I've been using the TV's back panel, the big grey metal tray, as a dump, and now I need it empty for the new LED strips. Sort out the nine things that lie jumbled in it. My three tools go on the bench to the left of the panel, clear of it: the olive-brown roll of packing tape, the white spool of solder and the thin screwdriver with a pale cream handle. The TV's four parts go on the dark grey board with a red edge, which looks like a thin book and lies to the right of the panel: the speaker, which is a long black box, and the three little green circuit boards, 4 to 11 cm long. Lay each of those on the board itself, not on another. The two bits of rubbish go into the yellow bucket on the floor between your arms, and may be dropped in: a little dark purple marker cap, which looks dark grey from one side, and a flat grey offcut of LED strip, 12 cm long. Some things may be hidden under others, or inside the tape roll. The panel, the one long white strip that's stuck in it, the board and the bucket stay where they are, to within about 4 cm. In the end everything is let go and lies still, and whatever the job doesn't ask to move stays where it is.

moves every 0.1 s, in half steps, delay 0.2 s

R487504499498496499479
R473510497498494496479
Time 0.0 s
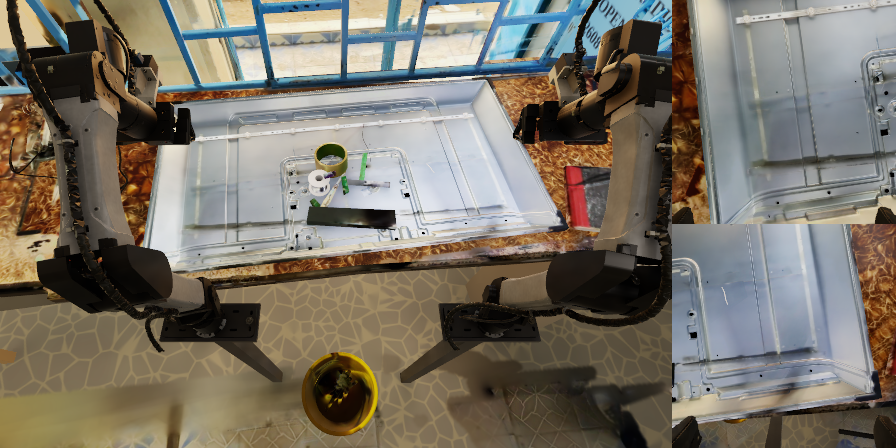C561 R598632372500587549600501497093 L422635375503589545600497499093

R450518497495488492488
R435522494494482491500
R427520492496478488500
R428520490494478487500
R428522490493474484500
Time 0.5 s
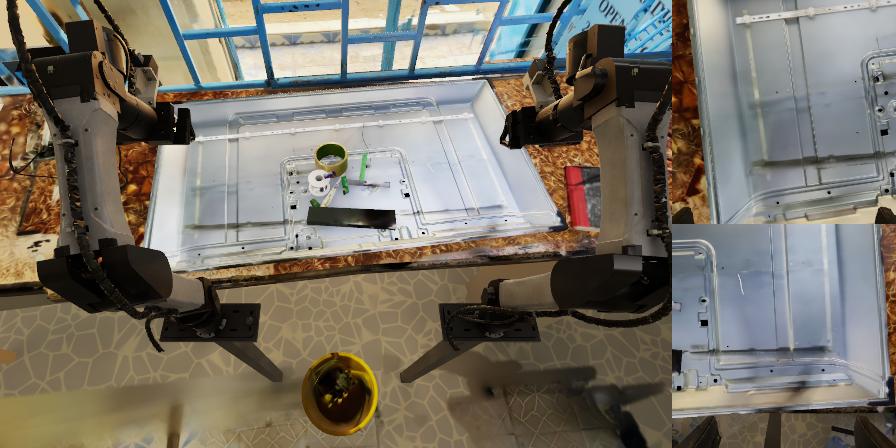C561 R589636372498589545600499508073 L422635375503589545600497499093

R430522491492472483500
R432528492488468481500
R430534494487466480500
R430536494485462479500
R432534492484460480500
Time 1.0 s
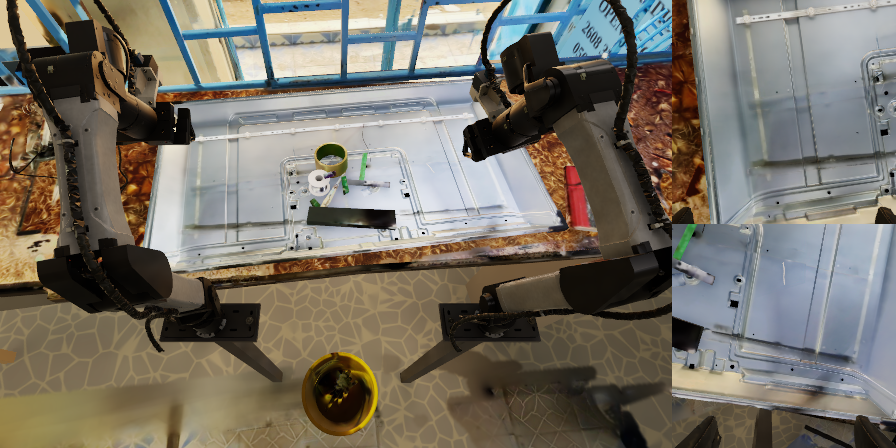C561 R570641371496592540594490534073 L422635375503589545600497499093

R433532491486456482500
R433526491486454482500
R431518490489452484500
R430516491490450486500
R428518490488450485500
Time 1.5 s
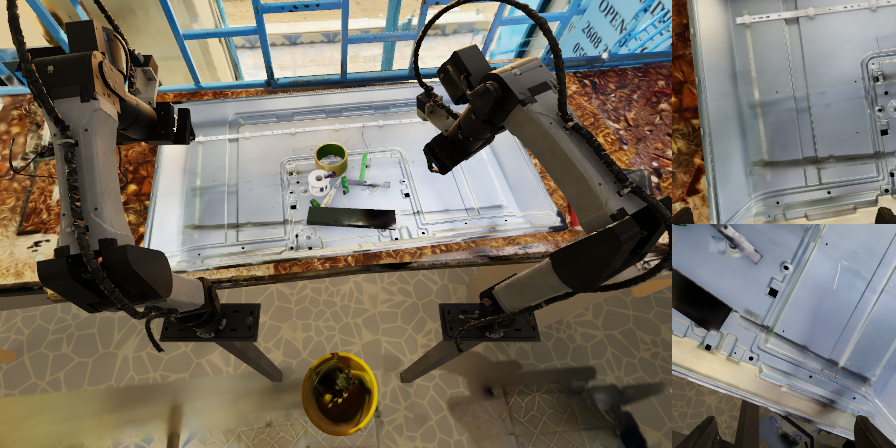C561 R555648371495595529581486558073 L422635375503589545600497499093

R428520490487448487500
R423522487486448489500
R424524485485446490500
R422522484485448493500
R421522483485448493500
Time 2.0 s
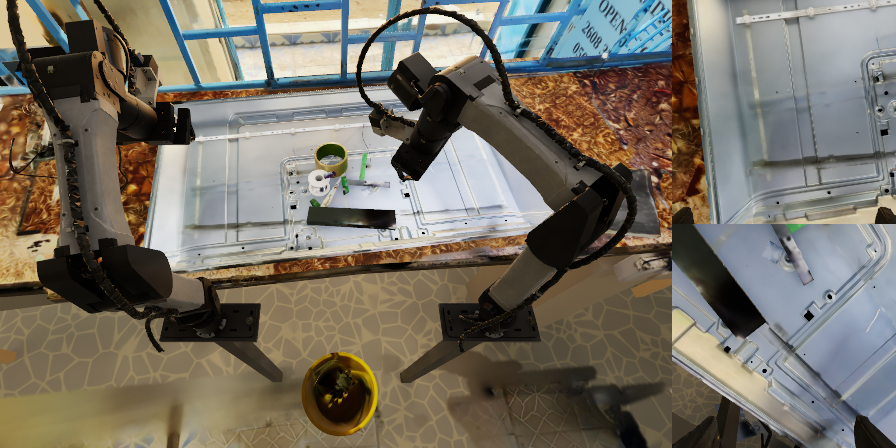C561 R538653372495598521555485582073 L422635375503589545600497499093

R419524482484450495500
R420524480486454496500
R448516481488466497500
R455514481488472497500
R461510483489476498500
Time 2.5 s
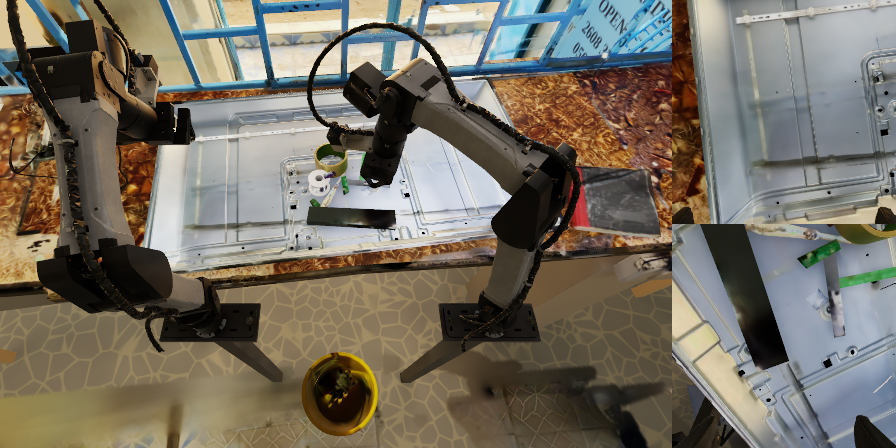C561 R522658372493599514531488594073 L422635375503589545600497499093

R459510483489476498500
R470512481489480498500
R476510482490484496500
R480506483490488496500
R479504484492488497500
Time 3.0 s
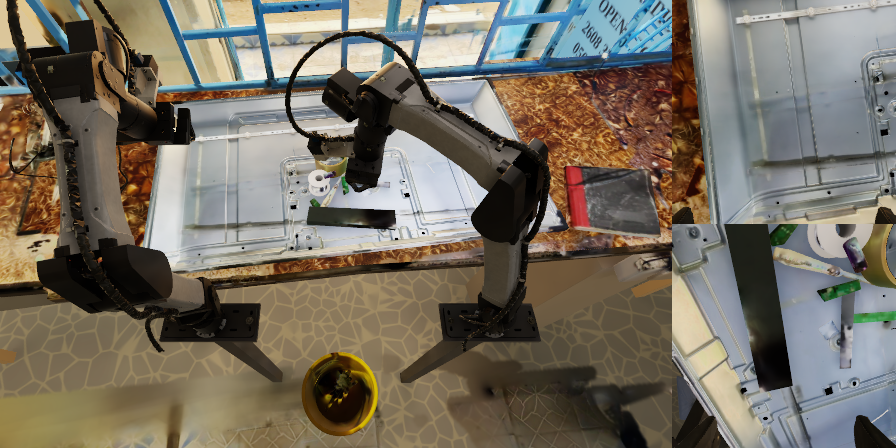C561 R514661371492599511518491598073 L422635375503589545600497499093

R480508483490488496500
R487508483490490496500
R487508483490490496500
R487506483490492496500
R486506482492492497500
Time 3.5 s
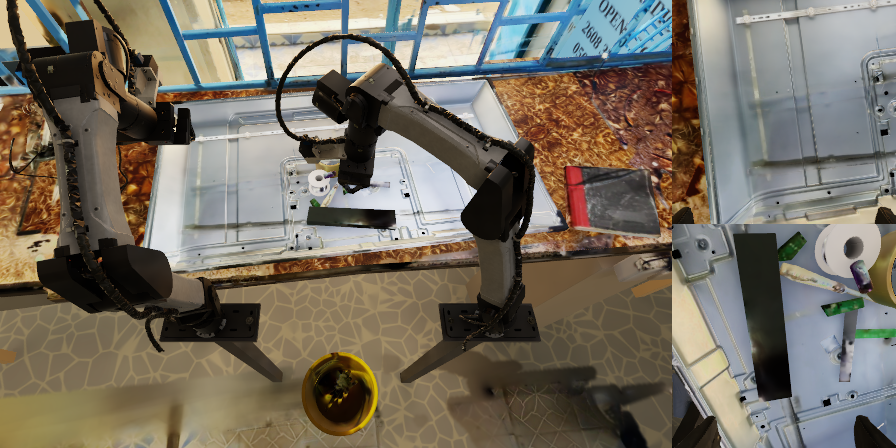C561 R510662372491599510514491599073 L422635375503589545600497499093

R490504482492492497500
R496504483492494497500
R500504486492494497500
R499504487492496497500
R500502488492496497500
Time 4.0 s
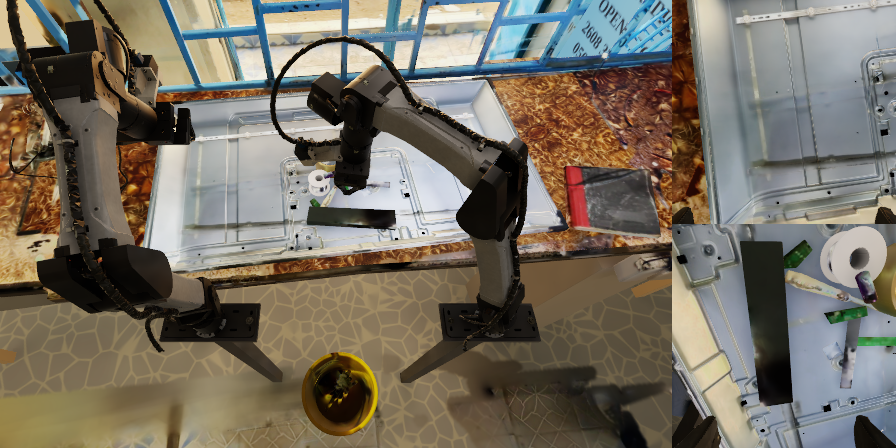C561 R508663371491599509512492599073 L422635375503589545600497499093

R500504488492496497500
R501502487492496497500
R502502489494498498500
R502500494
hold
hold
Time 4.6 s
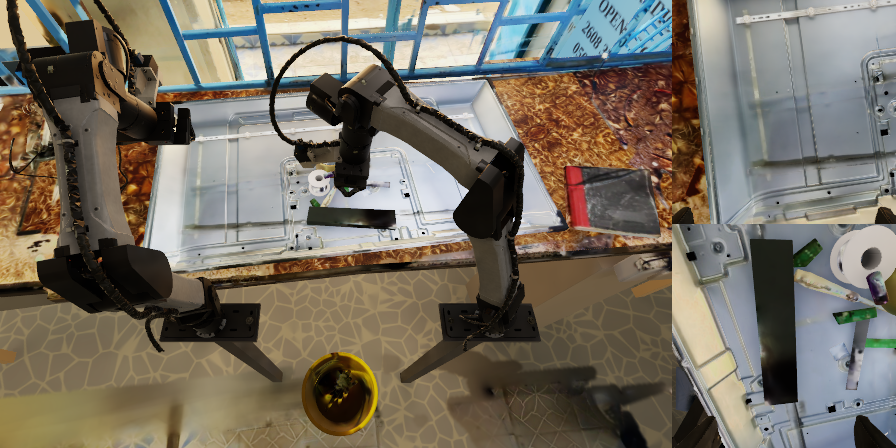C561 R508663370492599506511495599073 L422635375503589545600497499093

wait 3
R502512501
R503524499501500498500
R506550499498498496500
R510562499
R509570501499498497500
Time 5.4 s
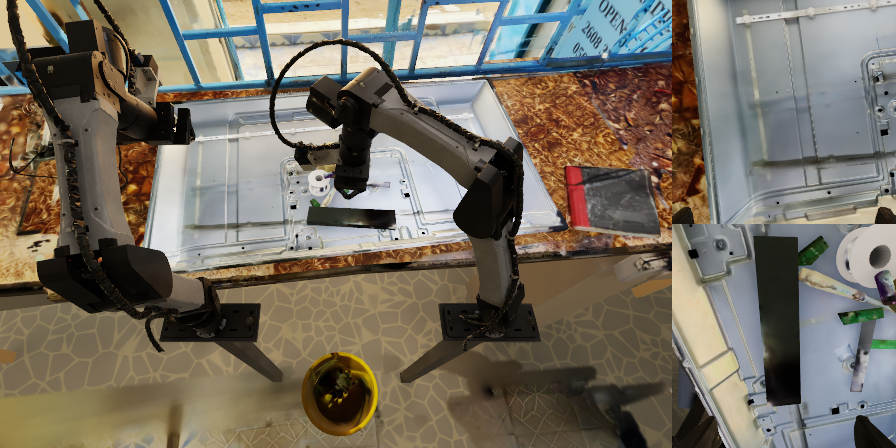C561 R508666369493600504510497599073 L422635375503589545600497499093

R508568505498498499500
R505562510501498503500
R505566510499498502500
R507574507
R506578509498500499500
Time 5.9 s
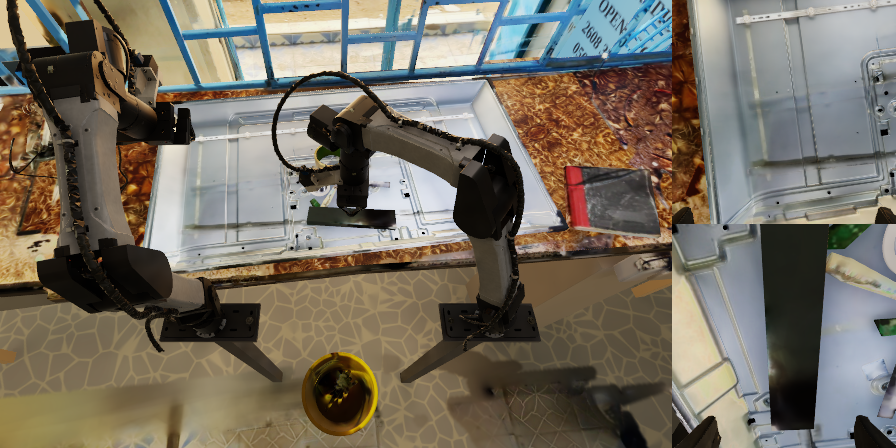C561 R510681367499600499508501600073 L422635375503589545600497499093

R505580508
R501576510
R502568508
R502558508
R502548508
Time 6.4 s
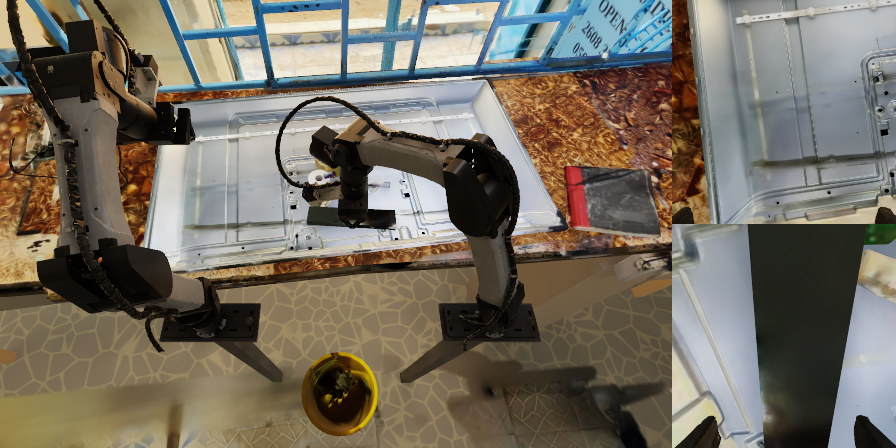C561 R511696367501600497507503600073 L422635375503589545600497499093

R503540507
R507534504
R508530503
R509528501
R509528501
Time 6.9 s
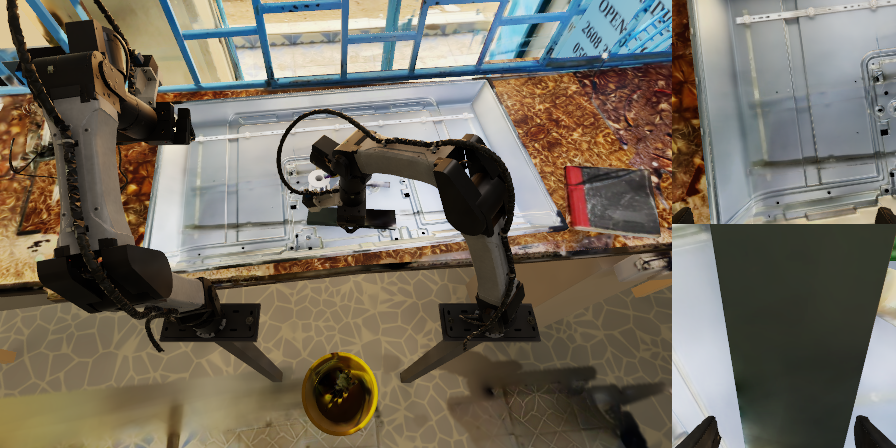C561 R510702368499600498507502600073 L422635375503589545600497499093

R512524500
R513520499
R513520499498502499460
R513520499498502499460
R514520497498500496460
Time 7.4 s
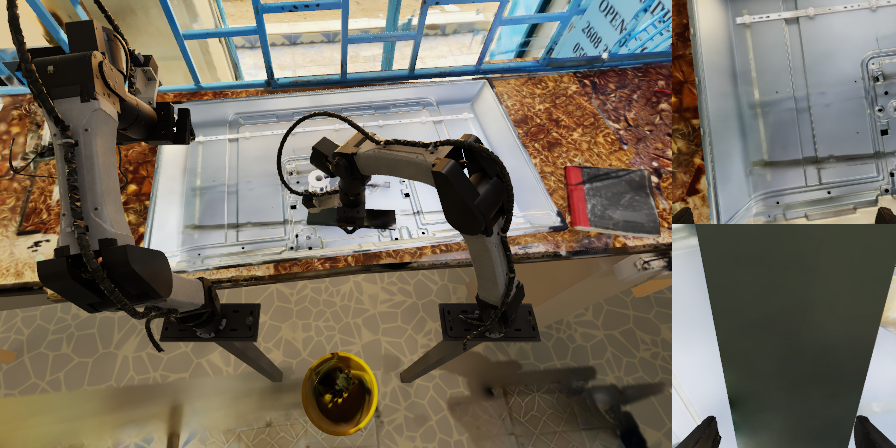C561 R510703368498600498506502600063 L422635375503589545600497499093

R515520495498500496460
R515520495498500496460
R515520495498502496460
R515508495
R514496497
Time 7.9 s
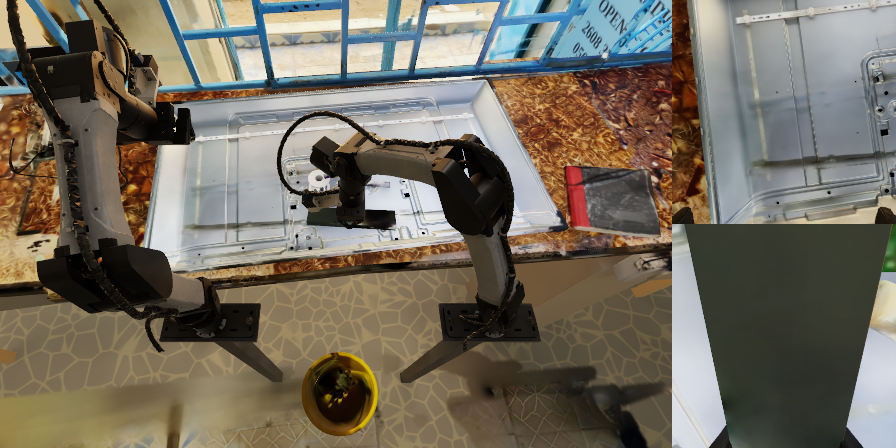C561 R510703368498600499507501600046 L422635375503589545600497499093

R514472497
R514450497
R515416498
R514388504
R523382505
R538384500
R545400495
R541414495
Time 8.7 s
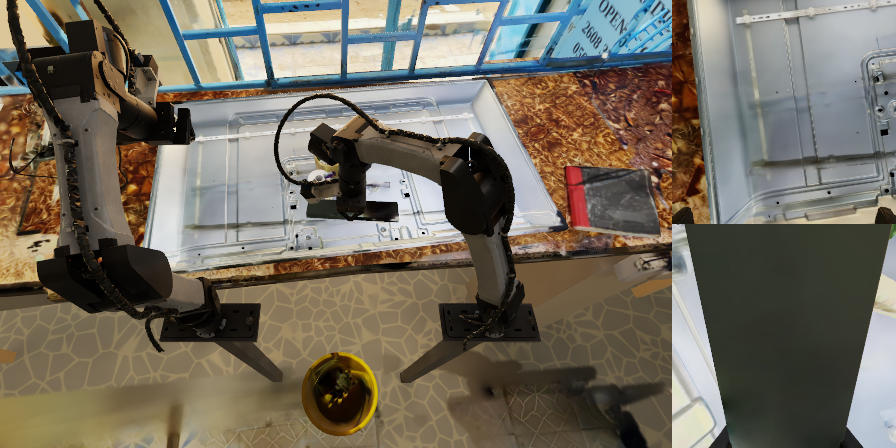C561 R511691369500600497507503600046 L422635375503589545600497499093

R528434496
R517448499
R509456501504498505490
R507456504506500506490
R504458505506500506490
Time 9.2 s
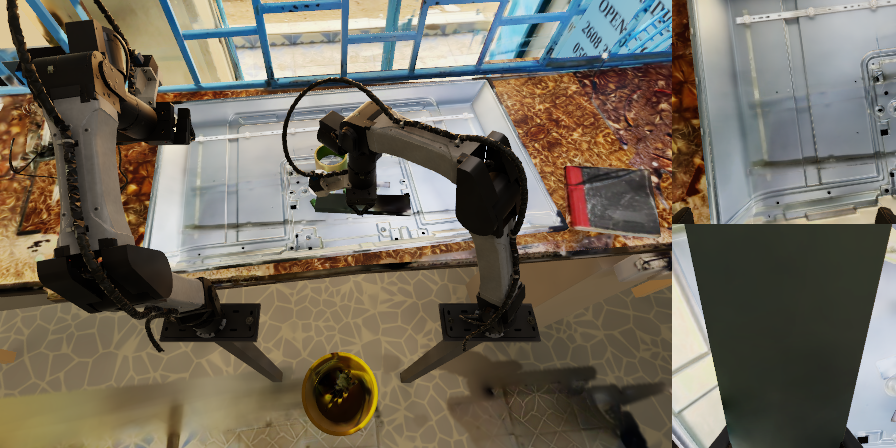C561 R516686368502600495507505600046 L422635375503589545600497499093

R505460503506502506490
R503462502506500506490
R503472502504500505490
R502486501
hold
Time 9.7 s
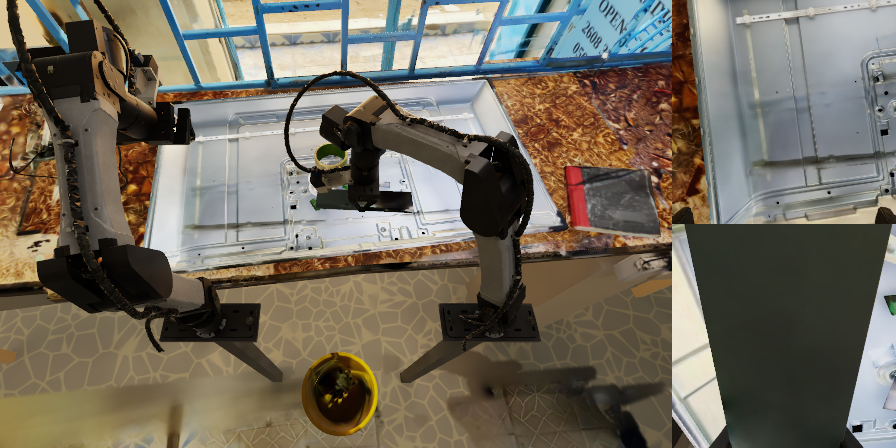C561 R516681368500600497507503600046 L422635375503589545600497499093

R500508500
R498508499
R498508499
R498508499
R498508499
R500508500
R500508500
R498508499
R500506500
R513504501500504500490
R528502501500508500490
R554498501501516498490
R572482503503524499490
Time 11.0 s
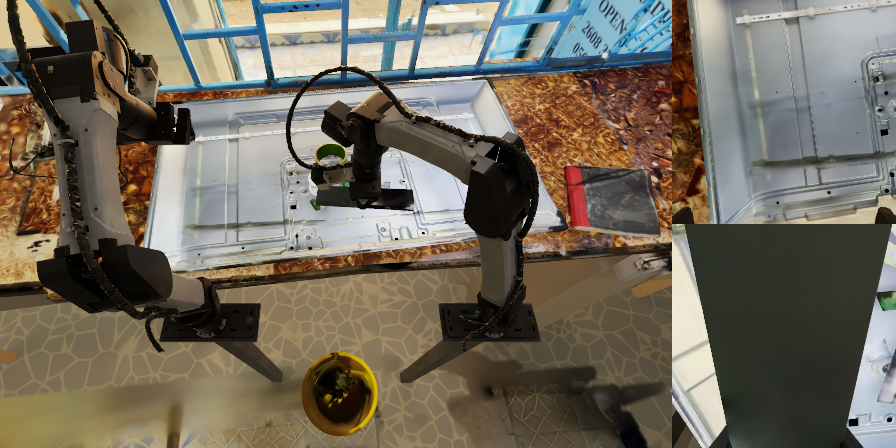C561 R518681368500600496508504600046 L422635375503589545600497499093

R582466504505530503490
R587462505507534504490
R589468504506538502490
R589476502504540500490
R587482500504544500490
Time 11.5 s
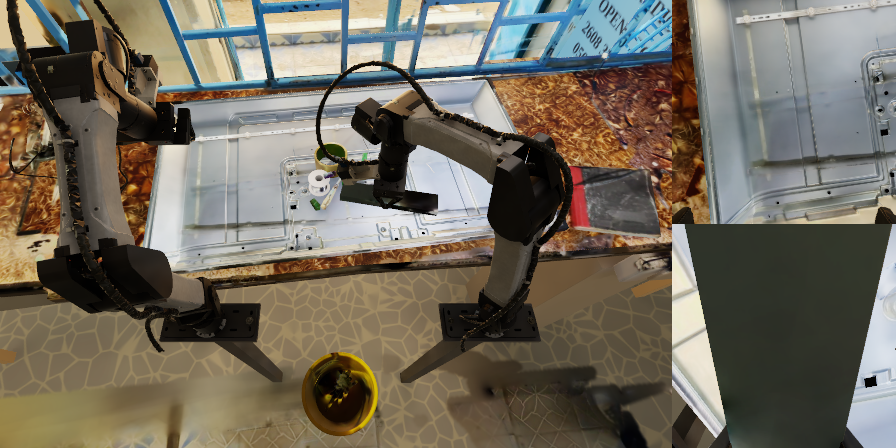C561 R534679369500600496525504597046 L422635375503589545600497499093

R590484500506546499490
R590484500506548499490
R589486502506550499490
R591488503504552498490
R591492503504552498490
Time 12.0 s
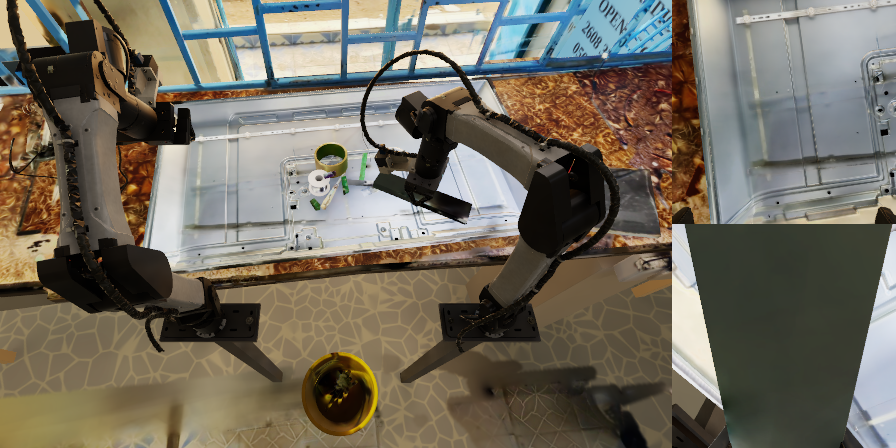C561 R553677369499600496552504585046 L422635375503589545600497499093

R590492500505554496490
R589494497503554495490
R587492498503554495490
R587494500503554495490
R587496498503554495490
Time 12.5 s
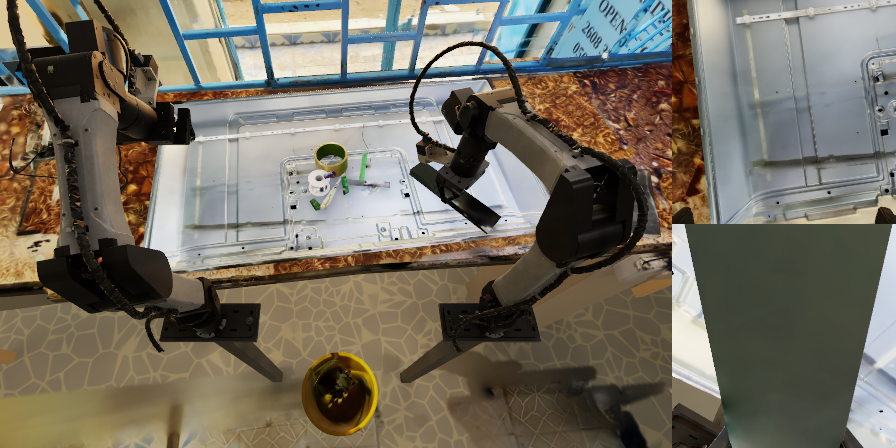C561 R571676369498600497578503562046 L422635375503589545600497499093

R586496495502554494490
R583494496503554495490
R582494497503554492490
R582494497503554492490
R582494497502554494490
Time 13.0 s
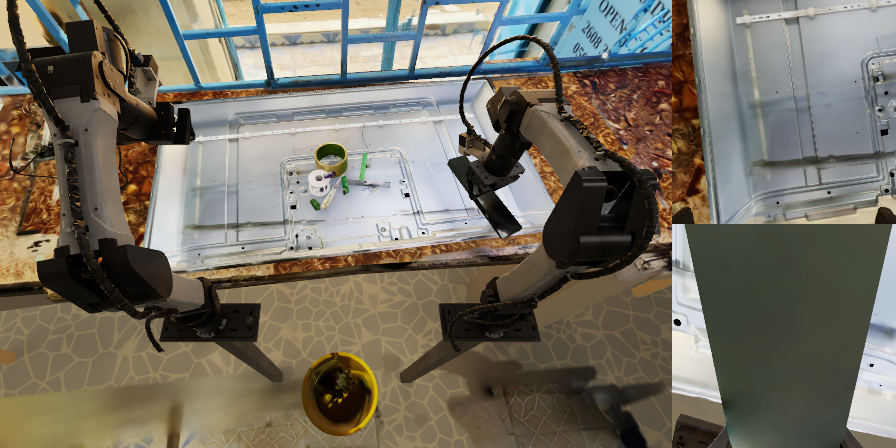C561 R588676369498600497595503531046 L422635375503589545600497499093

R584494498502556494490
R583494500502556494490
R581494503502556494490
R582494509502554494490
R583494510502554494490 L512506503499502502460
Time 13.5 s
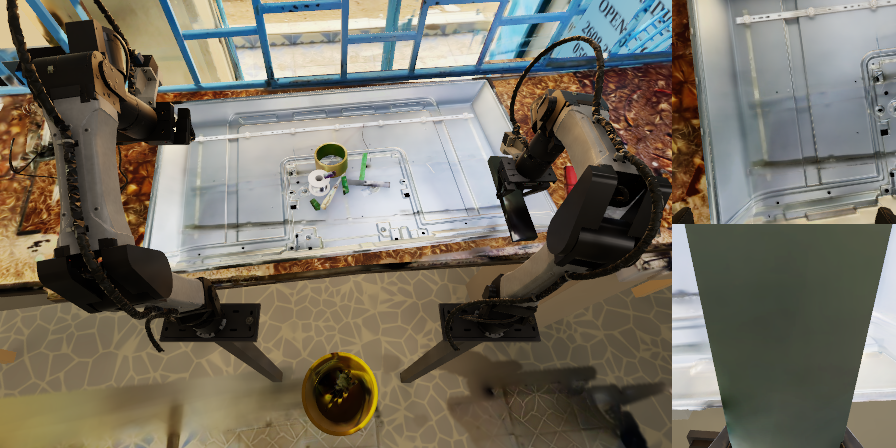C561 R602676367498600498600502499046 L422635375503589545600497499093

R583494510500556493490 L524512508498506503460
R583494510500556493490 L544524513497512505460
R585494508500556493490 L557534519493514507475
R584496506500556493490 L563540523492516509484
R585496504500556493490 L566540527493518512500
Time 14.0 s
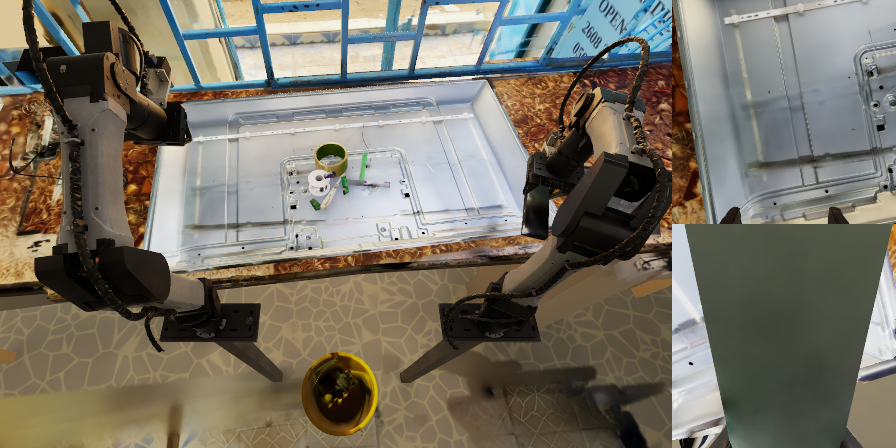C561 R618676368498600498592501462046 L429638376504590543600500491033

R587494505499556494490 L564544531491520514500
R589494504499556494490 L564546531490522515500
R591494503499558494490 L564544531490526515500
R588496499496558495490 L565546529490528515500
R588496499496558495490 L566546527489532514500
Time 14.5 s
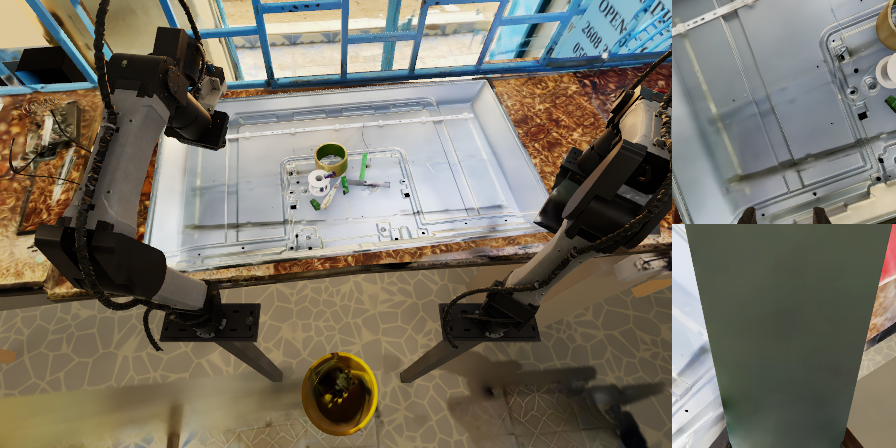C561 R635676368499600500573501432046 L445646380506593536596505471030

R589496497495558497490 L567544525489536514500
R590498495495558497490 L568540527489540514500
R591496494495558497490 L571534530491542514500
R591498494495556497490 L572528531493542512500
R590500493494554498490 L572530529493544512500
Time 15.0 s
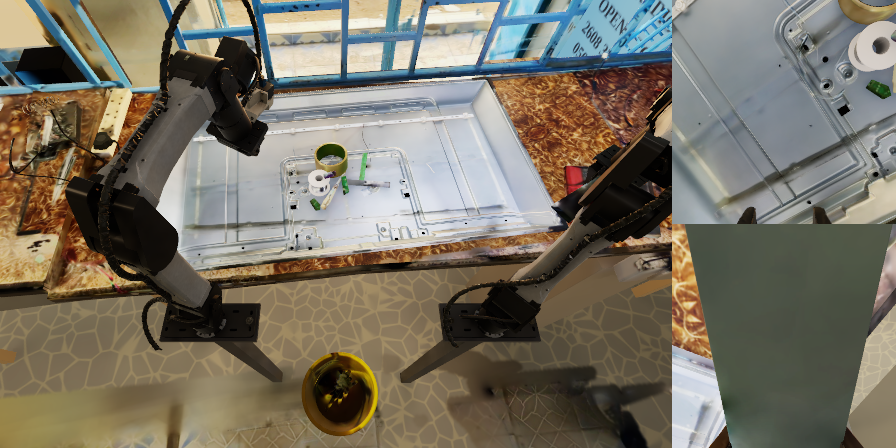C561 R653676369499600501545501411046 L460656384505597524586508449030

R588508492494552498490 L571532526491544511500
R585518489493550500490 L572536524489544510500
R576536489493548500490 L573536522487544509500
R569548489493546500490 L574538518487544509500
R554564489494544501490 L572538513487542506500
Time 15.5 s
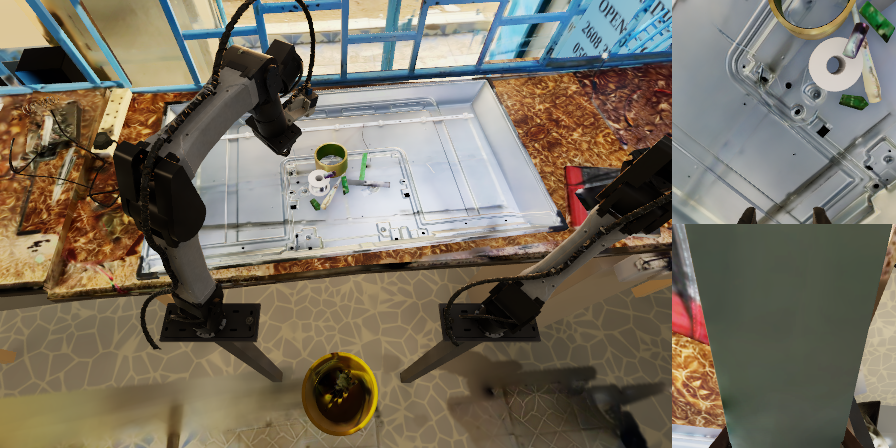C561 R671679370500600501516501401046 L475664390505598517568509427030

R549572493496542500490 L572540510485540505500
R542576498498538496490 L570538509486536503500
R532574501499534494490 L564536507486530503500
R522562499498526496490 L546528498489522503500
R521554501498518496490 L535522496489518503500
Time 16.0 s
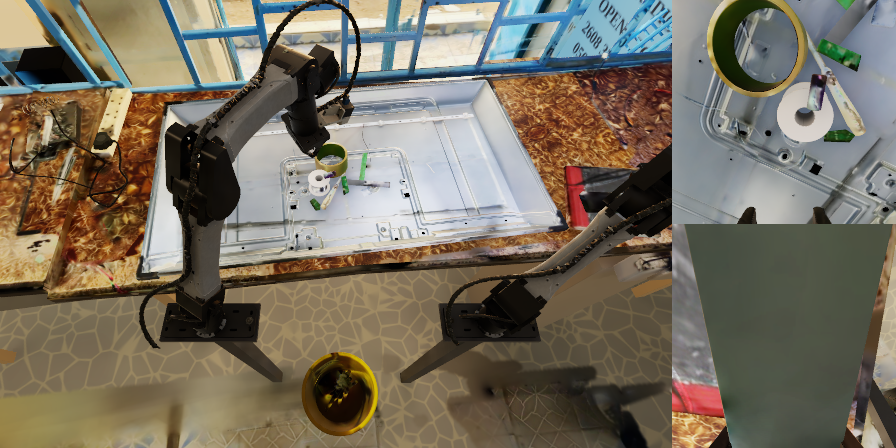C561 R677690369498600499495499400046 L489671394505599512551508414030

R522548499499512494490 L528518494489514503500
R518548497498510496490 L528516496490512501500
R513540494497508498490 L520518491490510501500
R515536495497506498490 L513516487491508504500
R510532495497506498490 L510512488492508502500
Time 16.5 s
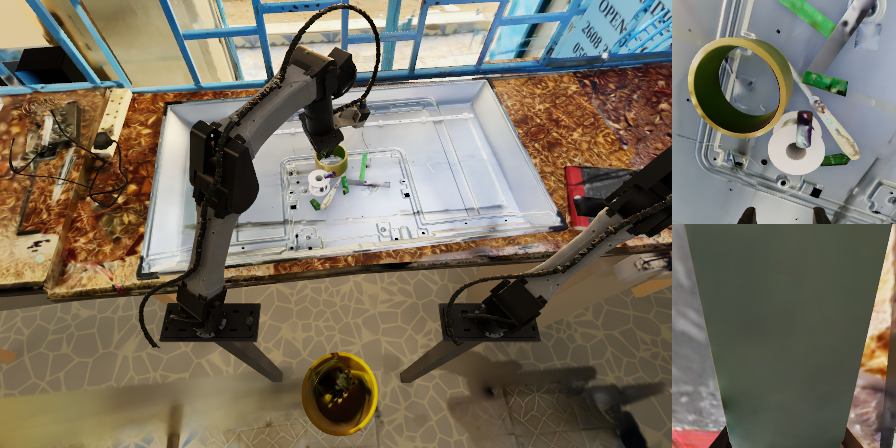C561 R679699370498600500487499401046 L496674396506599509543506410030

R509532494497506498490 L514512490492506502500
R508534491496506500490 L513514491492506502500
R507528493496504500490 L511514490492506502500
R510528492496504500490 L507512488492504502500
R508530491496504500490 L504510486492504502500
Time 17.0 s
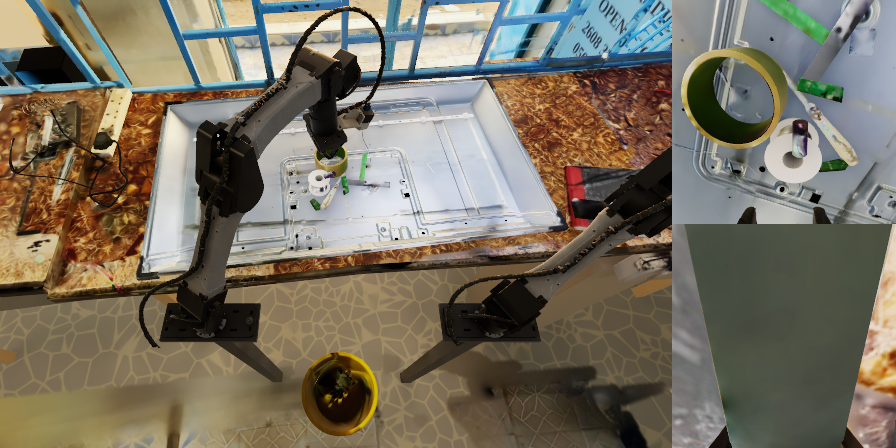C561 R680702370499600500486500401046 L498675396505600508541505409030

R507528493496504500490 L506508487493504500500
R505524492496504500490 L505508489493504500500
R504520490496504500490 L505508489493504500500
R504516490496504500490 L504508490494502501500
R504514490496504500490 L503506492
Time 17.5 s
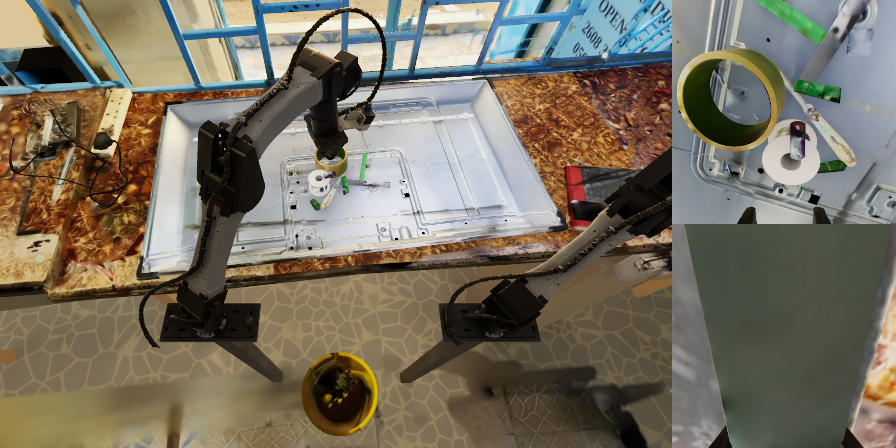C561 R681704370499600500486500401046 L498676396505600507540504409030

R504512490496504500490 L500502496
R503512492
R503512492
R502508494
R500504496
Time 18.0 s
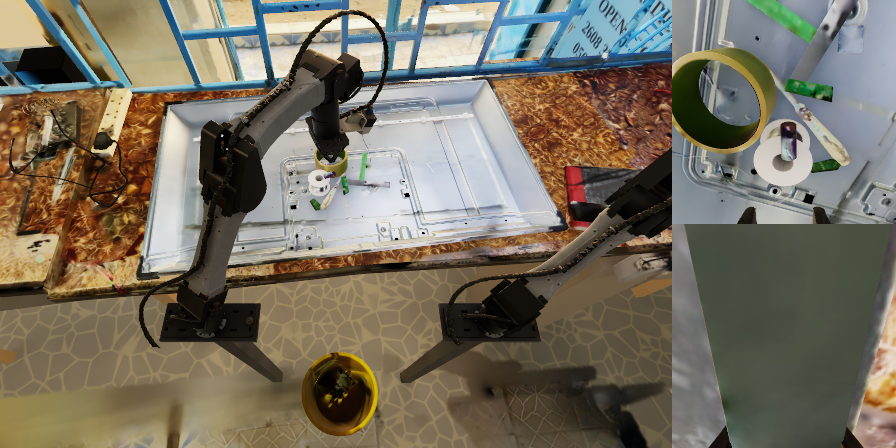C561 R681706370499600500485500401046 L499676394505600505539503408030

R500502496
R499502497
hold
hold
hold
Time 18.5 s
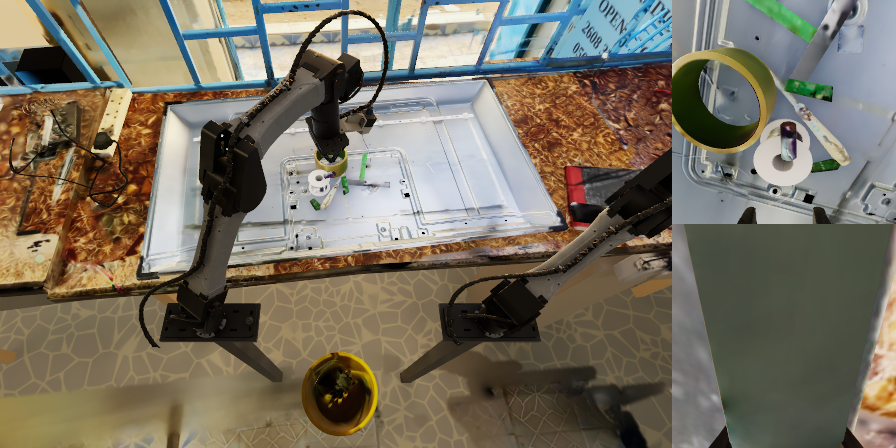C561 R681706369500600499484499401046 L499676394505600505539502408030

hold
R498500499500500500520 L498512499499500502500
R498498499500500500520 L498522499496500502500
R498498499500500500519 L498546496491500506500
L494568494486500510500
R498486499 L494582494486500510500
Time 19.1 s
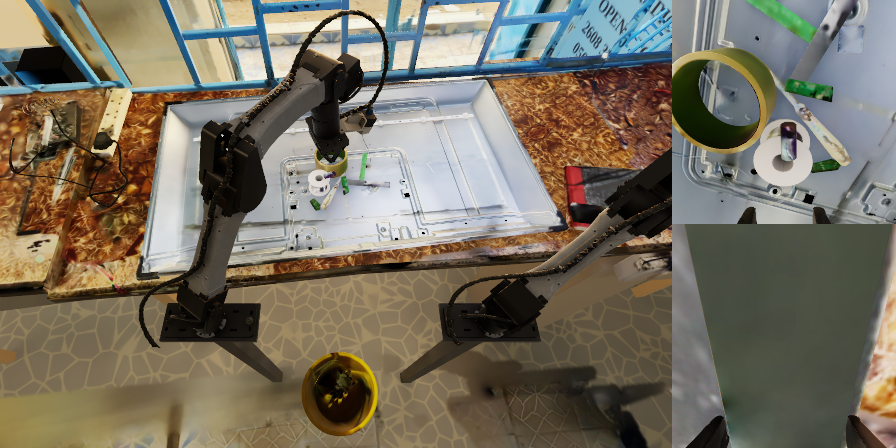C561 R681706369500600498484498401065 L499677394505600505539502408030

R498474499 L494584494489500510500
R498452499 L497570498495500504500
R500428500 L499556502
R503406502 L502542504
R500400500 L502530504
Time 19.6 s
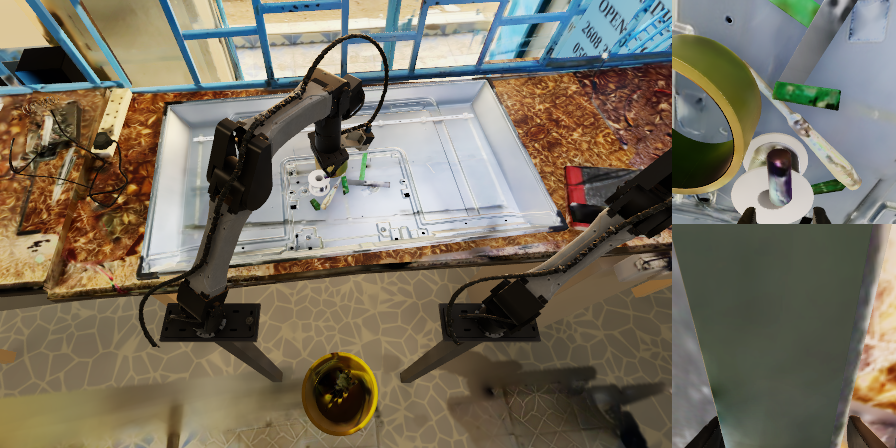C561 R680704368498600497484497401065 L497691393499600497539497408030

R493408496 L502520504
R490418494 L499514502
R490422494 L498510499
R493428496503500495500 L497508498
R495434497504500493500 L496508495
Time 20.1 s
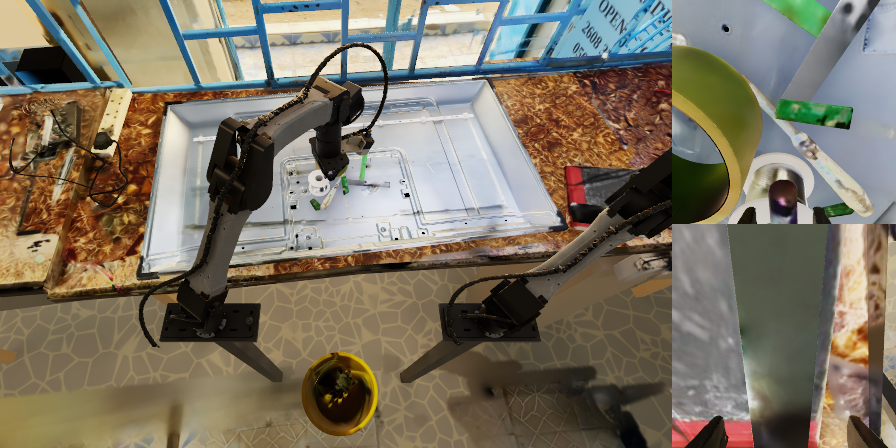C561 R680692368497600497484496401065 L498694394500600498539498408030

R497436498505500492500 L494508494
R500440500506500490500 L496506495
R502436504506500490500
R504430505507500488500
R504430505507500488500
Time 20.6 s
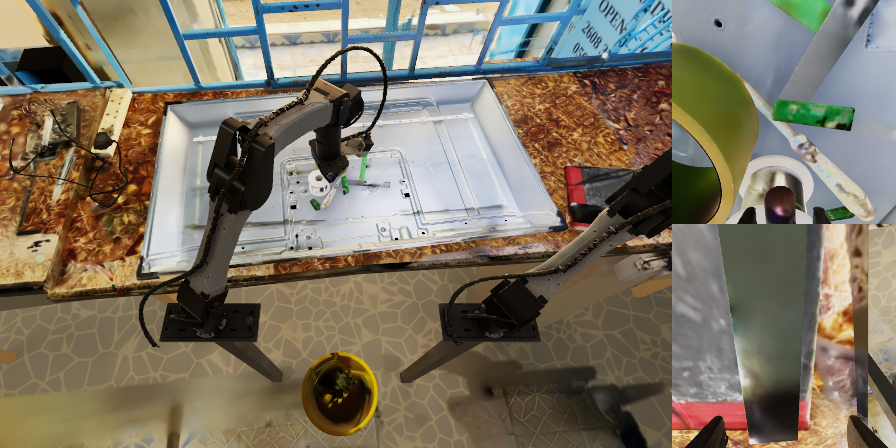C561 R678689367495600495484494401065 L498696393500600497539498408030

R502440501506498490500
R499448502505498492500
R502452504506498490500
R504452505506500490500
R506454506507498488500
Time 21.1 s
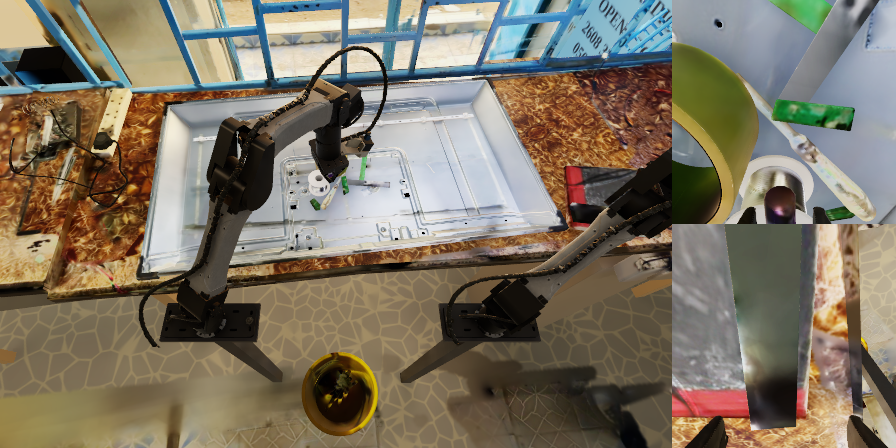C561 R678686367496600495484495401065 L498696393500600497539498408030

R506454506507498488500
R506456506507498488500
R506460506506500490500
R504470505507500493500
R502486504
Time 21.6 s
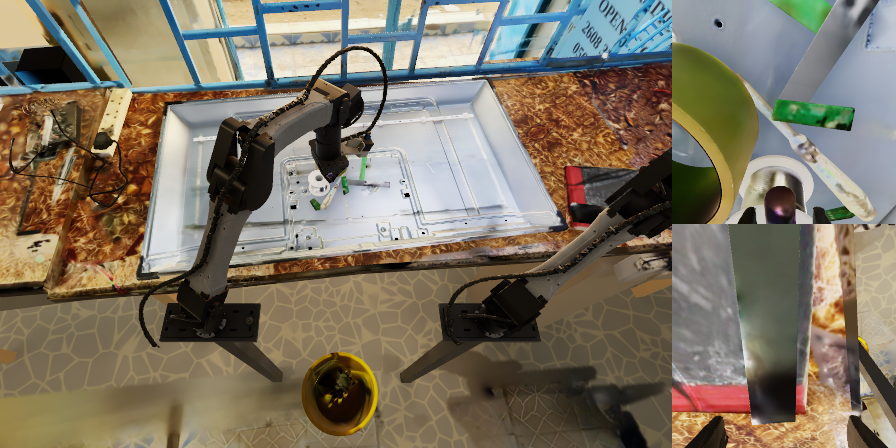C561 R678683367498600496484496401065 L498696393500600497539498408030

hold
R499508502
R499510502
R499510502
R499510502
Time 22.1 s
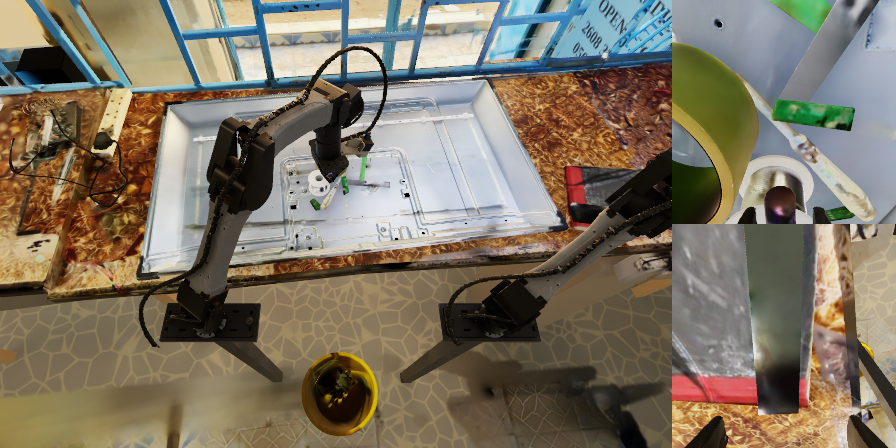C561 R679679367501600499484499401065 L498696393500600497539498408030

R499508502
R497508501
R497506501
R497506501
hold
hold
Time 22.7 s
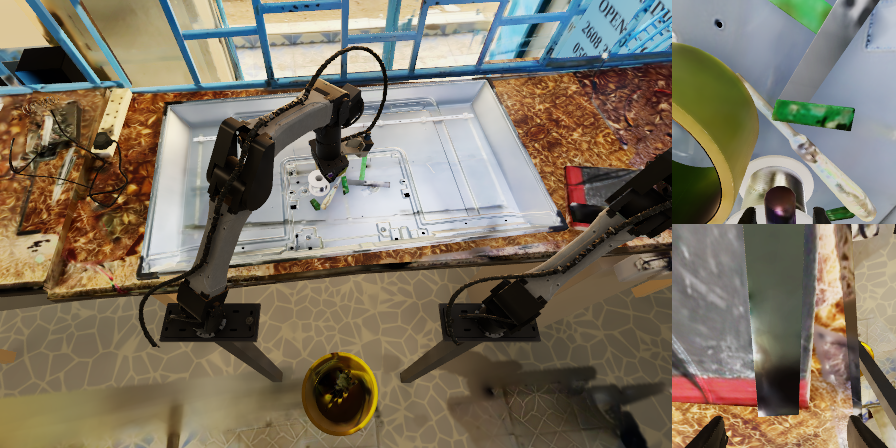C561 R679680367501600499484499401065 L498696393500600497539498408030

L500498500502500501492
L500498500502500501492
L498498499500500500473
L498500499500500500477
L499500497499500502486
L501500498500500500486
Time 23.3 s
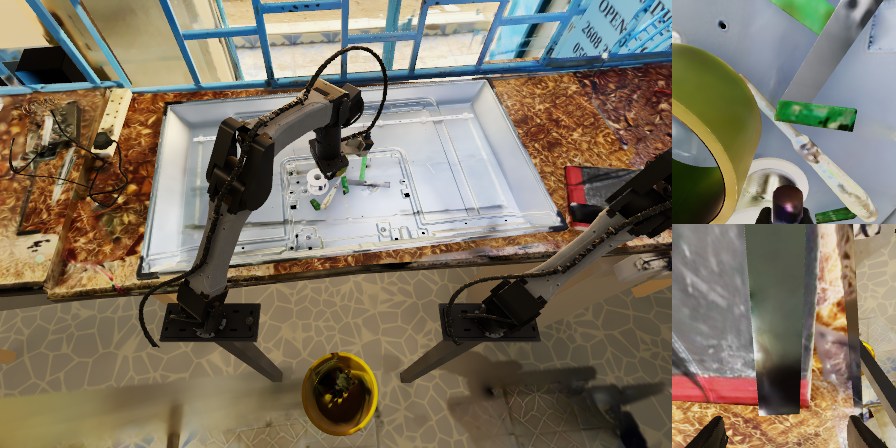C561 R679680367501600499484499401065 L498696393500600498539498408014

L500500500500500500486
L502488501
L500478500
L503458502
L502440504
L504422500504500498490
L501418491
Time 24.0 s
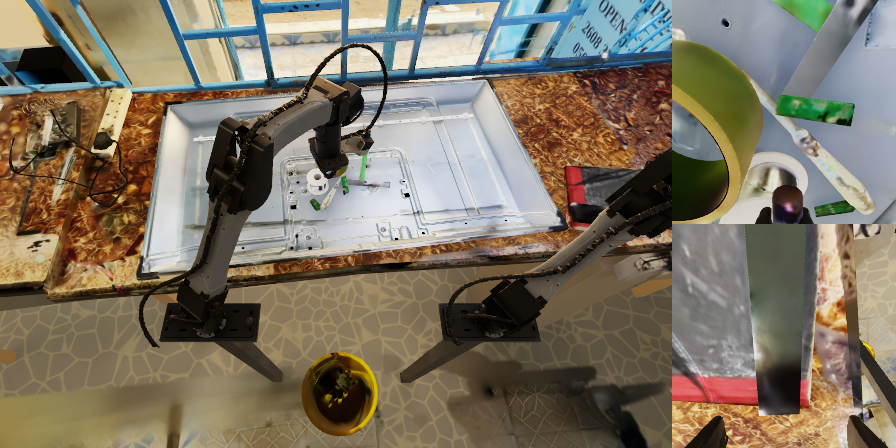C561 R679680367501600499484499401065 L498691394500600500539499408014

L497418475500500500490
L500416462501500498490
L499438457
L500450462
L500470477
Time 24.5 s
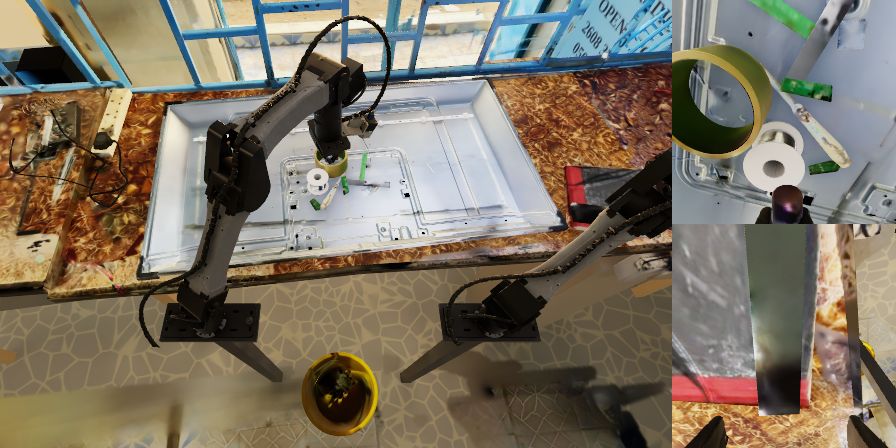C561 R679680367501600499484499401065 L499678393502600503538502408014

L500484488
L502490494
L502492497
L504492498
L504492500
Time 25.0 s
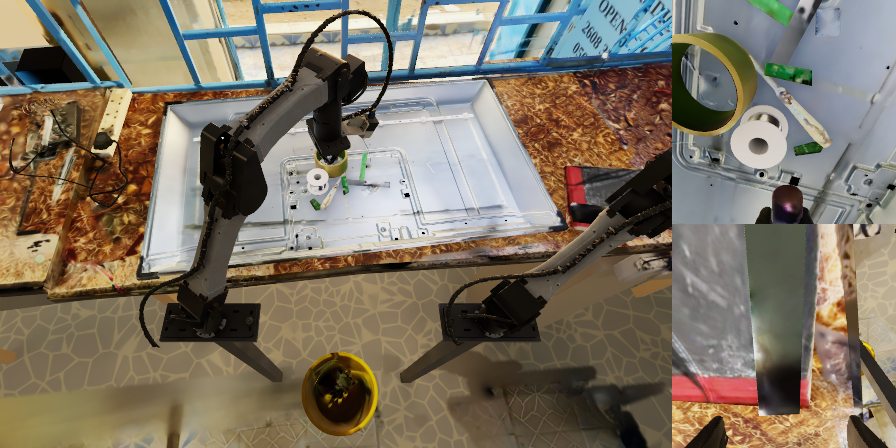C561 R679680367501600499484499401065 L498674389502600502538501408014

L504492500
L504494500
hold
L501504498
L501504498
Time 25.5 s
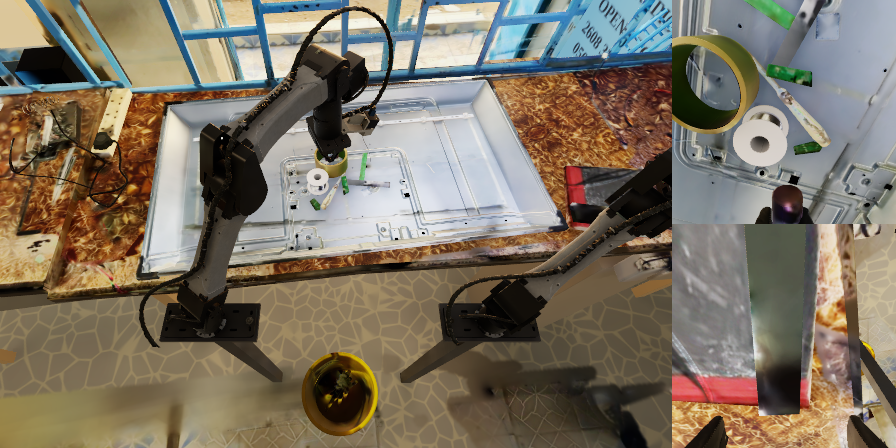C561 R679680367501600499484499401065 L499672389502600503539502408014

L500504500
L502504501
L502504501
L502504501
L502504501
L500504500
L500504500
R487500501500496500467 L501508487
R473500505500494500467 L503510473
R448498507500490500481 L502514447497502501490
R433482512503486495500 L507504433502504497490
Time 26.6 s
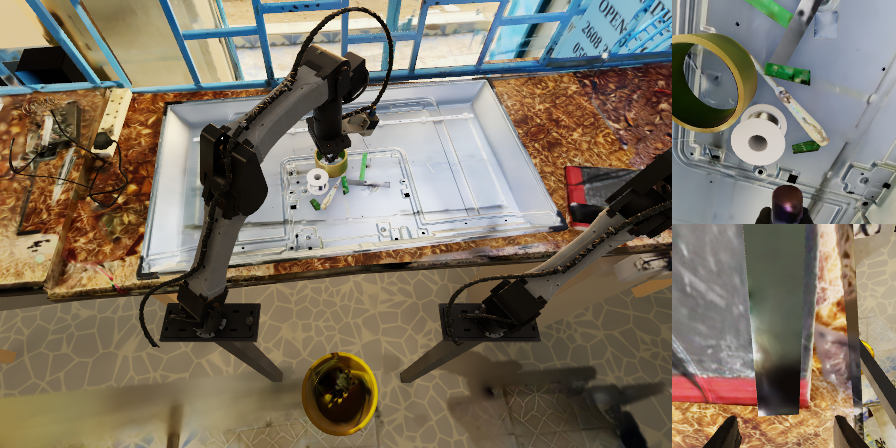C561 R678682367498600497484497401034 L498674387501600500539500408014

R422460522509482489500 L510494424506506494490
R423452525512480484500 L513492423507506493490
R424460523513478487500 L514498426507504493490
R425472521511478490500 L511506426506504494490
R423480520510476492500 L509510425505504496490
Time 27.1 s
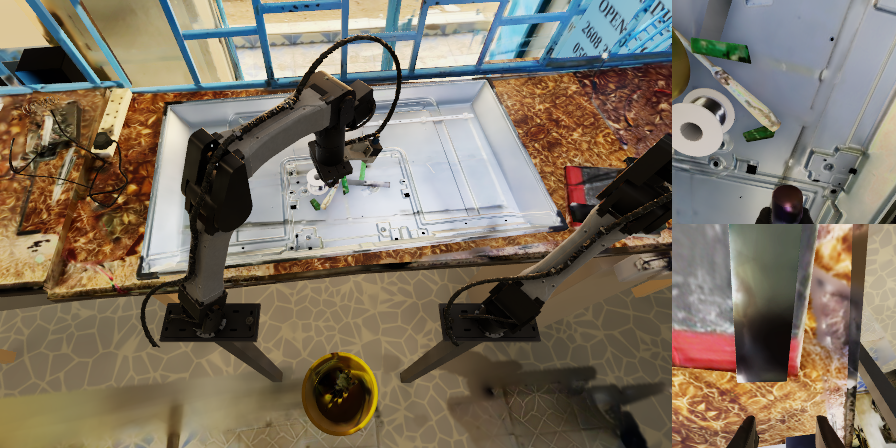C561 R663682368496600495493495400033 L499676372499600499534499406014

R421482521509474494500 L510508424505504496490
R417480519511472493500 L510506424505504496490
R417478519511470493500 L509504423504504498490
R416478518511470493500 L506504423504506498490
R416478518510470495500 L504506422502506497490
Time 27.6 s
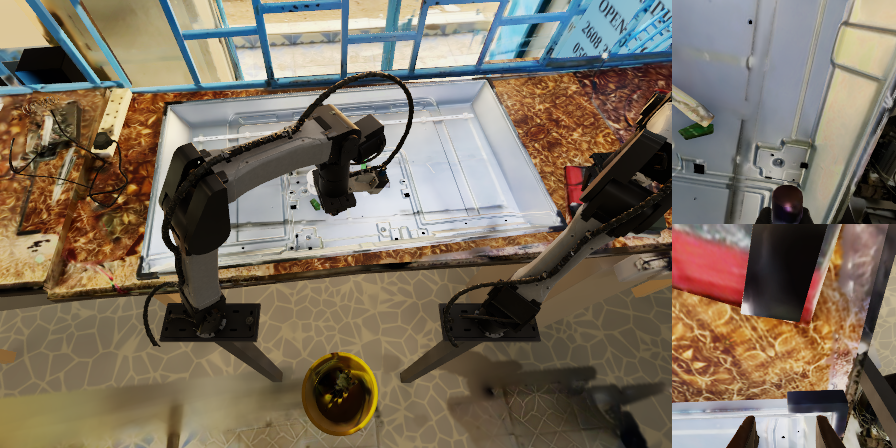C561 R644682370497600496511496401033 L502678353499600499527499404014

R414482517510468495500 L501506420501506498490
R413484514511468497500 L501506420501504498490
R413484514511466497500 L503506419501504498490
R413484514511466497500 L502508418501504498490
R413486514511466497500 L502508418501504498490
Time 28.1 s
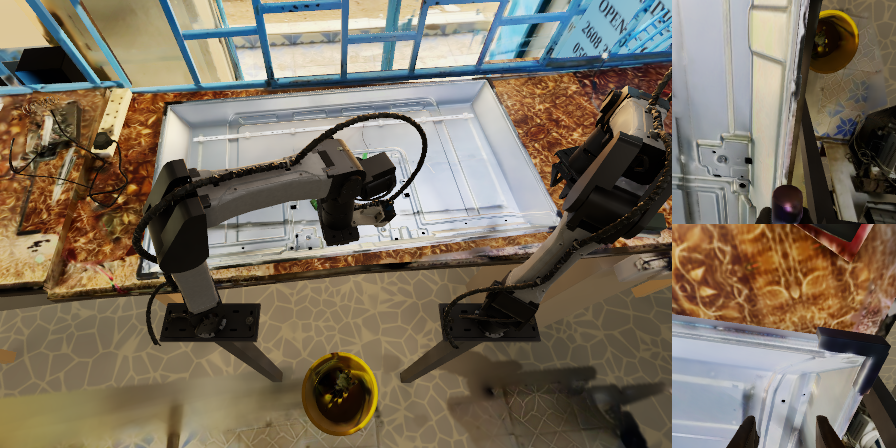C561 R627681373498600497531498405033 L503679335499600499519499402014

R413486511510466499500 L501508420501504498490
R413486511510466499500 L501508420501502498490
R413486511510466499500 L501510420501502498490
R411488510510464499500 L501514420501502498490
R412488508510464499500 L500518422501500498490
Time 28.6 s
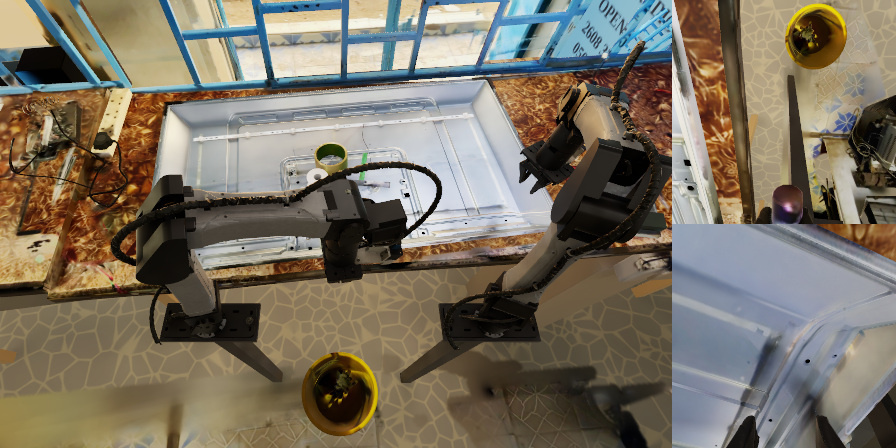C561 R610680376499600498552499414033 L505680317499600499512500401014

R412488508510464499500 L501522423501500498490
R412488508511464502500 L500524425499498497490
R412490508511464502500 L502528426499498497490
R413490507511466502500 L502532426498498499490
R413490507511466502500 L503536428
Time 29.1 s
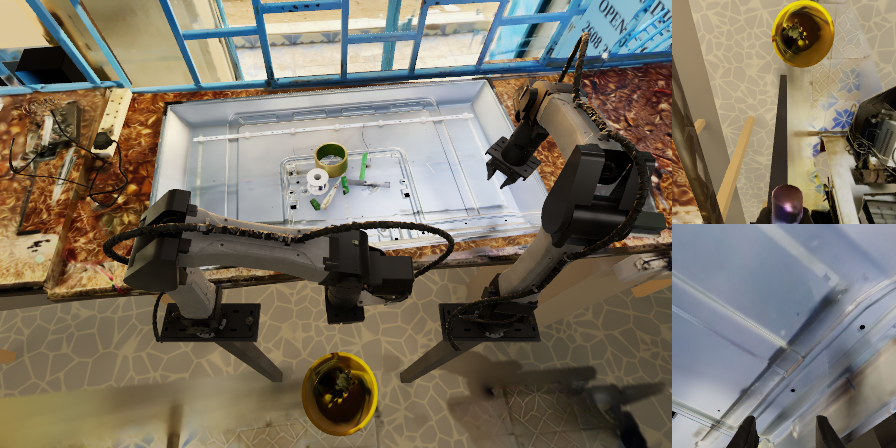C561 R592680378498600500571501429033 L506684300499600499506500400014

R412488508511466502500 L503542431
R414488509511466502500 L502544444501494503490
R412488513511466502500 L501542453502494504490
R413488518511466502500 L500534469502494504490
R412490523511466502500 L499530478503494502490
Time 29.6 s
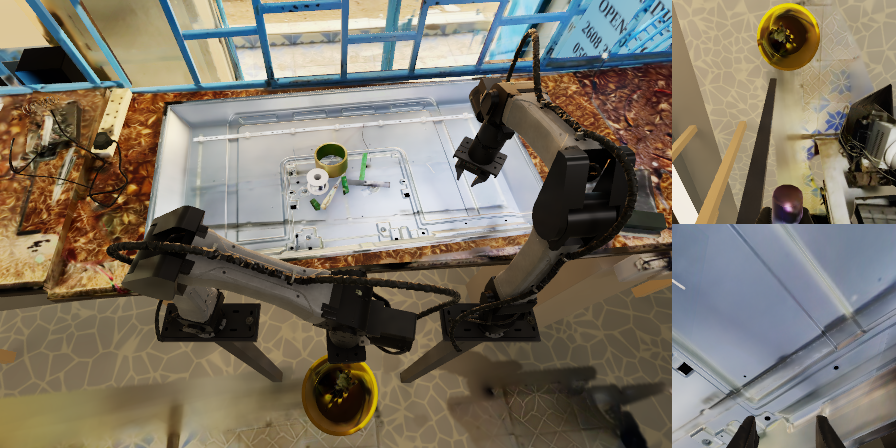C561 R575679379498600501585502447033 L507688285500600499504499400014

R412492520509466501500 L498524492502494501490
R413494518509466501500 L497520498
R413492518509468501500 L493518503
R413492518509468501500 L492516505
R413492518509470501500 L491516506
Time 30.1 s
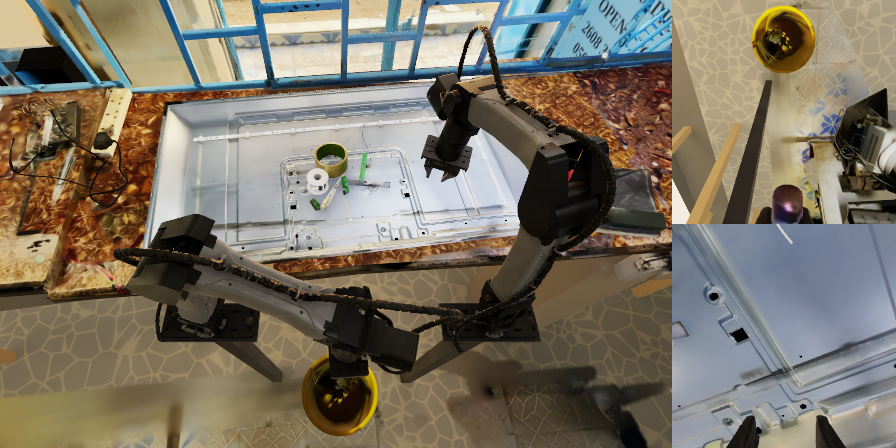C561 R557679382497600503595504468033 L508690282501600498506498400014

R414492517507470500500 L490516505
R415492515507470500500 L492514505
R418492514507472500500 L496508502
R420494511506472499500 L499504502
R418494510506474499500
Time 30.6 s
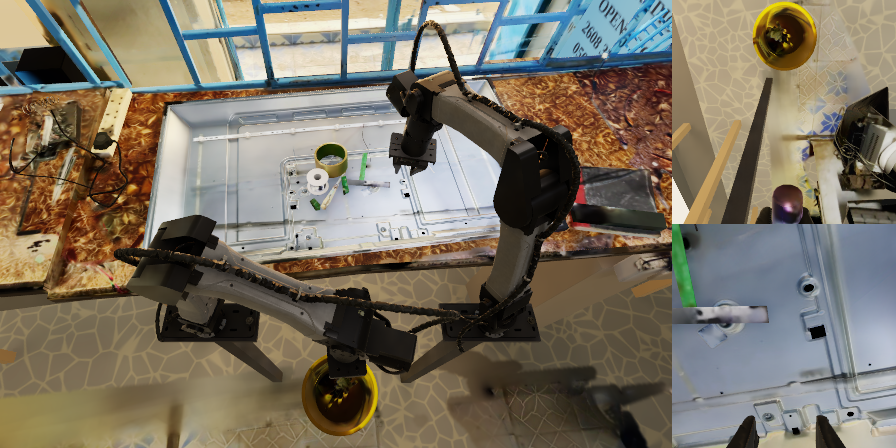C561 R540679385495600505599505485033 L507692282499600499507499400014

R418494510505474496500
R422494508505476496500
R447494505504484498500
R458496502502486497500
R464494501502488497500
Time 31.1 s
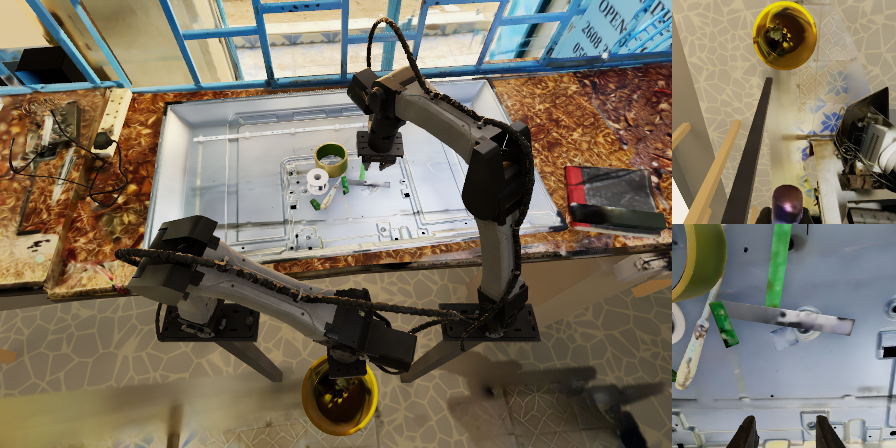C561 R523679388494600506600506501033 L507692282499600499507499400014

R459494505504488498500
R469498500504490498500
R475498498502490497500
R480496502502492497500
R478494505504492498500
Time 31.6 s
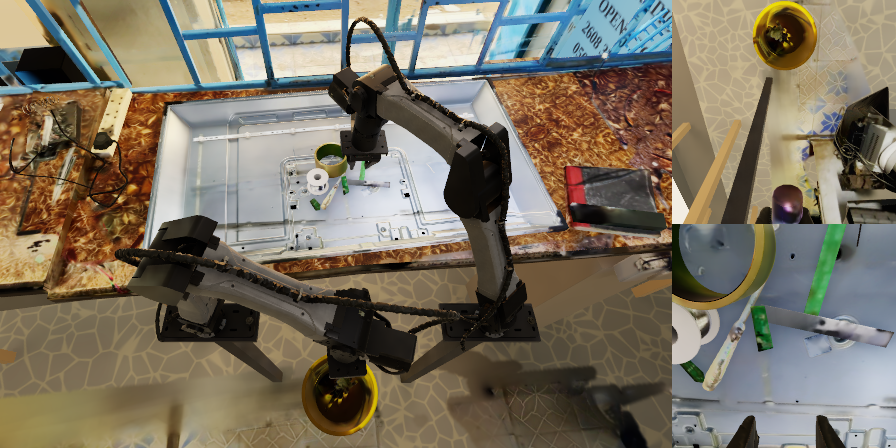C561 R515679388494600506600506507033 L507692282499600499507499400014

R480496502504492498500
R485498498502494497500
R484496499504494498500
R483498501504494498500
R483498501504494498500
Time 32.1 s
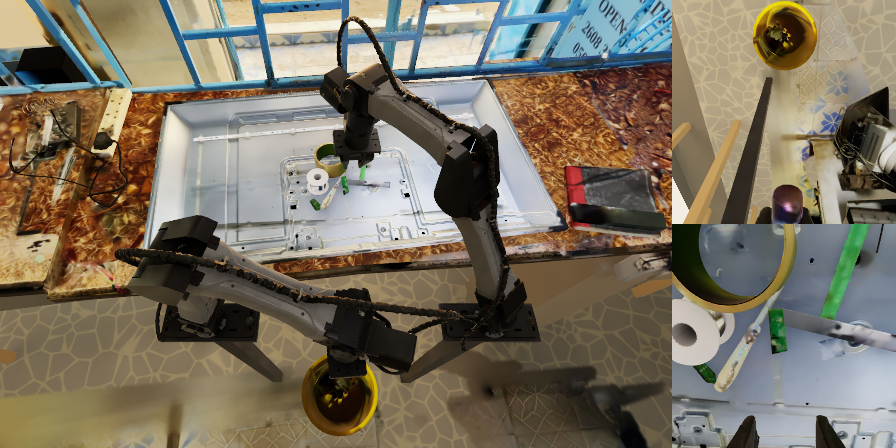C561 R511678389494600506599505509033 L507692282499600499507499400014

R487498501
R493498500
hold
R497496501
R497496501
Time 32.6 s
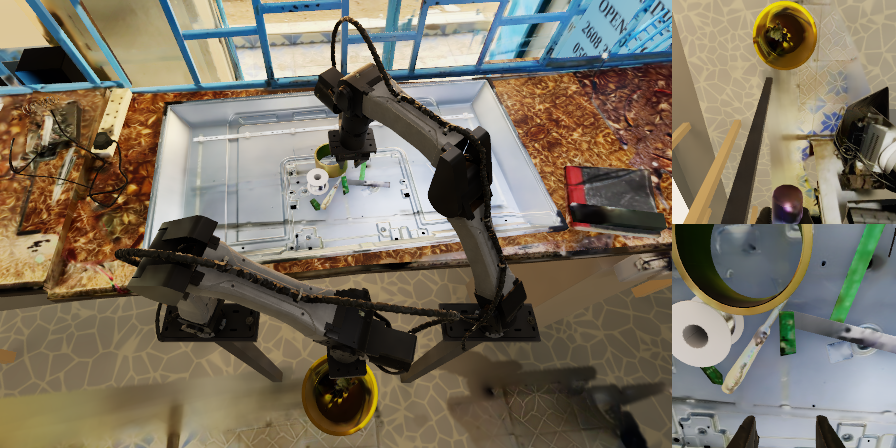C561 R509679390494600506599505511032 L507692282499600499507499400014

R497496501
R497498501
R497496501
hold
hold
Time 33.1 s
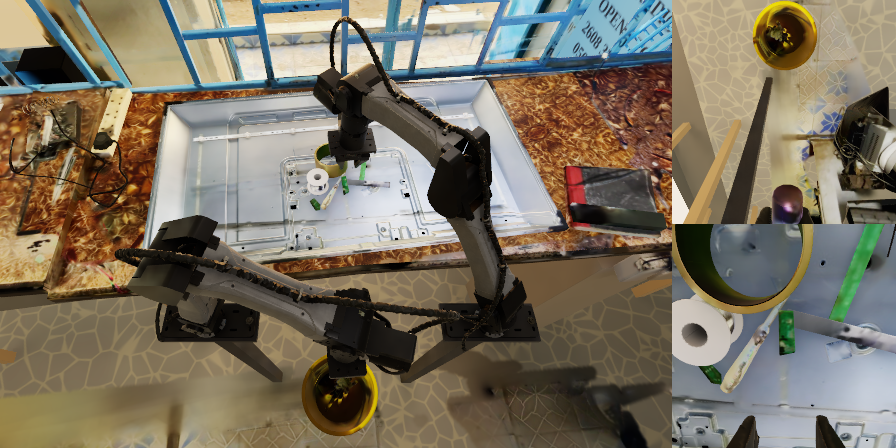C561 R509678389495600507599504512032 L507692282499600499507499400014

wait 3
R499510502 L502500501500500500530
R499522502498500499500 L502500501500500500530
R498546499493500496500 L500500500500500500524
R499562497489500491500
R500588496484500488500
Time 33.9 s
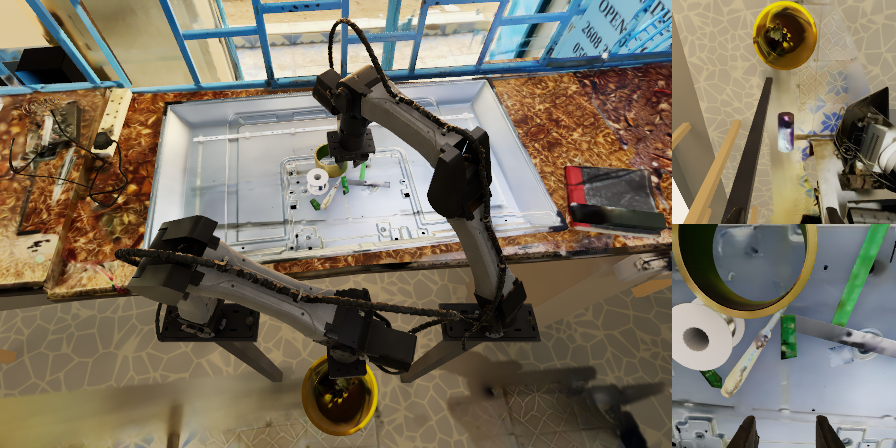C561 R509679390495600508599504512032 L507692282499600499507499400043

R503600492484498485500
R503576492488498490500
R503560492492500495500
R503550495
R503552495
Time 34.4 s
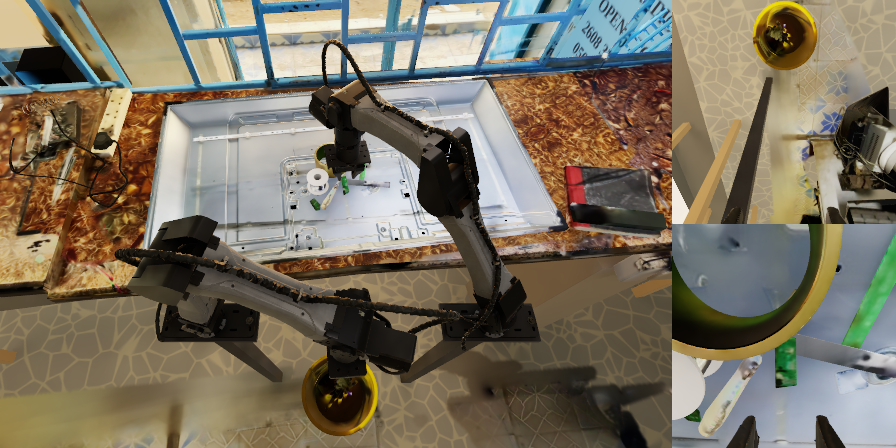C561 R508692390501600502599499513032 L507692282499600499507499400043

R503542495
R500536496
R502532497
R504536493
R505534492
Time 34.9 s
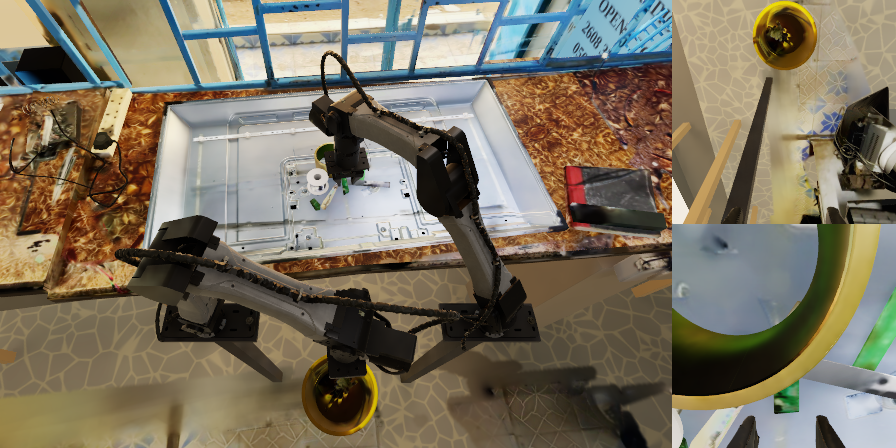C561 R508698390501600502599499513032 L507692282499600499507499400043

R505530492
R504528493
R505530492
R505528492
R506528490495500497500
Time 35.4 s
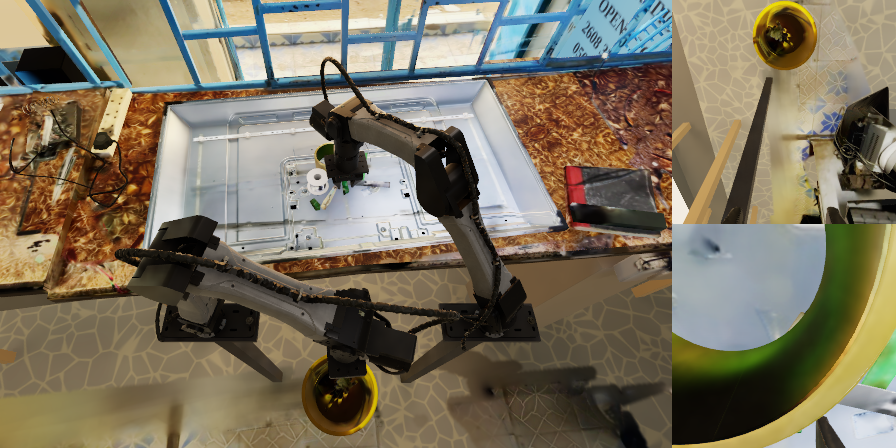C561 R508701390500600502599499513032 L507692282499600499507499400043

R507526488493500496500
R509526489493500496500
R509526489493500496500
R507526488493500496500
R507526488493500496500
R506524490495500497500
R502508497
R502506497
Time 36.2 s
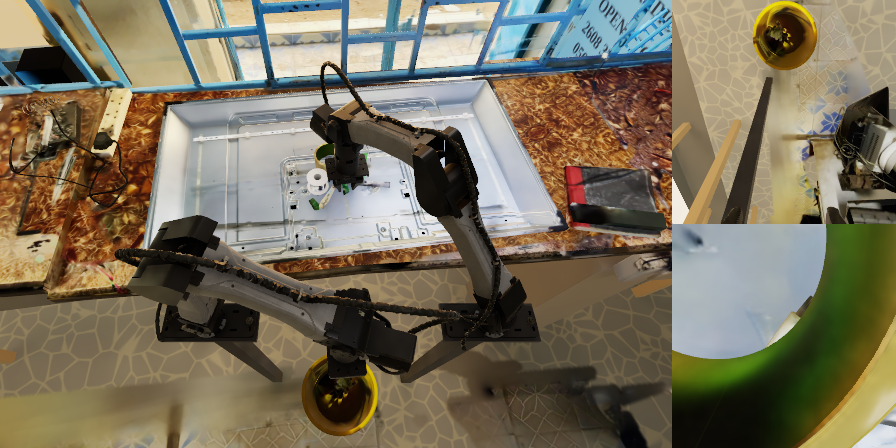C561 R509703390501600501599499513032 L507692282499600499507499400043

R502508497
R502508497
R502508494
R503508495
R503508495
R503508495
R502506494
R503508495
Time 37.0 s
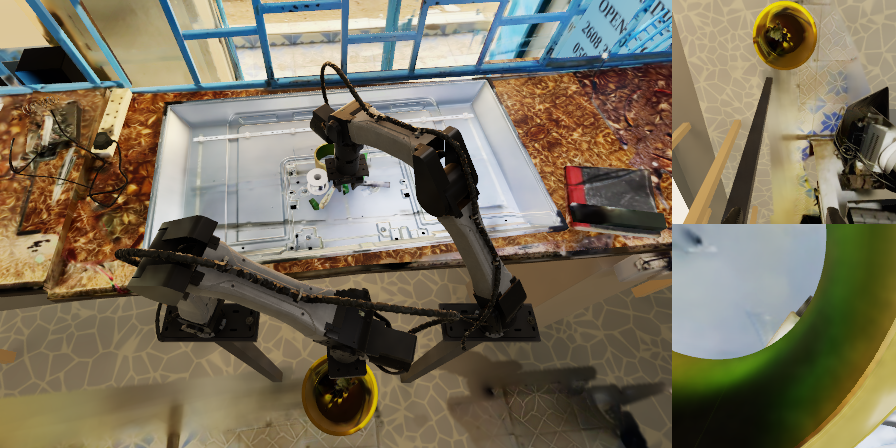C561 R509703390501600501599499513032 L507692282499600499507499400043

R503508495497500498490
R502510497497500498490
R505510496498500496472
R509510496498502496477
R512510496497502493486
R512510496497502493486
R512510496497502493486
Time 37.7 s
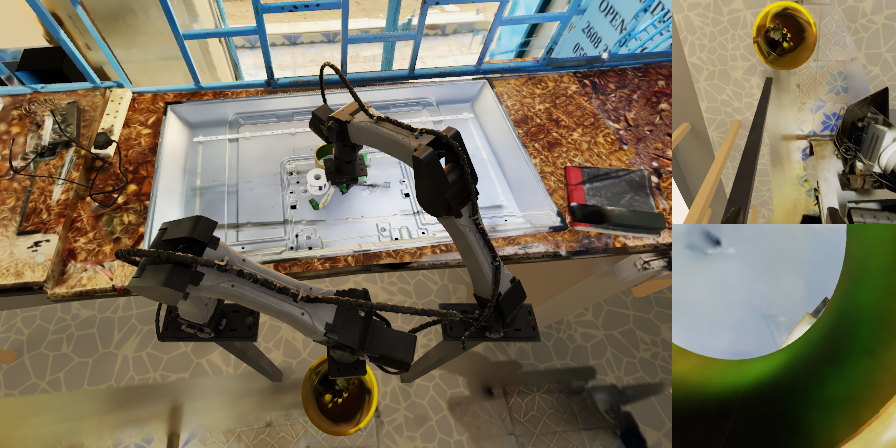C561 R507703390499600501599501513014 L507692282499600499507499400043

R512498496497502493490
R511488497497502493490
R511468497497502493490
R511446497497502493490
R513416499
R513390501
R526386500
R541394495
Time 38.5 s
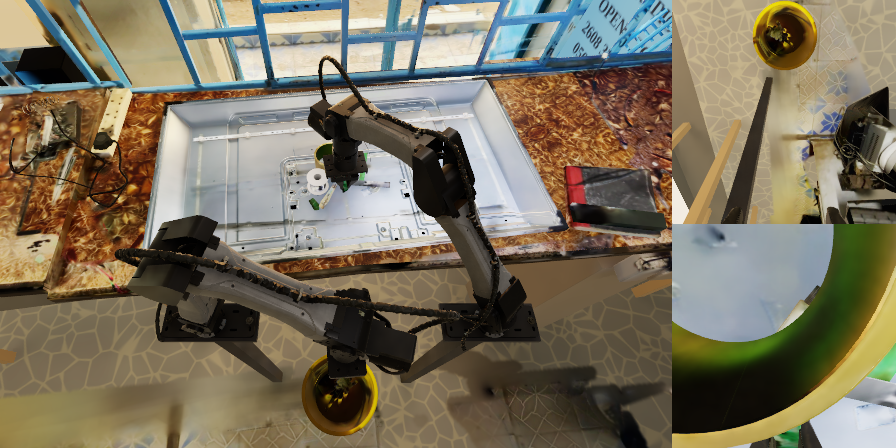C561 R507698390501600500599499513014 L507692282499600499507499400043

R548420488496500495490
R548428492
R534438498
R522438499505502503490
R512438500508502505490
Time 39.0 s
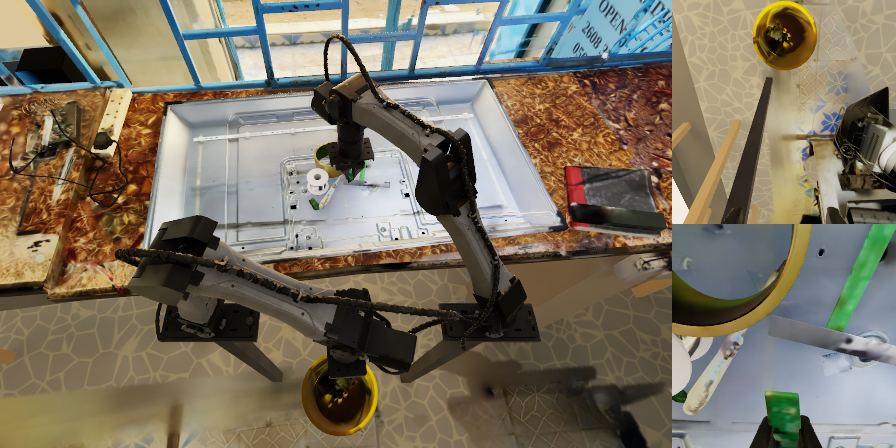C561 R512688389504600496599496514014 L507692282499600499507499400043

R508438503508502505490
R508440503510502506490
R507440504510502506490
R504444505510502506490
R504460505507500504490
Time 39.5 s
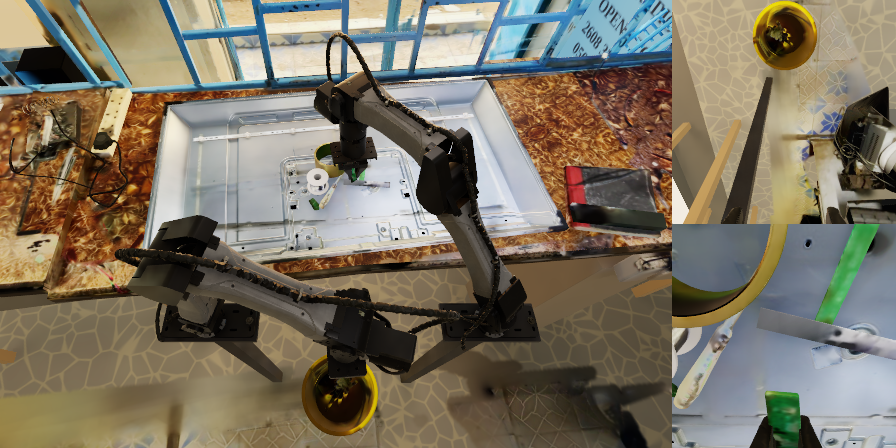C561 R513687389504600496599496514014 L507692282499600499507499400043

R502482504
R504504500
R503510499
R500510500
R500510500
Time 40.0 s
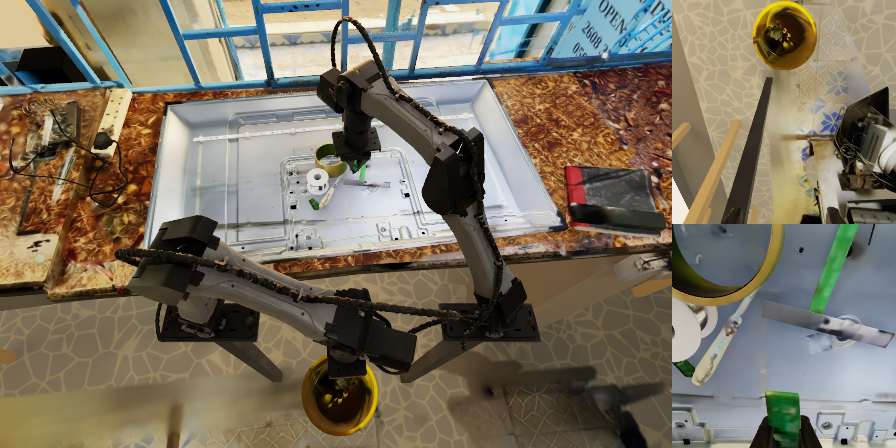C561 R513679389501600501599499513014 L507692282499600499507499400043

R500510500
R500510500
R500510500
R500510500
R500508500
R497506501
R496504502
hold
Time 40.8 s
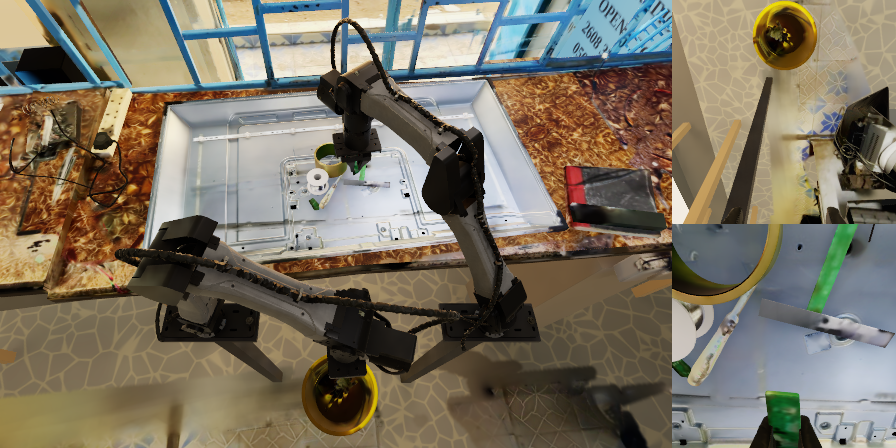C561 R514680389502600500599498514014 L507692282499600499507499400043

hold
R512502500500502500490
R526502500
R553498498500506500490
R568478500505508503490
R577460506510510506490
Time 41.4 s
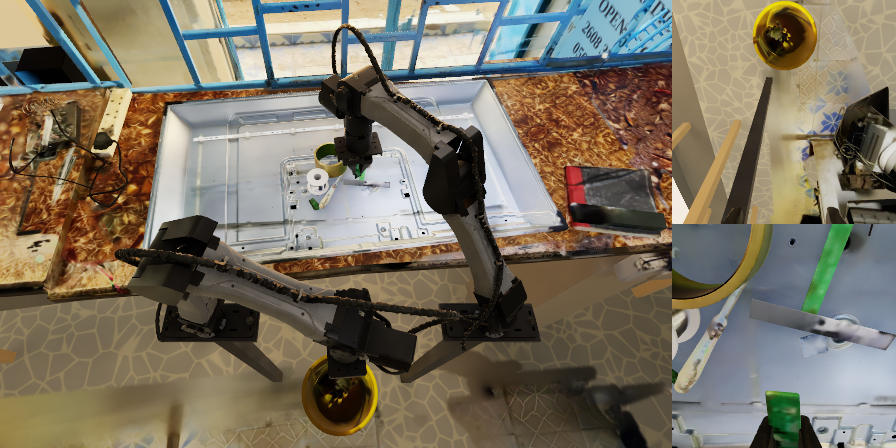C561 R517685388506600496599495513014 L507692282499600499507499400043

R577456509514508509490
R577466509513508506490
R579478505510508504490
R578482504508510503490
R579482502508510503490
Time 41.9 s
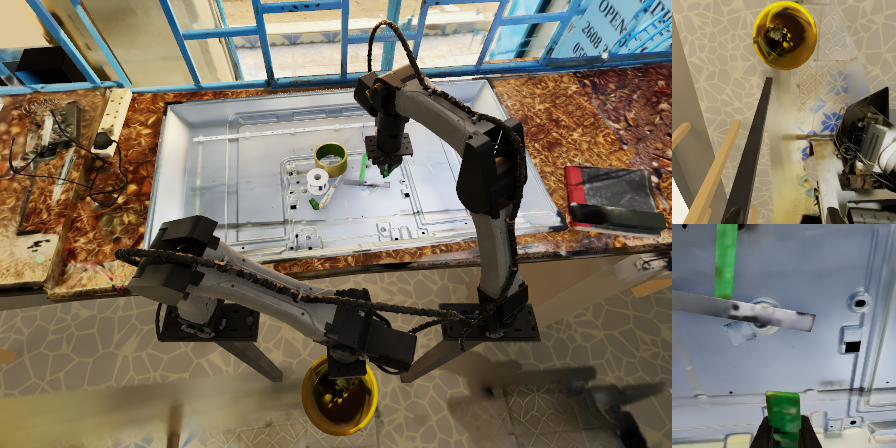C561 R535682388504600497600496504014 L507692282499600499507499400043

R582480502511510502490
R582480502511510502490
R582480502509510501490
R581482503509510501490
R583484500507512500490
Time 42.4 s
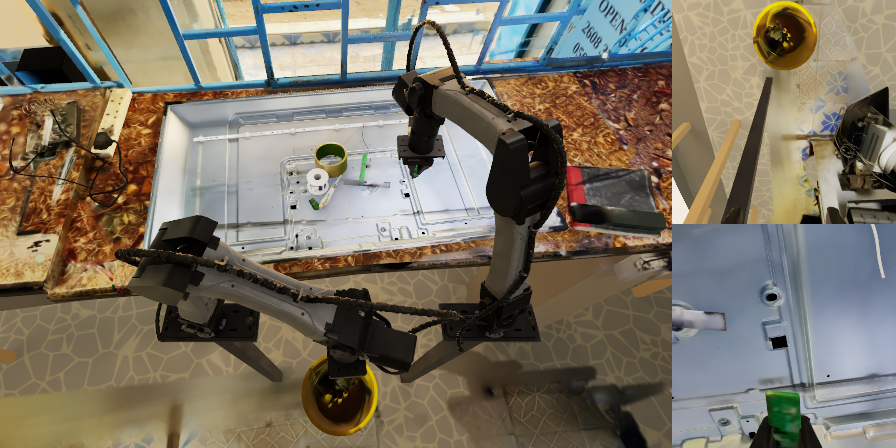C561 R553681387504600498600495494014 L507692282499600499507499400043

R584486498507512500490
R584484498507512500490
R584484498508512498490
R584484498508512498490
R582486497508512498490
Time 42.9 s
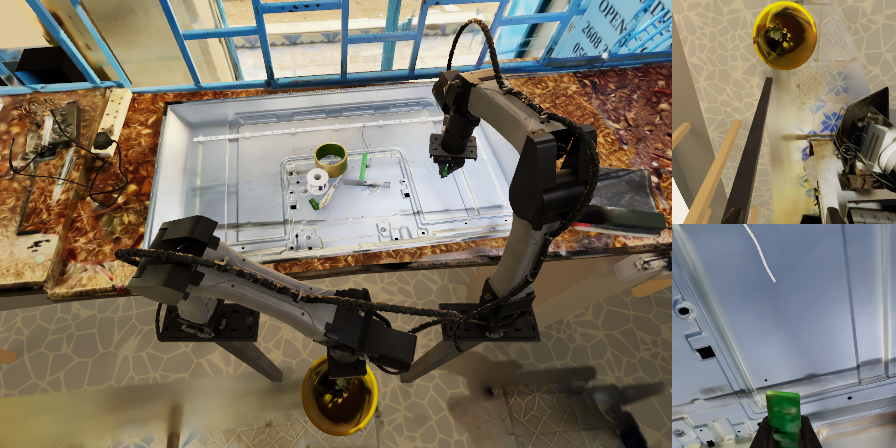C561 R569681387505600498599495484014 L507692282499600499507499400043

R583486496508514498490
R583486496508514498490
R582486497508514498490
R584486498508514498490
R582488497508512498490 L499490509500498500534
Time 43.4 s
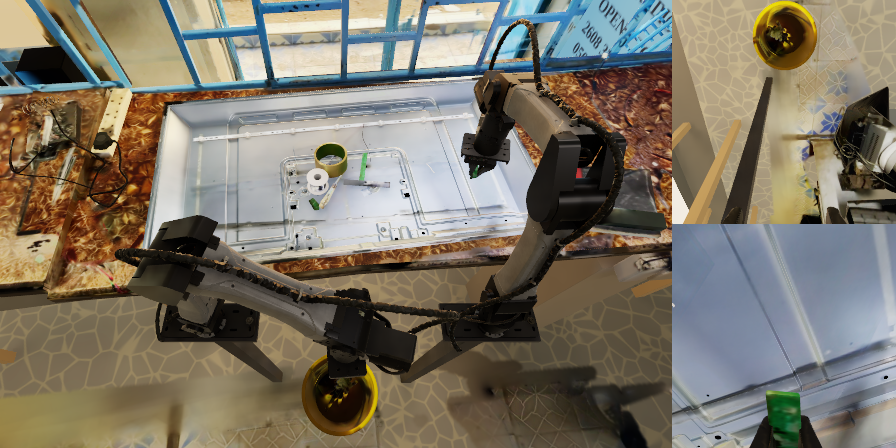C561 R587681386506600500596494471014 L507692282499600499507499400043

R583488496507512497490 L497478519500494500534
R582486497507514497490 L494462539500488500518
R582486497507514497490 L493446557501482498500
R583486500508514498490 L492434573500478496500
R584486506509514496490 L491430577503476492500
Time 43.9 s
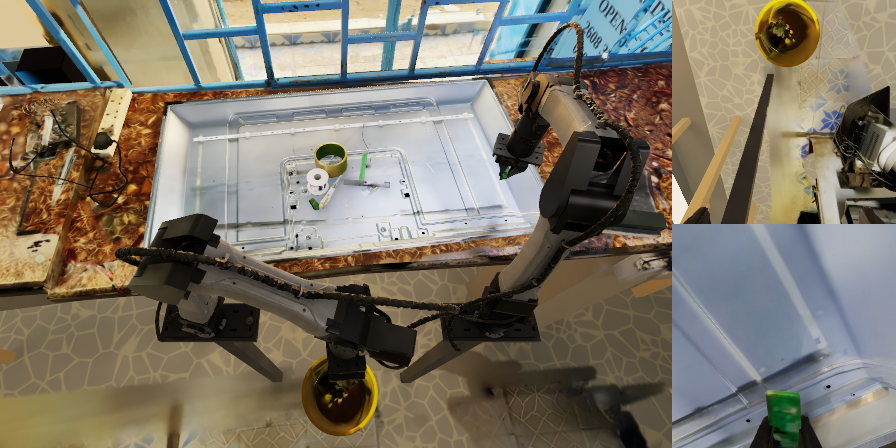C561 R605681385507600501591494459014 L506692285497600499511499401076

R586486509509514496490 L487442584502476494500
R584488513509514496490 L482456588503474495500
R585494511507514497490 L483468591503472495500
R586496509506514499490 L483474591505472496500
R586496509506514499490 L481480590505470496500
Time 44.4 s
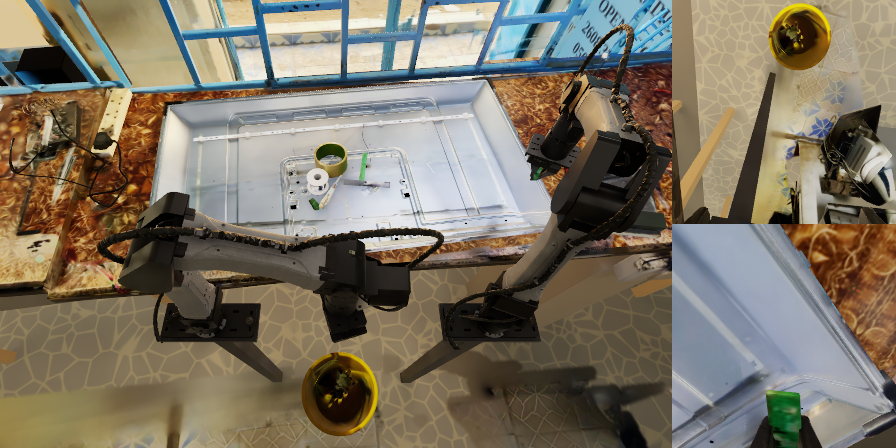C561 R624680383509600503584494446014 L504684304499600499533499406076

R586496509506514499490 L480484589505468496500
R585496508506512499490 L479484590503466495500
R583496507506512499490 L479484590504466493500
R583496507504512500490 L480484589504466493500
R582496504504514500490 L484484589506466494500
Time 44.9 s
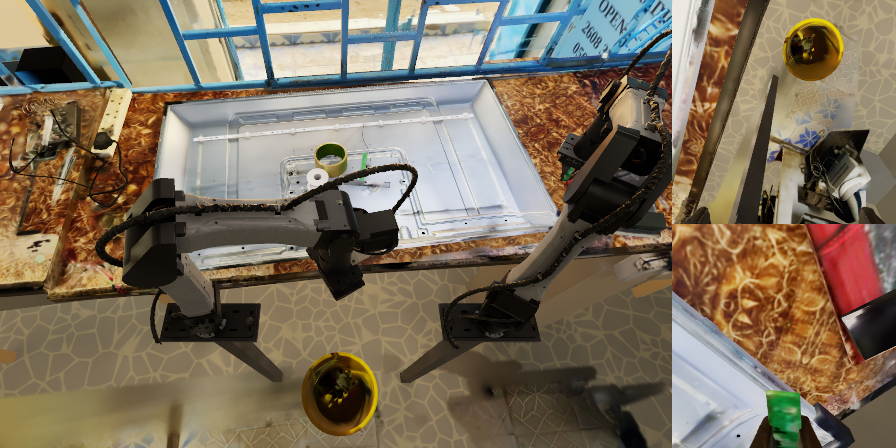C561 R643680383511599505577495436014 L501683324500600500556500417076

R581498503503514502490 L488484590507464493500
R577498501503512502490 L494482593507462493500
R577498501503512502490 L494484596505460492500
R576500503503512502490 L496488597505460492500
R577500501502512504490 L494488596504460493500
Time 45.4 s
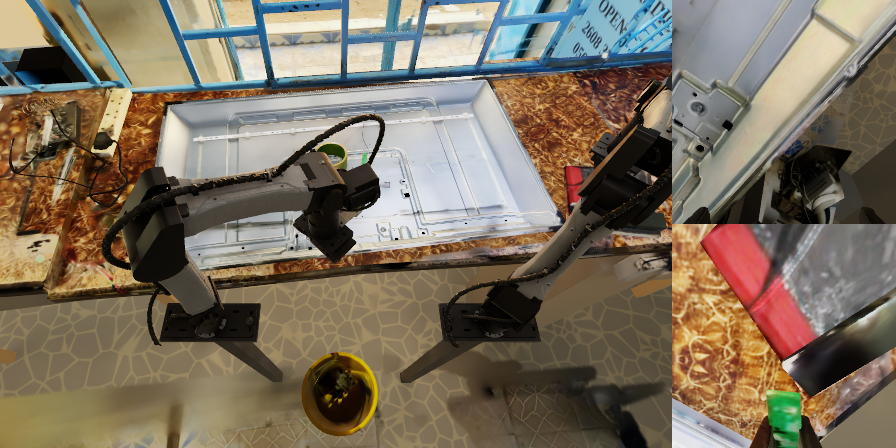C561 R661680383514599506569495428014 L496682342501600502575500433076

R577502501504512505490 L497488595505460492500
R575508500505510503490 L496486597505460492500
R573512496505510503490 L494488596505462492500
R565524498505508503490 L494486596504462493500
R564536503505508503490 L494488596504464493500
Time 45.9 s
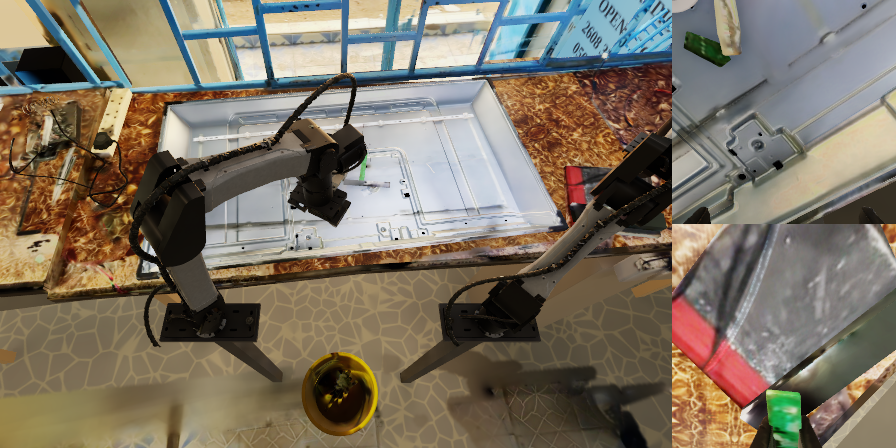C561 R680680382517598507561495421014 L493681361503600504589499455076

R553554502504508505490 L492488595503466492500
R547566504504508505490 L489488592502468494500
R531574503503506507490 L490488588502470494500
R527568510505506503490 L491490577500474496500
R521548516508504503490 L492492554500482496500
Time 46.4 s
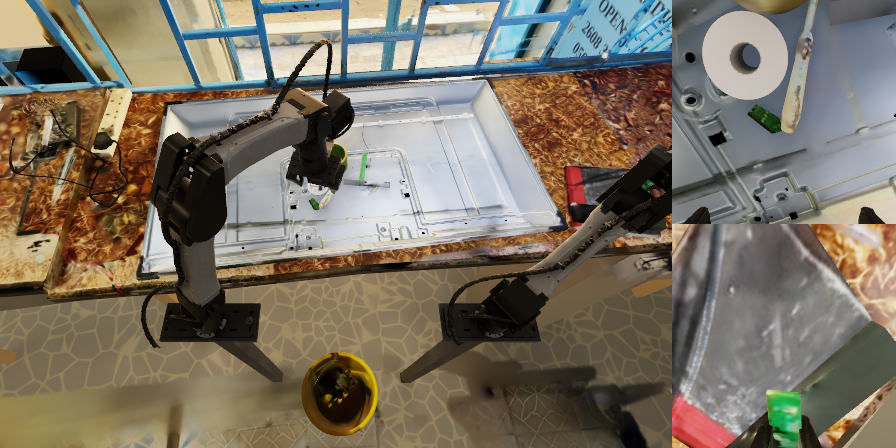C561 R692691380516599505556495417014 L491681381505600508597497476076

R514546516505504503490 L493492541499486497500
R509548513504502505490 L495492535498488496500
R510544511505502503490 L496490536499490497500
R509528513506502502490 L497492527499492497500
R506528509505502503490 L495494518499494497500
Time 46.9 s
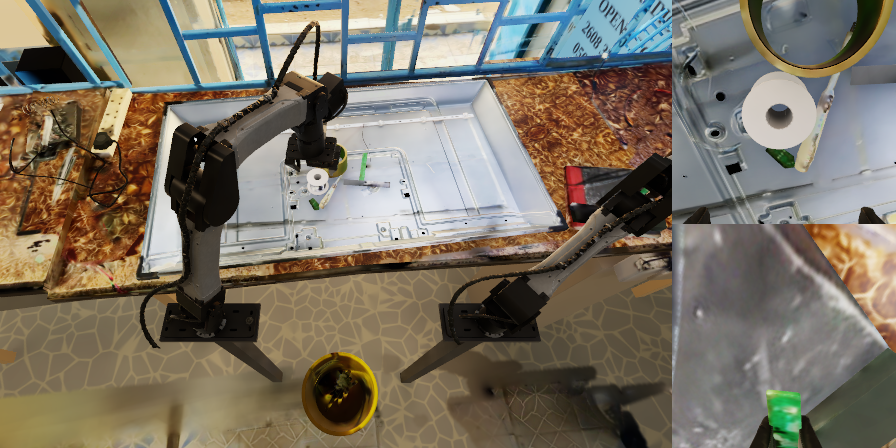C561 R694699381515599505555496417014 L489681390505600508599496484076

R504528509505502503490 L496492514499494497500
R502534508504502505490 L497492517499494497500
R502536508504502505490 L497492519499494497500
R500538507501502506490 L499494516
R500540507501502506490 L499494509
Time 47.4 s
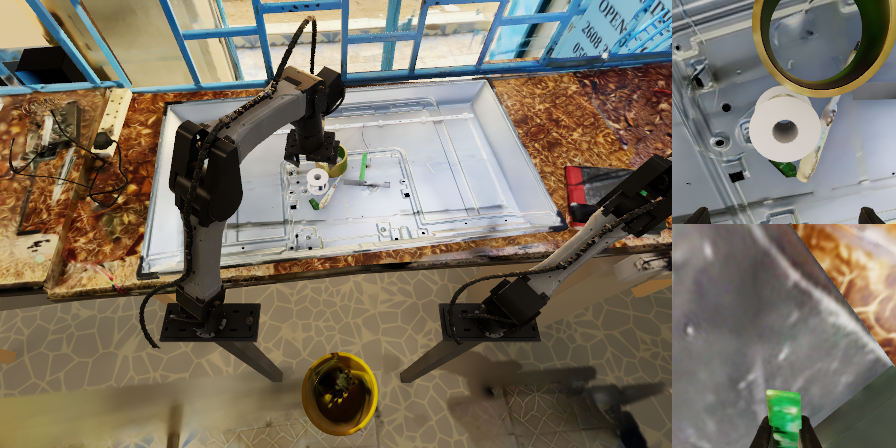C561 R696701381516599506555496417014 L489680393505600508599496486076

R498532506 L498494506
R498522506 L500494507
R500512507 L500494507
R500510507 L500494507
R498510506 L500494504
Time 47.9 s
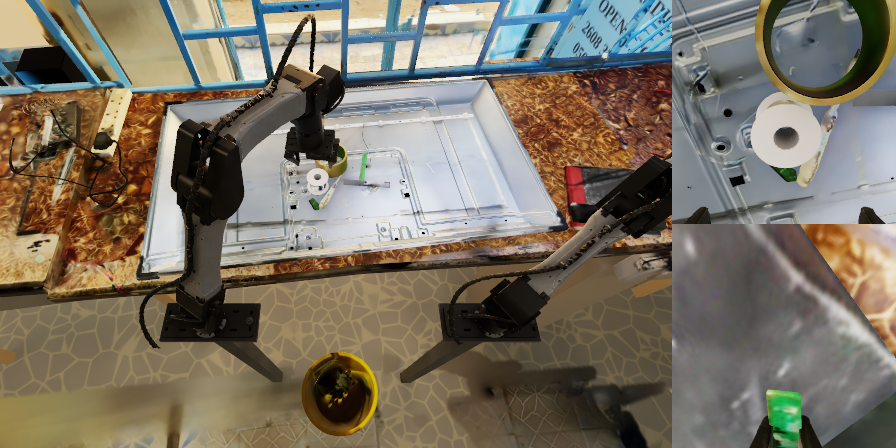C561 R696705381514599505555496417014 L488680394505600508599496487076

R498510506
R498510506
R500510504
R501504503
hold
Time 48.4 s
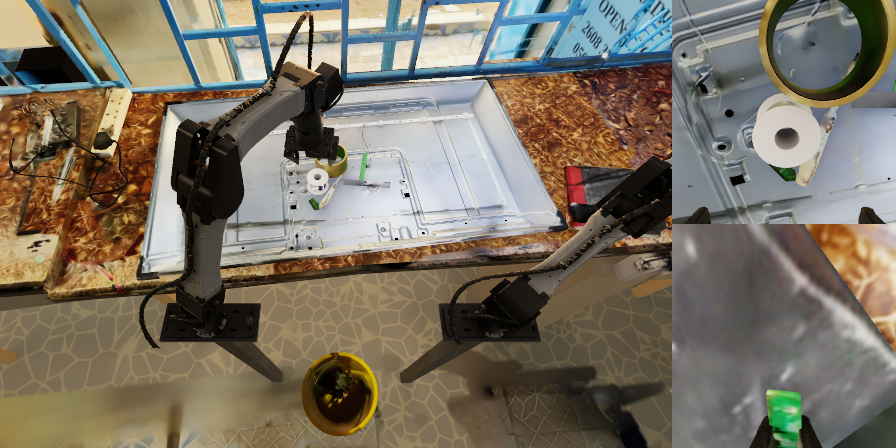C561 R696706381514599505555497417014 L488680394506600508599495488076

hold
hold
hold
R501500503501500498520 L502514501499500502500
R501498503500500500520 L503528502496502502500
R499498502500500500517 L503552502491502506500
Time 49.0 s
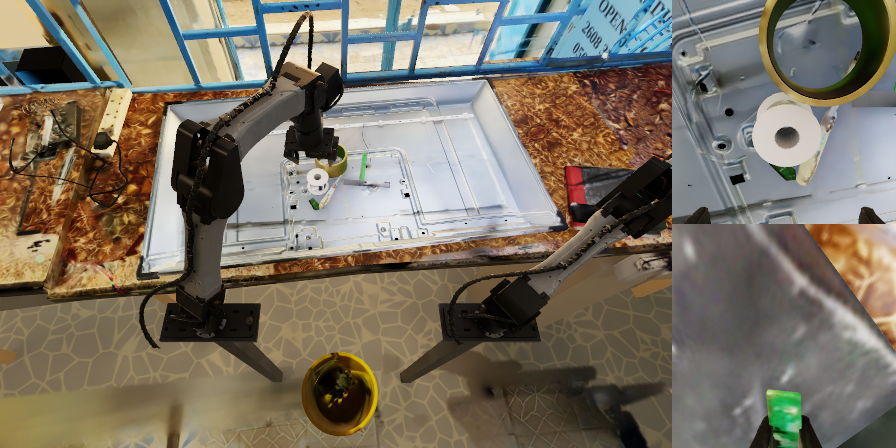C561 R696706382513599506554498416016 L488680394505600507599496488076

R497498498 L505570503485504509500
R493486496 L503578502487504509500
R492476495 L504576500491504506500
R490454494500500500500 L503560499
R486434491501498498500 L501554498
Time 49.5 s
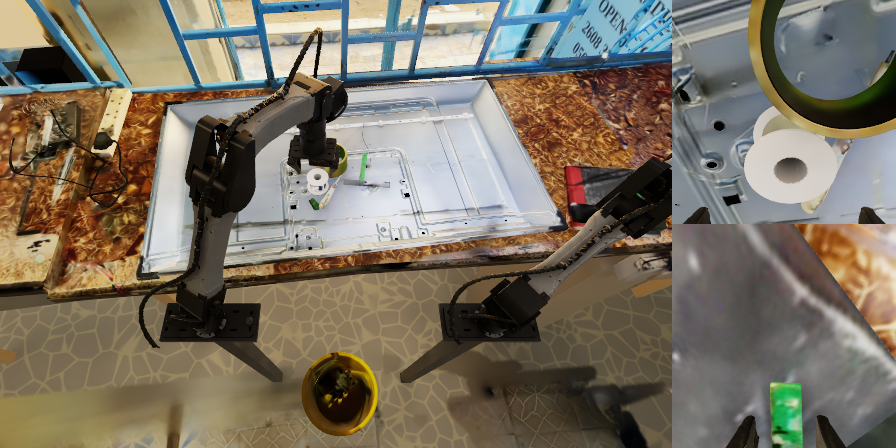C561 R696706382514599507554498416033 L489691394500600500599500489076

R485410490503498495500 L502548497
R486382489506500490500 L502544497
R491378492509500486500 L502532497
R491368492510498485500 L502526497
R489376491510498485500 L500526496
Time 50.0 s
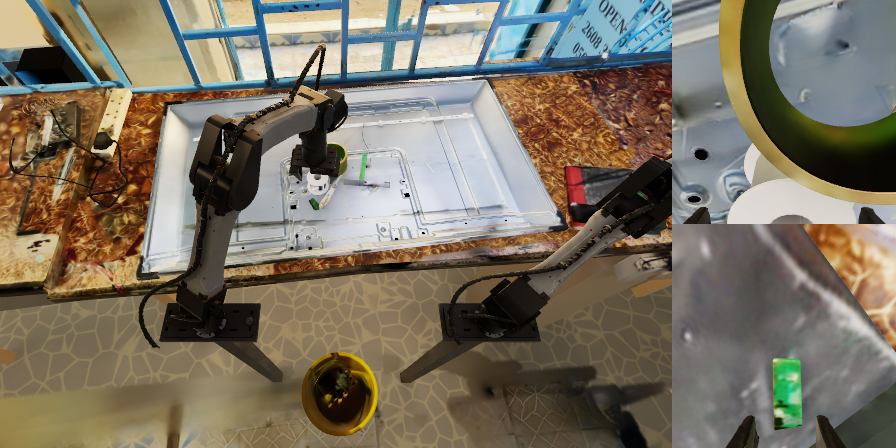C561 R695699382515599508554499416033 L489699395500600499599500489076

R486400489506498490500 L500526493
R486414489504500493500 L497526489
R488432490 L497518489496504502500
R489442491 L497508489
R491454492 L498506492497504501460
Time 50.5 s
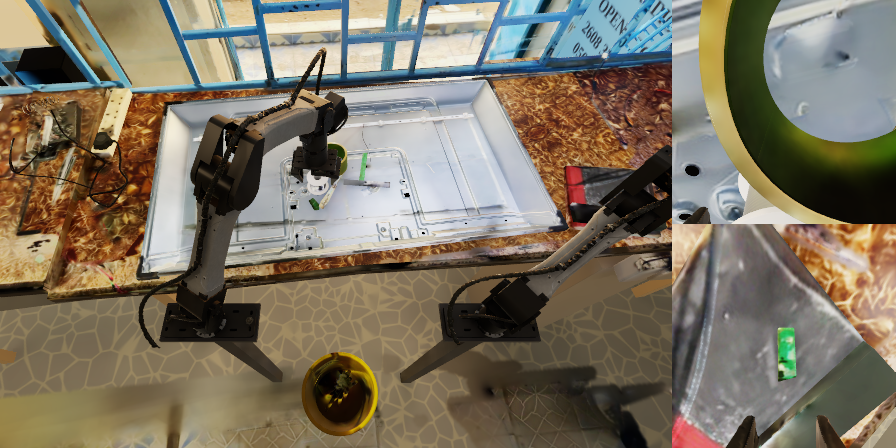C561 R695687381519597512554499416033 L489701395501600500599499489076

R491458492 L498506492497504501460
R493458493 L500506493497504501460
R493458493 L497506493499504502460
R496460495502498494500 L497506493499504502460
R498464496502498494500 L497506493499504502460
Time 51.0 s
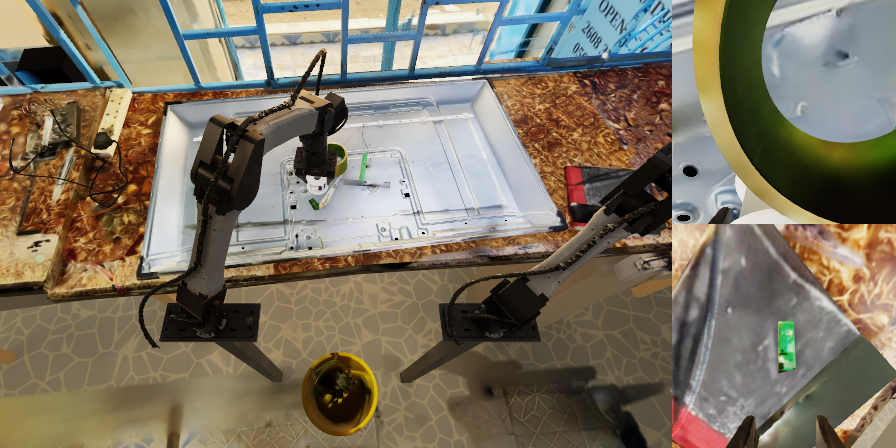C561 R694685381519598511554499416033 L489701395501600500599499489055

R499474497 L499496494
R499488497 L499486494
L499464494
R500506500 L500444496
R500504500 L501418498
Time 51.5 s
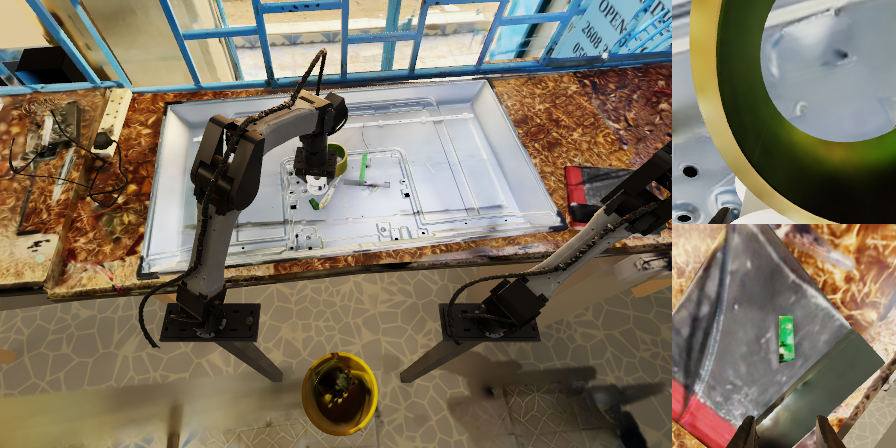C561 R694680380521597513554499416033 L489701395501600499599499488055

R502504501 L500410500
R500504500 L496420495
R500504500 L486430489
R502504501 L480438487
R502504501 L477442488
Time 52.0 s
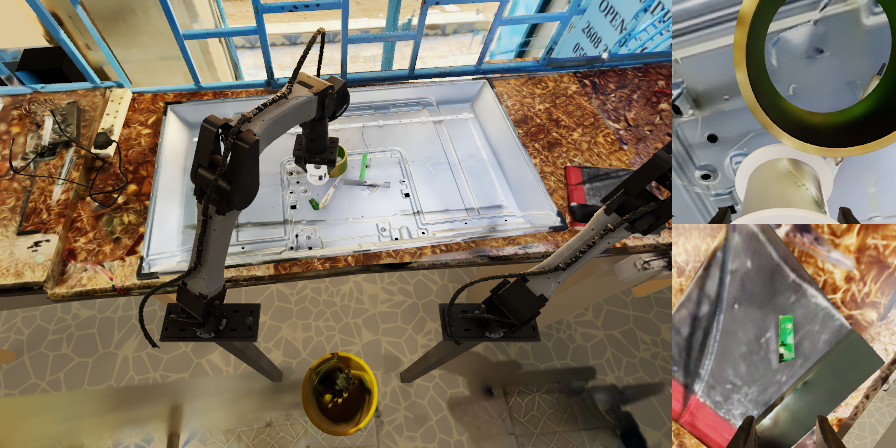C561 R694680380521597513555499416033 L490690396501600499599499487055

R502504501 L481442493
R500504500 L484440495
R502504501 L489442498505500496490
R502504501 L489442498508500495490
R500504500 L488442497508500495490
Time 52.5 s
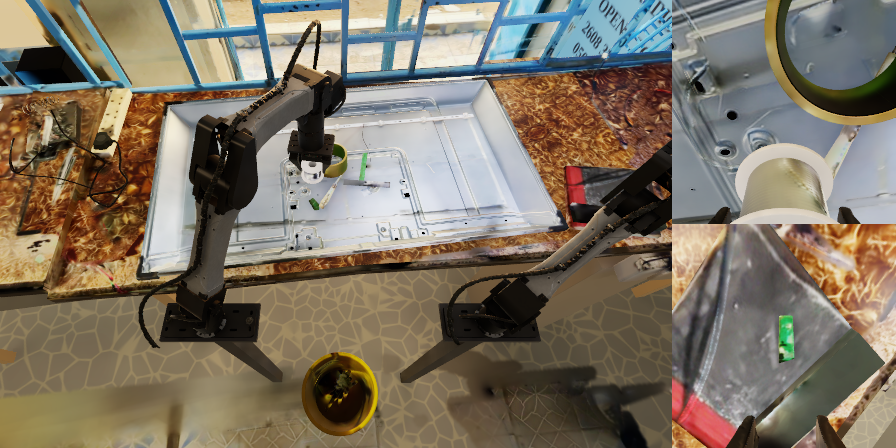C561 R694680380521597513555499416033 L487687394499600496599501487055

R500504500 L486442496508500495490
R500506500 L485440498508502495490
R500506500 L490444501509502494490
R500506500 L494448501510500495490
R500506500 L497452501510500495490
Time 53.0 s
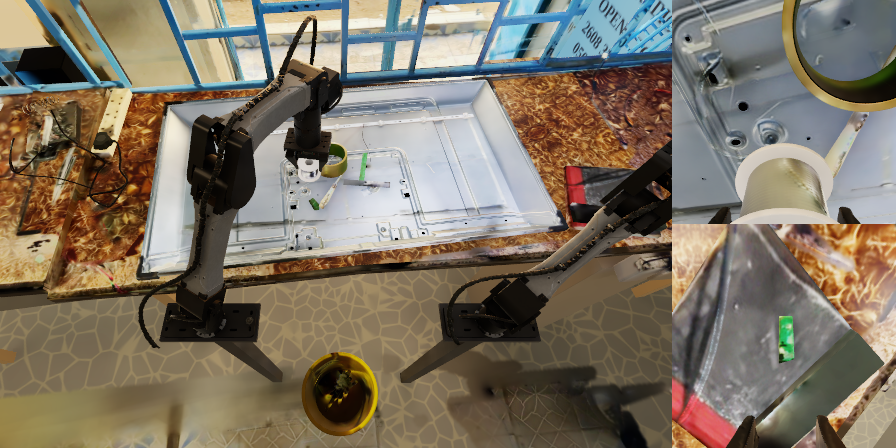C561 R694680380521597513555499416033 L485685394498600495599501487055

R500504500 L498452499510500495490
R500506500 L498454499510500495490
R498506499 L498454499510500495490
R500504500 L498460499508500495490
L500474500
L502492501
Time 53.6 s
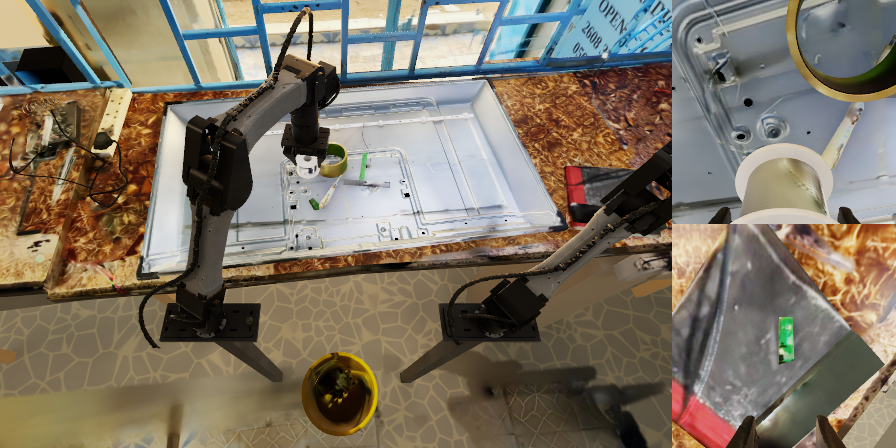C561 R694681380521597513555499416033 L484679394500600499599499487055

L500506500
L500508500
L500508500
R498506499 L499508502
R498508499 L500508500
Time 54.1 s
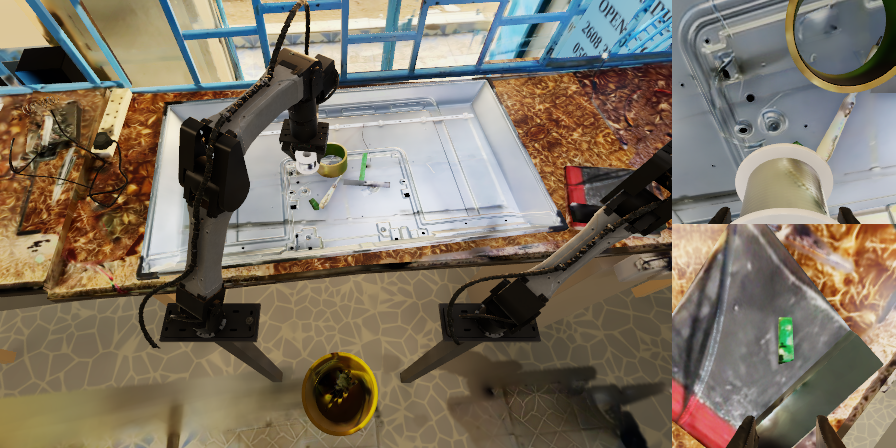C561 R694679380522597513555499416033 L484677394501600500599499487055

R498510499 L500508500
R498508499 L499508502
R498508499 L500508500
R498508499 L500508500
R498506499 L500508500
R498504499 L500508500
R498504499 L500508500
L500508500
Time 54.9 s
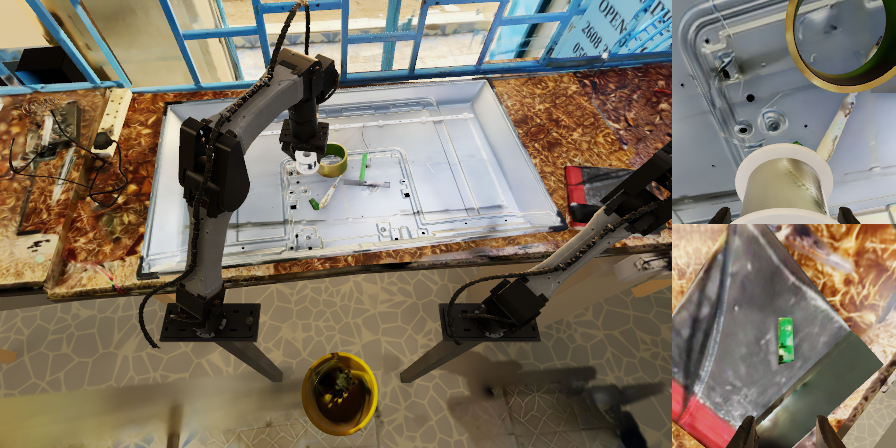C561 R694680380521597513555499416033 L484677394501600500599499487055

L500506500
L500506500
L500504500
hold
hold
hold
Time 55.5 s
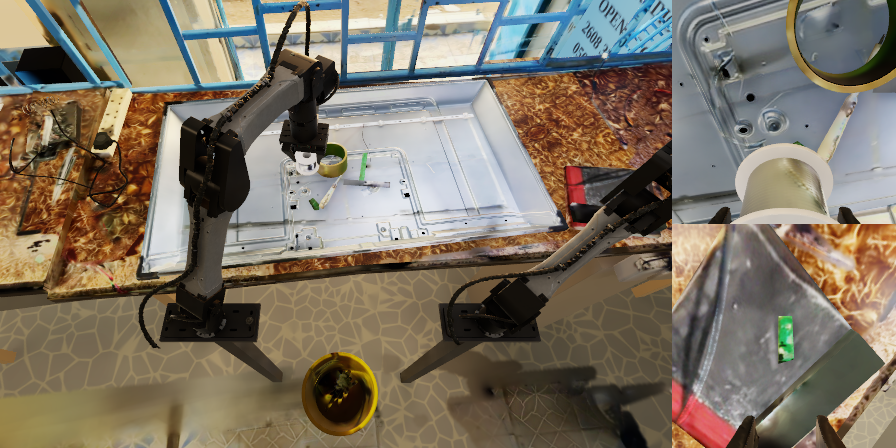C561 R694680380521597513555499416033 L484678394500600499599499487055

hold
hold
R487500501500498500513 L487498499
R473500502500496500513 L474498496500496500490
R448490503499488497507 L450496490500492500490
R439452514505482489500 L433484486504490498490
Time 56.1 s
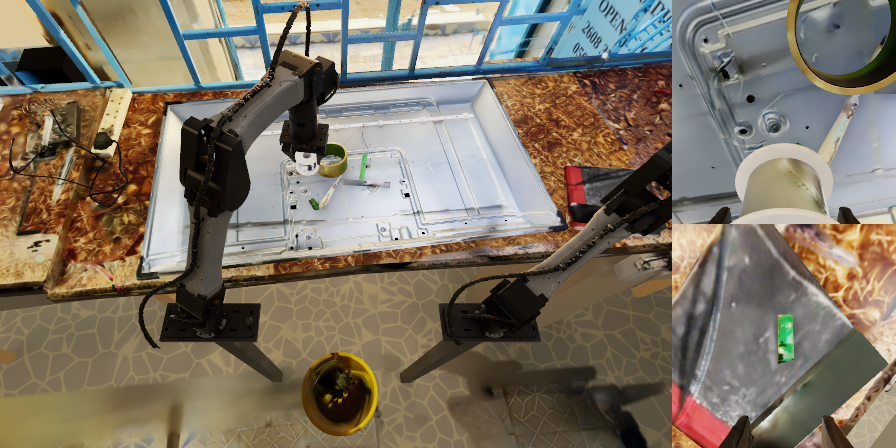C561 R691687379516598509555499416045 L483680394500600497599500487055

R434424527510476480500 L422468484509488496490
R433420531511472479500 L420456488513486494490
R430438525509470482500 L422458489513486494490
R429454519506468487500 L422468489512486496490
R427462515503466488500 L421476486509484496490
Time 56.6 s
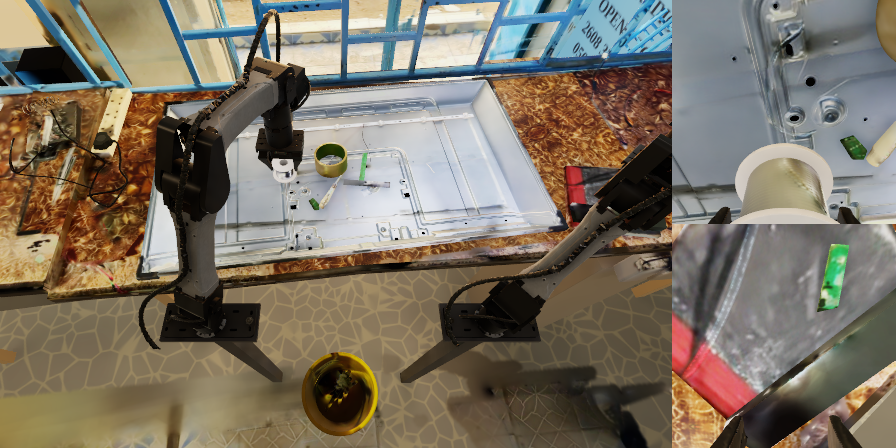C561 R675685380515599508565497424045 L467680390499600495600500498055

R427460515503464488500 L421476483508484498490
R424458516503460488500 L422474484508482498490
R423456518505460489500 L422474484510482499490
R422458515504458490500 L421476483510480499490
R420460514501458491500 L419478482510480499490
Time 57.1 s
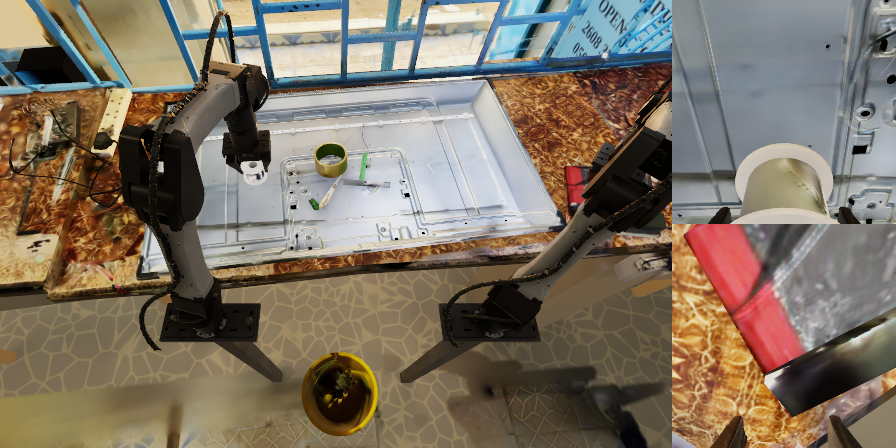C561 R658684382513599508581494441045 L449680387500600495599500512055

R419464513501456491500 L419478482510480499490
R417466512501454491500 L419478482509480501490
R415466508502452494500 L421480483507480500490
R418466507502452494500 L421480483507478500490
R418466507502452494500 L420482480507478500490
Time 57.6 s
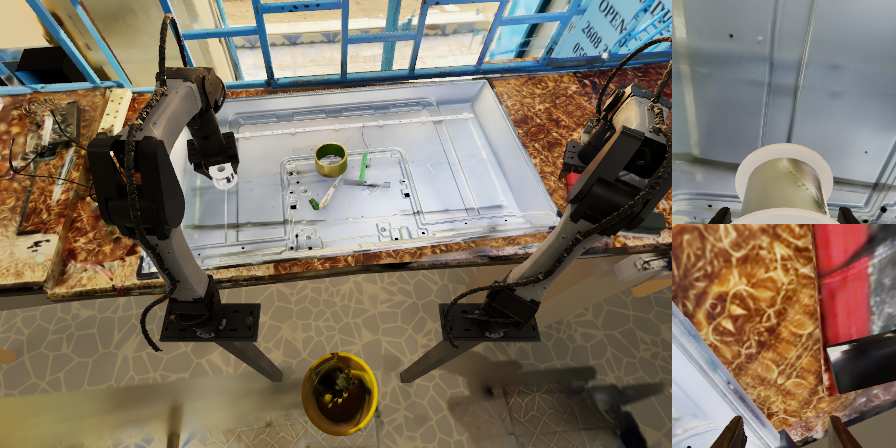C561 R641683384512599508594492466045 L431679384501600496596500529055

R415470508500452496500 L421482479508478503490
R413470507502450497500 L423480480508480503490
R414472505502450497500 L424480483508480503490
R413472502501450498500 L422480482508478503490
R412472504501450498500 L421480483508478503490
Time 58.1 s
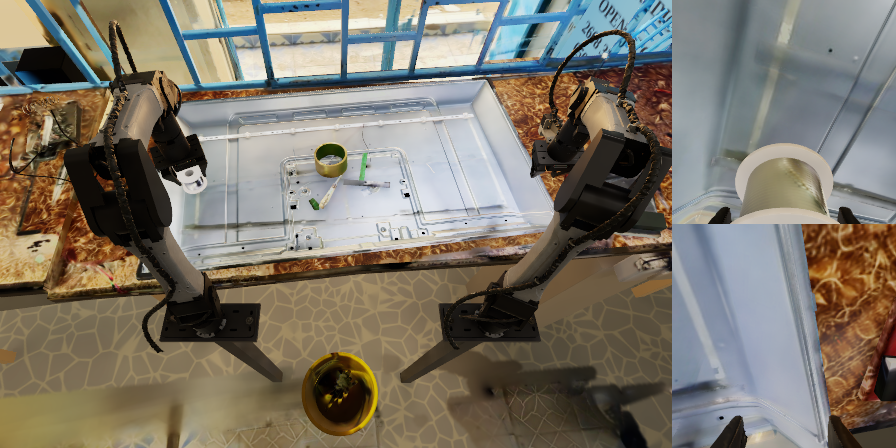C561 R624682386510599509599490497045 L413679381502600497589499546055

R411472503501450498500 L421480483508480503490
R409476497500448500500 L419480487507480504490
R408474496500450500500 L418480491507480504490
R411474496500450500500 L416482494505480503490
R411474496500450500500 L418488491503482502490
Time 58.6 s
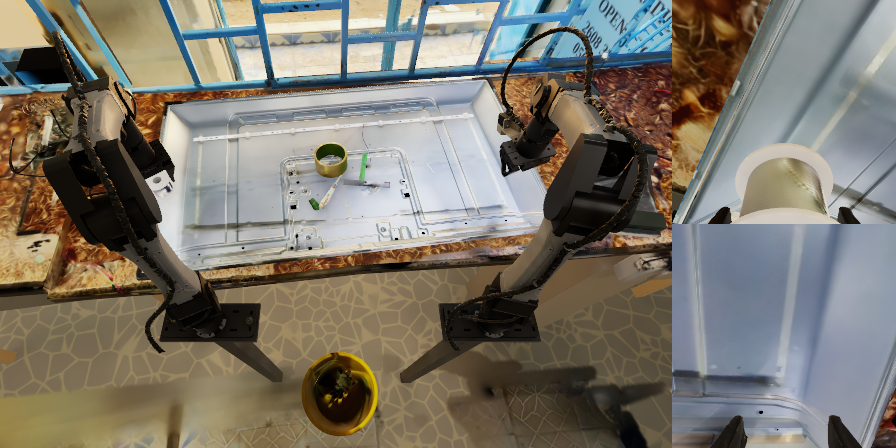C561 R608682389508599510596490526045 L397678376502600498580499560055

R411476496499450502500 L418490488502482501490
R411476496499450502500 L421494486502484501490
R411474496501452503500 L420500488502484501490
R410474500501452503500 L428514487502486501490
R410474505502454504500 L431528490502486504490
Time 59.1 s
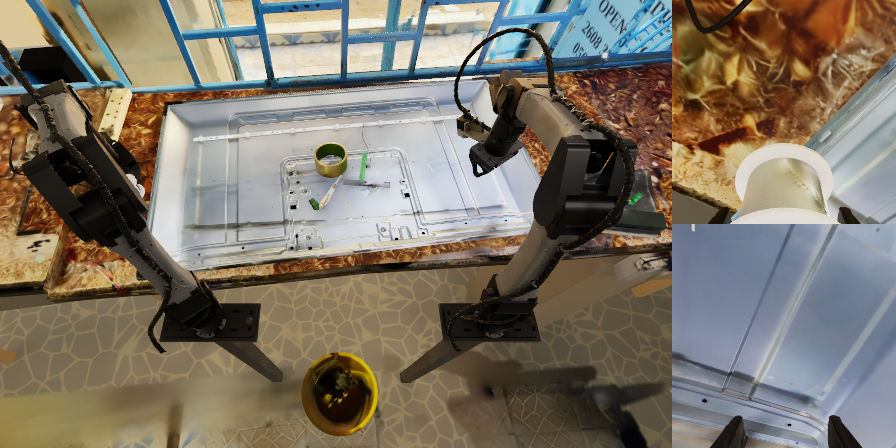C561 R589681390505599509581491558045 L377679373502600499569499572055

R409474506502454504500 L441544496502486504490
R409480506501454506500 L450556501504488505490
R407484505498456506500 L465568504504488505490
R407486505498456506500 L476574501502488504490
R405484504498458506500 L482566505502492504490
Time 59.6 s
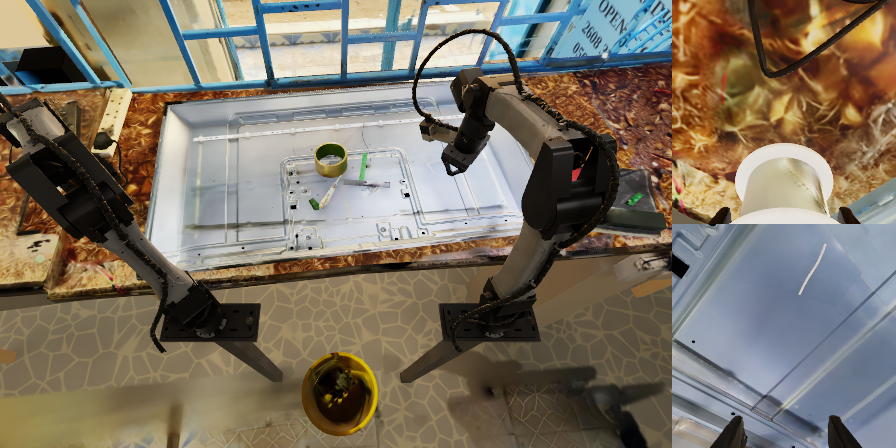C561 R571680392503599510560490579045 L366689370503600499562499579055

R404484503498460506500 L482558510504494505490
R405482501498462506500 L482548510506494506490
R406484502498464506500 L486540508506494506490
R407484501498466506500 L487530506504496505490
R408484499498468506500 L489522507502496504490
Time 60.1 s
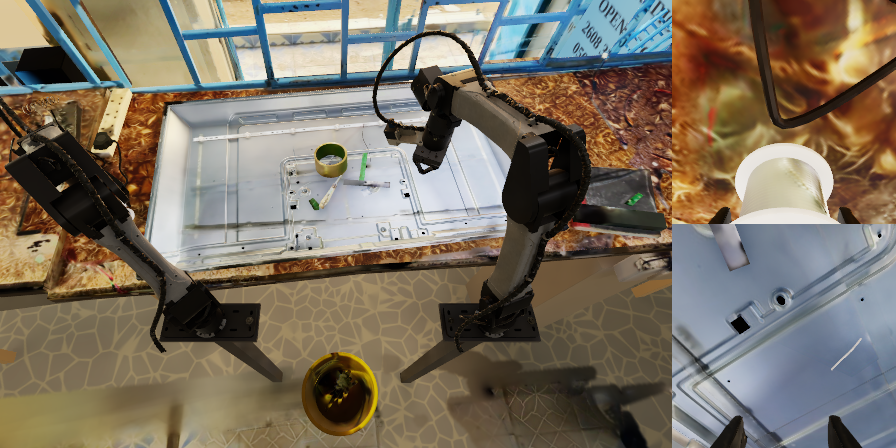C561 R552680394500599511539490592045 L364702369503600499560499580055

R436484497497476505500 L491512506
R444484495497480505500 L495506504
R451484495497482505500 L496506502
R448484496497484505500 L496506502
R458486492497486505500 L496506502
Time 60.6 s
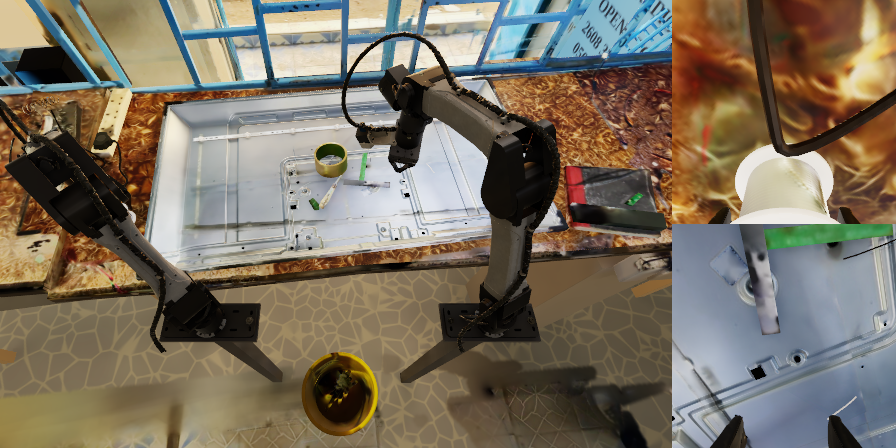C561 R539680396498599511524490596045 L364704370503600499560499580055

R463486491497488505500 L496506502
R469486490497490505500 L496506502
R468484494497492505500 L496506502
R468486494497492505500 L497506501
R474488493497492505500 L497506501
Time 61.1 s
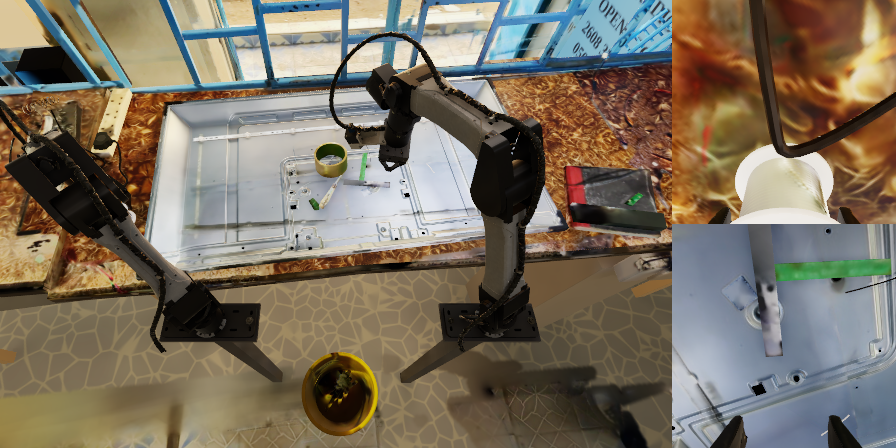C561 R534680396497599510519490598045 L364704370503600500559499581055

R475488491497492505500 L497506501
R474486493497492505500 L497506501
R473486495497492505500 L497506501
R478486493497494505500 L498506499
R485486490497496505500 L498506499
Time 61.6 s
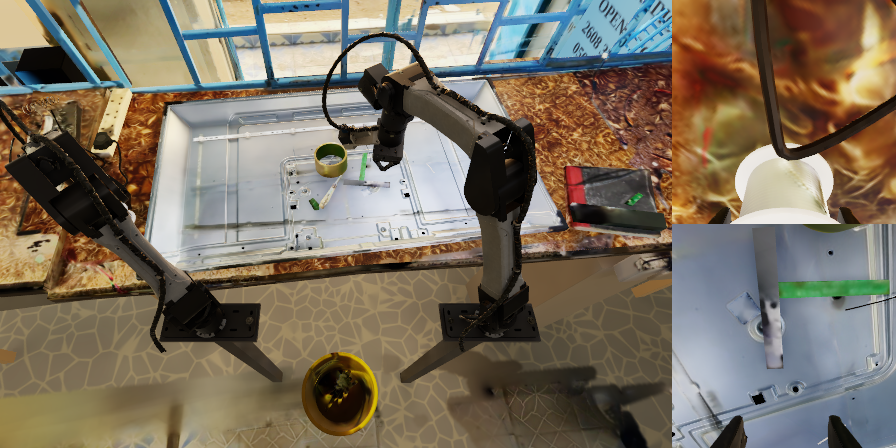C561 R530680396497599511516490598045 L364704370502600500559499581055

R489486491497496505500 L498506499
R489486491497496505500 L498506499
R489486491497496505500 L498506499
R489486491497496505500 L499506497
R490488494 L499504497
R493492496 L501504498
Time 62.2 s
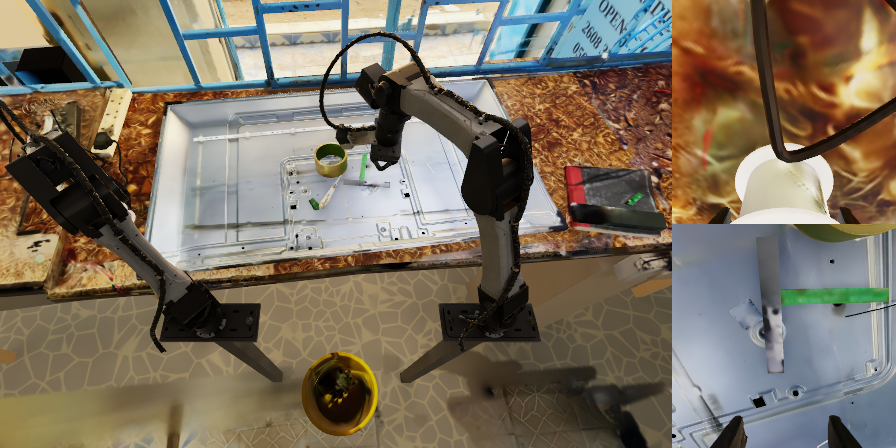C561 R529679396496599510515491598045 L363704370502600500559499581055

R498496496 L501504498
L501506498
L501504498
L501504498
L501504498
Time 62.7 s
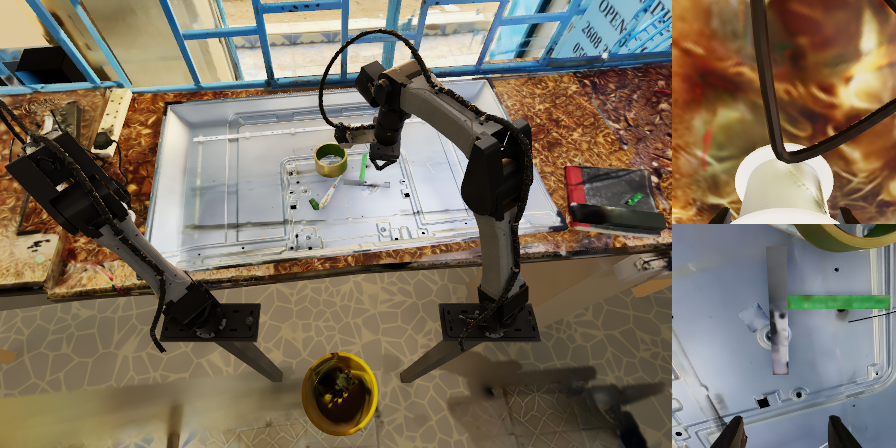C561 R528678395494599508514492599045 L363704370502600500559499581055

R499512502 L501502498
R497524501499500497500 L501498498
R497548501494500494500 L502498497500500500520
R496572500489500491500 L502498497500500500520
R498594499486500489500 L502498497498500499518
R501602498486500489500 L502490497
R501594498491500492500 L503472495
R500584500 L502456497
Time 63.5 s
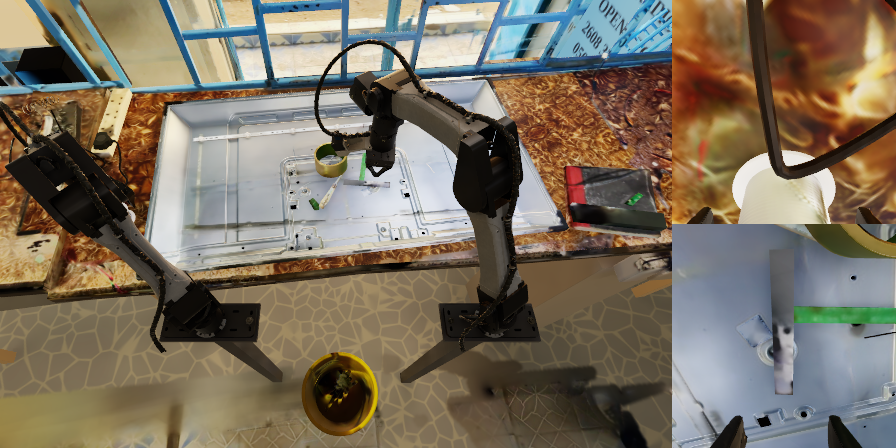C561 R527687395498600503513497599045 L363705371501600501558499581073

R499572502 L502428497
R500560504 L502410497
R498544506 L503416495
R500534504 L509416489
R501526503 L514420485
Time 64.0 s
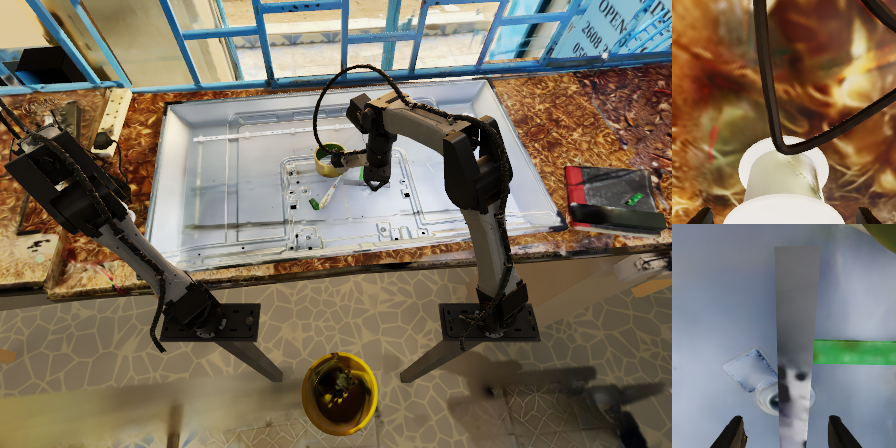C561 R527701395500600500513500599045 L362699371502600500558499581073

R504526500 L514420485
R507526497 L510424488
R508526495 L509430489
R508524495 L508440491
R508520495 L508444491
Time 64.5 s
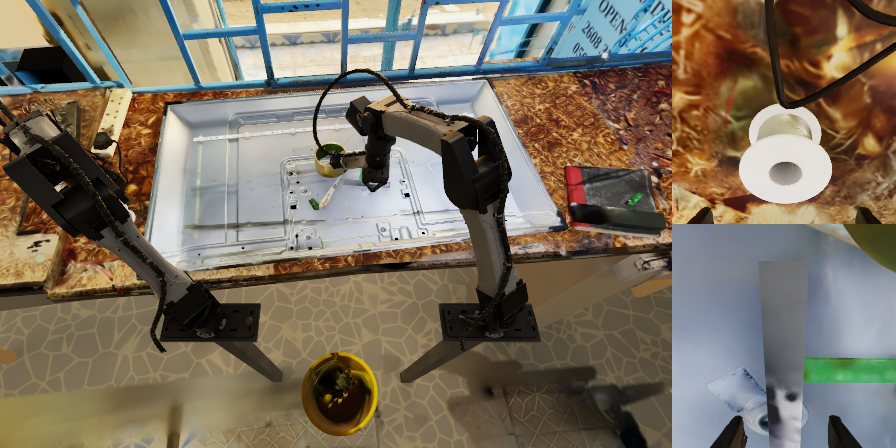C561 R526703396499600502513499599045 L364692370503600499558499581073

R508518495 L508444491
R509518494 L508442491504502505500
R506514494 L507440493504500505500
R506514494 L506444494506500506500
R506514494 L505450496504500505500
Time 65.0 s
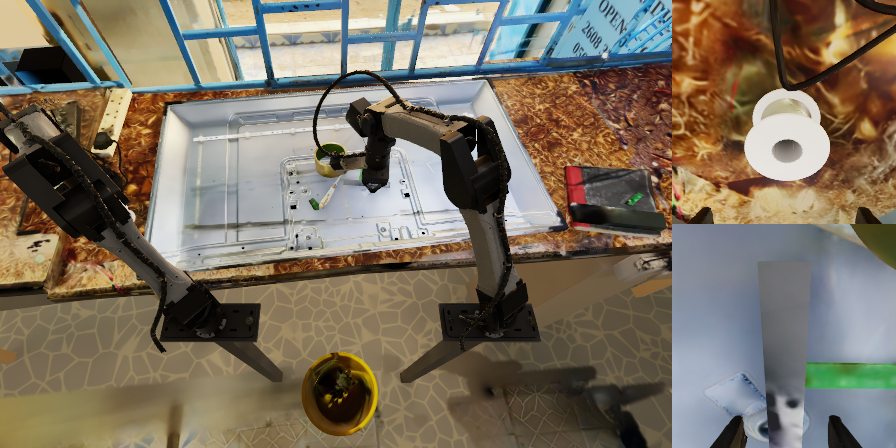C561 R526703396499600501513499599045 L364689369504600498558499581073

R508514495 L505456496504502505500
R506514494 L505460496
R506514494 L502460497504502505500
R508514495 L502460497504502505500
R508514495 L502464497504502505500
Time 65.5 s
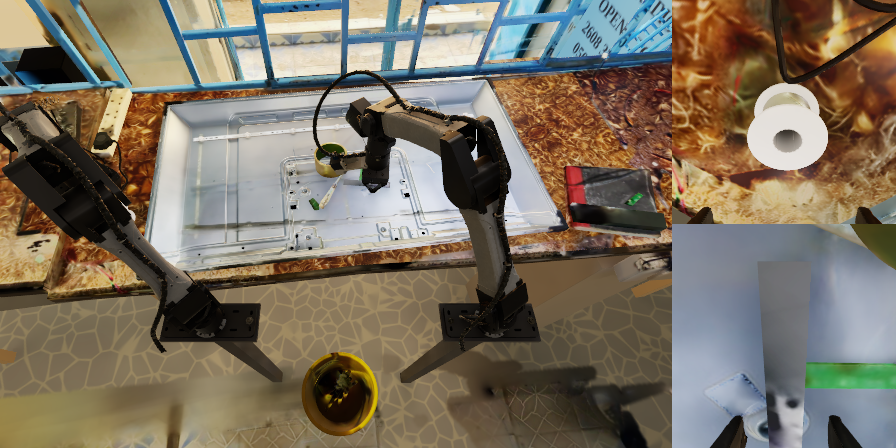C561 R526703396499600501513499599045 L365687369503600499558499581073

R508514495 L502478497
R506514494 L504494498
R506514494 L501504498
R506514494 L500506500
R508514495 L499506502
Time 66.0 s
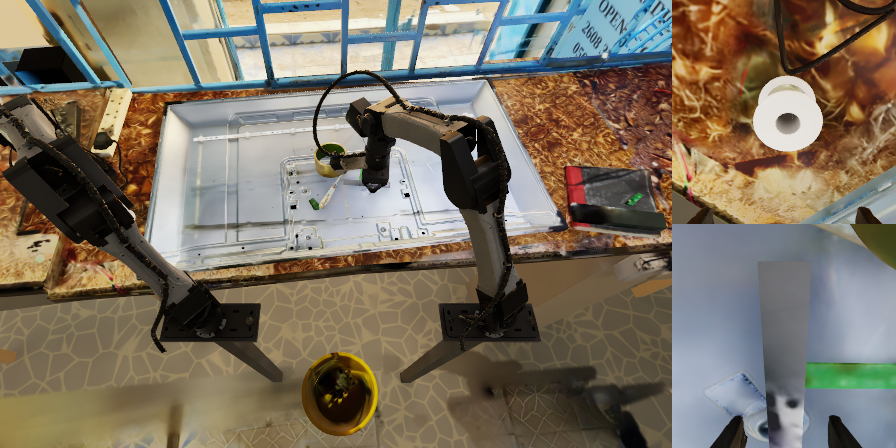C561 R526703396499600501513499599045 L365681368501600501558499581073

R506514494 L499506502
R506514494 L499506502
R508514495 L499506502
R508514495 L499506502
R506514494 L499506502
R506514494 L499506502
R506514494 L499506502
R506514494497502498493 L499506502
R506514494495502497493 L499504502
R507514497495502497465
R507514500498502496469
R505514503499502497484
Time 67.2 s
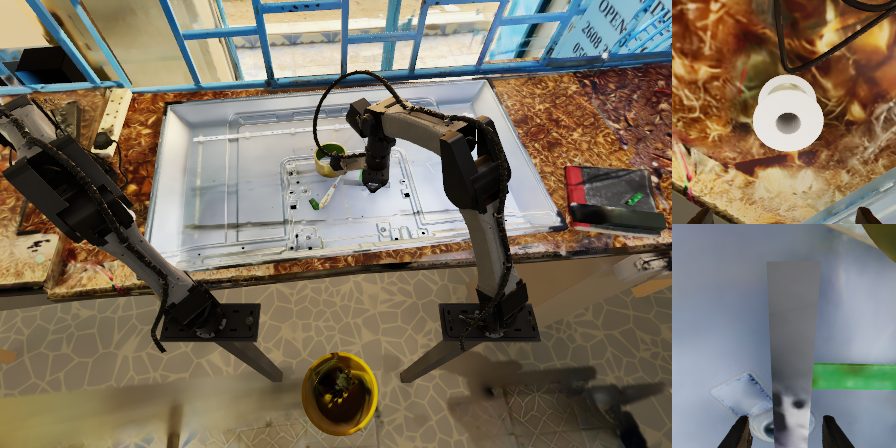C561 R526704394498600499513501599025 L365682368502600500559499581073

R507514504499502497493
R505512503499500497493
R505512503499500497493
R503502502
R502490504
R502468504
R502448504
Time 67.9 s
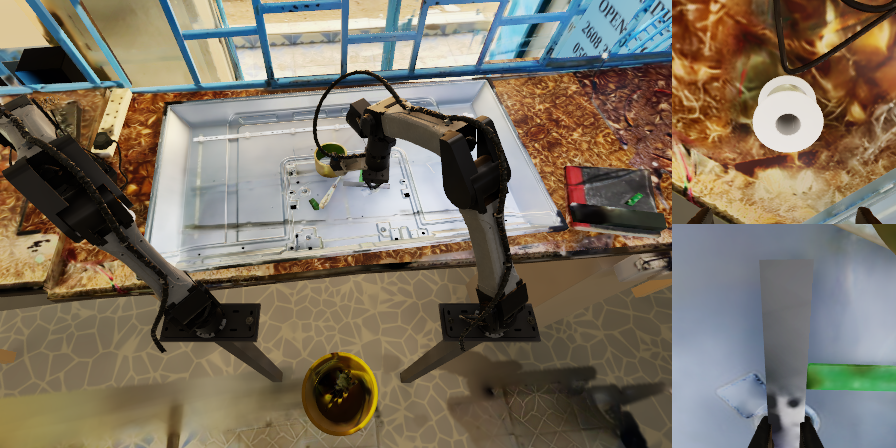C561 R526704394498600499513501599016 L365682368501600500559499581073

R501416498
R500386493
R498376480503500502490
R501378465
R502394456
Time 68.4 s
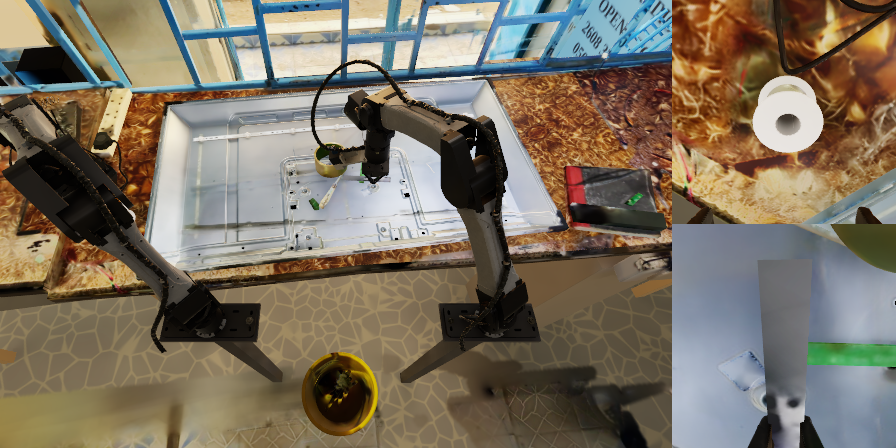C561 R526697396500600499512501599016 L365682368501600500559499581073

R498394461
R496406476508502505490
R499418487510502506490
R499428494510502506490
R498432496509502508490
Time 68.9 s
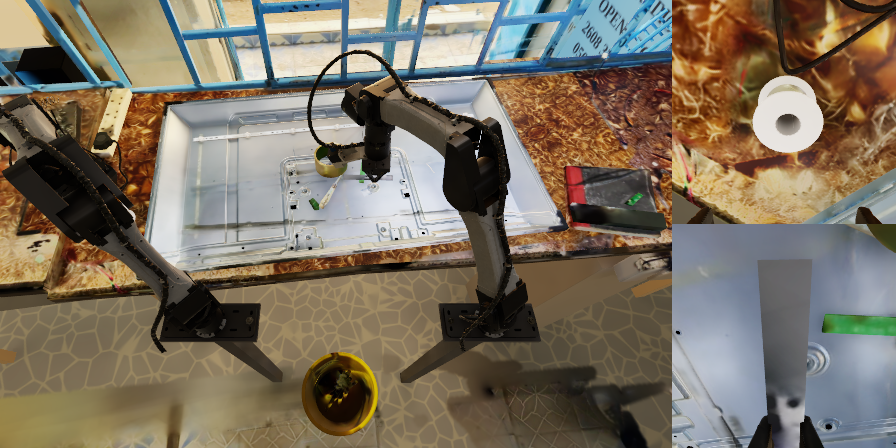C561 R526690391503600496512504599016 L365682368501600500559499581073

R498432496509502508490
R497434498511500509490
R497440498509500508490
R497454498507500507490
R497478498
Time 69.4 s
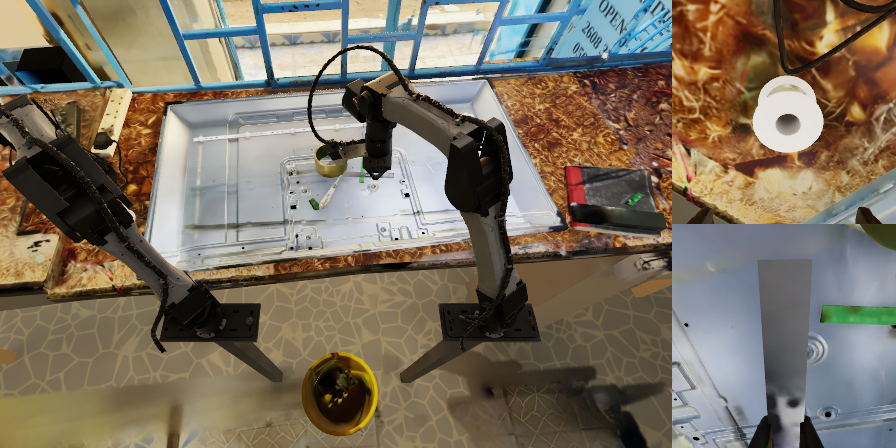C561 R526686391503600498513502599016 L365682368501600500559499581073

R498500496
R499510497
R499510497
R498510499
R498510499
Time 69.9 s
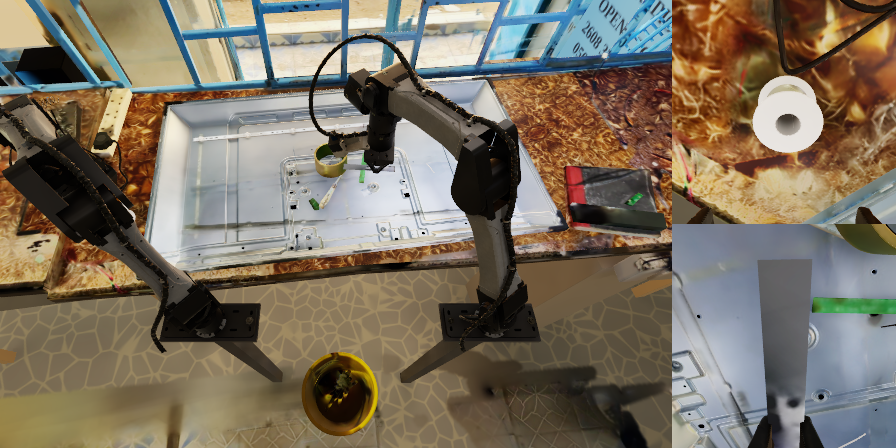C561 R525680390500600501513499599016 L365682368501600500559499581073

R498510499
R498510499
R498510499
R500510500
R500510500
R500508500
R500508500
R500506500
R500506500
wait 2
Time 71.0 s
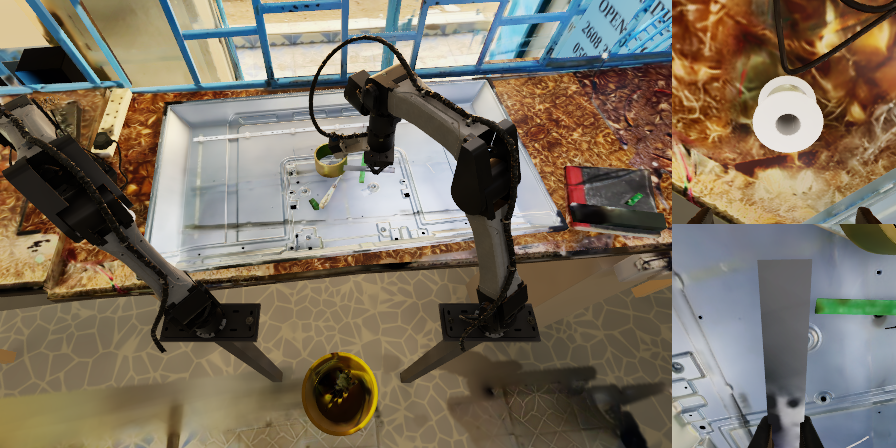C561 R526681390500600500513500599016 L365682368501600500559499581073

hold
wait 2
R499496487501500503490 L514500504500502500460
R495492473 L528500508500504500460
R490482451504502509490 L554500512501508498476
R482456439512504519490 L578500516501514498500
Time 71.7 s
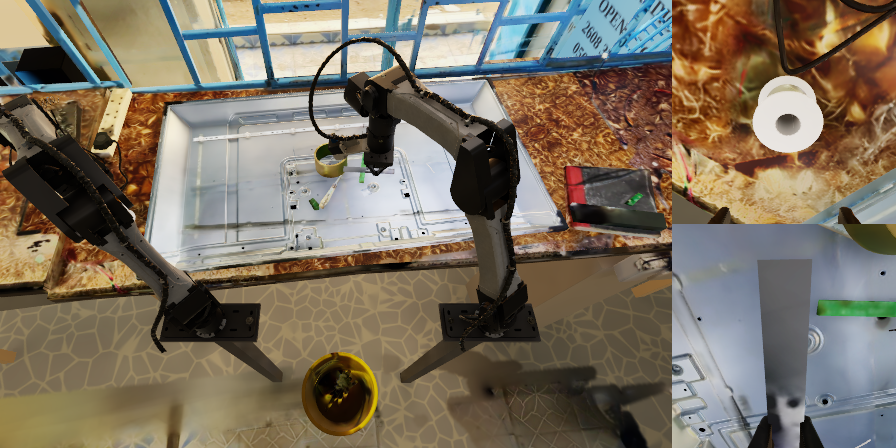C561 R526684388502600498513502599016 L365682369501600500559499581035

R477436431518506528490 L591494517503516499500
R471426434522508533490 L593486518506516502500
R468436435521510534490 L590484521507518500500
R466450434518512535490 L590490519507518500500
R467458432517512537490 L590492519506520499500
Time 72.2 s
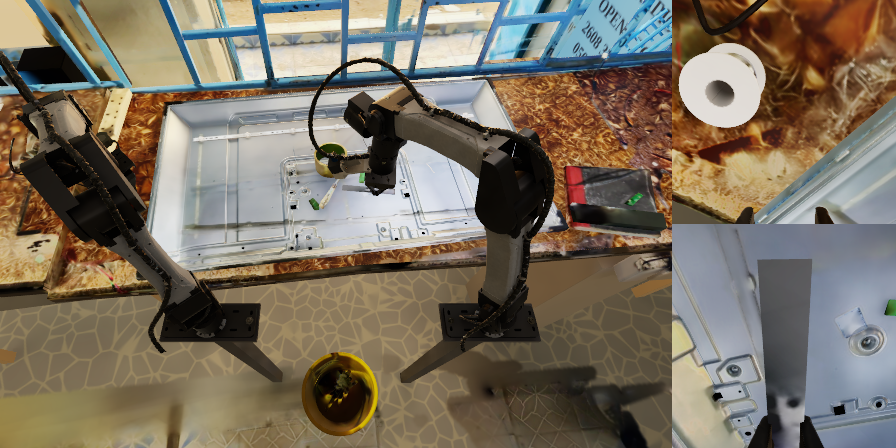C561 R524681374494600500514501599016 L380683373502600499569499572032

R466458434518514539490 L594494516506522499500
R466458434519514545490 L593492518507524497500
R463458434518516547490 L594492516507524497500
R462462436520516548490 L591492517507526497500
R458462438519516549490 L592494515507526497500
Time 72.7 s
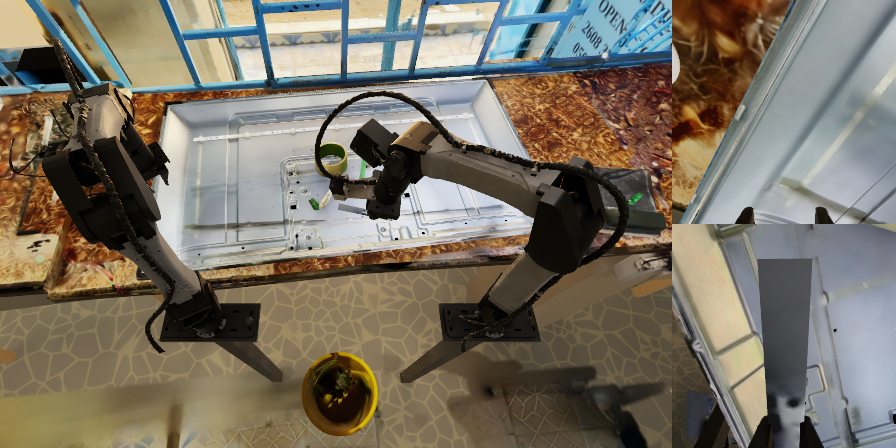C561 R522678356478597507519497598016 L398682378502600500581498558032

R457464437519516549490 L592494515508528495500
R456462442517516551490 L592494515508528495500
R457462445517518551490 L592494515508530495500
R458460447517520551490 L592494515507530497500
R458458447516522553490 L592494515507532497500
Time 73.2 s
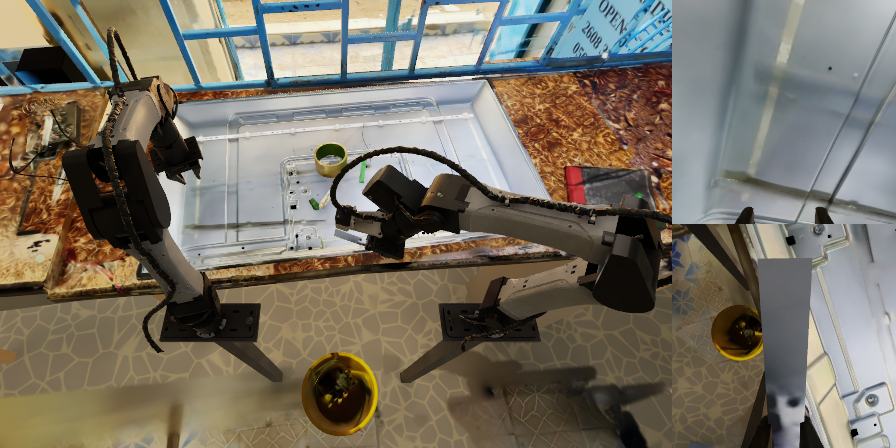C561 R519678337458590513523496597016 L416682384503600502592497539032

R458456447516522553490 L589494516507532497500
R458456450514524553490 L587494519508534495500
R460454451514524553490 L586492525509534496500
R459456453511526554490 L588494529509536496500
R460456451509526553490 L591498529507536497500
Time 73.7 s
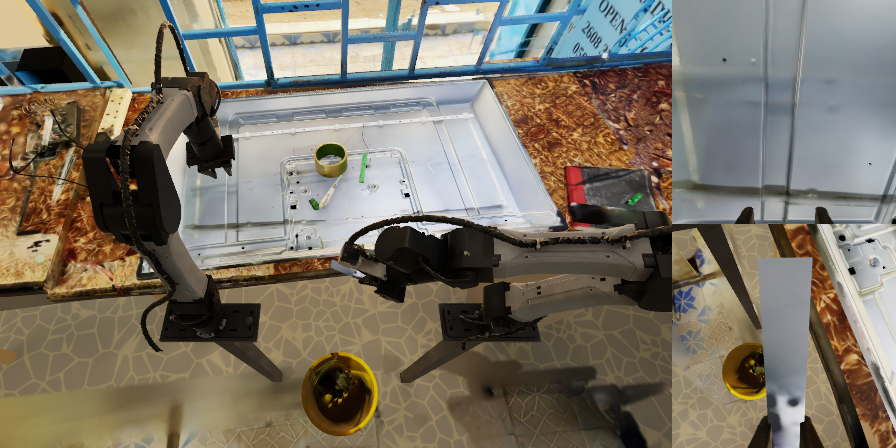C561 R515680319441578519525496597016 L435681387504600504599496516032

R459456453506526554490 L591500529506536499500
R459456453506528554490 L589500528506536499500
R460462451506528551490 L587500527506536499500
R461468449502526549490 L586498525506534499500
R463470453500526545490 L586498525506534499500
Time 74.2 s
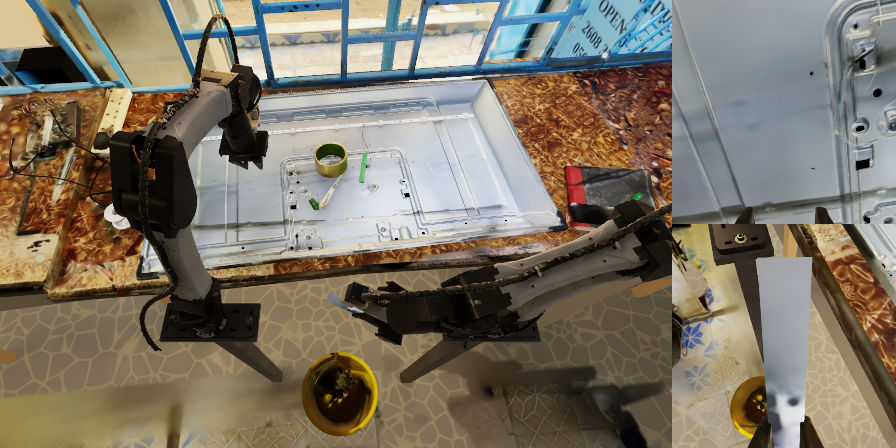C561 R511682300427564524528495596016 L456681393506600507599495489032

R464470456498524541490 L587498524506534499500
R465468462496522536490 L586500521504532500500
R466466467494520532490 L584500520504532500500
R468458475494518529490 L584502520503530502500
R468450480492516528490 L581502518502530504500
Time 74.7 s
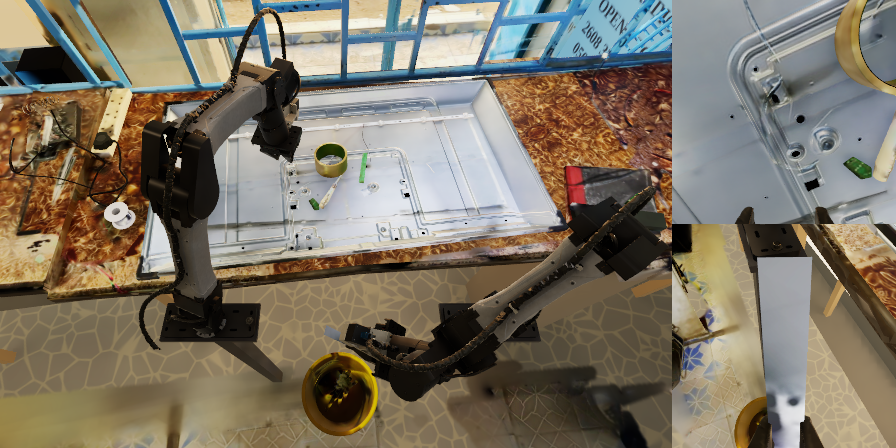C561 R509687289423557529531494595016 L473680398508599510595495470032

R471446489492514528490 L581502518502528504500
R473448497494514525490 L579502514501526503500
R476450501495512523490 L551504506500518504500
R477452502496510521490 L543504503498516503500
R478452501494510520490 L535504501497512505500
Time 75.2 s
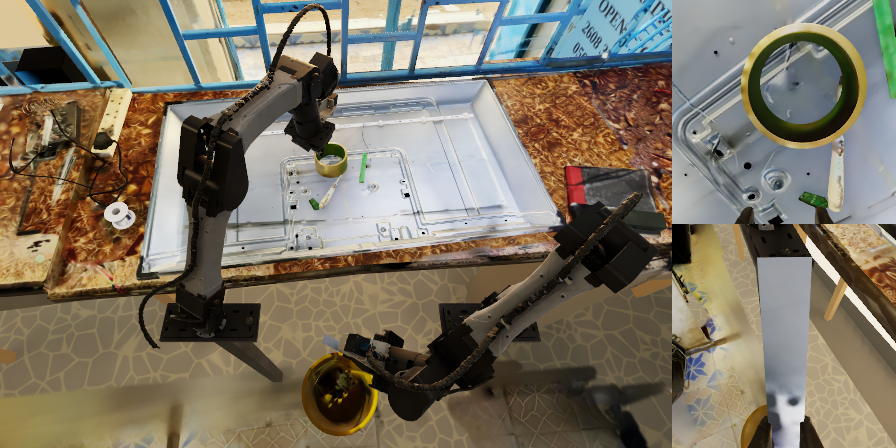C561 R508688286422554531535496594016 L492680404511599512587497451032

R478452501494508520490 L539504506500512504500
R481458500495508518490 L529506499498510503500
R487470501497506512490 L523508493497510505500
R494480501497502508490 L518506497497508505500
R499488502 L521504501498506503500
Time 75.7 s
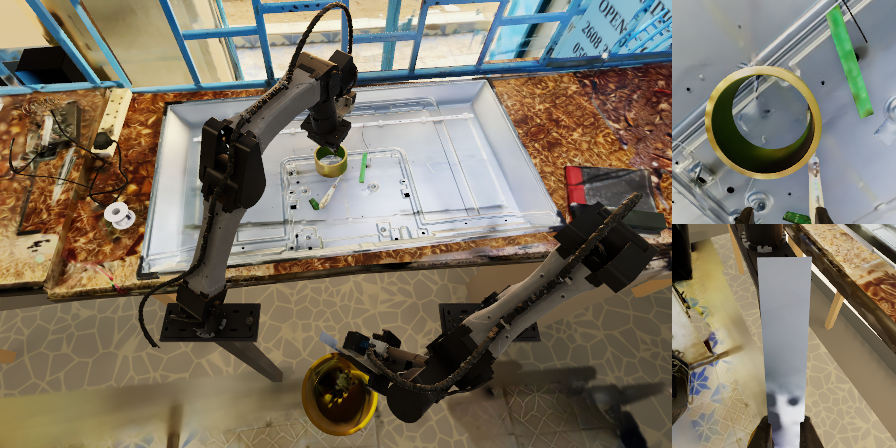C561 R505684286419548534538500592016 L499680405510599512584498446032

R500496500 L520506498498506503500
L516508493496506502500
R503508502 L513508494496506502500
R503510502 L515506495498506503500
R503508502 L517506496498506503500
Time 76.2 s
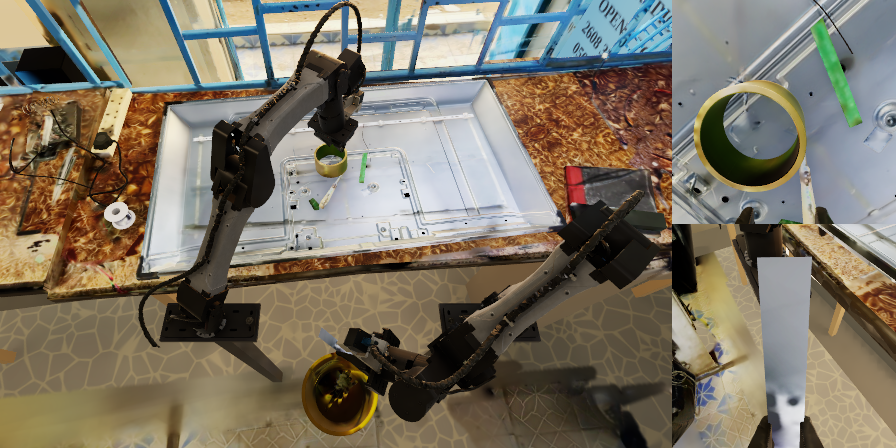C561 R504681285418546533539503592016 L503680406510599512583498444032

R503510502 L512506496498504503500
R503508502 L505508492
R504508500 L500508493
R504508500 L500508493
R504508500 L500508493
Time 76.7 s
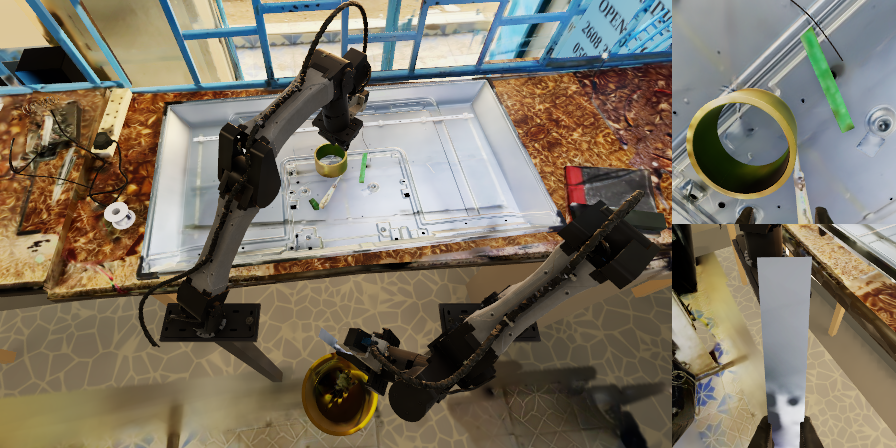C561 R504681285418546533539503592016 L505680407510599512582499443032

R503508502 L500508496
R503506499 L500508496
R501504498 L500508496
R501504498 L499506497
L499506497
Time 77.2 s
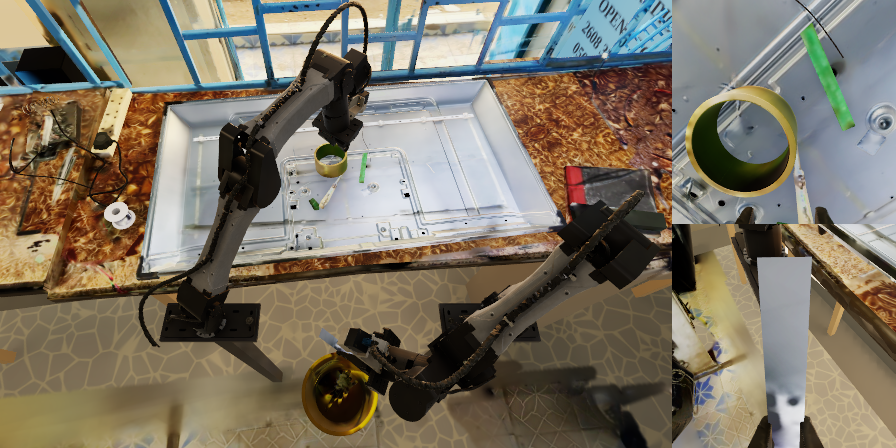C561 R505682286418546533538502592016 L505680406510599512582499442032

L498504499
L498504499
L499504497
hold
hold
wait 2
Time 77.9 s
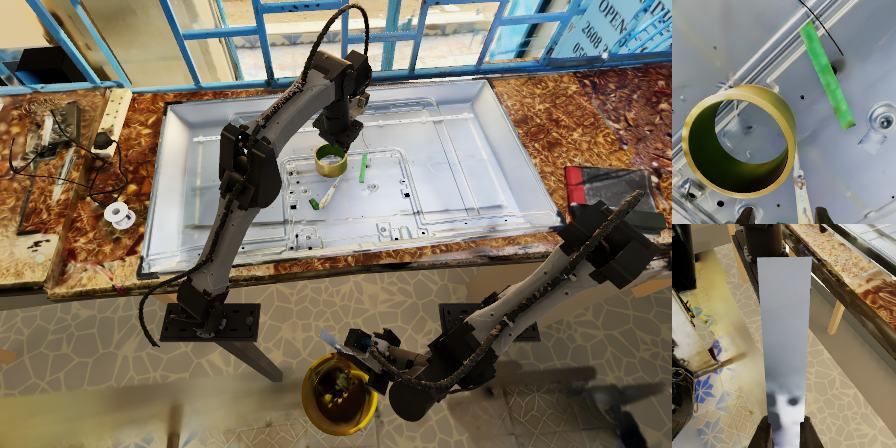C561 R505682285418547533538502592016 L505681406509599511582499442032

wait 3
R500500500500502500530 L502510501497500498500
R500500500500502500530 L504522500494500498500
R499498502500502500522 L507544500485500498500
R497496501 L509564501478502498500
R498494499 L509568501479502496500
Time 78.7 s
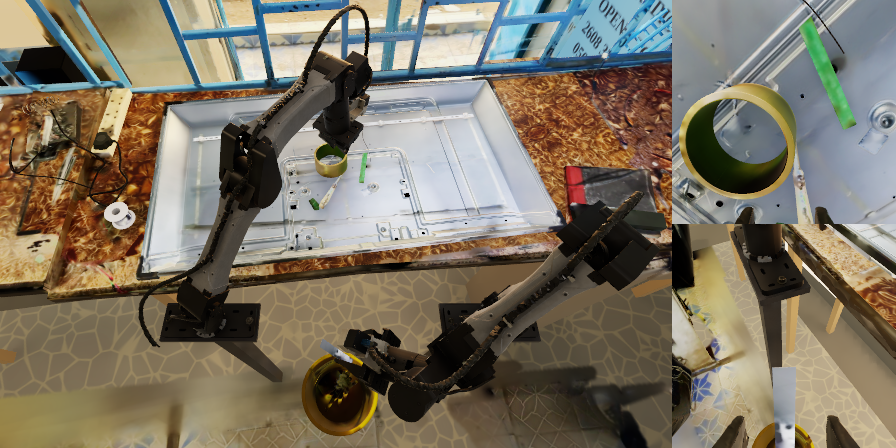C561 R505683286419548533538501592044 L505683406508599509581499442032

R498494499 L508558498483500494500
R498494499 L503540499491500492500
R498494499 L503534507496498491500
R497494498 L504530509500498493500
R497494498 L508512514504498490500
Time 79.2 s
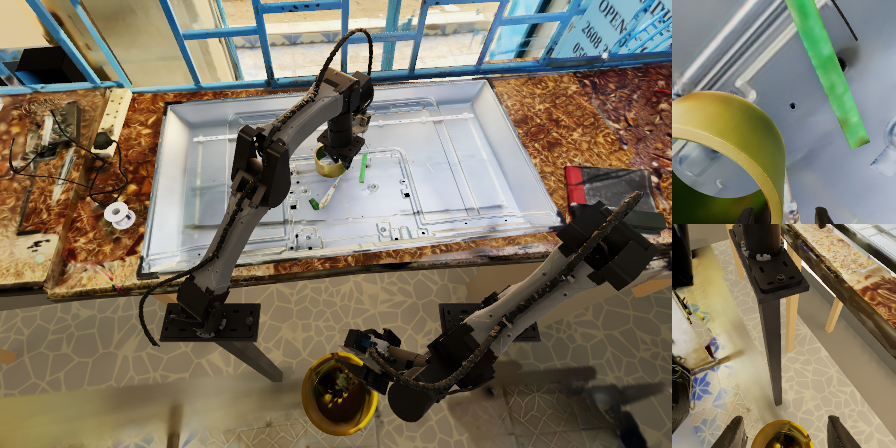C561 R505683286419548533538501592045 L506698403506600497581493441032

R497494498 L509502515506498490500
R497494501 L508500514504498490500
R498496499 L507494511504498490500
L507486511505498492500
L504482509503498492500
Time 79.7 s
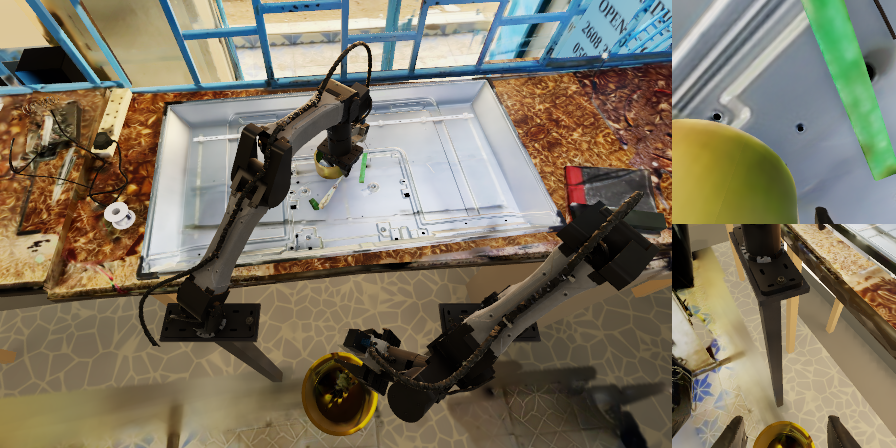C561 R505682286419548534539501592045 L506703404507600497581493442032

L502476508503498492500
L504472509503498492468
L504472509503498492468
L504472509504498493487
L504472512505498492490
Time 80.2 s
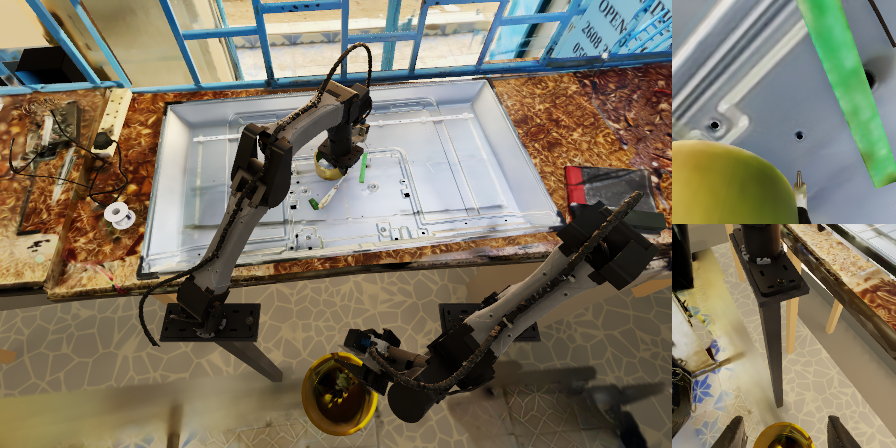C561 R505682286419547534539501592045 L507704404507600497581492441012

L504472512505498492490
L504472512504498493490
L504462509504498493490
L503454511504498493490
L501442506503498495490
L497434501
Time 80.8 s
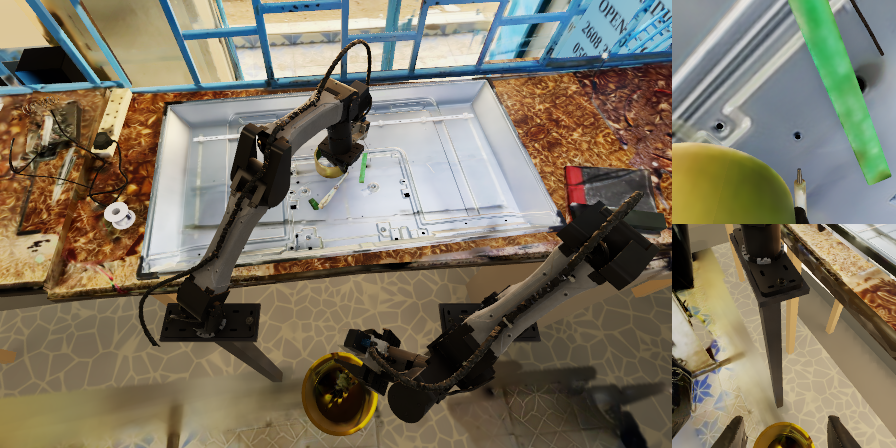C561 R505682286419547534539501592045 L507701405510600498581491442011

L495422497505500496490
L491428492504500498490
L487446487
L484440488501500498490
L482442491504500498490
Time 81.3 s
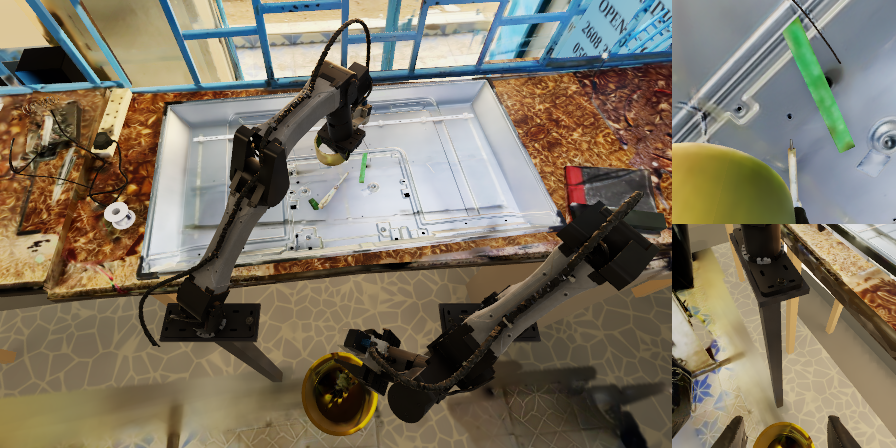C561 R505682286419547534539501592045 L508690406512599502581491442011

L477456488
L479458489501500498490
L484460492
L488466493
L488470493
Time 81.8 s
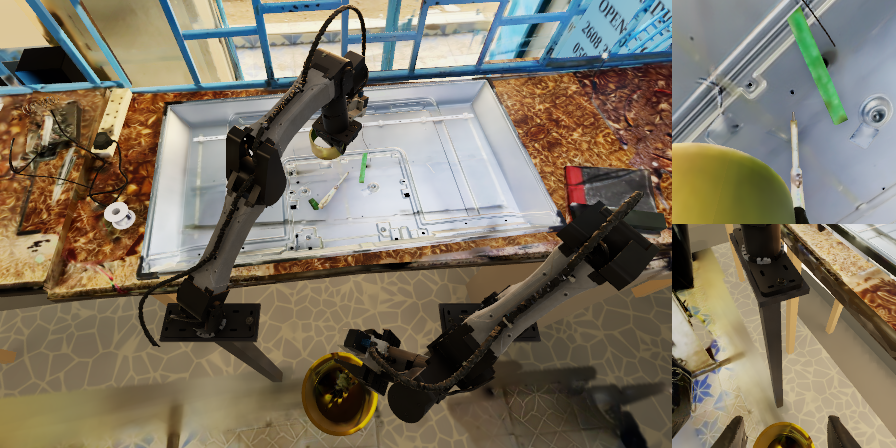C561 R505682286419547534539501592045 L505682405513599503581491442011

L490468494
L488466493
L488464493505500496490
L490466496505500496490
L493470496505500496490
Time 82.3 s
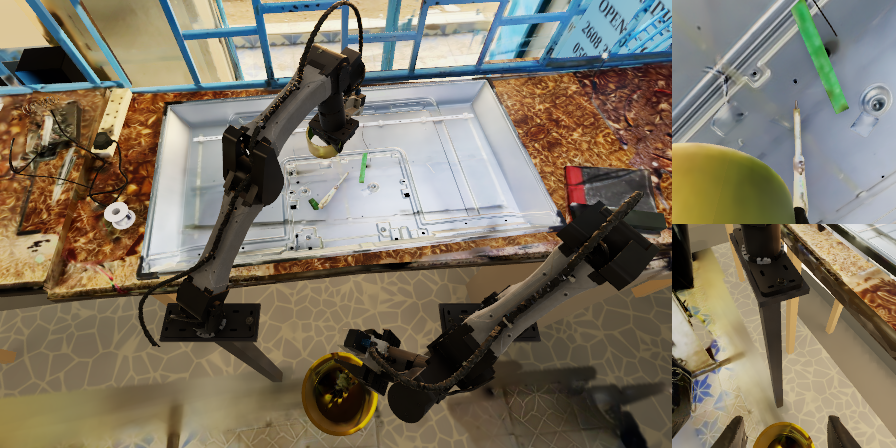C561 R505682286419547534539501592045 L503681404512599501581491442011

L497480501505500496490
L500486500
L500486500
L501486503
L501486503
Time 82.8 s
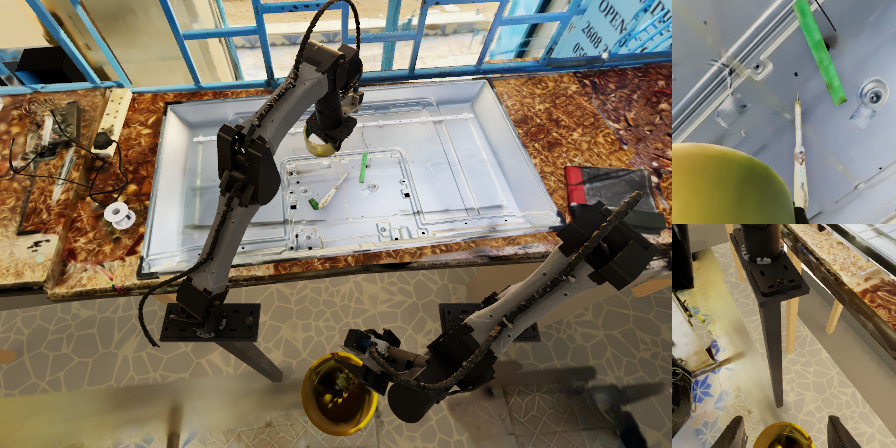C561 R505682286419547534539501592045 L502678403513599502581491442011

L499490502
hold
hold
hold
hold
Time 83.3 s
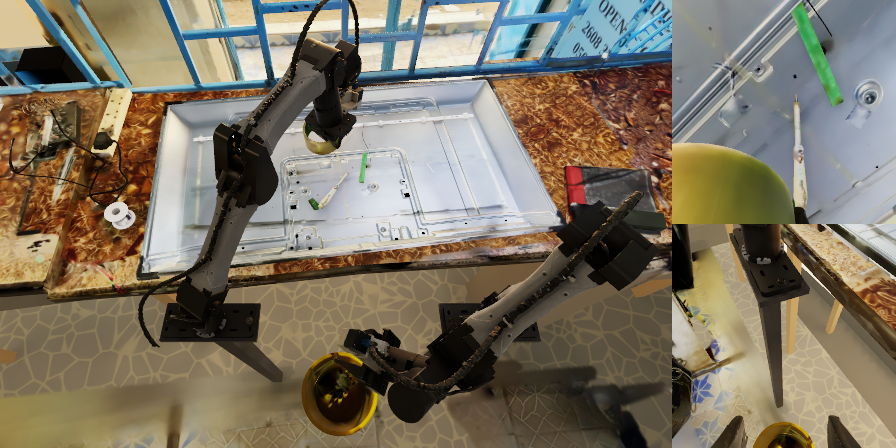C561 R505682286419547534539501592045 L502676404515599504581491442011

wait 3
L489502495
L476502490499496502490
L452496482499492502490
L441486482503488499490
L431482482506484499490
L428484483507482497490
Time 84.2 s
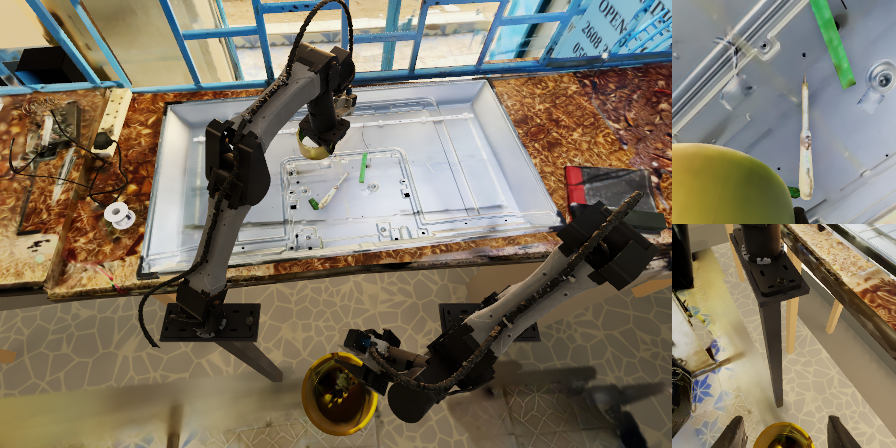C561 R505682286419547534539501592045 L495678399512599500583490445010

L428490483506480499490
L429496481503480499490
L429498481502476501490
L427500480502474501490
R502500515498500499491 L427498478501472503490
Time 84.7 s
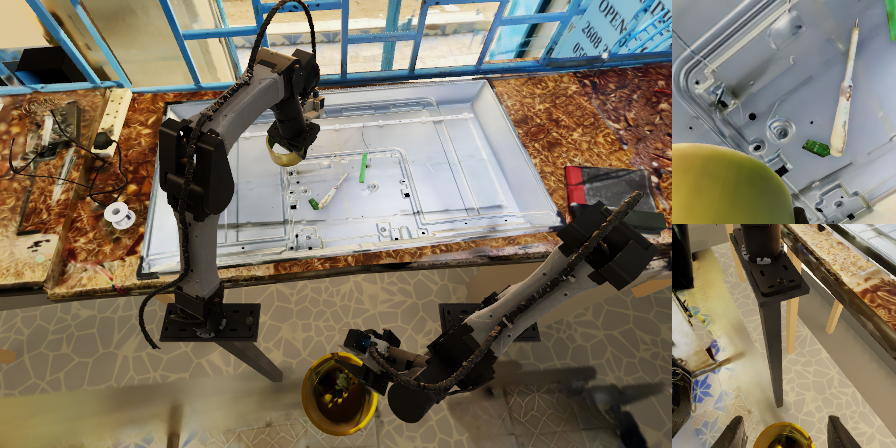C561 R505682286419547534539501592045 L479675394512599502588490454010

R504500528497502498491 L425498476501472503490
R507500552490504496494 L423498475500470504490
R514500572484506495500 L422502474500470504490
R521508584480506490500 L419502475498468506490
R523514583480504487500 L420502473498468506490
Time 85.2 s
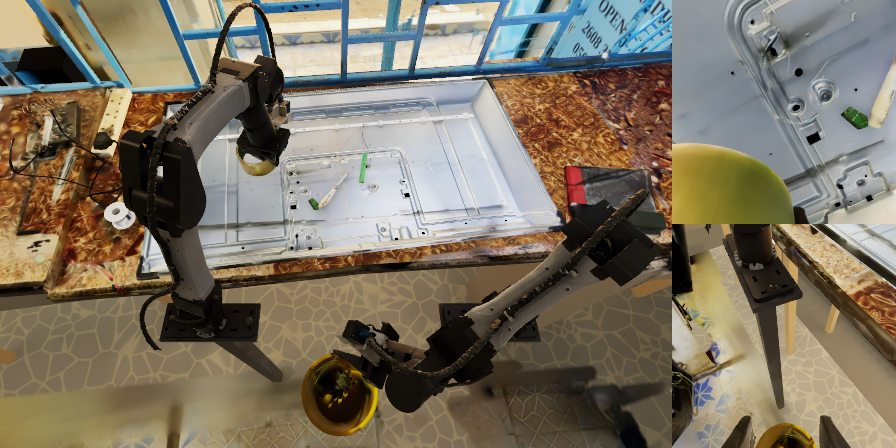C561 R504681290419547535542505591036 L464674388512599504594490468010

R525522577478502482500 L420502473498468506490
R527528574476502478500 L418504472498468506490
R528530572473502479500 L417504471497466508490
R527528569471502479500 L417504471497466508490
R523520564468504480500 L418504469496466507490
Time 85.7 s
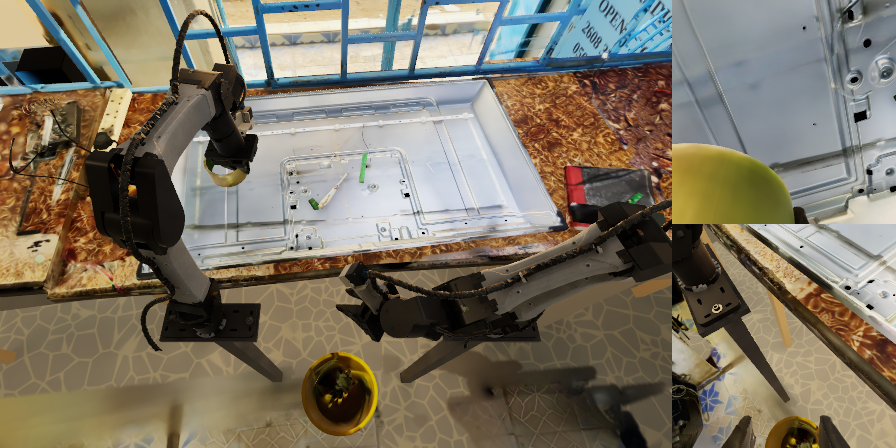C561 R507679312426556537554516582036 L446674382510599505599491490010

R518512561466504483500 L418504469496466507490
R513504558465506485500 L419504468496466507490
R515508559465506485500 L418506465495468508490
R516514557464508482500 L418506465493468507490
R518514558464510482500 L416506464493468507490
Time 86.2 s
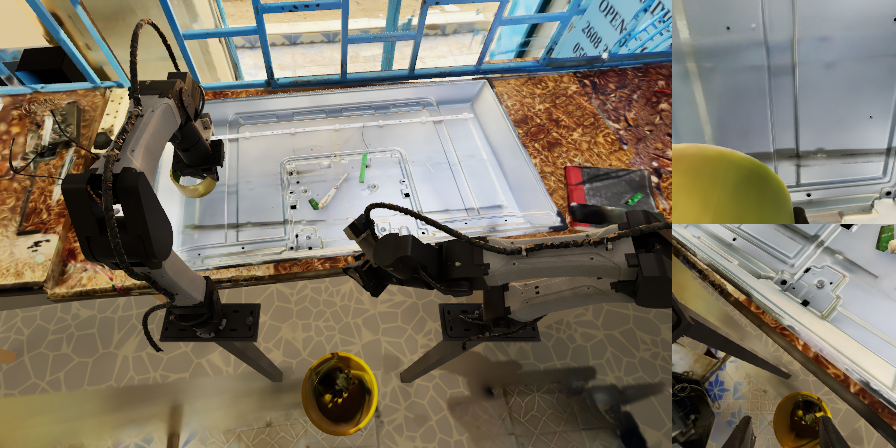C561 R510680328436568536566525571036 L430674377507599507599492510010

R518512558464512482500 L417506462494468506490
R518510558464514482500 L420506459494470506490
R519510559464518482500 L419504461494472506490
R521510560466520483500 L419504463494474506490
R523510562466522483500 L419506463492476505490
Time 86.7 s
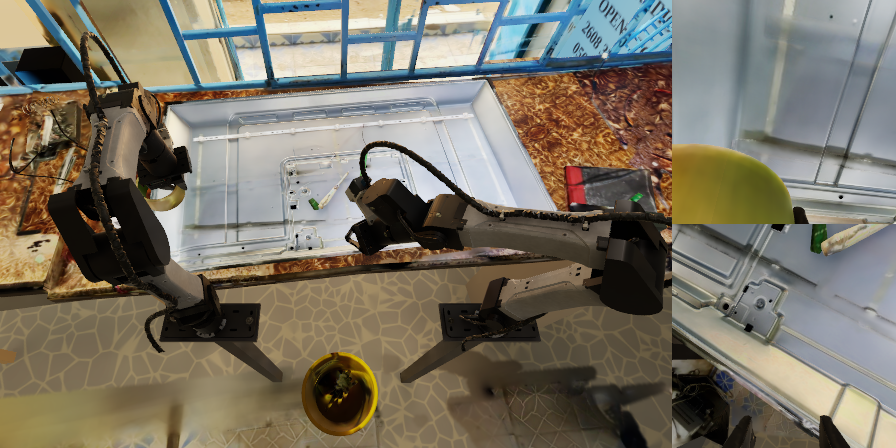C561 R512680345448580531579530554036 L413674371503600509594494533010

R524510560466524483500 L420506462492476505490
R523510562467526481500 L420506462492478505490
R524510560467526481500 L419506463494478506490
R528512560468528483500 L420510466495478504490
R531512560468530483500 L417512471495480504490
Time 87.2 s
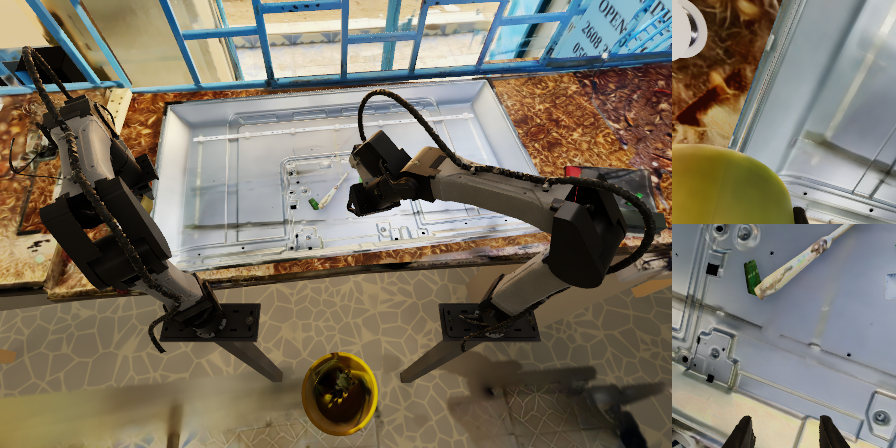C561 R514679363462589527590528534036 L396673363500600509586496552010

R531512560471530482500 L417524474495480504490
R528510560471530482500 L417532478495482504490
R531512560474528481500 L422548484497482505490
R534512559474530481500 L431562485498484503490
R538514559475528480500 L448582489496484502490
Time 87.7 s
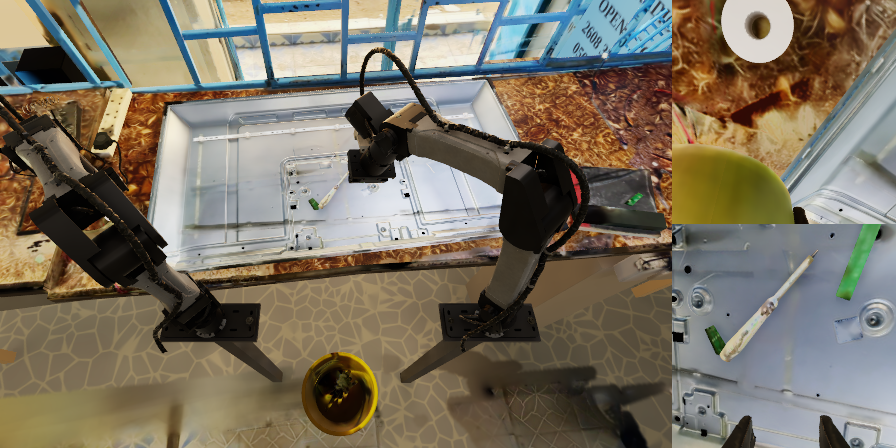C561 R515678382475594522597523511036 L379676356496600509575497566010

R538512559475528480500 L460594492494486501490
R539514555478526479500 L469594500496486502490
R539516546478522482500 L472584504498486503490
R538516522480516483500 L475564506500486504490
R536516511481514486500 L476554504498490503490
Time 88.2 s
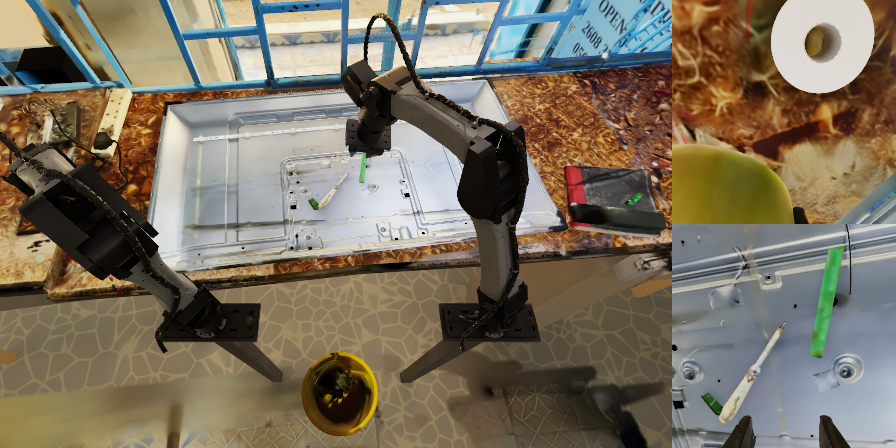C561 R516678398485597519598517495036 L374690353496600508570497572010

R532514506482512487500 L480550502498492503490
R528514508486510489500 L484550499497494501490
R528516501485508490500 L490542496496494500490
R527518495485506490500 L490538496494494498490
R525516494486506491500 L492536497494496498490
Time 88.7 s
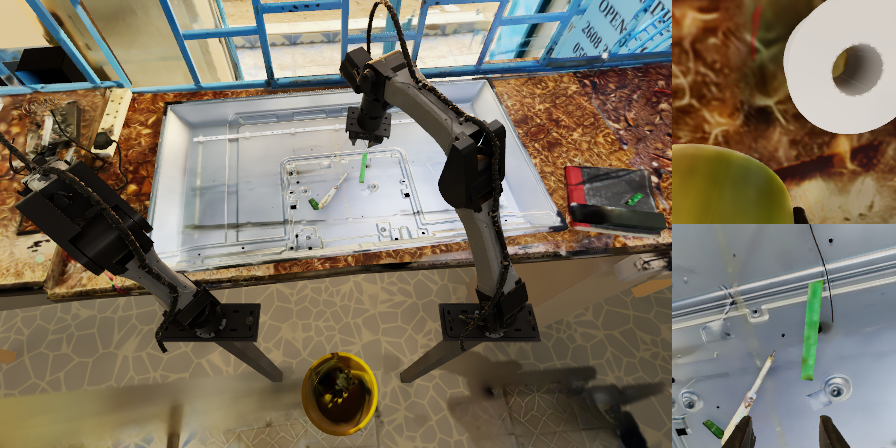C561 R518677406490598517599512488036 L371698354494599510567497574010

R522516495488506493500 L493538496494496498490
R522516495488506493500 L497538493492496497490
R522516495487506494500 L497538493492496497490
R521516492489504495500 L495538492492496497490
R521518489489504495500 L495532492492496497490
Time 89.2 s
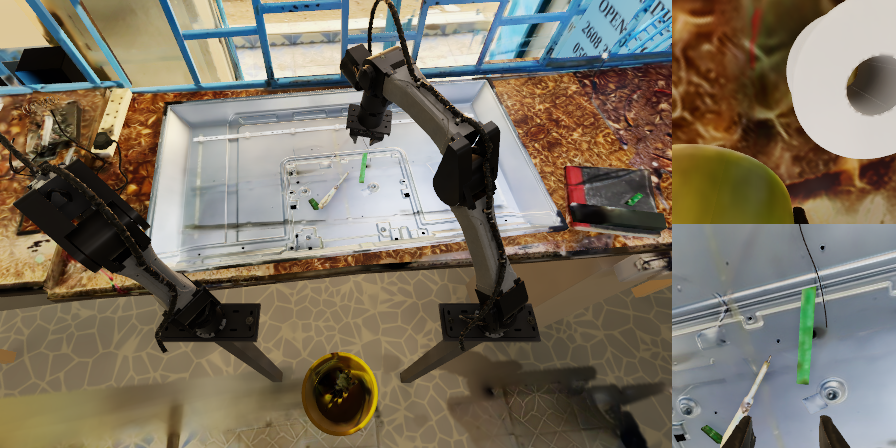C561 R518677407492598516598511486036 L370702354493599510567497574010

R520518487489504495500 L497526493492496497490
R518518486489502495500 L497522493494496498490
R518518486489502495500 L498520492494496498490
R516516486489502495500 L499520490493496496490
R511510490492502497500 L499518490493496496490
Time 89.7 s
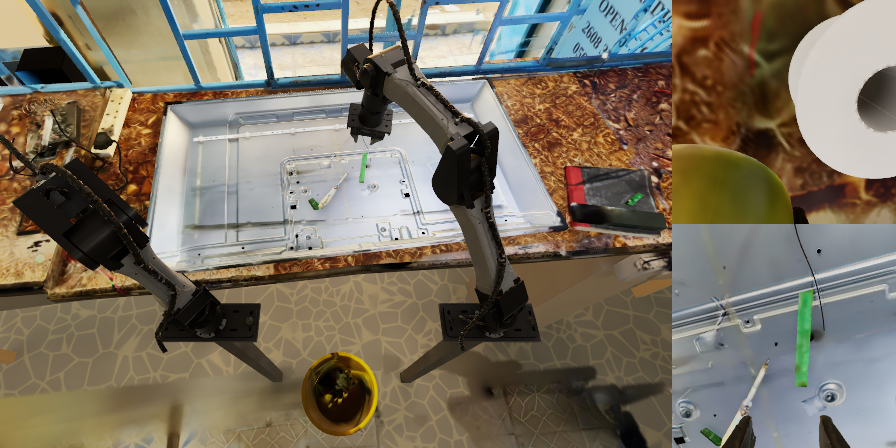C561 R519678407492598516598510486036 L370703354492599510567497574010

R504508493 L500516493493496496490
R499506494 L499510497
R498506496
R497502498
L498496503
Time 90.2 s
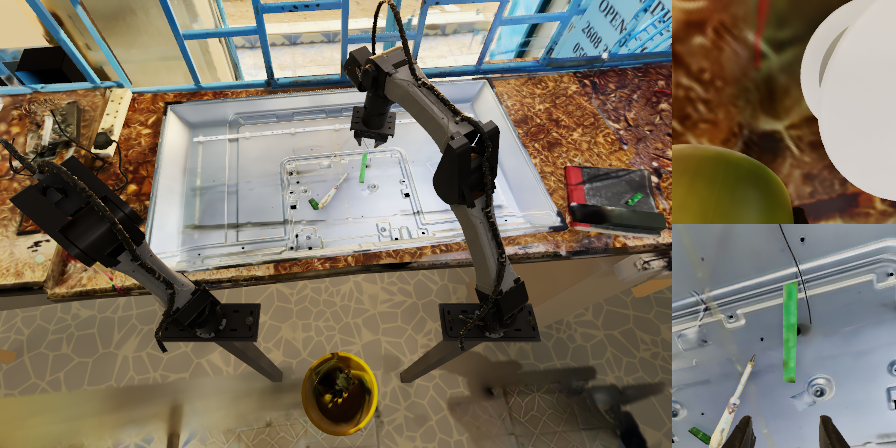C561 R521679406494599512598507484036 L370706353494600507566498575010

L498496503
L498496503
L498496503
hold
hold
hold
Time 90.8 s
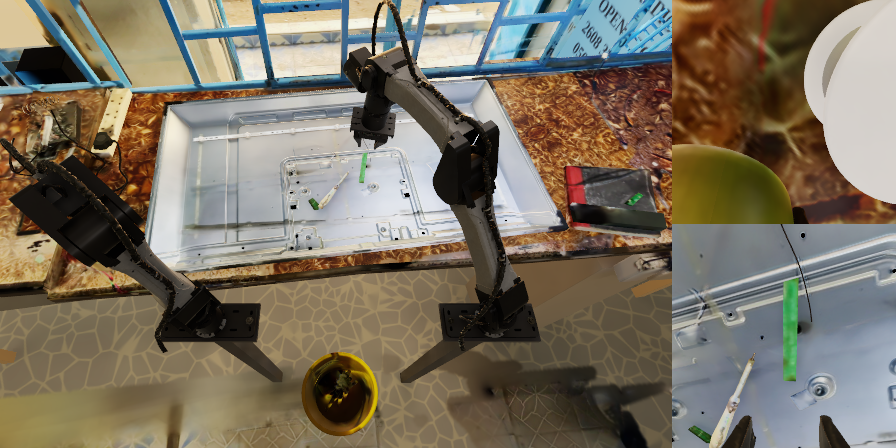C561 R521679406494599511598508484036 L370706353494600507566499575010

hold
hold
R499512502498500499500 L500498500500500500520
R500524504497500498500 L500496500502500501520
R499548509492500495500 L500496500502500501517
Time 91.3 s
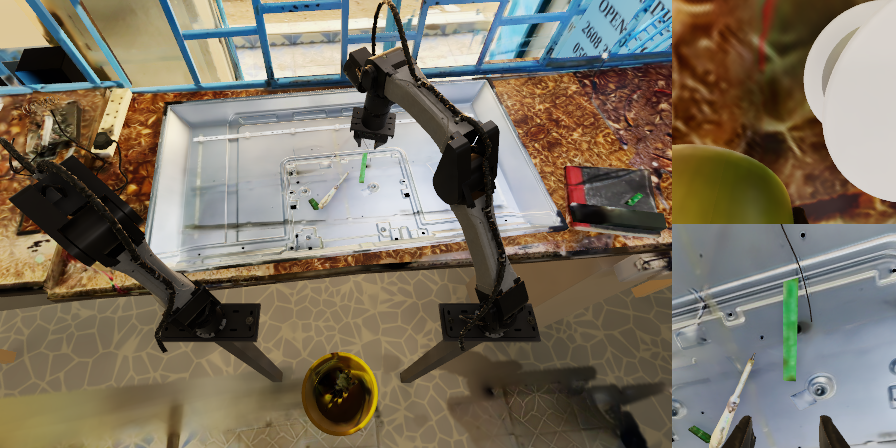C561 R521679406494599511598508484036 L370706353494600507566499575011

R498572511486500491500
R497584512485498490500 L503488499
R501582510483498489500 L503476499
R504568505488498493500 L506456499
R505562503493500496500 L504436498
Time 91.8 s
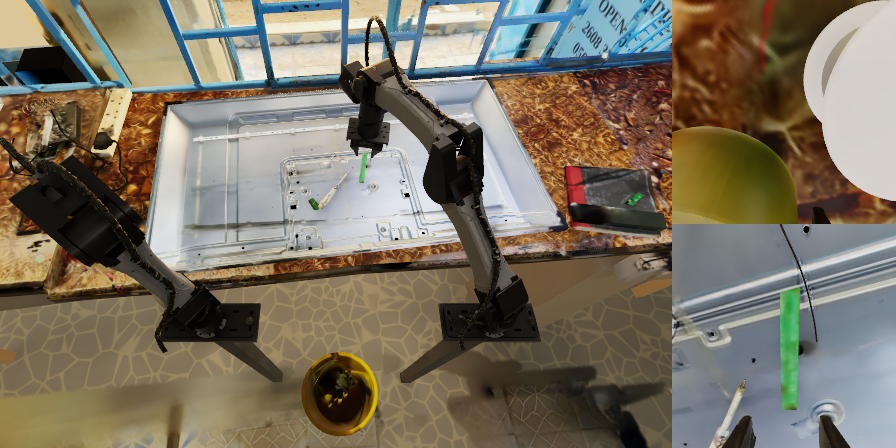C561 R520692407499600504599502484036 L370705353495600507566499575029

R507548500 L508420495
R503536507 L511418493
R499518513505498503500 L516430489
R499516513506498502500 L517442487
R497518512 L517454487
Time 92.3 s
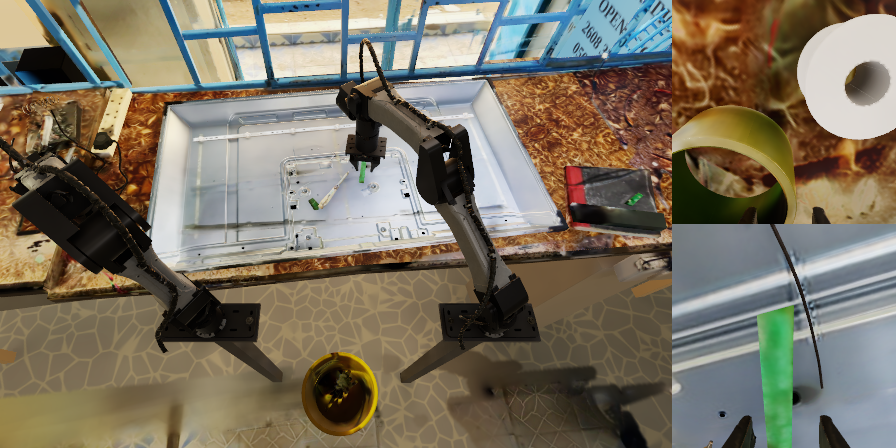C561 R521704406503600497599497484036 L369693353492599508566499575029

R499520513 L516460489
R499522513 L513464491
R499524513 L511468493
R499524513 L508474495
R499524513 L508474495
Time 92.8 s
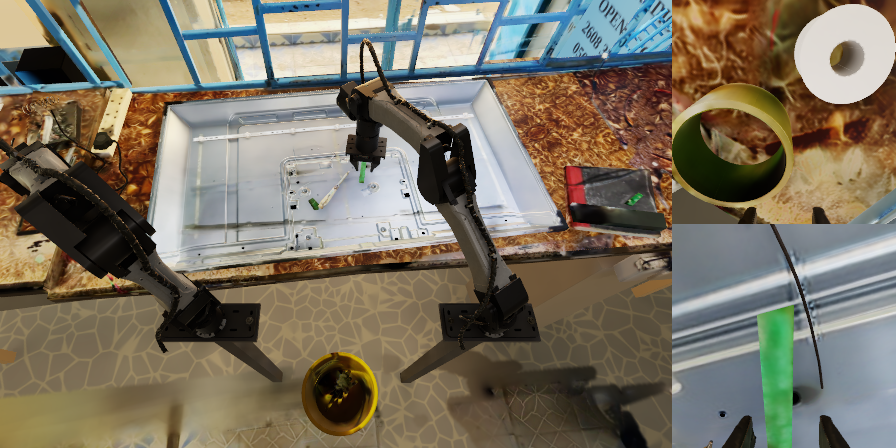C561 R521704406502600498599497484036 L371687352494600507566499575029

R499524513 L507472497
R499524513 L507468497
R499524513 L504472498
R499524513 L504478498
R499524513 L504484498
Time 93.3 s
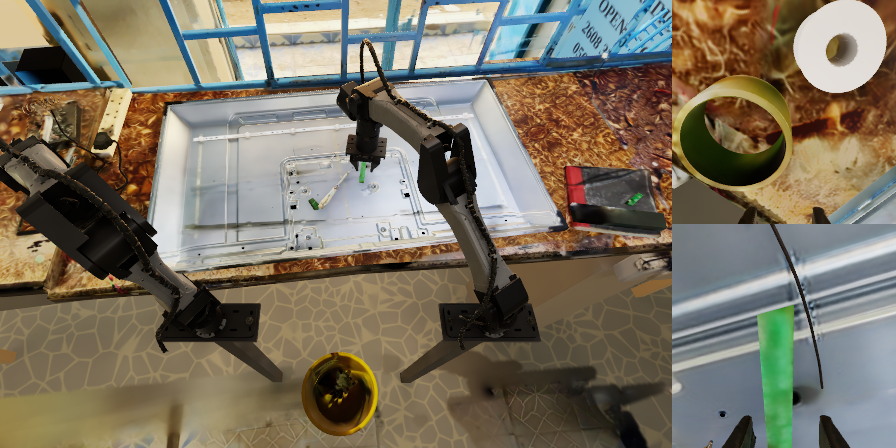C561 R521704406502600498599498484036 L371683352495600506566499575029

R499524513 L504488498
R499524513 L503488499
R499524513 L502488501
R499524513 L503490499
R499524513 L501494498
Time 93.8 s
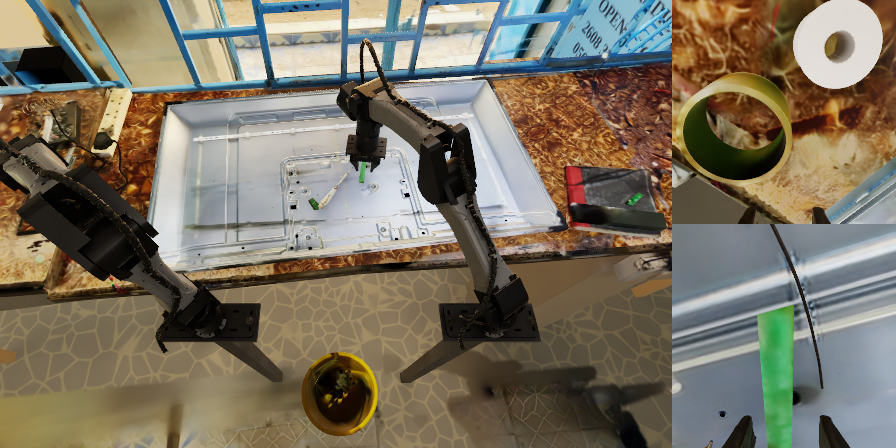C561 R521704406502600498599498484036 L372683351495600506566499575029

R499524513
R499524513
R499524513
R499524513
R499524513
R499524513
R499522513504498500492
R500520512503498502492
R501520513504498500467
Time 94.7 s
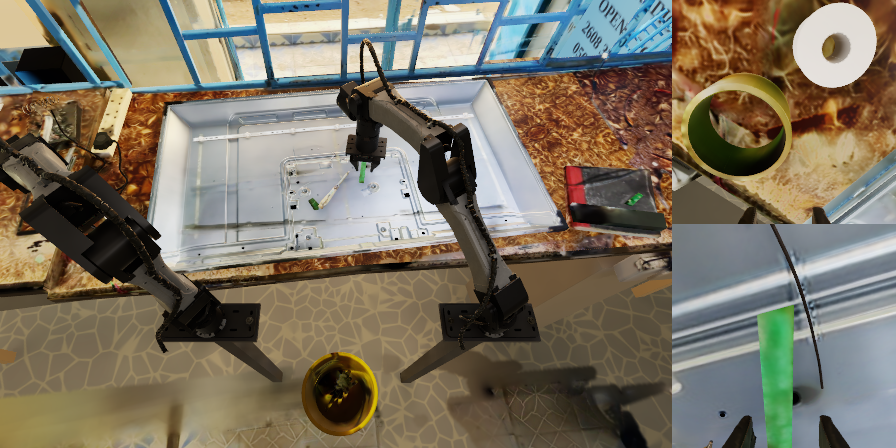C561 R521704406502600498599498484034 L372681351493600507566499575029

R505520510504498498471
R506520509502498497488
R507520507500498496488
R507520507500498496488
R507508507
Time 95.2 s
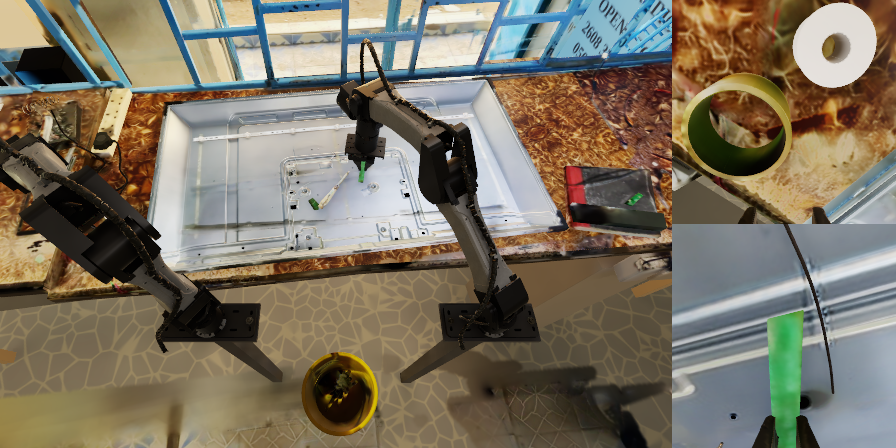C561 R520704407499600499599500483012 L372681351493600507566499575029

R507496507
R506474509
R505452510504498498490
R510422506507498500490
R520400498507498500490
R531394496507500500490
R540386497509500501490
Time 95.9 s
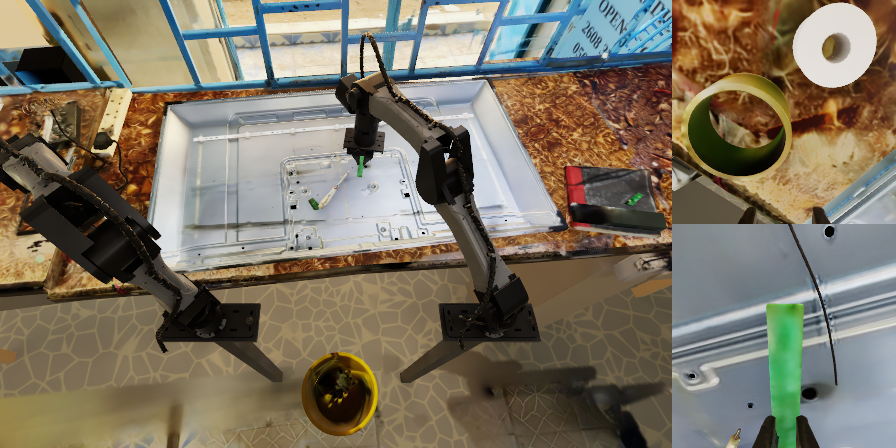C561 R519700409499600501599501484012 L372681351493600507566499575029

R543398496509498501490
R538404496509498501490
R525420497511496502490
R515438495509496501490
R509448496507496500490
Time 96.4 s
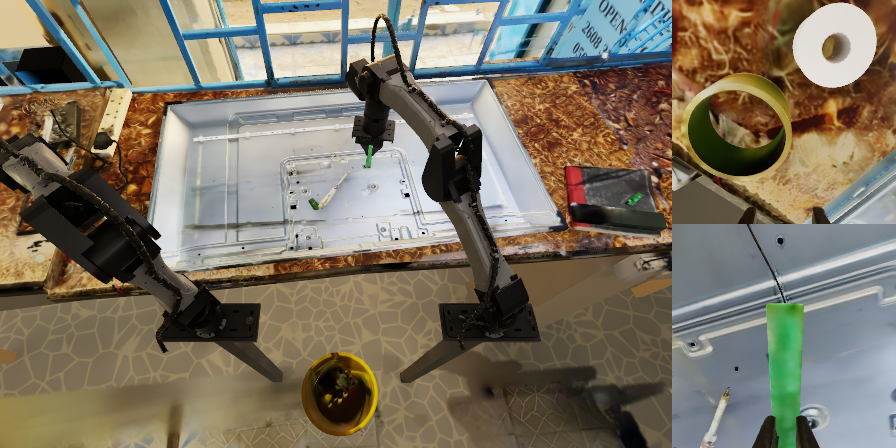C561 R525689409499600502598502482012 L372681351493600507566499575029

R509454496507498500490
R507454497507498500490
R507458497506498502490
R506460499506498502490
R503462499508498503490
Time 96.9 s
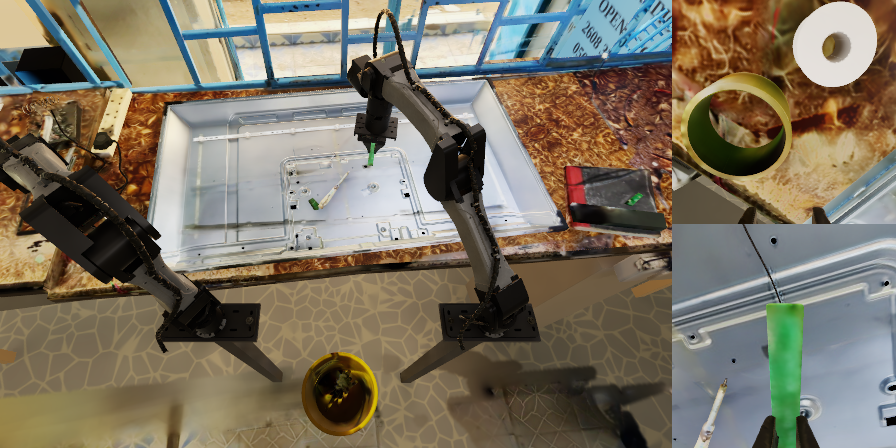C561 R525687408500600502599501483012 L372681351494600507566499575029

R501472503506498502490
R502490501
R500508500
R501516498
R501516498
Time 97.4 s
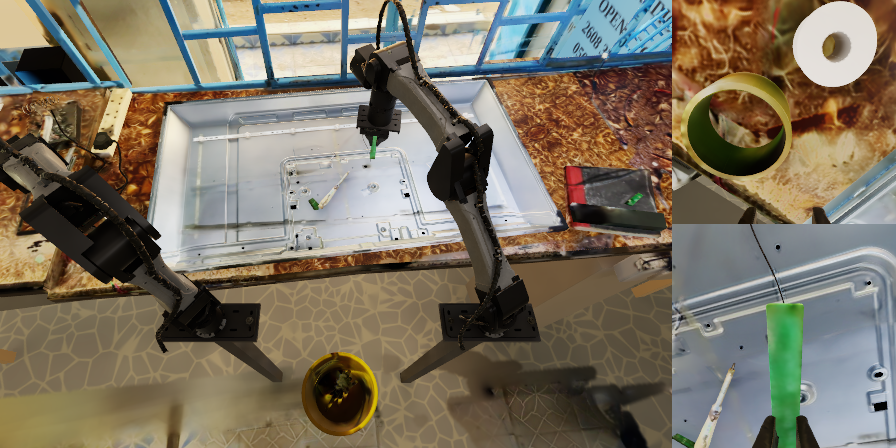C561 R526680408498600507599503484012 L372681351494600507566499575029

R500516500
R500516500
R500514500
R500514500
R500514500
R500514500
R500512500
R500510500
R500504500
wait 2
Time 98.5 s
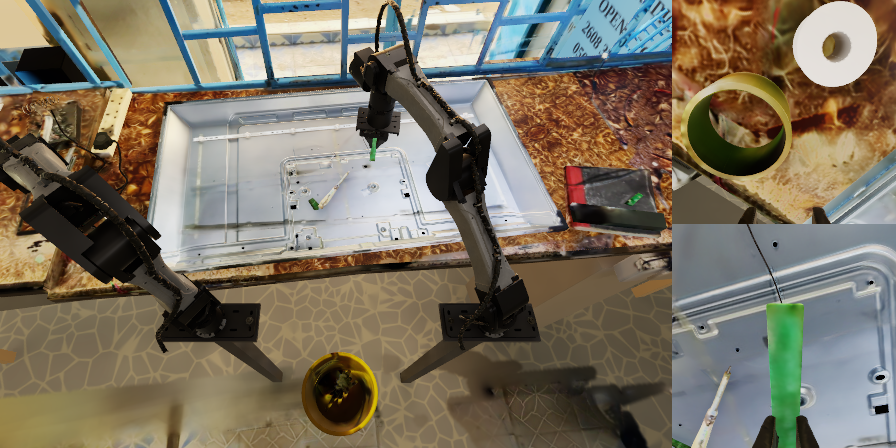C561 R526682408499600506599502485012 L372681351494600507566499575029

hold
R513496499502502501490
R527494498
R554488496502506501490
R570462506510508506490
R578444511515510510490
R578440511517510511490
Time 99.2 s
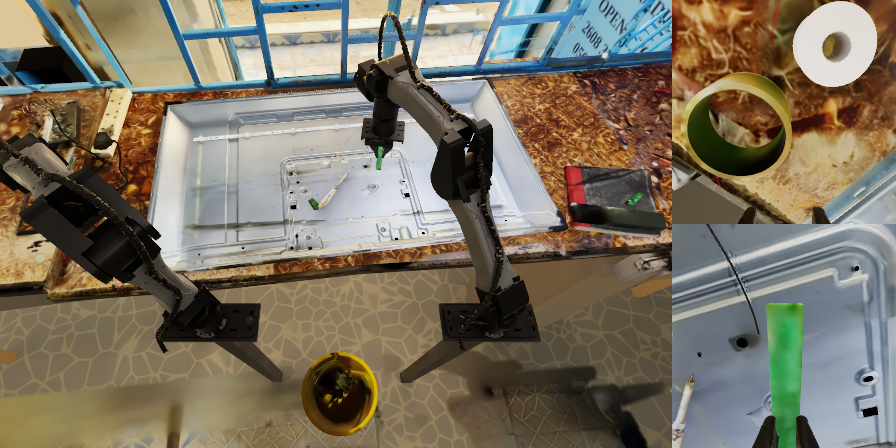C561 R532689405503600498598497483012 L372681351494600507566499575029

R576452510516510508490
R575464505512510507490
R576470503510512506490
R577470501512512507490
R578468500513512506490 L514500504498502499506
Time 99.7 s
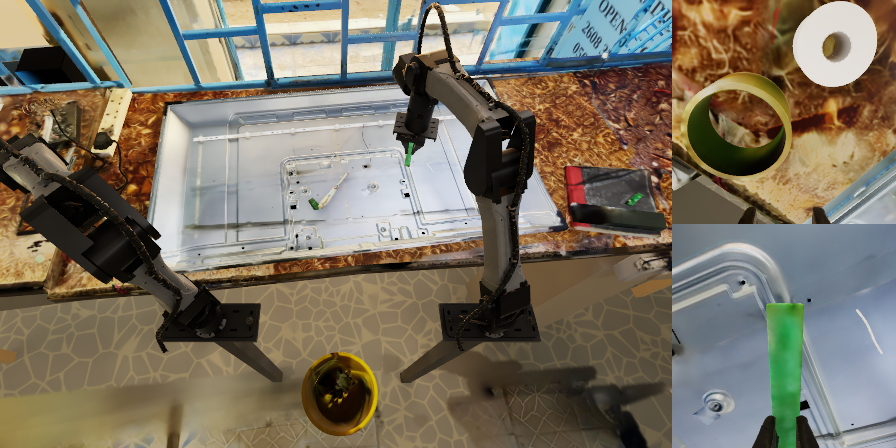C561 R550685405502600500596498473012 L372681351494600507566499575029

R578466500513512506490 L528500508498504499506
R576466503513512506490 L551498516498510499500
R577470501511514505490 L572494521500514500500
R579472498510514504490 L584486524501518503500
R580472496510516504490 L588482522501518503500
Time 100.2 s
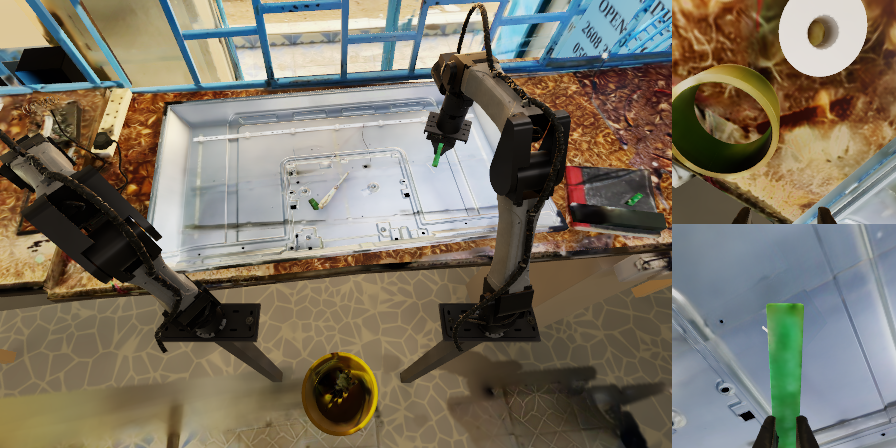C561 R570684404502600500592498462012 L378683353496600506570498572035

R580472496510516504490 L589486520499520502500
R581472495510516504490 L588490518499520502500
R581472495511516502490 L588490515497522501500
R579474495511514502490 L586488517497522501500
R579474495509516501490 L586488517499524502500
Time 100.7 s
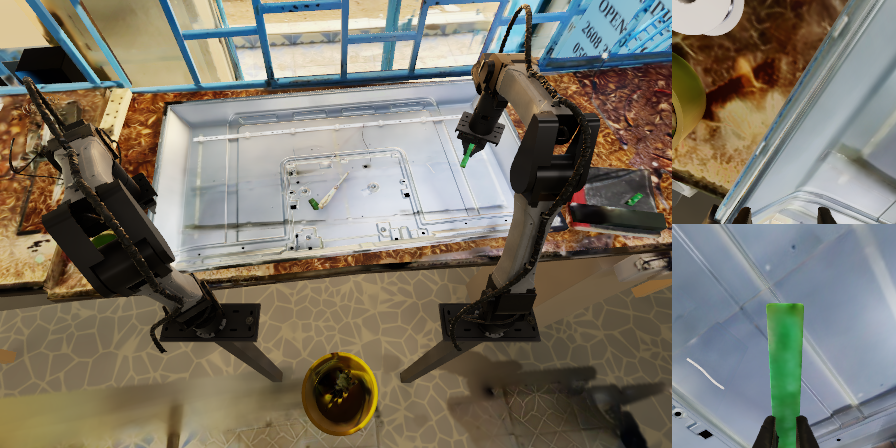C561 R587684402502600499587498451012 L395682359497600507580499560035

R579474495509516501490 L588490515499526502500
R581474495509516501490 L586492514497526501500
R581474495509516501490 L583490514499528502500
R582474497509516501490 L583490514500528500500
R583474500508516498490 L584490517500528500500
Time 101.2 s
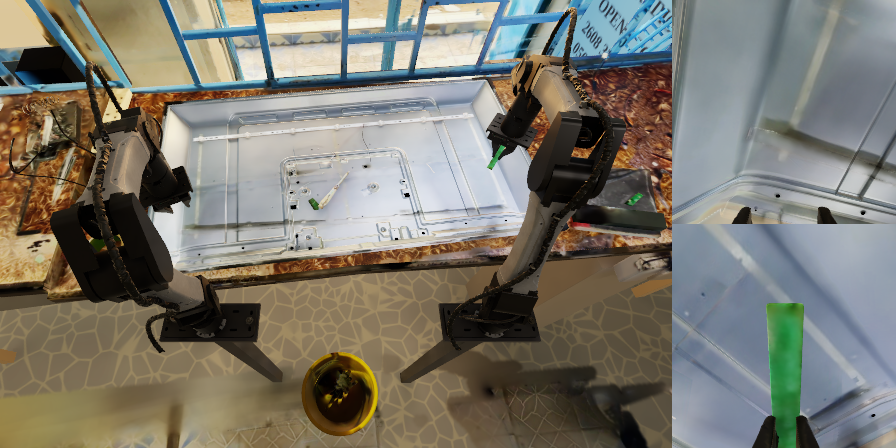C561 R606683400501600499579498438012 L415682365498600507592499538035

R582478502507516500490 L584490517500530500500
R582486497503516499490 L583488522500530500500
R581496495500516500490 L583488526500532500500
R582498493500516500490 L584484532501532498500
R582494493500516500490 L585484530501532498500
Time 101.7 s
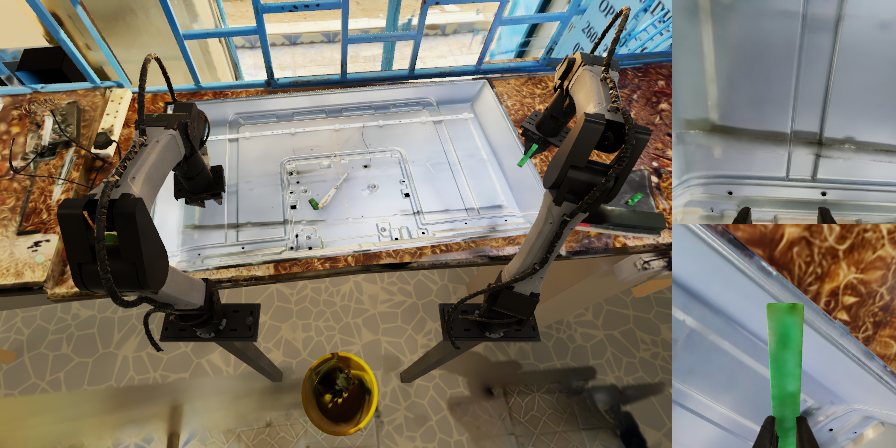C561 R623681399503600502571500429012 L432682367500600505598499517035

R584492494501516498490 L587484531503532499500
R586492495501514498490 L587486527503532499500
R584494491501514498490 L589486528502532497500
R584496491501514498490 L588486529502530497500
R583496488502514497490 L590486530502532497500
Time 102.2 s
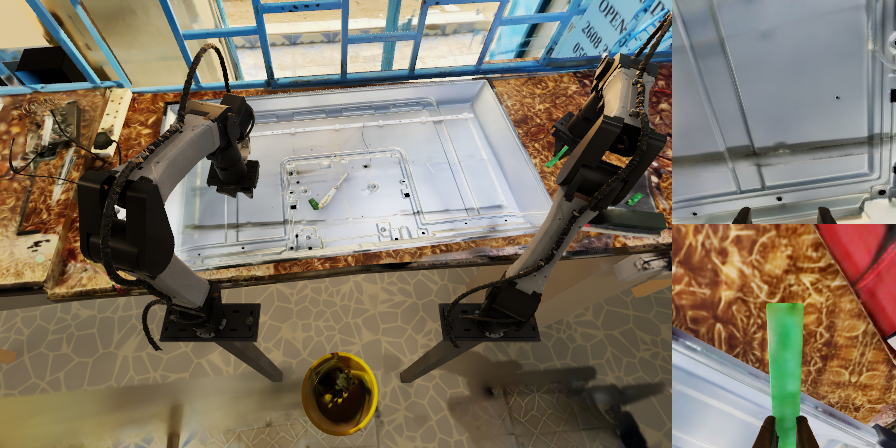C561 R641681398503600502561500421012 L450682372501600505600499493035

R584498491504512498490 L591486529504532498500
R584502491505512496490 L593488525502532497500
R581514492504512498490 L591488524502532497500
R576526491501512498490 L591488524502532497500
R565544494501510498490 L591488524502532497500
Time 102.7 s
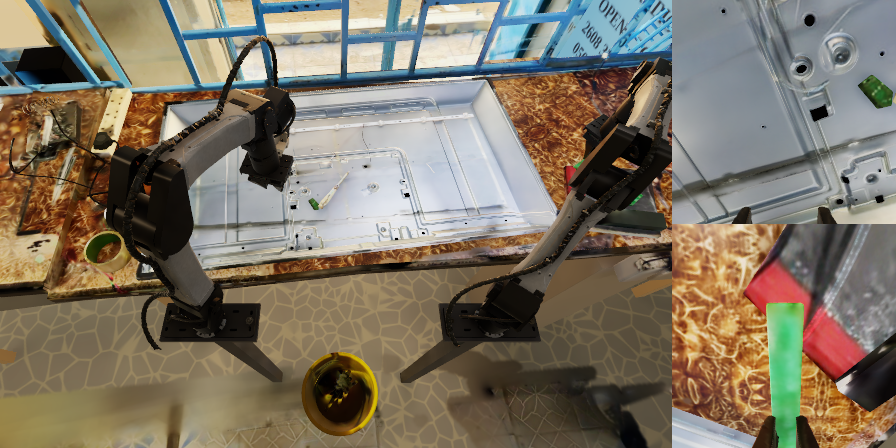C561 R659682397506600505552501415012 L467681378503600505596499473035

R555558495500510500490 L592488523501530498500
R542566498499508502490 L589488520501528498500
R536568504500506500490 L580490515499524497500
R526552507500504500490 L557490507498518499500
R520540510 L545490504498514499500
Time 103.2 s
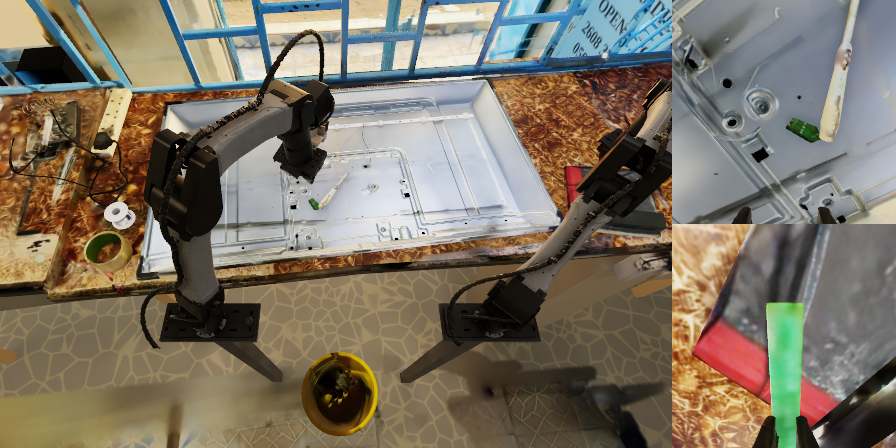C561 R671692394505600502545500411012 L485681383505600506590498456035

R516534508501502498490 L538490503498510499500
R516530508 L538490503498510499500
R513526506 L532492499498508499500
R512526503 L525494497498508499500
R509526501 L521494497498508499500
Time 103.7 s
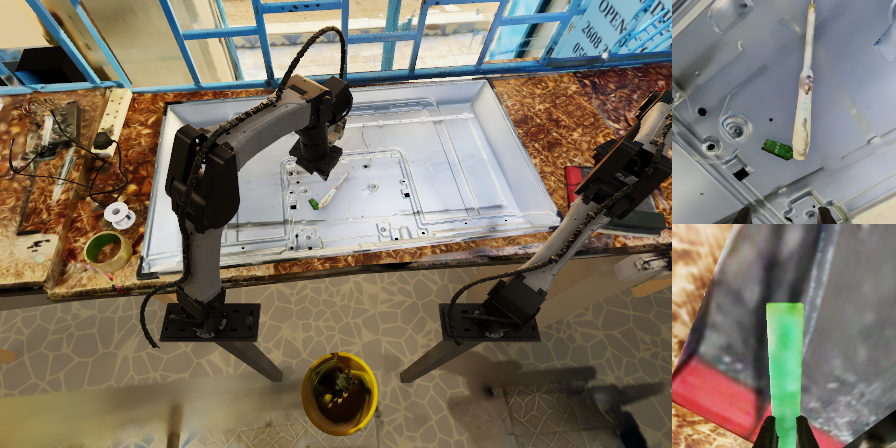C561 R673700395504600501544499410012 L493681385505600506586498450035

R509528501500502500490 L523492498498506499500
R509526501 L524492499498506499500
R510516504 L521492497498506499500
R510514504 L515494495
R508518503 L513494494
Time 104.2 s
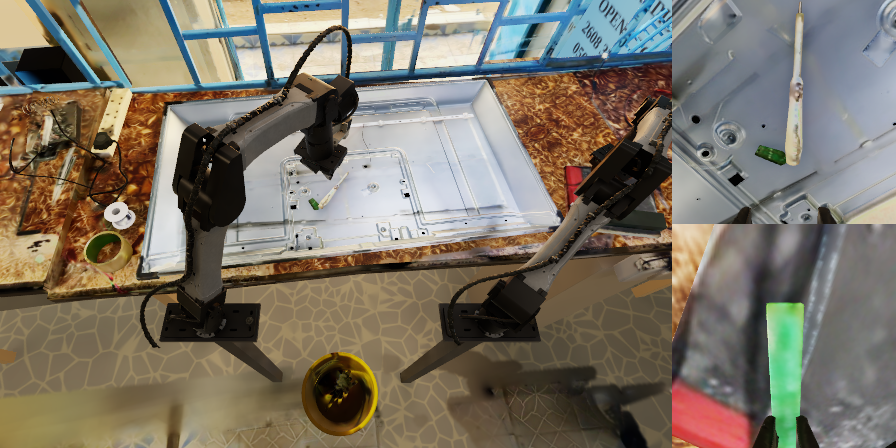C561 R674704395504600501544499410012 L495681386505600505586498448035

R506518502 L512494496
R506518499 L512494496
R506512499 L512494496
R504510500 L510496495
R504510500 L508498495
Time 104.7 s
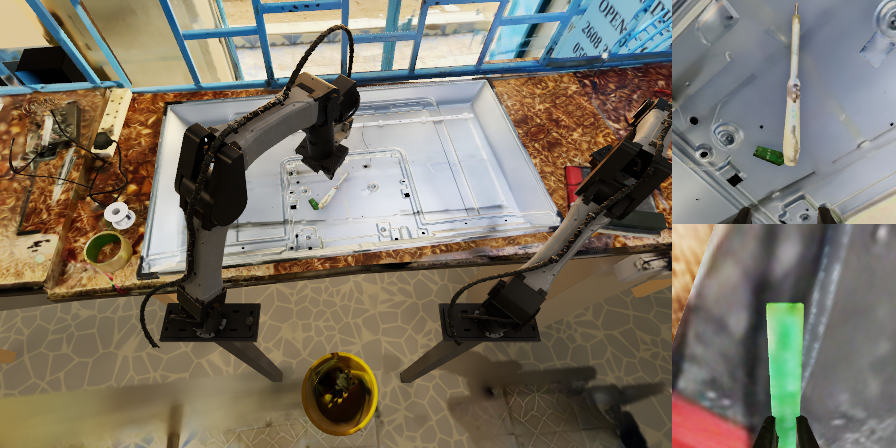C561 R674705395505600501544499410012 L496680385505600505585498448035

R503510499
R503508499
R501506498
R501504498
R501506498
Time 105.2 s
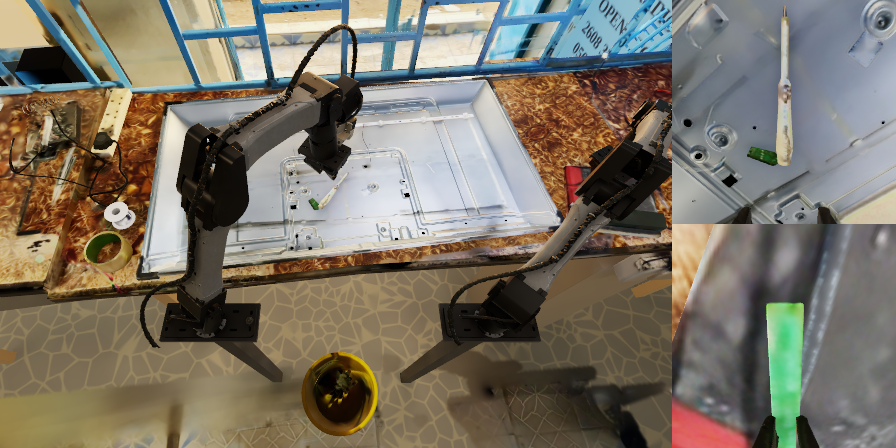C561 R675706395504600502544500410012 L497680385506600505585497447035

R501504498
R499504497
R499504497
R499504497
R499504497
R499504497
R499504497
R499504497
R499502497497500501520 L499512502
R499500497497500501520 L499524502498500503500
R501500498497500501517 L500548500491500506500
L500570500487500509500
R499488497 L500584500486500510500
R499478497 L498586499486500510500
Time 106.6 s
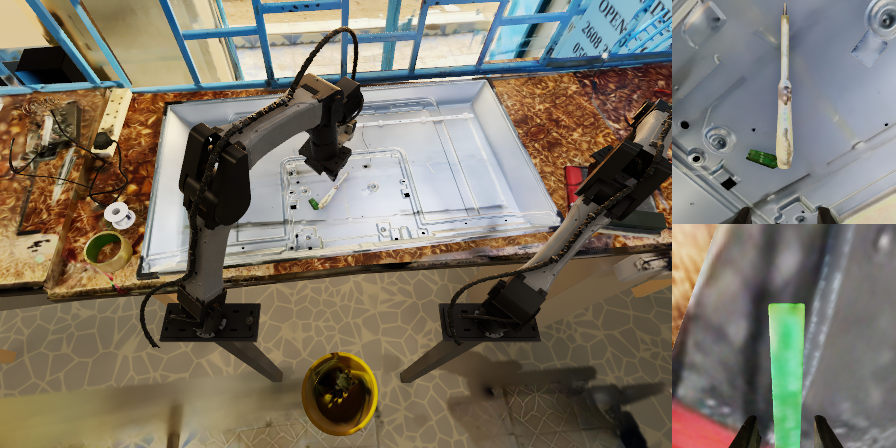C561 R675706395504600502544500410031 L497685385503600502585498447035

R498456496499500497500 L498580496491500506500
R498434496503500495500 L498576496495500504500
R495404497508500491500 L498564496
R494376498513500487500 L500554500
R496374500513500487500 L502540501
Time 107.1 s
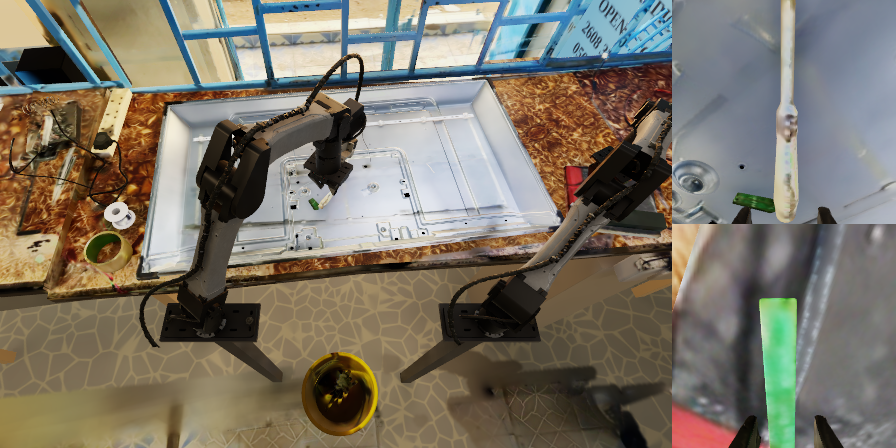C561 R674706394503600500544498410031 L497699385499600495585499447035

R496364500517500485500 L500534500
R494370498516500486500 L499534497
R492384497512500489500 L496534495
R492396497511500490500 L494534494
R494414501511500490500 L495532492
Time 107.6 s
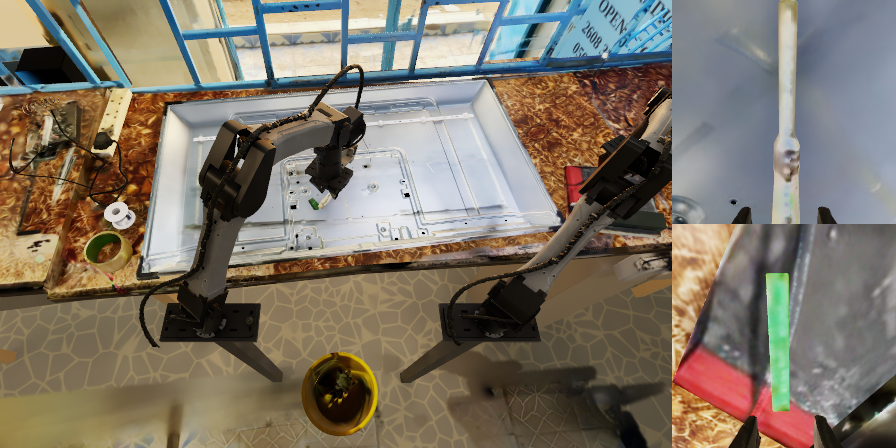C561 R674692393507600504543500410031 L498704386500600497585498447035

R494426501510500492500 L494530494
R496428502510500492500 L494526494
R496432502510500492500 L495524492
R497430505511500490500 L494524491496500502465
R498432506511500490500 L494524491496500502465
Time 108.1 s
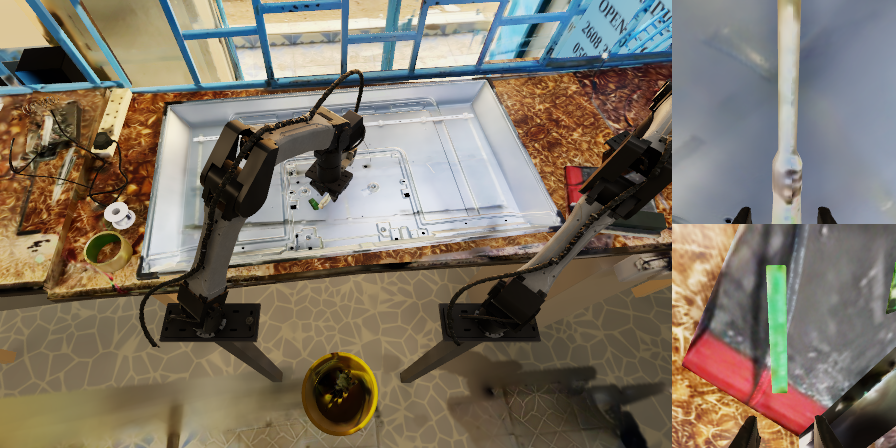C561 R673690392507600504543500410031 L498706386500600497585498447035

R500436507511500490500 L492518490496500502485
R500454507509500494500 L492518490496500502487
R500480504 L492518490496500502487
R496504502 L492518490495500504487
R494514501 L492506490
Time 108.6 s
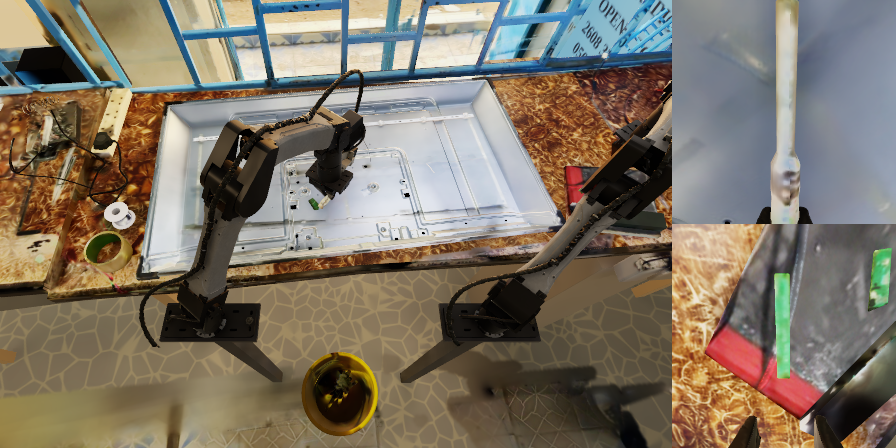C561 R674680393513599509543503410031 L498706386500600497585498447014

R496514502 L492494490
R497514501 L494468494
R497514501 L496444495
R497514501 L495422497
R499510502 L488420493
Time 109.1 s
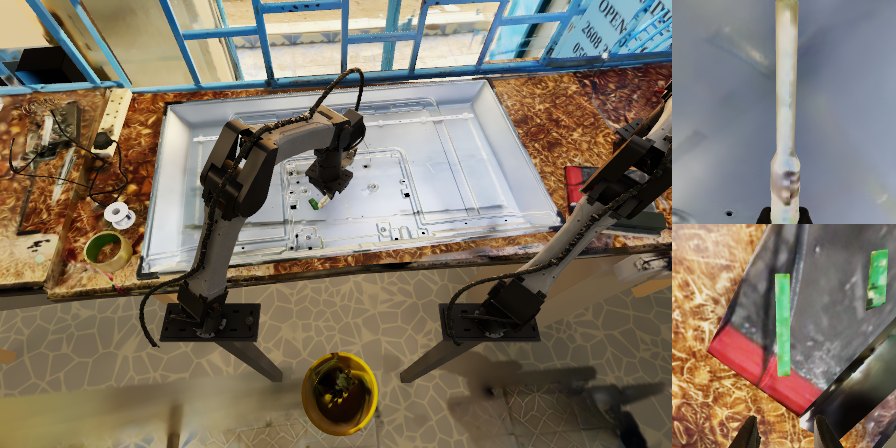C561 R673680392512599509543503410031 L498703386500600497585498447014

R499506502 L481424488
R502504501 L480444487
R502506501 L477448488
R502504501 L476450490
R501504503 L475446494
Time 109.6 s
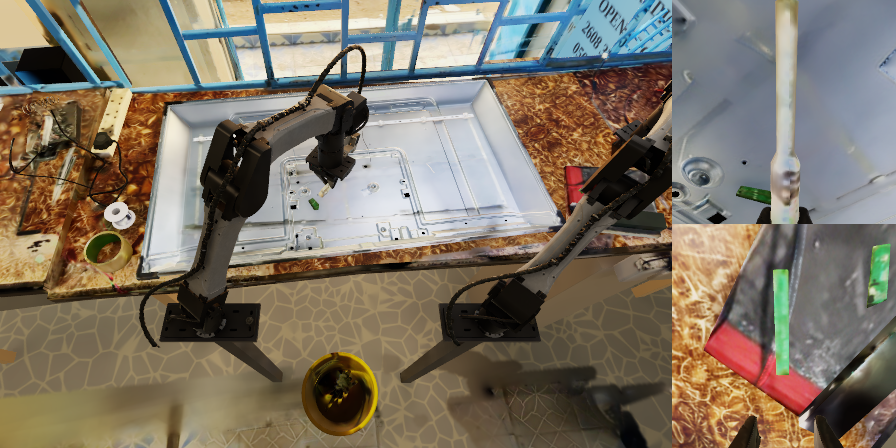C561 R673681392512599508543502410031 L498693386499600495584498446014

R502504501 L477442500
R502504501 L477444502505498496490
R502504501 L481450500505498496490
R502504501 L481454500505498496490
R502504501 L481454500505498496490
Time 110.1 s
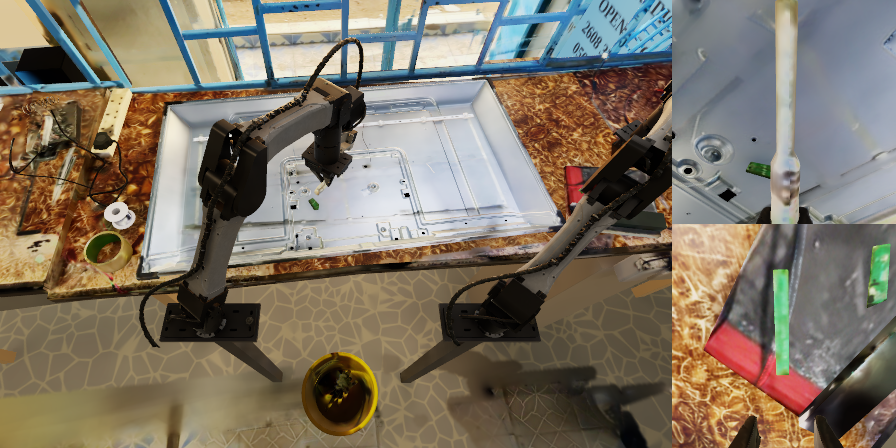C561 R673681392512599508543502410031 L496689386498600493584498446014

L480452502507498497490
L480452502507498497490
L485456502507498497490
L487462501507500497490
L487466501507500497490
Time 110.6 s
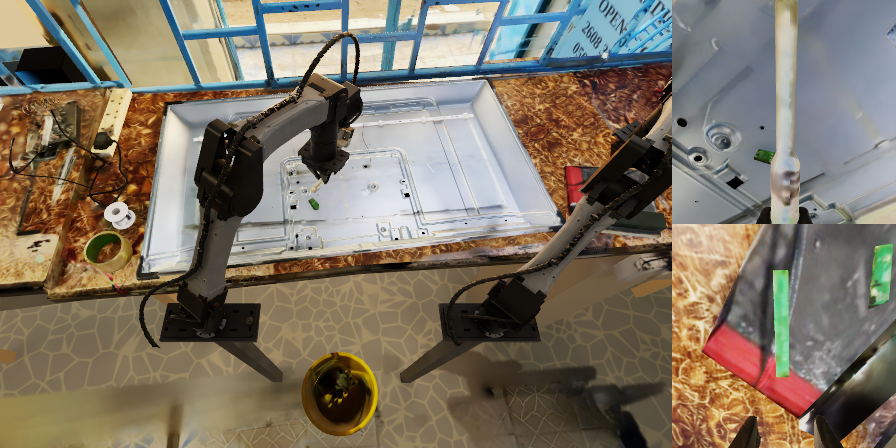C561 R673682392511599508543502410031 L494687385498600493584498446013

L487468501507498497490
L487468501507498497490
L490472501505498496490
L491486499
L497500498
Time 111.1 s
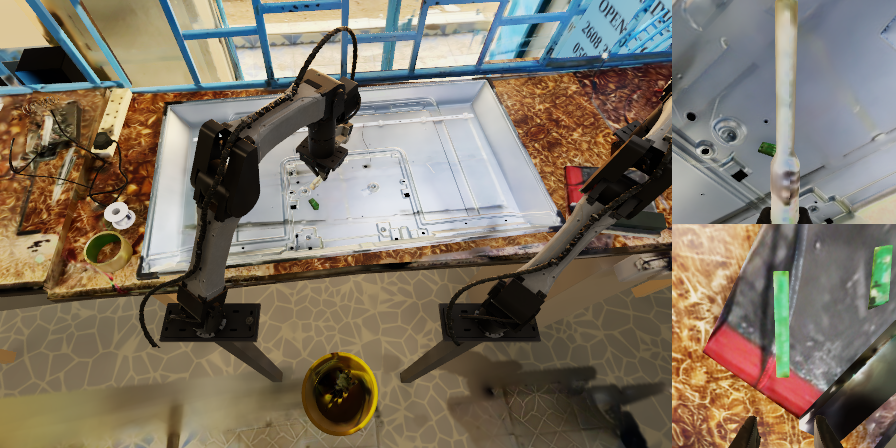C561 R673681392511599508543502410031 L493682386500600496584498447013

L499510497
L499510497
L499510497
L499510497
L499508497
L500506500
L502504501
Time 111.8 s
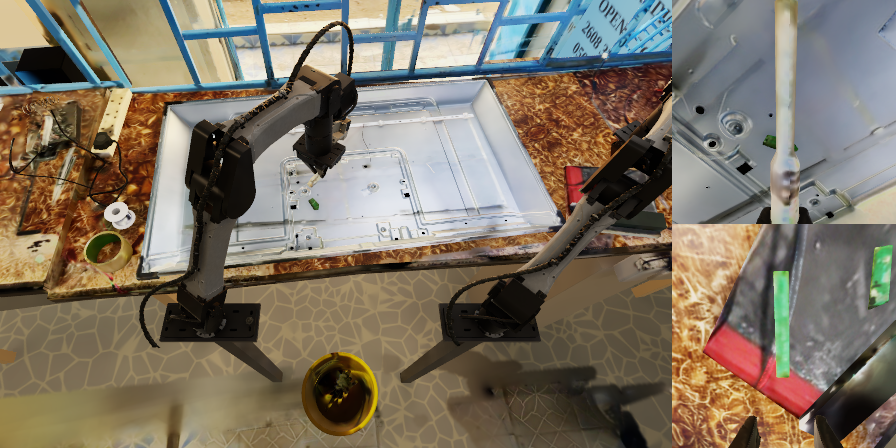C561 R673681392511599508543502410031 L493682386500600496585498447013

L502504501
L502504501
R485498498500498500511 L489502503
R471498498500496500511 L473500505500496500490
R445496494498492499506 L447496505500492500490
R428476497503488495500 L428486509503490499490
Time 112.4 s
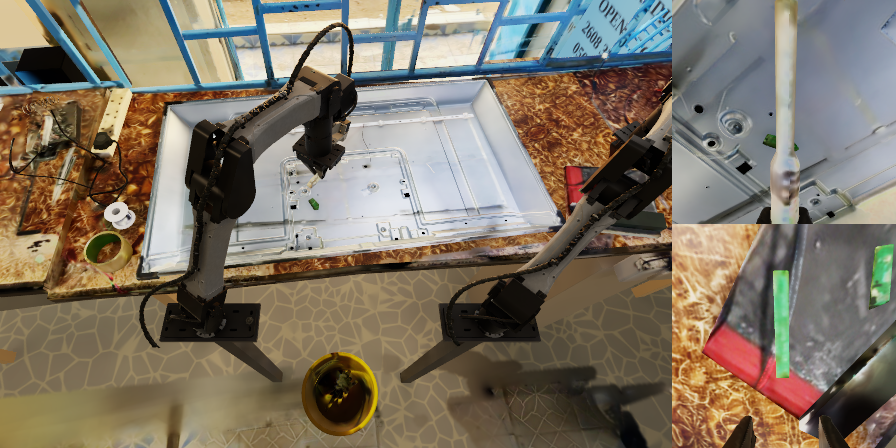C561 R672684392510599506543501410041 L491683385499600495585498447013

R417462504507484493500 L418472510507488497490
R416458506511482490500 L417466512509488496490
R418468503508482491500 L417468512509486496490
R417480497506480494500 L417476512508486498490
R418484496505480496500 L415482511507484497490
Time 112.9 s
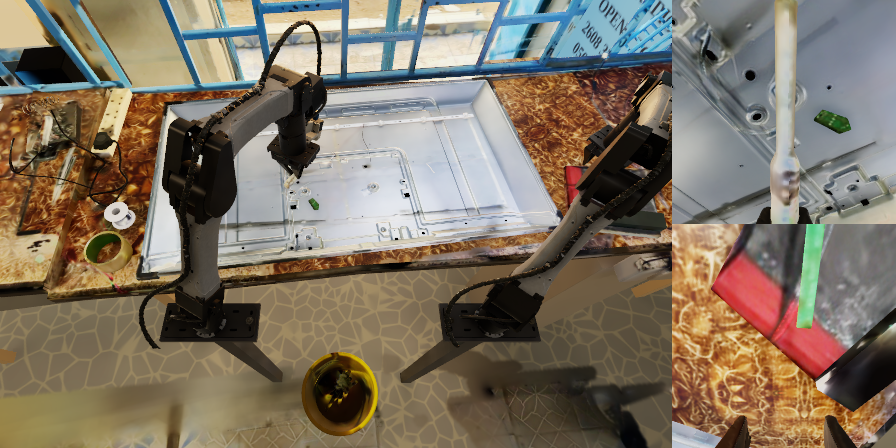C561 R655683390508600506553501415041 L475682386499600493590498456013

R418484496503478495500 L415482511508484498490
R416482494503476495500 L414482509507484500490
R413482492502474497500 L415482511507482500490
R412484490502472497500 L415484511507482500490
R412486485502472497500 L414488509507480500490
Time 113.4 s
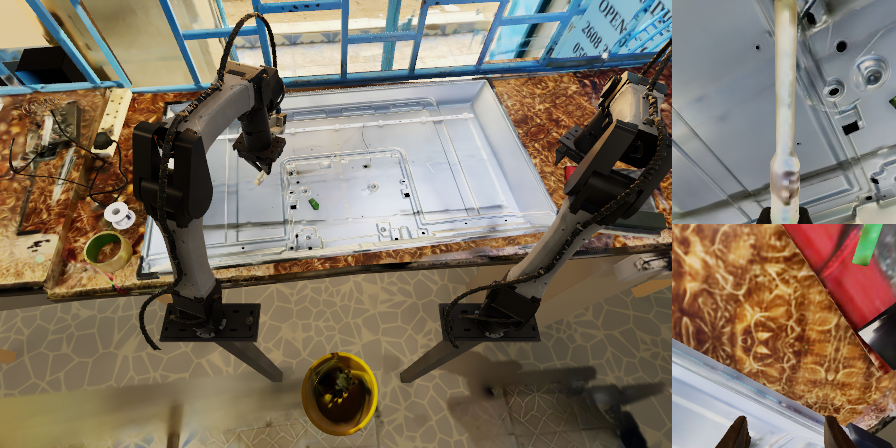C561 R639682390507600506563501422041 L458681388500600493594498467013

R412486485501472498500 L413488507507480500490
R412488485501470498500 L413486507509480501490
R411488487501470498500 L414486509509480501490
R409492483501470498500 L414486509508480503490
R409492483500468500500 L414486509506480502490
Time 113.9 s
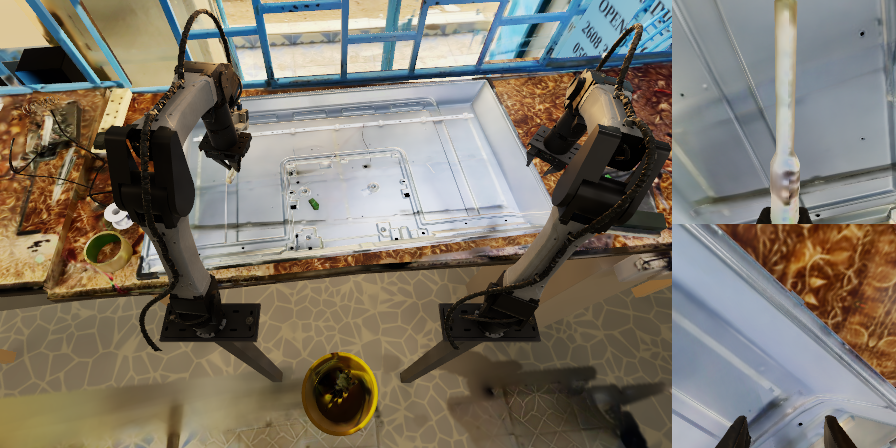C561 R620681389505600507577500436041 L438681389501600495599498484013

R412490482502468501500 L414488509506480502490
R412492482502468501500 L413488511506478502490
R411492480502468501500 L412488516506478502490
R408492480500468500500 L411488517506478502490
R410494481502466501500 L411494517503478502490
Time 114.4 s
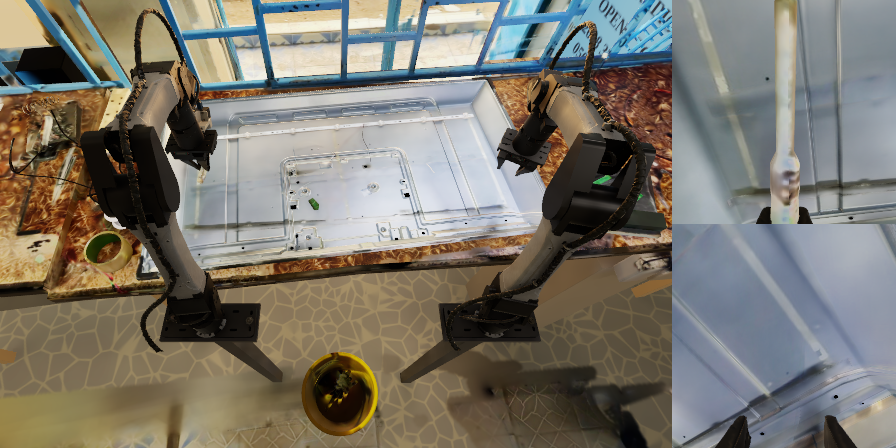C561 R602680387504600507588500453041 L419680390502600497600498501013

R411494480502466501500 L413498514501480503490
R413496476499468502500 L413500511499480502490
R412494478501468503500 L413498511500480500490
R412494478501468503500 L411498510500480500490
R413494476501468503500 L412498508500480500490
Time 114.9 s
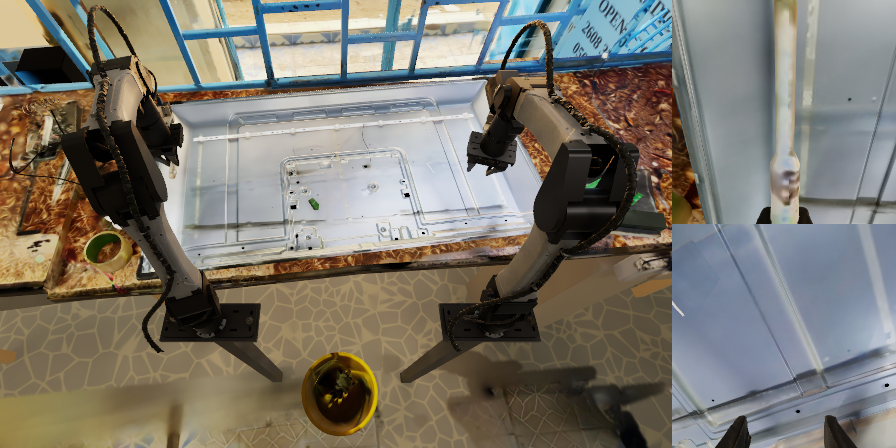C561 R585680386502600508596500472041 L402679392502600499599498516013

R413494476501468503500 L413498507500480500490
R413494476501468503500 L415506508500482500490
R414494479501468503500 L415512508498482499490
R415494482502468501500 L420530507498484499490
R414492486502468501500 L426544505498484499490
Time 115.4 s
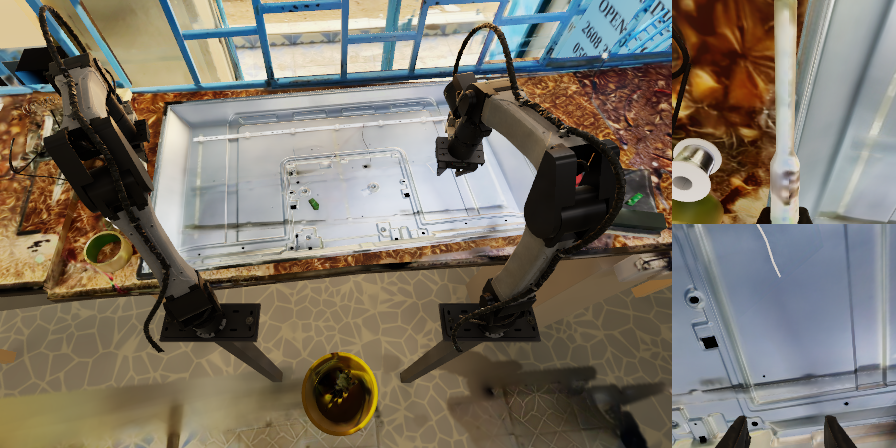C561 R567680384499600508600502493041 L383680394501600500595499531013

R413496488502468501500 L441562503498486499490
R413500488499468502500 L449572510502486501490
R414504486497470501500 L462578516502488504490
R414502486499470502500 L473586513502488504490
R414502486499470502500 L481586512502490501490
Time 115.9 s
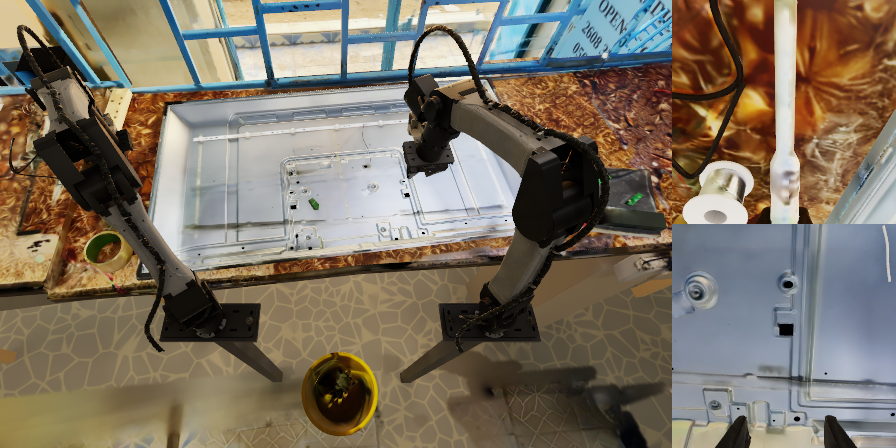C561 R547678383495599510599503516041 L370690393502600499591498541013

R415502484500470500500 L481580512503490502490
R414502486500472500500 L481566512505492503490
R415502484498472499500 L482556510504492505490
R418502484498474499500 L484544511502494504490
R418502484498474499500 L486538510502494501490
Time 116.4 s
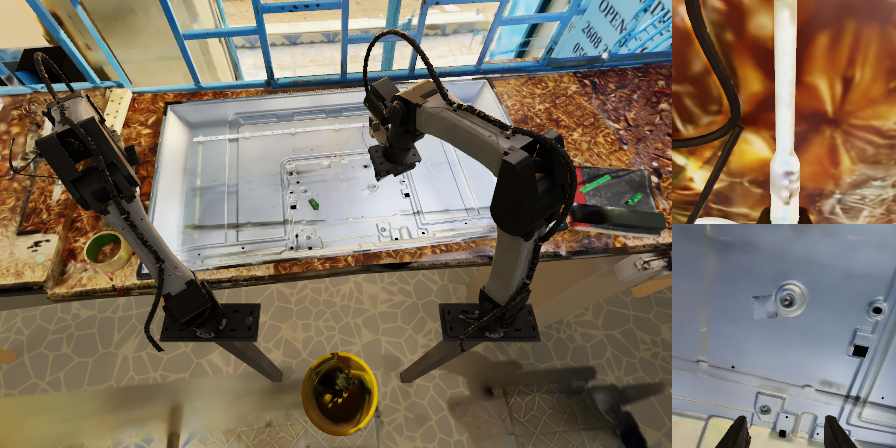C561 R530678382492599510594504533041 L368703393503600498590498543013

R419504482498476499500 L490530505
R419504482498476499500 L493522503
R419506482497476498500 L494516501
R422506482498478496500 L496514500
R449506484498484496500 L497514498
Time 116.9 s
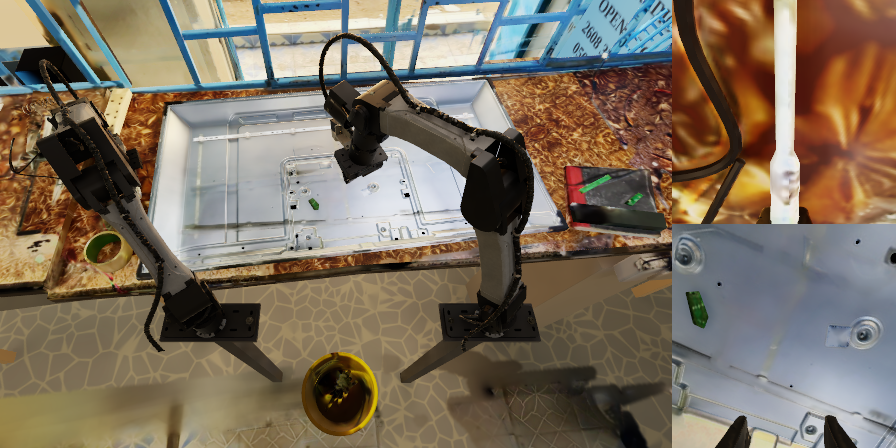C561 R511678381489599511588505547041 L367707394502600500590499543013

R460508482496486495500 L497514498
R467506484496488495500 L497514498
R461506490498488496500 L498510499
R472510487498490496500 L498504499
R479510484497490493500
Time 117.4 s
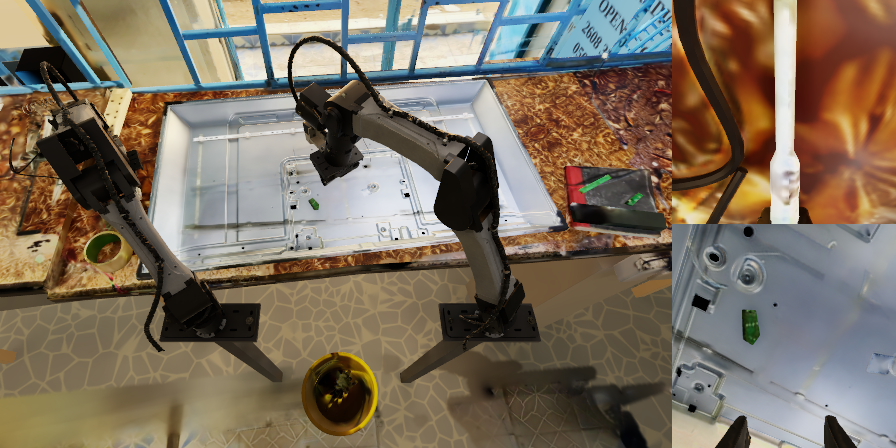C561 R497677380487599511583505555041 L367708394502600499589498545013

R484508485497492493500
R482506491498492496500
R485510490496494495500
R489512488496494495500
R488512490497494493500
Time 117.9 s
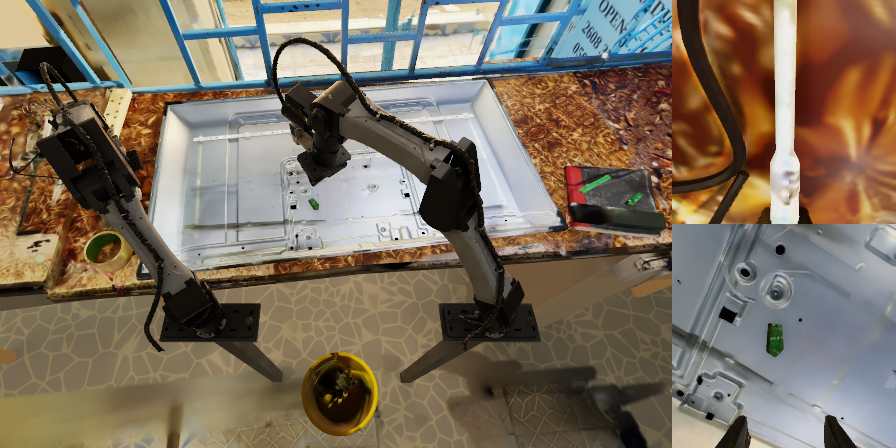C561 R492677379486599510581505558041 L366708395502600500589498545013

R489512488497494493500
R488508490498494496500
R496510488496496495500
R502510489496496495500
R503510492498496496500
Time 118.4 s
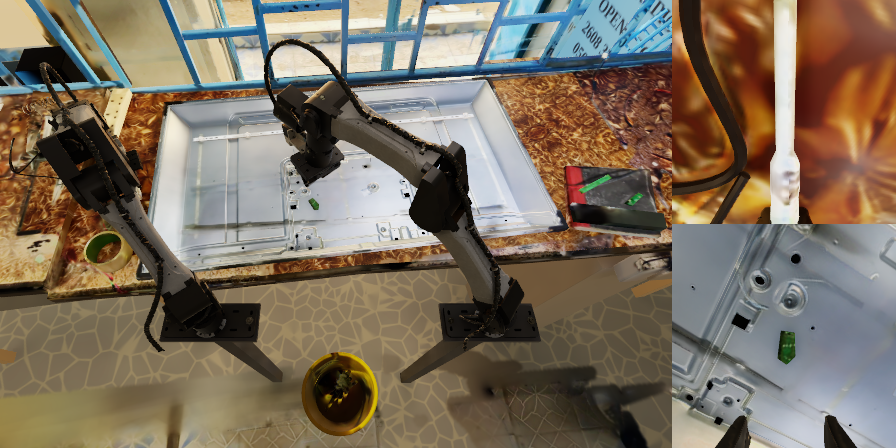C561 R489677379487599510580505560041 L366708395502600500589499545013

R502512494498496496500
R502512494
R502512494498496496500
R502510494
R502510494
R503508495
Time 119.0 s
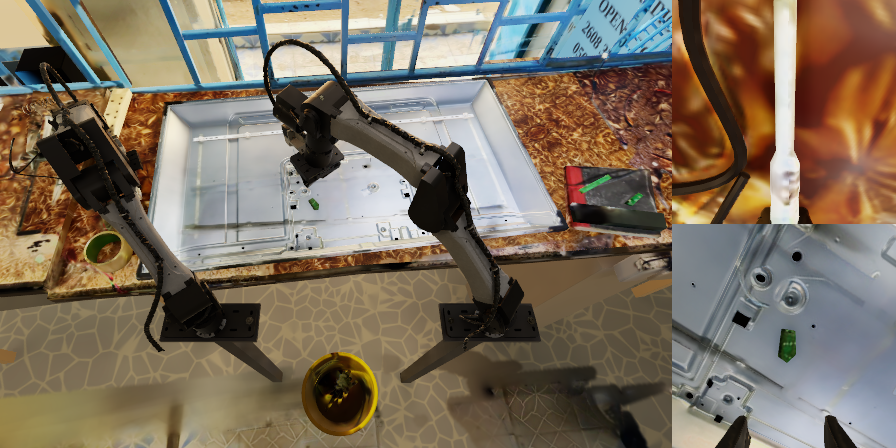C561 R489677378487599509580505560041 L366708395502600500589499545013

R502506497
R503504499
R503504499
R503504499
hold
hold
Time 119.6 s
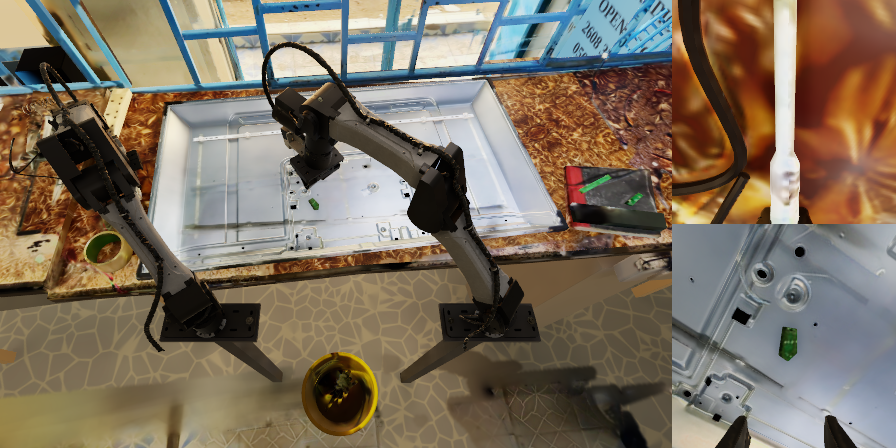C561 R489678378488599508579504561041 L366708395502600500589499545013

hold
R499496502
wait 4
R497508501499502497500 L500496500500500500520
R497522501 L500494500500500500520
R496544502494506491500 L502492501502500501516
R495564504489508488500 L499492502
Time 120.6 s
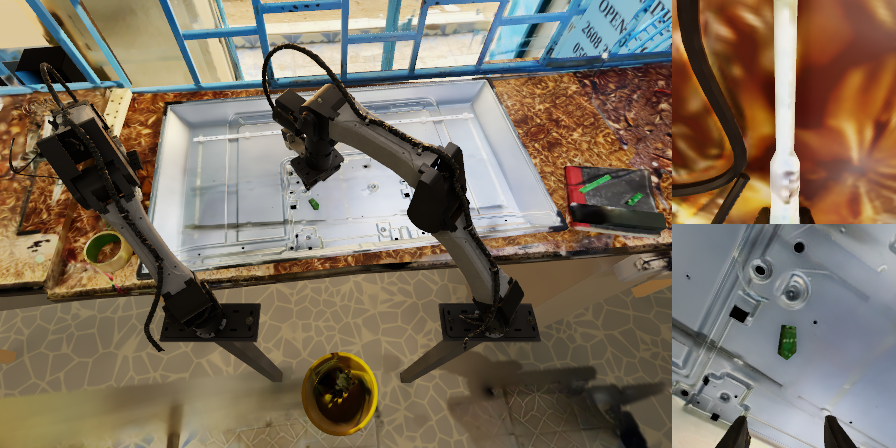C561 R490679377489599508579504561041 L367709395503600500589498545031

R493580503486510484500 L500480500
R498584499485512483500 L499470502
R504574498488510485500 L500446500
R502562497492508490500 L499424502
R502546497496506495500 L499402502
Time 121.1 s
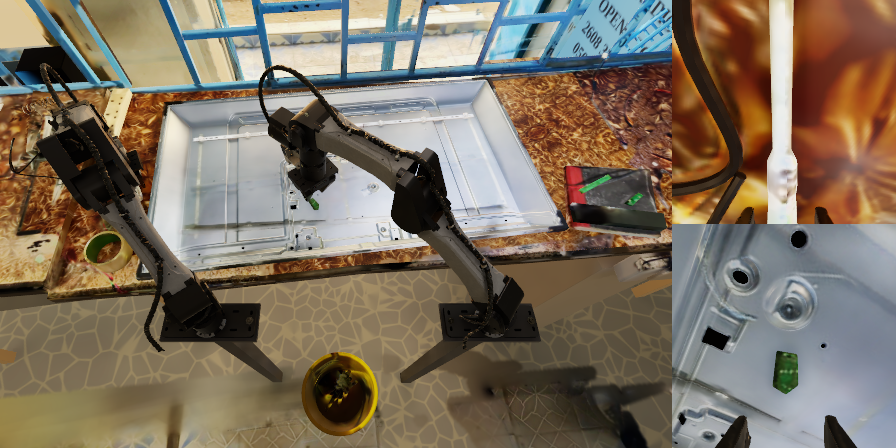C561 R488695378499600500581501558041 L367708394504600499589497545032

R501538498 L504396498
R500534500 L507398493
R495518504 L509404489502500504540
R500500500500500500500 L500500500500500500540
L500500500500500500540
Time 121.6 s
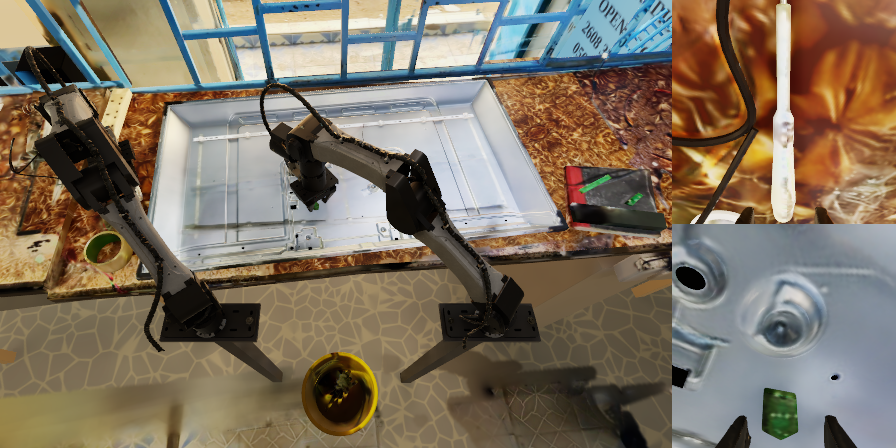C561 R490703377503600497582499558041 L367699395504600498589497545041

L500504500500500500522
L502494501502500501513
L501490503
L501488503
L501488503
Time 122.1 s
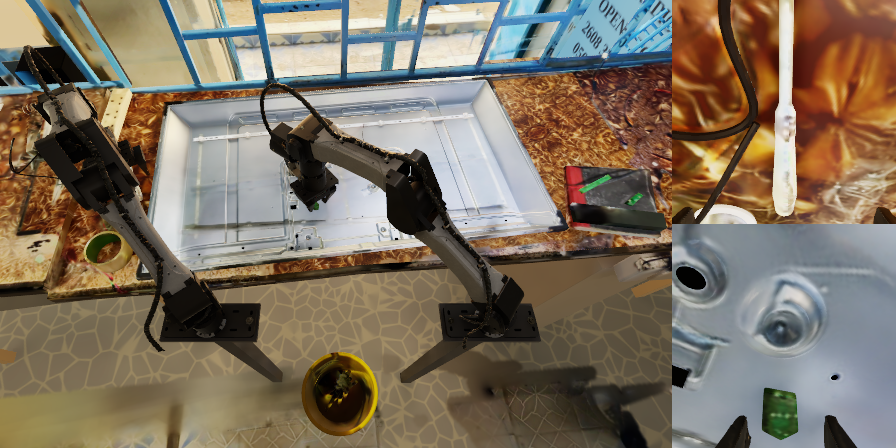C561 R490703377502600497582500558041 L367699394505600496589497546092

R500508500500500500492 L501488503
R500518500499500502492 L501488503
R500518500499500502461 L501488503
R503518499500500500466 L501488503
R504518500499500497483 L501490503
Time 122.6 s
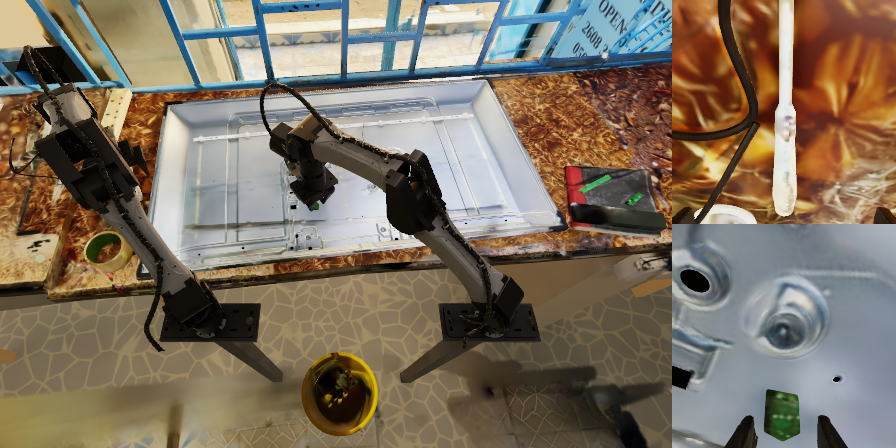C561 R489703377501600497582501557026 L367699394505600497589497546092

R506518499499500497483 L501490503
R506516499499500497483 L501488503
R504506500 L501488503
R504494500 L501488503
R502470501500500500490 L500494500
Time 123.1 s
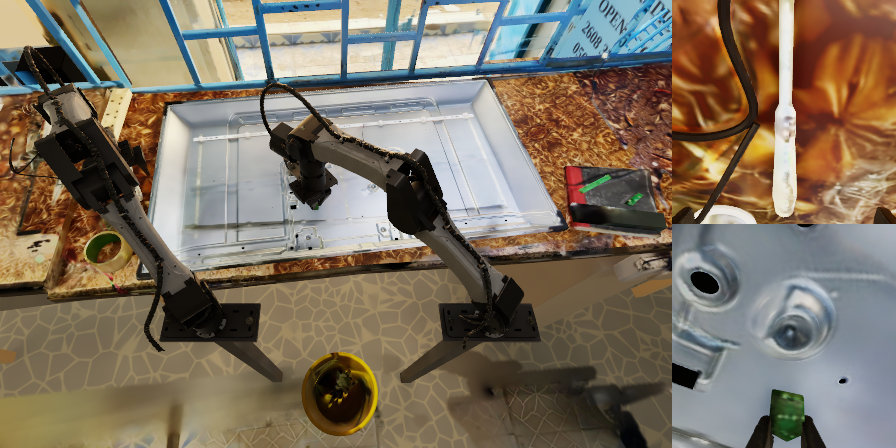C561 R489703377500600497582502557017 L366699394505600497589497546092

R499448502
R503416502506502506490
R509398501509502508490
R529400495506502506490
R533384500509504508490
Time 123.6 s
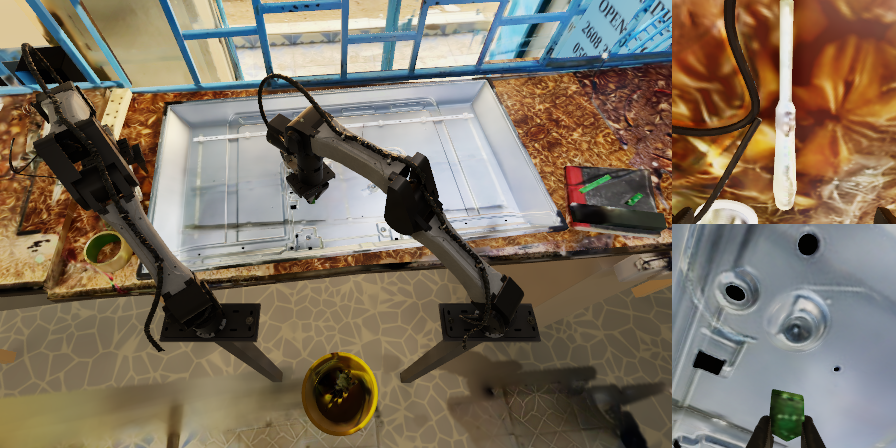C561 R488697378498600498582502557017 L366697394504600498589497546092

R533388504510504511490
R535402505509502508490
R527434503507502504490
R519458500
R513470499
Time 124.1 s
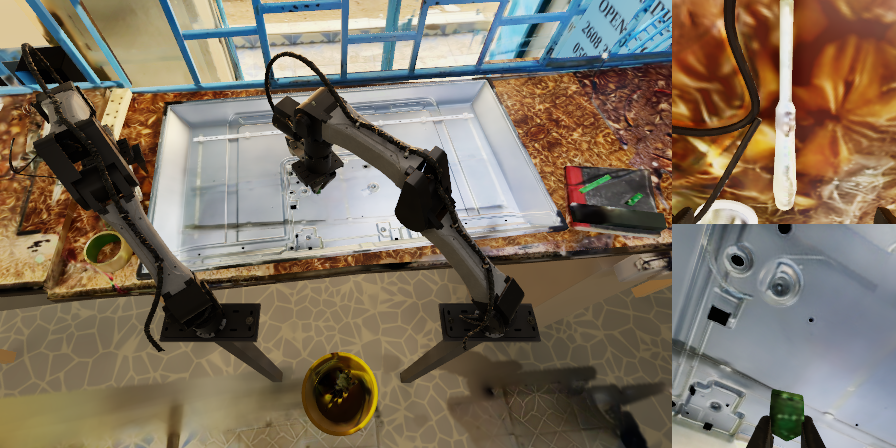C561 R492684378495600501583504556017 L366697394504600498589497546092

R510468499
R509464501505500503490
R508464503505500503490
R508464503507500504490
R505470503507500504490
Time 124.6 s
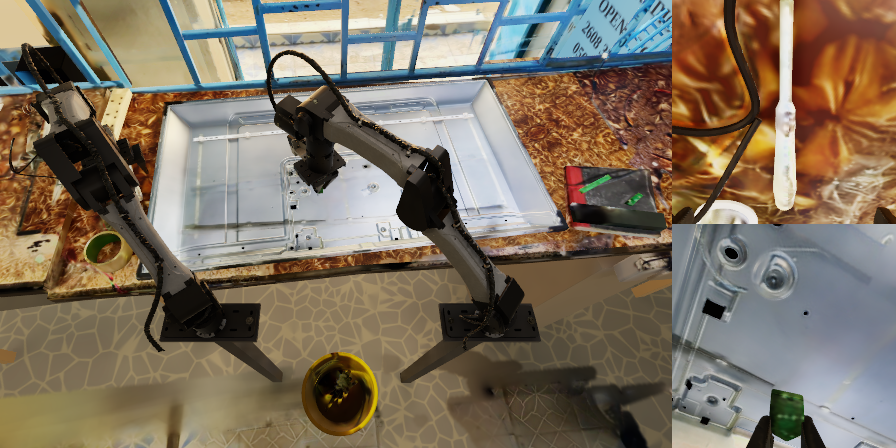C561 R492684378496600500583503556017 L366697394504600498589497546092

R502480504
R498494506
R497510505
R497514505
R496514502
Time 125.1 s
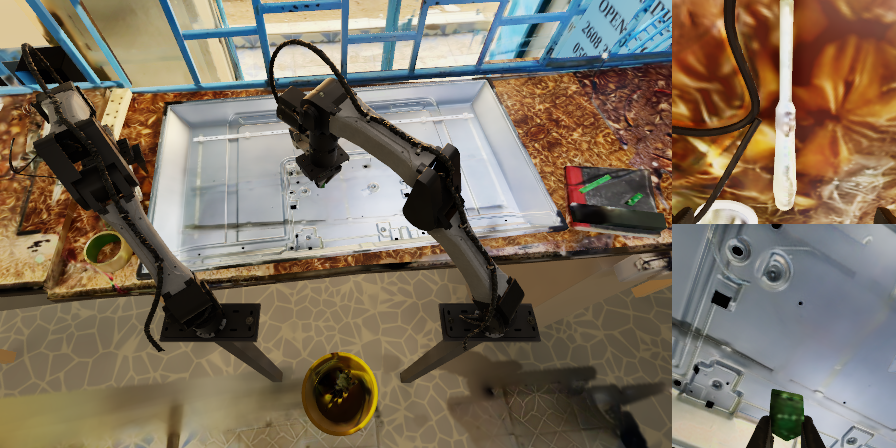C561 R494678377494600503583503556017 L366697394504600498589497546092

R497514501
R500512500
R500512500
R501510498
R501510498
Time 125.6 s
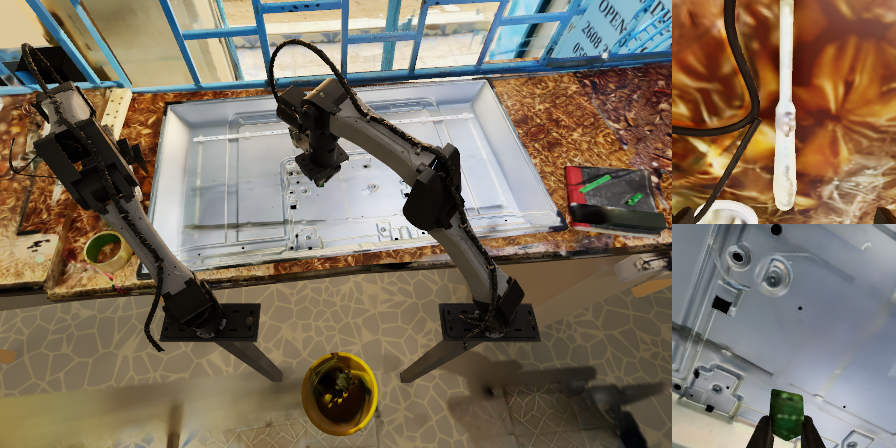C561 R493679378493600504583503556017 L366697394504600498589497546092

R501510498
R514510500
R527510503497502498490
R552500507500506500490
R564470514507508507485
R572446517511510512500
R568438524516510515500
R500500500500500500500
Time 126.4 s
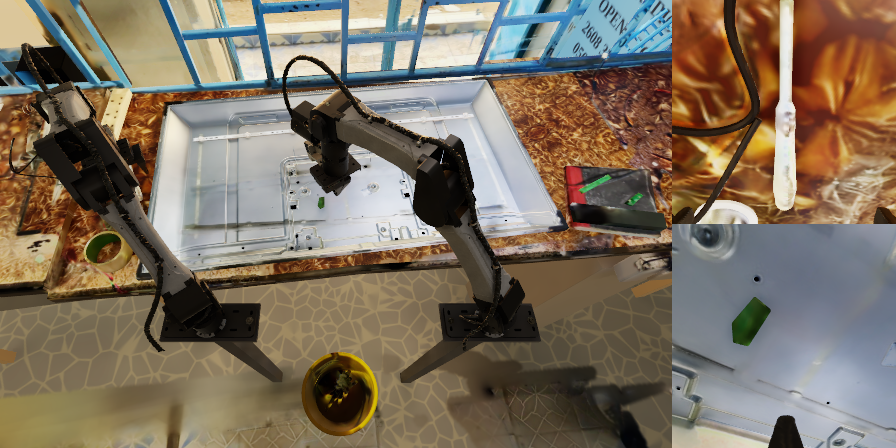C561 R504687377502600497585500553000 L366697394504600498589497546092

R500500500500500500500
R489506495
R503496488
R500484493
R496480495
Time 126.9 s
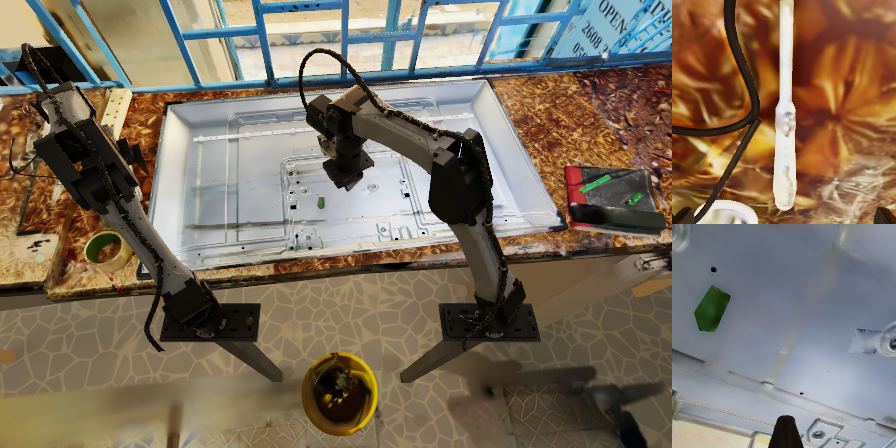C561 R509687379502600498586500551000 L366697394504600498589497546092

R496480495
R484482495502508504540
R474486496502516504540
R462488497501530503528
R451496495501540503500
R451510491496548500500
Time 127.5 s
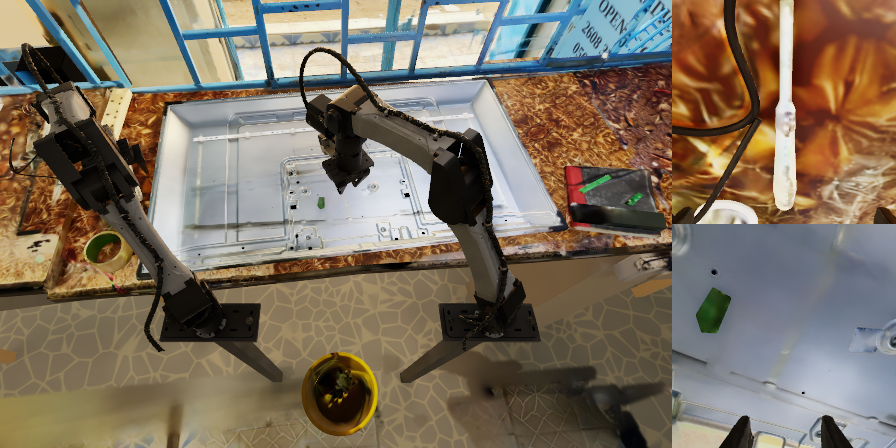C561 R507684379500600500589500546040 L366697394504600498589497546092

R459520486493552496500
R461522487493556496500
R463522488492556497500
R463530488492556497500
R465540488492558497500
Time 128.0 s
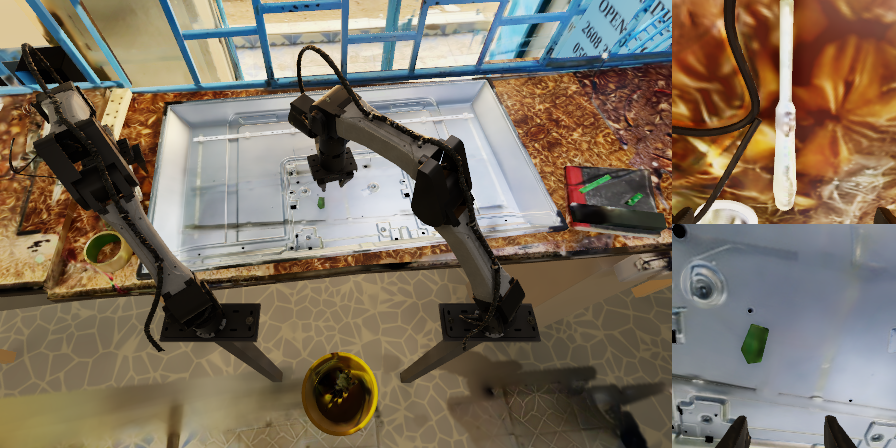C561 R498686379499600501598501520041 L366697394504600498589497546092

R475552487492544497500
R484554488494530498500
R485550493497518501500
R487538494497512501500
R485528498501508503500
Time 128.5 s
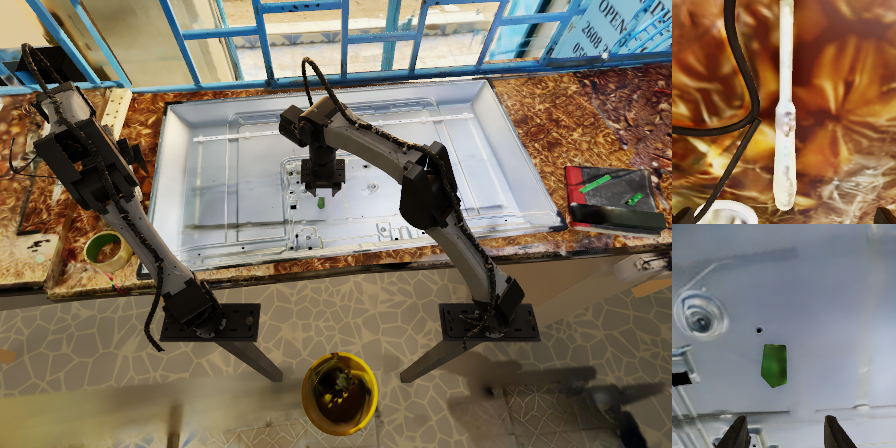C561 R495693377501600498600499498041 L366697394504600498589497546092

R486528496
R490532494
R490526494
R490518496
R492520495
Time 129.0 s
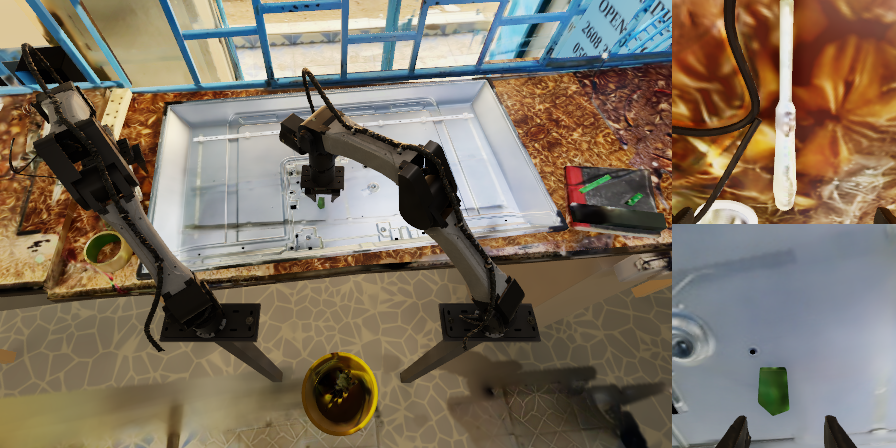C561 R494698378501600498600499494041 L366697394504600498589497546092

R493520493
R493520493
R493514493
R492508495
R493506493
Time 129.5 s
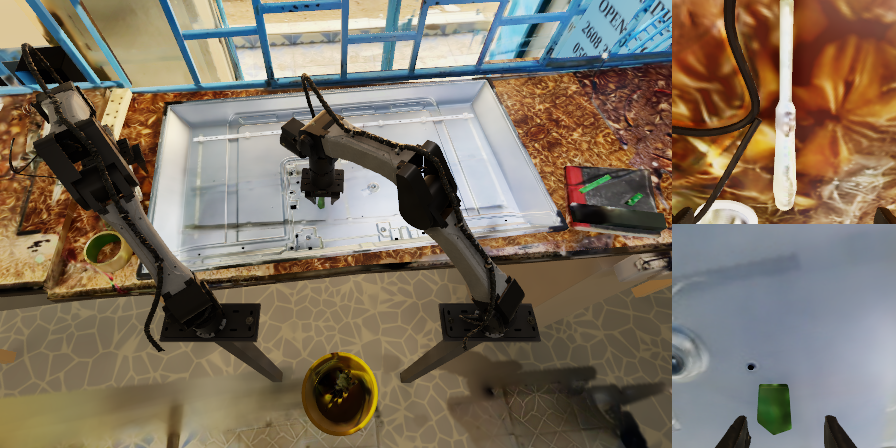C561 R494701378500600498600500494041 L366697394504600498589497546092

R495506492
R495506492
R495506492
R495506492
R497506493
R500506496
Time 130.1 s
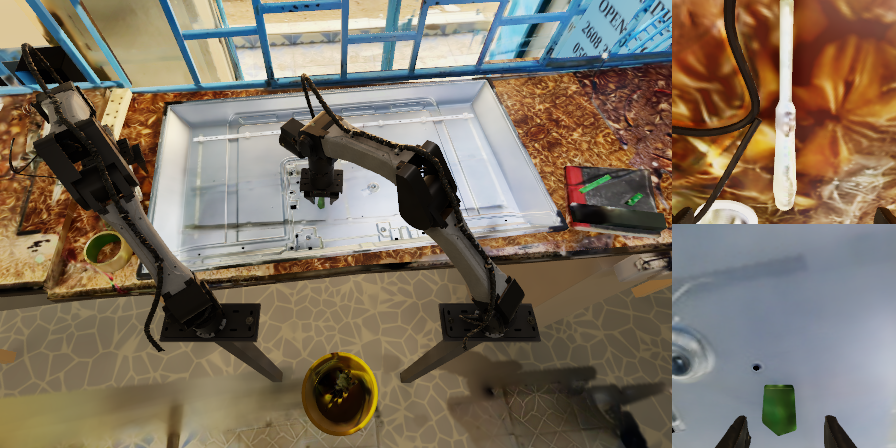C561 R493701378500600499600500493041 L366697394504600498589497546092

R501506498
R503506499
hold
hold
hold
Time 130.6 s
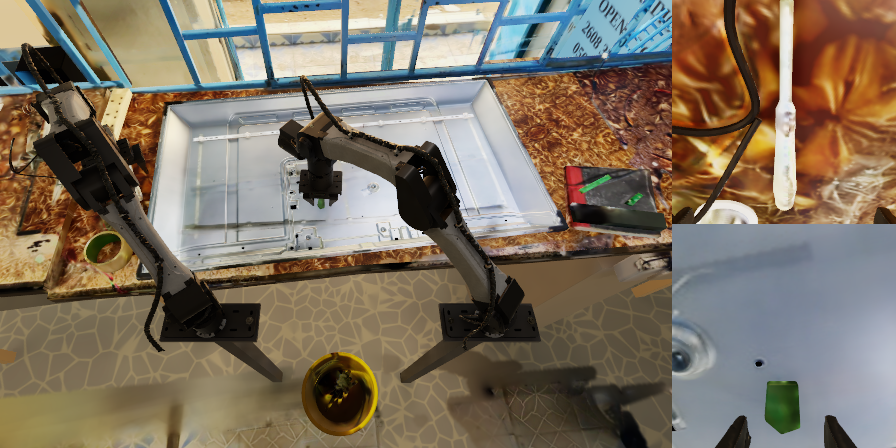C561 R493702377500600498600500493041 L366697394504600498589497546092

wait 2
R502498501499500497493
R502496501499500497493
R502496501499500497461
R499492502501500498465
R501490503501500498483
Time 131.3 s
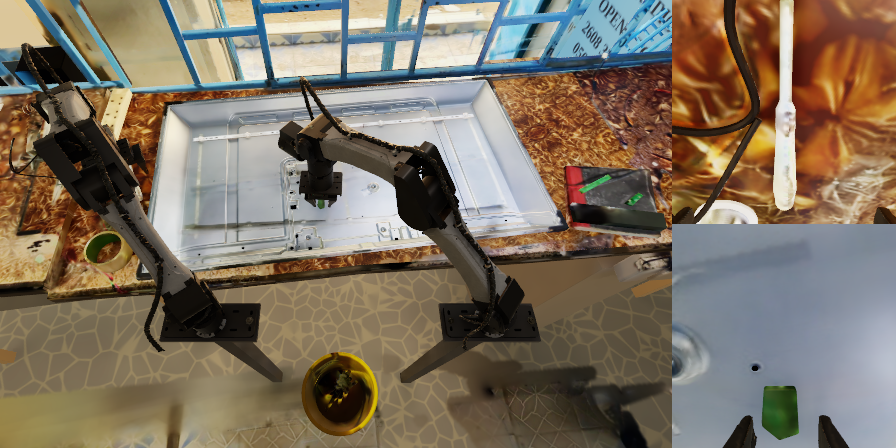C561 R493703377501600497600499493018 L366697394504600498589497546092

R501490503501500498483
R501490503501500498483
R501480503
R501474503
R502456501
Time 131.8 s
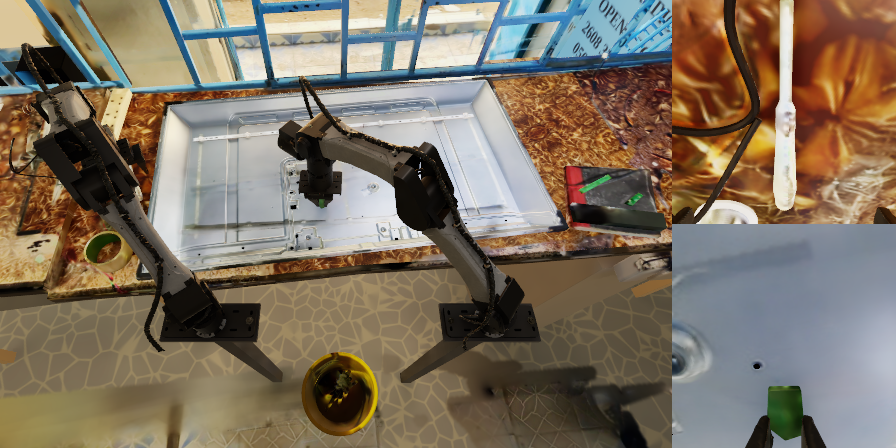C561 R493701377501600497600499493018 L366697394504600498589497546092

R504444500
R512426500502500501490
R518414497503500502490
R534416495502500501490
R539406498504500505490
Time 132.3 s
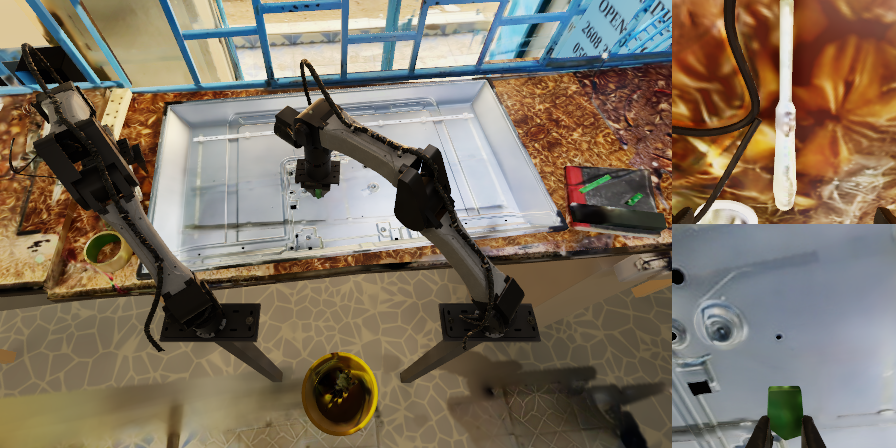C561 R492691378499600499600501493018 L366698394504600498589497546092

R537412502506498506490
R535414508508498510490
R526434504506498509490
R518454502506498506490
R510468499504496505490
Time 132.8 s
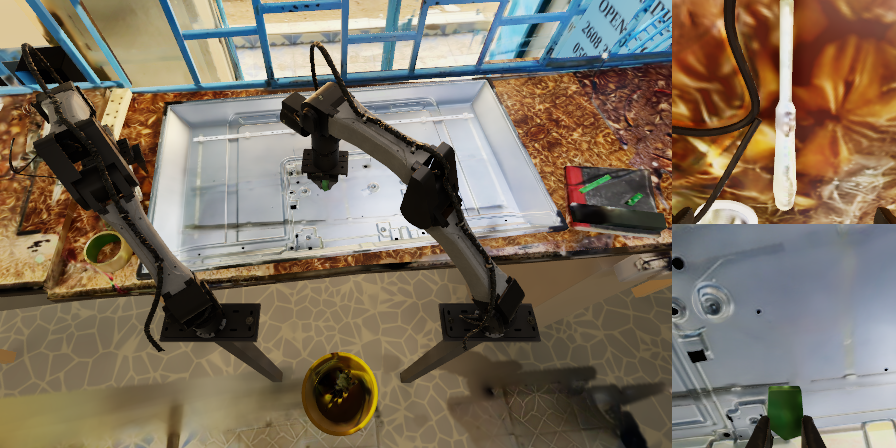C561 R496682378498600499600502492018 L366698394504600498589497546092

R507474500
R507474500504496505490
R506472502504498505490
R505474503504498505490
R501476506504500505490
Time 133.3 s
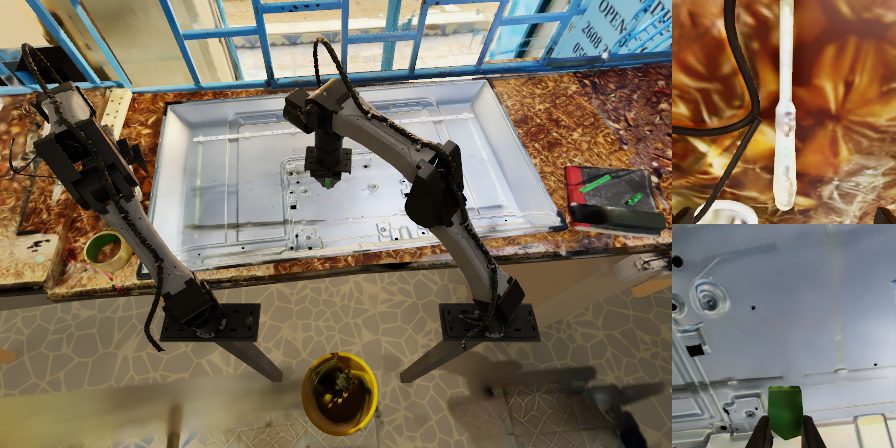C561 R498681377499600499600501493018 L366698394504600498589497546092

R500486504
R498494503
R497496501
hold
hold
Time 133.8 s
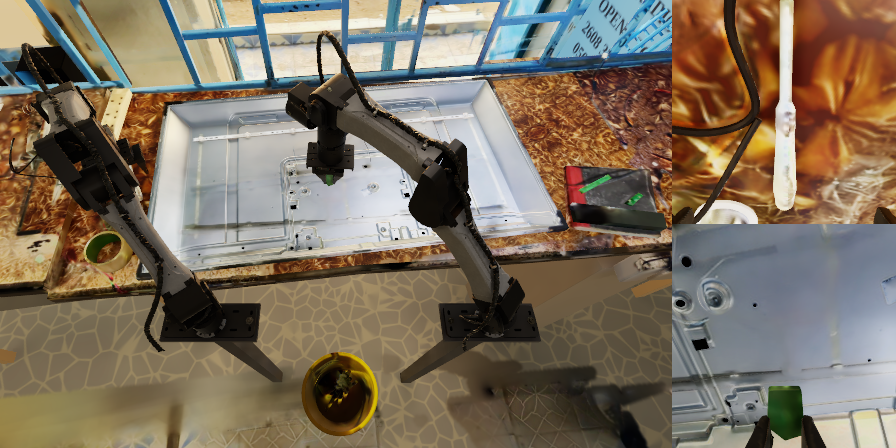C561 R498678378496600501600504493018 L366698394504600498589497546092

R500504500
R498504499
R498506499
R500508500
R500508500
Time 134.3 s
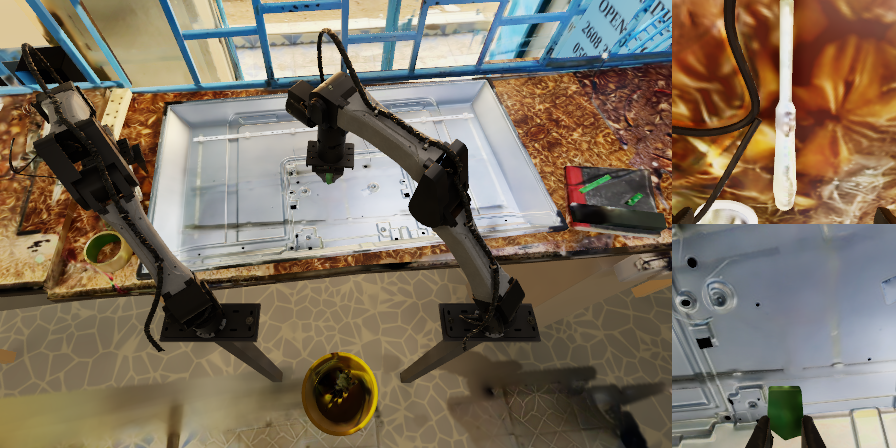C561 R498677378496600501600504493018 L366698394504600498589497546092

R500508500
R513508501 L501490498
R527508503 L503480499
R553506505501504498490 L505460496
R570492513507504504490 L504440493
R577480520510506506490 L503426495
R577476525512504507490 L505420492
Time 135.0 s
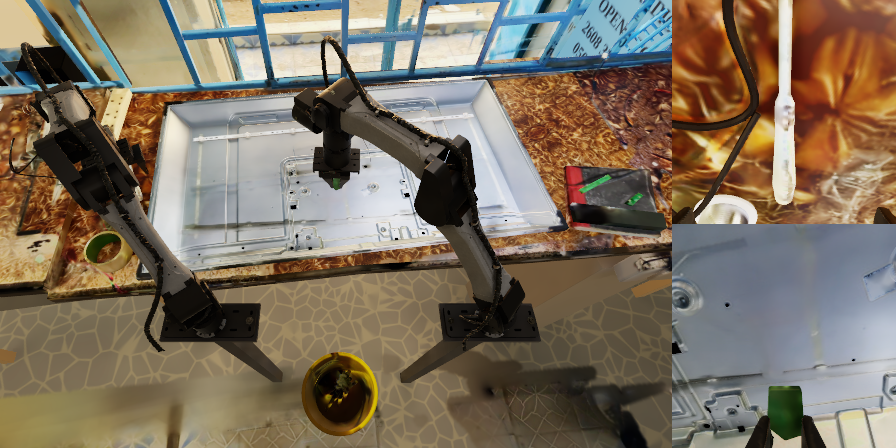C561 R506681376501600496600498491018 L367696394505600497589497546092

R574486525513504506490 L508424491
R577498520511504502490 L509430486
R581500518510504499490 L507438488
R583496522510504499490 L506446490
R586494521511504497490 L506454494
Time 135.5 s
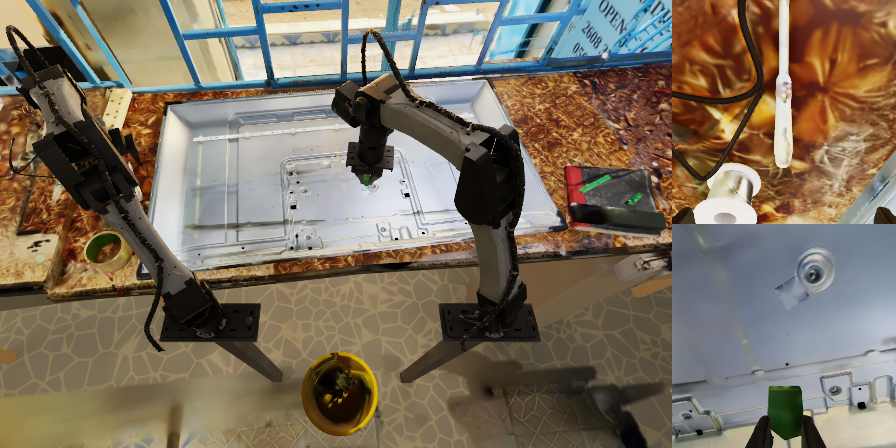C561 R523680378500600499599500485018 L367687393505600496589497546092

R587494519511504497490 L505460496
R588496518511504497490 L502466497
R588496518511506497490 L501466498
R588496518509506496490 L500468500505500503500
R589496516510506495490 L500468500505500503500
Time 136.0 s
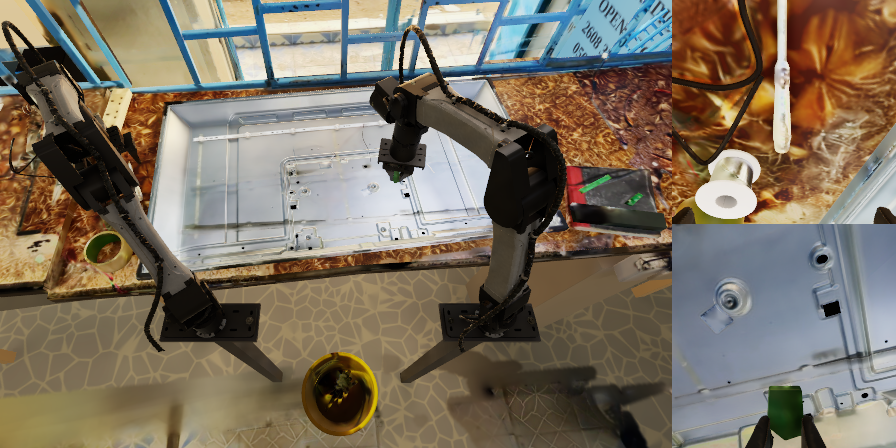C561 R541679381501600501598500478018 L368685392506600495589497546092

R590498514510506495490 L499470502505500503500
R591500513509506494490 L500476500
R590498514509506494490 L500484500
R590498514509506494490 L500494500
R590500512509506494490
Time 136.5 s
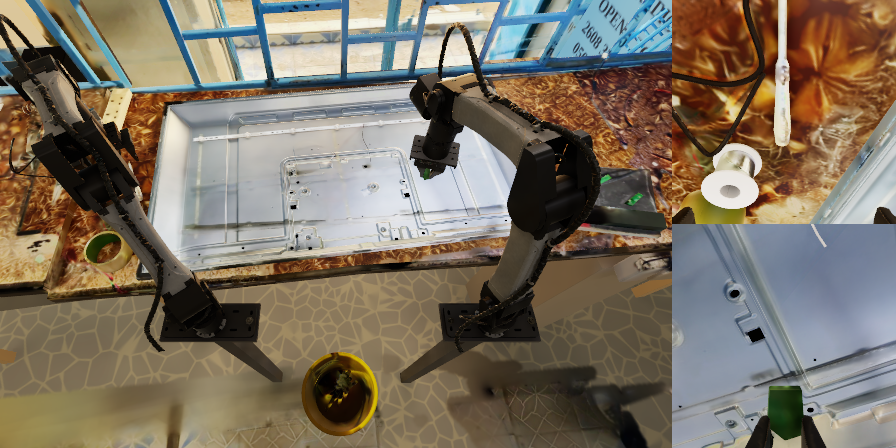C561 R559679383503600504595499470018 L368681392504600497589497546092

R591500510510506492490 L499504502
R591500513510506492490 L499506502
R591500513510506492490 L500506500
R591500513510506492490 L499506502
R592500511510506492490 L499506502
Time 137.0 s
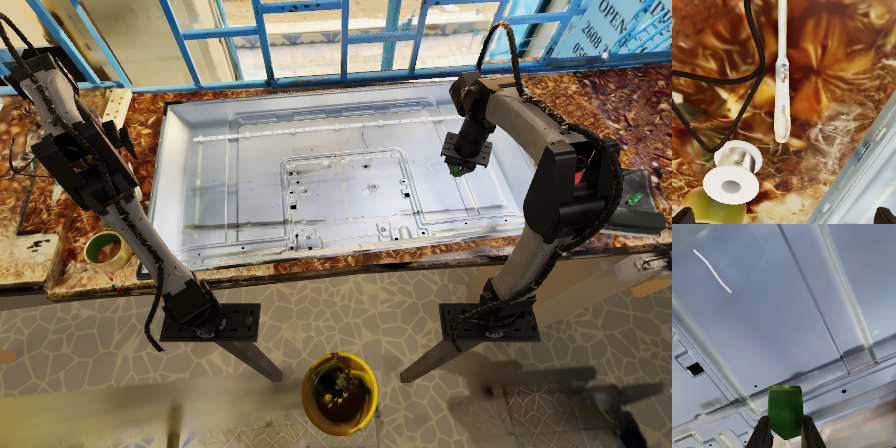C561 R575679385505600506593497463018 L368680392504600497589497546092

R591500510510506492490 L499506502
R590498512510506492490 L500504500
R590498512507506493490 L500504500
R591500513507506493490 L500504500
R591500513508506491490 L500504500
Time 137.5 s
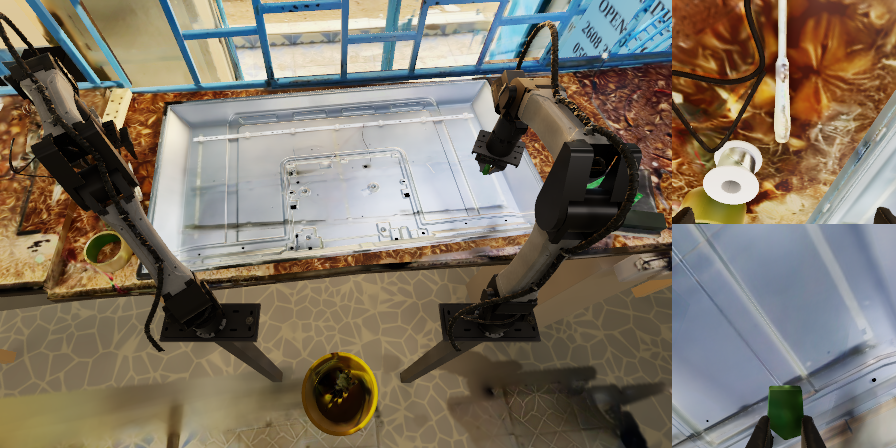C561 R594680387508599509589497454018 L368680392504600497589497546092

R591500517510506492490 L499504502
R590502521510506492490 L500504500
R593504525510508492490 L500504500
R593504528507508493490 L500504500
R594506526507508493490 L500504500
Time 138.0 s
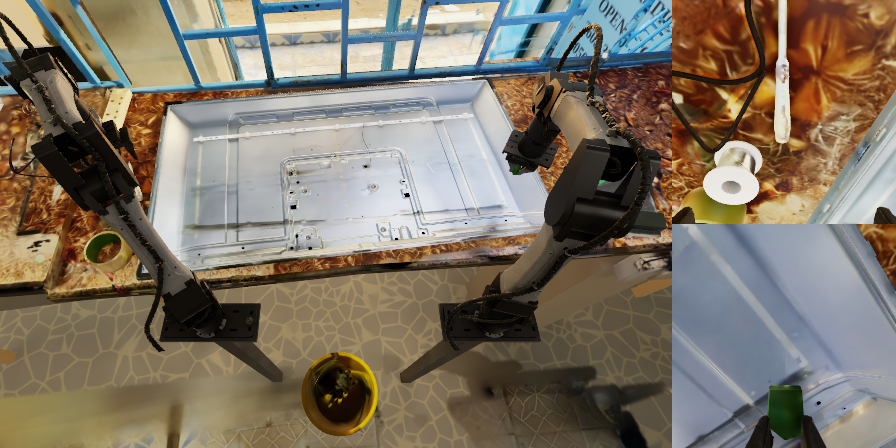C561 R613679387512599511584496446018 L368680392504600498589497546092

R593506525507506493490 L500504500
R594506524507506493490 L501504498
R594504524509506494490 L501504498
R594504524509508494490 L501504498
R594506524509508494490 L501504498
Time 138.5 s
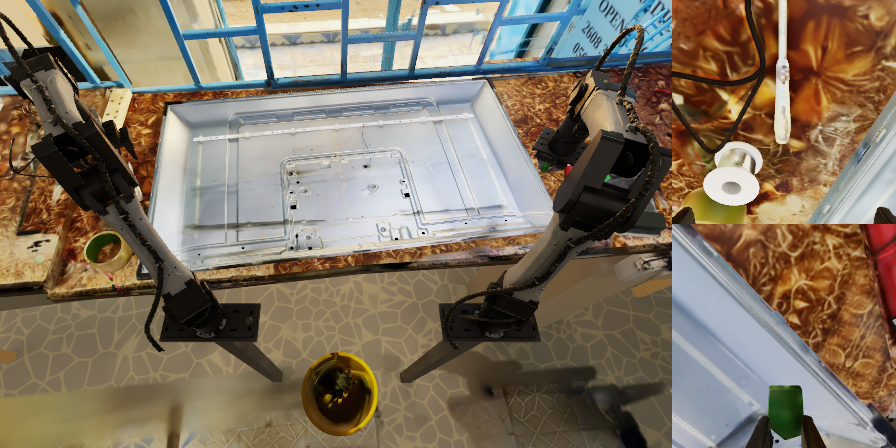C561 R631680389515598513579496439018 L368680392504600498589497546092

R593506525508506495490 L501504498
R592508527508506495490
R591508524509506496490
R589510523509506496490
R589508523508506498490
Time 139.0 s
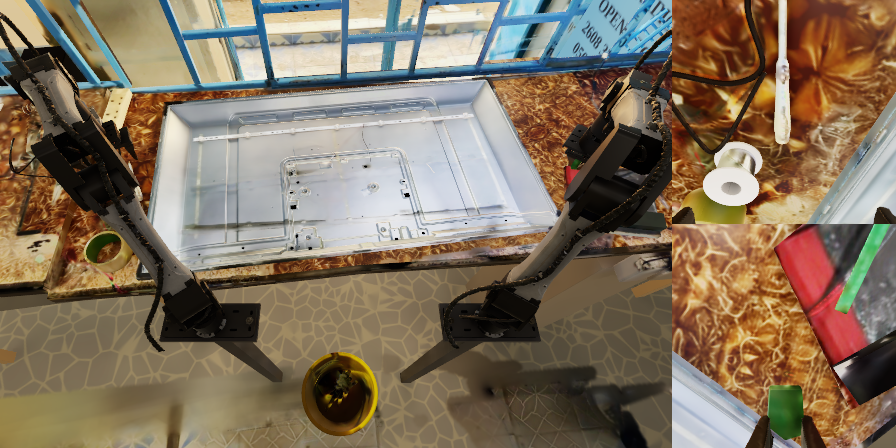C561 R650680391520597515574495432018 L368681392504600498589497546092

R591508524508506498490
R590510521508506498490
R586514517506506499490
R585514516504506500490
R585518516504504500490
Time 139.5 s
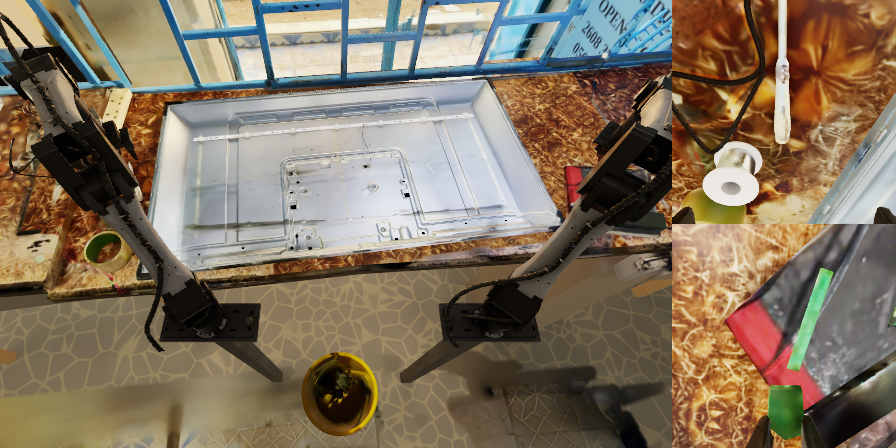C561 R669680394524595519568497427018 L368681392504600498589497546092

R583522514503504502490
R578536511503504502490
R576546510503504502490
R564564507502504504490
R559574511503502502490
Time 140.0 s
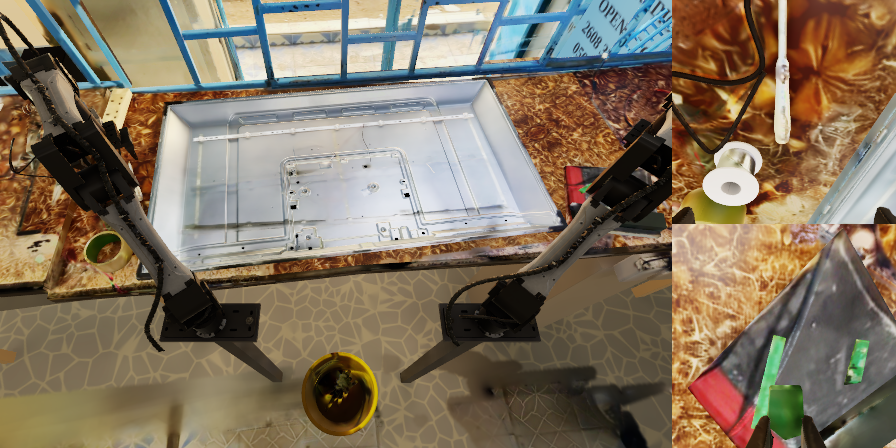C561 R686681396527594521564498423018 L368681392504600498589497546092

R546584510502502504490
R535582512
R528562515
R523552517507500497490
R521548516507500497490
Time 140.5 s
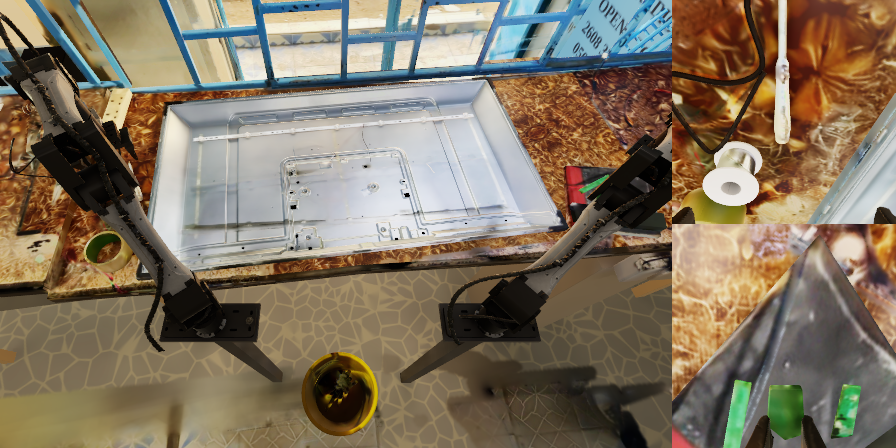C561 R695695396525595519562499421018 L368681392504600498589497546092

R518552513
R515542510
R514544509
R510550506
R508550505
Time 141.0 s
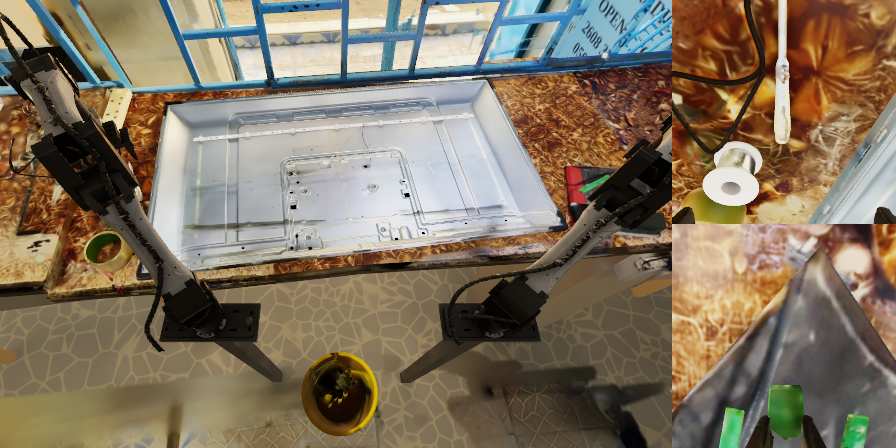C561 R697698397527594521561500421018 L368681392504600498589497546092

R508554505
R507548504
R507548504
R507548504
R504546505
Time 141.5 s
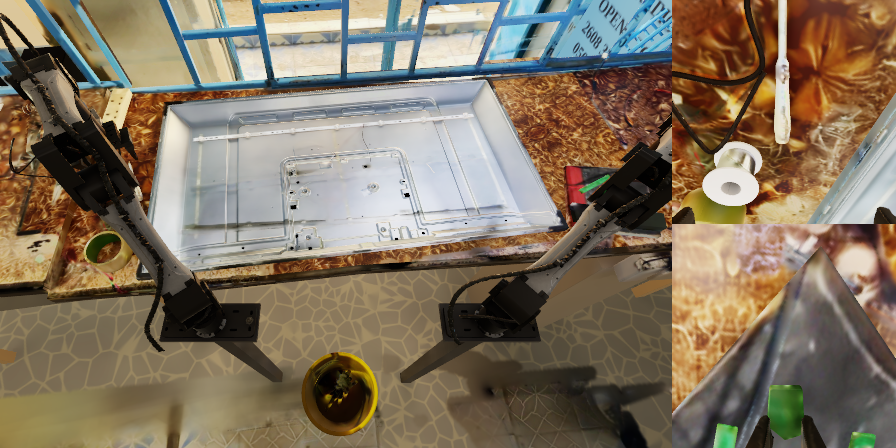C561 R698701397528594521561500421018 L368681392504600497589497546092

R502542504
R502540504
R502536504
R502534504
R502532504
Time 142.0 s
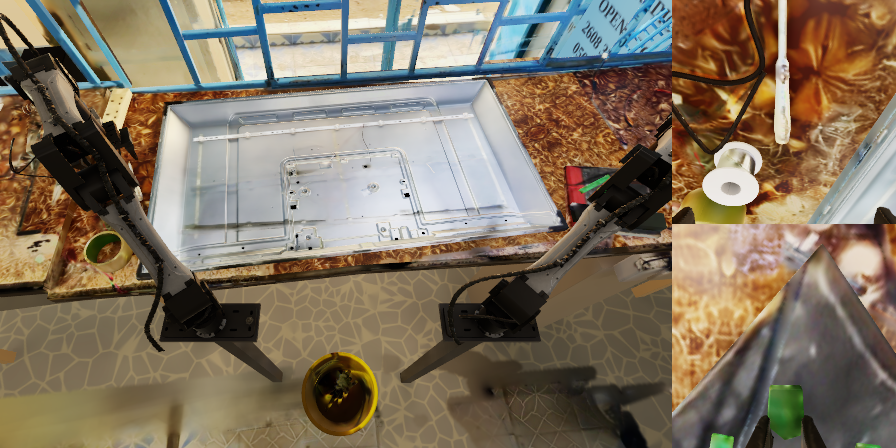C561 R698703398528594521561500421018 L368681392504600497589497546092

R502530501
R500522500
R500514500
R497514498
R496514495
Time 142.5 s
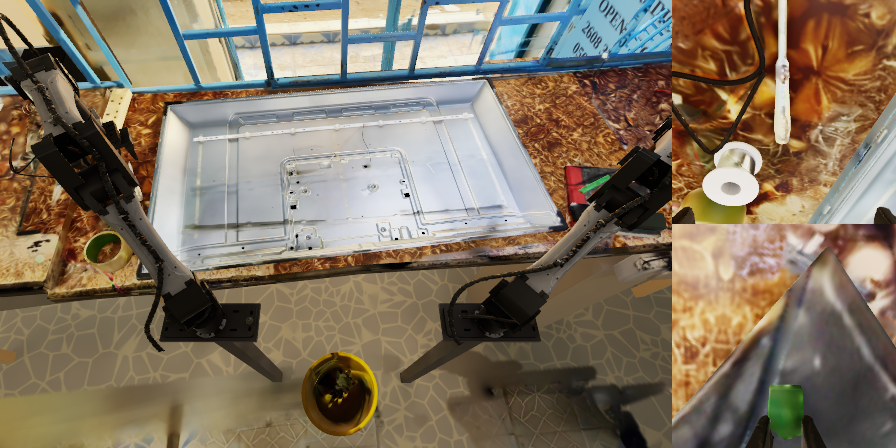C561 R699705398528593523562501421018 L368681392504600497589497546092

R496514495
R494514494497500505490
R494512494495500504490
R494512494495500504490
R494512494
R496512495
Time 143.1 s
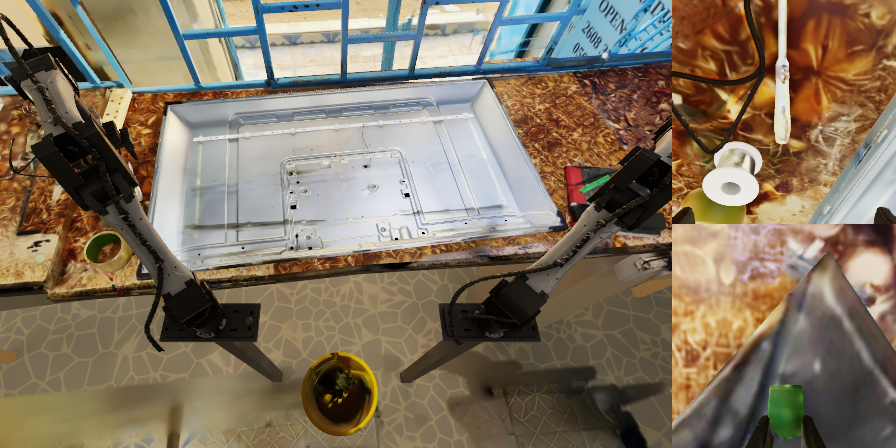C561 R699705399528593524562501421018 L368681392504600497589497546092

R496512495
R496512495
R494512494
R496510495
R496510495498500503520
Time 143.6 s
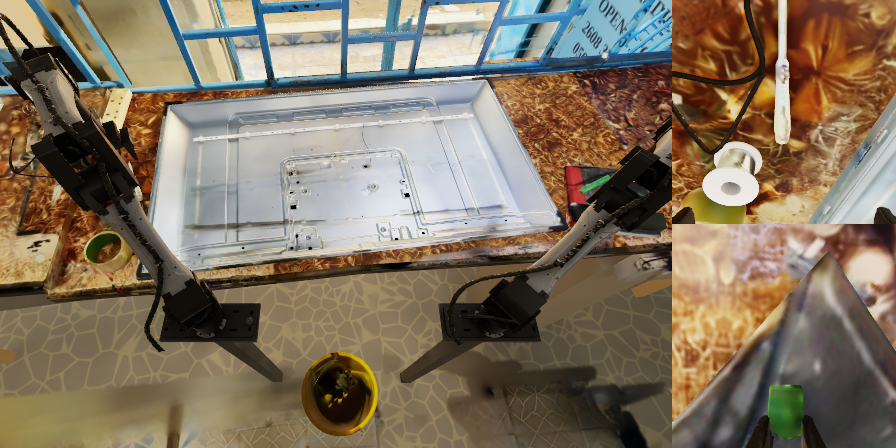C561 R699705399527593523562501421018 L368681392504600497589497546092

R495506497498500503520
R497504498499500502517
R499502494
R496492491
R493482489
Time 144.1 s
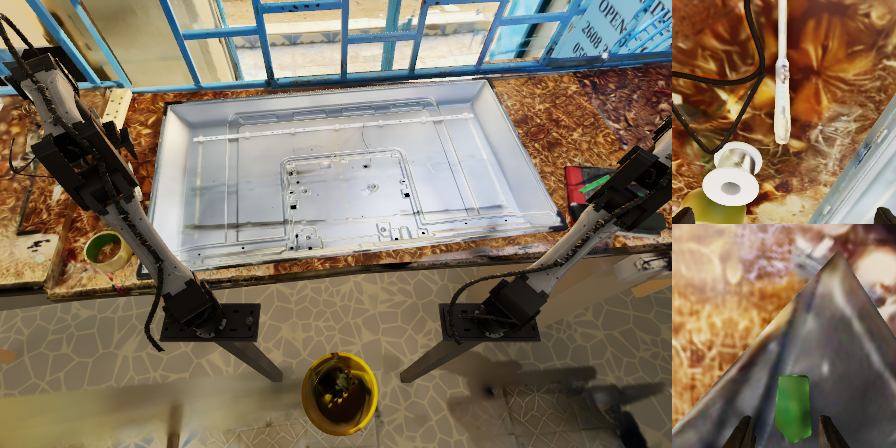C561 R699706399526593524562502422036 L368681392504600497589497546092

R489462484
R483442478
R482412477499502497500
R482380477504502493500
R491358485509502489540
R503360495512502484540
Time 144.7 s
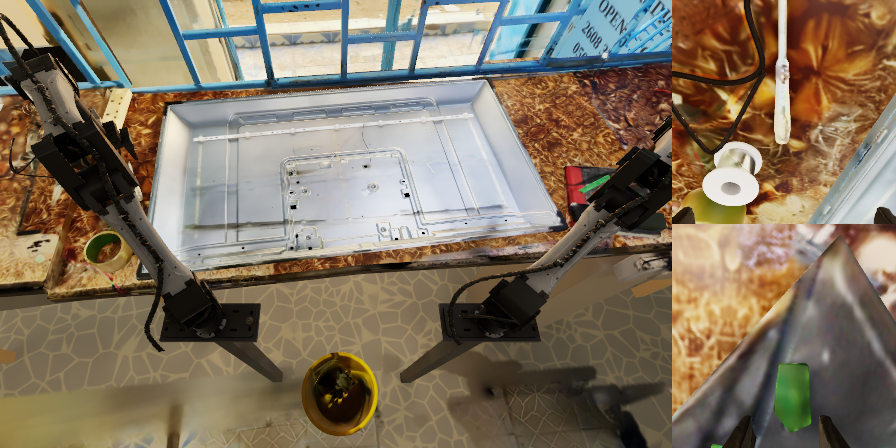C561 R697706398524594522563502422036 L368681392504600497589497546092

R518340509518502478539
R522346514520502475518
R524352518520502475510
R521362516519502477500
R521360516519502477500
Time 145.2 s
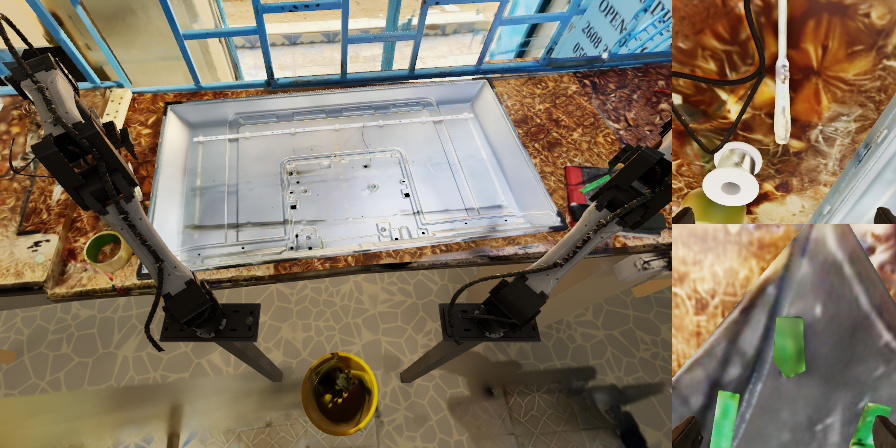C561 R694700395521596519562502422092 L368681392504600497589497546092

R523366517519502477500
R522380514518502478500
R519392512517502480500
R519398512516502479500
R519400512516502479500
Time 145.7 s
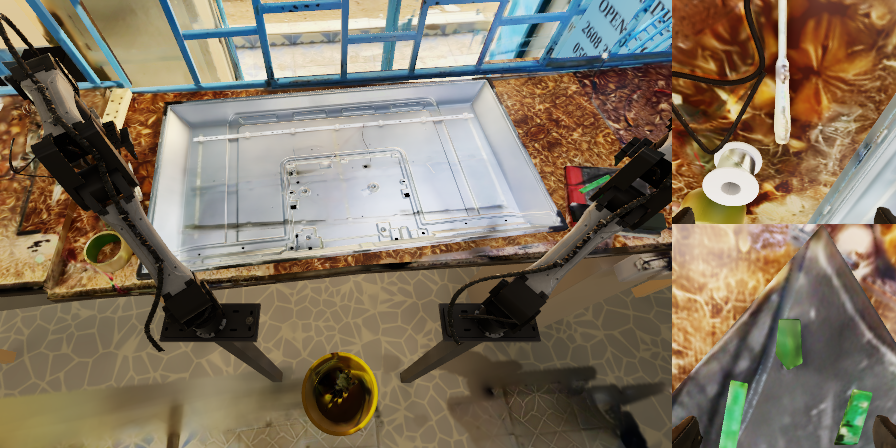C561 R694695395523595520562502422092 L368681392504600497589497546092

R519398512517502480500
R518400513517502480500
R518406513516502482500
R514422511513502482500
R510452506509502489500
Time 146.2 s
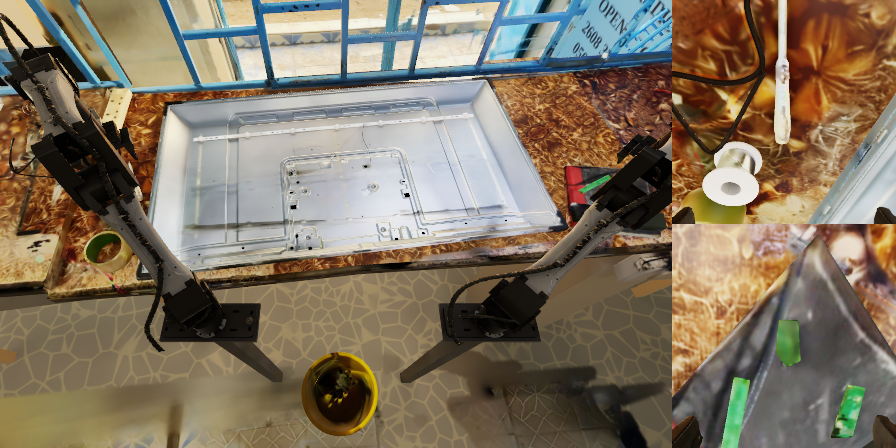C561 R695689396526594523562502422092 L368681392504600497589497546092

R503486502
R498518499
R496530495494500506500
R495530497494500506500
R495530497494500506500
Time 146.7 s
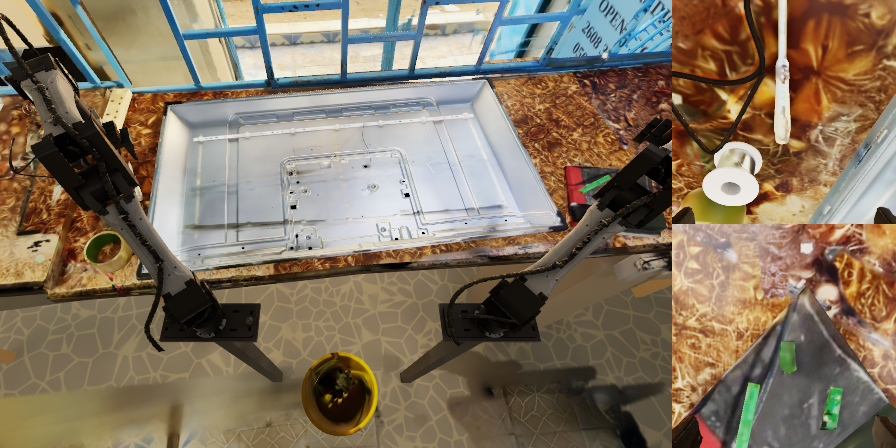C561 R697679397533590529562502422092 L368681392504600497589497546092

R495528497494500506500
R495528497496500507500
R497524498497500505500
R497514498
R497504501
hold
R504488505
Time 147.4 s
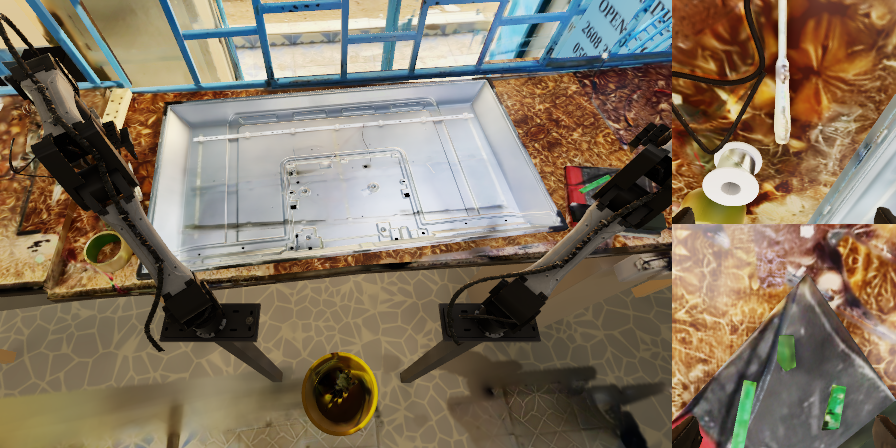C561 R696684396531592526562502421092 L368681392504600497589497546092

R504488505
R504488505
R502488504
R501490503
R501490503
R502490501
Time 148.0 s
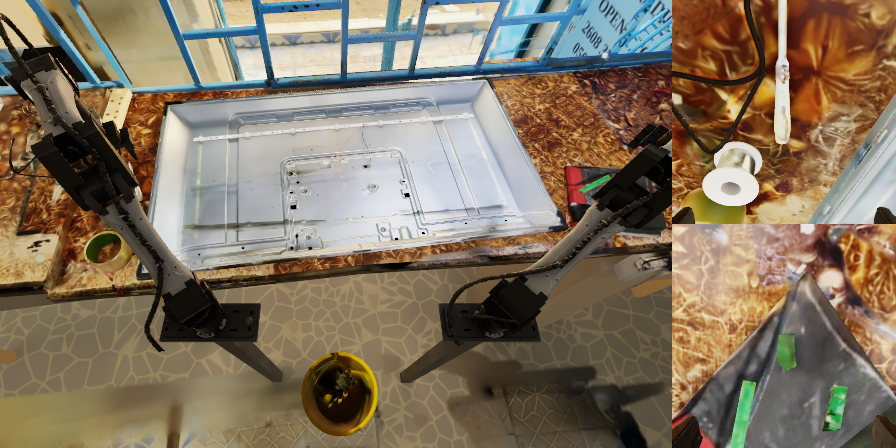C561 R697684396531592526562502421092 L368681392504600497589497546092

R500492500
R500492500
R500492500
R500492500
R500492500
R500492500
R500492500
R500492500
R500492500
R498494499
hold
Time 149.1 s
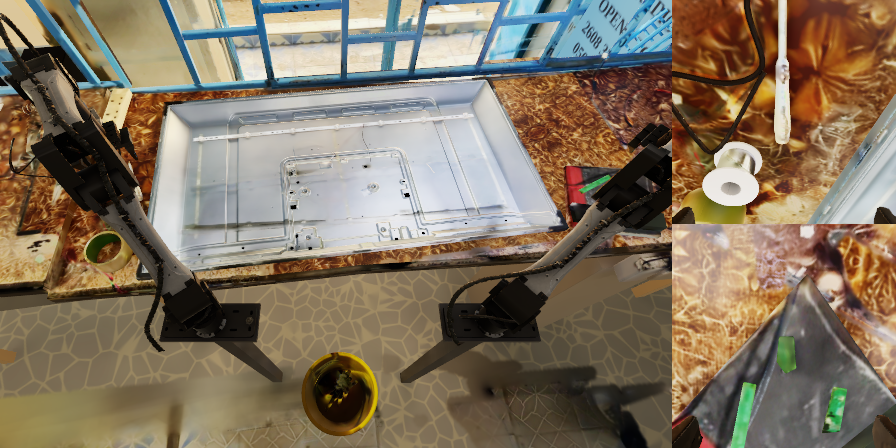C561 R697683397531591527562502421092 L368681392504600497589497546092

hold
hold
hold
hold
hold
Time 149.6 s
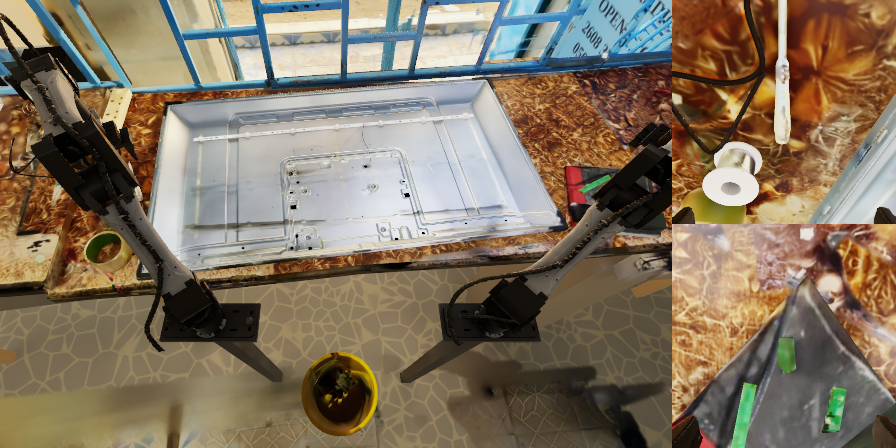C561 R697683397531591527562502421092 L368681392504600497589497546092

done
